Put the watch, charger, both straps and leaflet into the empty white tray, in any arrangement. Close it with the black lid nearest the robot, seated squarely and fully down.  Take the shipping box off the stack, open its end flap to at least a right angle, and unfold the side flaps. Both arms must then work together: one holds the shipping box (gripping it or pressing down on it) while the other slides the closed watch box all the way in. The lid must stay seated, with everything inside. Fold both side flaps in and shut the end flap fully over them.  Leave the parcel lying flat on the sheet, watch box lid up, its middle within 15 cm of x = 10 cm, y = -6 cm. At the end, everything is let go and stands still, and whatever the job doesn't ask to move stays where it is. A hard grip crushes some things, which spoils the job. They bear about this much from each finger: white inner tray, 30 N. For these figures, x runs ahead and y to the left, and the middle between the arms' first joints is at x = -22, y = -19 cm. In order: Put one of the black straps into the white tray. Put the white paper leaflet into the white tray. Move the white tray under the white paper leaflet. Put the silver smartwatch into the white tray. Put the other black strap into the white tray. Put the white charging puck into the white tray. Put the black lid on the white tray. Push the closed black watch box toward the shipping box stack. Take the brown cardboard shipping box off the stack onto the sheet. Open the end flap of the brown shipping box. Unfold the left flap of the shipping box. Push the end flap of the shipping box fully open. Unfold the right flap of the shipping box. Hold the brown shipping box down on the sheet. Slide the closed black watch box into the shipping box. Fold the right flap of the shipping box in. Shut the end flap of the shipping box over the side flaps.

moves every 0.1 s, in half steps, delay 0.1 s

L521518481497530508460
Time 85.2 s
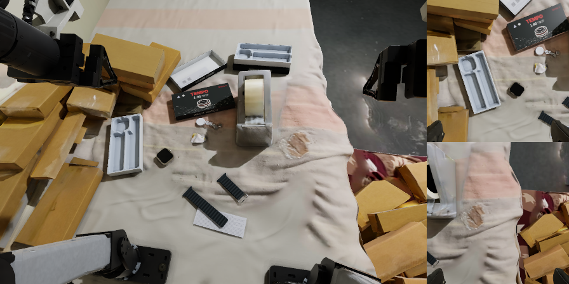C561 R568568310507588548599499487093 L441570325508589545599499484093

L543536462493562517460
L562568445492588523467
L571582439494602525488
L571592439494606525494
L570592444496608526500
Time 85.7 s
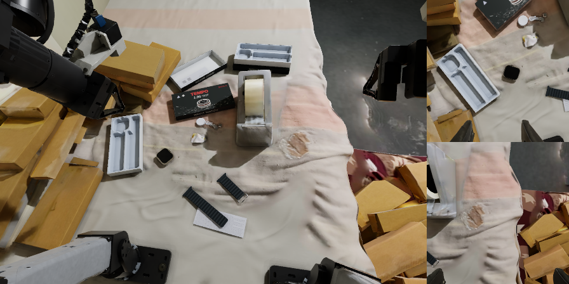C561 R568568310507588548599499487093 L450581317514593534584506447043

L569596450498608524500
L565598450498608524500
L563600449500606524500
L561602451500606524500
L559606451500606524500
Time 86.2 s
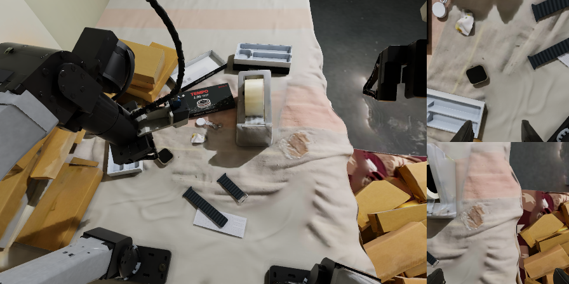C561 R568568310507588548599499487093 L464603305518597514529509405043

L556606452500604524500
L558610455498602526500
L558612455496602526500
L551600462496592524500
L544588467499582520500
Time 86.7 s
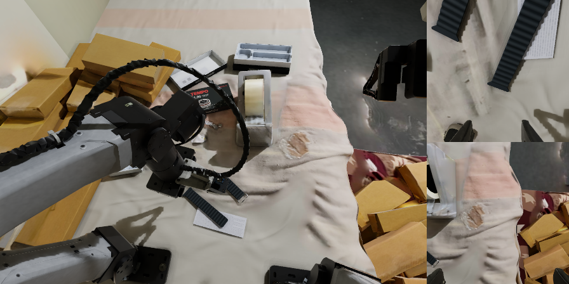C561 R568568310507588548599499487093 L477625293507600500461503408043

L525552484502552512500
L509526493503530507500
L496508499502512502500
L490504496499506504500
L487504492497504506500
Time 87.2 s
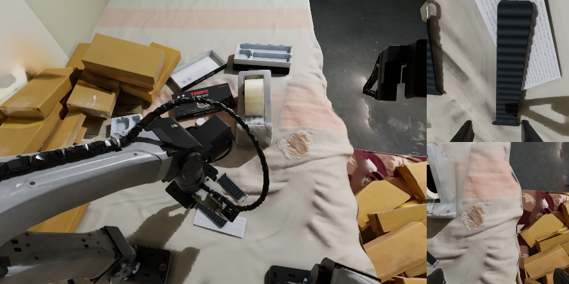C561 R568568310507588548599499487093 L483633291502600501437502423043

L485504490495502505500
L485504490495502505500
L487504490495500505500
L489502492
L493502495
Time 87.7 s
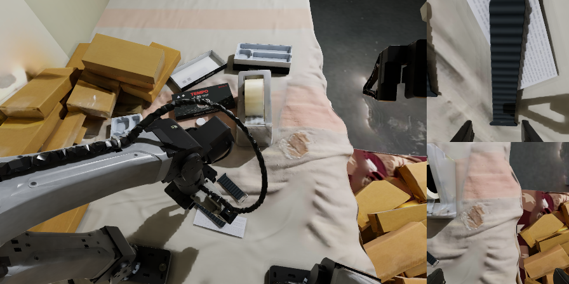C561 R568568310507588548599499487093 L482634290501600500435500424043

L496500497
hold
hold
hold
hold
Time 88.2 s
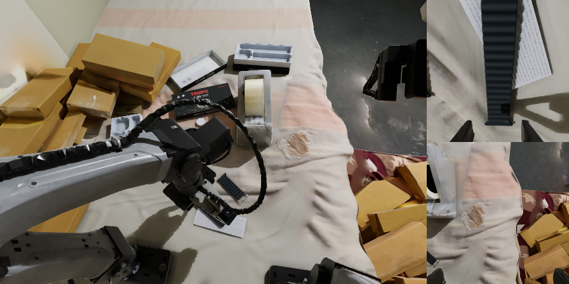C561 R568568310507588548599499487093 L481634290500600499436499424043

L505510497
L505520493
L506526491500502498500
L509526493
L513520496
L514518500
L512518500
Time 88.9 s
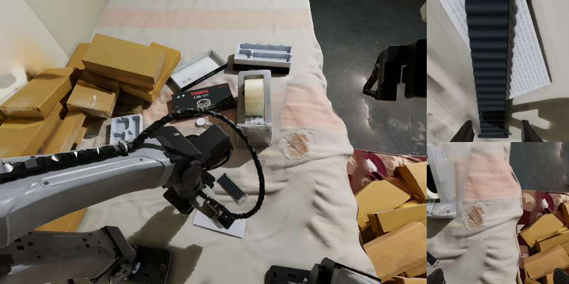C561 R568568310507588548599499487093 L481638288499600498435498424043

L512520500
L512520500
L512514502
L512508502
L512504502
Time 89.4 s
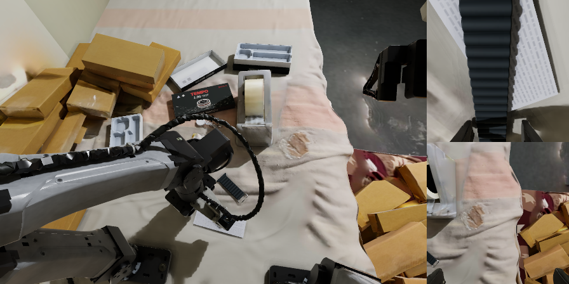C561 R568568310507588548599499487093 L481641288499600498435498424043

L510504500
L508504499
L508502499
L506502499
L504502499
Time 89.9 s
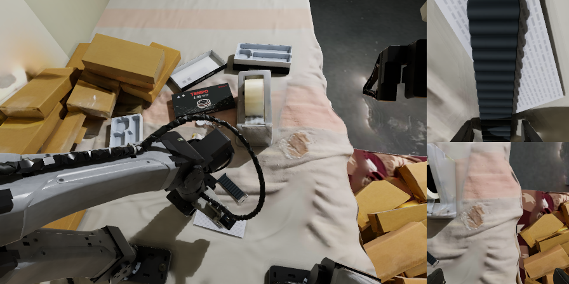C561 R568568310507588548599499487093 L482641289500600499435499424043

hold
hold
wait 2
L500500498500500500495
L500500498500500500495
L498500498500500500490
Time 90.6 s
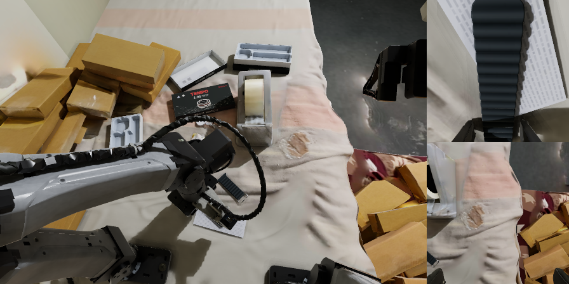C561 R568568310507588548599499487093 L482641289501600499435500424039

L498500498500500500490
L498500498500500502490
L498500498500500502490
L498500500500500500490
L498500500500500500490
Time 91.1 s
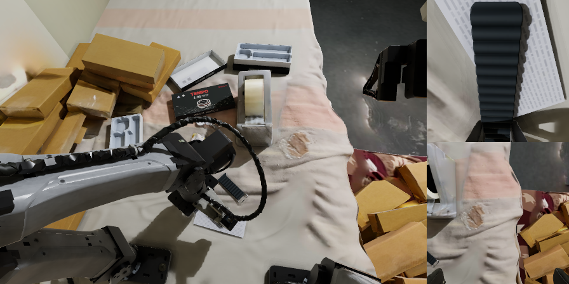C561 R568568310507588548599499487093 L483641288501600499435500424023

L498500500500500500490
L498500500500500500495
L498500500500500500495
L498478500500500500495
L498456500500500500505
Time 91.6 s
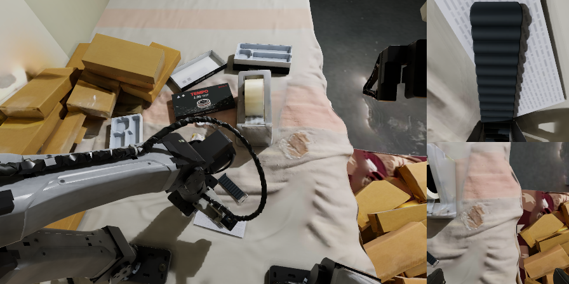C561 R568568310507588548599499487093 L482641288500600499435500424023

L495430503500498500500
L498408512502496498500
L479422529502462498500
L451446539500428500500
L430470545498402502500
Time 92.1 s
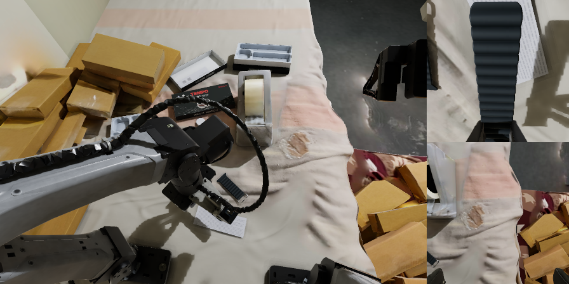C561 R568568310507588548599499487093 L480631290501600500442500418023

L429476549500394500500
L434476556502392498500
L437476561504390499500
L439476565506388499500
L438480567506388499500
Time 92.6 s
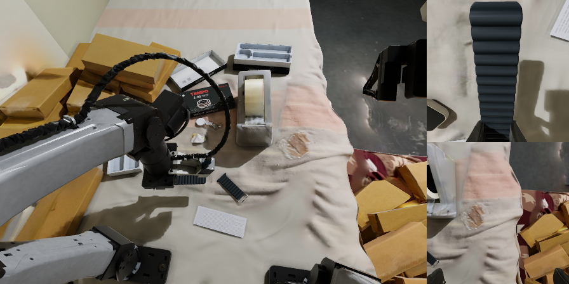C561 R568568310507588548599499487093 L464629299499600497508497400023

L436486567504388499500
L434490568504386499500
L436494571506386499500
L438496573508386499500
L437496577510386502500
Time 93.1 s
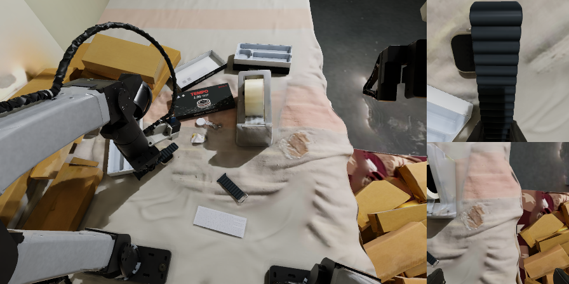C561 R568568310507588548599499487093 L449629309500600496573497431023

L434496581510386502500
L432496582510384502500
L428498582510384504500
L451506563510416502500
L475514544510450502500
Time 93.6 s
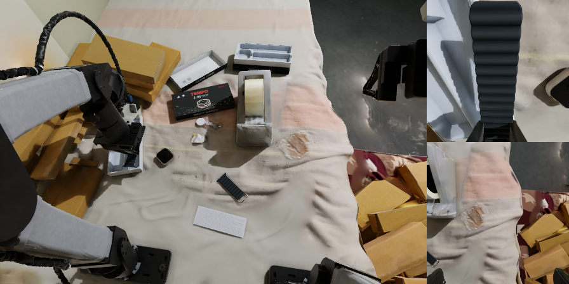C561 R568568310507588548599499487093 L436632319501600496600499495023

L492512527510476502500
L496512522508488501500
L495508515506494503500
L496506513
L496502513
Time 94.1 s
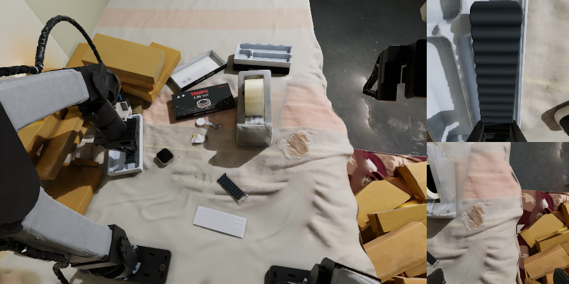C561 R568568310507588548599499487093 L435634322501600498599499511023

L496500512
L496500512
L496500510
L496500510
L499498508
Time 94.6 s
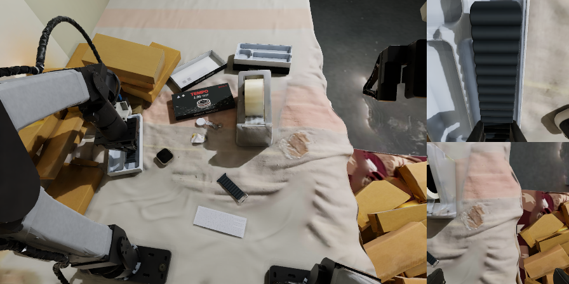C561 R568568310507588548599499487093 L434635323501600499599499511023

L499498506
L499496506
L497496506
L497496504
L497496504
L497496504
L497496504
L497498504
hold
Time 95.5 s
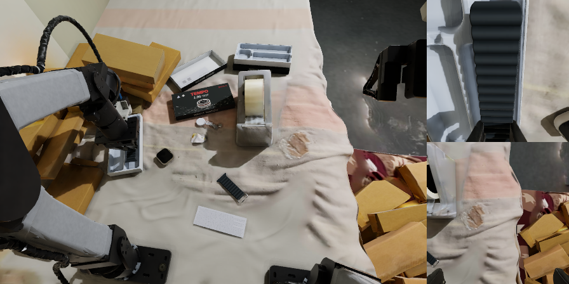C561 R568568310507588548599499487093 L434634323500600500599500511023

hold
hold
R460518481493478495465 L500500500500500500540
R423536463485456490465 L500500500500500498540
R391568446480440487481 L499500504504500499529
R383584436478432484500 L499498506510498500507
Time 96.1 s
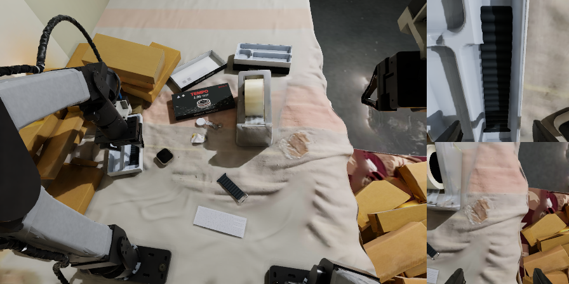C561 R561572307503589545600497499059 L434634324500600500599500511063

R389600435477432482500 L498496514520498501500
R394606444479432480500 L495496515528496503500
R397610451481434481500 L495492515534494503500
R397610451483434481500 L494490521538492504500
R400608455484438483500 L494490525538492504500
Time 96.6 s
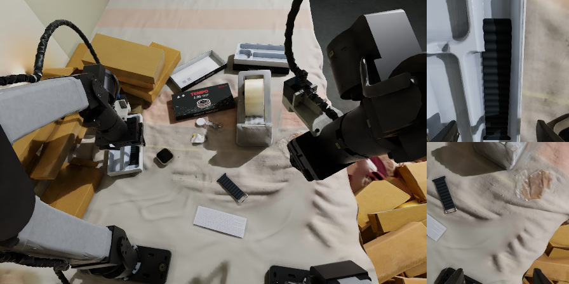C561 R535593293493596527588493547059 L434634325499599511599500512068

R402606458486442486500 L492492525536494506500
R401606460486444486500 L493492521528494504500
R399610461486444486500 L495492517522496504500
R397610461486444488500 L496494513514496502500
R397608459486444488500 L497496508510498502500
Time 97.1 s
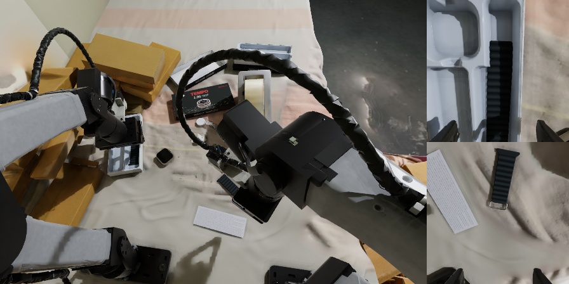C561 R513616282495599510557494582059 L433634328496596526599500515068

R406596465485450490500 L498498502506498501500
R416584468487454492500
R449552480492470497500
R474524488494482501500
R491504492496492501500
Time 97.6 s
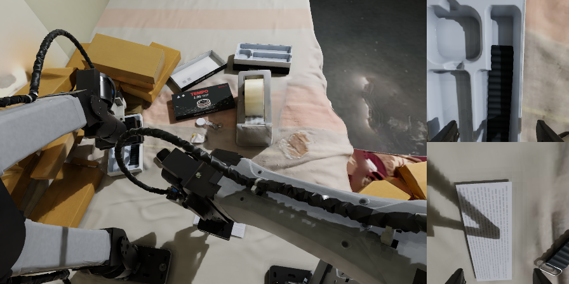C561 R497633277500600503531497595059 L433634329495596529599500516068

R499502492496494499500
R502502490494496497500
R504502488494496497500
R504502488494496497500
R504502490494496497500
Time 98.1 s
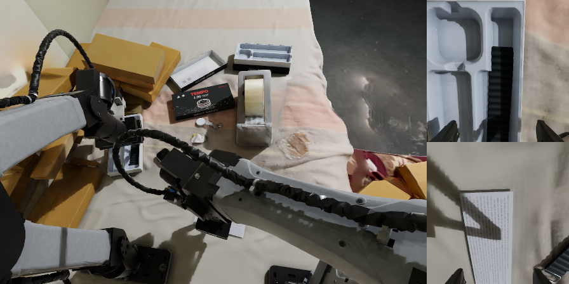C561 R496633277499600503529498596059 L433633329495595530599500516068

R506502491
R503502494
hold
hold
hold
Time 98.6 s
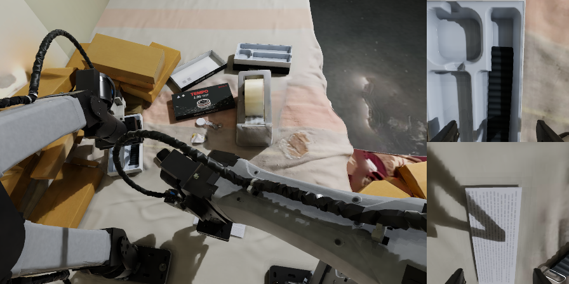C561 R496634276500600500528500596059 L433633329495595530599500516068

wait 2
R496510499 L498508500
R492520499 L498514502
R490526498 L498518502
R492528499 L499518504
R496526499502500500500 L499518506
R500526498 L499518506
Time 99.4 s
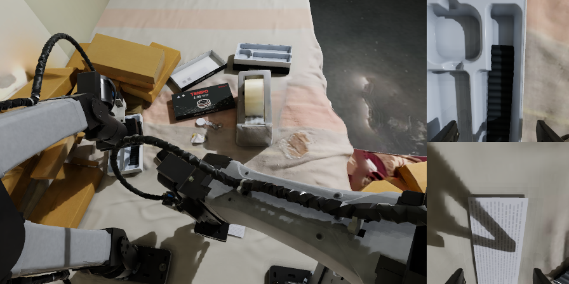C561 R495636275500600500526500597059 L433635329495595530599500516068

R502526498 L499522504
R504526499 L499524504
R504526501 L500524502
R504520501 L499518504
R504516501 L499514504
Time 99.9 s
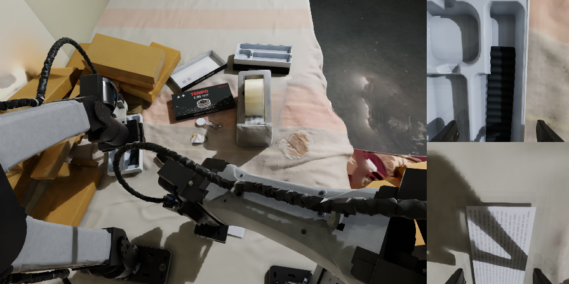C561 R494640275500600500525500597059 L433637329495595530599500516068

R504510501 L499512504
R506510499 L500512502
R509510497 L500512500
R509510497 L500508500
R506508499 L500504500
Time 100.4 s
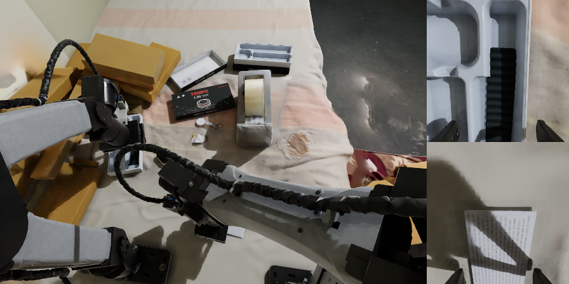C561 R494640275500600500525500597059 L433638330495595530599500516068

R502504502
hold
hold
R504502501
R504502501
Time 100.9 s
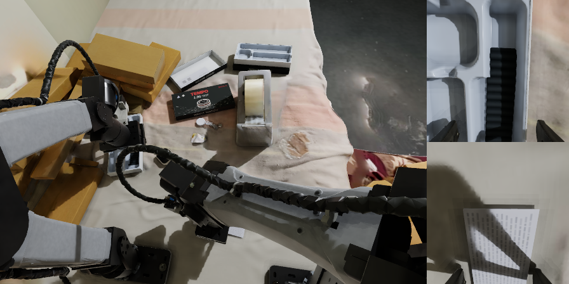C561 R495641275500600500526500597059 L433638330495595529599500516068

R504502499
R504502499
R504502499
R504502499
R504502499
R504502499500500500495 L500500500500502500495
R504502499500500500495 L500500500500502500495
R504502499500500500495 L500500500500502500495
R502502498498500500495 L500500500500500500495
R502502498498500500495 L500500500500500498495
R502502498498500498495 L500500500500500498495
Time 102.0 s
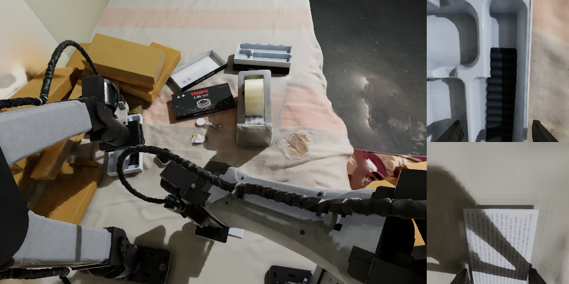C561 R495641275499600501526499597051 L433638330495595529599500516060

R502502500500500498495 L500500500500500498495
R502502500500500498495 L502500500500502500495
R502502500500500500495 L502500500500502500495
R502502500498500498495 L502500500500500500495
R502502500498500498495 L502500500500500500495
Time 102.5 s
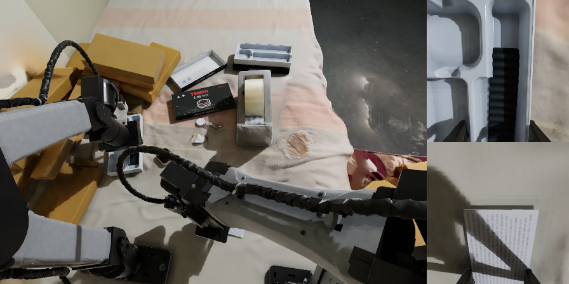C561 R495641275499600501526499597043 L432638329495595529599500516051

R502502500498500498495 L502500500500500500495
R502502500498500498495
R502502498498500498495
R502502498498500498495
R502502498498500498495
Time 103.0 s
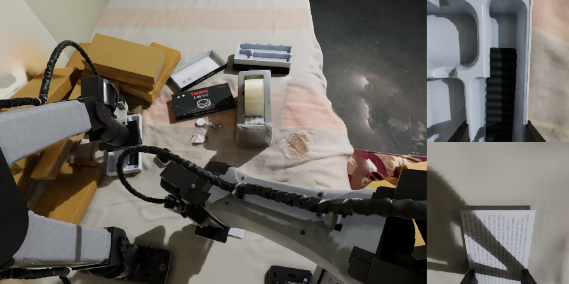C561 R495641275499600501526499597039 L433638330495595530599500515046

R502478500498500498508 L501496496
R502456500 L501490494
R508424501 L507482483
R509396508 L510474473
R545384522503518505500 L521462459500498500500
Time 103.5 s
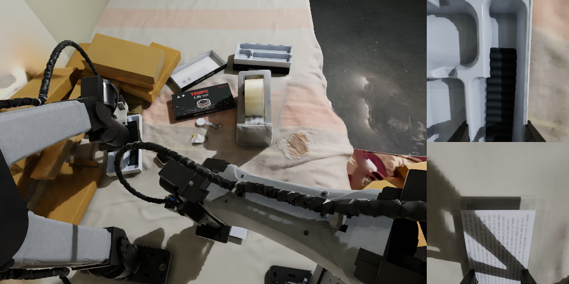C561 R496637274502600499526500597039 L433638329495596529599500515046

R588388533504536503500 L530454450502494500500
R630410537500550500500 L551442437502490500500
R640426535498552498500 L562436427500486500500
R642448535498550498500 L579448415498480502500
R642464535498548500500 L582466404496474501500
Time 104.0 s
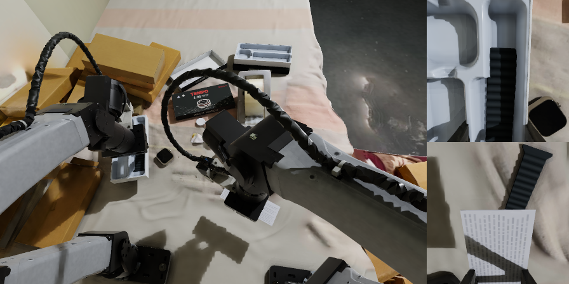C561 R515621283499600501555499584039 L444628320497595532599499514046

R642474537498548500500 L584488394491470503500
R642478537500546500500 L578498391493464503500
R622478534502536500500 L574504394495460505500
R604476535502528500500 L570508396499456506500
R558476528504512501500 L561514400501454506500
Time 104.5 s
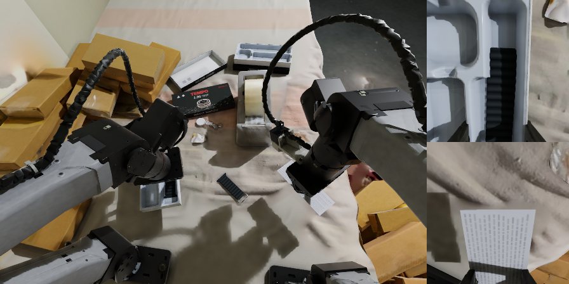C561 R545620291500600499584500555039 L467626300496596528599499517046

R525476518 L554518405503452507500
R504478511506494499500 L542520416507454505500
R500478510506494499500 L534518427510456504500
R501478508506496501500 L523516445510460502500
R500478510506496501500 L513516458510464502500
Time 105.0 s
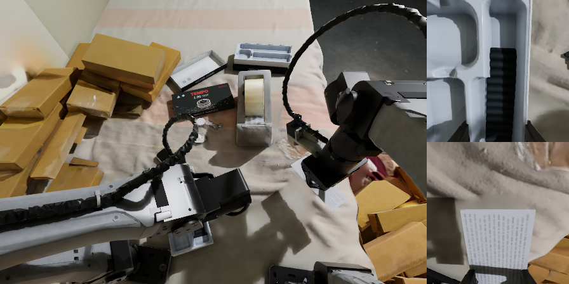C561 R550620293500600498586501551039 L481632280490596525595502530046

R499480508506498501500 L506516475510472500500
R497486504 L504516487510480500500
R498492498 L496516499508486499500
R498494498 L489518504508492503500
L487514506508494503500
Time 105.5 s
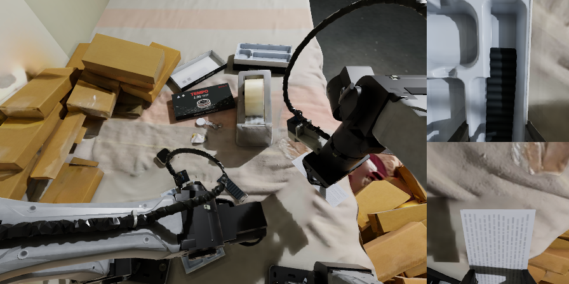C561 R550617294501600500585499552039 L485637274488596525591501541046

L489510506507496505500
L489504506507498505500
L487500506505498505500
L487500506505498505500
L487500506505498505500
L487500506505498505500
L487500506505498505500
L487500506505498505500
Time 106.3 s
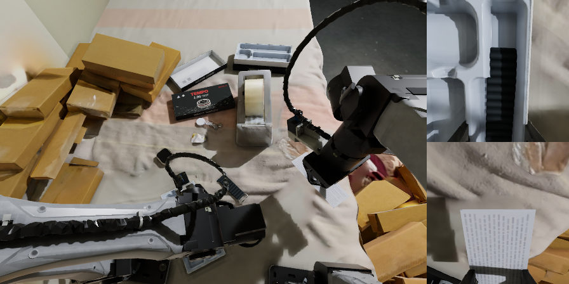C561 R550617294500600500585500552039 L485638274488596526591500542046

L487500504505500505500
L489500502
L492500501
L494500499
L494500497
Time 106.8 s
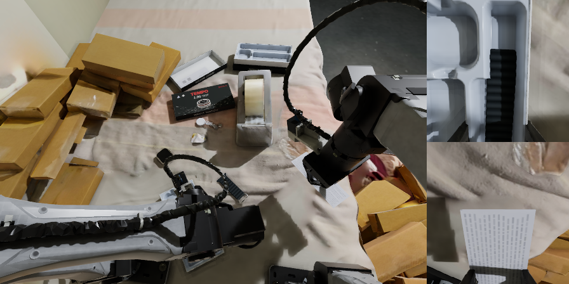C561 R550617294500600501585500552039 L484638275487595529590500543046

L494500497
L496498497
L496500497
L496498497
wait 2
L500500498498500500521
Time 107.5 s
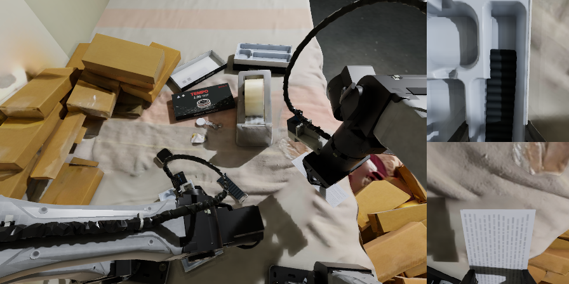C561 R550617294500600501585500552039 L483638275486595529590501543046

L500500498498500500521
L504500499498500498511
L509500497
L509500497
L508500499
L503476509496506497500
L499452516496512497500
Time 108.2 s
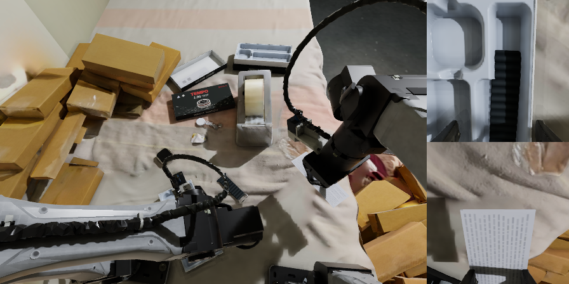C561 R550617294500600501585500552039 L482638275484595528591502542066

L479446553488542498500
L464448583482570501500
L445464604477594506500
L445478604474616510500
L450488605472630508500
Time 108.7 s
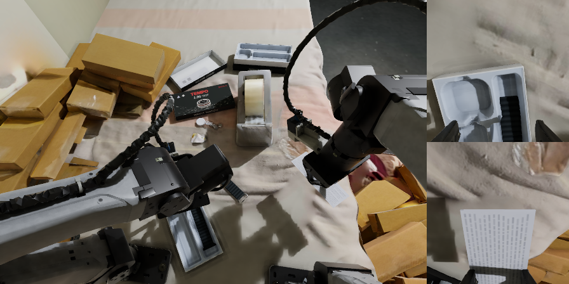C561 R550617294500600501585500552039 L473631288490597522597505524066

L458488621471638501500
L458492635472644496500
L454496645473648494500
L457500639477640492500
L458500631481628491500
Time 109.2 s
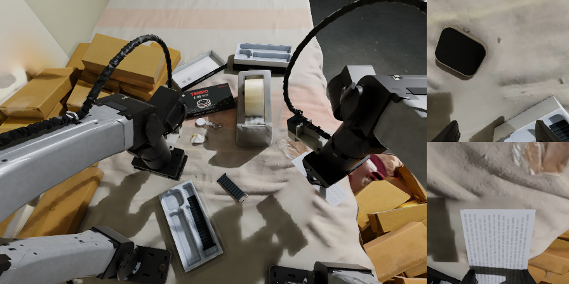C561 R550617294500600501585500552039 L461631306495600505594507466066

L477500593491598491500
L496496548497566491500
L512492512501540492500
L516492511503522492500
L516492515505512493500
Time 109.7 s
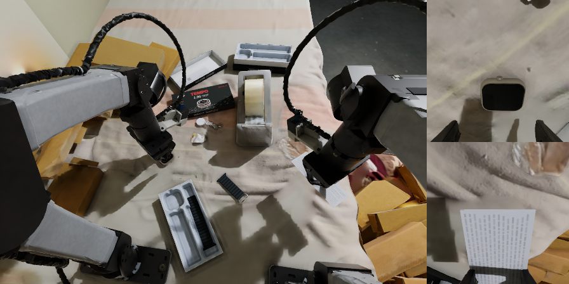C561 R550617294500600501585500552039 L455632319497600498570500428066

L516492515505508493500
L514492516505504495500
L510492514505500497500
L507496509
L501500504
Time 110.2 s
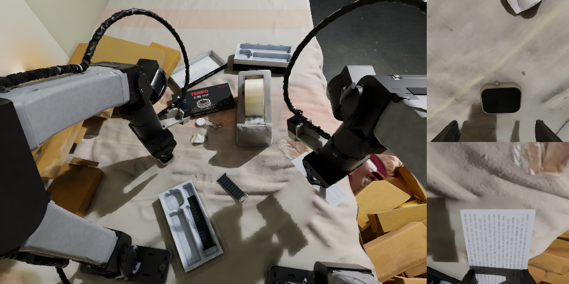C561 R550617294500600501585500552039 L457631321500600499566499425066

hold
hold
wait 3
L500514498
L503526494500494500500
L503532492500494500500
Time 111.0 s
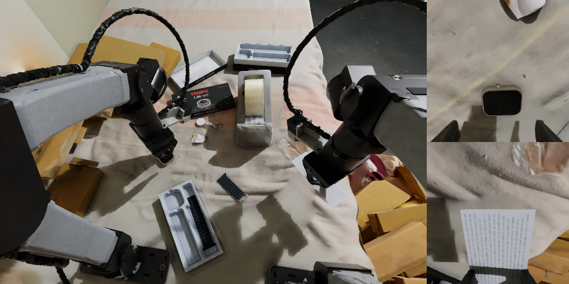C561 R550617294500600501585500552039 L457631322501600501567500425066

L503536484498494502500
L502532486496494501500
L502528488
L500528490
L498530488
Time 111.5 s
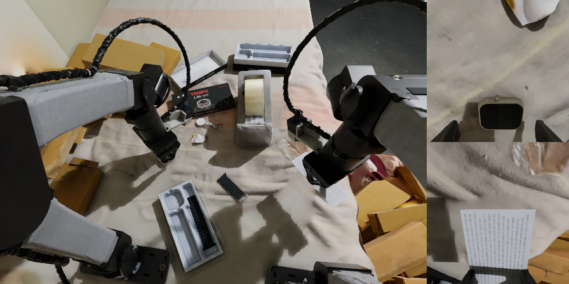C561 R550617294500600501585500552039 L458635322501600501569501428066

L498532486
L498526486
L498518486
L498514488
L498512486
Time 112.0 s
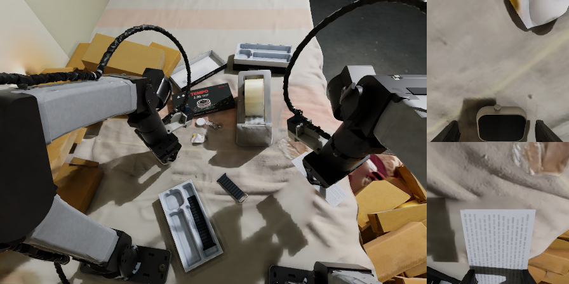C561 R550617294500600501585500552039 L458638322501600502570501428066

L499512484
L497512483
L496510485
L497506491
L499504496
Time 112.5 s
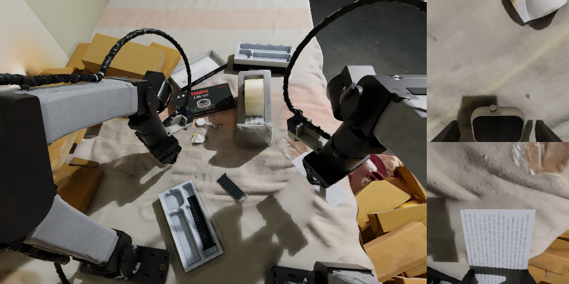C561 R550617294500600501585500552039 L458639320500600500570500428066

hold
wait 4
L500500500500500500495
L500500500500502500495
L500500500500502500490
L500500500500500500490
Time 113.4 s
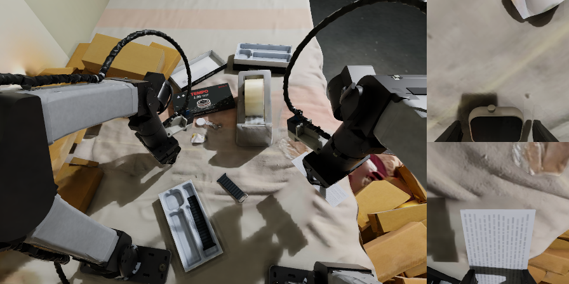C561 R550617294500600501585500552039 L458639320500600500570500428060

L500500500500500500490
L500500500500502500490
L500500500500500500490
L500500500500500500490
L500500500500500500490
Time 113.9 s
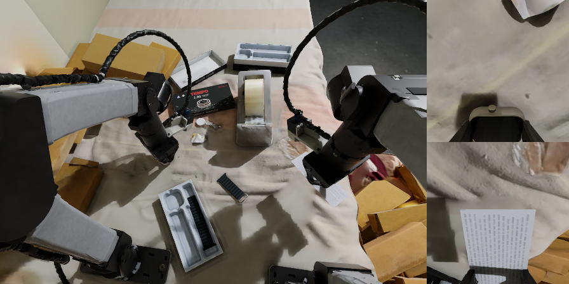C561 R550617294500600501585500552039 L458639320500600500570500428044

L500500500500500500495
L500500500500500500495
L500476500500500500495
L500454500500500500505
L500424498
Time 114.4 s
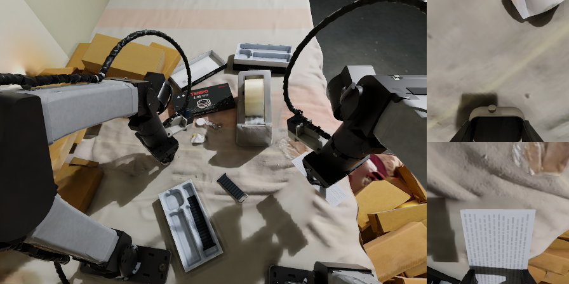C561 R550617294500600501585500552039 L458639319500600499570499428043

L504398501
L510396477506474499500
L514410450504448501500
L517442418498422500500
L517466408498406500500
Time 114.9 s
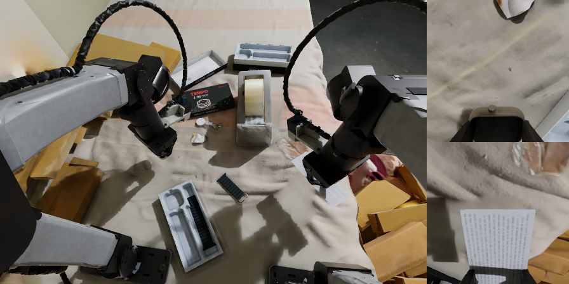C561 R550617294500600501585500552039 L460625317501600501577500436043

L516488399496396501500
L516496401496390499500
L519500410500386500500
L518504412502384500500
L520508412502384500500
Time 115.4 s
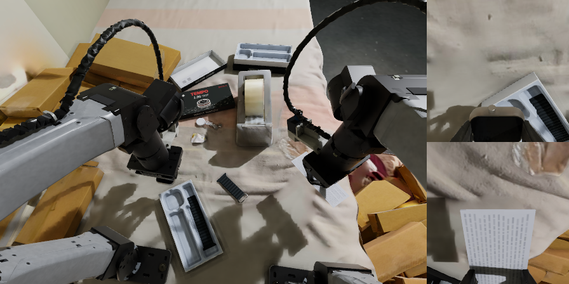C561 R550617294500600501585500552039 L465624297499600500599500486043

L518510414502382500500
L509522445500410500500
L500534474500436500500
L496534497502460500500
L501530506504478499500
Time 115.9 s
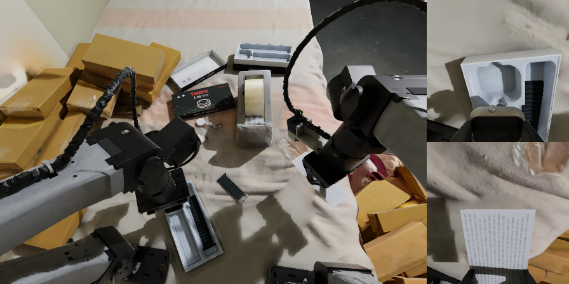C561 R550617294500600501585500552039 L468629283498600498594502534043

L504514511507486497500
L504504511505490497500
L503498509504494499500
L499496506504494499500
L497496506
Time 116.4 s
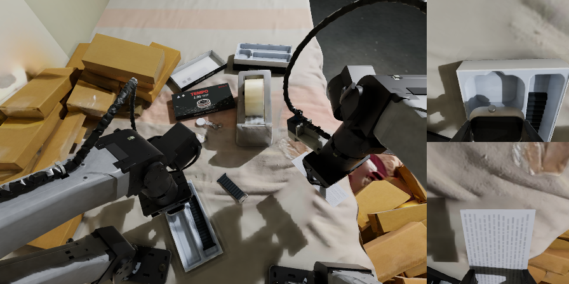C561 R550617294500600501585500552039 L469632283499600499592501540043

L497496504
L497496504
L498496502
L498498502
hold
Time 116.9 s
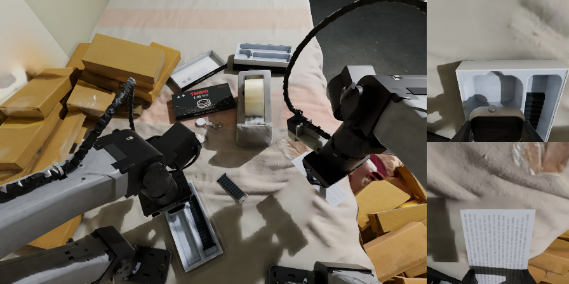C561 R550617294500600501585500552039 L469632284500600500591500542043

hold
L496500501
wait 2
L493504507
L490506513
L489508516
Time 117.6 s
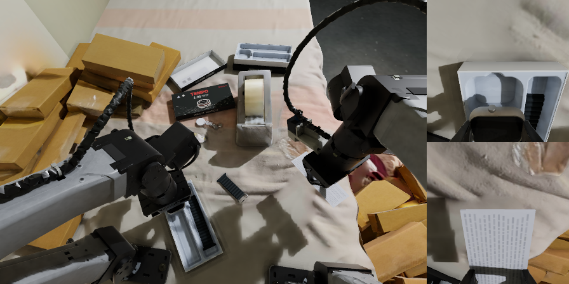C561 R550617294500600501585500552039 L469632284500600500590500543043

L491508519
L496508513498506500500
L498512510500506500500
L501516508500506500500
L501516506500506500500
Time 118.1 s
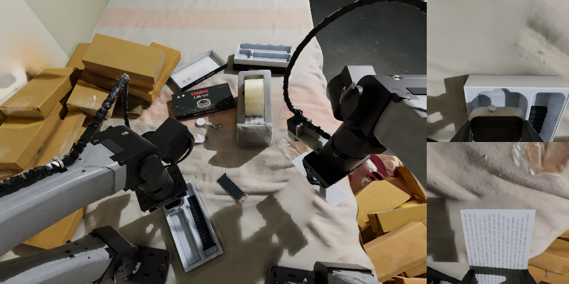C561 R550617294500600501585500552039 L467633286500600500590500544043

L503512507
L503506507
L503504507
L501504504
L501504504
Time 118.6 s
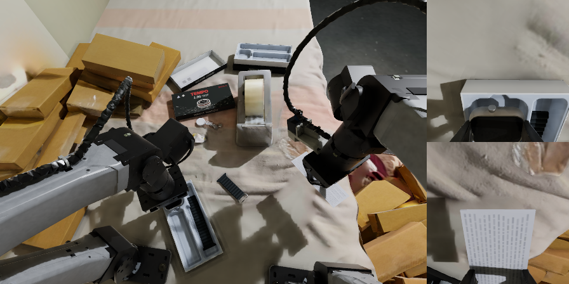C561 R550617294500600501585500552039 L467635287500600500590500543043

hold
hold
hold
hold
hold
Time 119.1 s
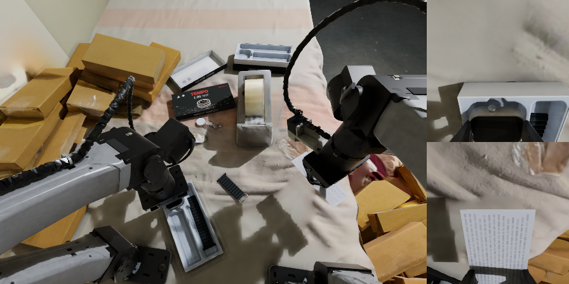C561 R550617294500600501585500552039 L467635287500600500591500542043

hold
L500500498500500500514
L500500500500500500512
L500500498500500500507
hold
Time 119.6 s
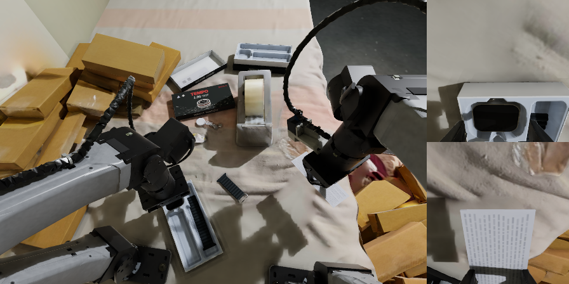C561 R550617294500600501585500552039 L467635287500600500591500542055

hold
hold
L514476502500496500500
L527454506500492500500
L580452519500480500500
L625462528500466500500
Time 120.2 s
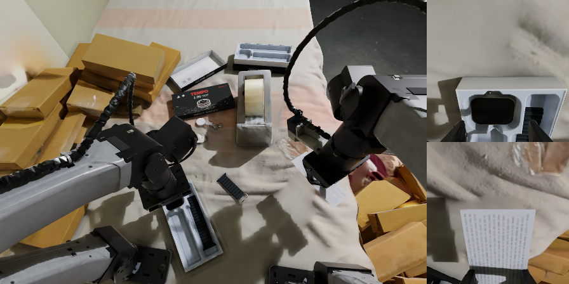C561 R550617294500600501585500552039 L469632288499600500591500542055

L651490531498454500500
L657506534500444498500
L644512536503444496500
L633512532505450495500
L584506522503462494500
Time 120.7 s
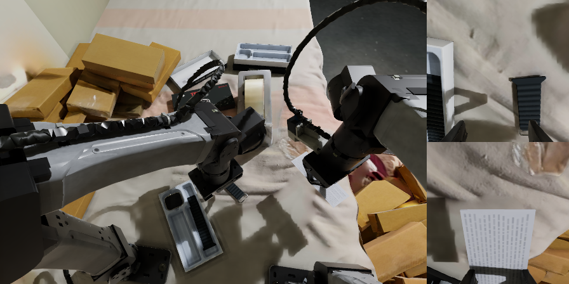C561 R550617294500600501585500552039 L497633293497600499581503559055

L543498511503474496500
L513494504500484498500
L510494502500490498500
L510492504500494498500
L510494504
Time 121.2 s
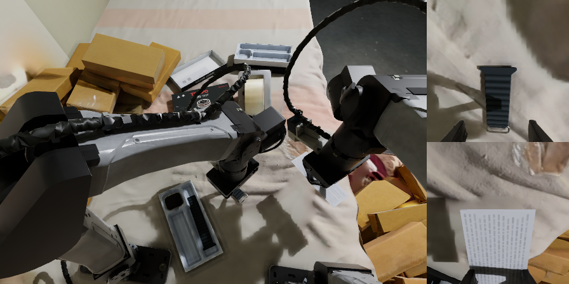C561 R550617294500600501585500552039 L504634295498600500573502568055

L508494503
L504498499
hold
L499502496
L499500496
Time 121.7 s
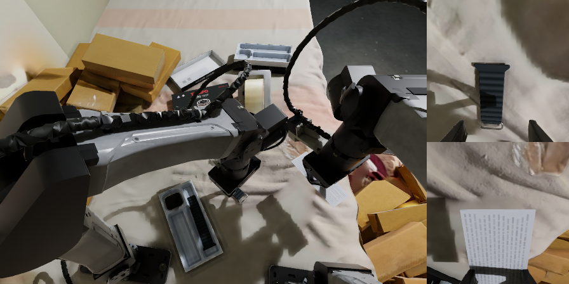C561 R550617294500600501585500552039 L506633296499600500572500570055

hold
hold
hold
hold
L498514500500502500488
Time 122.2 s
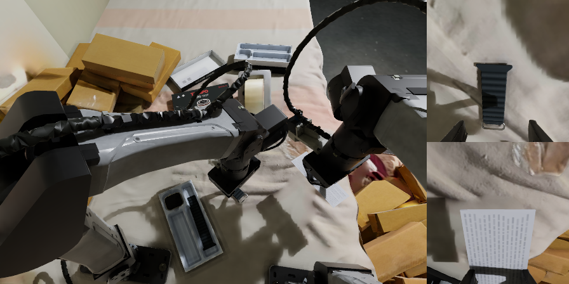C561 R550617294500600501585500552039 L505633296499600500572501570055

L496524499500504500488
L494532499500506500493
L490536498498506500500
L492530499500506500500
L494528501
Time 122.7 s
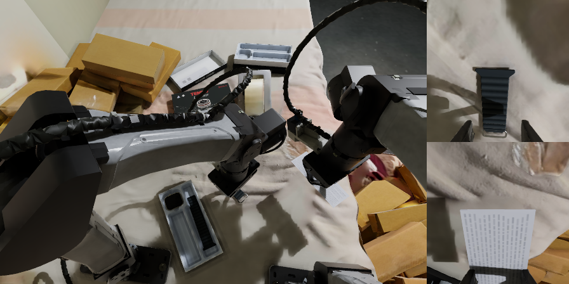C561 R550617294500600501585500552039 L505636295498600500573501569043

L496526499
L494530501
L494530501
L494524501
L494518501
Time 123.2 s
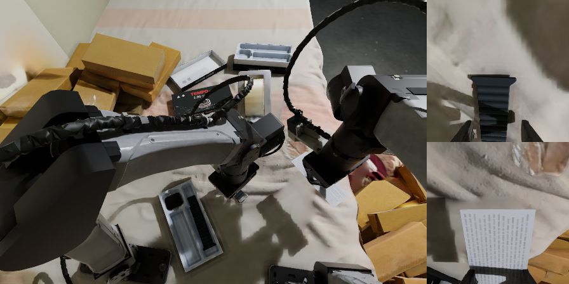C561 R550617294500600501585500552039 L505639295499600500573501568043

L492514499
L492512499
L492510499
L494506499
L496506497
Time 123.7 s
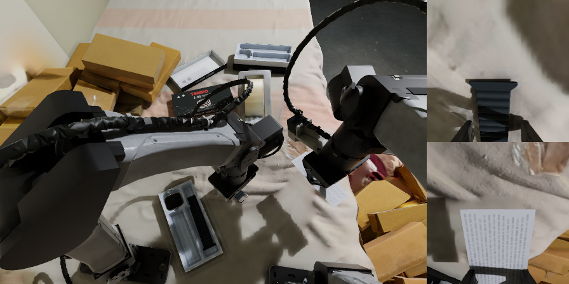C561 R550617294500600501585500552039 L505640295499600500574501567042

L496506497
L496506497
L496506497
L496506497
L496506497
L496506497
L496506497
L496506497
L496506497498500500495
L496506497498500502495
L494506497498500502490
L493506495498500502490
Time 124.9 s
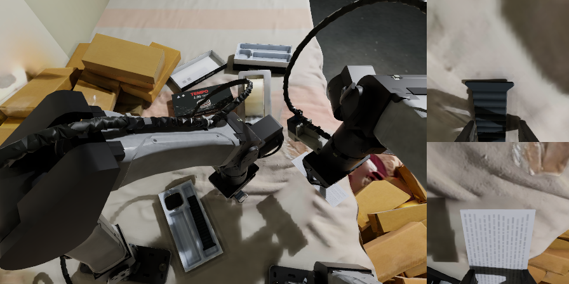C561 R550617294500600501585500552039 L505640296500600501574499567036

L491506492497500504490
L487506490495500505490
L486506488495500507490
L482506487493500507490
L482506487493500507490
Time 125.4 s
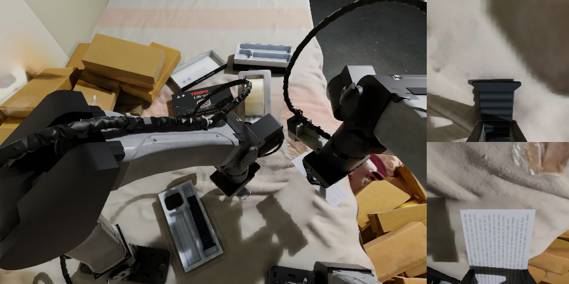C561 R550617294500600501585500552039 L507641297502600502574497567023

L482504487493500507495
L484506485495500507495
L484478485495500507495
L484452487495500507505
L477420482495500507500
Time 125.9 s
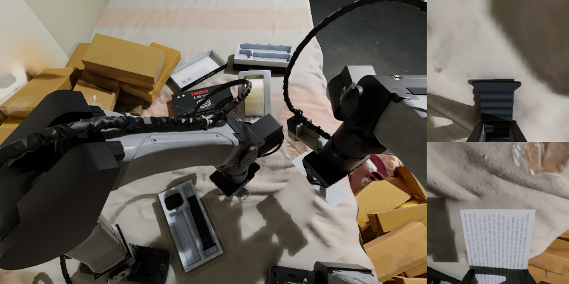C561 R550617294500600501585500552039 L505641296500600501574499567023

L490390488
L473384465506512491500
L444396434506524489500
L409438400503534492500
L393474385501536496500
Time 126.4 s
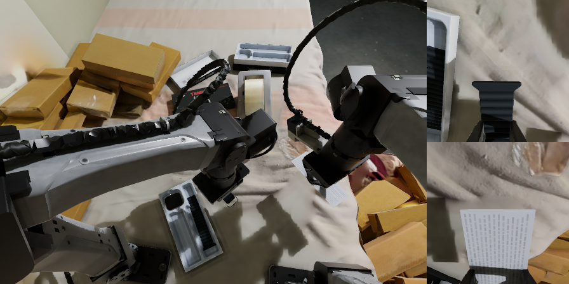C561 R550617294500600501585500552039 L496627287498600499578502562023

L395502388501536496500
L402514393503536494500
L444524434503524492500
L482530473503512492500
L514526502504500490500
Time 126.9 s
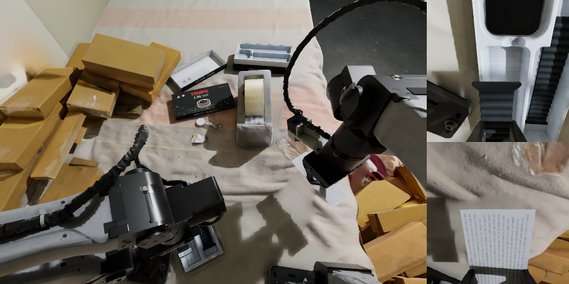C561 R550617294500600501585500552039 L473631265495600498591505542023

L529522511506498487500
L534506514507498483500
L536492514507498483500
L536490514507498483500
L536490514507498483500
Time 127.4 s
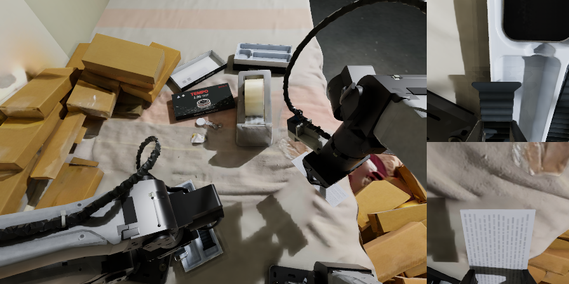C561 R550617294500600501585500552039 L471636264492600497591509541023

L536490514507498483500
L536490514507498483500
L534490514507498485500
L532490513507498485500
L523490510504498488500
L512490504
L500492500
L492496497
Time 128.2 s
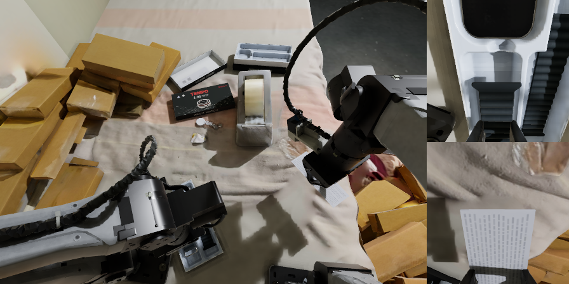C561 R550617294500600501585500552039 L476635266501600500591499542023

L488498496
L487500494499500506500
L490500496
L492500497
hold
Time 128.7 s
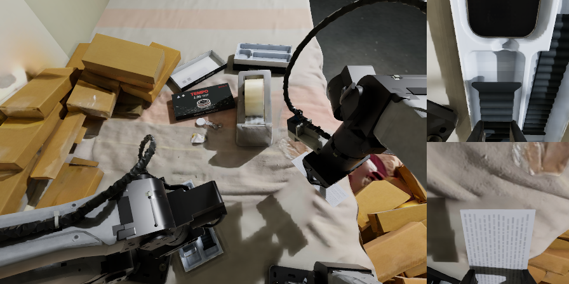C561 R550617294500600501585500552039 L475634266500600500591500542023

hold
hold
hold
hold
hold
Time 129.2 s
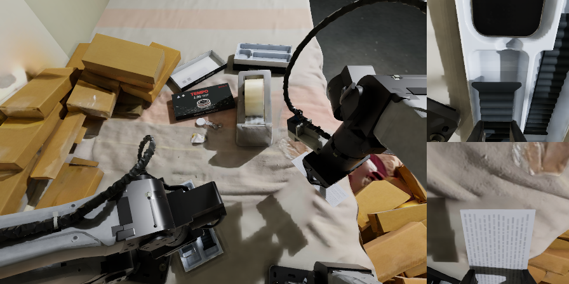C561 R550617294500600501585500552039 L475634265499600500591501542023

L502504498500504500500
L505506495
L505506495
L504506499
L502506500
L502506502
L502506502
L502506500
L502506500
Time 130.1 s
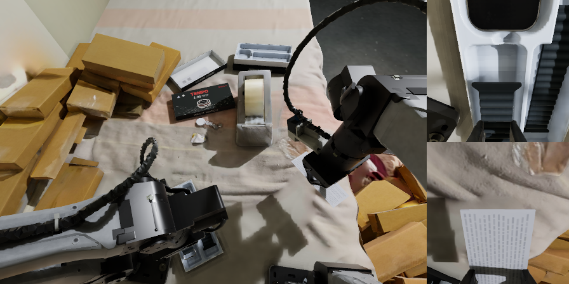C561 R550617294500600501585500552039 L476635265499600500591501541023

L500504500
L498504500
L496504499
L496504499
L496504499
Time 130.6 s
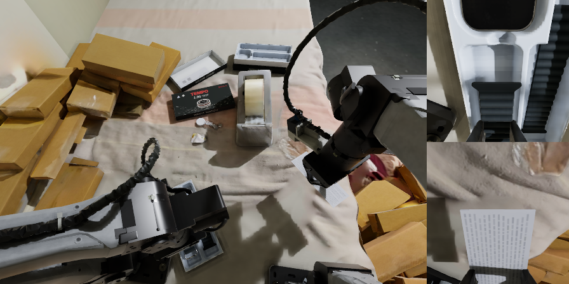C561 R550617294500600501585500552039 L476635265500600500591500541023

hold
hold
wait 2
L498500500500502500516
L498500500500502500516
L500500500500502500511
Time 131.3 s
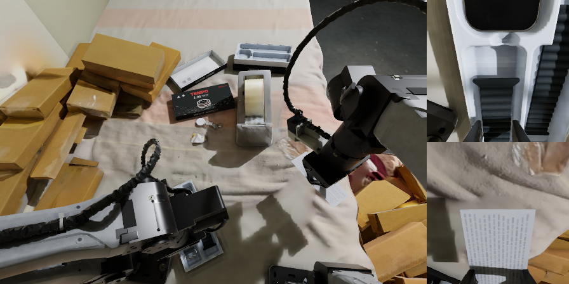C561 R550617294500600501585500552039 L476635265499600500591501541033

hold
hold
hold
L502476514500496500500
L503452529500488500500
L512450579500466500500
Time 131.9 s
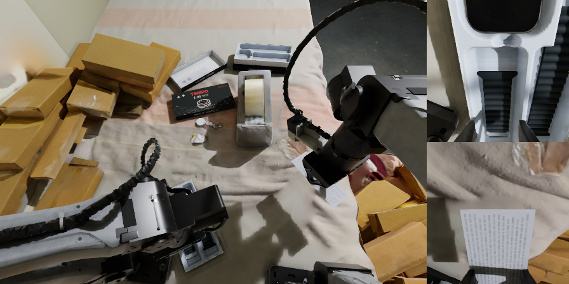C561 R550617294500600501585500552039 L476635266499600500591501542038

L517458622500448500500
L514476648500436502500
L517486655500434502500
L526490662505434497500
L531492669507430495500
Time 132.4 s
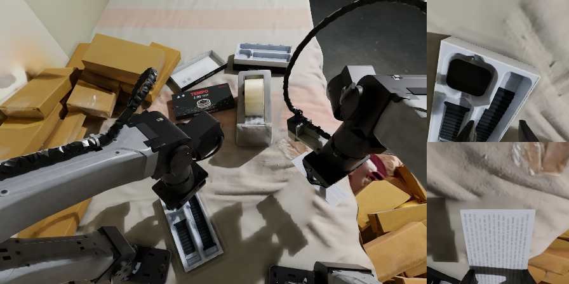C561 R550617294500600501585500552039 L478629291497600496567505574038

L529502671507424497500
L527508669507420497500
L522508650507426497500
L519506633504432499500
L511502581502454498500
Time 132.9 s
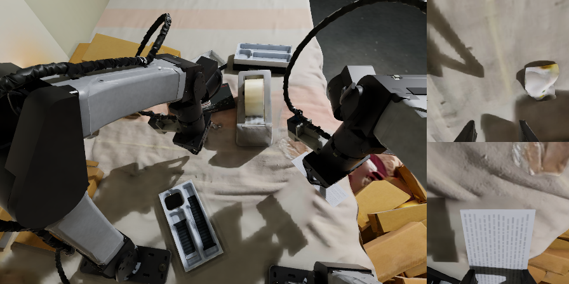C561 R550617294500600501585500552039 L483632324499600498527502596038

L506500537500472500500
L498498502498486502500
L500496500498490502500
L500496500498494502500
hold
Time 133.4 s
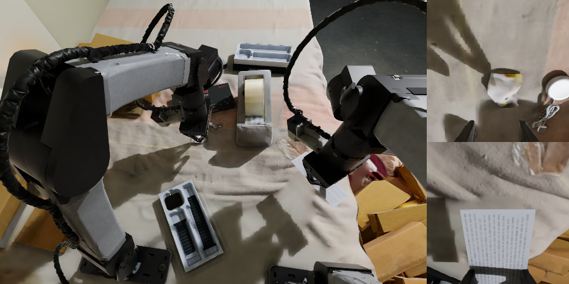C561 R550617294500600501585500552039 L484632331500600499513501599038

hold
hold
hold
hold
hold
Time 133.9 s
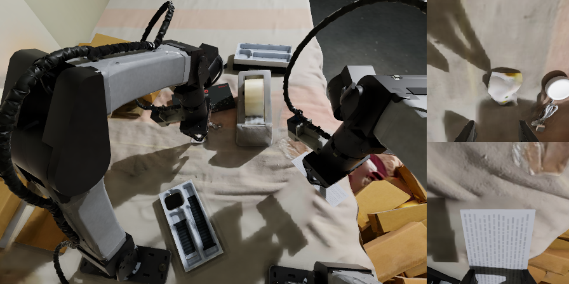C561 R550617294500600501585500552039 L484632331499600498511502599038

hold
hold
L499502518505522507500
L498504534508544513500
L496506548511562518500
L496506552511574520500
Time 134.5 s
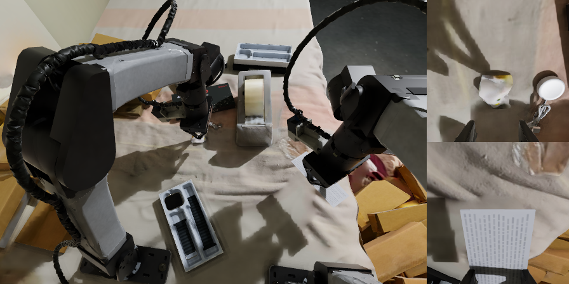C561 R550617294500600501585500552039 L484632334496600501519500598038

L496504552511580522500
L499502555513584522500
L499502557513586522500
L501502559515586523500
L502502547512564516500
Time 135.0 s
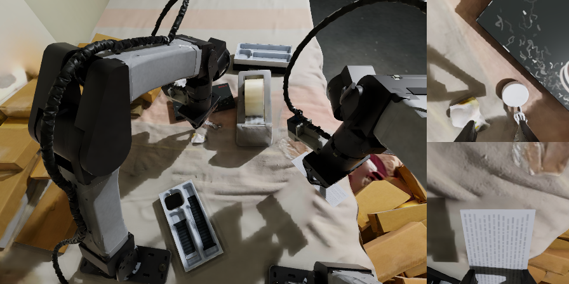C561 R550617294500600501585500552039 L483633343486599510560500580038

L505500533510542512500
L507498521507524505500
L508496515508514503500
L508498513506510501500
L508498511506508501500
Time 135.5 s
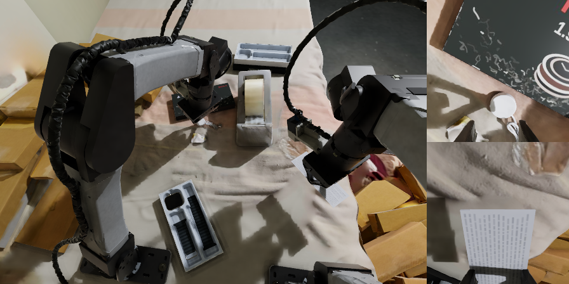C561 R550617294500600501585500552039 L482634347483597515574502567038

L507498509504506501500
L505500507
L501500504
hold
hold
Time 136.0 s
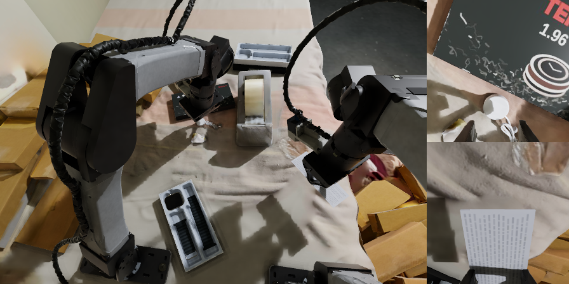C561 R550617294500600501585500552039 L483634348483597518577501564038

hold
L500512500
L500522500
L498528498
L497530495
L495528491
L493528491
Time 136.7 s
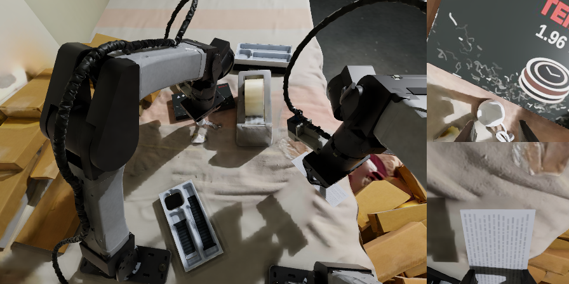C561 R550617294500600501585500552039 L483636349484597519577500564038

L491528492
L491530492
L489528492
L489524492
L489518490
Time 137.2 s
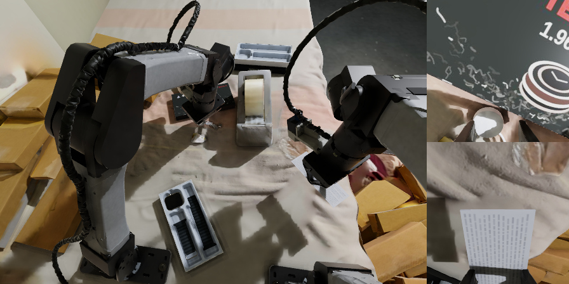C561 R550617294500600501585500552039 L484639350484597519577500564038

L489514490
L490514488
L488514488
L488514488
L490514488
L492514487
L492514487
L492514489
L492514489
L492514489
L492514489
L493500491496500501506
L495488493496500501506
L491488491
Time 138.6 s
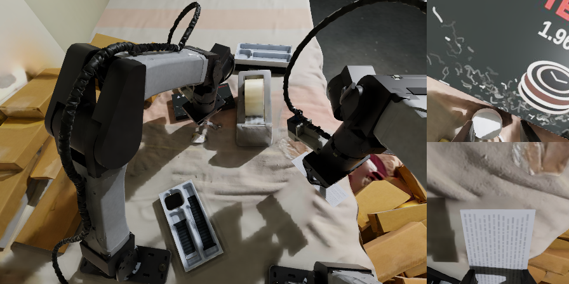C561 R550617294500600501585500552039 L484639350485597520577499564042

L484488483
L484494483
L484498483
L486504484
L486508486494498501500
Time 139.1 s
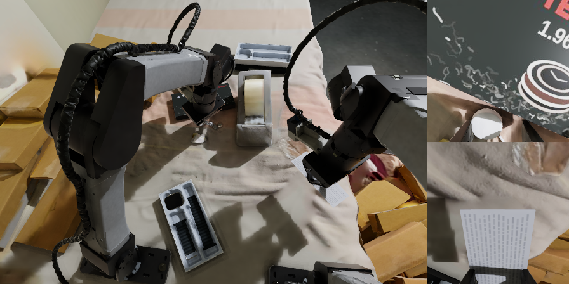C561 R550617294500600501585500552039 L484639350484597521577499563044

L488512486494498501500
L490514486494498501500
L490514486494498501500
L490514488494498501500
L490514486494498501500
L490514486494498501500
L490514488494498501500
L490514486494498501500
L490514486494498501500
L490514486494498501500
L490514486494498501500
L490514486494498501500
L490514486494498501500
L490514486494498501500
L490514486494498501500
L490514488494498501508
L490514486494498501508
L488514486491498503505
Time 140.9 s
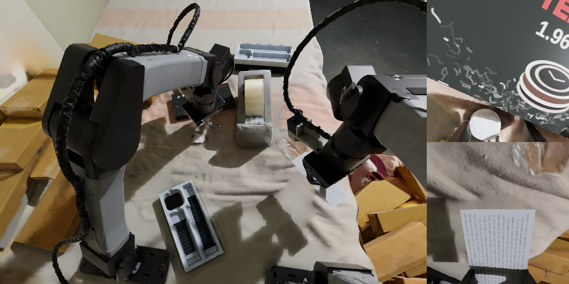C561 R550617294500600501585500552039 L484639350485596522577498563049

L486514484491498503500
L487514482491498503500
L487514482491498503500
L487514482491498503500
L487514482489498502500
L487514482489498502500
L487514482489498502500
L487514482489498502500
L487514482489498502500
L487514482489498502500
L487514482489498502500
L486514484489498502500
L487514482489498502500
L487514482489498502500
L487514482489498502500
L487514482489498502500
L487514482489498502500
L487514482489498502500
L490498486489498502495
L494482489489498502495
L492474489491498503500
L495468491494498501500
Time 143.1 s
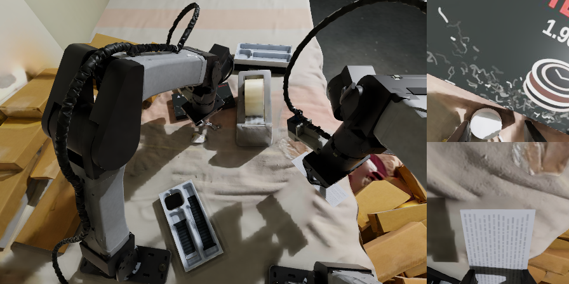C561 R550617294500600501585500552039 L483639349484597519577500563047

L500472500
L503474507
L506480511505498495500
L506484511505498495500
L508484511505498495500
L508484511505498495500
L508484511505498495500
L508484511505498495500
L508484511505498495500
L508484511505498495500
L508484511505500495500
L507486509505500495500
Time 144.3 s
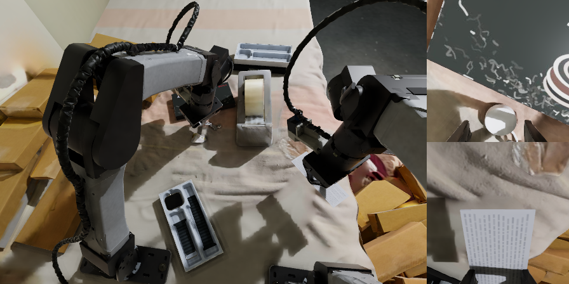C561 R550617294500600501585500552039 L482639347482597516577504564047

L507488507505500495500
L505488505
L504490503
L502490502
L502490502
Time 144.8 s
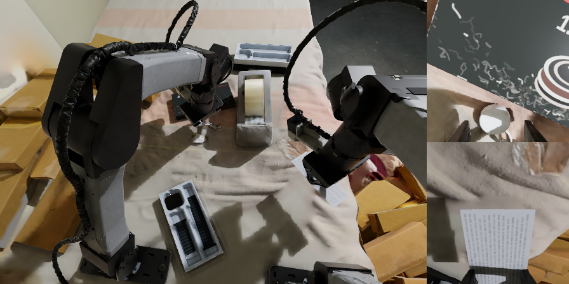C561 R550617294500600501585500552039 L482639348484597517577502564047

L500494500
hold
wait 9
L493504495
L487504492
L487508492
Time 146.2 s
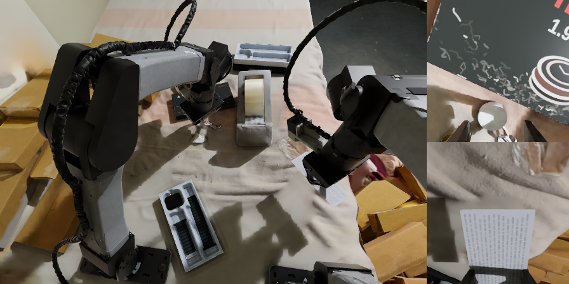C561 R550617294500600501585500552039 L482638348484597518577500564047

L493510495
L498512500
L500514500
L500516500
L500518498
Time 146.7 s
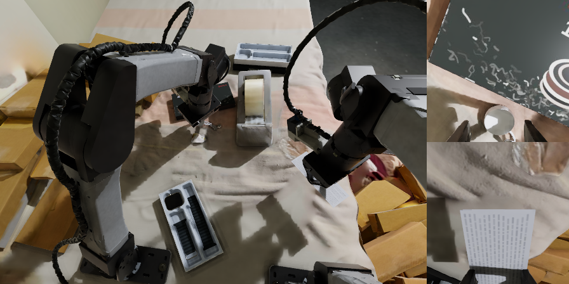C561 R550617294500600501585500552039 L481638348484597519576500565047

L502518498
L502520498
L500520498
L501518496
L501518496495502503500
L499518494495502503500
L499520494495502503500
L499518496
L499518496495500503500
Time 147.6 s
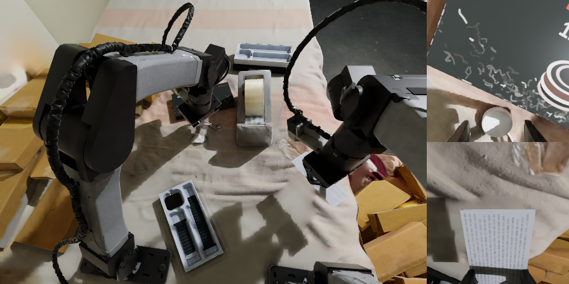C561 R550617294500600501585500552039 L481639348485597519576499564047

L497516495
L498508498
hold
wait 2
L498500500500500502495
L498500500500500502495
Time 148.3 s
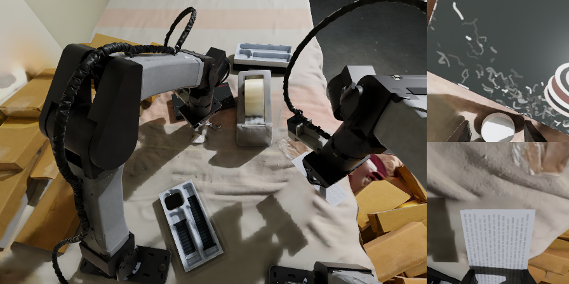C561 R550617294500600501585500552039 L481641348484597518576501564046

L500500500500500500492
L498500500500500500492
L498500500500500500492
L500500500500500500492
L500500500500500500492
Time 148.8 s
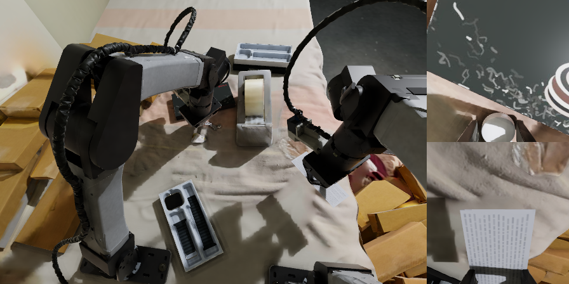C561 R550617294500600501585500552039 L481641348484597518576501564033

L500500500500500500492
L500500500500500500492
L500500500500500500492
L500500500500500500495
L500500500500500500495
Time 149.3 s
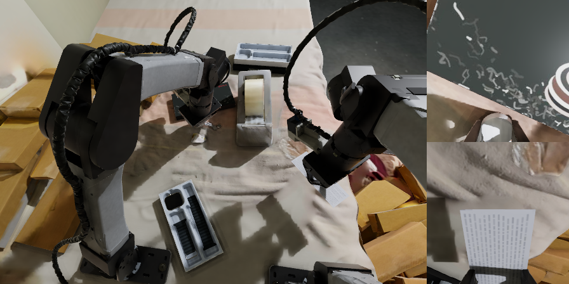C561 R550617294500600501585500552039 L481641348484597518576501564026

L503472496500500500506
L505444495
L504414487
L508388485
L503382442505514497500
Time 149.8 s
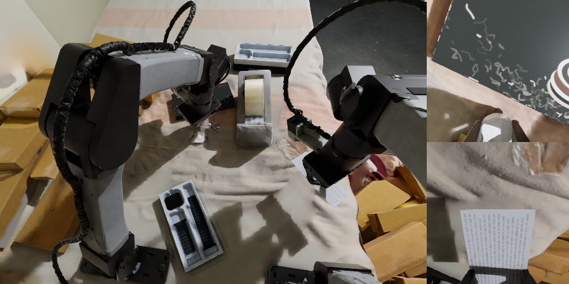C561 R550617294500600501585500552039 L481638347483597515577504564026

L498386402507528497500
L488420360504538499500
L485456346500546498500
L485484346500548498500
L487494354503548496500
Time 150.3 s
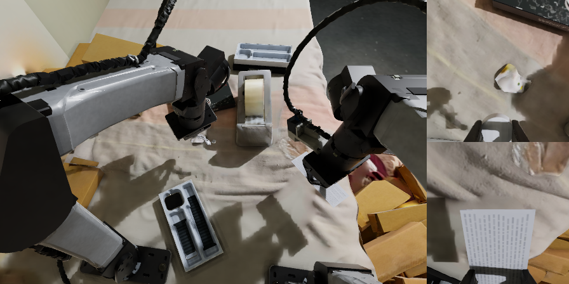C561 R550617294500600501585500552039 L478623324486597519587504548026

L494498359505548493500
L498502362506546491500
L496508362504544490500
L494514359501544492500
L489518354501542494500
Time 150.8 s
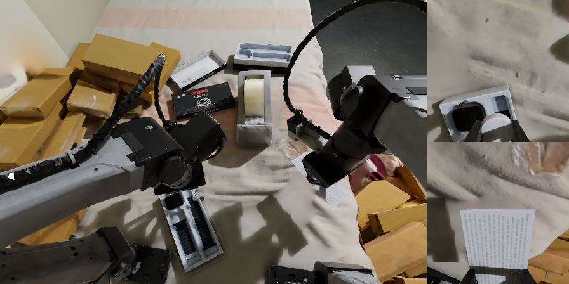C561 R550617294500600501585500552039 L475626293493597524599503516026

L484520351499538496500
L483528402498518498500
L483536455
L487536494500484498500
L498530502503488496500
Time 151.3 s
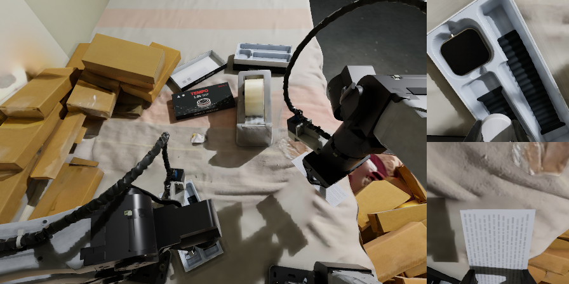C561 R550617294500600501585500552039 L473631271500597523600502491026

L507514505503492492500
L511502506504494490500
L511498506503494492500
L507498505503496494500
L506498503503496494500
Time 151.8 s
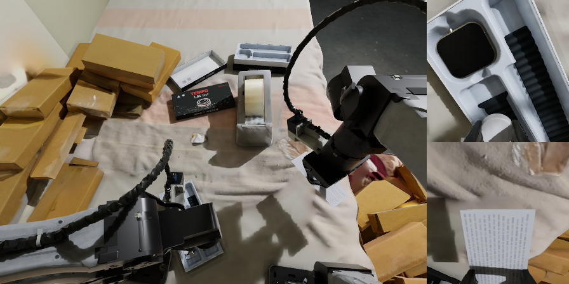C561 R550617294500600501585500552039 L472635271499597523600503494026

L504496503503496494500
hold
hold
hold
hold
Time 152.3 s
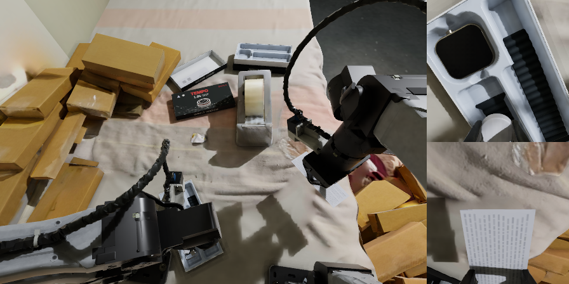C561 R550617294500600501585500552039 L473635271500597524600501496026

hold
hold
L500500500500500500540
L500500500500500500540
L500500500500500500534
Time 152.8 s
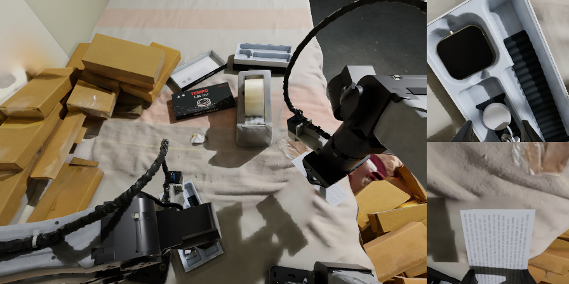C561 R550617294500600501585500552039 L473635271501597524600500496054

L500500500500500500511
L500500500500500500506
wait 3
L500484500
L500470500
L503452517
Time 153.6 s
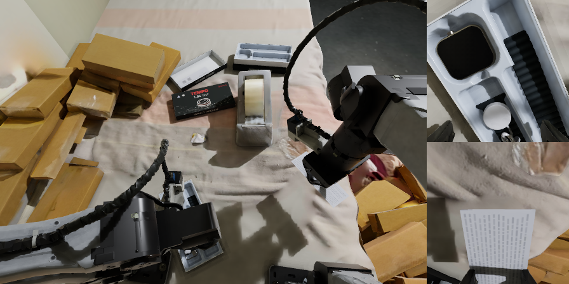C561 R550617294500600501585500552039 L472634271500597524600501496076

L510436536502500498500
L521448584506504499500
L525468618508510501500
L533484643510516502500
L548488656512524498500
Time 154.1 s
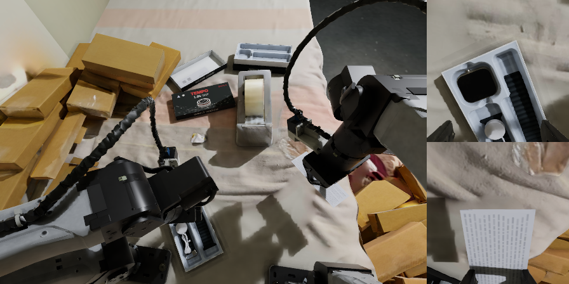C561 R550617294500600501585500552039 L473627284498596526600501505076

L563480664516528490500
L570474669518528487500
L571476672519526485500
L569480671516524486500
L565486671516522486500
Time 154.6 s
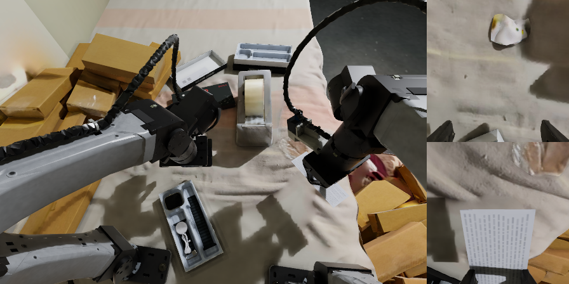C561 R550617294500600501585500552039 L478627315498595531600503500076

L565488673518520487500
L562494670518518487500
L560496670518518487500
L557496671518516489500
L557498671516516488500
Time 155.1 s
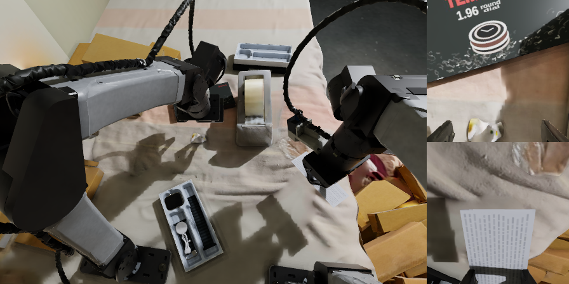C561 R550617294500600501585500552039 L486628347502592538600500495076

L555498671516516488500
L554502667516516488500
L547502645514514490500
L541504624511514492500
L529504574505512495500
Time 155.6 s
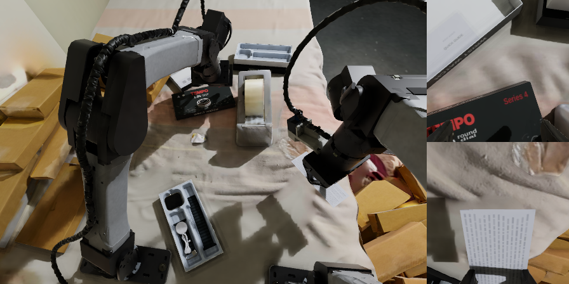C561 R550617294500600501585500552039 L494629379507588547600496491076

L521504536501510496500
L513506510498510498500
L513504506499508496500
L515504508501508496500
L516502511501508494500
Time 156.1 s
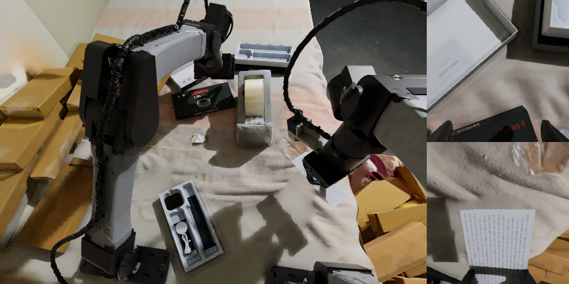C561 R550617294500600501585500552039 L496630385508588548599497490076

L515502510501506496500
L509502509501504496500
L505502505
hold
hold
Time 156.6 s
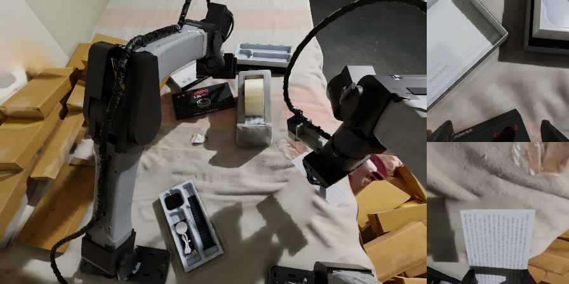C561 R550617294500600501585500552039 L498630386511588547599494487076

L499498504
L497498504
hold
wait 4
L501516504
L503534507
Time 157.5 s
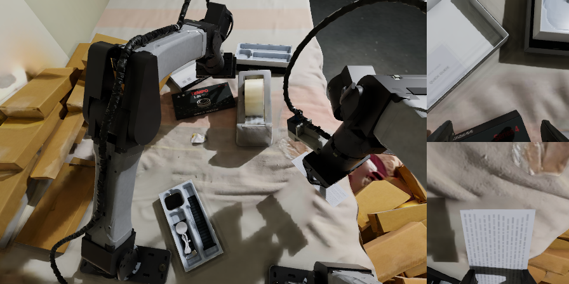C561 R550617294500600501585500552039 L497630386512587547599494487076

L503546507
L500552500
L499544496
L497538493
L494528487
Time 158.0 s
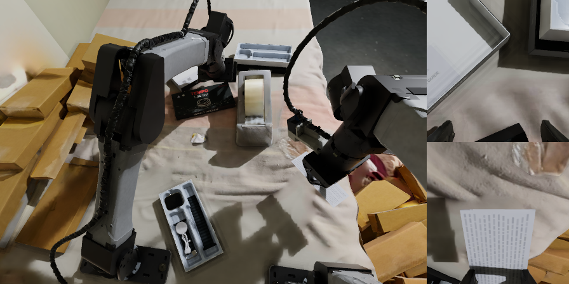C561 R550617294500600501585500552039 L498636388512587548599494487076

L489522478
L484518475497496504500
L481502481501492504500
L473492479503486505500
L462490474501482506500
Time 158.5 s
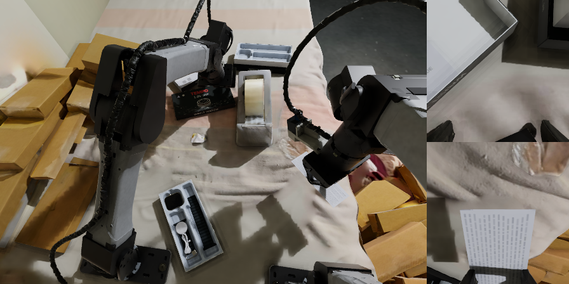C561 R550617294500600501585500552039 L497640387511586549599495487076

L453490468501476508500
L445492465500472510500
L437490463504470511500
L433490465507468509500
L429490464511468508500
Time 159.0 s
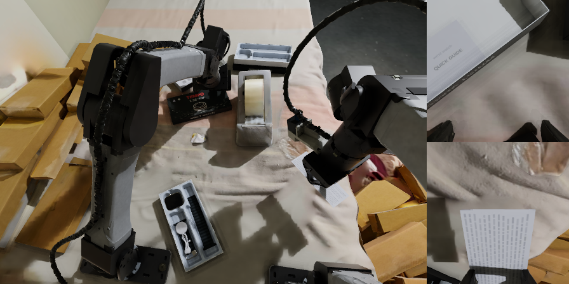C561 R550617294500600501585500552039 L492640384504585553600497497076

L427490466513466508500
L427490466513466508500
L427490466513466508500
L432490471511468506500
L436490471511470506500
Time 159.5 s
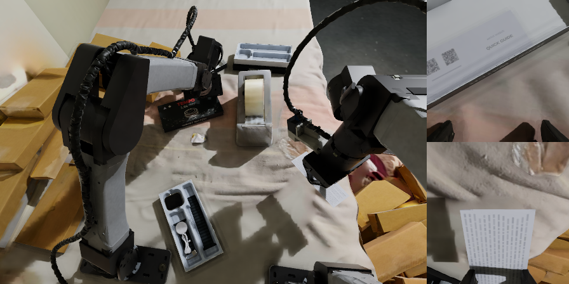C561 R550617294500600501585500552039 L483640379494580560599499512076

L447490475507474505500
L453490476507476505500
L463490480503482505500
L469490481501486504500
L475490482499488504500
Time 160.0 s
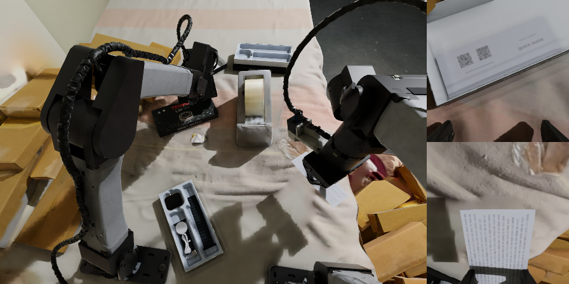C561 R550617294500600501585500552039 L478639378487577563598499521076

L475490480499490504500
L475490480499490504500
L477492480499490504500
L480492485499492504500
L489492492
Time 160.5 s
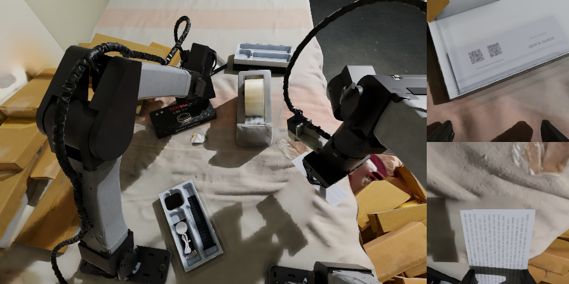C561 R550617294500600501585500552039 L475639376484577562597500525076

L496492497
L500492500
L502494500
L504496503
L504498503
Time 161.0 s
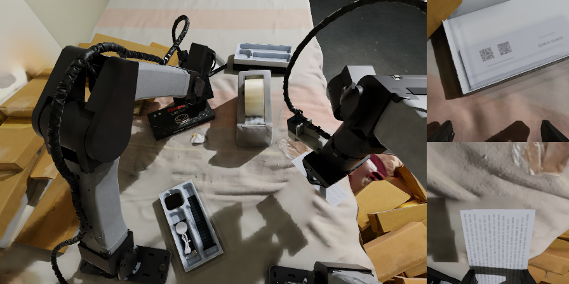C561 R550617294500600501585500552039 L474638375482577562596502527076

L504500503
L504500503
L504500503
L504500503
L504500503
L504500503
L504500503
L505486509500502500495
L506474513500502500495
L530464515485524506492
L555458513471546514492
L581474501456568519492
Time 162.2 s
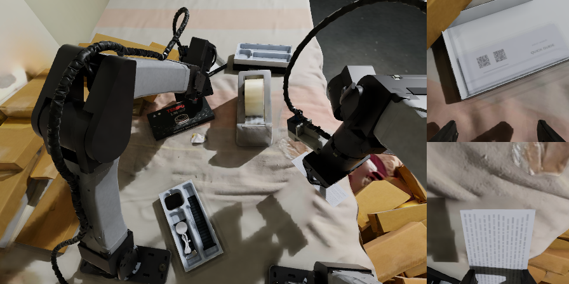C561 R550617294500600501585500552039 L476633378483577562597502523068

L592510481443582527492
L587558453434582532492
L571584435432576532492
L535588435446552524492
L511578447463532514492
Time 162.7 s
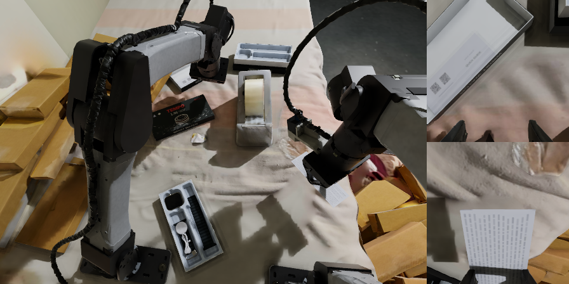C561 R550617294500600501585500552039 L491628380496587548597515481053

L500570464476518508492
L502566476483512505492
L493556479486508502492
L487550480488506500492
L475546482492504501492
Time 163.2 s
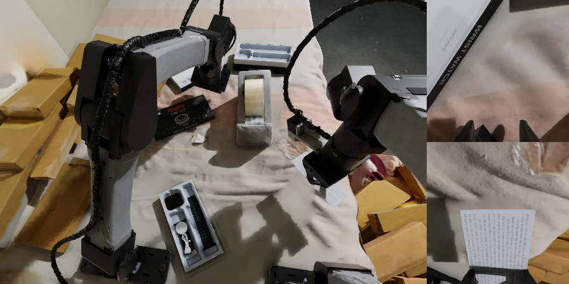C561 R550617294500600501585500552039 L490634375495591540594518471038

L465530490498502502492
L453512501506502501492
L440508496506500503492
L432508493508500503492
L436502494512500504492
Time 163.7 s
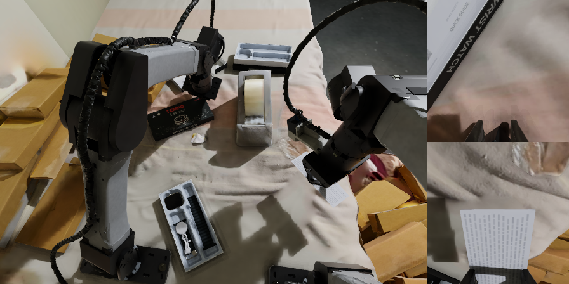C561 R550617294500600501585500552039 L482639374494591542594519471023

L439500488513500504492
L441496488515500505492
L445494489518500503494
L445496487518500503495
L457498489516502501495
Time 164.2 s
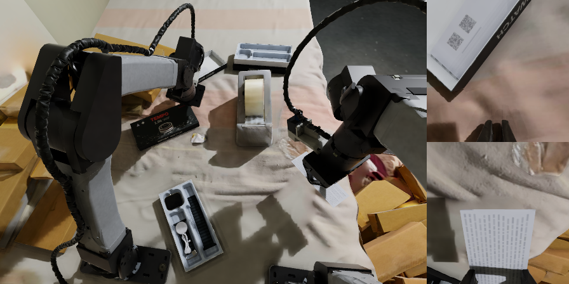C561 R550617294500600501585500552039 L471639370493587549594522475009

L465500490512504500495
L479502494508504501500
L490506496
L496508497
L498508498
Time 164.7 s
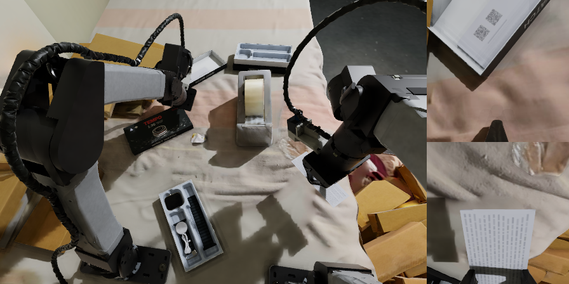C561 R550617294500600501585500552039 L466638369493583555594524476000

L499508496
L499508496
L499508496
L497508495
L497506495
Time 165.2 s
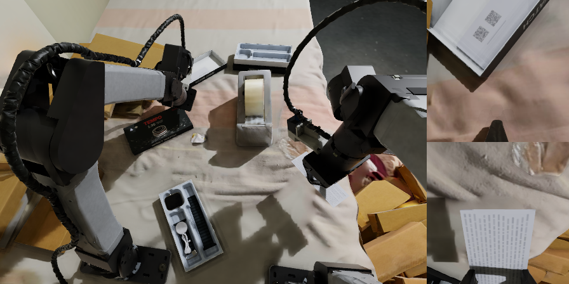C561 R550617294500600501585500552039 L466638369493583556594524475000

L497506495
L499506496
L499506496
L499506496
L508502503
L518496513
L537494494483506507500
L556494477469512513500
L557500461463514518500
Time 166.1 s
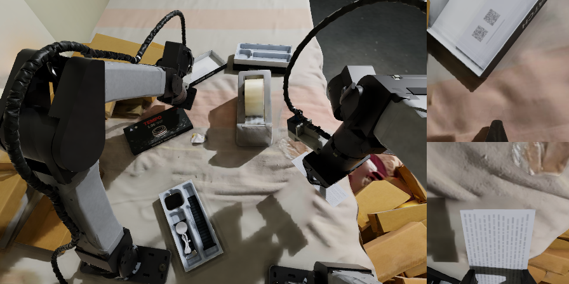C561 R550617294500600501585500552039 L467637369493585552593524473000

L547508447458516520500
L510520449467508517500
L484520459478504513500
L475516480490500511500
L470514497499500508500
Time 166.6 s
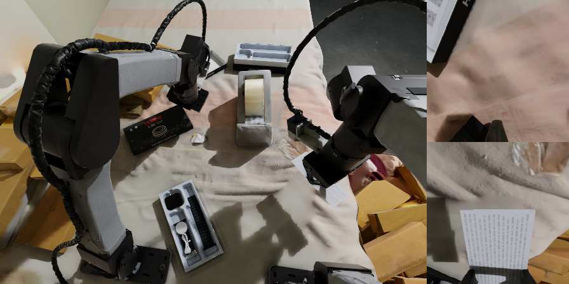C561 R550617294500600501585500552039 L473637362490593536589525461000

L464506510505498509500
L460498520511498508500
L456494519513498508500
L453490515515498510500
L453484504515498508500
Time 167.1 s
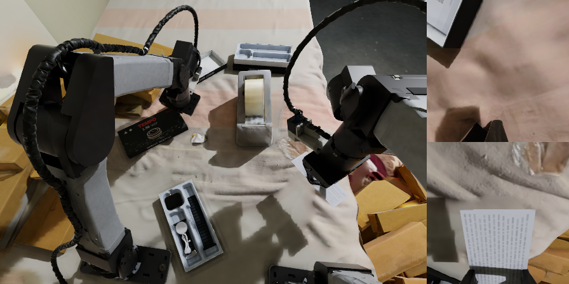C561 R550617294500600501585500552039 L466640362487592536588528462000

L456480499515498508500
L461476494515498505500
L465476490514500502500
L471480491514500500500
L477486494512500500500
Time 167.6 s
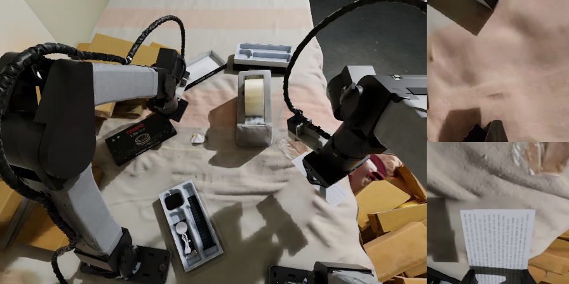C561 R550617294500600501585500552039 L457640357484590539588531465000

L488490502510502500500
L498488510510502500500
L502488511508502499500
L504488511506500499500
L505488509
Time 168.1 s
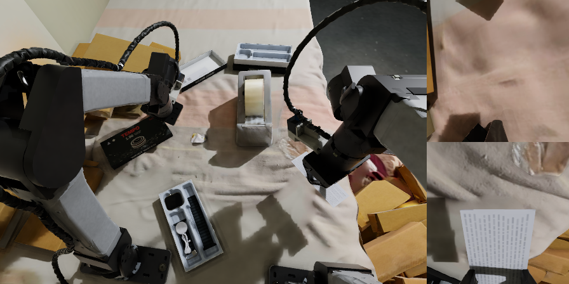C561 R550617294500600501585500552039 L454640356483589542588533465000

L505488509
L505488509
L505488509
L503488509
L503490509
L503494507
L503496507
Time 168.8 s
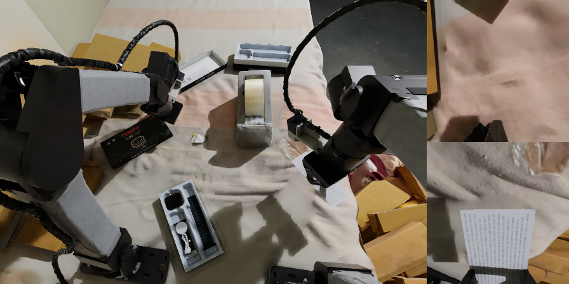C561 R550617294500600501585500552039 L454639356484589543588533466000

L501496504
L499496504
L499498504
L499498504
L501498504
L501498504
L500498502
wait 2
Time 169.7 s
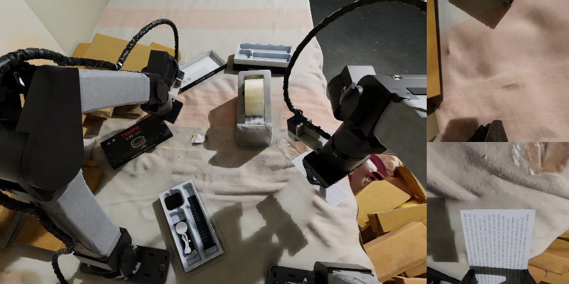C561 R550617294500600501585500552039 L454638357484588544588533466000

hold
R454496486 L506490503
R406488470500504500500 L509480506
R367500456500508500500 L506460503
R361516445498516500500 L501448494
R365528446496526499500 L471434455492516511500
R366532454496530497500 L440426421488532522500
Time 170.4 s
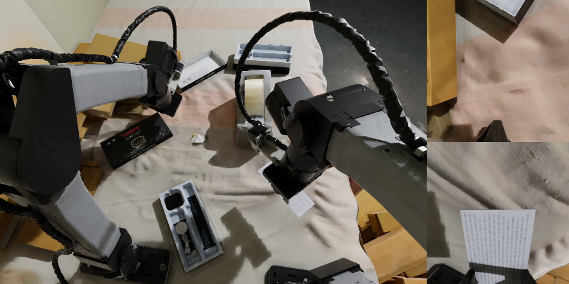C561 R528617288500600501582499557039 L454632359484587546588534467000

R364534464500532500500 L416454395485546532500
R361538467502532500500 L402496383477552539500
R359536471506532503500 L397536396474552536500
R350534476507530505500 L396550414473550532500
R348534477507528505500 L394552440480546525500
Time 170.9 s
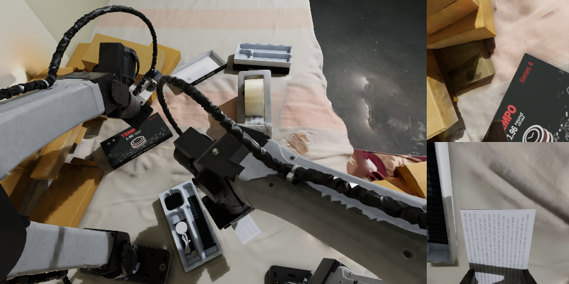C561 R502625277504600498586498552039 L436621343478586547574546450000

R346534475507526507500 L397552461487544520500
R393532487505522507500 L420548481490540513500
R440532496505518507500 L440542496493536507500
R479524507503514505500 L466536513496530501500
R491522509504510503500 L479540517494524497500
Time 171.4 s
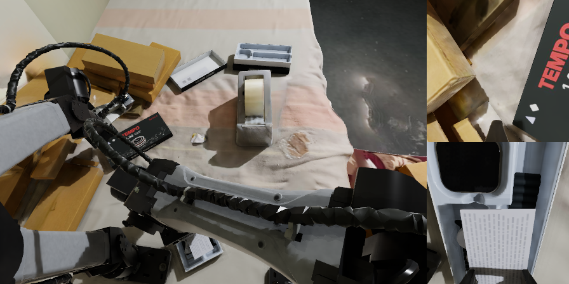C561 R480631272502600500590499544039 L413627336473585544561551439000

R497522504 L498536514495520495500
R502518502 L505524509497514495500
R502514502 L511514510499512496500
R502512502 L511512506499510496500
R502512502 L512514504499510496500
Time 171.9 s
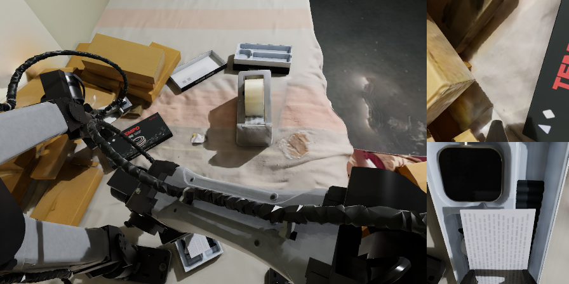C561 R479632272500600501591500541039 L411630338475586545556550435000

R502512502 L512514504499508494500
R504510503 L510514502497506493500
R504506501 L508512499497504495500
L504508499
hold
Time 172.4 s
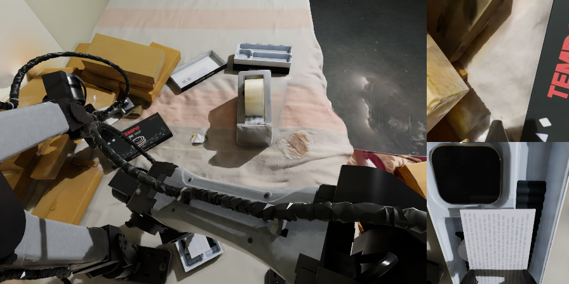C561 R479634272501600500591499541039 L412631338479587545555549432000

hold
hold
hold
hold
hold
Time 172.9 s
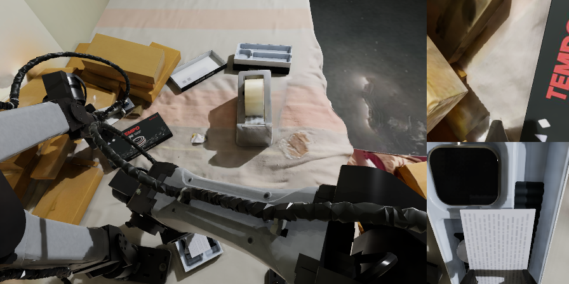C561 R479634272501600501591499541039 L412631339479587545555549432000

R500502500500500500514 L494512497
R500506500500500500514 L492522499
R500506500500500500509 L490532500
R500504500 L492536499
R498478500 L494532497
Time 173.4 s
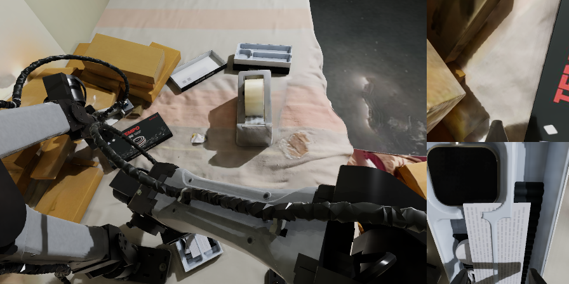C561 R479634272501600501591498541052 L411634339479587545556548432000

R498454500 L497526495
R509422509503494505500 L503514492
R517396519509490509500 L510510485
R554390541523474520500 L512506474498502498500
R587392563536458528500 L513496470497502495500
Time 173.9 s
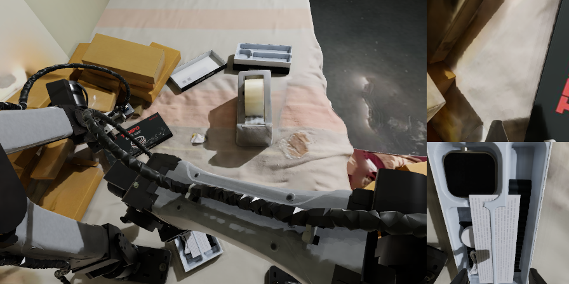C561 R480626274499600503591500542052 L410638338479587544556548432000

R611418579547444532500 L516490462493504491500
R614444583553434533500 L520490455486506484500
R586478579552434531500 L527500444475512478500
R561498571546434528500 L532506440468518473500
R515500545533444522500 L541506434463524468500
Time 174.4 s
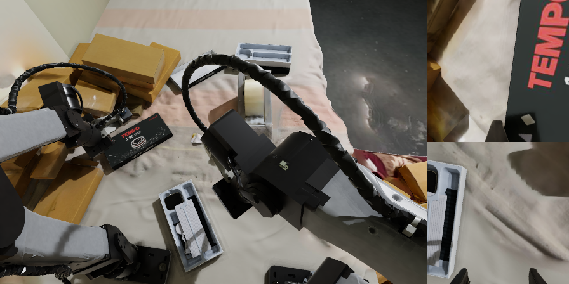C561 R506615288479594526580501560052 L411636333486591540557541429000

R483490528523456518500 L550510427459528465500
R463476514518466515500 L561512427463530468500
R468476509512478514500 L567510426466530470500
R475480506508486511500 L570510428470530475500
R479482505506490511500 L575510427472532475500
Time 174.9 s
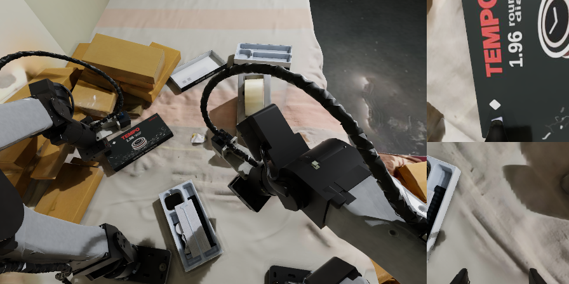C561 R509616292470591529568499573052 L416636327503596527550522417000

R483484505507494509500 L572510429477528480500
R487486504505496507500 L574512431479526482500
R491490503 L565516436482522487500
R496494501 L556518444484516487500
R498496502 L545518450484512489500
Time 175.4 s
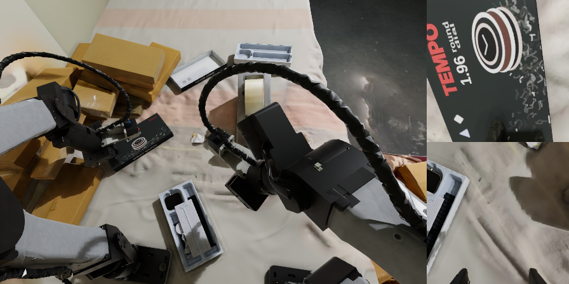C561 R507614293465589530565500576052 L423636322510597522540516410000

L538518453484508489500
L536518453484506489500
L536518453484506489500
L536518453484506489500
L534518455484506489500
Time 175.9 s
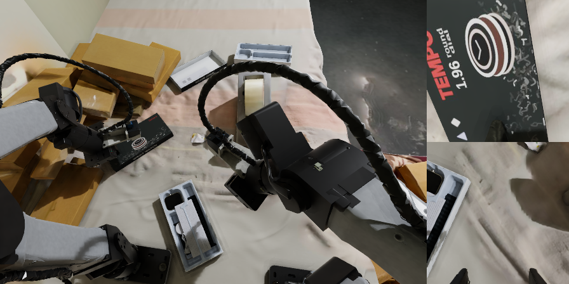C561 R506614293465588531565500576052 L424636322510597522538517409000

L532518454482506489500
L527518458482504489500
L525516459482502489500
L525516459482502489500
L525516459482502489500
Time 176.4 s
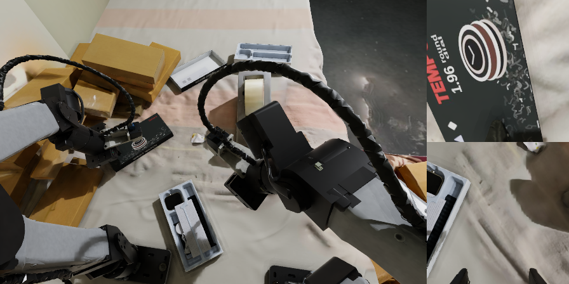C561 R506614293465588531565500576052 L425636321511597522536517408000

L525516459482502489500
L525516459482500489500
L525516459482500489500
L525516459482500489500
L523516461484502489500
L523516461484502489500
L525516459482500489500
R500500500 L500500500500500500500
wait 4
L500486498
L500472498
L478472525503484509500
L448472558509466520500
L420472592517452531500
L403474608522444538500
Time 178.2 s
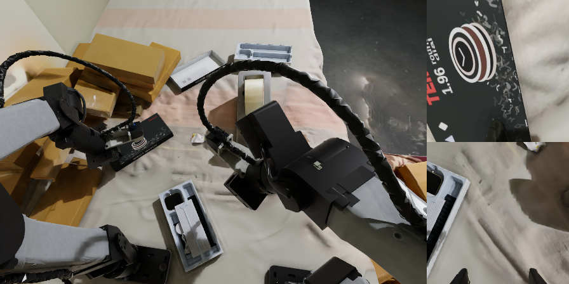C561 R506614293465589531565500576052 L425635320510598518540513409000

L409478599524450536500
L419478586525456532500
L432486570524468528500
L441496563522476524500
L443504562522482524500
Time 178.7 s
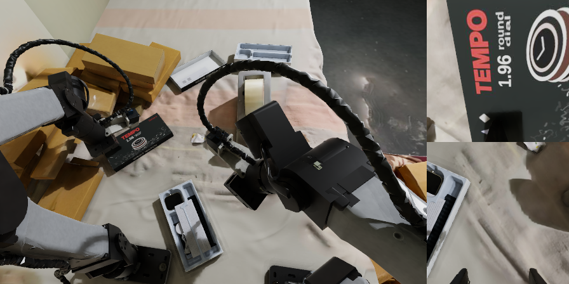C561 R506614293465589531565500576052 L419636327497598519556517419000

L444512560522486524500
L444516560523488522500
L444522560523488522500
L444520560523488522500
L446520560523488522500
L445516562523490522500
L445518562523490522500
L445516562525490522500
L445514562525490522500
L445516562525490522500
L445516562523490522500
L445516562523490522500
L445516562523490522500
L445514562525490522500
L445514562525490522500
L445514562525490522500
L445518562523490522500
L500500500500500500500
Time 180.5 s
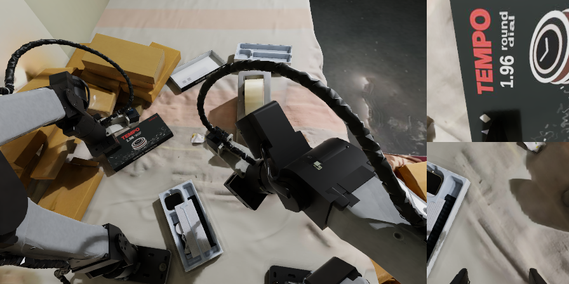C561 R506614293465589531565500576052 L419636327497598519557518420000

hold
L496496499
L493496503
L493478503
L493460503
L493442503
L490426513506498503500
L471430542516494511500
L456446562523492518500
L444468568527490523500
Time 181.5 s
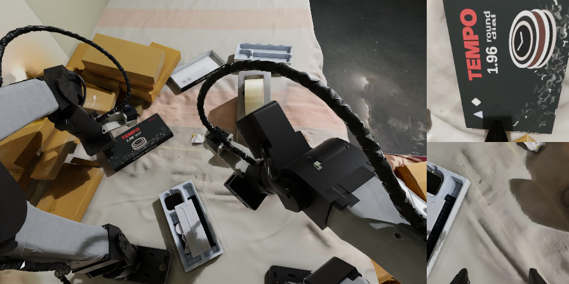C561 R506614293465589531565500576052 L421631325499599514557512419000

L436482573528488525500
L436490573526488525500
L440496567524488524500
L449502554521488520500
L454506545519488517500
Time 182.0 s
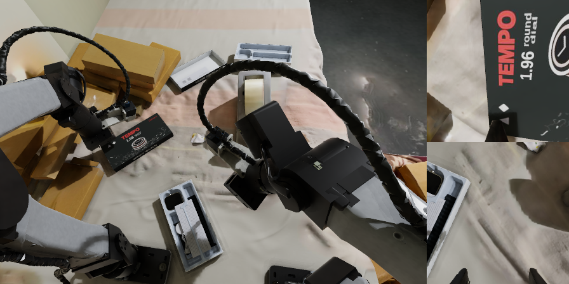C561 R506614293465589531565500576052 L417632331493598520557520420000

L460502536516490515500
L462492532516490515500
L462484534516490513500
L462480532516490513500
L465480531514490512500
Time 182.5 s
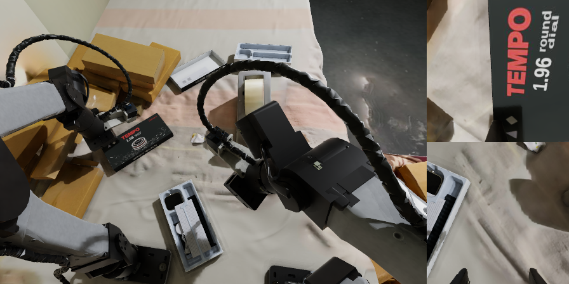C561 R506614293465589531565500576052 L416635332492597521557522421000

L465480529514490512500
L469482527513492510500
L478484523511494508500
L487486518507496505500
L494488513
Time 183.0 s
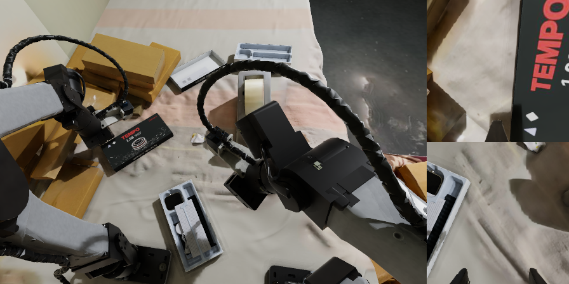C561 R506614293465589531565500576052 L412634334487596525559528424000

L496490510
L499496504
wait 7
L503510496
L503518496
L503526496
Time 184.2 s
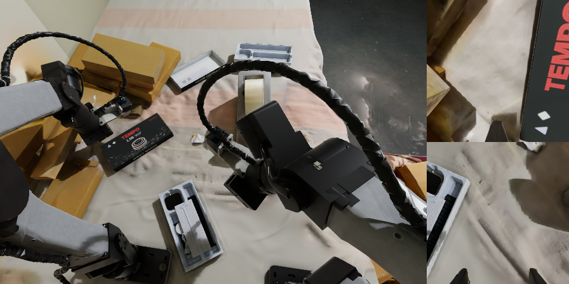C561 R506614293465589531565500576052 L411633336485595527559531425000

L505534495
L506538491
L506538491
L506528489
L508522487
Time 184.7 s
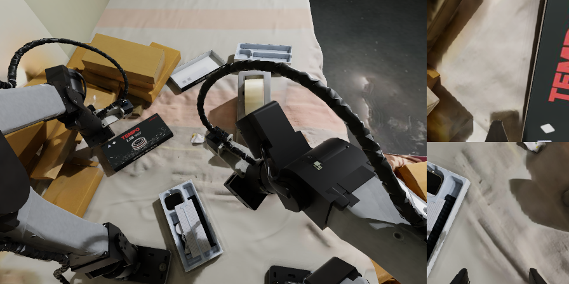C561 R506614293465589531565500576052 L411636336485595528559531425000

L509518479
L510514475496500497500
L514510466495500495500
L517506460495502495500
L520504451493506493500
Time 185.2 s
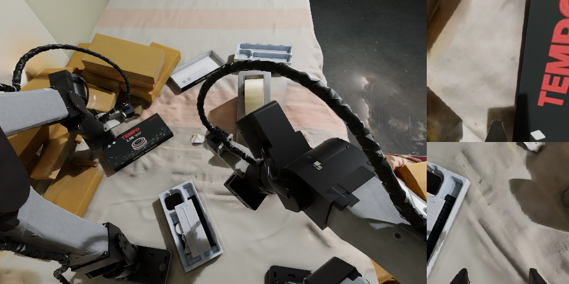C561 R506614293465589531565500576052 L412638334486596526559529425000

L525504443491510492500
L532506438487516490500
L539508433484520489500
L547510437484522487500
L553510438484524487500
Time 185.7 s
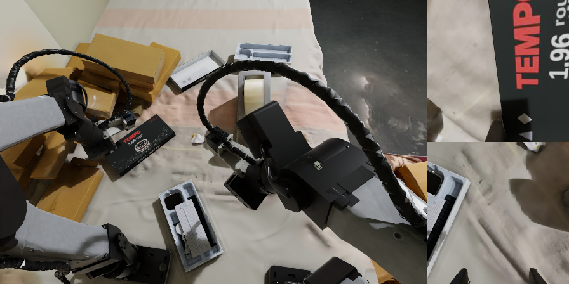C561 R506614293465589531565500576052 L415637327489597523556525421000

L561512439484528487500
L566512442484530489500
L565514448484530487500
L558512453486528488500
L547512459488522488500
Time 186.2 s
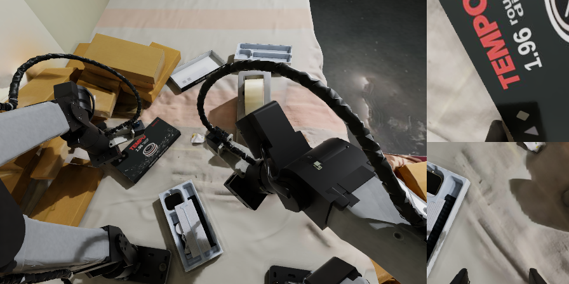C561 R506614293465589531565500576052 L422637321495598519546519413000

L543510460487520490500
L534510465489514490500
L527510470491510492500
L521510473493508493500
L520510475495508493500
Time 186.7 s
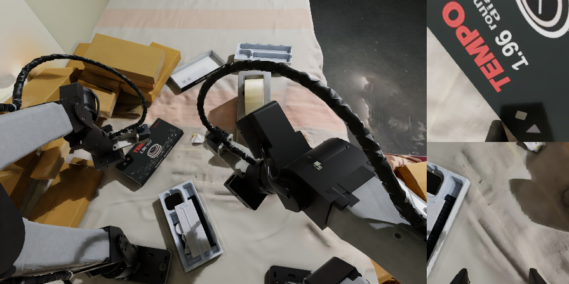C561 R506614293465589531565500576052 L426637319499599517541516410000

L520508475495508493500
L520508477495506495500
L515506482495506495500
L510504489496504497500
L505502493
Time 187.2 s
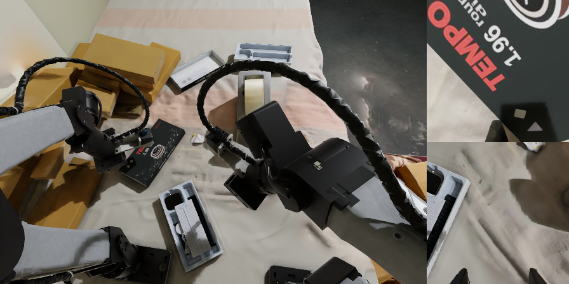C561 R506614293465589531565500576052 L428638317501599515539513409000

L501502496
hold
hold
hold
R468510533498496500495
R436520567494492499495
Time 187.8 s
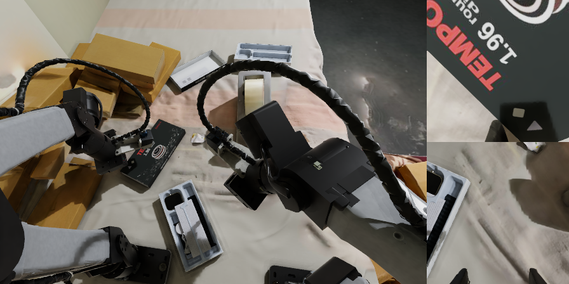C561 R506614293465589530565500576052 L429639316502599514538512408000

R407526596494488499495
R395524609498486502495
R396524605499484504495
R394522604501484506495
R399538599497484504495
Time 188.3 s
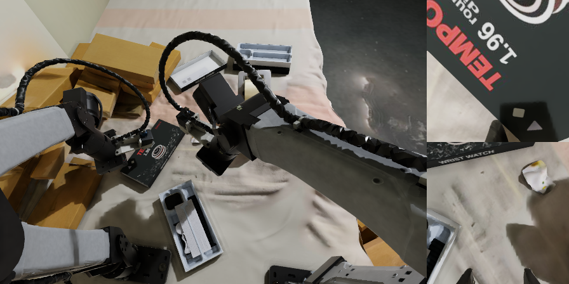C561 R490622311468592521560503580043 L429639316502599514538512408000

R402550591494482501495
R417548576494484501495
R429542561494486501495
R461526528494490501495
R483514505494492499495
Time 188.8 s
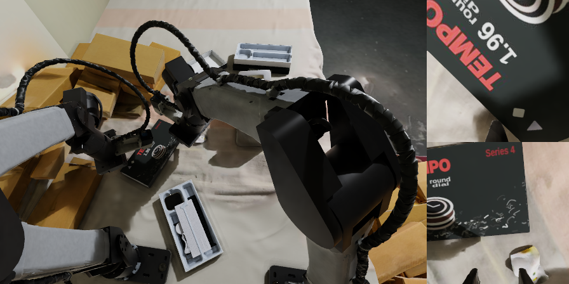C561 R472630330466592517554505584034 L429639316502599514538512408000

R498508489494494499495
R500508488494496499495
R497506491496496499495
R497506491496496499495
R497506493496496499495
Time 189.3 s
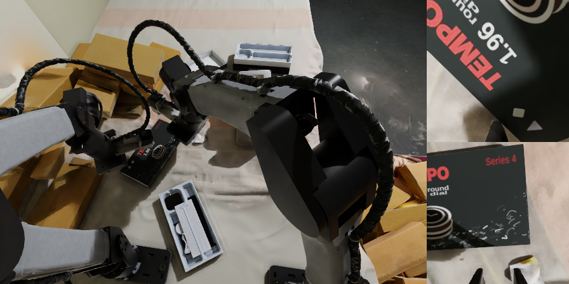C561 R471631331466593516553505585026 L429639316502599514538512408000

R499506496498498500495
R501506496498500500495
R502504498498500500495
R502504498498500500495
R502504498500500500495
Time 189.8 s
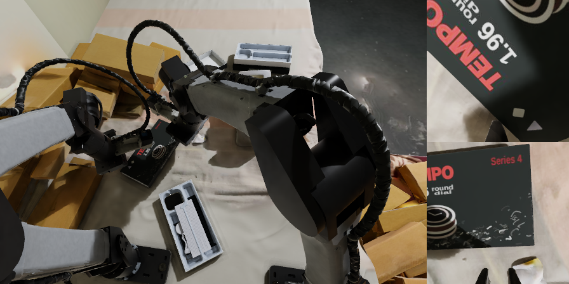C561 R470631330465593514552506585017 L429639316502599514538512408000

R502502500500500500495
R502502500500500500495
R502502500500500500495
R502502500500502500495
R502502500500502500495
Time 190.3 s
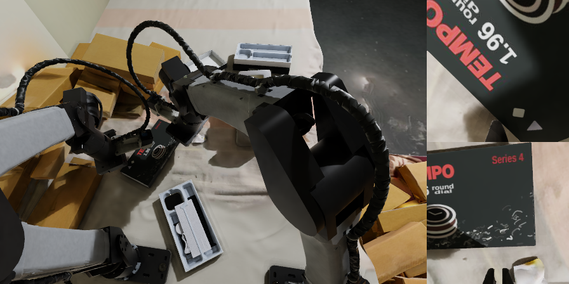C561 R470632330465593514552507585007 L429639316502599514538512408000

R502502500500502500495
hold
hold
hold
R500498502500500500508
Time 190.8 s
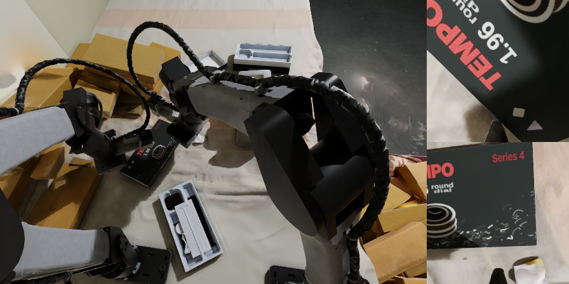C561 R471632330465593514552507585000 L428639316502599514538512408000

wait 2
R494508499
R487520496
R487528496
R491538494
R495536495
R496530497
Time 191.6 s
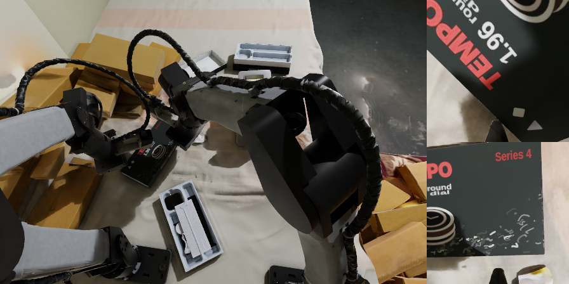C561 R469636329465593513551507585000 L428639316502599514538512408000

R489518504
R483510507
R482508509 L498500502500502498500
R484500512502496502500 L497500504498504498500
R485492520502494502500 L500500498499510496500
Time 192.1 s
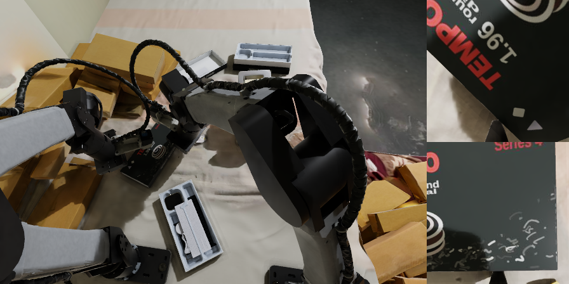C561 R469640329466593512552508585000 L428639316502599514538512408000

R484490524499490504500 L505500495497516491500
R483492528497486504500 L512500490498522489500
R484496522493482503500 L519500485496526487500
R487498520491480503500 L523500481496528485500
R487498520491478505500 L528500476495530483500
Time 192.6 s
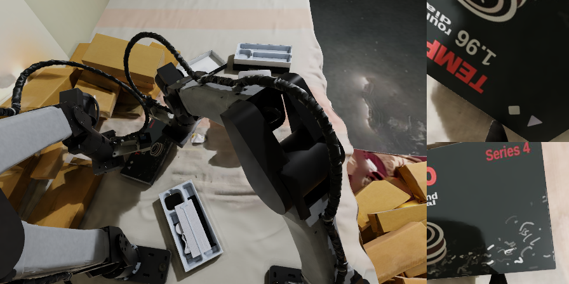C561 R465639334463592510546509588000 L428639315504599513529511405000

R487498518489478504500 L531500473493532483500
R486498514489476504500 L533500471493532483500
R484498512489476502500 L536500465493532483500
R485498506488476502500 L536500463493532483500
R486500502488478502500 L537500461493532483500
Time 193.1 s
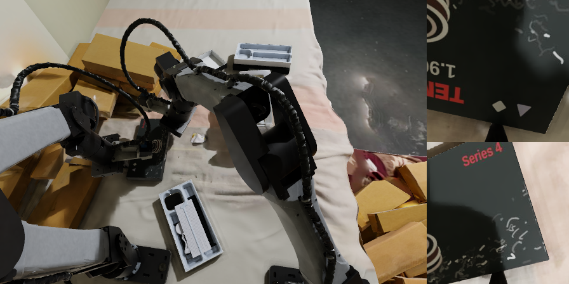C561 R460639340460592503536513593000 L431639312512599509512507401000

R488500498486480502500 L535500459493530483500
R493502495486482500500 L533502461492526485500
R497502493488486500500 L530502466492522487500
R504502488490490500500 L525502472492514489500
R508502485490492498500 L522502477494508489500
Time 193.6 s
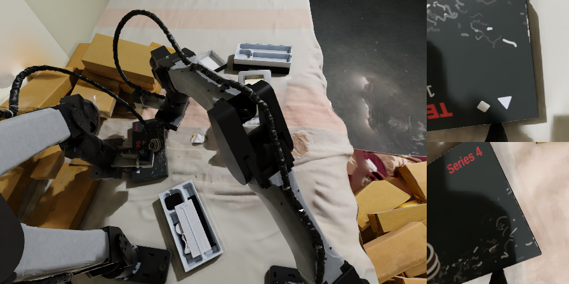C561 R456639342459591496526516595000 L434638309517598505497505400000

R508500491492496499500 L520502479494504489500
R507500495494496499500 L517502481495502491500
R507500495 L517502481495502491500
R505500497 L517502483495502491500
R503500496 L515500484495502493500
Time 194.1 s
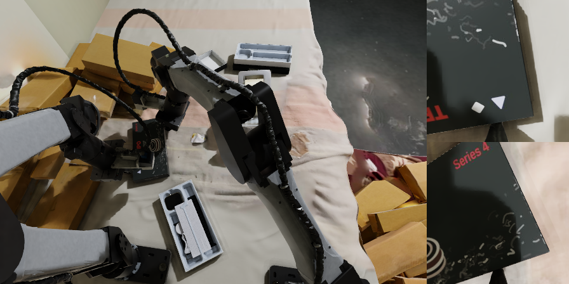C561 R457639341459591492524519595000 L435638308519598503495504400000

L510500489497502495500
L505500495
hold
hold
hold
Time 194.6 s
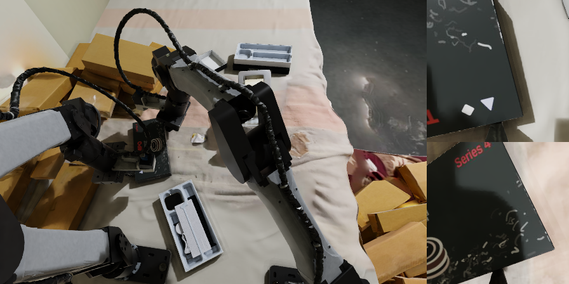C561 R457639341459591491523520595000 L437639306521598502495503400000

hold
R510482504502500500540 L490488498500500500540
R521466506502500500540 L482476497500500500540
R527434506502500502540 L482456499502500500540
R527402508502500502523 L485440508504500501531
R547374475508502499514 L493440519504500503523
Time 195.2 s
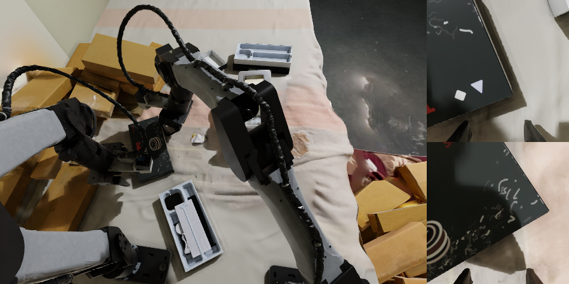C561 R460636342460591491524520595053 L435636305522598501494502400055

R569366434511500496500 L500450524500498500508
R602404397508500489500 L496470552497502504500
R606414410521502493500 L489482579497506508500
R586450417530502493500 L481494602496508512500
R566480416532504491500 L472498609495508515500
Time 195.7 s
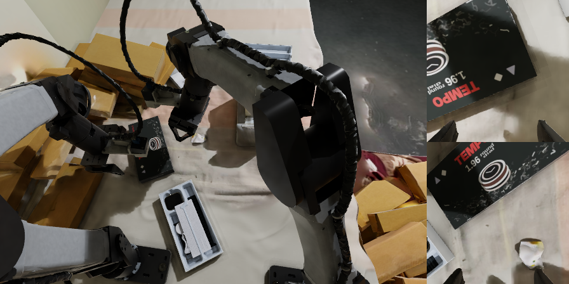C561 R476619325464593490525520595061 L435628314521598501489503401070

R519506420534504489500 L468502608497508518500
R480516422534504487500 L468506608497510520500
R438532458532504493500 L472512597497510520500
R420544491525508498500 L473516591495510517500
R420546521520512501500 L478522563495508515500
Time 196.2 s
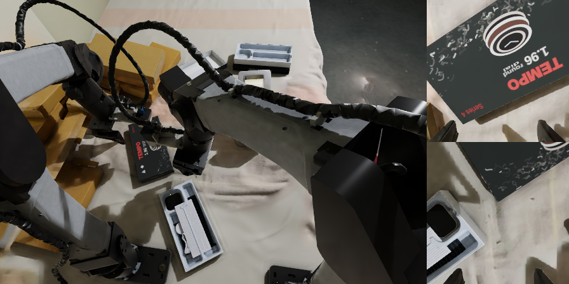C561 R476623306471596500523507597061 L432629336515599499482502402070

R421552528514512500500 L481526543496504512500
R435542528512512500500 L487522518496502510500
R441524525512508504500 L488514514499500508500
R464504523512508504500 L488508514501500508500
R481496519512506504500 L487506516501500508500
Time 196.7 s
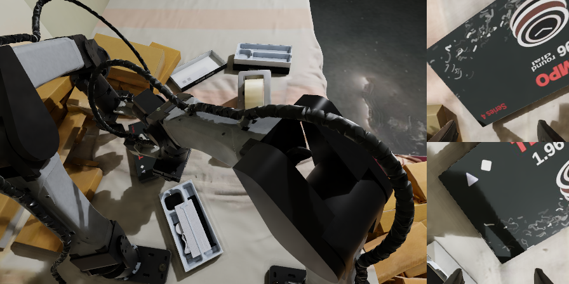C561 R464634308472596503526504597061 L431631341512599497479499402070

R490492515510506502500 L488506514501500506500
R492492511510504502500 L487506516501500506500
R494492509510504500500 L488506512
R494492509508504501500 L491504509
R495492505508502501500 L495502505
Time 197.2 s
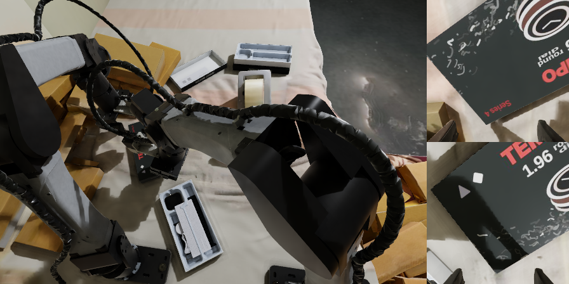C561 R463634309471596506527502596061 L430632342510599497479499402070

R497494504 L497500504
R500494502
R502494498
R503496496
R503494496
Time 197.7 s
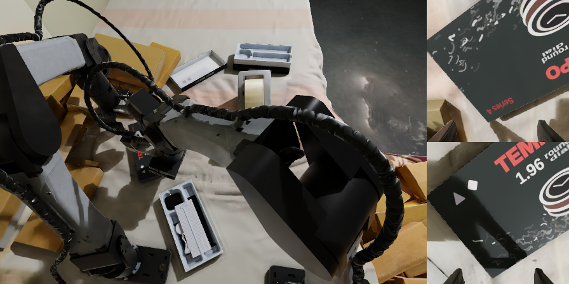C561 R462634310471595509528500596061 L430632343509600497479499402070

R503494496
R500492498
R500494498
hold
hold
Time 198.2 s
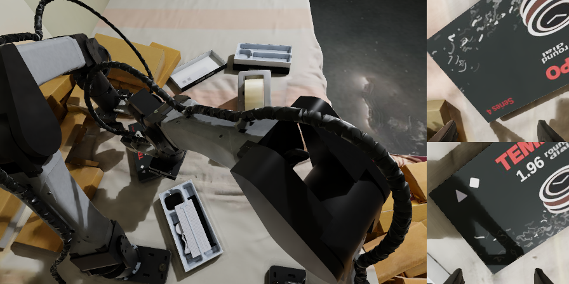C561 R463633310471595509528499596061 L430632343509600497479499402070

hold
R499500504498492500500 L496502497501500506500
R500500510498484500500 L495502495502502511500
R500500512498480500500 L493504495504502515500
R499500516498478500500 L494504489504502515500
R500520510496484499500 L496512489502502511500
R505536507494490497500 L495514493503500509500
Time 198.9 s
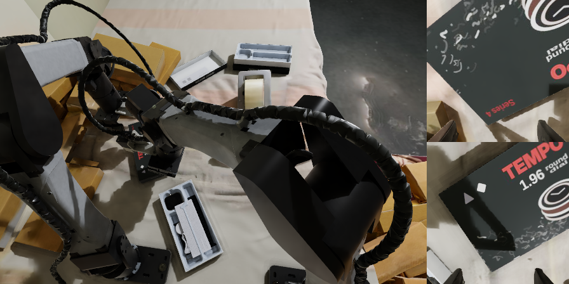C561 R461630311469595509520497598061 L429634343504600497478498403070

R506546503492494497500 L497512495503500505500
R504550503492496497500 L499514496
R504550503492498497500 L501516492
R506550501492498497500 L501518492
R506550501492498499500 L502520490
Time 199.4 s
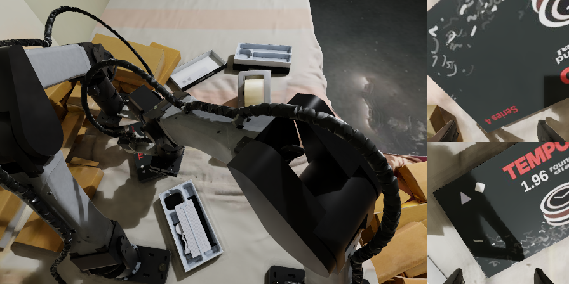C561 R461633311469595508517497599061 L428637343502600499478500403070

R502544502494498499500 L506518489
R497540506494500499500 L508516485
R497534506494500499500 L508514485
R499532504492500497500 L507510485
R501528504494500497500 L504508487
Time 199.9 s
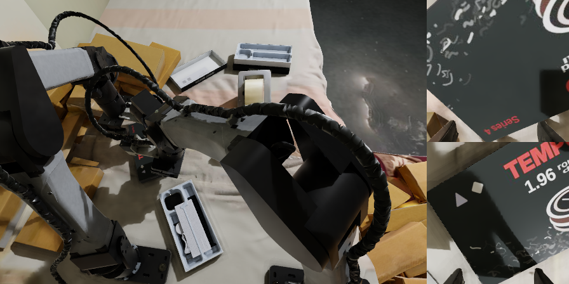C561 R461636311469595508516497599061 L429638343502600500477501403070

R501526504494500499500 L504508487
R499524504494500499500 L504506487
R499524504494500499500 L504506487
R501520504 L502504488
R499510504 L501500494
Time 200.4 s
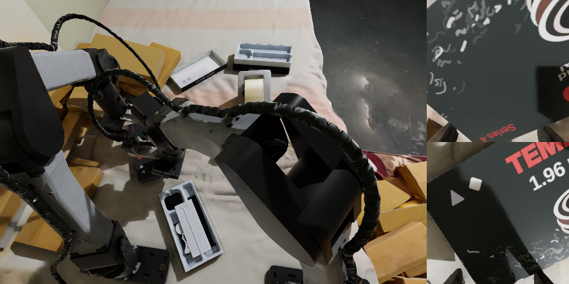C561 R461639311470595505516499599061 L429640342502600499477499403070

R497498506
R495494505 L500496500
R498496502 L500496502
L500496502
L500496502
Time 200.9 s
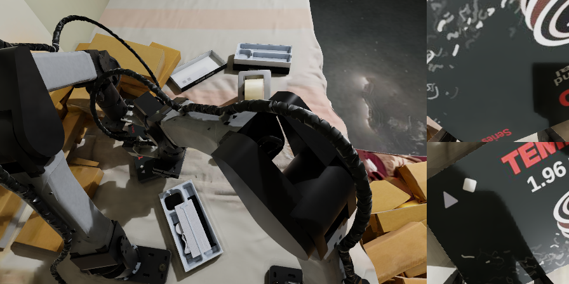C561 R461639312470595505516500599061 L429640342501600498478498403070

L500496502
L500496502
L500496502
L500496502
R497500504 L504494499
R495500507 L509492497
R497500508500498500500 L511494494502498500500
R504502503 L514498490
R511504496498494498500 L512502486499492496500
R515506494498494498500 L515502482495488491500
R519504493498494498500 L518504479494484485500
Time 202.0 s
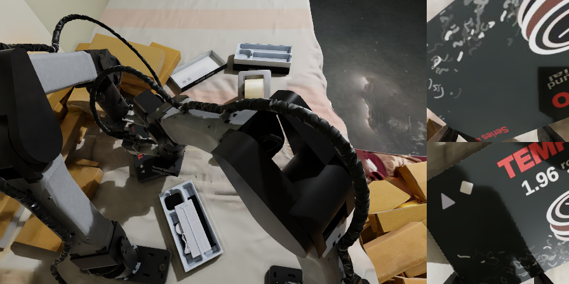C561 R461639313469595505515500599061 L431638341501600500479501402070

R524504490498494498500 L522504475493482479500
R528504488498494498500 L525506472494480475500
R526498488500492498500 L529506470492480472500
R524494490502492500500 L527504470492480472500
R526494488502494500500 L529504470492482472500
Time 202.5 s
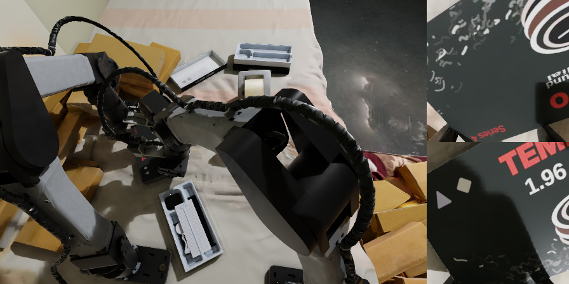C561 R464640312469595502511501599061 L433639339508600501488502401070

R526494488500494500500 L529504472492484472500
R522494489 L527504474494484475500
R513492496502496500500 L524504476491488478500
R506492499504498503500 L527504474491492480500
R502492502506500503500 L527504474489496482500
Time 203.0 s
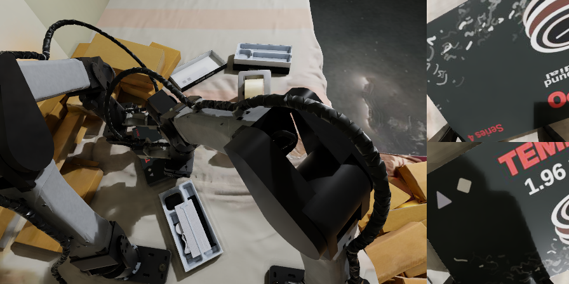C561 R467640312469595501507501600061 L434639337516599502497502400070

R497490506507500505500 L527502470486496484500
R497490506506500503500 L527502472486496484500
R497490506506500503500 L525502472486498484500
R497490506506500503500 L527502472486498484500
R497490506506500503500 L527502472486498484500
R497490506506500503500 L525502472486498484500
R497490506506500503500 L527504472486498484500
R497490506506500503500 L525502472488498484500
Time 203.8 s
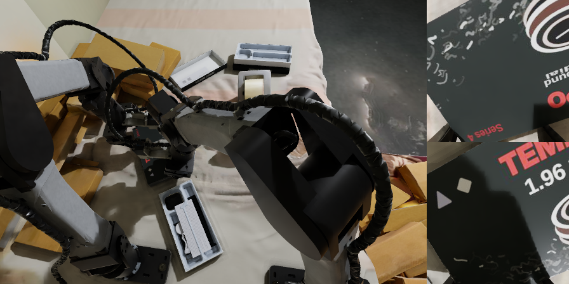C561 R467640311469595502507501600061 L434639336517599502498502400070

R495490505506502503500 L525504474488498486500
R493492507505502505500 L520504477490498488500
R490490511507502505500 L518504479489498490500
R488492512507500505500 L513504482491500492500
R486490514507500507500 L511504484493500495500
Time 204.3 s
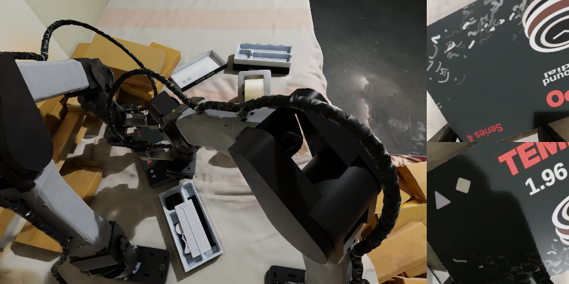C561 R468640310470595501507501600061 L436639335521598500498500400070

R486492514507500507500 L510504485493500495500
R486492514507500507500 L510504485493500495500
R486492514507500507500 L510504485492500497500
R486492514507500507500 L508504485492500497500
R486492514507500505500 L508504485492500497500
R488492514505502505500 L508504485492500497500
R487492516505502505500 L508504485492500497500
R487492516505502505500 L508504485492500497500
R488492514505502505500 L508504485492500497500
R488492514505502505500 L508504485492500497500
R485490518507502507500 L511504482493500495500
R481490519509502509500 L514504478491500494500
R481482517509500509500 L513498480491500494500
R481474517509500508500 L513490480491500494500
R483458517509502508500 L513476480491502494500
R483442519509502508500 L513462480491502494500
R482426521509502509500 L513448482490502496500
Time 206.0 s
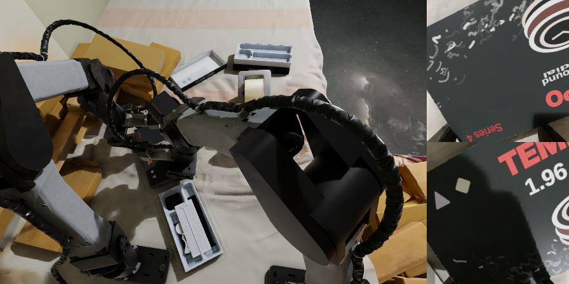C561 R469639310470595501507501600062 L437638335522597499499499400071

R480418523509502509500 L511438484494502497500
R484406510509502509500 L514424474
R488396496507500509500 L519414460
R495408481507500509500 L523428443494502497500
R497426469505500507500 L525446431492502499500
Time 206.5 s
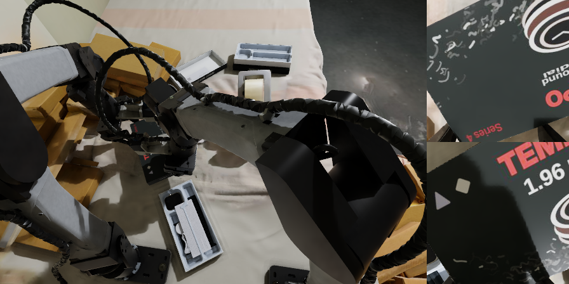C561 R470628309470595502507500600062 L437628333524597500500500400071

R501456454503502507500 L532472418488504498500
R507482442 L535488408486504498500
R508492438 L538494405488504498500
R505492442503502507500 L535492408492504499500
R502492450505502507500 L532490414496504499500
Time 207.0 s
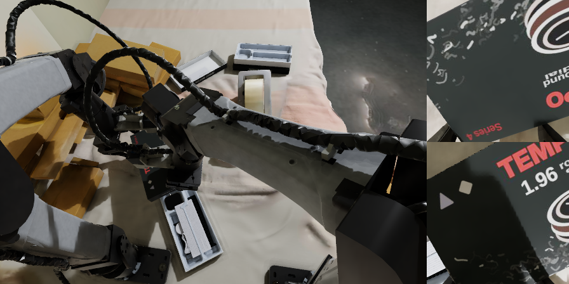C561 R475621296470595500506502600062 L442624320525597497502496400071

R501494454505502507500 L531492420
R499502459505502507500 L530500426496504499500
R498508463507502509500 L527508431496506499500
R492514474507504509500 L523512443496506499500
R488514484509504509500 L520514453
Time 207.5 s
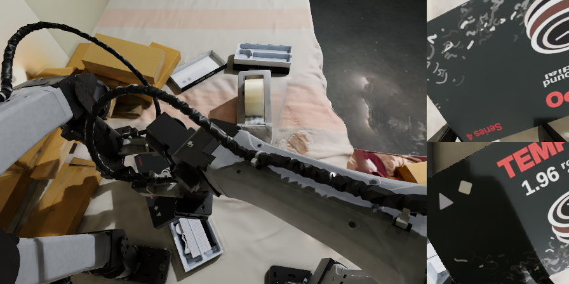C561 R480622282471596497504504600062 L447625305525597494503493400071

R484520501509504509500 L514520474502506498500
R480528513509504508500 L508526489504506499500
R476524522509504508500 L504520501506506499500
R476518524509504508500 L503514507506508501500
R475510526509504508500 L503506509506508501500
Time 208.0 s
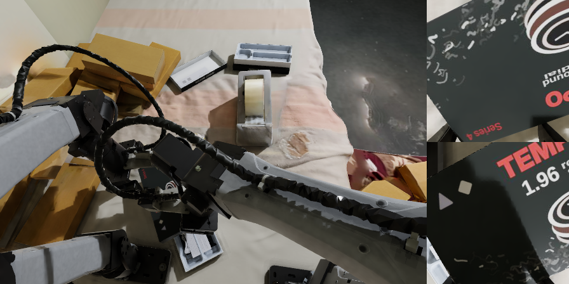C561 R482627277472596496504505600062 L449630300525597493504492400071

R475506526509504508500 L503502509506508501500
R476504524509504508500 L503502507506508501500
R476504524507504507500 L503502507504508501500
R476504522507504507500 L501502506504508501500
R476502524507504507500 L501500506504508501500
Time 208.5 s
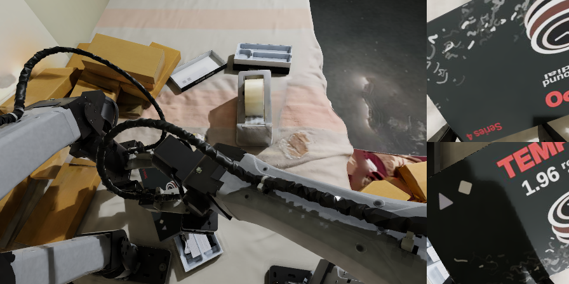C561 R482628277471596497504504600062 L449630300525597494504492400071

R474502522507504507500 L501500506504508501500
R474502522507504507500 L503500507504508501500
R476502522507504507500 L501500506504508501500
R476502524507504507500 L501500506504508501500
R476504524507504507500 L501500506504508501500
R474502522507504507500 L501500506504508501500
R476502522507504507500 L503500507504508501500
R469518531513504508500 L499516508506506499500
R461532538517504509500 L496530510509506497500
R463538539516502503500 L499540508507506493500
R465532539514504500500 L503540509508506489500
R479518541514504500500 L514526512506506489500
R491506543515506505500 L526512514508508491500
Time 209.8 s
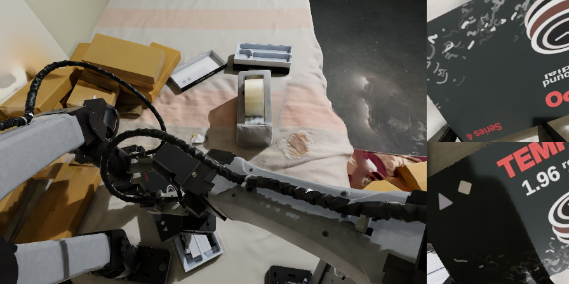C561 R481633277473596497503504600062 L448636300526596495505493400071

R501502545515504507500 L536504518508508491500
R507502542513502506500 L544500517505508493500
R514500541511502508500 L548500514503506494500
R516502539511500508500 L549498512501504496500
R517504533506500513500 L550498506494504501500
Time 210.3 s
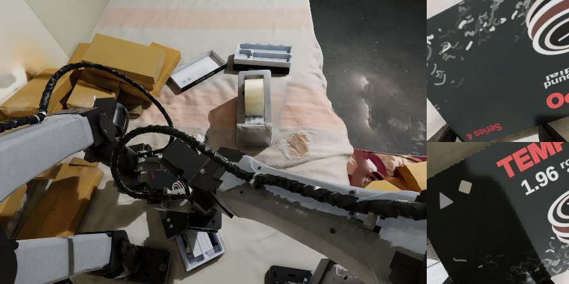C561 R484634279473596498505504600063 L452637302525597496502496400072

R516506529501500518500 L546498501489504506500
R511506518501500518500 L542498489487504506500
R505504507503498517500 L534498477489502504500
R502500490504496513500 L531498458490500500500
R504498474503496509500 L533498445490500498500
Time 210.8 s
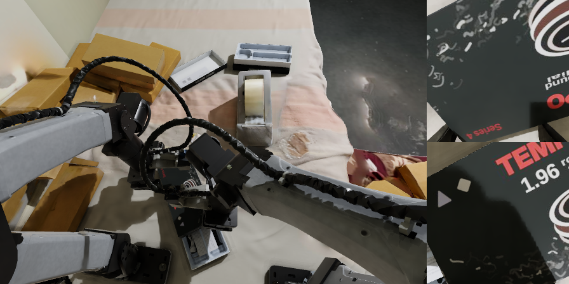C561 R491635279468595495507507600063 L458637303521598493501492400072

R506496462503496509500 L535498433492502497500
R509496459503498507500 L536498429493502495500
R507494457503500507500 L536496429495504495500
R507494459505502507500 L538496431495504493500
R506494462505502505500 L536494439497504493500
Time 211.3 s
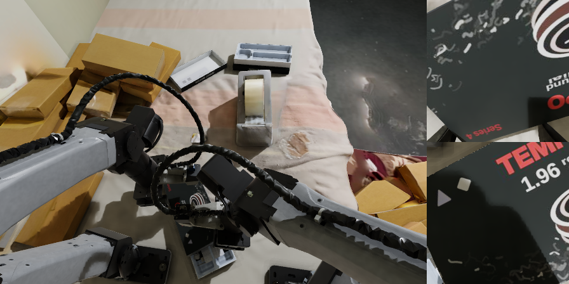C561 R496635269467594495505507600063 L463637292519598492503491400072

R505494470505504505500 L537494445497504493500
R501502484509504506500 L533498461503506494500
R497512495515506508500 L528502474507506495500
R491516507518506511500 L525504486511506496500
R485520516520506511500 L521506495513506496500
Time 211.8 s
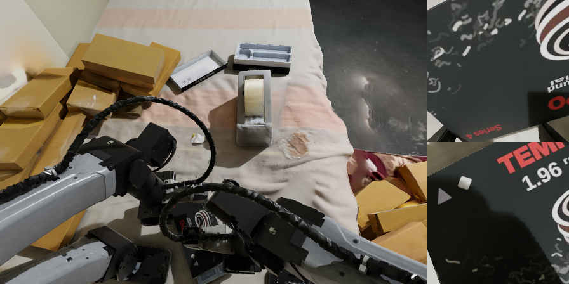C561 R499636260464593495503507600063 L466637283516598492503492400072

R489520516516506499500 L516510503514506490500
R494522511512506486500 L513512506513506482500
R503520507508504485500 L509510509511506484500
R510518504504504487500 L504508513508506489500
R512514504502504490500 L509502518508508491500
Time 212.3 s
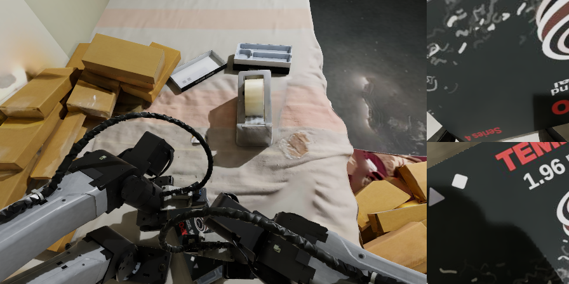C561 R499637259465594500504501600063 L465638282518598499505498400072

R514516502502504490500 L511502518509510493500
R514516502502504490500 L511502518509510493500
R514516502502504490500 L509502518509510493500
R514516502502504490500 L509502518509510493500
R514516502502504490500 L509502518509510493500
R514516502502502490500 L509502518509510495500
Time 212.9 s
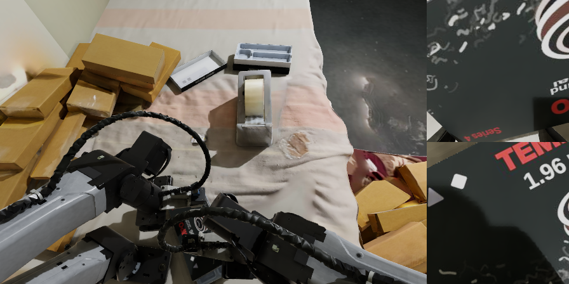C561 R499637259465594500505501600063 L465638282520598498505497400072

R516516503502502490500 L509502518511510496500
R516516503502502490500 L509502518511508496500
R514516502502502490500 L509502518511508496500
R514516502502502490500 L509502518511508496500
R516516503502502490500 L509502518511508496500
R516516503502502490500 L509502518511508496500
R508500501501502494500 L509502518511508496500
R500486500500500500500 L509502518509510495500
R500486500 L509502518509508495500
R502476498500500490500 L510498516510508487500
R504470499499500482500 L508496515509508481500
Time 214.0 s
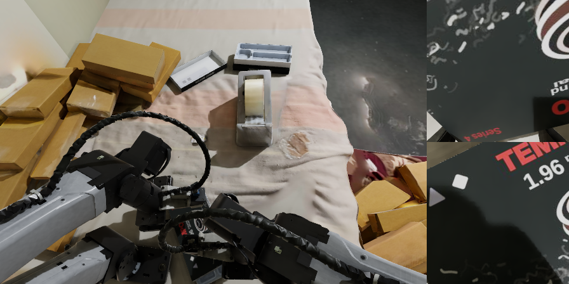C561 R499636259464593501505501600063 L465638282520598498505497400072

R506472499499500480500 L508496515509508481500
R508476499500502476500 L508498513509510481500
R512482498500502474500 L512496516511510482500
R512482498501502470500 L511494518513510480500
R514482498501502470500 L511494518513510480500
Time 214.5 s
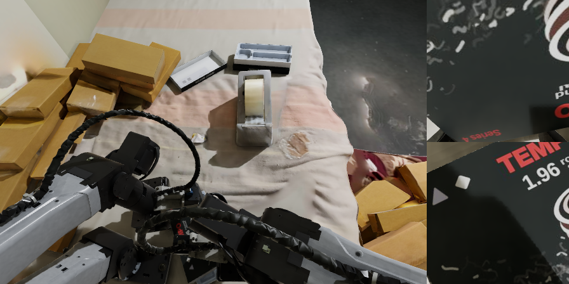C561 R497631258472596500504501600063 L464639281527596496506494400072

R516484499501502470500 L511494518513512482500
R518492501501504470500 L511494520514510478500
R518498503501504470500 L511492522516510474500
R519504505500504474500 L510494524518510479500
R519506507502504478500 L510494524518512487500
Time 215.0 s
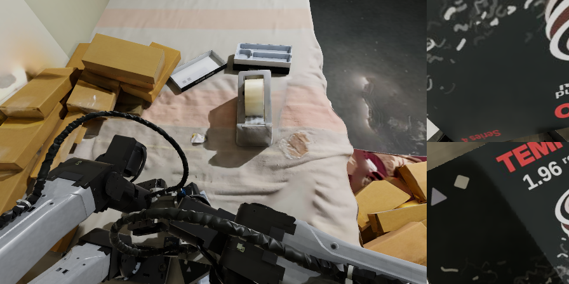C561 R497629257483598499504501600063 L464639280538593495507492401072

R519504507503504484500 L510494526517512493500
R517502509504502487500 L508494526517512493500
R517502509504502487500 L508494528519512495500
R515502508504502487500 L508494528519512495500
R515502508504502487500 L508494528519510495500
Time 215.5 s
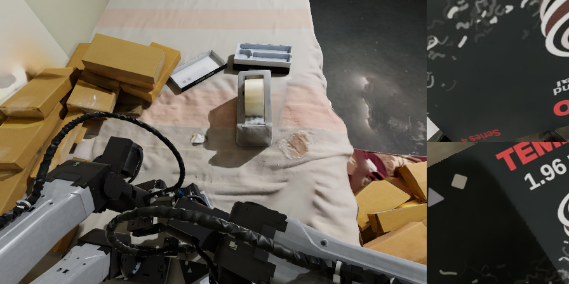C561 R497629257486599498504502600063 L465639279540591495506492400072

R513502508504502490500 L506494523515508496500
R509502506503502494500 L503496519511506498500
R508500501 L502496514506502499500
R504500499 L498498510
L498498510
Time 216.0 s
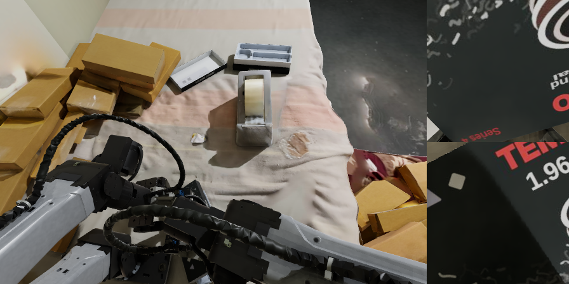C561 R499629258490600501505500600063 L466638282543590498501498400072

L497498508
L497498506
L497498508
R503500496 L497498506
L497498506
L497498506
L497498506
L497500504
R503500496 L497500504
R503500496 L497500504
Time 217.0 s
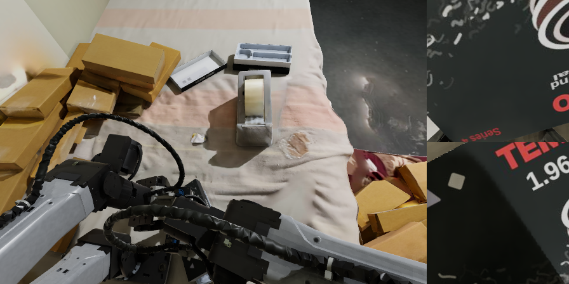C561 R499629259490600501506499600063 L466638282543590499501499400071

R503500496 L497502504
R503500496 L497502504
R503500496 L497502504
R503500496 L497502504
R503502496 L497502504
R503502496 L497502504
R505506497499500496500 L499500504502500500500
R505510497499500494500 L502498502502502498500
R507516497500502490500 L506496503503502494500
R508522499500502488500 L510494504503504492500
R510524500500502486500 L512494504504504488500
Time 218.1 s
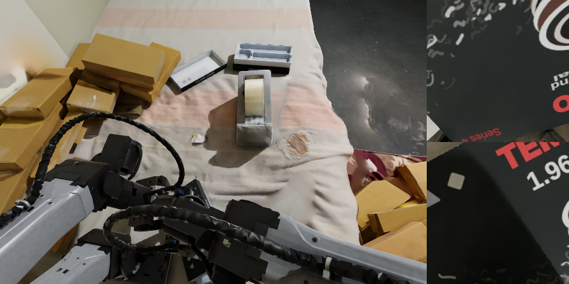C561 R499630259491600501506499600063 L466638282543590499501498400071

R510522500502502486500 L514494502504504488500
R504518503503502492500 L514494498502504488500
R499514506 L515494492500506488500
R495510507504502499500 L514496490498504489500
R491510509506502501500 L514496488496504489500
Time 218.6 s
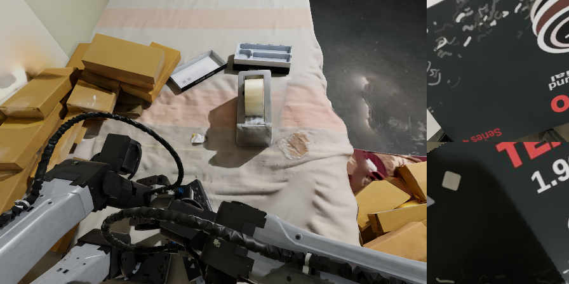C561 R499632259495600501506499600063 L467637283545589500501499400071

R491508509 L514496488496504489500
R491508509 L514496488496504489500
R490508511 L514496488498504489500
R490508511 L514496488498504489500
R492508509 L514496488496504489500
R491508509 L512496488496504489500
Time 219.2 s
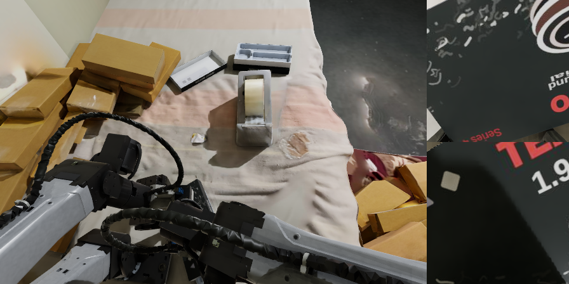C561 R499632259496600502507499600063 L467637283545589500501499400071

R491506509 L512498486496504489500
R491506509 L510498485495504491500
R489502508 L510498485493504493500
R489500506 L508500485493502493500
R487498508503500507500 L508500485493502493500
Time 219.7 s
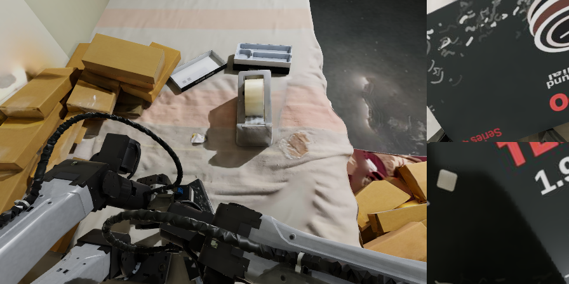C561 R500633259497600502507498600063 L467637283547588501500501400071

R487498508503500507500 L508498485495502493500
R487498508503500507500 L508498485495502495500
R487498508503500507500 L508500485495502495500
R485494508501498506500 L509500481491502494500
R483492505499498508500 L509498479487502494500
R486490500499498508500 L512498474487502494500
R489488494497498506500 L517496470487502494500
R492488489497498508500 L520496465489502494500
R494488485499500508500 L521498459487502494500
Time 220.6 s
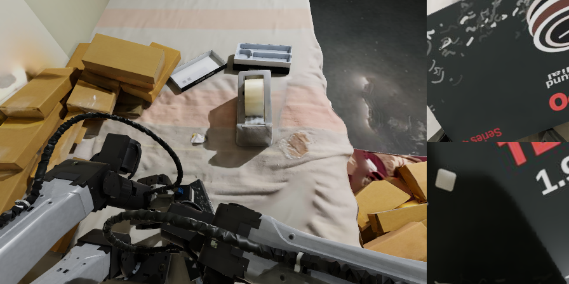C561 R501633258499600502507499600063 L468637283548588500500500400071

R493488483500498510500 L519498457489502494500
R491490482500500510500 L519500457489500494500
R492492487502500512500 L519500458488500496500
R492496489502500514500 L518500462490500498500
R490502496505500519500 L517500470491500503500
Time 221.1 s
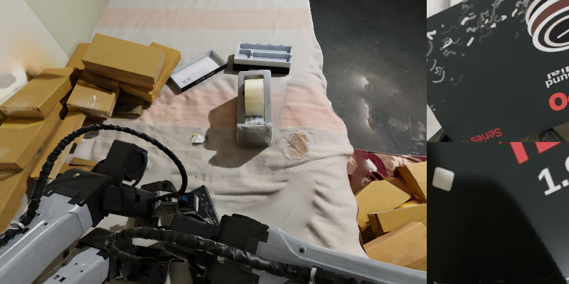C561 R504633254500600501508499600063 L471637279549587500499501400071

R488506500507500521500 L516502478495500507500
R483504507508500524500 L513506484496500510500
R480500511508500524500 L509506491498498510500
R473494514507500521500 L505506497499498508500
R471490516507500519500 L500504498499498506500
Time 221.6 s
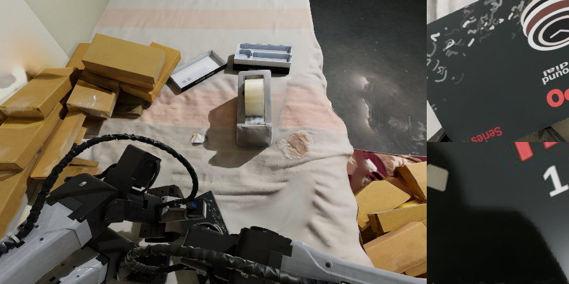C561 R508636251497600501507500600063 L474636276547588499497500400071

R469488517507500517500
R469488517507500517500
R469488517508500515500
R469488517508500515500
R469488517508500515500
R469488517508500515500
R469488517508500515500
R469488517508500515500
R469488517508500515500
R469488517508500515500
R469488517508500515500
R471490518507500519500 L500502500499500508500
R473492518507500521500 L502502500498500512500
R475496518506500523500 L502500502495500515500
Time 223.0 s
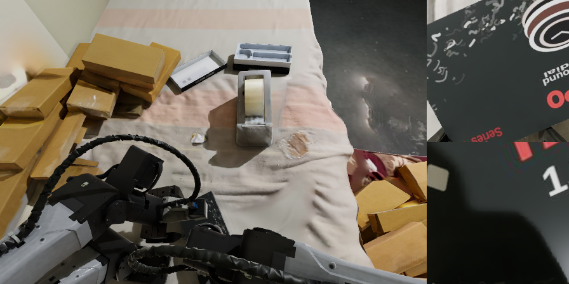C561 R508637251496600500507500600063 L475637276546589498498499400071

R476496522506500525500 L503498505495500517500
R476496522506502523500 L503496507497498518500
R476496522504502523500 L503496507499500516500
R474494522507502519500 L501496506500498512500
R474490522507502517500 L501496506501498508500
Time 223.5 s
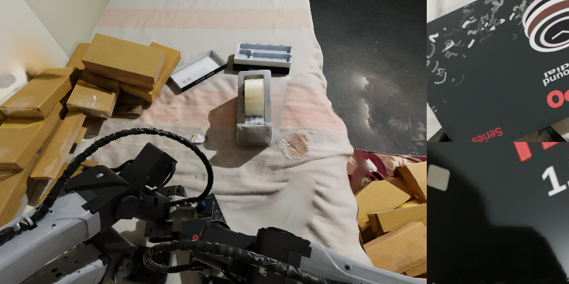C561 R509639251490599498506503600063 L475637275537593494498494400071

R474488522510502514500 L501494506
R474488522510502514500 L501494506
R474488520508504513500 L503494507
R474488520508504513500 L503494507
R474488520508504513500 L503494507
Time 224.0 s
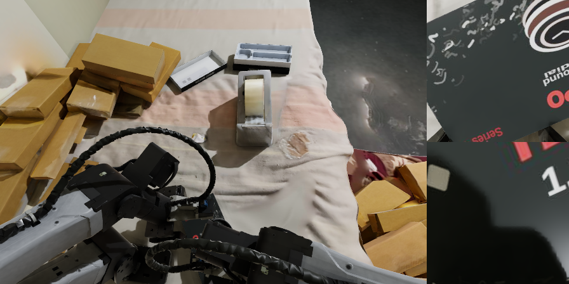C561 R509639251489599498506503600063 L475638275536593493499493400071

R474486522508504513500 L503494507
R474486522508504513500 L503494507
R474488520508504513500 L503494507
R474488520508504513500 L503494507
R474488520508504513500 L503494507
R474488520508504513500 L503494507
R481490517506504511500 L503494507
R486494512505502509500 L503494509
R491496509503502507500 L503492509
R493498505502500502500 L503494507
R497498504 L503494509
R500500502500500500500 L503494509
R500498500 L503496509
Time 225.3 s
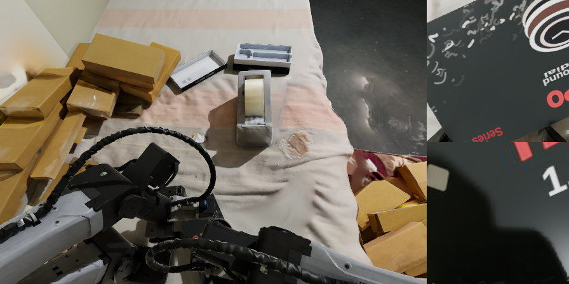C561 R509639251490599497505503600063 L475638275535593493499493400071

R502496498 L503496509
R499494496504504515500 L503498509509502509500
R495492495507508530500 L501500508513504518500
R491490494508510536500 L499500508516504525500
R484486499508512538500 L492504513518500527500
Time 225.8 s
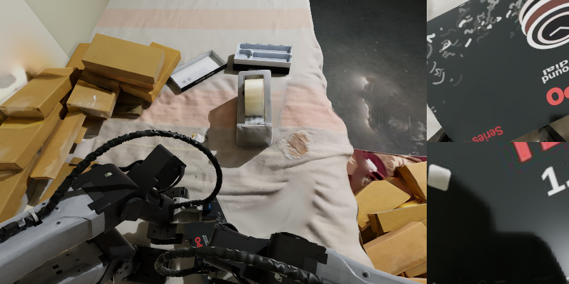C561 R510639250483598499505502600063 L476637274531595493495494400071

R483488503504510525500 L489504518515496521500
R485490506503508517500 L489504520512494514500
R485490508502506511500 L491502521511494508500
R487492508503506509500 L494500521511494506500
R489492506501506506500 L496500522512496504500
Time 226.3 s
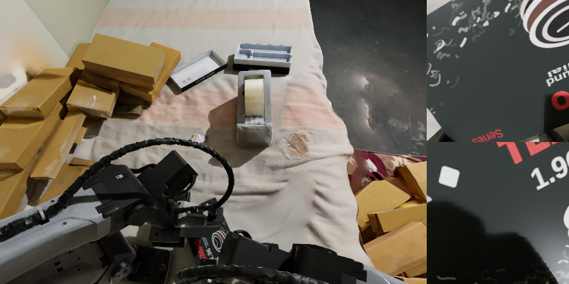C561 R509639249471596502507500600063 L475638273523597494495495400071

R491492507501506506500 L497500520512496504500
R493494507501504504500 L499498518512498504500
R497496506 L501498516510498502500
R499498504 L502498514508498499500
L504498513
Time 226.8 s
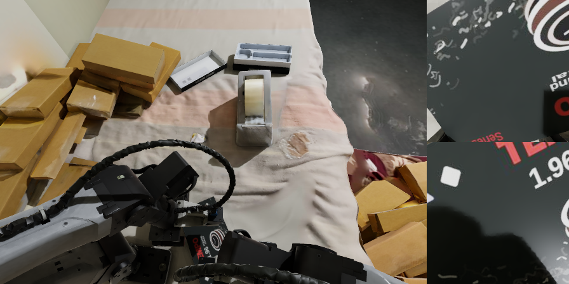C561 R507638249469595503509500600063 L474638274520598497496498400071

L504498511
L503498509
L503498507
L503498507
L503498505
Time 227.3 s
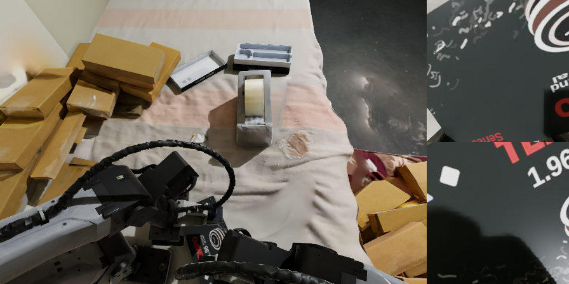C561 R507638250469595503510500600063 L474638275520598498496499400071

L503500505
L503500505
L501500504
L501500504
L501500504
hold
R503498496
R503500496
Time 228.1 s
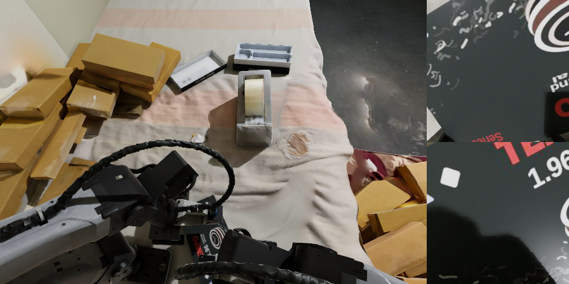C561 R507638250469595504510499599063 L475638275521598499496500400071

R503500496
R503500496
R503500496
R503502492
R504502490
R506502489
R508502489
R508502487
R510504487
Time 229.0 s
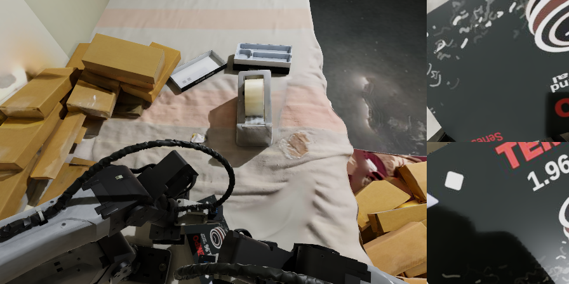C561 R507637250468595504511499599063 L475638275521598499496500400071

R512506488
R514508488497498493500
R514508488497498493500
R514508488497498493500
R514508488497498493500
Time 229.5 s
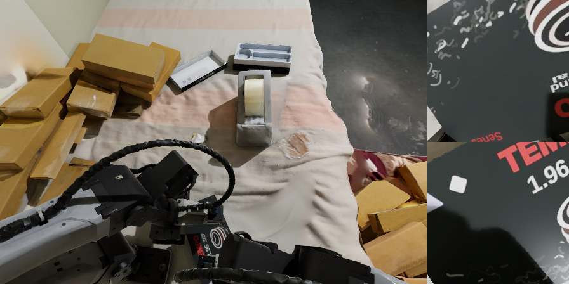C561 R507637250467594505512499599063 L475638275521598499496500400071

R514508490497498493500
R514508490497496493500
R514508490497496495500
R511508492497498495500
R511508494497498495500
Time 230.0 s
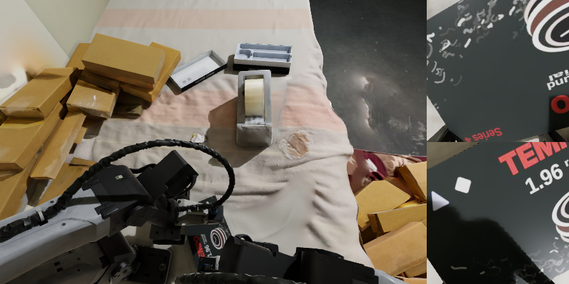C561 R507636250466594506511498599063 L475638275522598499496500400071

R511510494497498493500 L496502499
R511510496497498493500
R509508495
R507506497 L496502501
R505504497 L496502501
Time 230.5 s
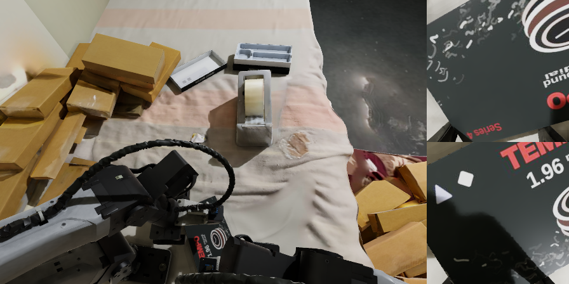C561 R508637249468595505511498599063 L475638275522598499496500400071

R502504498 L496500501
R502504498
hold
hold
hold
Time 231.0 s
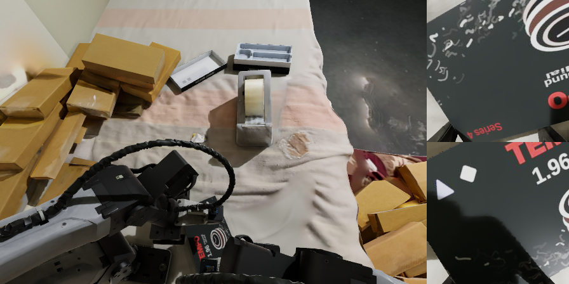C561 R508637249469595504510499599063 L475638275521598499496500400071

hold
hold
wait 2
R500500498 L503500496
L505500495
R501500496 L505500493
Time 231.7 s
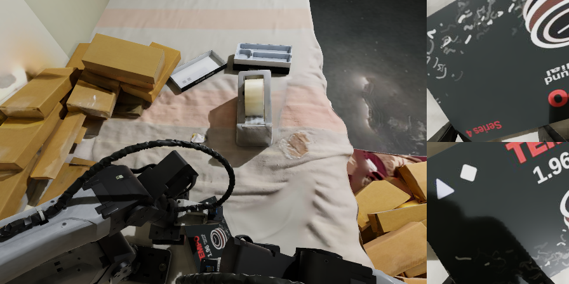C561 R508637249469595504510499599063 L475638275521598499496500400071

R501498494 L506502491
R501498494 L504502490
R503498496 L504502490
L501504492
R504500501 L501504492
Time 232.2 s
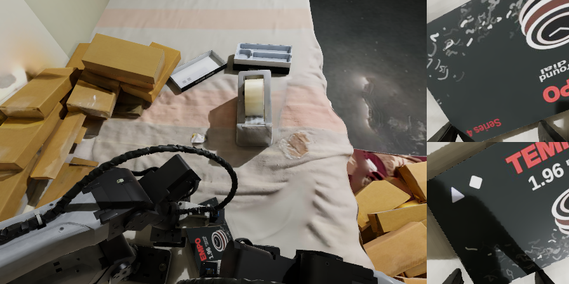C561 R508637248468595504509499600063 L475638274521598500495501400071

L499504494
L499504494
L499504494
L499504494
L499504494
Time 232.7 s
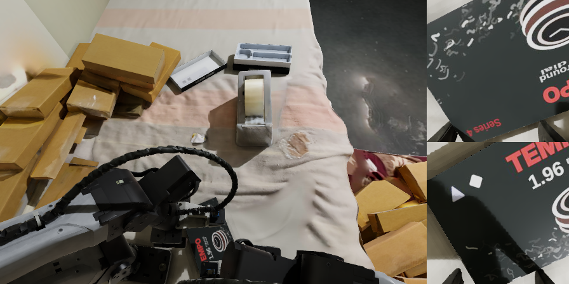C561 R508637247468595503510500600063 L475638274521598500496501400071

L501504496
L501502496
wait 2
R493502505500502502500 L506502499498502500500
R486506512502504502500 L508502501496504499500
R479504515501504504500 L512502500496504497500
R475502516503502507500 L516498499497504495500
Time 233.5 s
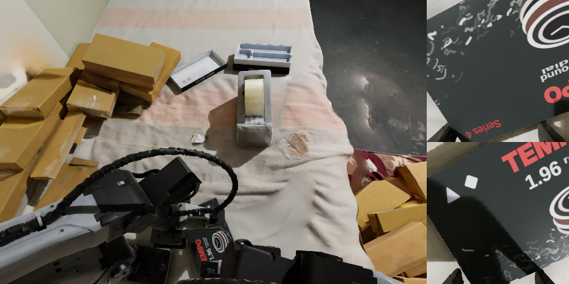C561 R508638248469595504510499599062 L475638273520598499496500400071

R472496520505502509500 L511496506499502494500
R470494525505500509500 L502494511499502494500
R464492533504498511500 L495494515499500494500
R459490540506498511500 L491494521
R453486543506496513500 L486494522
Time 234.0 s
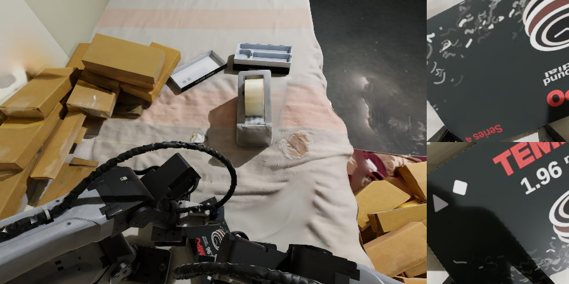C561 R507640250471596503512500599062 L475639275521598498498498400071

R448480544508492513500 L482496523500504498500
R448480544508492513500 L480496523
R446480544508492513500 L480496523500504498500
R448482544506492515500 L480494523
R450482545506492515500 L482492523
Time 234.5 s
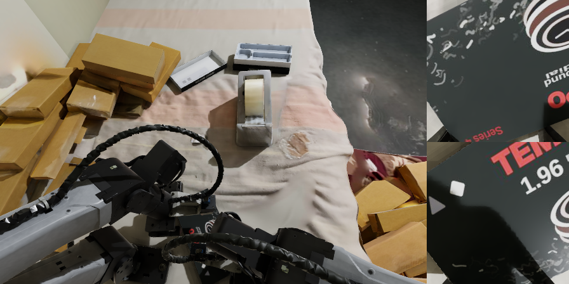C561 R504640256472596503510499600062 L471639280522598499502498400071

R453484541506492513500 L485492520500506498500
R455484537506492513500 L487490518500506498500
R465486529504494511500 L493488515500506498500
R472486520502496511500 L498488514502506500500
R484486512503498509500 L498488514504506501500
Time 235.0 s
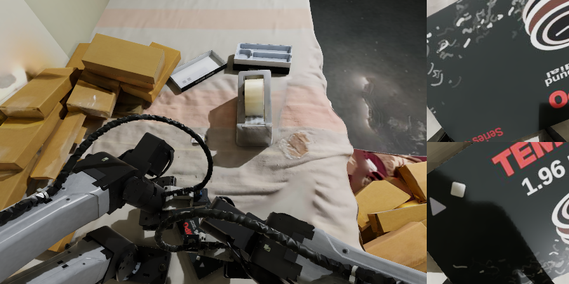C561 R501640259472596502507500600062 L467640282522598499503498400071

R491486507501498506500 L493488515504506501500
R491486507501498506500 L493488515504504501500
R491488507501498506500 L496488513
R491490507 L498488514
R491490507 L500488514
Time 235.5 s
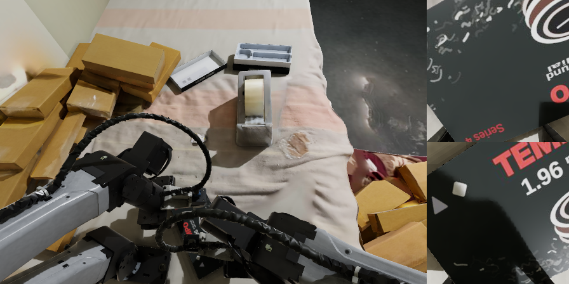C561 R501640259471596502506500600062 L466640283521598498501498400071

R491490505 L500488514
R491490505 L500488512
R491490505 L500490512
R491490505 L499494508
R491492503 L499498504
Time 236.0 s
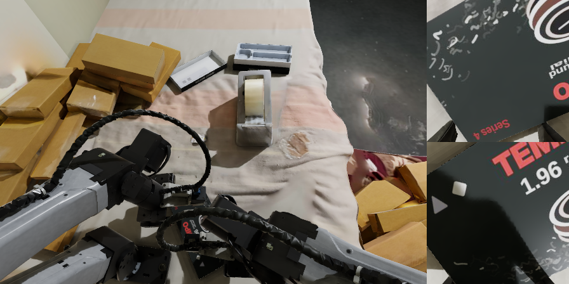C561 R501639260471596502506500600062 L466639284522598499500499400071

R491492503
R494496501
R496498501
hold
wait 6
R498500500500502500512 L500500500500500500511
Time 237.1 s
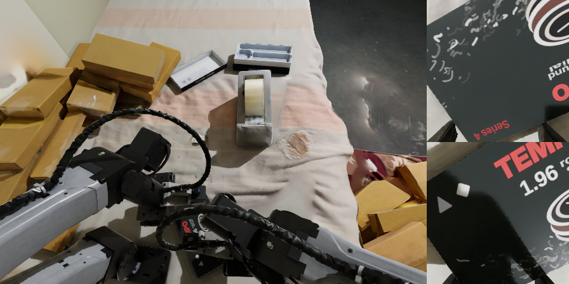C561 R500639260470595502505500600062 L466638284521598499500499400071

R498500502500502500512 L500500500500500500511
R500500500500502500507 L500500500500500500507
R504502499
R505502497
R505502497
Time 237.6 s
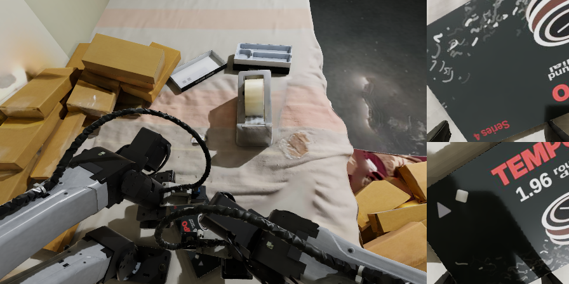C561 R499638261468595503506499600073 L466638284521598499500499400082

R513502496 L494500501
R519502493 L487500504
R522500491 L483496505
R526502490 L483494503
R528492488495498493500 L488476500
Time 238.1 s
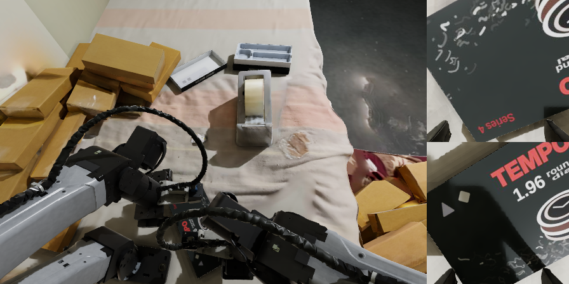C561 R499636261466594504506498600073 L464638286521598500502500400082

R529478486495498491500 L490462498
R532444489495498493500 L480422513501490494500
R532414493497498495500 L465392527502476488500
R538414506500516500500 L454380543503466482500
R546432514500532502500 L454386545499466480500
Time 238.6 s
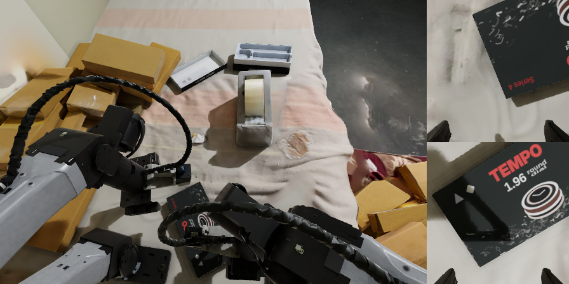C561 R501625262464593506509497600073 L459624293523597508513505401082

R554458527497552504500 L457410556496468477500
R552468541499566508500 L458428572494468475500
R544466552500572510500 L457440590496466473500
R539462559504576515500 L457440602503464472500
R536458565508578515500 L458434611508462473500
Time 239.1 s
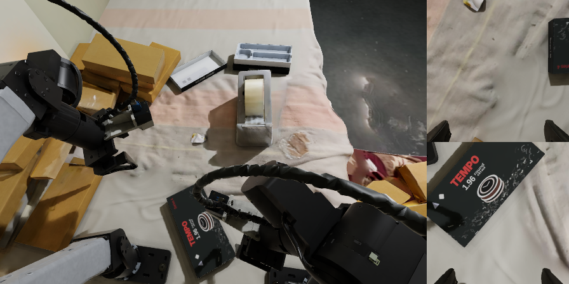C561 R509614269460589522543497590073 L446607311529594517541503409082

R535458569507580517500 L457430615508460473500
R524472551506556511500 L457434617507456471500
R515482535507536507500 L455436616505454470500
R507490519506516503500 L455436614503452470500
R504494515506510501500 L455434616503452468500
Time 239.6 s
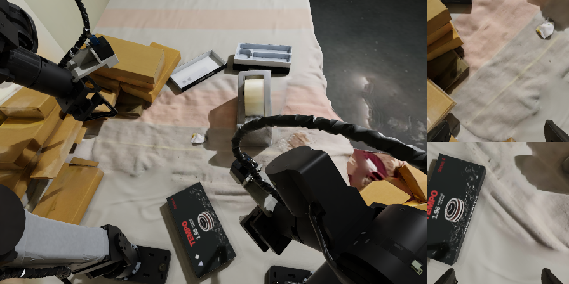C561 R514608277463585537572501569073 L433593336532589531564504424082

R502494512506506499500 L455440616503450468500
R502494512506504499500 L453446616503450468500
R502496512506504499500 L454472618503450468500
R501496508 L454496624503450468500
R499498504 L453522630501450468500
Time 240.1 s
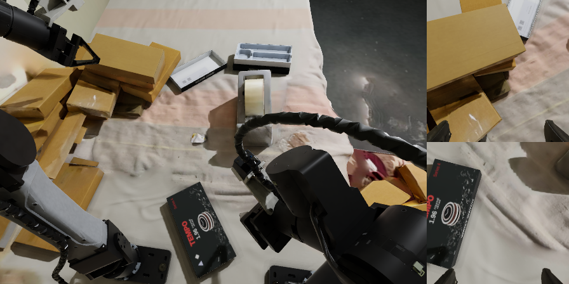C561 R514608279464585540575500566073 L421583361531583546584498446082

L449534640505450470500
L446538647509450471500
L446538647510450473500
L463520605509464479500
L481508558507478485500
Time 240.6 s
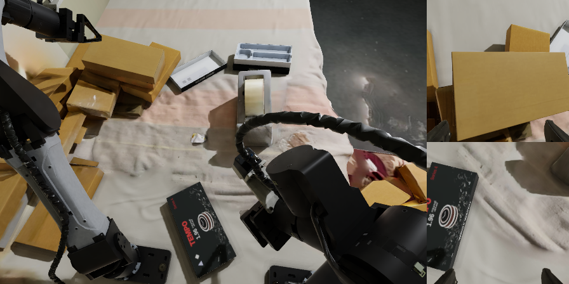C561 R515608279465584541575499566073 L410591387528578556595486473082

L495498517502488490500
L501490508503494494500
L501494508
L501504506
L501504506
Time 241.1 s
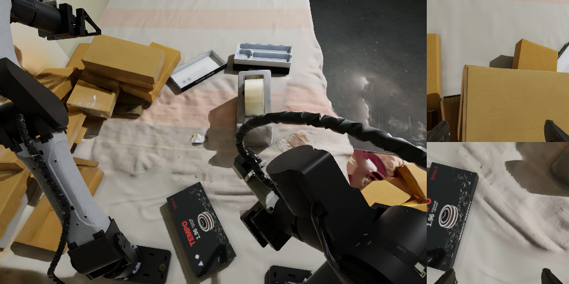C561 R515608279465584541575499566073 L409591391526576559596482480082

L501504506
L501504506
L501504506
L501504506
L499502504
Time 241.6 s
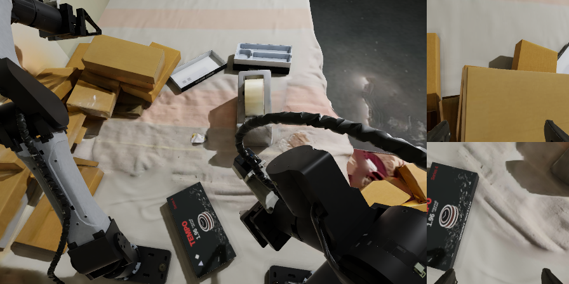C561 R515608279465584541575499566073 L409591391527576559596481480082

hold
hold
hold
hold
L498520502504500503500
L493540503508498503500
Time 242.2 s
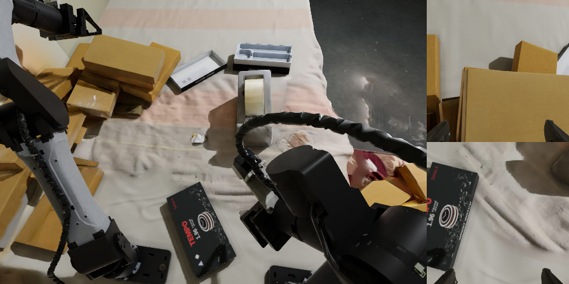C561 R514608279465584541575499566073 L409592392527576560596481480082

L492546501507498505500
L486508510515498508500
L487466518522498512500
L494456511521498509500
L506460501515498508500
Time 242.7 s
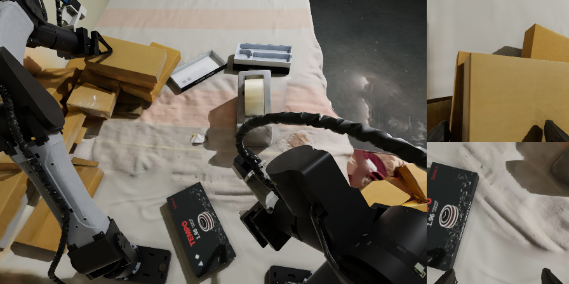C561 R514608279465584541575499566073 L409607392528577557596479480082

L515464496511498506500
L528466492509498506500
L540468490507498505500
L555470489507500505500
L558470489507498507500
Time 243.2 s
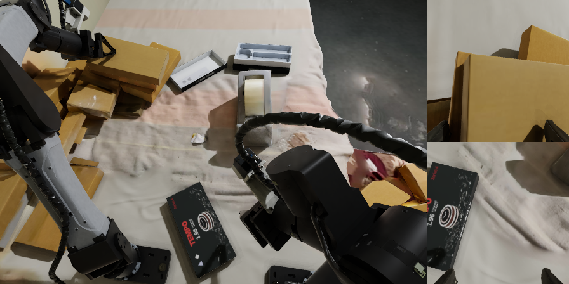C561 R514608279465584541575499566073 L412608392528575559596480480082

L555470489507496507500
L550470490507494507500
L542470491509494508500
L534470491509494508500
L513460494509494508500
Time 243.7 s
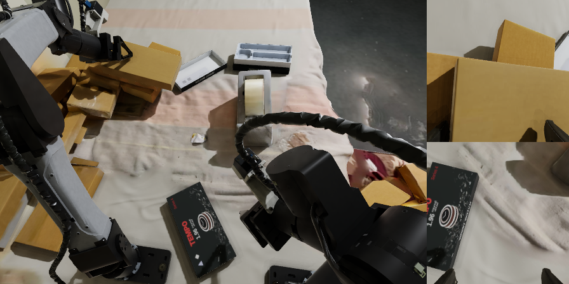C561 R514608279465584541575499566073 L425609390529576559596480479082

L494448499507494507500
L485426495507494507500
L483406493507496507500
L486370486505496505500
L488350474501496504500
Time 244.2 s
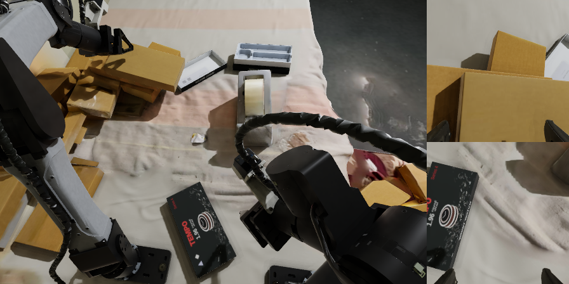C561 R515608279465584541575499566073 L426602391528574561596482478082

L506364438506482489500
L524406403507468471500
L543472375505460454500
L544466392522452453500
L540466426538448453500
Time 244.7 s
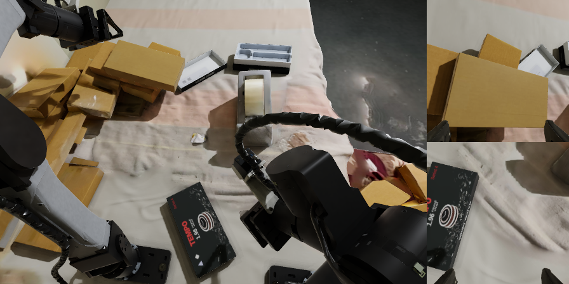C561 R515608279465584541575499566073 L430587375528570565595470492082

L539472450544446454500
L541490470544446452500
L540504480544444452500
L533508483544440452500
L527504484546438453500
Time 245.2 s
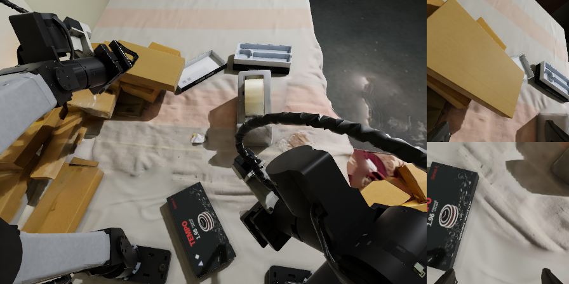C561 R515608279465584541575499566073 L442596360524554581581443513082

L521504493550436453500
L518508501552434452500
L515512510551432449500
L510516516551430448500
L503508521551428448500
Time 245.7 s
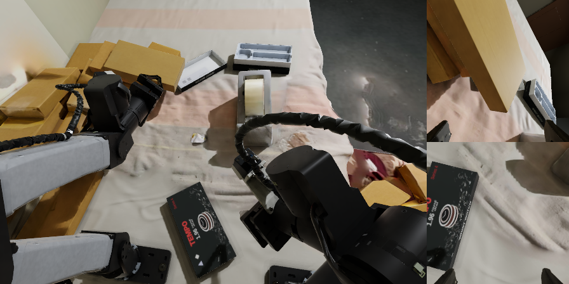C561 R515608279465584541575499566073 L454613356510538592557422526082

L497498520553426446500
L489482520550434453500
L483476517545444459500
L478472521540452466500
L484474526537460472500
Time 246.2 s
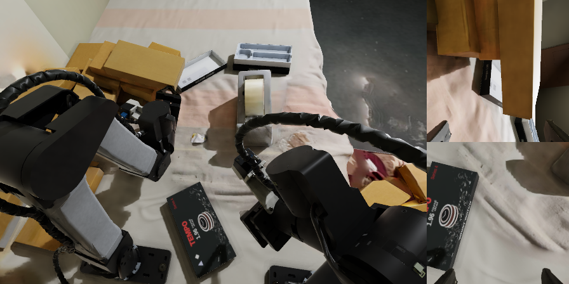C561 R515608279465584541575499566073 L460625360488524596530408527082

L485474518528470480500
L483472505520478487500
L482468497515484492500
L484472497511486496500
L487480496509488497500
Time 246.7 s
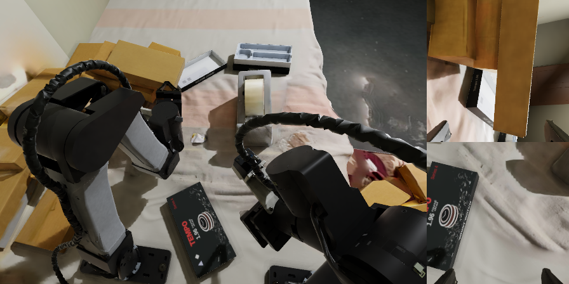C561 R515608279465584541575499566073 L460624363480515597518404519082

L488482496506490499500
L492484497504492499500
L494488497
L498490500
L500492500
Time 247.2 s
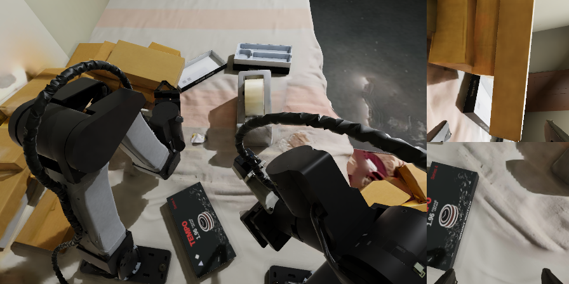C561 R515608279465584541575499566073 L458622362475513596516403518082

L500494500
hold
hold
hold
L502504500
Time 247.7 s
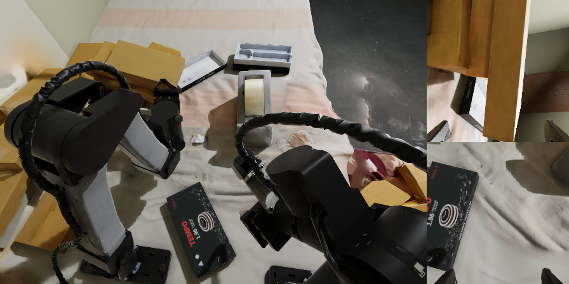C561 R515608279465584541575499566073 L458621363474512596516403517082

hold
hold
hold
hold
hold
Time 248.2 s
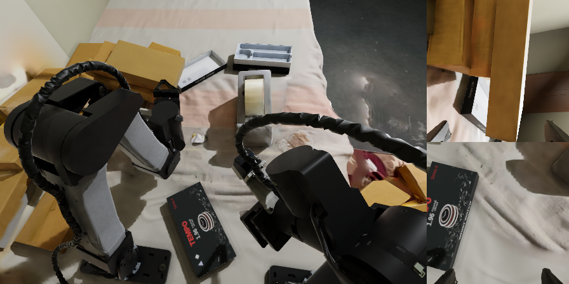C561 R515608279465584541575499566073 L458621362474513596516403518082

L500498510508506499495
L499498520516510499495
L494496536516510501494
L491502543513508504500
L491494543512506504500
L497496528507504505500
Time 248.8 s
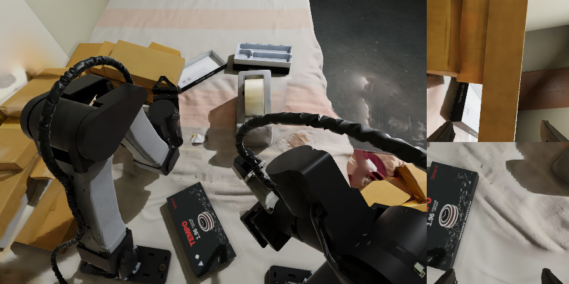C561 R515608279465584541575499566073 L458620368478506597515402510075

L497506520503504507500
L495512517501502506500
L493514521499502506500
L491514521499502506500
L491516519499502506500
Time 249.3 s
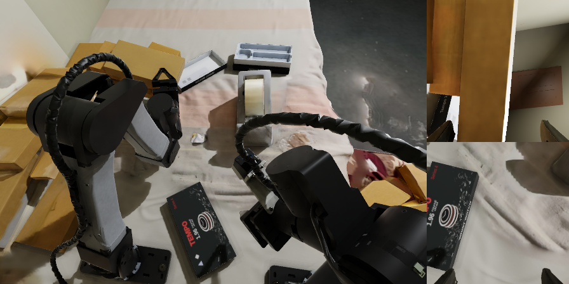C561 R515608279465584541575499566073 L458617372479502598515401505075

L493522517497502508500
L493524515497502508500
L494522509497502508500
L495522505497500506500
L493522503495500505500
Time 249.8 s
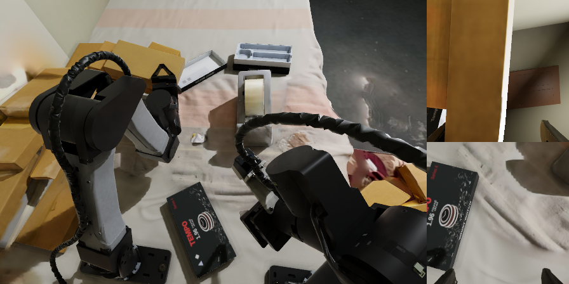C561 R515608279465584541575499566073 L457617375480500598515401503075

L493522503495500505500
L494522501495500505500
L494522501495500505500
L496518501497500506500
L498510502
hold
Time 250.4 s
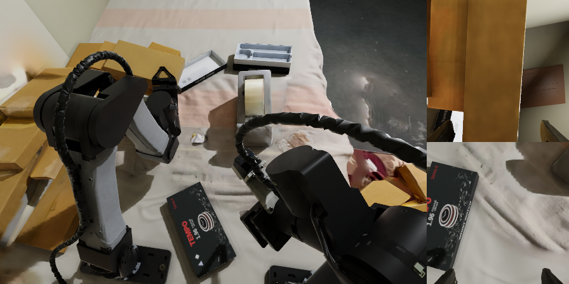C561 R515608279465584541575499566073 L456620376480502598517402506075

L500494500
L500494500
hold
hold
hold
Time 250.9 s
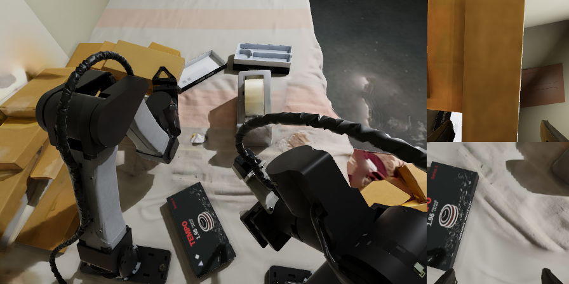C561 R515608279465584541575499566073 L456619376480501598518402505075

hold
R500500502500500500495 L500502500498500500495
R500500502500500500495 L500502500498500500495
R500500500500500500490 L500502500498500500490
R500500502500500500490 L498502500498500500490
R500500502500500500490 L498502500498500500490
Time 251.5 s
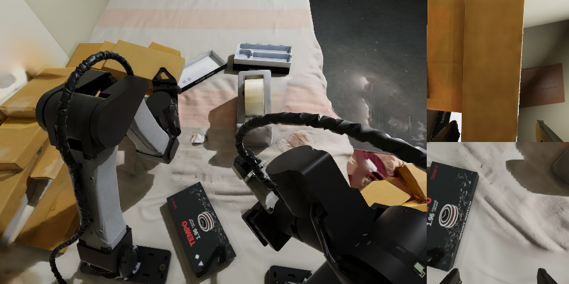C561 R515608279465584541575499566064 L456619376480501598518402505065

R500500502500500500490 L500502500498500500490
R502500502500500500490 L500502498500500500490
R500500502500500500490 L502500498500500498490
R500500500500500500490 L500498498500500498490
R498498500500498500490 L500498498500500498490
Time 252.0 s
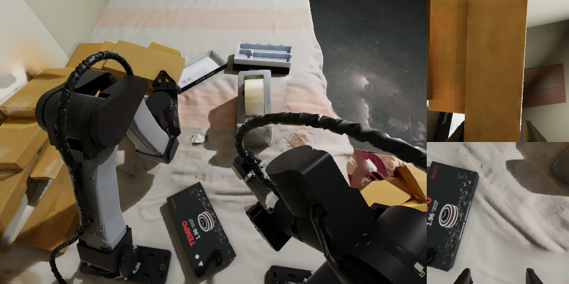C561 R515608279465584541575499566045 L456620376480502598518402505046

R500498500500500500490 L502498498500500498490
R500498500500500500490 L500498498500500498490
R500498500500500500490 L500498500500500498490
R500498500500500500490 L498504500498500500490
R500498500500500500491 L498508498496500499490
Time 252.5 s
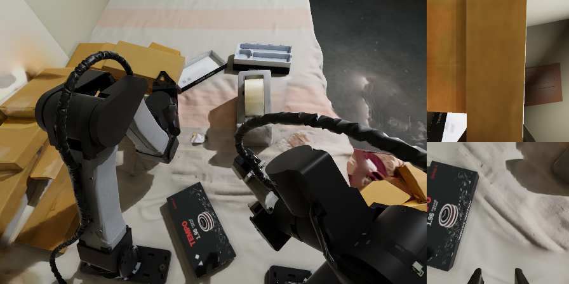C561 R515608279465584541575499566027 L457618376481500598517402503033

R500498500500500500495 L498512498496498501490
L498512498496498501495
L498512498496498501495
L496512499496498501495
L496512499496498501505
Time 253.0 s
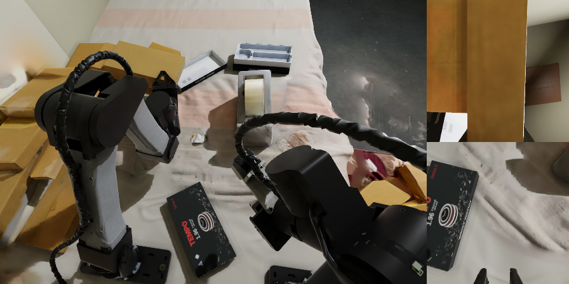C561 R515608279465584541575499566021 L457618376481499598517401503032

L496496499
L498482498
L498446498
L496412497
L503382480502504500500
L514364466506512499500
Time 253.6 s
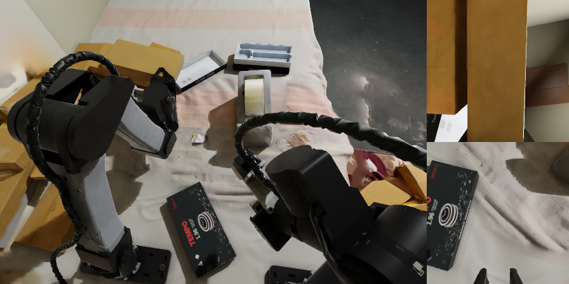C561 R515608279465584541575499566021 L456613375480505598518402509032

L527404446501532496500
L541452438496550497500
L551492433490564496500
L557502434490570496500
L564486433497574493500
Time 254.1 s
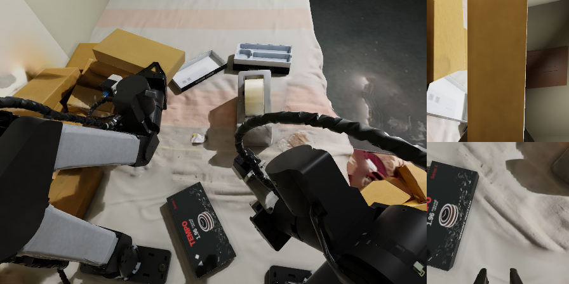C561 R515608279465584541575499566021 L458602363498512599518402512032

L570470430501578492500
L573474427504580490500
L574482421503580492500
L575496415503582492500
L575502411503582494500
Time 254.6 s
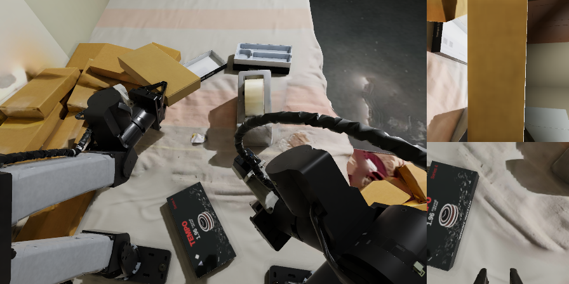C561 R515608279465584541575499566021 L465606349537522590516403517032

R479504527503514507500 L574506409507582495500
R459510554506530513500 L572506406509582493500
R441514578509544520500 L568508404511582494500
R435516591513552522500 L564510403511582494500
R438514597516558525500 L548522431513564494500
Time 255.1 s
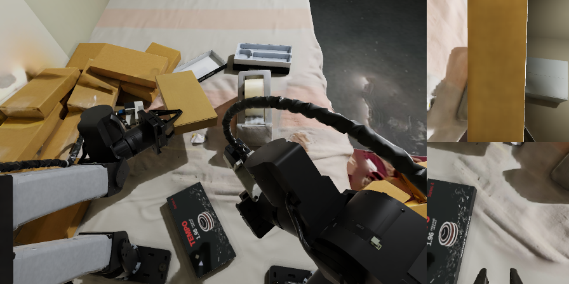C561 R509610285467583544581502558021 L475614333572527564517404521032

R437508601520560528500 L533532459513544494500
R437506601520562530500 L519536481515526496500
R437500601521562532500 L513522496521518497500
R437496603523562532500 L507504507529514499500
R434486607525562532500 L505512507521510497500
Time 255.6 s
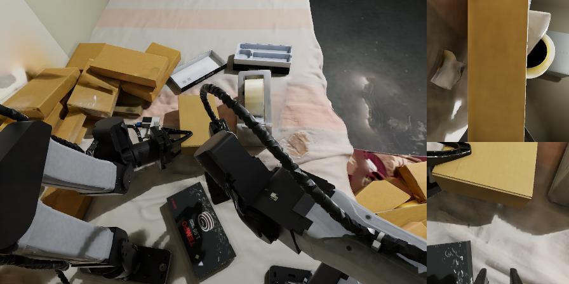C561 R497617301476580556595507530021 L479626325584528547518405524032

R453476579524548528500 L505504505517508497500
R474472550519532521500 L504498501512506498500
R492474525516520515500 L504492501509504497500
R497480516511512510500 L502490498508504499500
R498484512509508508500 L502490498508504499500
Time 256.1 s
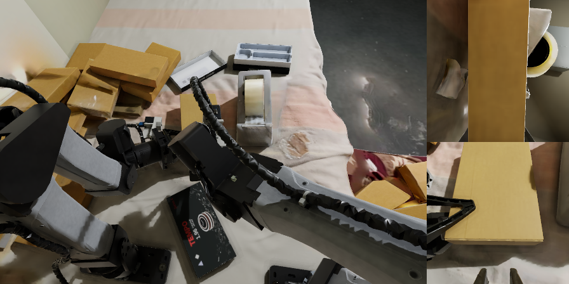C561 R491617311481573566598516511021 L479628326585525547518404519032

R499488508507506505500 L502490498509504497500
R499490506506506503500 L502492498509504497500
R500494502 L504490499508504499500
R500496500 L504490501506504499500
L504488501506502499500
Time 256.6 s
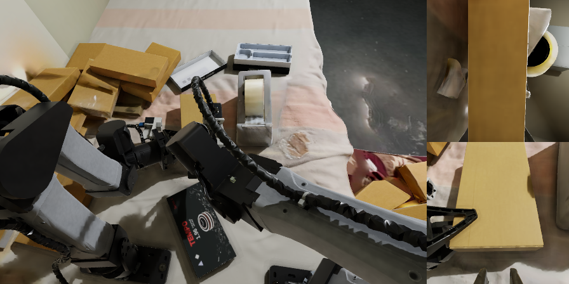C561 R490615312482570569598518508021 L479629326585525547518403519032

L502490500506502499500
L502490502
L501492504
L501494504
L499496504
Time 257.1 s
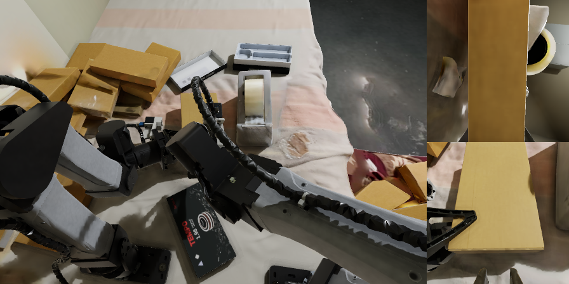C561 R490615312482570569598518508021 L479628326586524546517403517032

L499496504
hold
hold
R502510523504500499500
R503520543509500497500
R503530555511500498500
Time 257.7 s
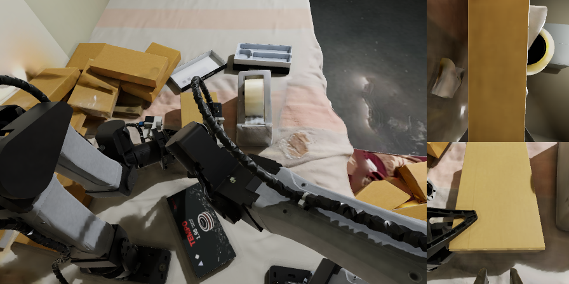C561 R490615313481569570598518508021 L479628326586523546517403516032

R505542556509500495500
R504544537505498497500
R501544520
R501544506
R502544498
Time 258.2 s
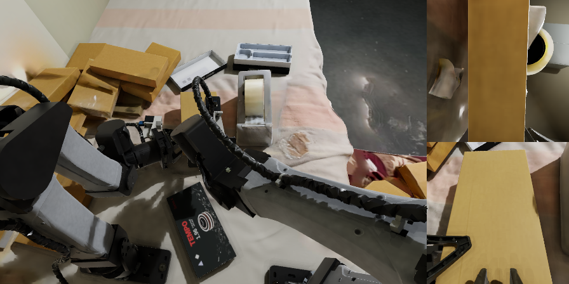C561 R489618321482565574598518508021 L479627326586523546518403516032

R503546494
R504546490497498495500
R506542489497498495500
R508536485495500495500
R509532483495500495500
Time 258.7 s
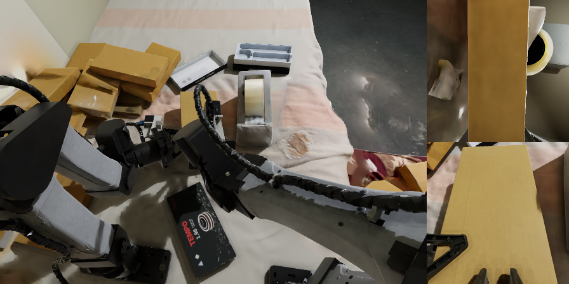C561 R489621321482564575598518509021 L479627326585523547518403516032

R509532479495500495500
R512530478495500495500
R512530476493500495500
R514528474493498495500
R514526474493500495500
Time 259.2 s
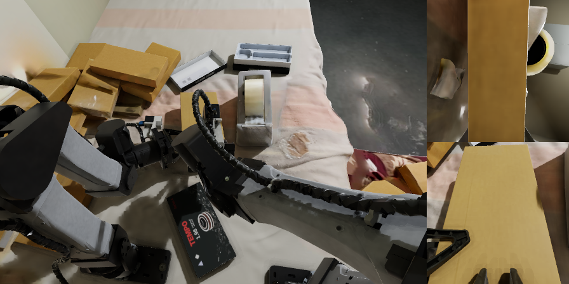C561 R489622320482563575598518509021 L479628326585523546518403517032

R515526472493500495500
R514526474493500495500
R517530472493500495500
R517532472493500495500
R517534472493500493500
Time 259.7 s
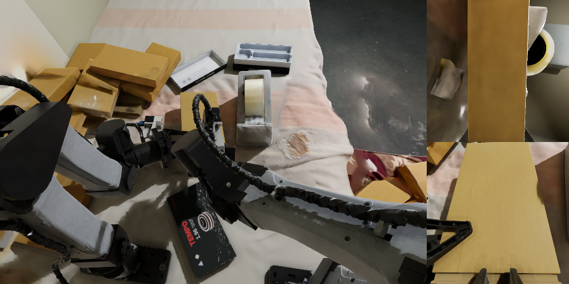C561 R489622317481563575598518510021 L479628326585523546518403517032

R516534474493502493500
R514538476493502493500
R514540476493502495500
R514544478493500495500
R513546482493500495500
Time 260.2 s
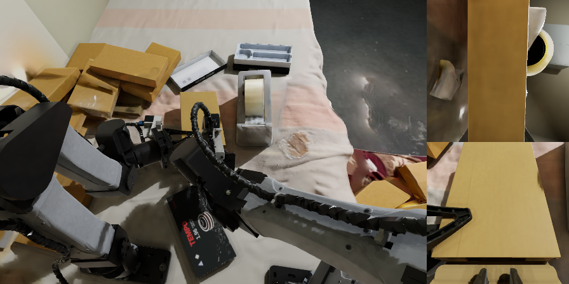C561 R489623314481564575598518510021 L479627326585523547518403516032

R512546488495502495500
R510546489495502495500
R508546491495502495500
R509544491495500495500
R509542491495500495500
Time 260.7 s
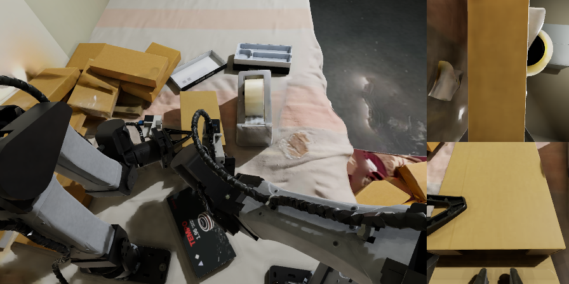C561 R489626313481564574598518509021 L479627326585523547518403516032

R509540491495500495500
R509538491495500495500
R511538492495500495500
R509526493501502494500
R509518493505502495500
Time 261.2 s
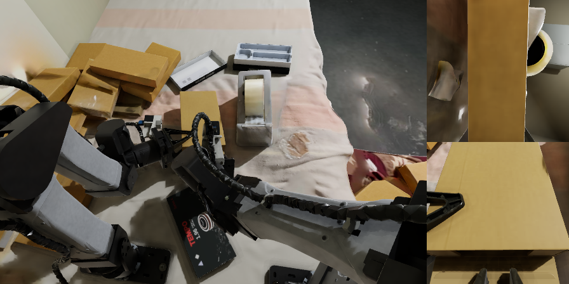C561 R488628314481564575598518509021 L479627326585523547518403516032

R507506497511506496500
R508500499517510495500
R510500504517524493500
R511506506518538491500
R515512510516548490500
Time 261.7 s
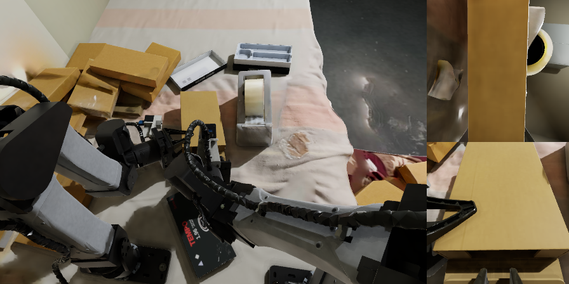C561 R486625313485557581598517507021 L479627326585523547518403516032

R518508515516554490500
R527510510511542492500
R532514505506530491500
R535518500502518490500
R527520498500510490500
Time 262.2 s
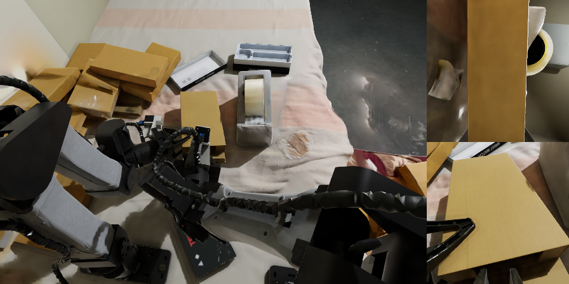C561 R485624315503550587598517487021 L479627326585523547518403516032

R521520497498506489500
R519522497498506489500
R515520496497504491500
R511514498497502493500
R506508499
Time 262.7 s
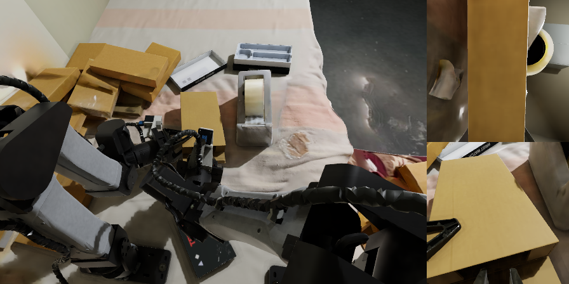C561 R488626315508549587598514483021 L479627326585523547518403516032

R504504499
hold
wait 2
R510508514505514497495
R518514529509528491495
R519514535509526493491
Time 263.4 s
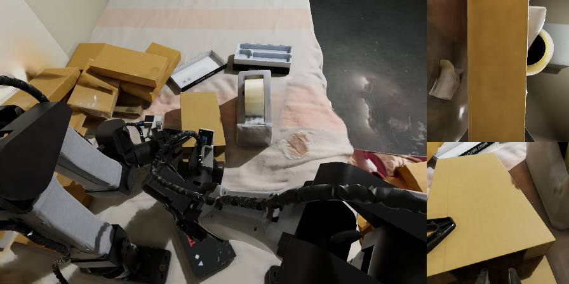C561 R488627316511549587597512481017 L479627326585523547518403516032

R519506533507518497492
R529502523502510500494
R530502517502504500495
R525502508502502502495
R522502504
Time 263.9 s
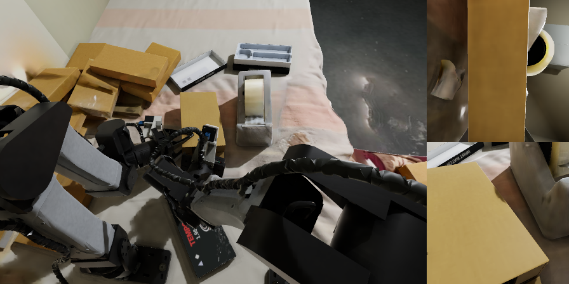C561 R492629321521545587595510471001 L479628326585524547518403517032

R518500501
R517500497
R511498494
R514498490498496500505
R512498486
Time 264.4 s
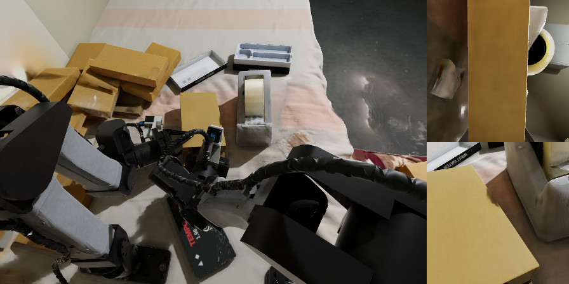C561 R494629321521544587595512471000 L480628326586523546518403517032

R513498482
R516498478
R520500475 L496502501
R528502474 L496502501
R534502475 L496502501
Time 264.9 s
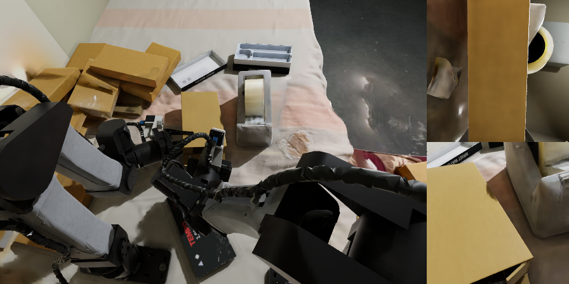C561 R495629318519544588596512473000 L480627326586523546517403515032

R538500480 L498504500
R533498485
R513486494503490505500 L500504498
R500480498505478507500 L500504498
R469470501508464511500 L500504498
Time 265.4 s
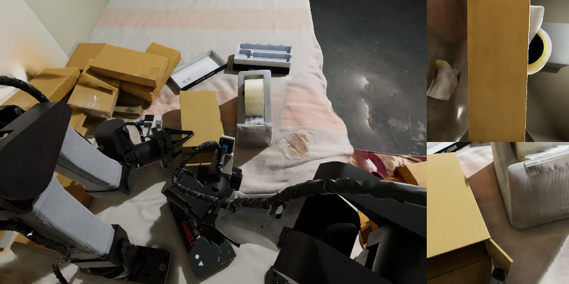C561 R502631314520545587596508474000 L480627326586522546517403515032

R443462503510454514500 L500504498
R438464506508460515500 L500504498
R434466506508460515500 L500504498
R439468504508462513500 L500504498
R441470501508462513500 L500504498
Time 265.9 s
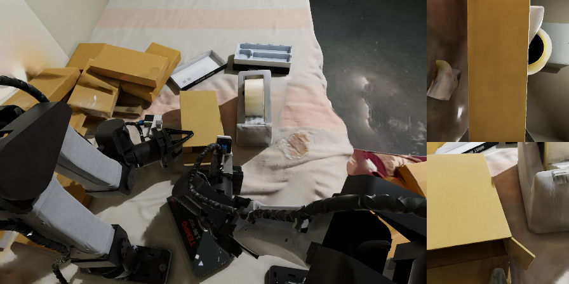C561 R497629313502544590599510493000 L479627326586522547517403515032

R447470502508468513500 L500504498
R451472502508466513500
R455474505510464514500
R459478505510462514500
R461478506508466513500
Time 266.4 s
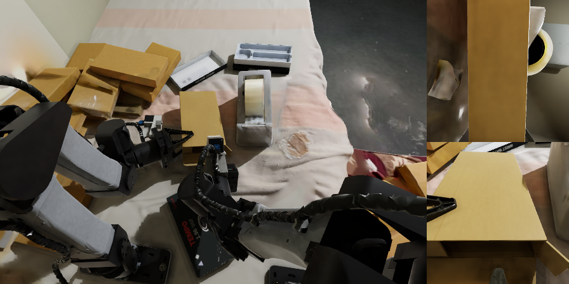C561 R491628313486542589599513510000 L479627326585523547518403516032

R459482505510458516500
R463488506510448514500
R469490503510456512500
R465478500510466512500
R458466497512476514500
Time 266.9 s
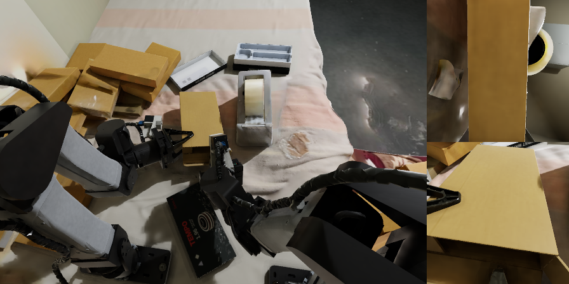C561 R491630315470542586595515526000 L479627326585523547518403516032

R466468497510482512500
R476476498509486509500
R478480496507488509500
R484484497505492507500
R492490499503496505500
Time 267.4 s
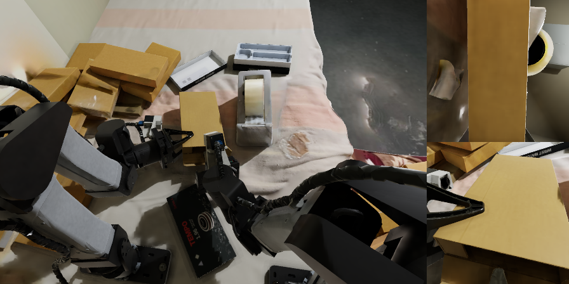C561 R487627315461537585592518534000 L479627326585523547518403516032

R496496497
hold
hold
hold
hold
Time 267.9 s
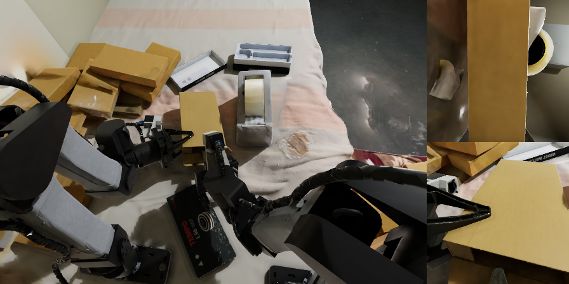C561 R486626315460535584591519536000 L479627326585523547518403516032

R495504507500492502500
R490506515501484504500
R487504520503480505500
R486498522505482505500
R483488517507484505500
R481486519505488505500 L503498496
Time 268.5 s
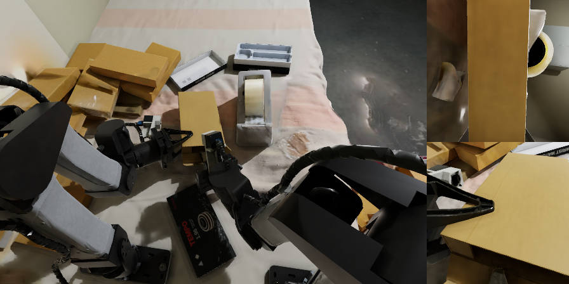C561 R485629316452535580588520543000 L479628327584524548518403516032

R480484521505494505500 L505498495
R478484525503496505500 L505498495
R480484523 L505498493498506498500
R482484521 L508496491498506498500
R487484518 L510496489498508498500
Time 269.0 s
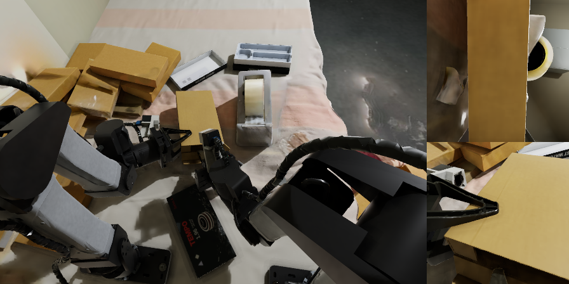C561 R483629317450535579586520546000 L478628328583524550519403516032

R487484518 L510498489499508496500
R489484518 L510498489499508496500
R489484518 L510496489499506496500
R489486516 L510498489496506497500
R490488515 L510500487496506497500
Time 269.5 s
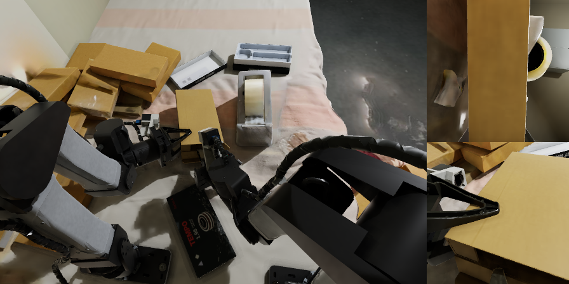C561 R483629318450535579586520546000 L478627328583524550519403515032

R490488515 L510500487496506497500
R490486515 L510500485497506495500
R490486515 L510500485497508495500
R490486515 L510500485497508495500
R490486513 L510500485496508497500
R490486513 L510500485497508495500
R490486513 L510500485497508495500
R490486513 L510500485497506495500
R490486513 L508500485497506495500
R490488513 L508500485494506497500
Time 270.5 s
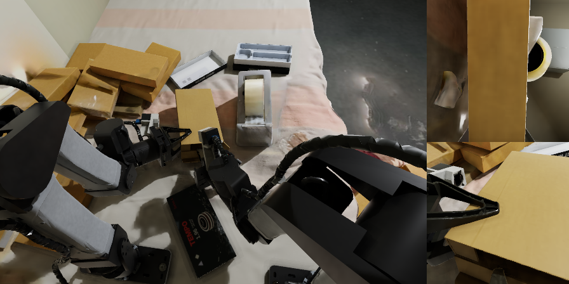C561 R483629318450535579586520546000 L478627328583524550519403514032

R490488511 L509502483494506497500
R490488511 L511502484492506497500
R490488511 L511502484495508495500
R490488511 L511502484495508495500
R498486502 L510500485495506495500
R505484493 L510502485494508497500
R510480485 L510502485495508495500
R515478480 L510500485495506495500
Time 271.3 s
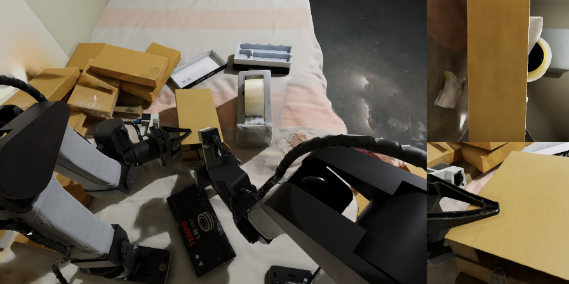C561 R483629318449535579586520546000 L478627328583524550519403514032

R512478486 L506500489496504497500
R509480493 L499502496
R501484506 L496504501
R498486512 L496504501
R498484514506502503500 L496504501
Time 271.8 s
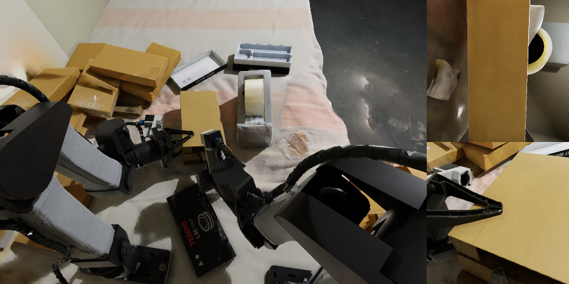C561 R484628316448535578586521547000 L480627326586522546517403515032

R493486517506502503500 L496504501
R491488521506502503500 L496504501
R491486521506502503500 L495502503
R488486522505502505500
R488486524505502505500
R490486525505502505500 L505498497
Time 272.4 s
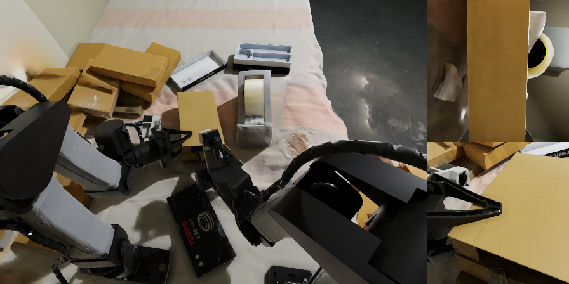C561 R483629317448536578586520548000 L478628327584524549518403517032

R493484521505502505500 L507496493
R495482517505502505500 L509494491501508496500
R495480515505502505500 L512494490501508496500
R495482515505502505500 L512494490501508496500
R495482515505502505500 L512494490501508496500
R495482515505502505500 L512494490501508496500
R495482515505502505500 L510494489501508496500
R495482515505502505500 L510494489501508496500
R495482515505502505500 L512494490501508496500
R495482515505502505500 L512494490501508496500
R495480515507502505500 L510494489501508496500
R495482515505502505500 L512494490501508496500
R495482515505502505500 L512494490501508496500
R501480508505502505500 L512494490501508496500
R504480501505502505500 L510494489501508496500
R504482499505502505500 L512494490501508496500
R509480493505504505500 L512494490501508496500
R512478490505504505500 L511494492501508496500
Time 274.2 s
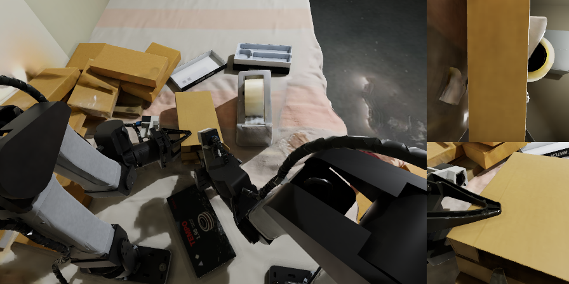C561 R483629317448536578586520548000 L478628328583525550519403517032

R514476488505504505500 L509492491501508496500
R514476490505504505500 L505494497
R511476492505504505500 L502496500
R512476490505504505500 L499498504
R511478494505506505500 L497500508
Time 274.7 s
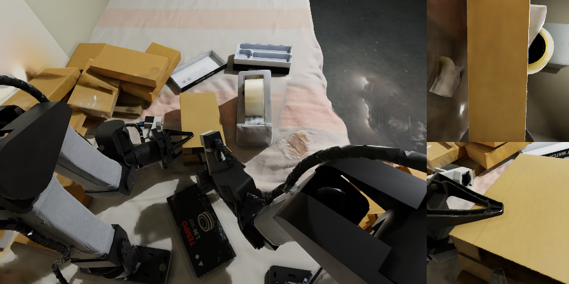C561 R484628315448535577585520548000 L480627325586523546517403517032

R509480497505506505500 L494500509501496504500
R508484501504506503500 L492502513503494505500
R510484502504506503500 L492502513503492505500
R510484502504506503500 L492502513503492505500
R510484502504506503500 L492502515503492505500
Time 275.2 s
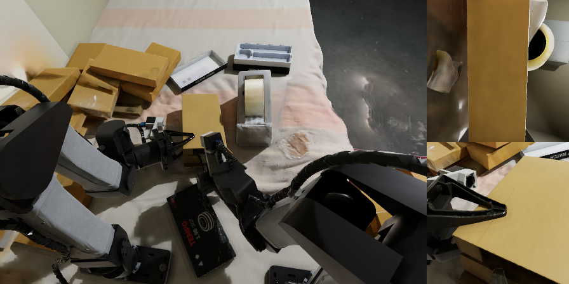C561 R484627314447535578585521549000 L481627324588522543516403517032

R508492501502506502500 L487502518505490505500
R507500497 L485502520505488507500
R505506497 L487502518505490505500
R503506494 L489500516505492505500
R501504496 L492498513505494505500
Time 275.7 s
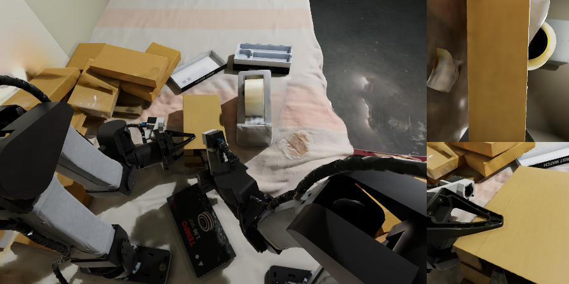C561 R485625315449533580586520546000 L481628324587523544516403518032

L492498511506494503500
L495496507
L497496506
L500496502
hold
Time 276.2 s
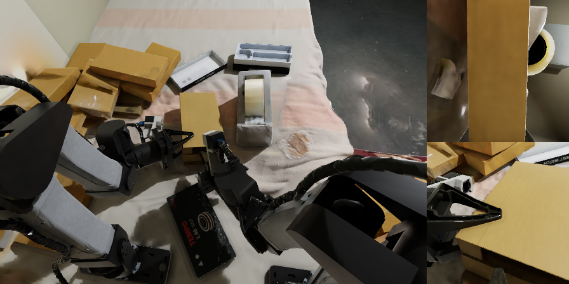C561 R485625314449533580586521546000 L479628326585523547518403516032

hold
hold
hold
hold
hold
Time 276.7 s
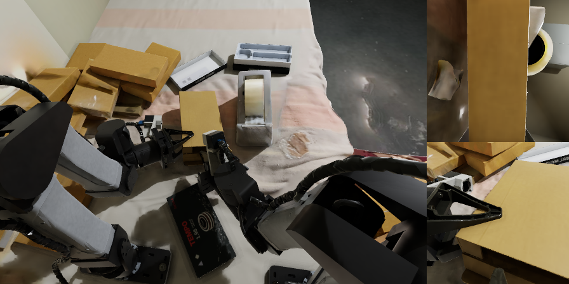C561 R485625314449533580586521546000 L479627326585523547518403515032

R499500504
R500500510
R498500514
R495500519
R491502521
R490504525
R490508523
R491508521
R491508521
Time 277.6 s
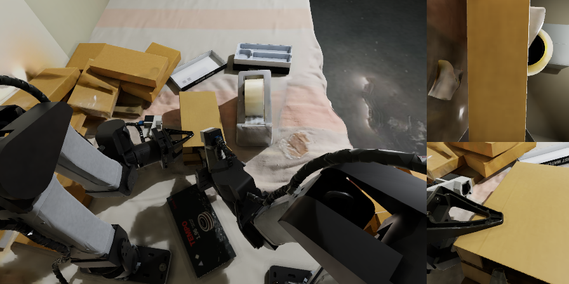C561 R484626317449533580586521546000 L479627326585523547518403515032

R491506521
R491504521
R491500519
R493500517
R496498513
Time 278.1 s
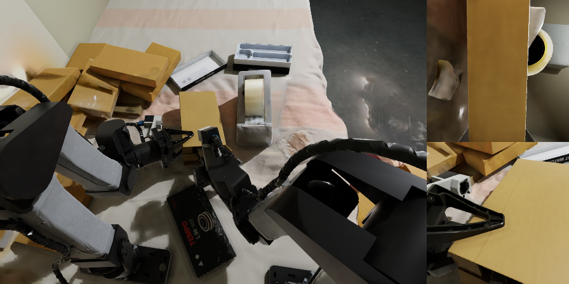C561 R482627318449533579586521546000 L479627326585523547518403516032

R498500514
R498500512
R498500512
R498500510
R499500506
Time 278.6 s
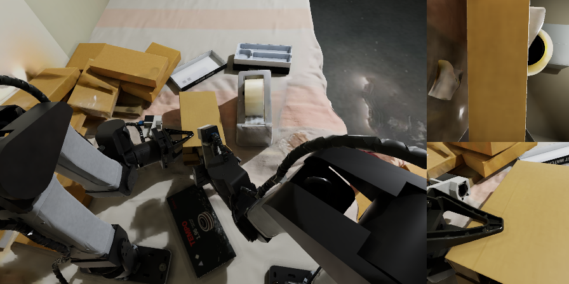C561 R482627319449533579586521546000 L479627326585523547518403516032

hold
hold
hold
hold
R492498501
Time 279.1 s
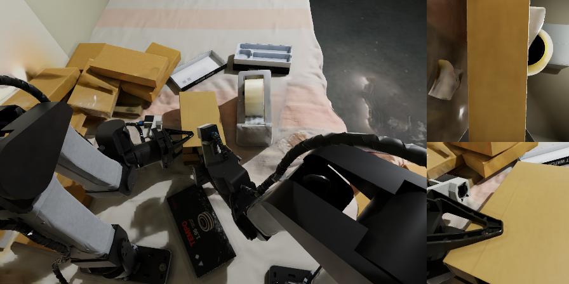C561 R482627320449533579586521547000 L479627326585523547518403516032

R486496502502498500500
R480496499
R481498495
R481498491
R484498489
R492502487
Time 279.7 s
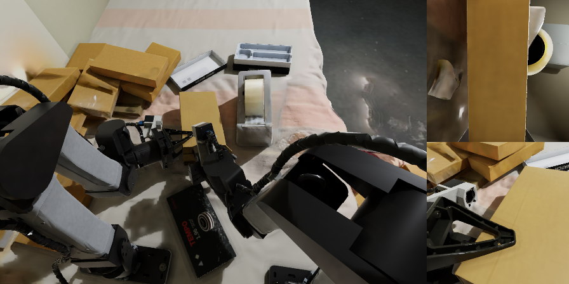C561 R479626320447531579585521548000 L479627326585523547517403516032

R492502485
R493502479
R496500475
R493500468
R492498462
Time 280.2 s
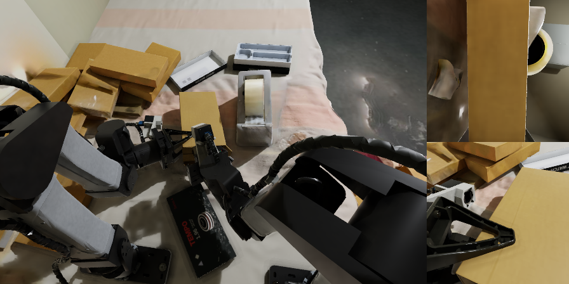C561 R479626320450531581587519546000 L479627326585523547517403516032

R484496459
R478494458
R477494464
R482494473
R490492484496510501500
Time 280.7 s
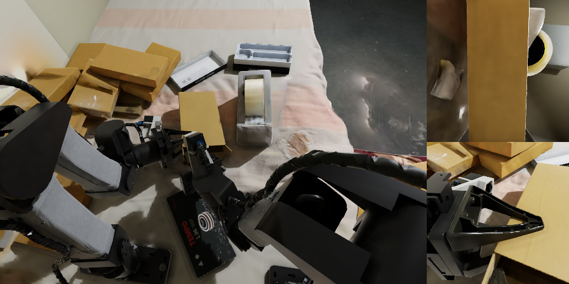C561 R475625314447531578585520550000 L479627326585523547517403516032

R492488489496514501500
R513472492488526496500
R536460492479534491500
R552462492477536490500
R558486491476530486500
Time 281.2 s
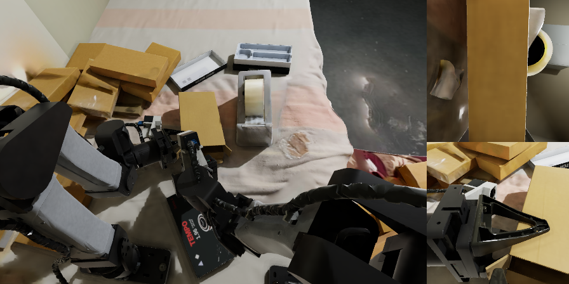C561 R474618312453534582588522542000 L479627326585523547517403516032

R559522485475524482500
R547536483479516480500
R540520488484516487500
R534504493489514492500
R531492495491514494500
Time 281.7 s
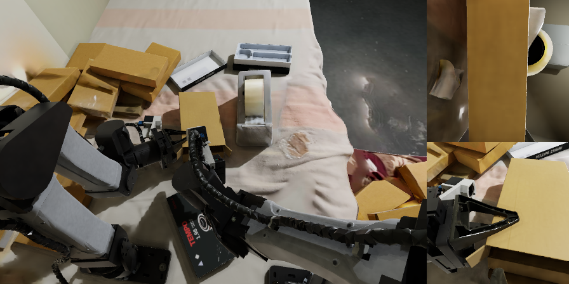C561 R480619311464546581593520530000 L479627326585523547517403516032

R531486497492514497500
R531488495492514497500
R529490495493512495500
R525494496495512495500
R520494499497510495500
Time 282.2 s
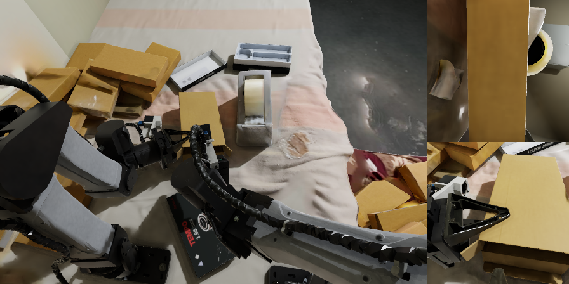C561 R483617310467550580594520526000 L479627326585523547517403516032

R518496501498508498500
R516494501500508498500
R514492500500508500500
R514492500500508500500
R510492500502506500500
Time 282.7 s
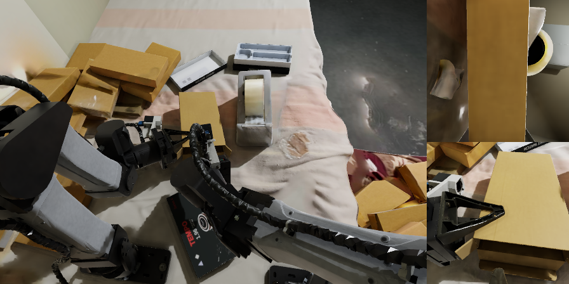C561 R484618310469551580595519524000 L479627326585523547517403516032

R506492501
R504496501
hold
hold
hold
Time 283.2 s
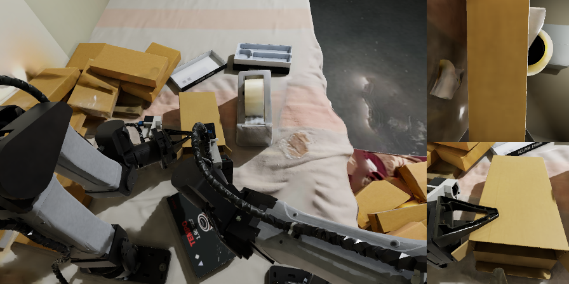C561 R485617310471551581596519522000 L479627326585523547517403516032

hold
R494496489499496496540 L500490500
R487490478497492491540 L500480500
R483480467496488487540 L494464497499498504500
R478474458494484485523 L489450492503496507500
R481484454493482481515 L478454484502490512500
R486498451492482476500 L468470474495482517500
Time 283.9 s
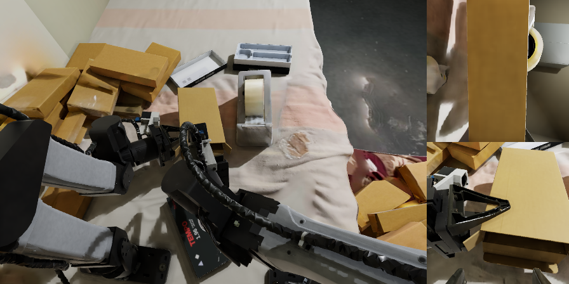C561 R482612306468552579595516527060 L479621325585523547519403513032

R490518452492482474500 L459490467490476523500
R491528454492484474500 L452504460486472526500
R493532458494484477500 L451520454483470528500
R488532462493486479500 L449532451479470527500
R487534466495486481500 L453540450479470527500
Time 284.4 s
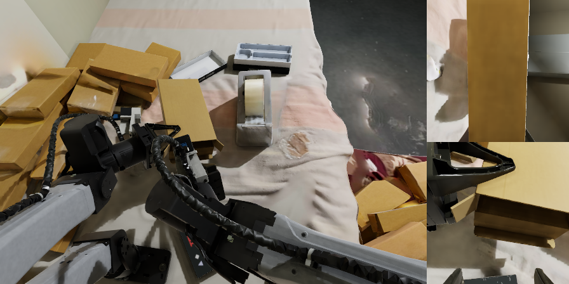C561 R479613297466559574593508536061 L473611320575530559530405511032

R487538469495488481500 L453544452479472527500
R492540476497490483500 L458548457480474523500
R495538481498492486500 L461550463482476521500
R498530486498494489500 L470548473485482516500
R498528488500494490500 L475546480486484512500
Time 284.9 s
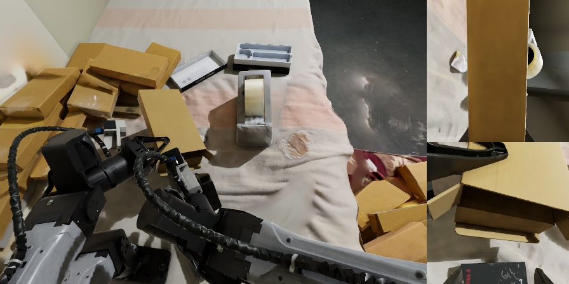C561 R476617293466563570591503541061 L467613313562541567540410518032

R501524492499496492500 L480536487491488509500
R501524492499496492500 L485524492495492507500
R503522494499496492500 L487516496497494506500
R503522494499496492500 L488512498497494504500
R503522494499496492500 L490510500499494504500
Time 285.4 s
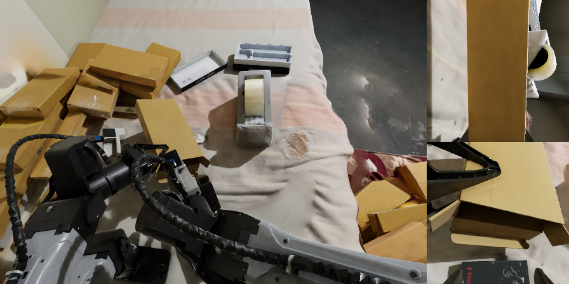C561 R476618292466563570591502542061 L465617311558547567543413524032

R503522494499496492500 L490508500500494502500
R503518494499496494500 L492506501
R503512494 L494506501
R501506496
hold
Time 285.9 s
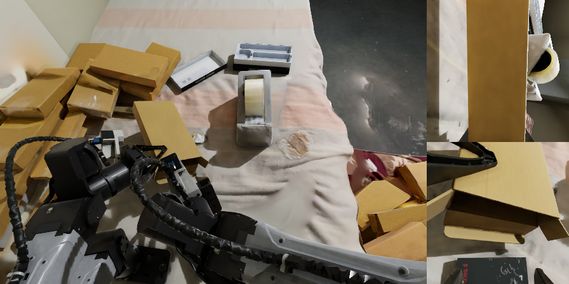C561 R477620292467564569590499543061 L464618311556548568543413525032

hold
L500496502
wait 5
R498502502 L497506504504500501500
R495502505 L493514507
R492502509 L490520513
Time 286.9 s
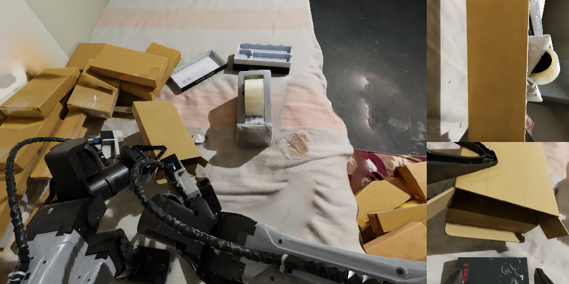C561 R477621291467564569590499544061 L463618311555547569543413525032

R488502514 L490518515
R485498518 L492514515504506501500
R481494519 L493510515506506501500
R478490523 L496508513506508501500
R478484525501502506500 L496508512506508501500
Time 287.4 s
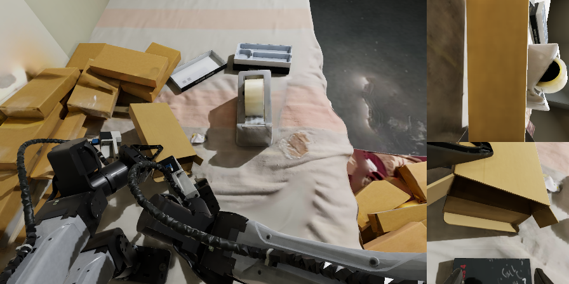C561 R476624292469566568589496545061 L460622315553548569543414527032

R478482521501500508500 L497510506504506501500
R478482521501500508500 L499510506
R478484521501500508500 L499514504498506500500
R481486519501500506500 L502512500498506498500
R481484519501500506500 L502512500496506497500
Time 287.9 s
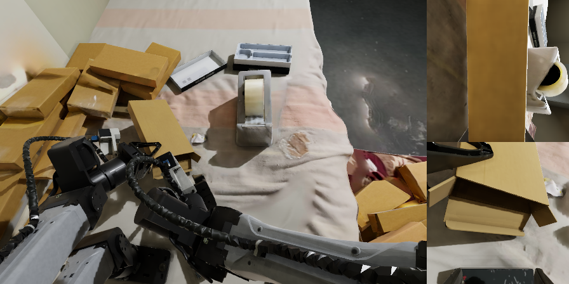C561 R474624294468566568590497544061 L458624317554547570543414525032

R481484519501500506500 L504510499496506497500
R483482517501500506500 L504504499498506498500
R486482514501500506500 L506500499
R488482512501500506500 L506496499
R488482512501502506500 L506496499
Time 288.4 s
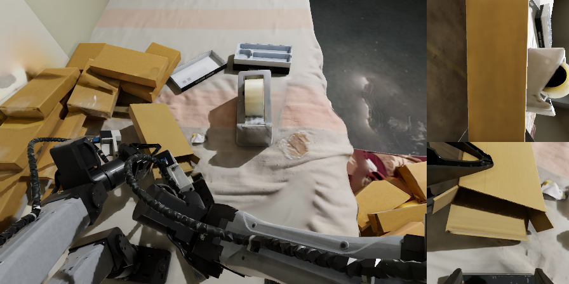C561 R473625295468566568589497545061 L457626317554549568543414528032

R488482512501502506500 L506496499
R490484511 L506498499
R495492505 L506496499
L504496501
L504496501
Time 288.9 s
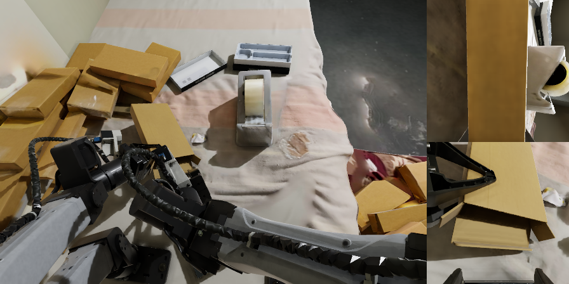C561 R471622297467564569590499544061 L458627317555549568543414527032

hold
hold
hold
hold
hold
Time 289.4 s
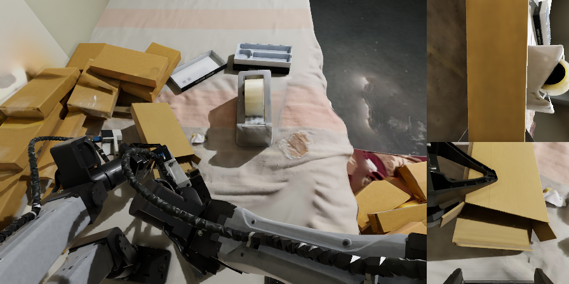C561 R471622297467564569590499544061 L458626317556548568543414526032

hold
hold
L500500500500498500539
L500500500500500500539
L496508497497500504522
L493516495497500508500
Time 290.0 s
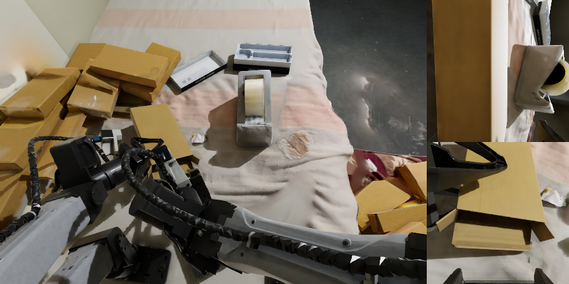C561 R471622297467564569590499544061 L458626317556548568543414526070

L489522494496498512500
L487528492495498515500
L485532492495498519500
L485534490493498521500
L485536490493498521500
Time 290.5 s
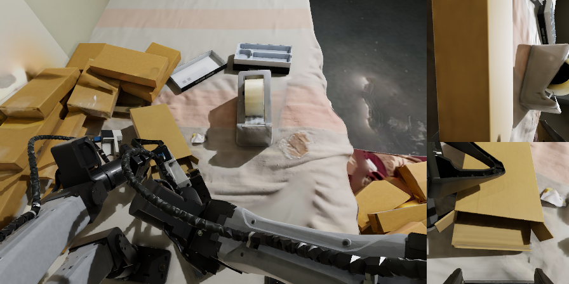C561 R471622297467564569590499544061 L457628317554551567548416526070

L485534490491498519500
L483528483493498517500
L480524476493498515500
L474518475494498513500
L472516475494498511500
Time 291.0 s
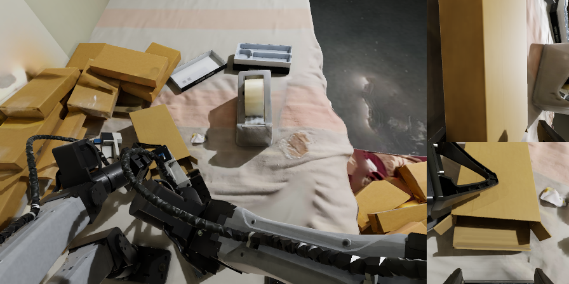C561 R471622297467565569590499544061 L455631315549557566554421528070

L475510478495500507500
L481500483495502505500
L487480494505522521500
L492466501512540536500
L496460513529572561500
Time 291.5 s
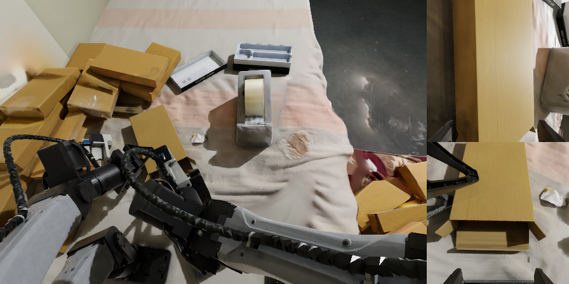C561 R471622297467565569590499544061 L449629314545560566561425526070

L497468518540594579500
L503488531548614591500
L510506540551624595500
L517524547554626592500
L515532555558624591500
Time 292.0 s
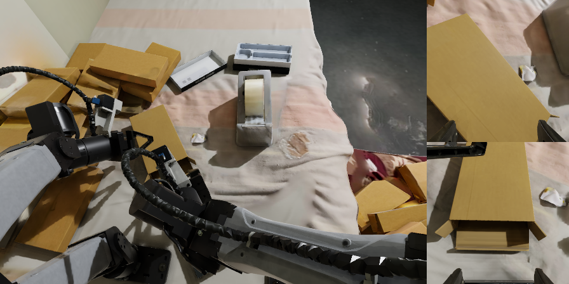C561 R471622297467565569590499544061 L448621324552565555585462464070

L520542554538600565500
L524548551517576543500
L515548531504544525500
L505548507500522514500
L498546488496510510500
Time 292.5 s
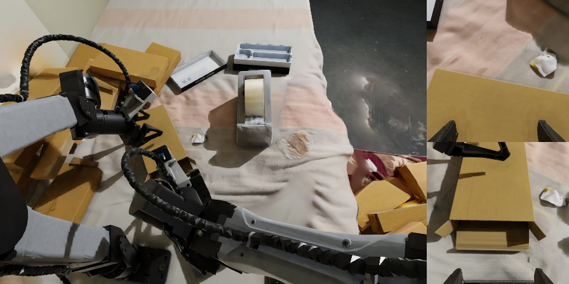C561 R471622297467565569590499544061 L452626337556572540560498420070

L496544485495504505500
L496552475487502506500
L494554465481500507500
L495546467483498505500
L497538469485498504500
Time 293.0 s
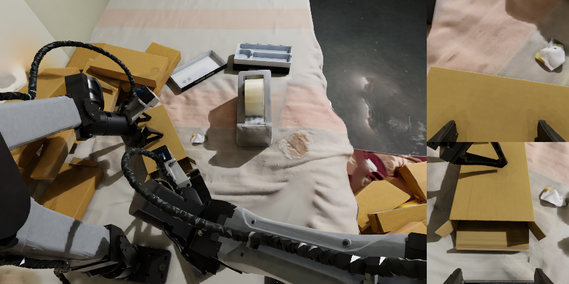C561 R471622297467565569590499544061 L451630338555573540558501418070

L499534469485500504500
L498530473488500502500
L498530473488500502500
L500526476488500502500
L502522478490500500500
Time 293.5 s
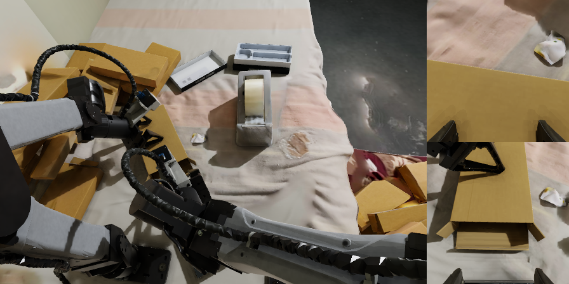C561 R471622297467565569590499544061 L451632336554575538557500418070

L501516484492498501500
L500514486492498501500
L500514486492498501500
L500514488492498501500
L500514488492498501500
L500514488492498501500
L500514488492498501500
L500514488492498501500
L500514488492498501500
L500514488492498501500
L500514488492498501500
L500514488492498501500
R492510511 L498514486490498500500
R482518521498502500500 L498516486490498500500
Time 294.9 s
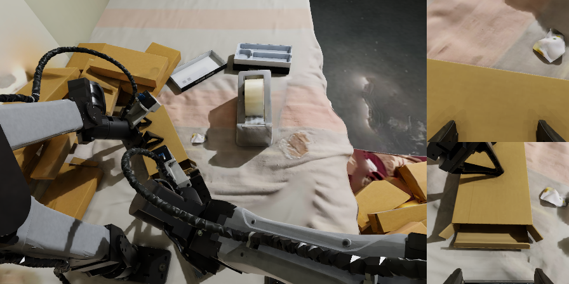C561 R471623297467565569590499544061 L451632336554575538557500418070

R474526532 L499518484489498502500
R468522535498502502500 L499518482488498502500
R466518535497502504500 L499518484488496502500
R462518534 L499518484488498500500
R472522526 L499518484490498500500
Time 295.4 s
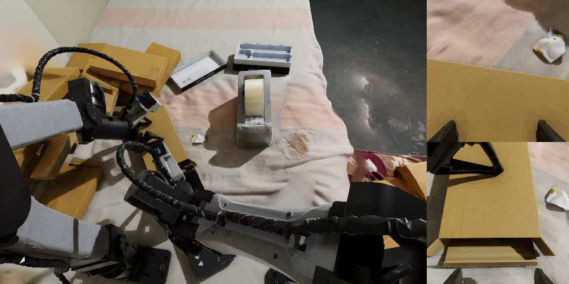C561 R468629303472567568591497541061 L451632336554575538557500418070

R481530515 L499518482488498500500
R487530508 L499518484488498500500
R489528506 L499518484490498500500
R493524505 L499518484490498500500
R497522504 L501518482488498500500
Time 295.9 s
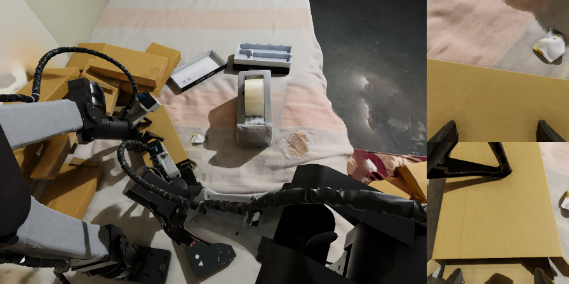C561 R464634306471567569591498540061 L451632336554575538557500418070

R500522502 L501518482488498500500
R502526502 L499518484488498500500
R502530500 L499518484488498500500
R504532501 L499516484490498500500
R504530499 L499518484490498500500
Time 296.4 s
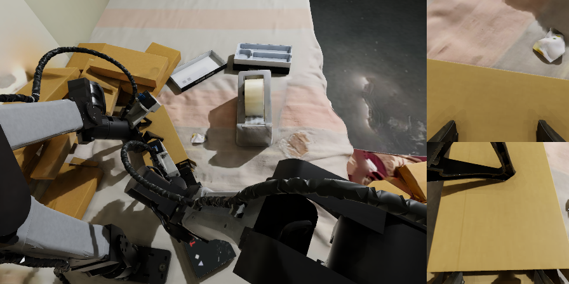C561 R463636308470566569592499540061 L451632336554575538557500418070

R507522497 L499518484488498500500
R507518495 L501518482488498500500
R507514495 L501516484490498500500
R507516495 L499518484488498500500
R509516493496496497500 L499518484488498500500
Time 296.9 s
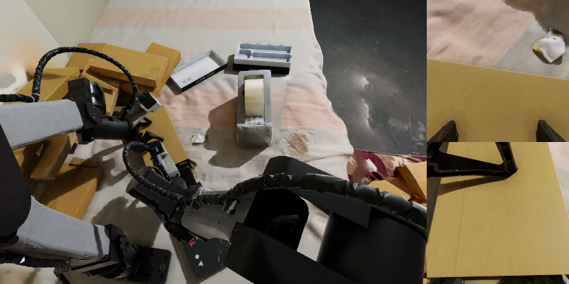C561 R463637308470566569591499541061 L451632336554575538557500418070

R507514493 L499518484490498500500
R507512495 L499518484488498500500
R507512495 L499518482488498500500
R507512493 L499518484488498500500
R507510495 L499518484488498500500
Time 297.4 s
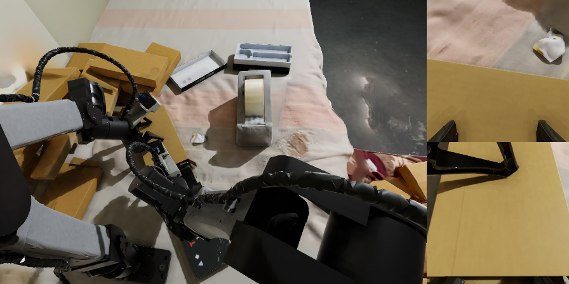C561 R463638308468565569591500542061 L451632336554575538557500418070

R507510495 L501516484490498500500
R503506496 L501516482488498500500
R502502498 L499518484488498500500
R502502498 L499518484488498500500
L499516484488498500500
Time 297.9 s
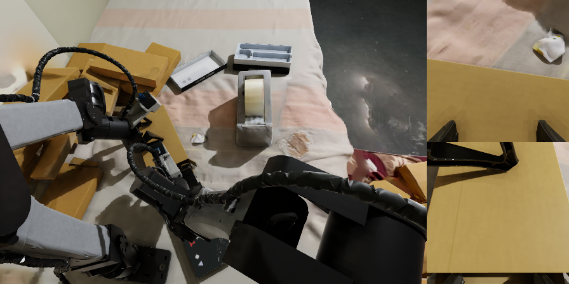C561 R463639308469566568591500542061 L451632336554575538557500418070

L499516484490498500500
L499518484488498500500
L499518484488498500500
L501516484488498500500
L501518484488498500500
L499518484488498500500
L499518484488498500500
R505484497 L499518484488498500500
R505464493 L499518482488498500500
R508432487 L499516484490498500500
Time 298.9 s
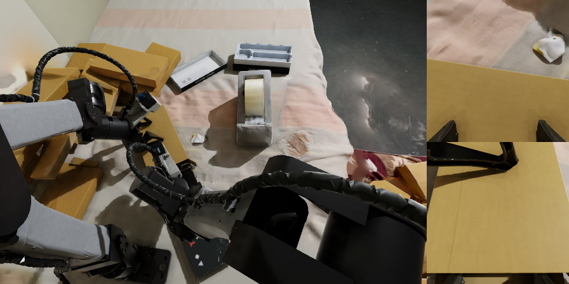C561 R464639307469567568591499542061 L451632336554575538557500418070

R508400485 L499516484490498500500
R517378456501500506500 L501518484488498500500
R522362427500500510500 L501518482488498500500
R536390401498500510500 L499516484488498500500
R552428395497504506500 L499516484488498500500
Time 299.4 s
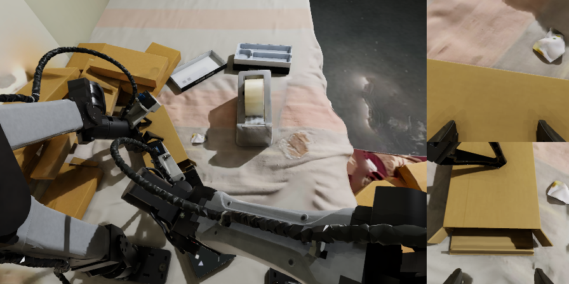C561 R470624297471572563590497544061 L451632336554575538557500418070

R564470395494506501500 L499518484488498500500
R572492394492508497500 L499516484488498500500
R569494398494510501500 L499516484490498500500
R565490399495512505500 L499516484488498500500
R565492401497512508500 L501518482488498500500
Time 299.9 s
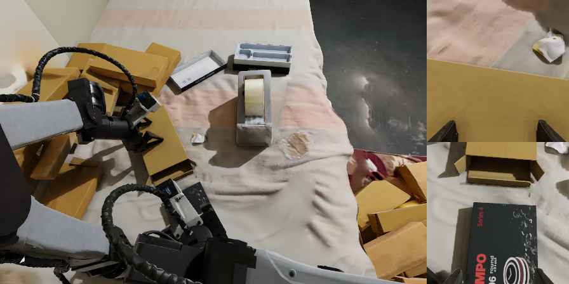C561 R481621273473578556587495549061 L451632336554575538557500418070

R566494403495514507500 L501518482488498500500
R566496403495516507500 L499518484488498500500
R566496405495516507500 L499516484488498500500
R546512443498518510500 L499518484488498500500
R523526481500520514500 L499518484488498500500
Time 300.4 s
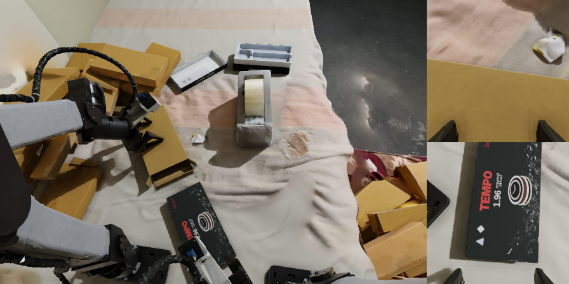C561 R494623249475582551585494552061 L451632336554575538557500418070

R505522509502520514500 L499516484488498500500
R491508509503512517500 L499516484488498500500
R475492502501508520500 L501518482488498500500
R473488502501504520500 L501516484488498500500
R475488504503504519500 L499518484488498500500
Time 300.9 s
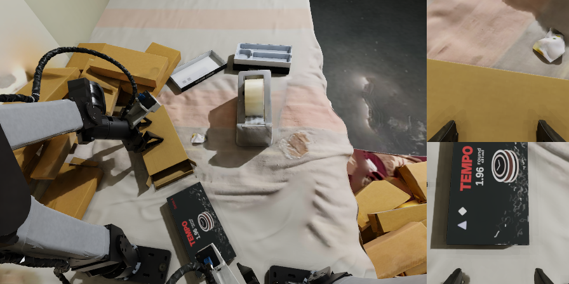C561 R498627248480583552589492546061 L451632336554575538557500418070

R475488502503502519500 L499518484488498500500
R479490503502502514500 L499516484488498500500
R486492502500502510500 L499516484488498500500
R491494503501500506500 L499518484488498500500
R496496501 L501518482488498500500
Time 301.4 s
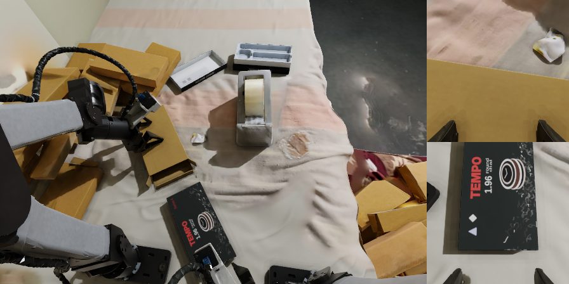C561 R496626248475581553589498545061 L451632336554575538557500418070

L501518482488498500500
L499518484488498500500
L499518484488498500500
L499516484488498500500
L499518482488498500500
L499518484488498500500
R497518495497502504500 L501516484488498500500
R491536491497502508500 L501516482488498500500
R491550491497500506500 L499516484488498500500
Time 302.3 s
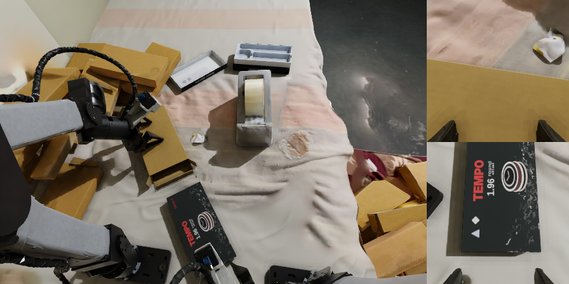C561 R495627248474580554590500544061 L451632336554575538557500418070

R491554492 L499516484488498500500
R488544496499500504500 L499518484488498500500
R488536502 L499518484488498500500
R485524504501498504500 L499516484488498500500
R487518506 L499516484488498500500
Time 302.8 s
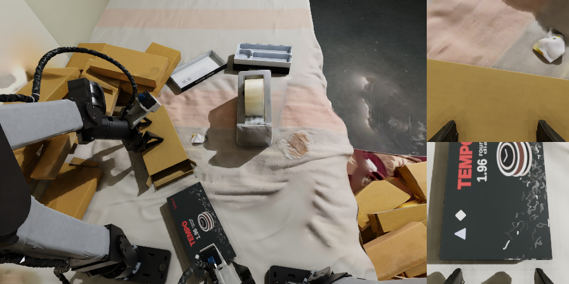C561 R496636249474580554590499544061 L451632336554575538557500418070

R482508509 L499516484490498500500
R480504513504496503500 L499518484488498500500
R477500517506496503500 L501518482488498500500
R477500519508494503500 L501516484488498500500
R476500522508494503500 L499518484488498500500
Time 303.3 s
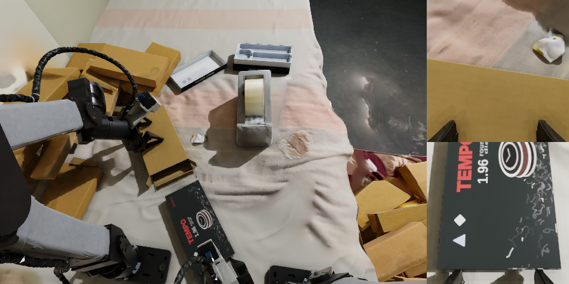C561 R494638251473579555590500544061 L451632336554575538557500418070

R476500522508494503500 L499516484488498500500
R478500523508494501500 L499518484488496500500
R482502521508496501500 L499518484488498500500
R485502518506496501500 L499518484488498500500
R488500514 L499518484488496500500
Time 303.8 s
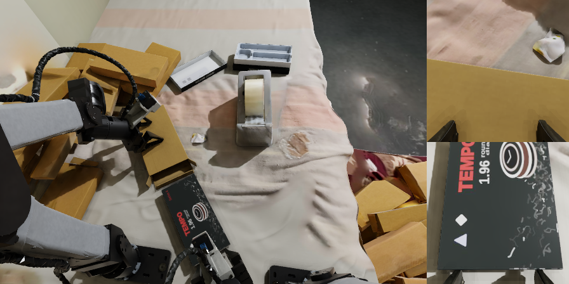C561 R492638255472577557589499546061 L451632336554575538557500418070

R491500509 L499518484488498500500
R491500505 L499516484488498500500
R494500501 L499518484488498500500
R492500501 L501518482488498500500
R494498501 L499518484488498500500
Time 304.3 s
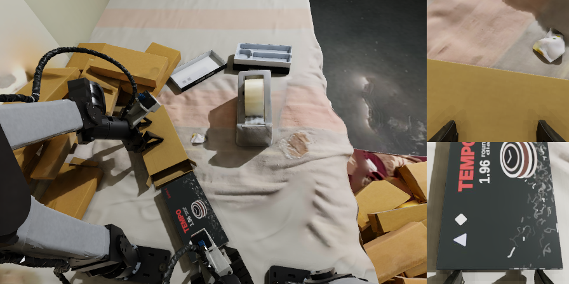C561 R491638257471577557589498546061 L451632336555575538557500418070

R494500501 L499518484488496500500
R494500501 L499518484488496500500
R494500501 L499518484488498500500
L499516484488498500500
L499516484488498500500
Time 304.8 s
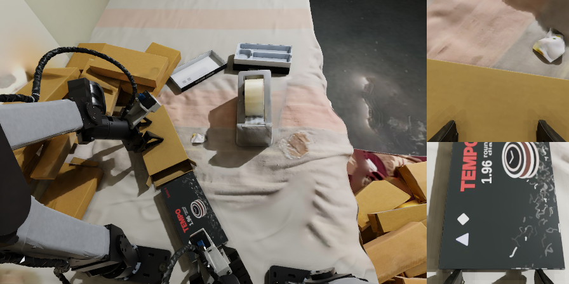C561 R491638257471577557588499547061 L451632336555575538557500418070

L499518484488498500500
L499518484488498500500
L499518482488498500500
R493498503502500502500 L501516484488498500500
R489496508 L501516482488498500500
R486498514506500503500 L499516484488498500500
R483498517506500503500 L499518484488496500500
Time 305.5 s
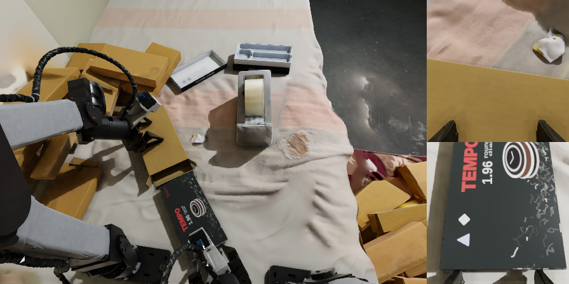C561 R490638258470576558588499547061 L451632336555575538557500418070

R483496517505500505500 L499518482488496500500
R483494519505500505500 L499518484488498500500
R483494519505500505500 L499518482488498500500
R480494523507500505500 L499518482488498500500
R475492526509500508500 L501516480488498502500
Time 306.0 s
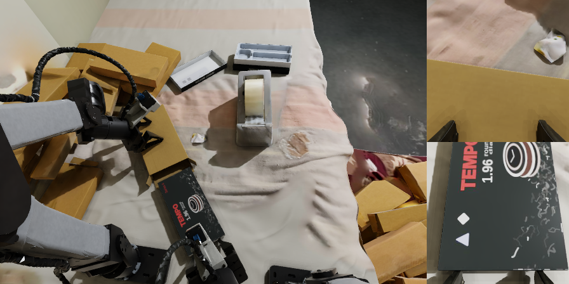C561 R488639261471575559589498546061 L451632336555575538557500418070

R478494523507498507500 L501516480488498502500
R478494521507498507500 L501516480488498502500
R478494521507498507500 L501516480488498502500
R476494522509498508500 L501518480488498502500
R473494526509500508500 L501516480488498502500
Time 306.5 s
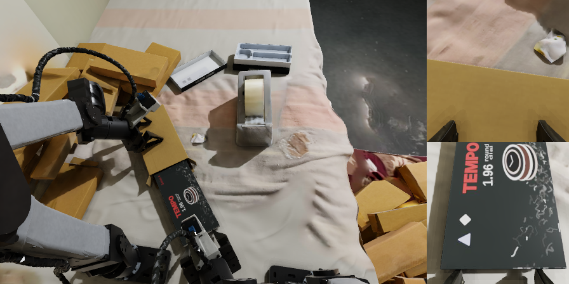C561 R485638265469572563589499546061 L451632336555575538557500418070

R468492533511500510500 L501516480488498502500
R461492538511500510500 L501516480488498502500
R456488546512500512500 L501516480488498502500
R451486551514498512500 L501516480488498502500
R446484556516498515500 L501516482488498502500
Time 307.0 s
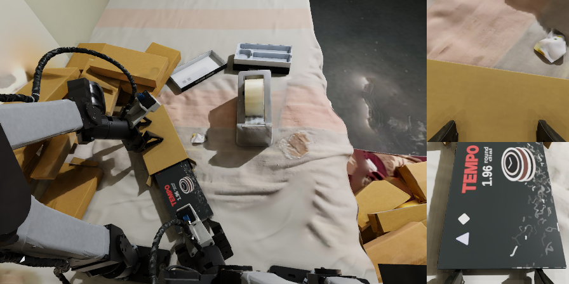C561 R481639273469567567590498544061 L451632336555575538557500418070

R442484559516498515500 L501516480488498502500
R439482563516498515500 L501516480488498502500
R439482563516496515500 L501516480488498502500
R443482566514494514500 L501516480488498502500
R443482566514492514500 L501518480488498502500
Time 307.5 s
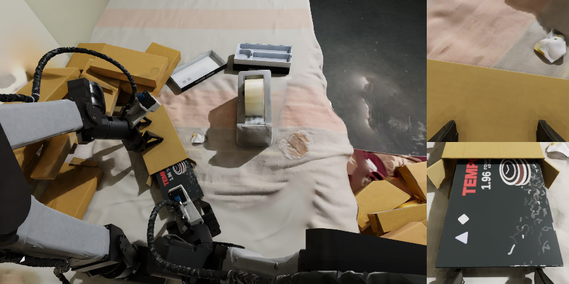C561 R475639286469558575591497540061 L451632336555575538557500418070

R445484564512492512500 L501516480488498502500
R444486560510490512500 L501516480488498502500
R445488554508490511500 L501516480488498502500
R445490550506490511500 L501516480488498502500
R448490544506490511500 L501516480488498502500
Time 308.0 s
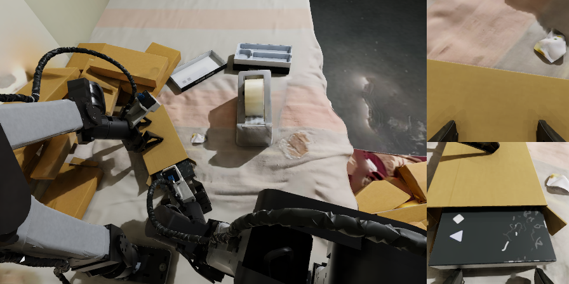C561 R470639299469551580592496539061 L451632336555575538557500418070

R451492541504490511500 L501516480488498502500
R456492535503490509500 L501516482488498502500
R458496532501490508500 L501516480488498502500
R463498528499490506500 L501516480488498502500
R466500525497492506500 L501518480488498502500
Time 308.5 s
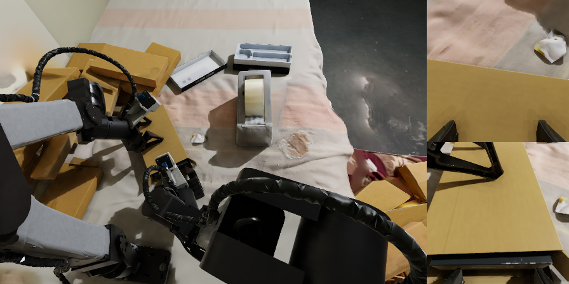C561 R466638308467547582592496539061 L451632336555575538557500418070

R469500519497492506500 L501516480488498502500
R469500513497492506500 L501516480488498502500
R472498508497492506500 L501516480488498502500
R475498506497492506500 L501516480488498502500
R477498504497492508500 L501516480488498502500
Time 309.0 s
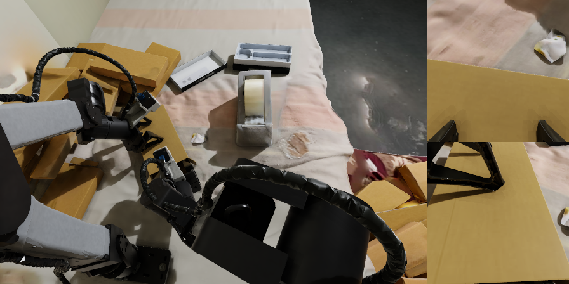C561 R464638312467547582592496539061 L451632336555575538557500418070

R477498502497492508500 L501516480488498502500
R478498500497492508500 L501516480488498502500
R478498500497492506500 L501516480488498502500
R478498500497492506500 L501516480488498502500
R478498498497492506500 L501516480488498502500
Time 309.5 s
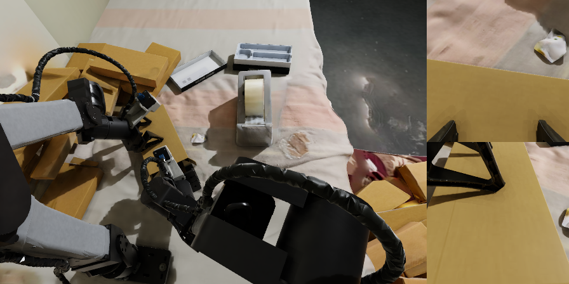C561 R464638312467547582592496539061 L451632336555575538557500418070

R480496501497494506500 L501516480488498502500
R480496501497494506500 L501516480488498502500
R480496501497494506500 L501516480488498502500
R480496501497494506500 L501516480488498502500
R480496499497494506500 L501516480488498502500
R480496501497494506500 L501516480488498502500
R480496501497494506500 L501516480488498502500
R480496501497494506500 L501516480488498502500
R480496501497494506500 L501516480488498502500
R488490484489494502518 L501516480488498502500
R497484469482494499518 L501516480488498502500
R503480454474492496511 L501516480488498502500
R517474444473494492500 L501516480488498502500
R531478448473498492500 L501516480488498502500
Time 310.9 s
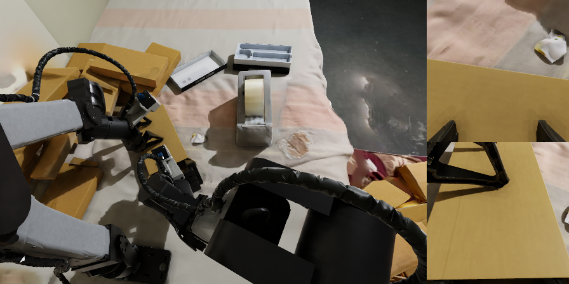C561 R464637310466553578591498541079 L451632337555575538557500418070

R537488447473498490500 L501516480488498502500
R555502472479498491500 L501516480488498502500
R572508495485498492500 L501516480488498502500
R562512508491498494500 L501516480488498502500
R544508517495498495500 L501516480488498502500
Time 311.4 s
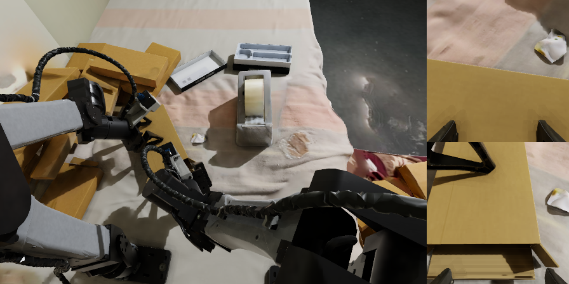C561 R472634307468563571591500541079 L451632337555575538557500418070

R506498515 L501516480488498502500
R489494516 L501516480488498502500
R477494506 L501516480488498502500
R472496499 L501516480488498502500
R472498483 L501516480488498502500
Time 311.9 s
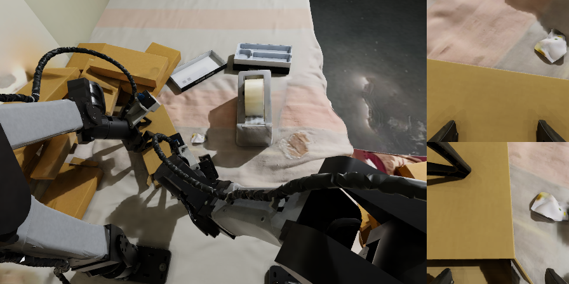C561 R473635311468564570591499542079 L451632337555575538557500418070

R474500473 L501516480488498502500
R469500465 L501516480488498502500
R469500467 L501516480488498502500
R469498477 L501516480488498502500
R472496485 L501516480488498502500
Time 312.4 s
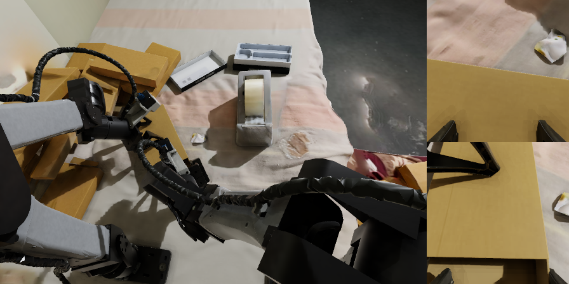C561 R467635308467565569590499544079 L451632337555575538557500418070

R475494494 L501516480488498502500
R482494501 L501516480488498502500
R502498490508506503500 L501516480488498502500
R518500475513506504500 L501516480488498502500
R519498458506504501500 L501516480488498502500
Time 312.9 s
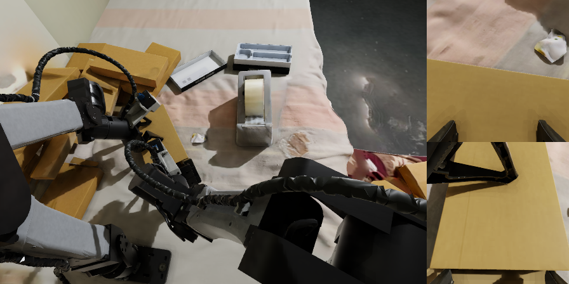C561 R463635308467564569590499544079 L451632337555575538557500418070

R510490451498502498500 L501516480488498502500
R478488450494496497500 L501516480488498502500
R453492450496492497500 L501516480488498502500
R452490474498494500500 L501516480488498502500
R466496497 L501516480488498502500
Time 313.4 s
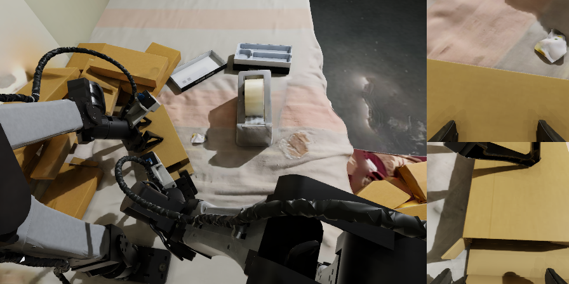C561 R459635300464564568588500547079 L451632337555575538557500418070

R490504515 L501516480488498502500
R493504521 L501516480488498502500
R507502521501504496500 L501516480488498502500
R517500517 L501516480488498502500
R532500505500506498500 L501516480488498502500
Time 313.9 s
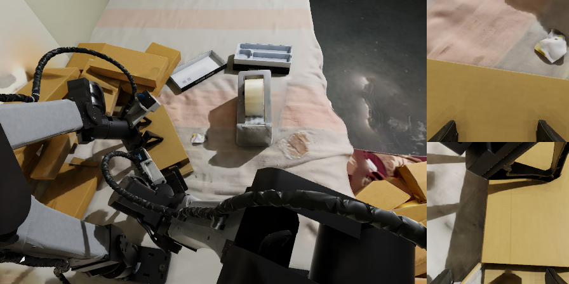C561 R455635303464564568589500546079 L451632337555575538557500418070

R539502498500506498500 L501516480488498502500
R545500497500506498500 L501516480488498502500
R546490501502506502500 L501516480488498502500
R536484504502506502500 L501516480488498502500
R529484507 L501516480488498502500
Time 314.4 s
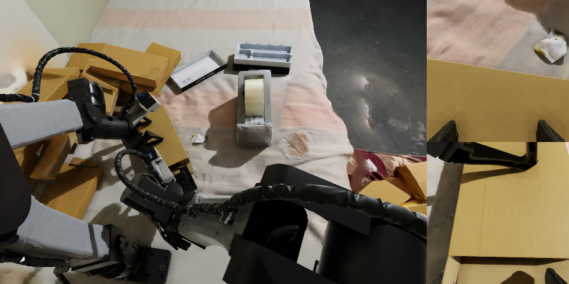C561 R461637304468566568590498544079 L451632337555575538557500418070

R521484507 L501516480488498502500
R525484510 L501516480488498502500
R524484516 L501516480488498502500
R521484520504506501500 L501516480488498502500
R521486520504506499500 L501516480488498502500
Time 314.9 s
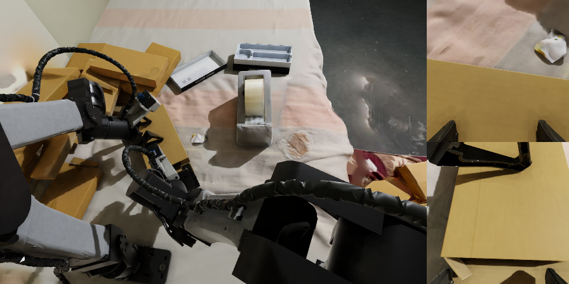C561 R462637305465566567589501546080 L451632337555575538557500418070

R517486517506508499500 L499516480488498502500
R510488512506506499500 L499516480488498502500
R505488507506506499500 L501516480488498502500
R503488505504504499500 L501516480488498502500
R501488504504504499500 L501516480488498502500
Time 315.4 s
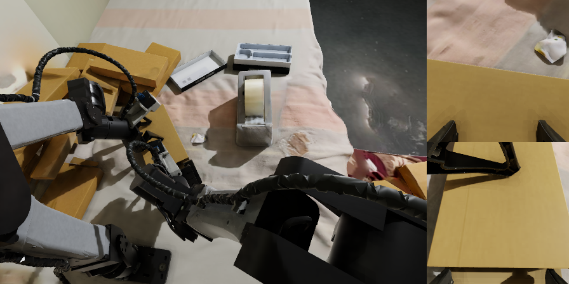C561 R463637308467566567590500544080 L451632337555575538557500418070

R504490503 L501516480488498502500
R506492501 L501516480488498502500
R506492501 L501516480488498502500
R506494501 L499516480488498502500
R504494501 L501516480488498502500
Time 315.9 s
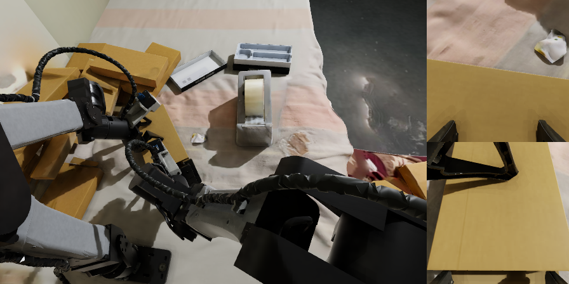C561 R463636308468565568590499543080 L451632337555575538557500418070

R502492500 L501516480488498502500
R500492500 L499516480488498502500
R498492500 L501516480488498502500
R498492500 L501516480488498502500
R496492499 L499516480488498502500
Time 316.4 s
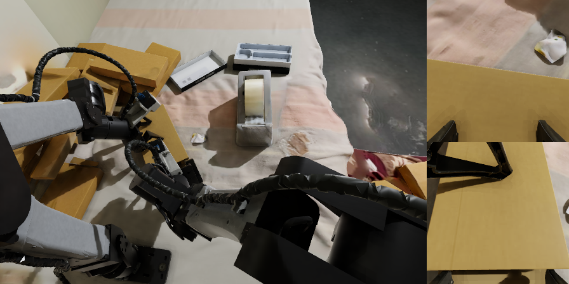C561 R464636308469566569591498542080 L451632337555575538557500418070

R496492499 L499516480488498502500
R498494500 L501516480488498502500
L499516480488498502500
L499516480488498502500
L501516480488498502500
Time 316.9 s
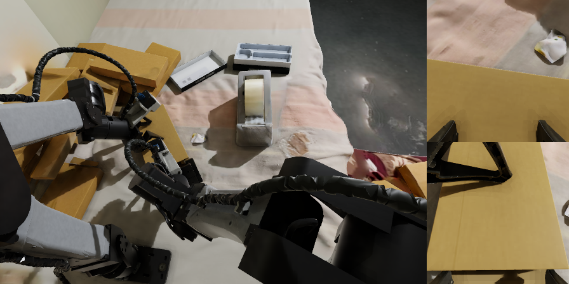C561 R464635309469565569591498542080 L451632337555575538557500418070

L501516480488498502500
R505486485496500499495 L499516480488498502500
R511472469492500499495 L499516480488498502500
R512470465495476479490 L501516480488498502500
R509478467498452461490 L501516480488498502500
R509500471499430441490 L501516480488498502500
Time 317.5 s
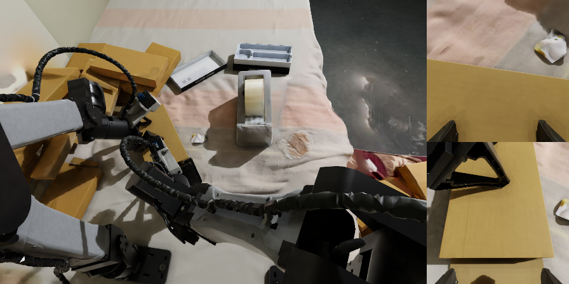C561 R465629306468566568589497545070 L451632337555575538557500418070

R508512473499416431490 L499516480488498502500
R510514473500410427490 L499516480488498502500
R510512473500408427490 L501516480488498502500
R509510471500404427490 L501516480488498502500
R511512469498404427490 L501516480488498502500
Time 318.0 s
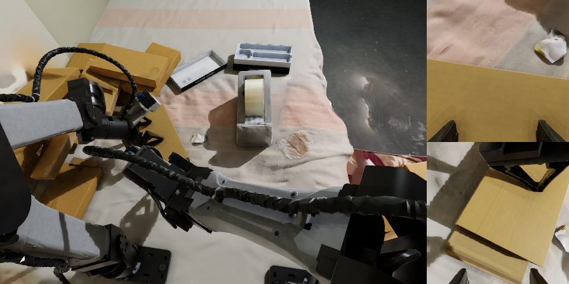C561 R465626304466577555554468578052 L451632337555575538557500418070

R515516468498404427490 L499516480488498502500
R522524467496404422490 L499516480488498502500
R524534465495404420490 L499516480488498502500
R528538466493406418490 L501516480488498502500
R524548476488430437490 L501516480488498502500
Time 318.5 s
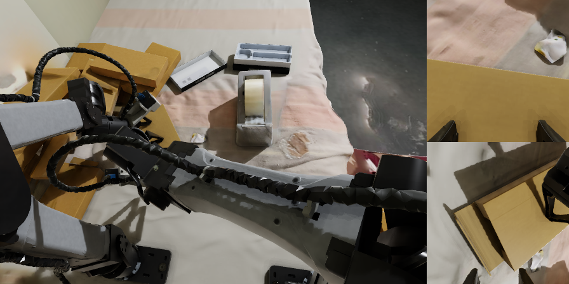C561 R464622302473586543492453588033 L451632337555575538557500418070

R519558485481454454491 L499516480488498502500
R516566488480474470494 L499516480488498502500
R513566492483484479500 L501516480488498502500
R512552488486490488500 L501516480488498502500
R508540487487492492500 L499516480488498502500
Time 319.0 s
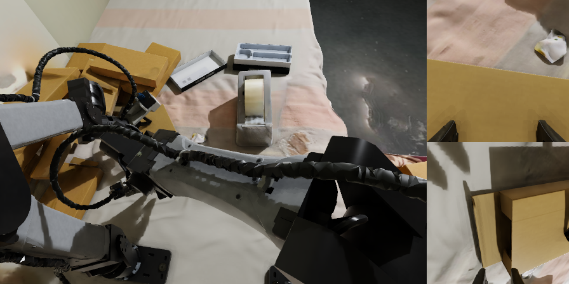C561 R465627302483592536463460584022 L451632337555575538557500418070

R507534485489494492500 L499516480488498502500
R506534487489496492500 L501516480488498502500
R506534487489496494500 L501516480488498502500
R506534487489496494500 L499516480488498502500
R506530487491496494500 L499516480488498502500
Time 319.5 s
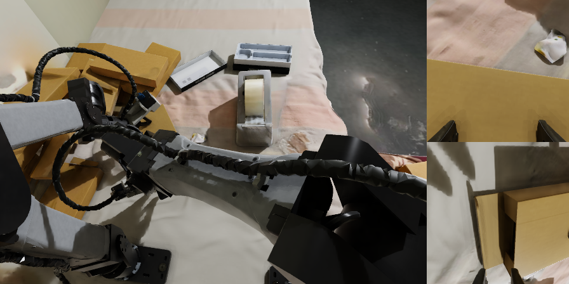C561 R465628302483592534461462584022 L451632337555575538557500418070

R508522491493498495500 L499516480488498502500
R507514493494498497500 L501516480488498502500
R507508495 L501516480488498502500
R507506495 L499516480488498502500
R505502497 L499516480488498502500
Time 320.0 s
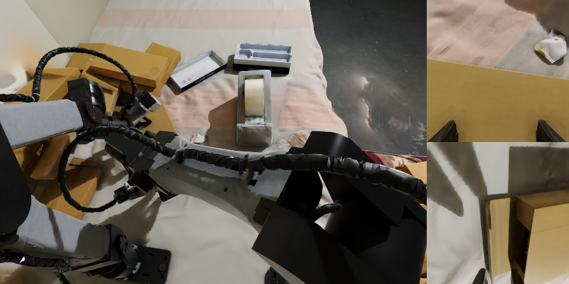C561 R465631301484594531460466585022 L451632337555575538557500418070

L501516480488498502500
L501516480488498502500
L499516480488498502500
R500510502 L499516480488498502500
R498520502 L501516480488498502500
R497528504 L501516480488498502500
R495532507 L499516480488498502500
R492526511 L501516480488498502500
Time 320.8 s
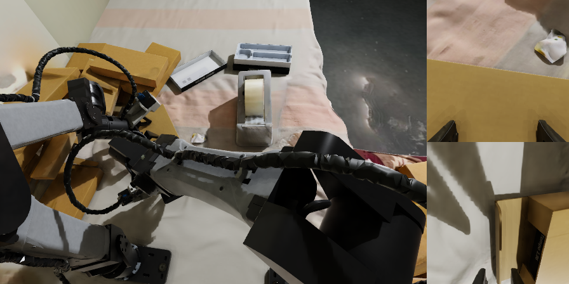C561 R467635300486595529459468585022 L451632337555575538557500418070

R490520513 L501516480488498502500
R488512510 L499516480488498502500
R489508508 L499516480488498502500
R491504507 L501516480488498502500
R493504507 L501516480488498502500
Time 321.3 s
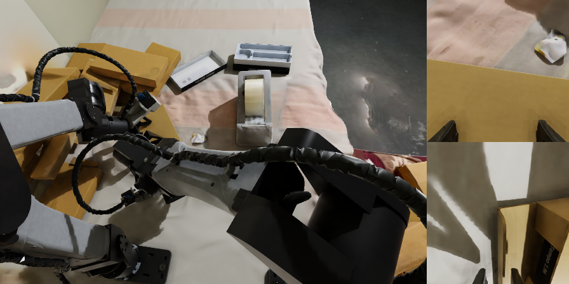C561 R466638301486595529459468585022 L451632337555575538557500418070

R493502505 L499516480488498502500
R493502505 L499516480488498502500
R495502503 L501516480488498502500
R495502503 L501516480488498502500
R495502503 L499516480488498502500
R497502504 L499516480488498502500
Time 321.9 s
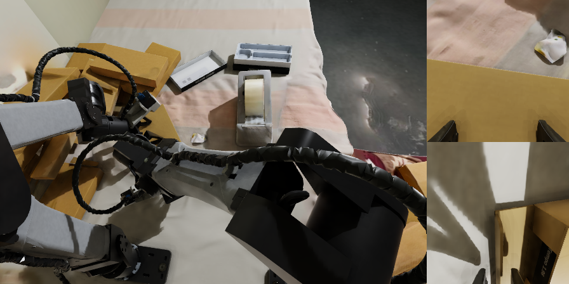C561 R466638301485594530459467585022 L451632337555575538557500418070

L499516480488498502500
L501516480488498502500
L501516480488498502500
L499516480488498502500
L499516480488498502500
R500500498500500500495 L499516480488498502500
R500500498500500500495 L501516480488498502500
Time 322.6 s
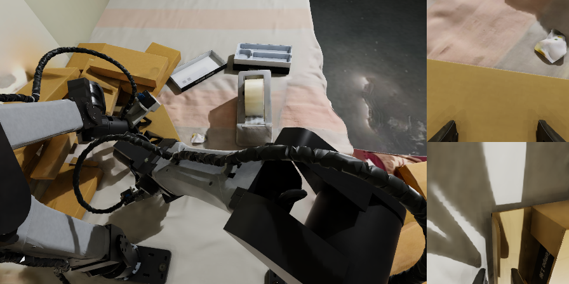C561 R465639302485594530459466585021 L451632337555575538557500418070

R500498500500500500494 L501516480488498502500
R498498500500500500494 L501516480488498502500
R498498500500500500494 L499516480488498502500
R498498500500500500495 L499516480488498502500
R498498500500500500495 L501516480488498502500
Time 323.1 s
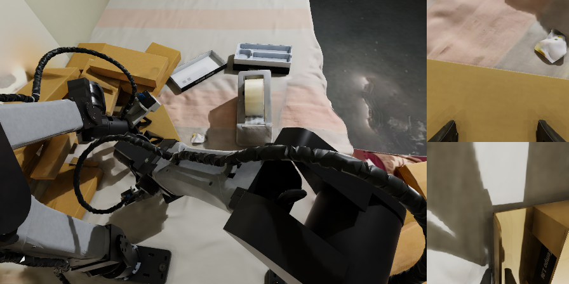C561 R466639302485594530459466585011 L451632337555575538557500418070

R498498500500500500495 L501516480488498502500
R498498500500500500495 L501516480488498502500
L499516480488498502500
R497496504 L499516480488498502500
R497496506 L501516480488498502500
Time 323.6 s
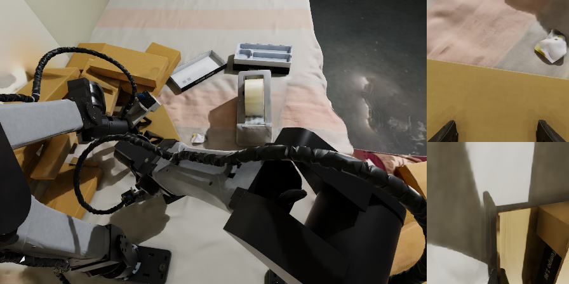C561 R466639301485595529459468585002 L451632337555575538557500418070

R497496506 L499516480488498502500
R495496505504502501507 L499516480488498502500
R495488505 L501516480488498502500
R495480507 L501516480488498502500
R496472510502502500500 L501516480488498502500
R494468511500502500500 L499516480488498502500
R494466513496500499500 L499516480488498502500
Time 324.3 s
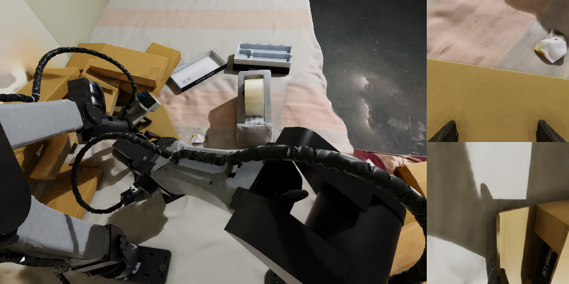C561 R466638301486595528459469586002 L451632337555575538557500418070

R492466515494500499500 L501516480488498502500
R490474515492500499500 L501516480488498502500
R492482513490500496500 L499516480488498502500
R495492505490500496500 L499516480488498502500
R498498500494500499500 L501516480488498502500
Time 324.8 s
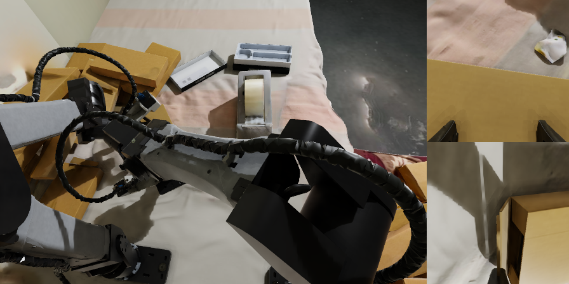C561 R465633304489596525458473587002 L451632337555575538557500418070

L501516480488498502500
L499516480488498502500
L499516480488498502500
L501516480488498502500
L501516480488498502500
L499516480488498502500
L499516480488498502500
L499516480488498502500
L501516480488498502500
L501516480488498502500
L499516480488498502500
R498492502500500502514 L499516480488498502500
R497486504502500502510 L499516480488498502500
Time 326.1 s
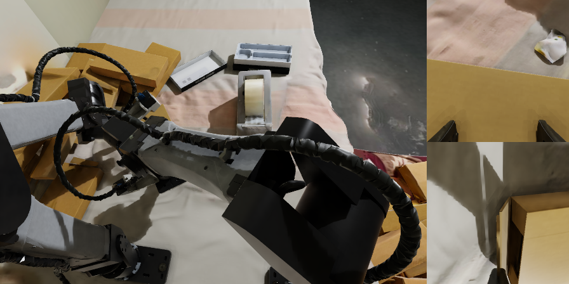C561 R464632304489597523458474587004 L451632337555575538557500418070

R499478504509500506506 L501516480488498502500
R502470502517500507500 L501516480488498502500
R507472495529500511500 L499516480488498502500
R514474488538502514500 L501516480488498502500
R514484486548502516500 L499516480488498502500
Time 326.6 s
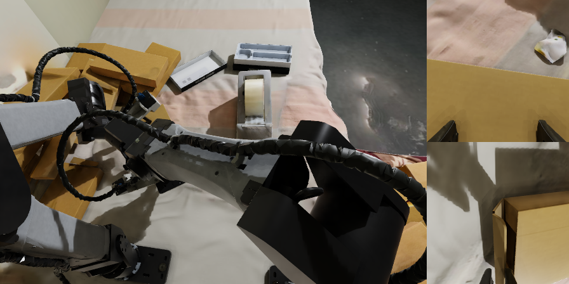C561 R465631304483594528460467586013 L451632337555575538557500418070

R508488489553502521500 L501516480488498502500
R502492500559504524500 L499516480488498502500
R496488512560508528500 L499516480488498502500
R489486520562508530500 L501516480488498502500
R483484528560508532500 L499516480488498502500
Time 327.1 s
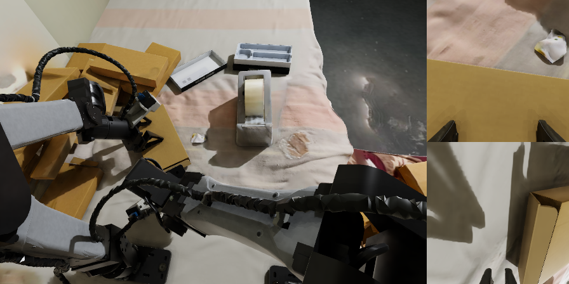C561 R469636297474583550461444573013 L451632337554575538557500418070

R480478533556508531500 L499516480488498502500
R478474537552508529500 L501516480488498502500
R475476541539508521500 L501516480488498502500
R479484539528508513500 L499516480488498502500
R484484536519506507500 L499516480488498502500
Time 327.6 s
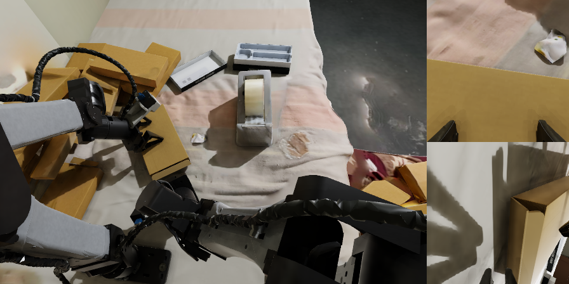C561 R466637301464564568471423557013 L451632337554575538557500418070

R488484537513506504500 L501516480488498502500
R488482535512506502500 L501516480488498502500
R490482535510506502500 L499516480488498502500
R494486525508506501500 L499516480488498502500
R494490523508504501500 L499516480488498502500
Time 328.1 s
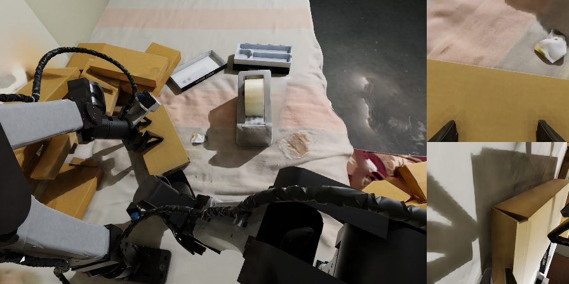C561 R463636305463560571473420554013 L451632337554575538557500418070

R494492523506504501500 L499516480488498502500
R495492519506504501500 L499516480488498502500
R495490519506504501500 L501516480488498502500
R493490521506504501500 L501516480488498502500
R493490521506504501500 L499516480488498502500
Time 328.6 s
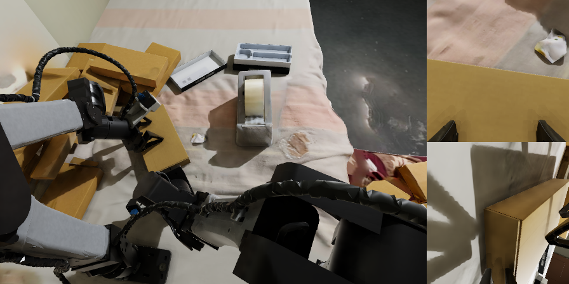C561 R463636306463560571473420554013 L451632337554575538557500418070

R494488521506506501500 L499516480488498502500
R494488521508506503500 L501516480488498502500
R494488521508506503500 L501516480488498502500
R494488521508506503500 L501516480488498502500
R494488521508506503500 L499516480488498502500
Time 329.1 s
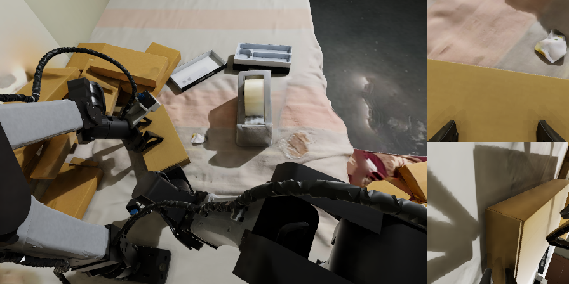C561 R463636306463561570472421554013 L451632337554575538557500418070

R493488521507506505500 L499516480488498502500
R493488521507506505500 L501516480488498502500
R493488521507506505500 L501516480488498502500
R493486521507506505500 L501516480488498502500
R495486519507506505500 L501516480488498500500
R495486519507506505500 L501516480488498500500
R495486519507506505500 L501516480488498500500
R504476499502506502517 L502490488494500499500
R516464478496506499517 L505464495501500496500
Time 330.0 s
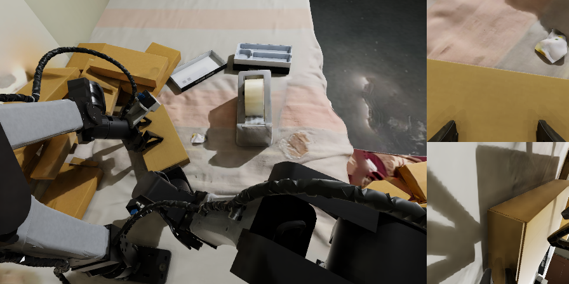C561 R463637306464561570471421554016 L451632337554575538557500418070

R523442471494506499510 L498440489
R530420466492506499500 L490416484
R538422464489506494500 L482394489507502495500
R543434458484504489500 L473376502519502497500
R548446453480502485500 L472366512527504498500
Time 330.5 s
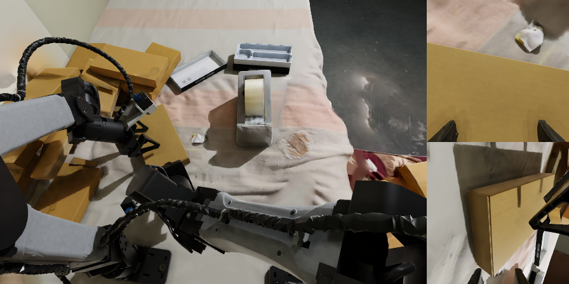C561 R466624303464563569474423558029 L449628329554579529559490420070

R551450449479502482500 L474364508529506497500
R541472458484502483500 L486392514527508496500
R531492469488502486500 L497416520527508496500
R524508478492502489500 L506436523527508494500
R519508483495502491500 L505440531531506495500
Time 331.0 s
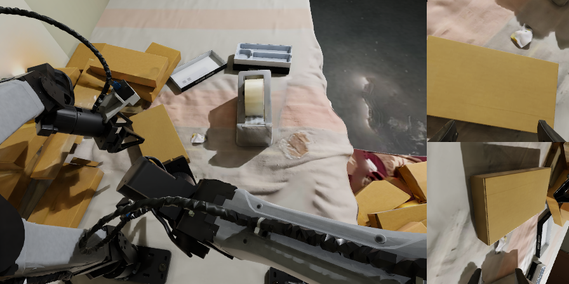C561 R471616299467570563471429564029 L445617326553580528559489420070

R512502488 L502440539535506498500
R508498489 L503438543535506498500
R508496491 L503442541533504497500
R507494495 L503456531525504496500
R506492501 L505478517515502494500
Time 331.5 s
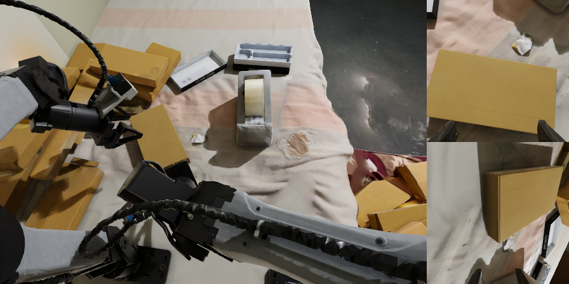C561 R472617296470573561468432566029 L445611328554577534557496418070

R504496503 L503494509507502497500
L499500504
hold
L498504500
L498504498
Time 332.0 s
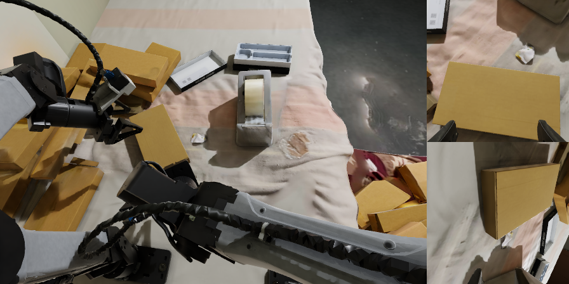C561 R472616297470572562469431565029 L446609330556574538556500417070

L498504498
L498504498
L498504498
L500504498
L500504498
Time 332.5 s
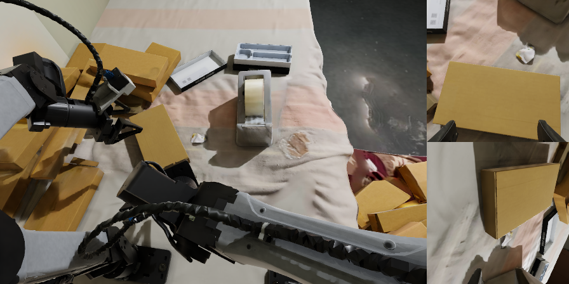C561 R472616297470572563469431565029 L445609330556574538556500417070

L500504498
L500504498
L500504498
L500504498
L500504498
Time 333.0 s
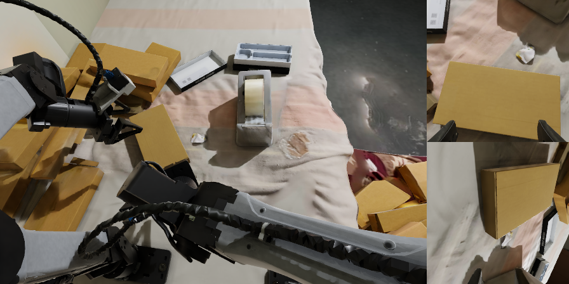C561 R472616297470572563469431565029 L445609330556574538556500417070

hold
hold
hold
hold
hold
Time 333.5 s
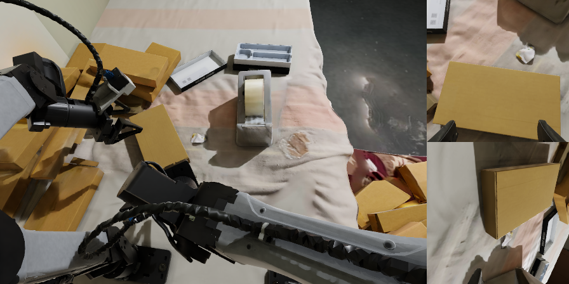C561 R473616297470572563469431565029 L445609330556574538556500417070

done
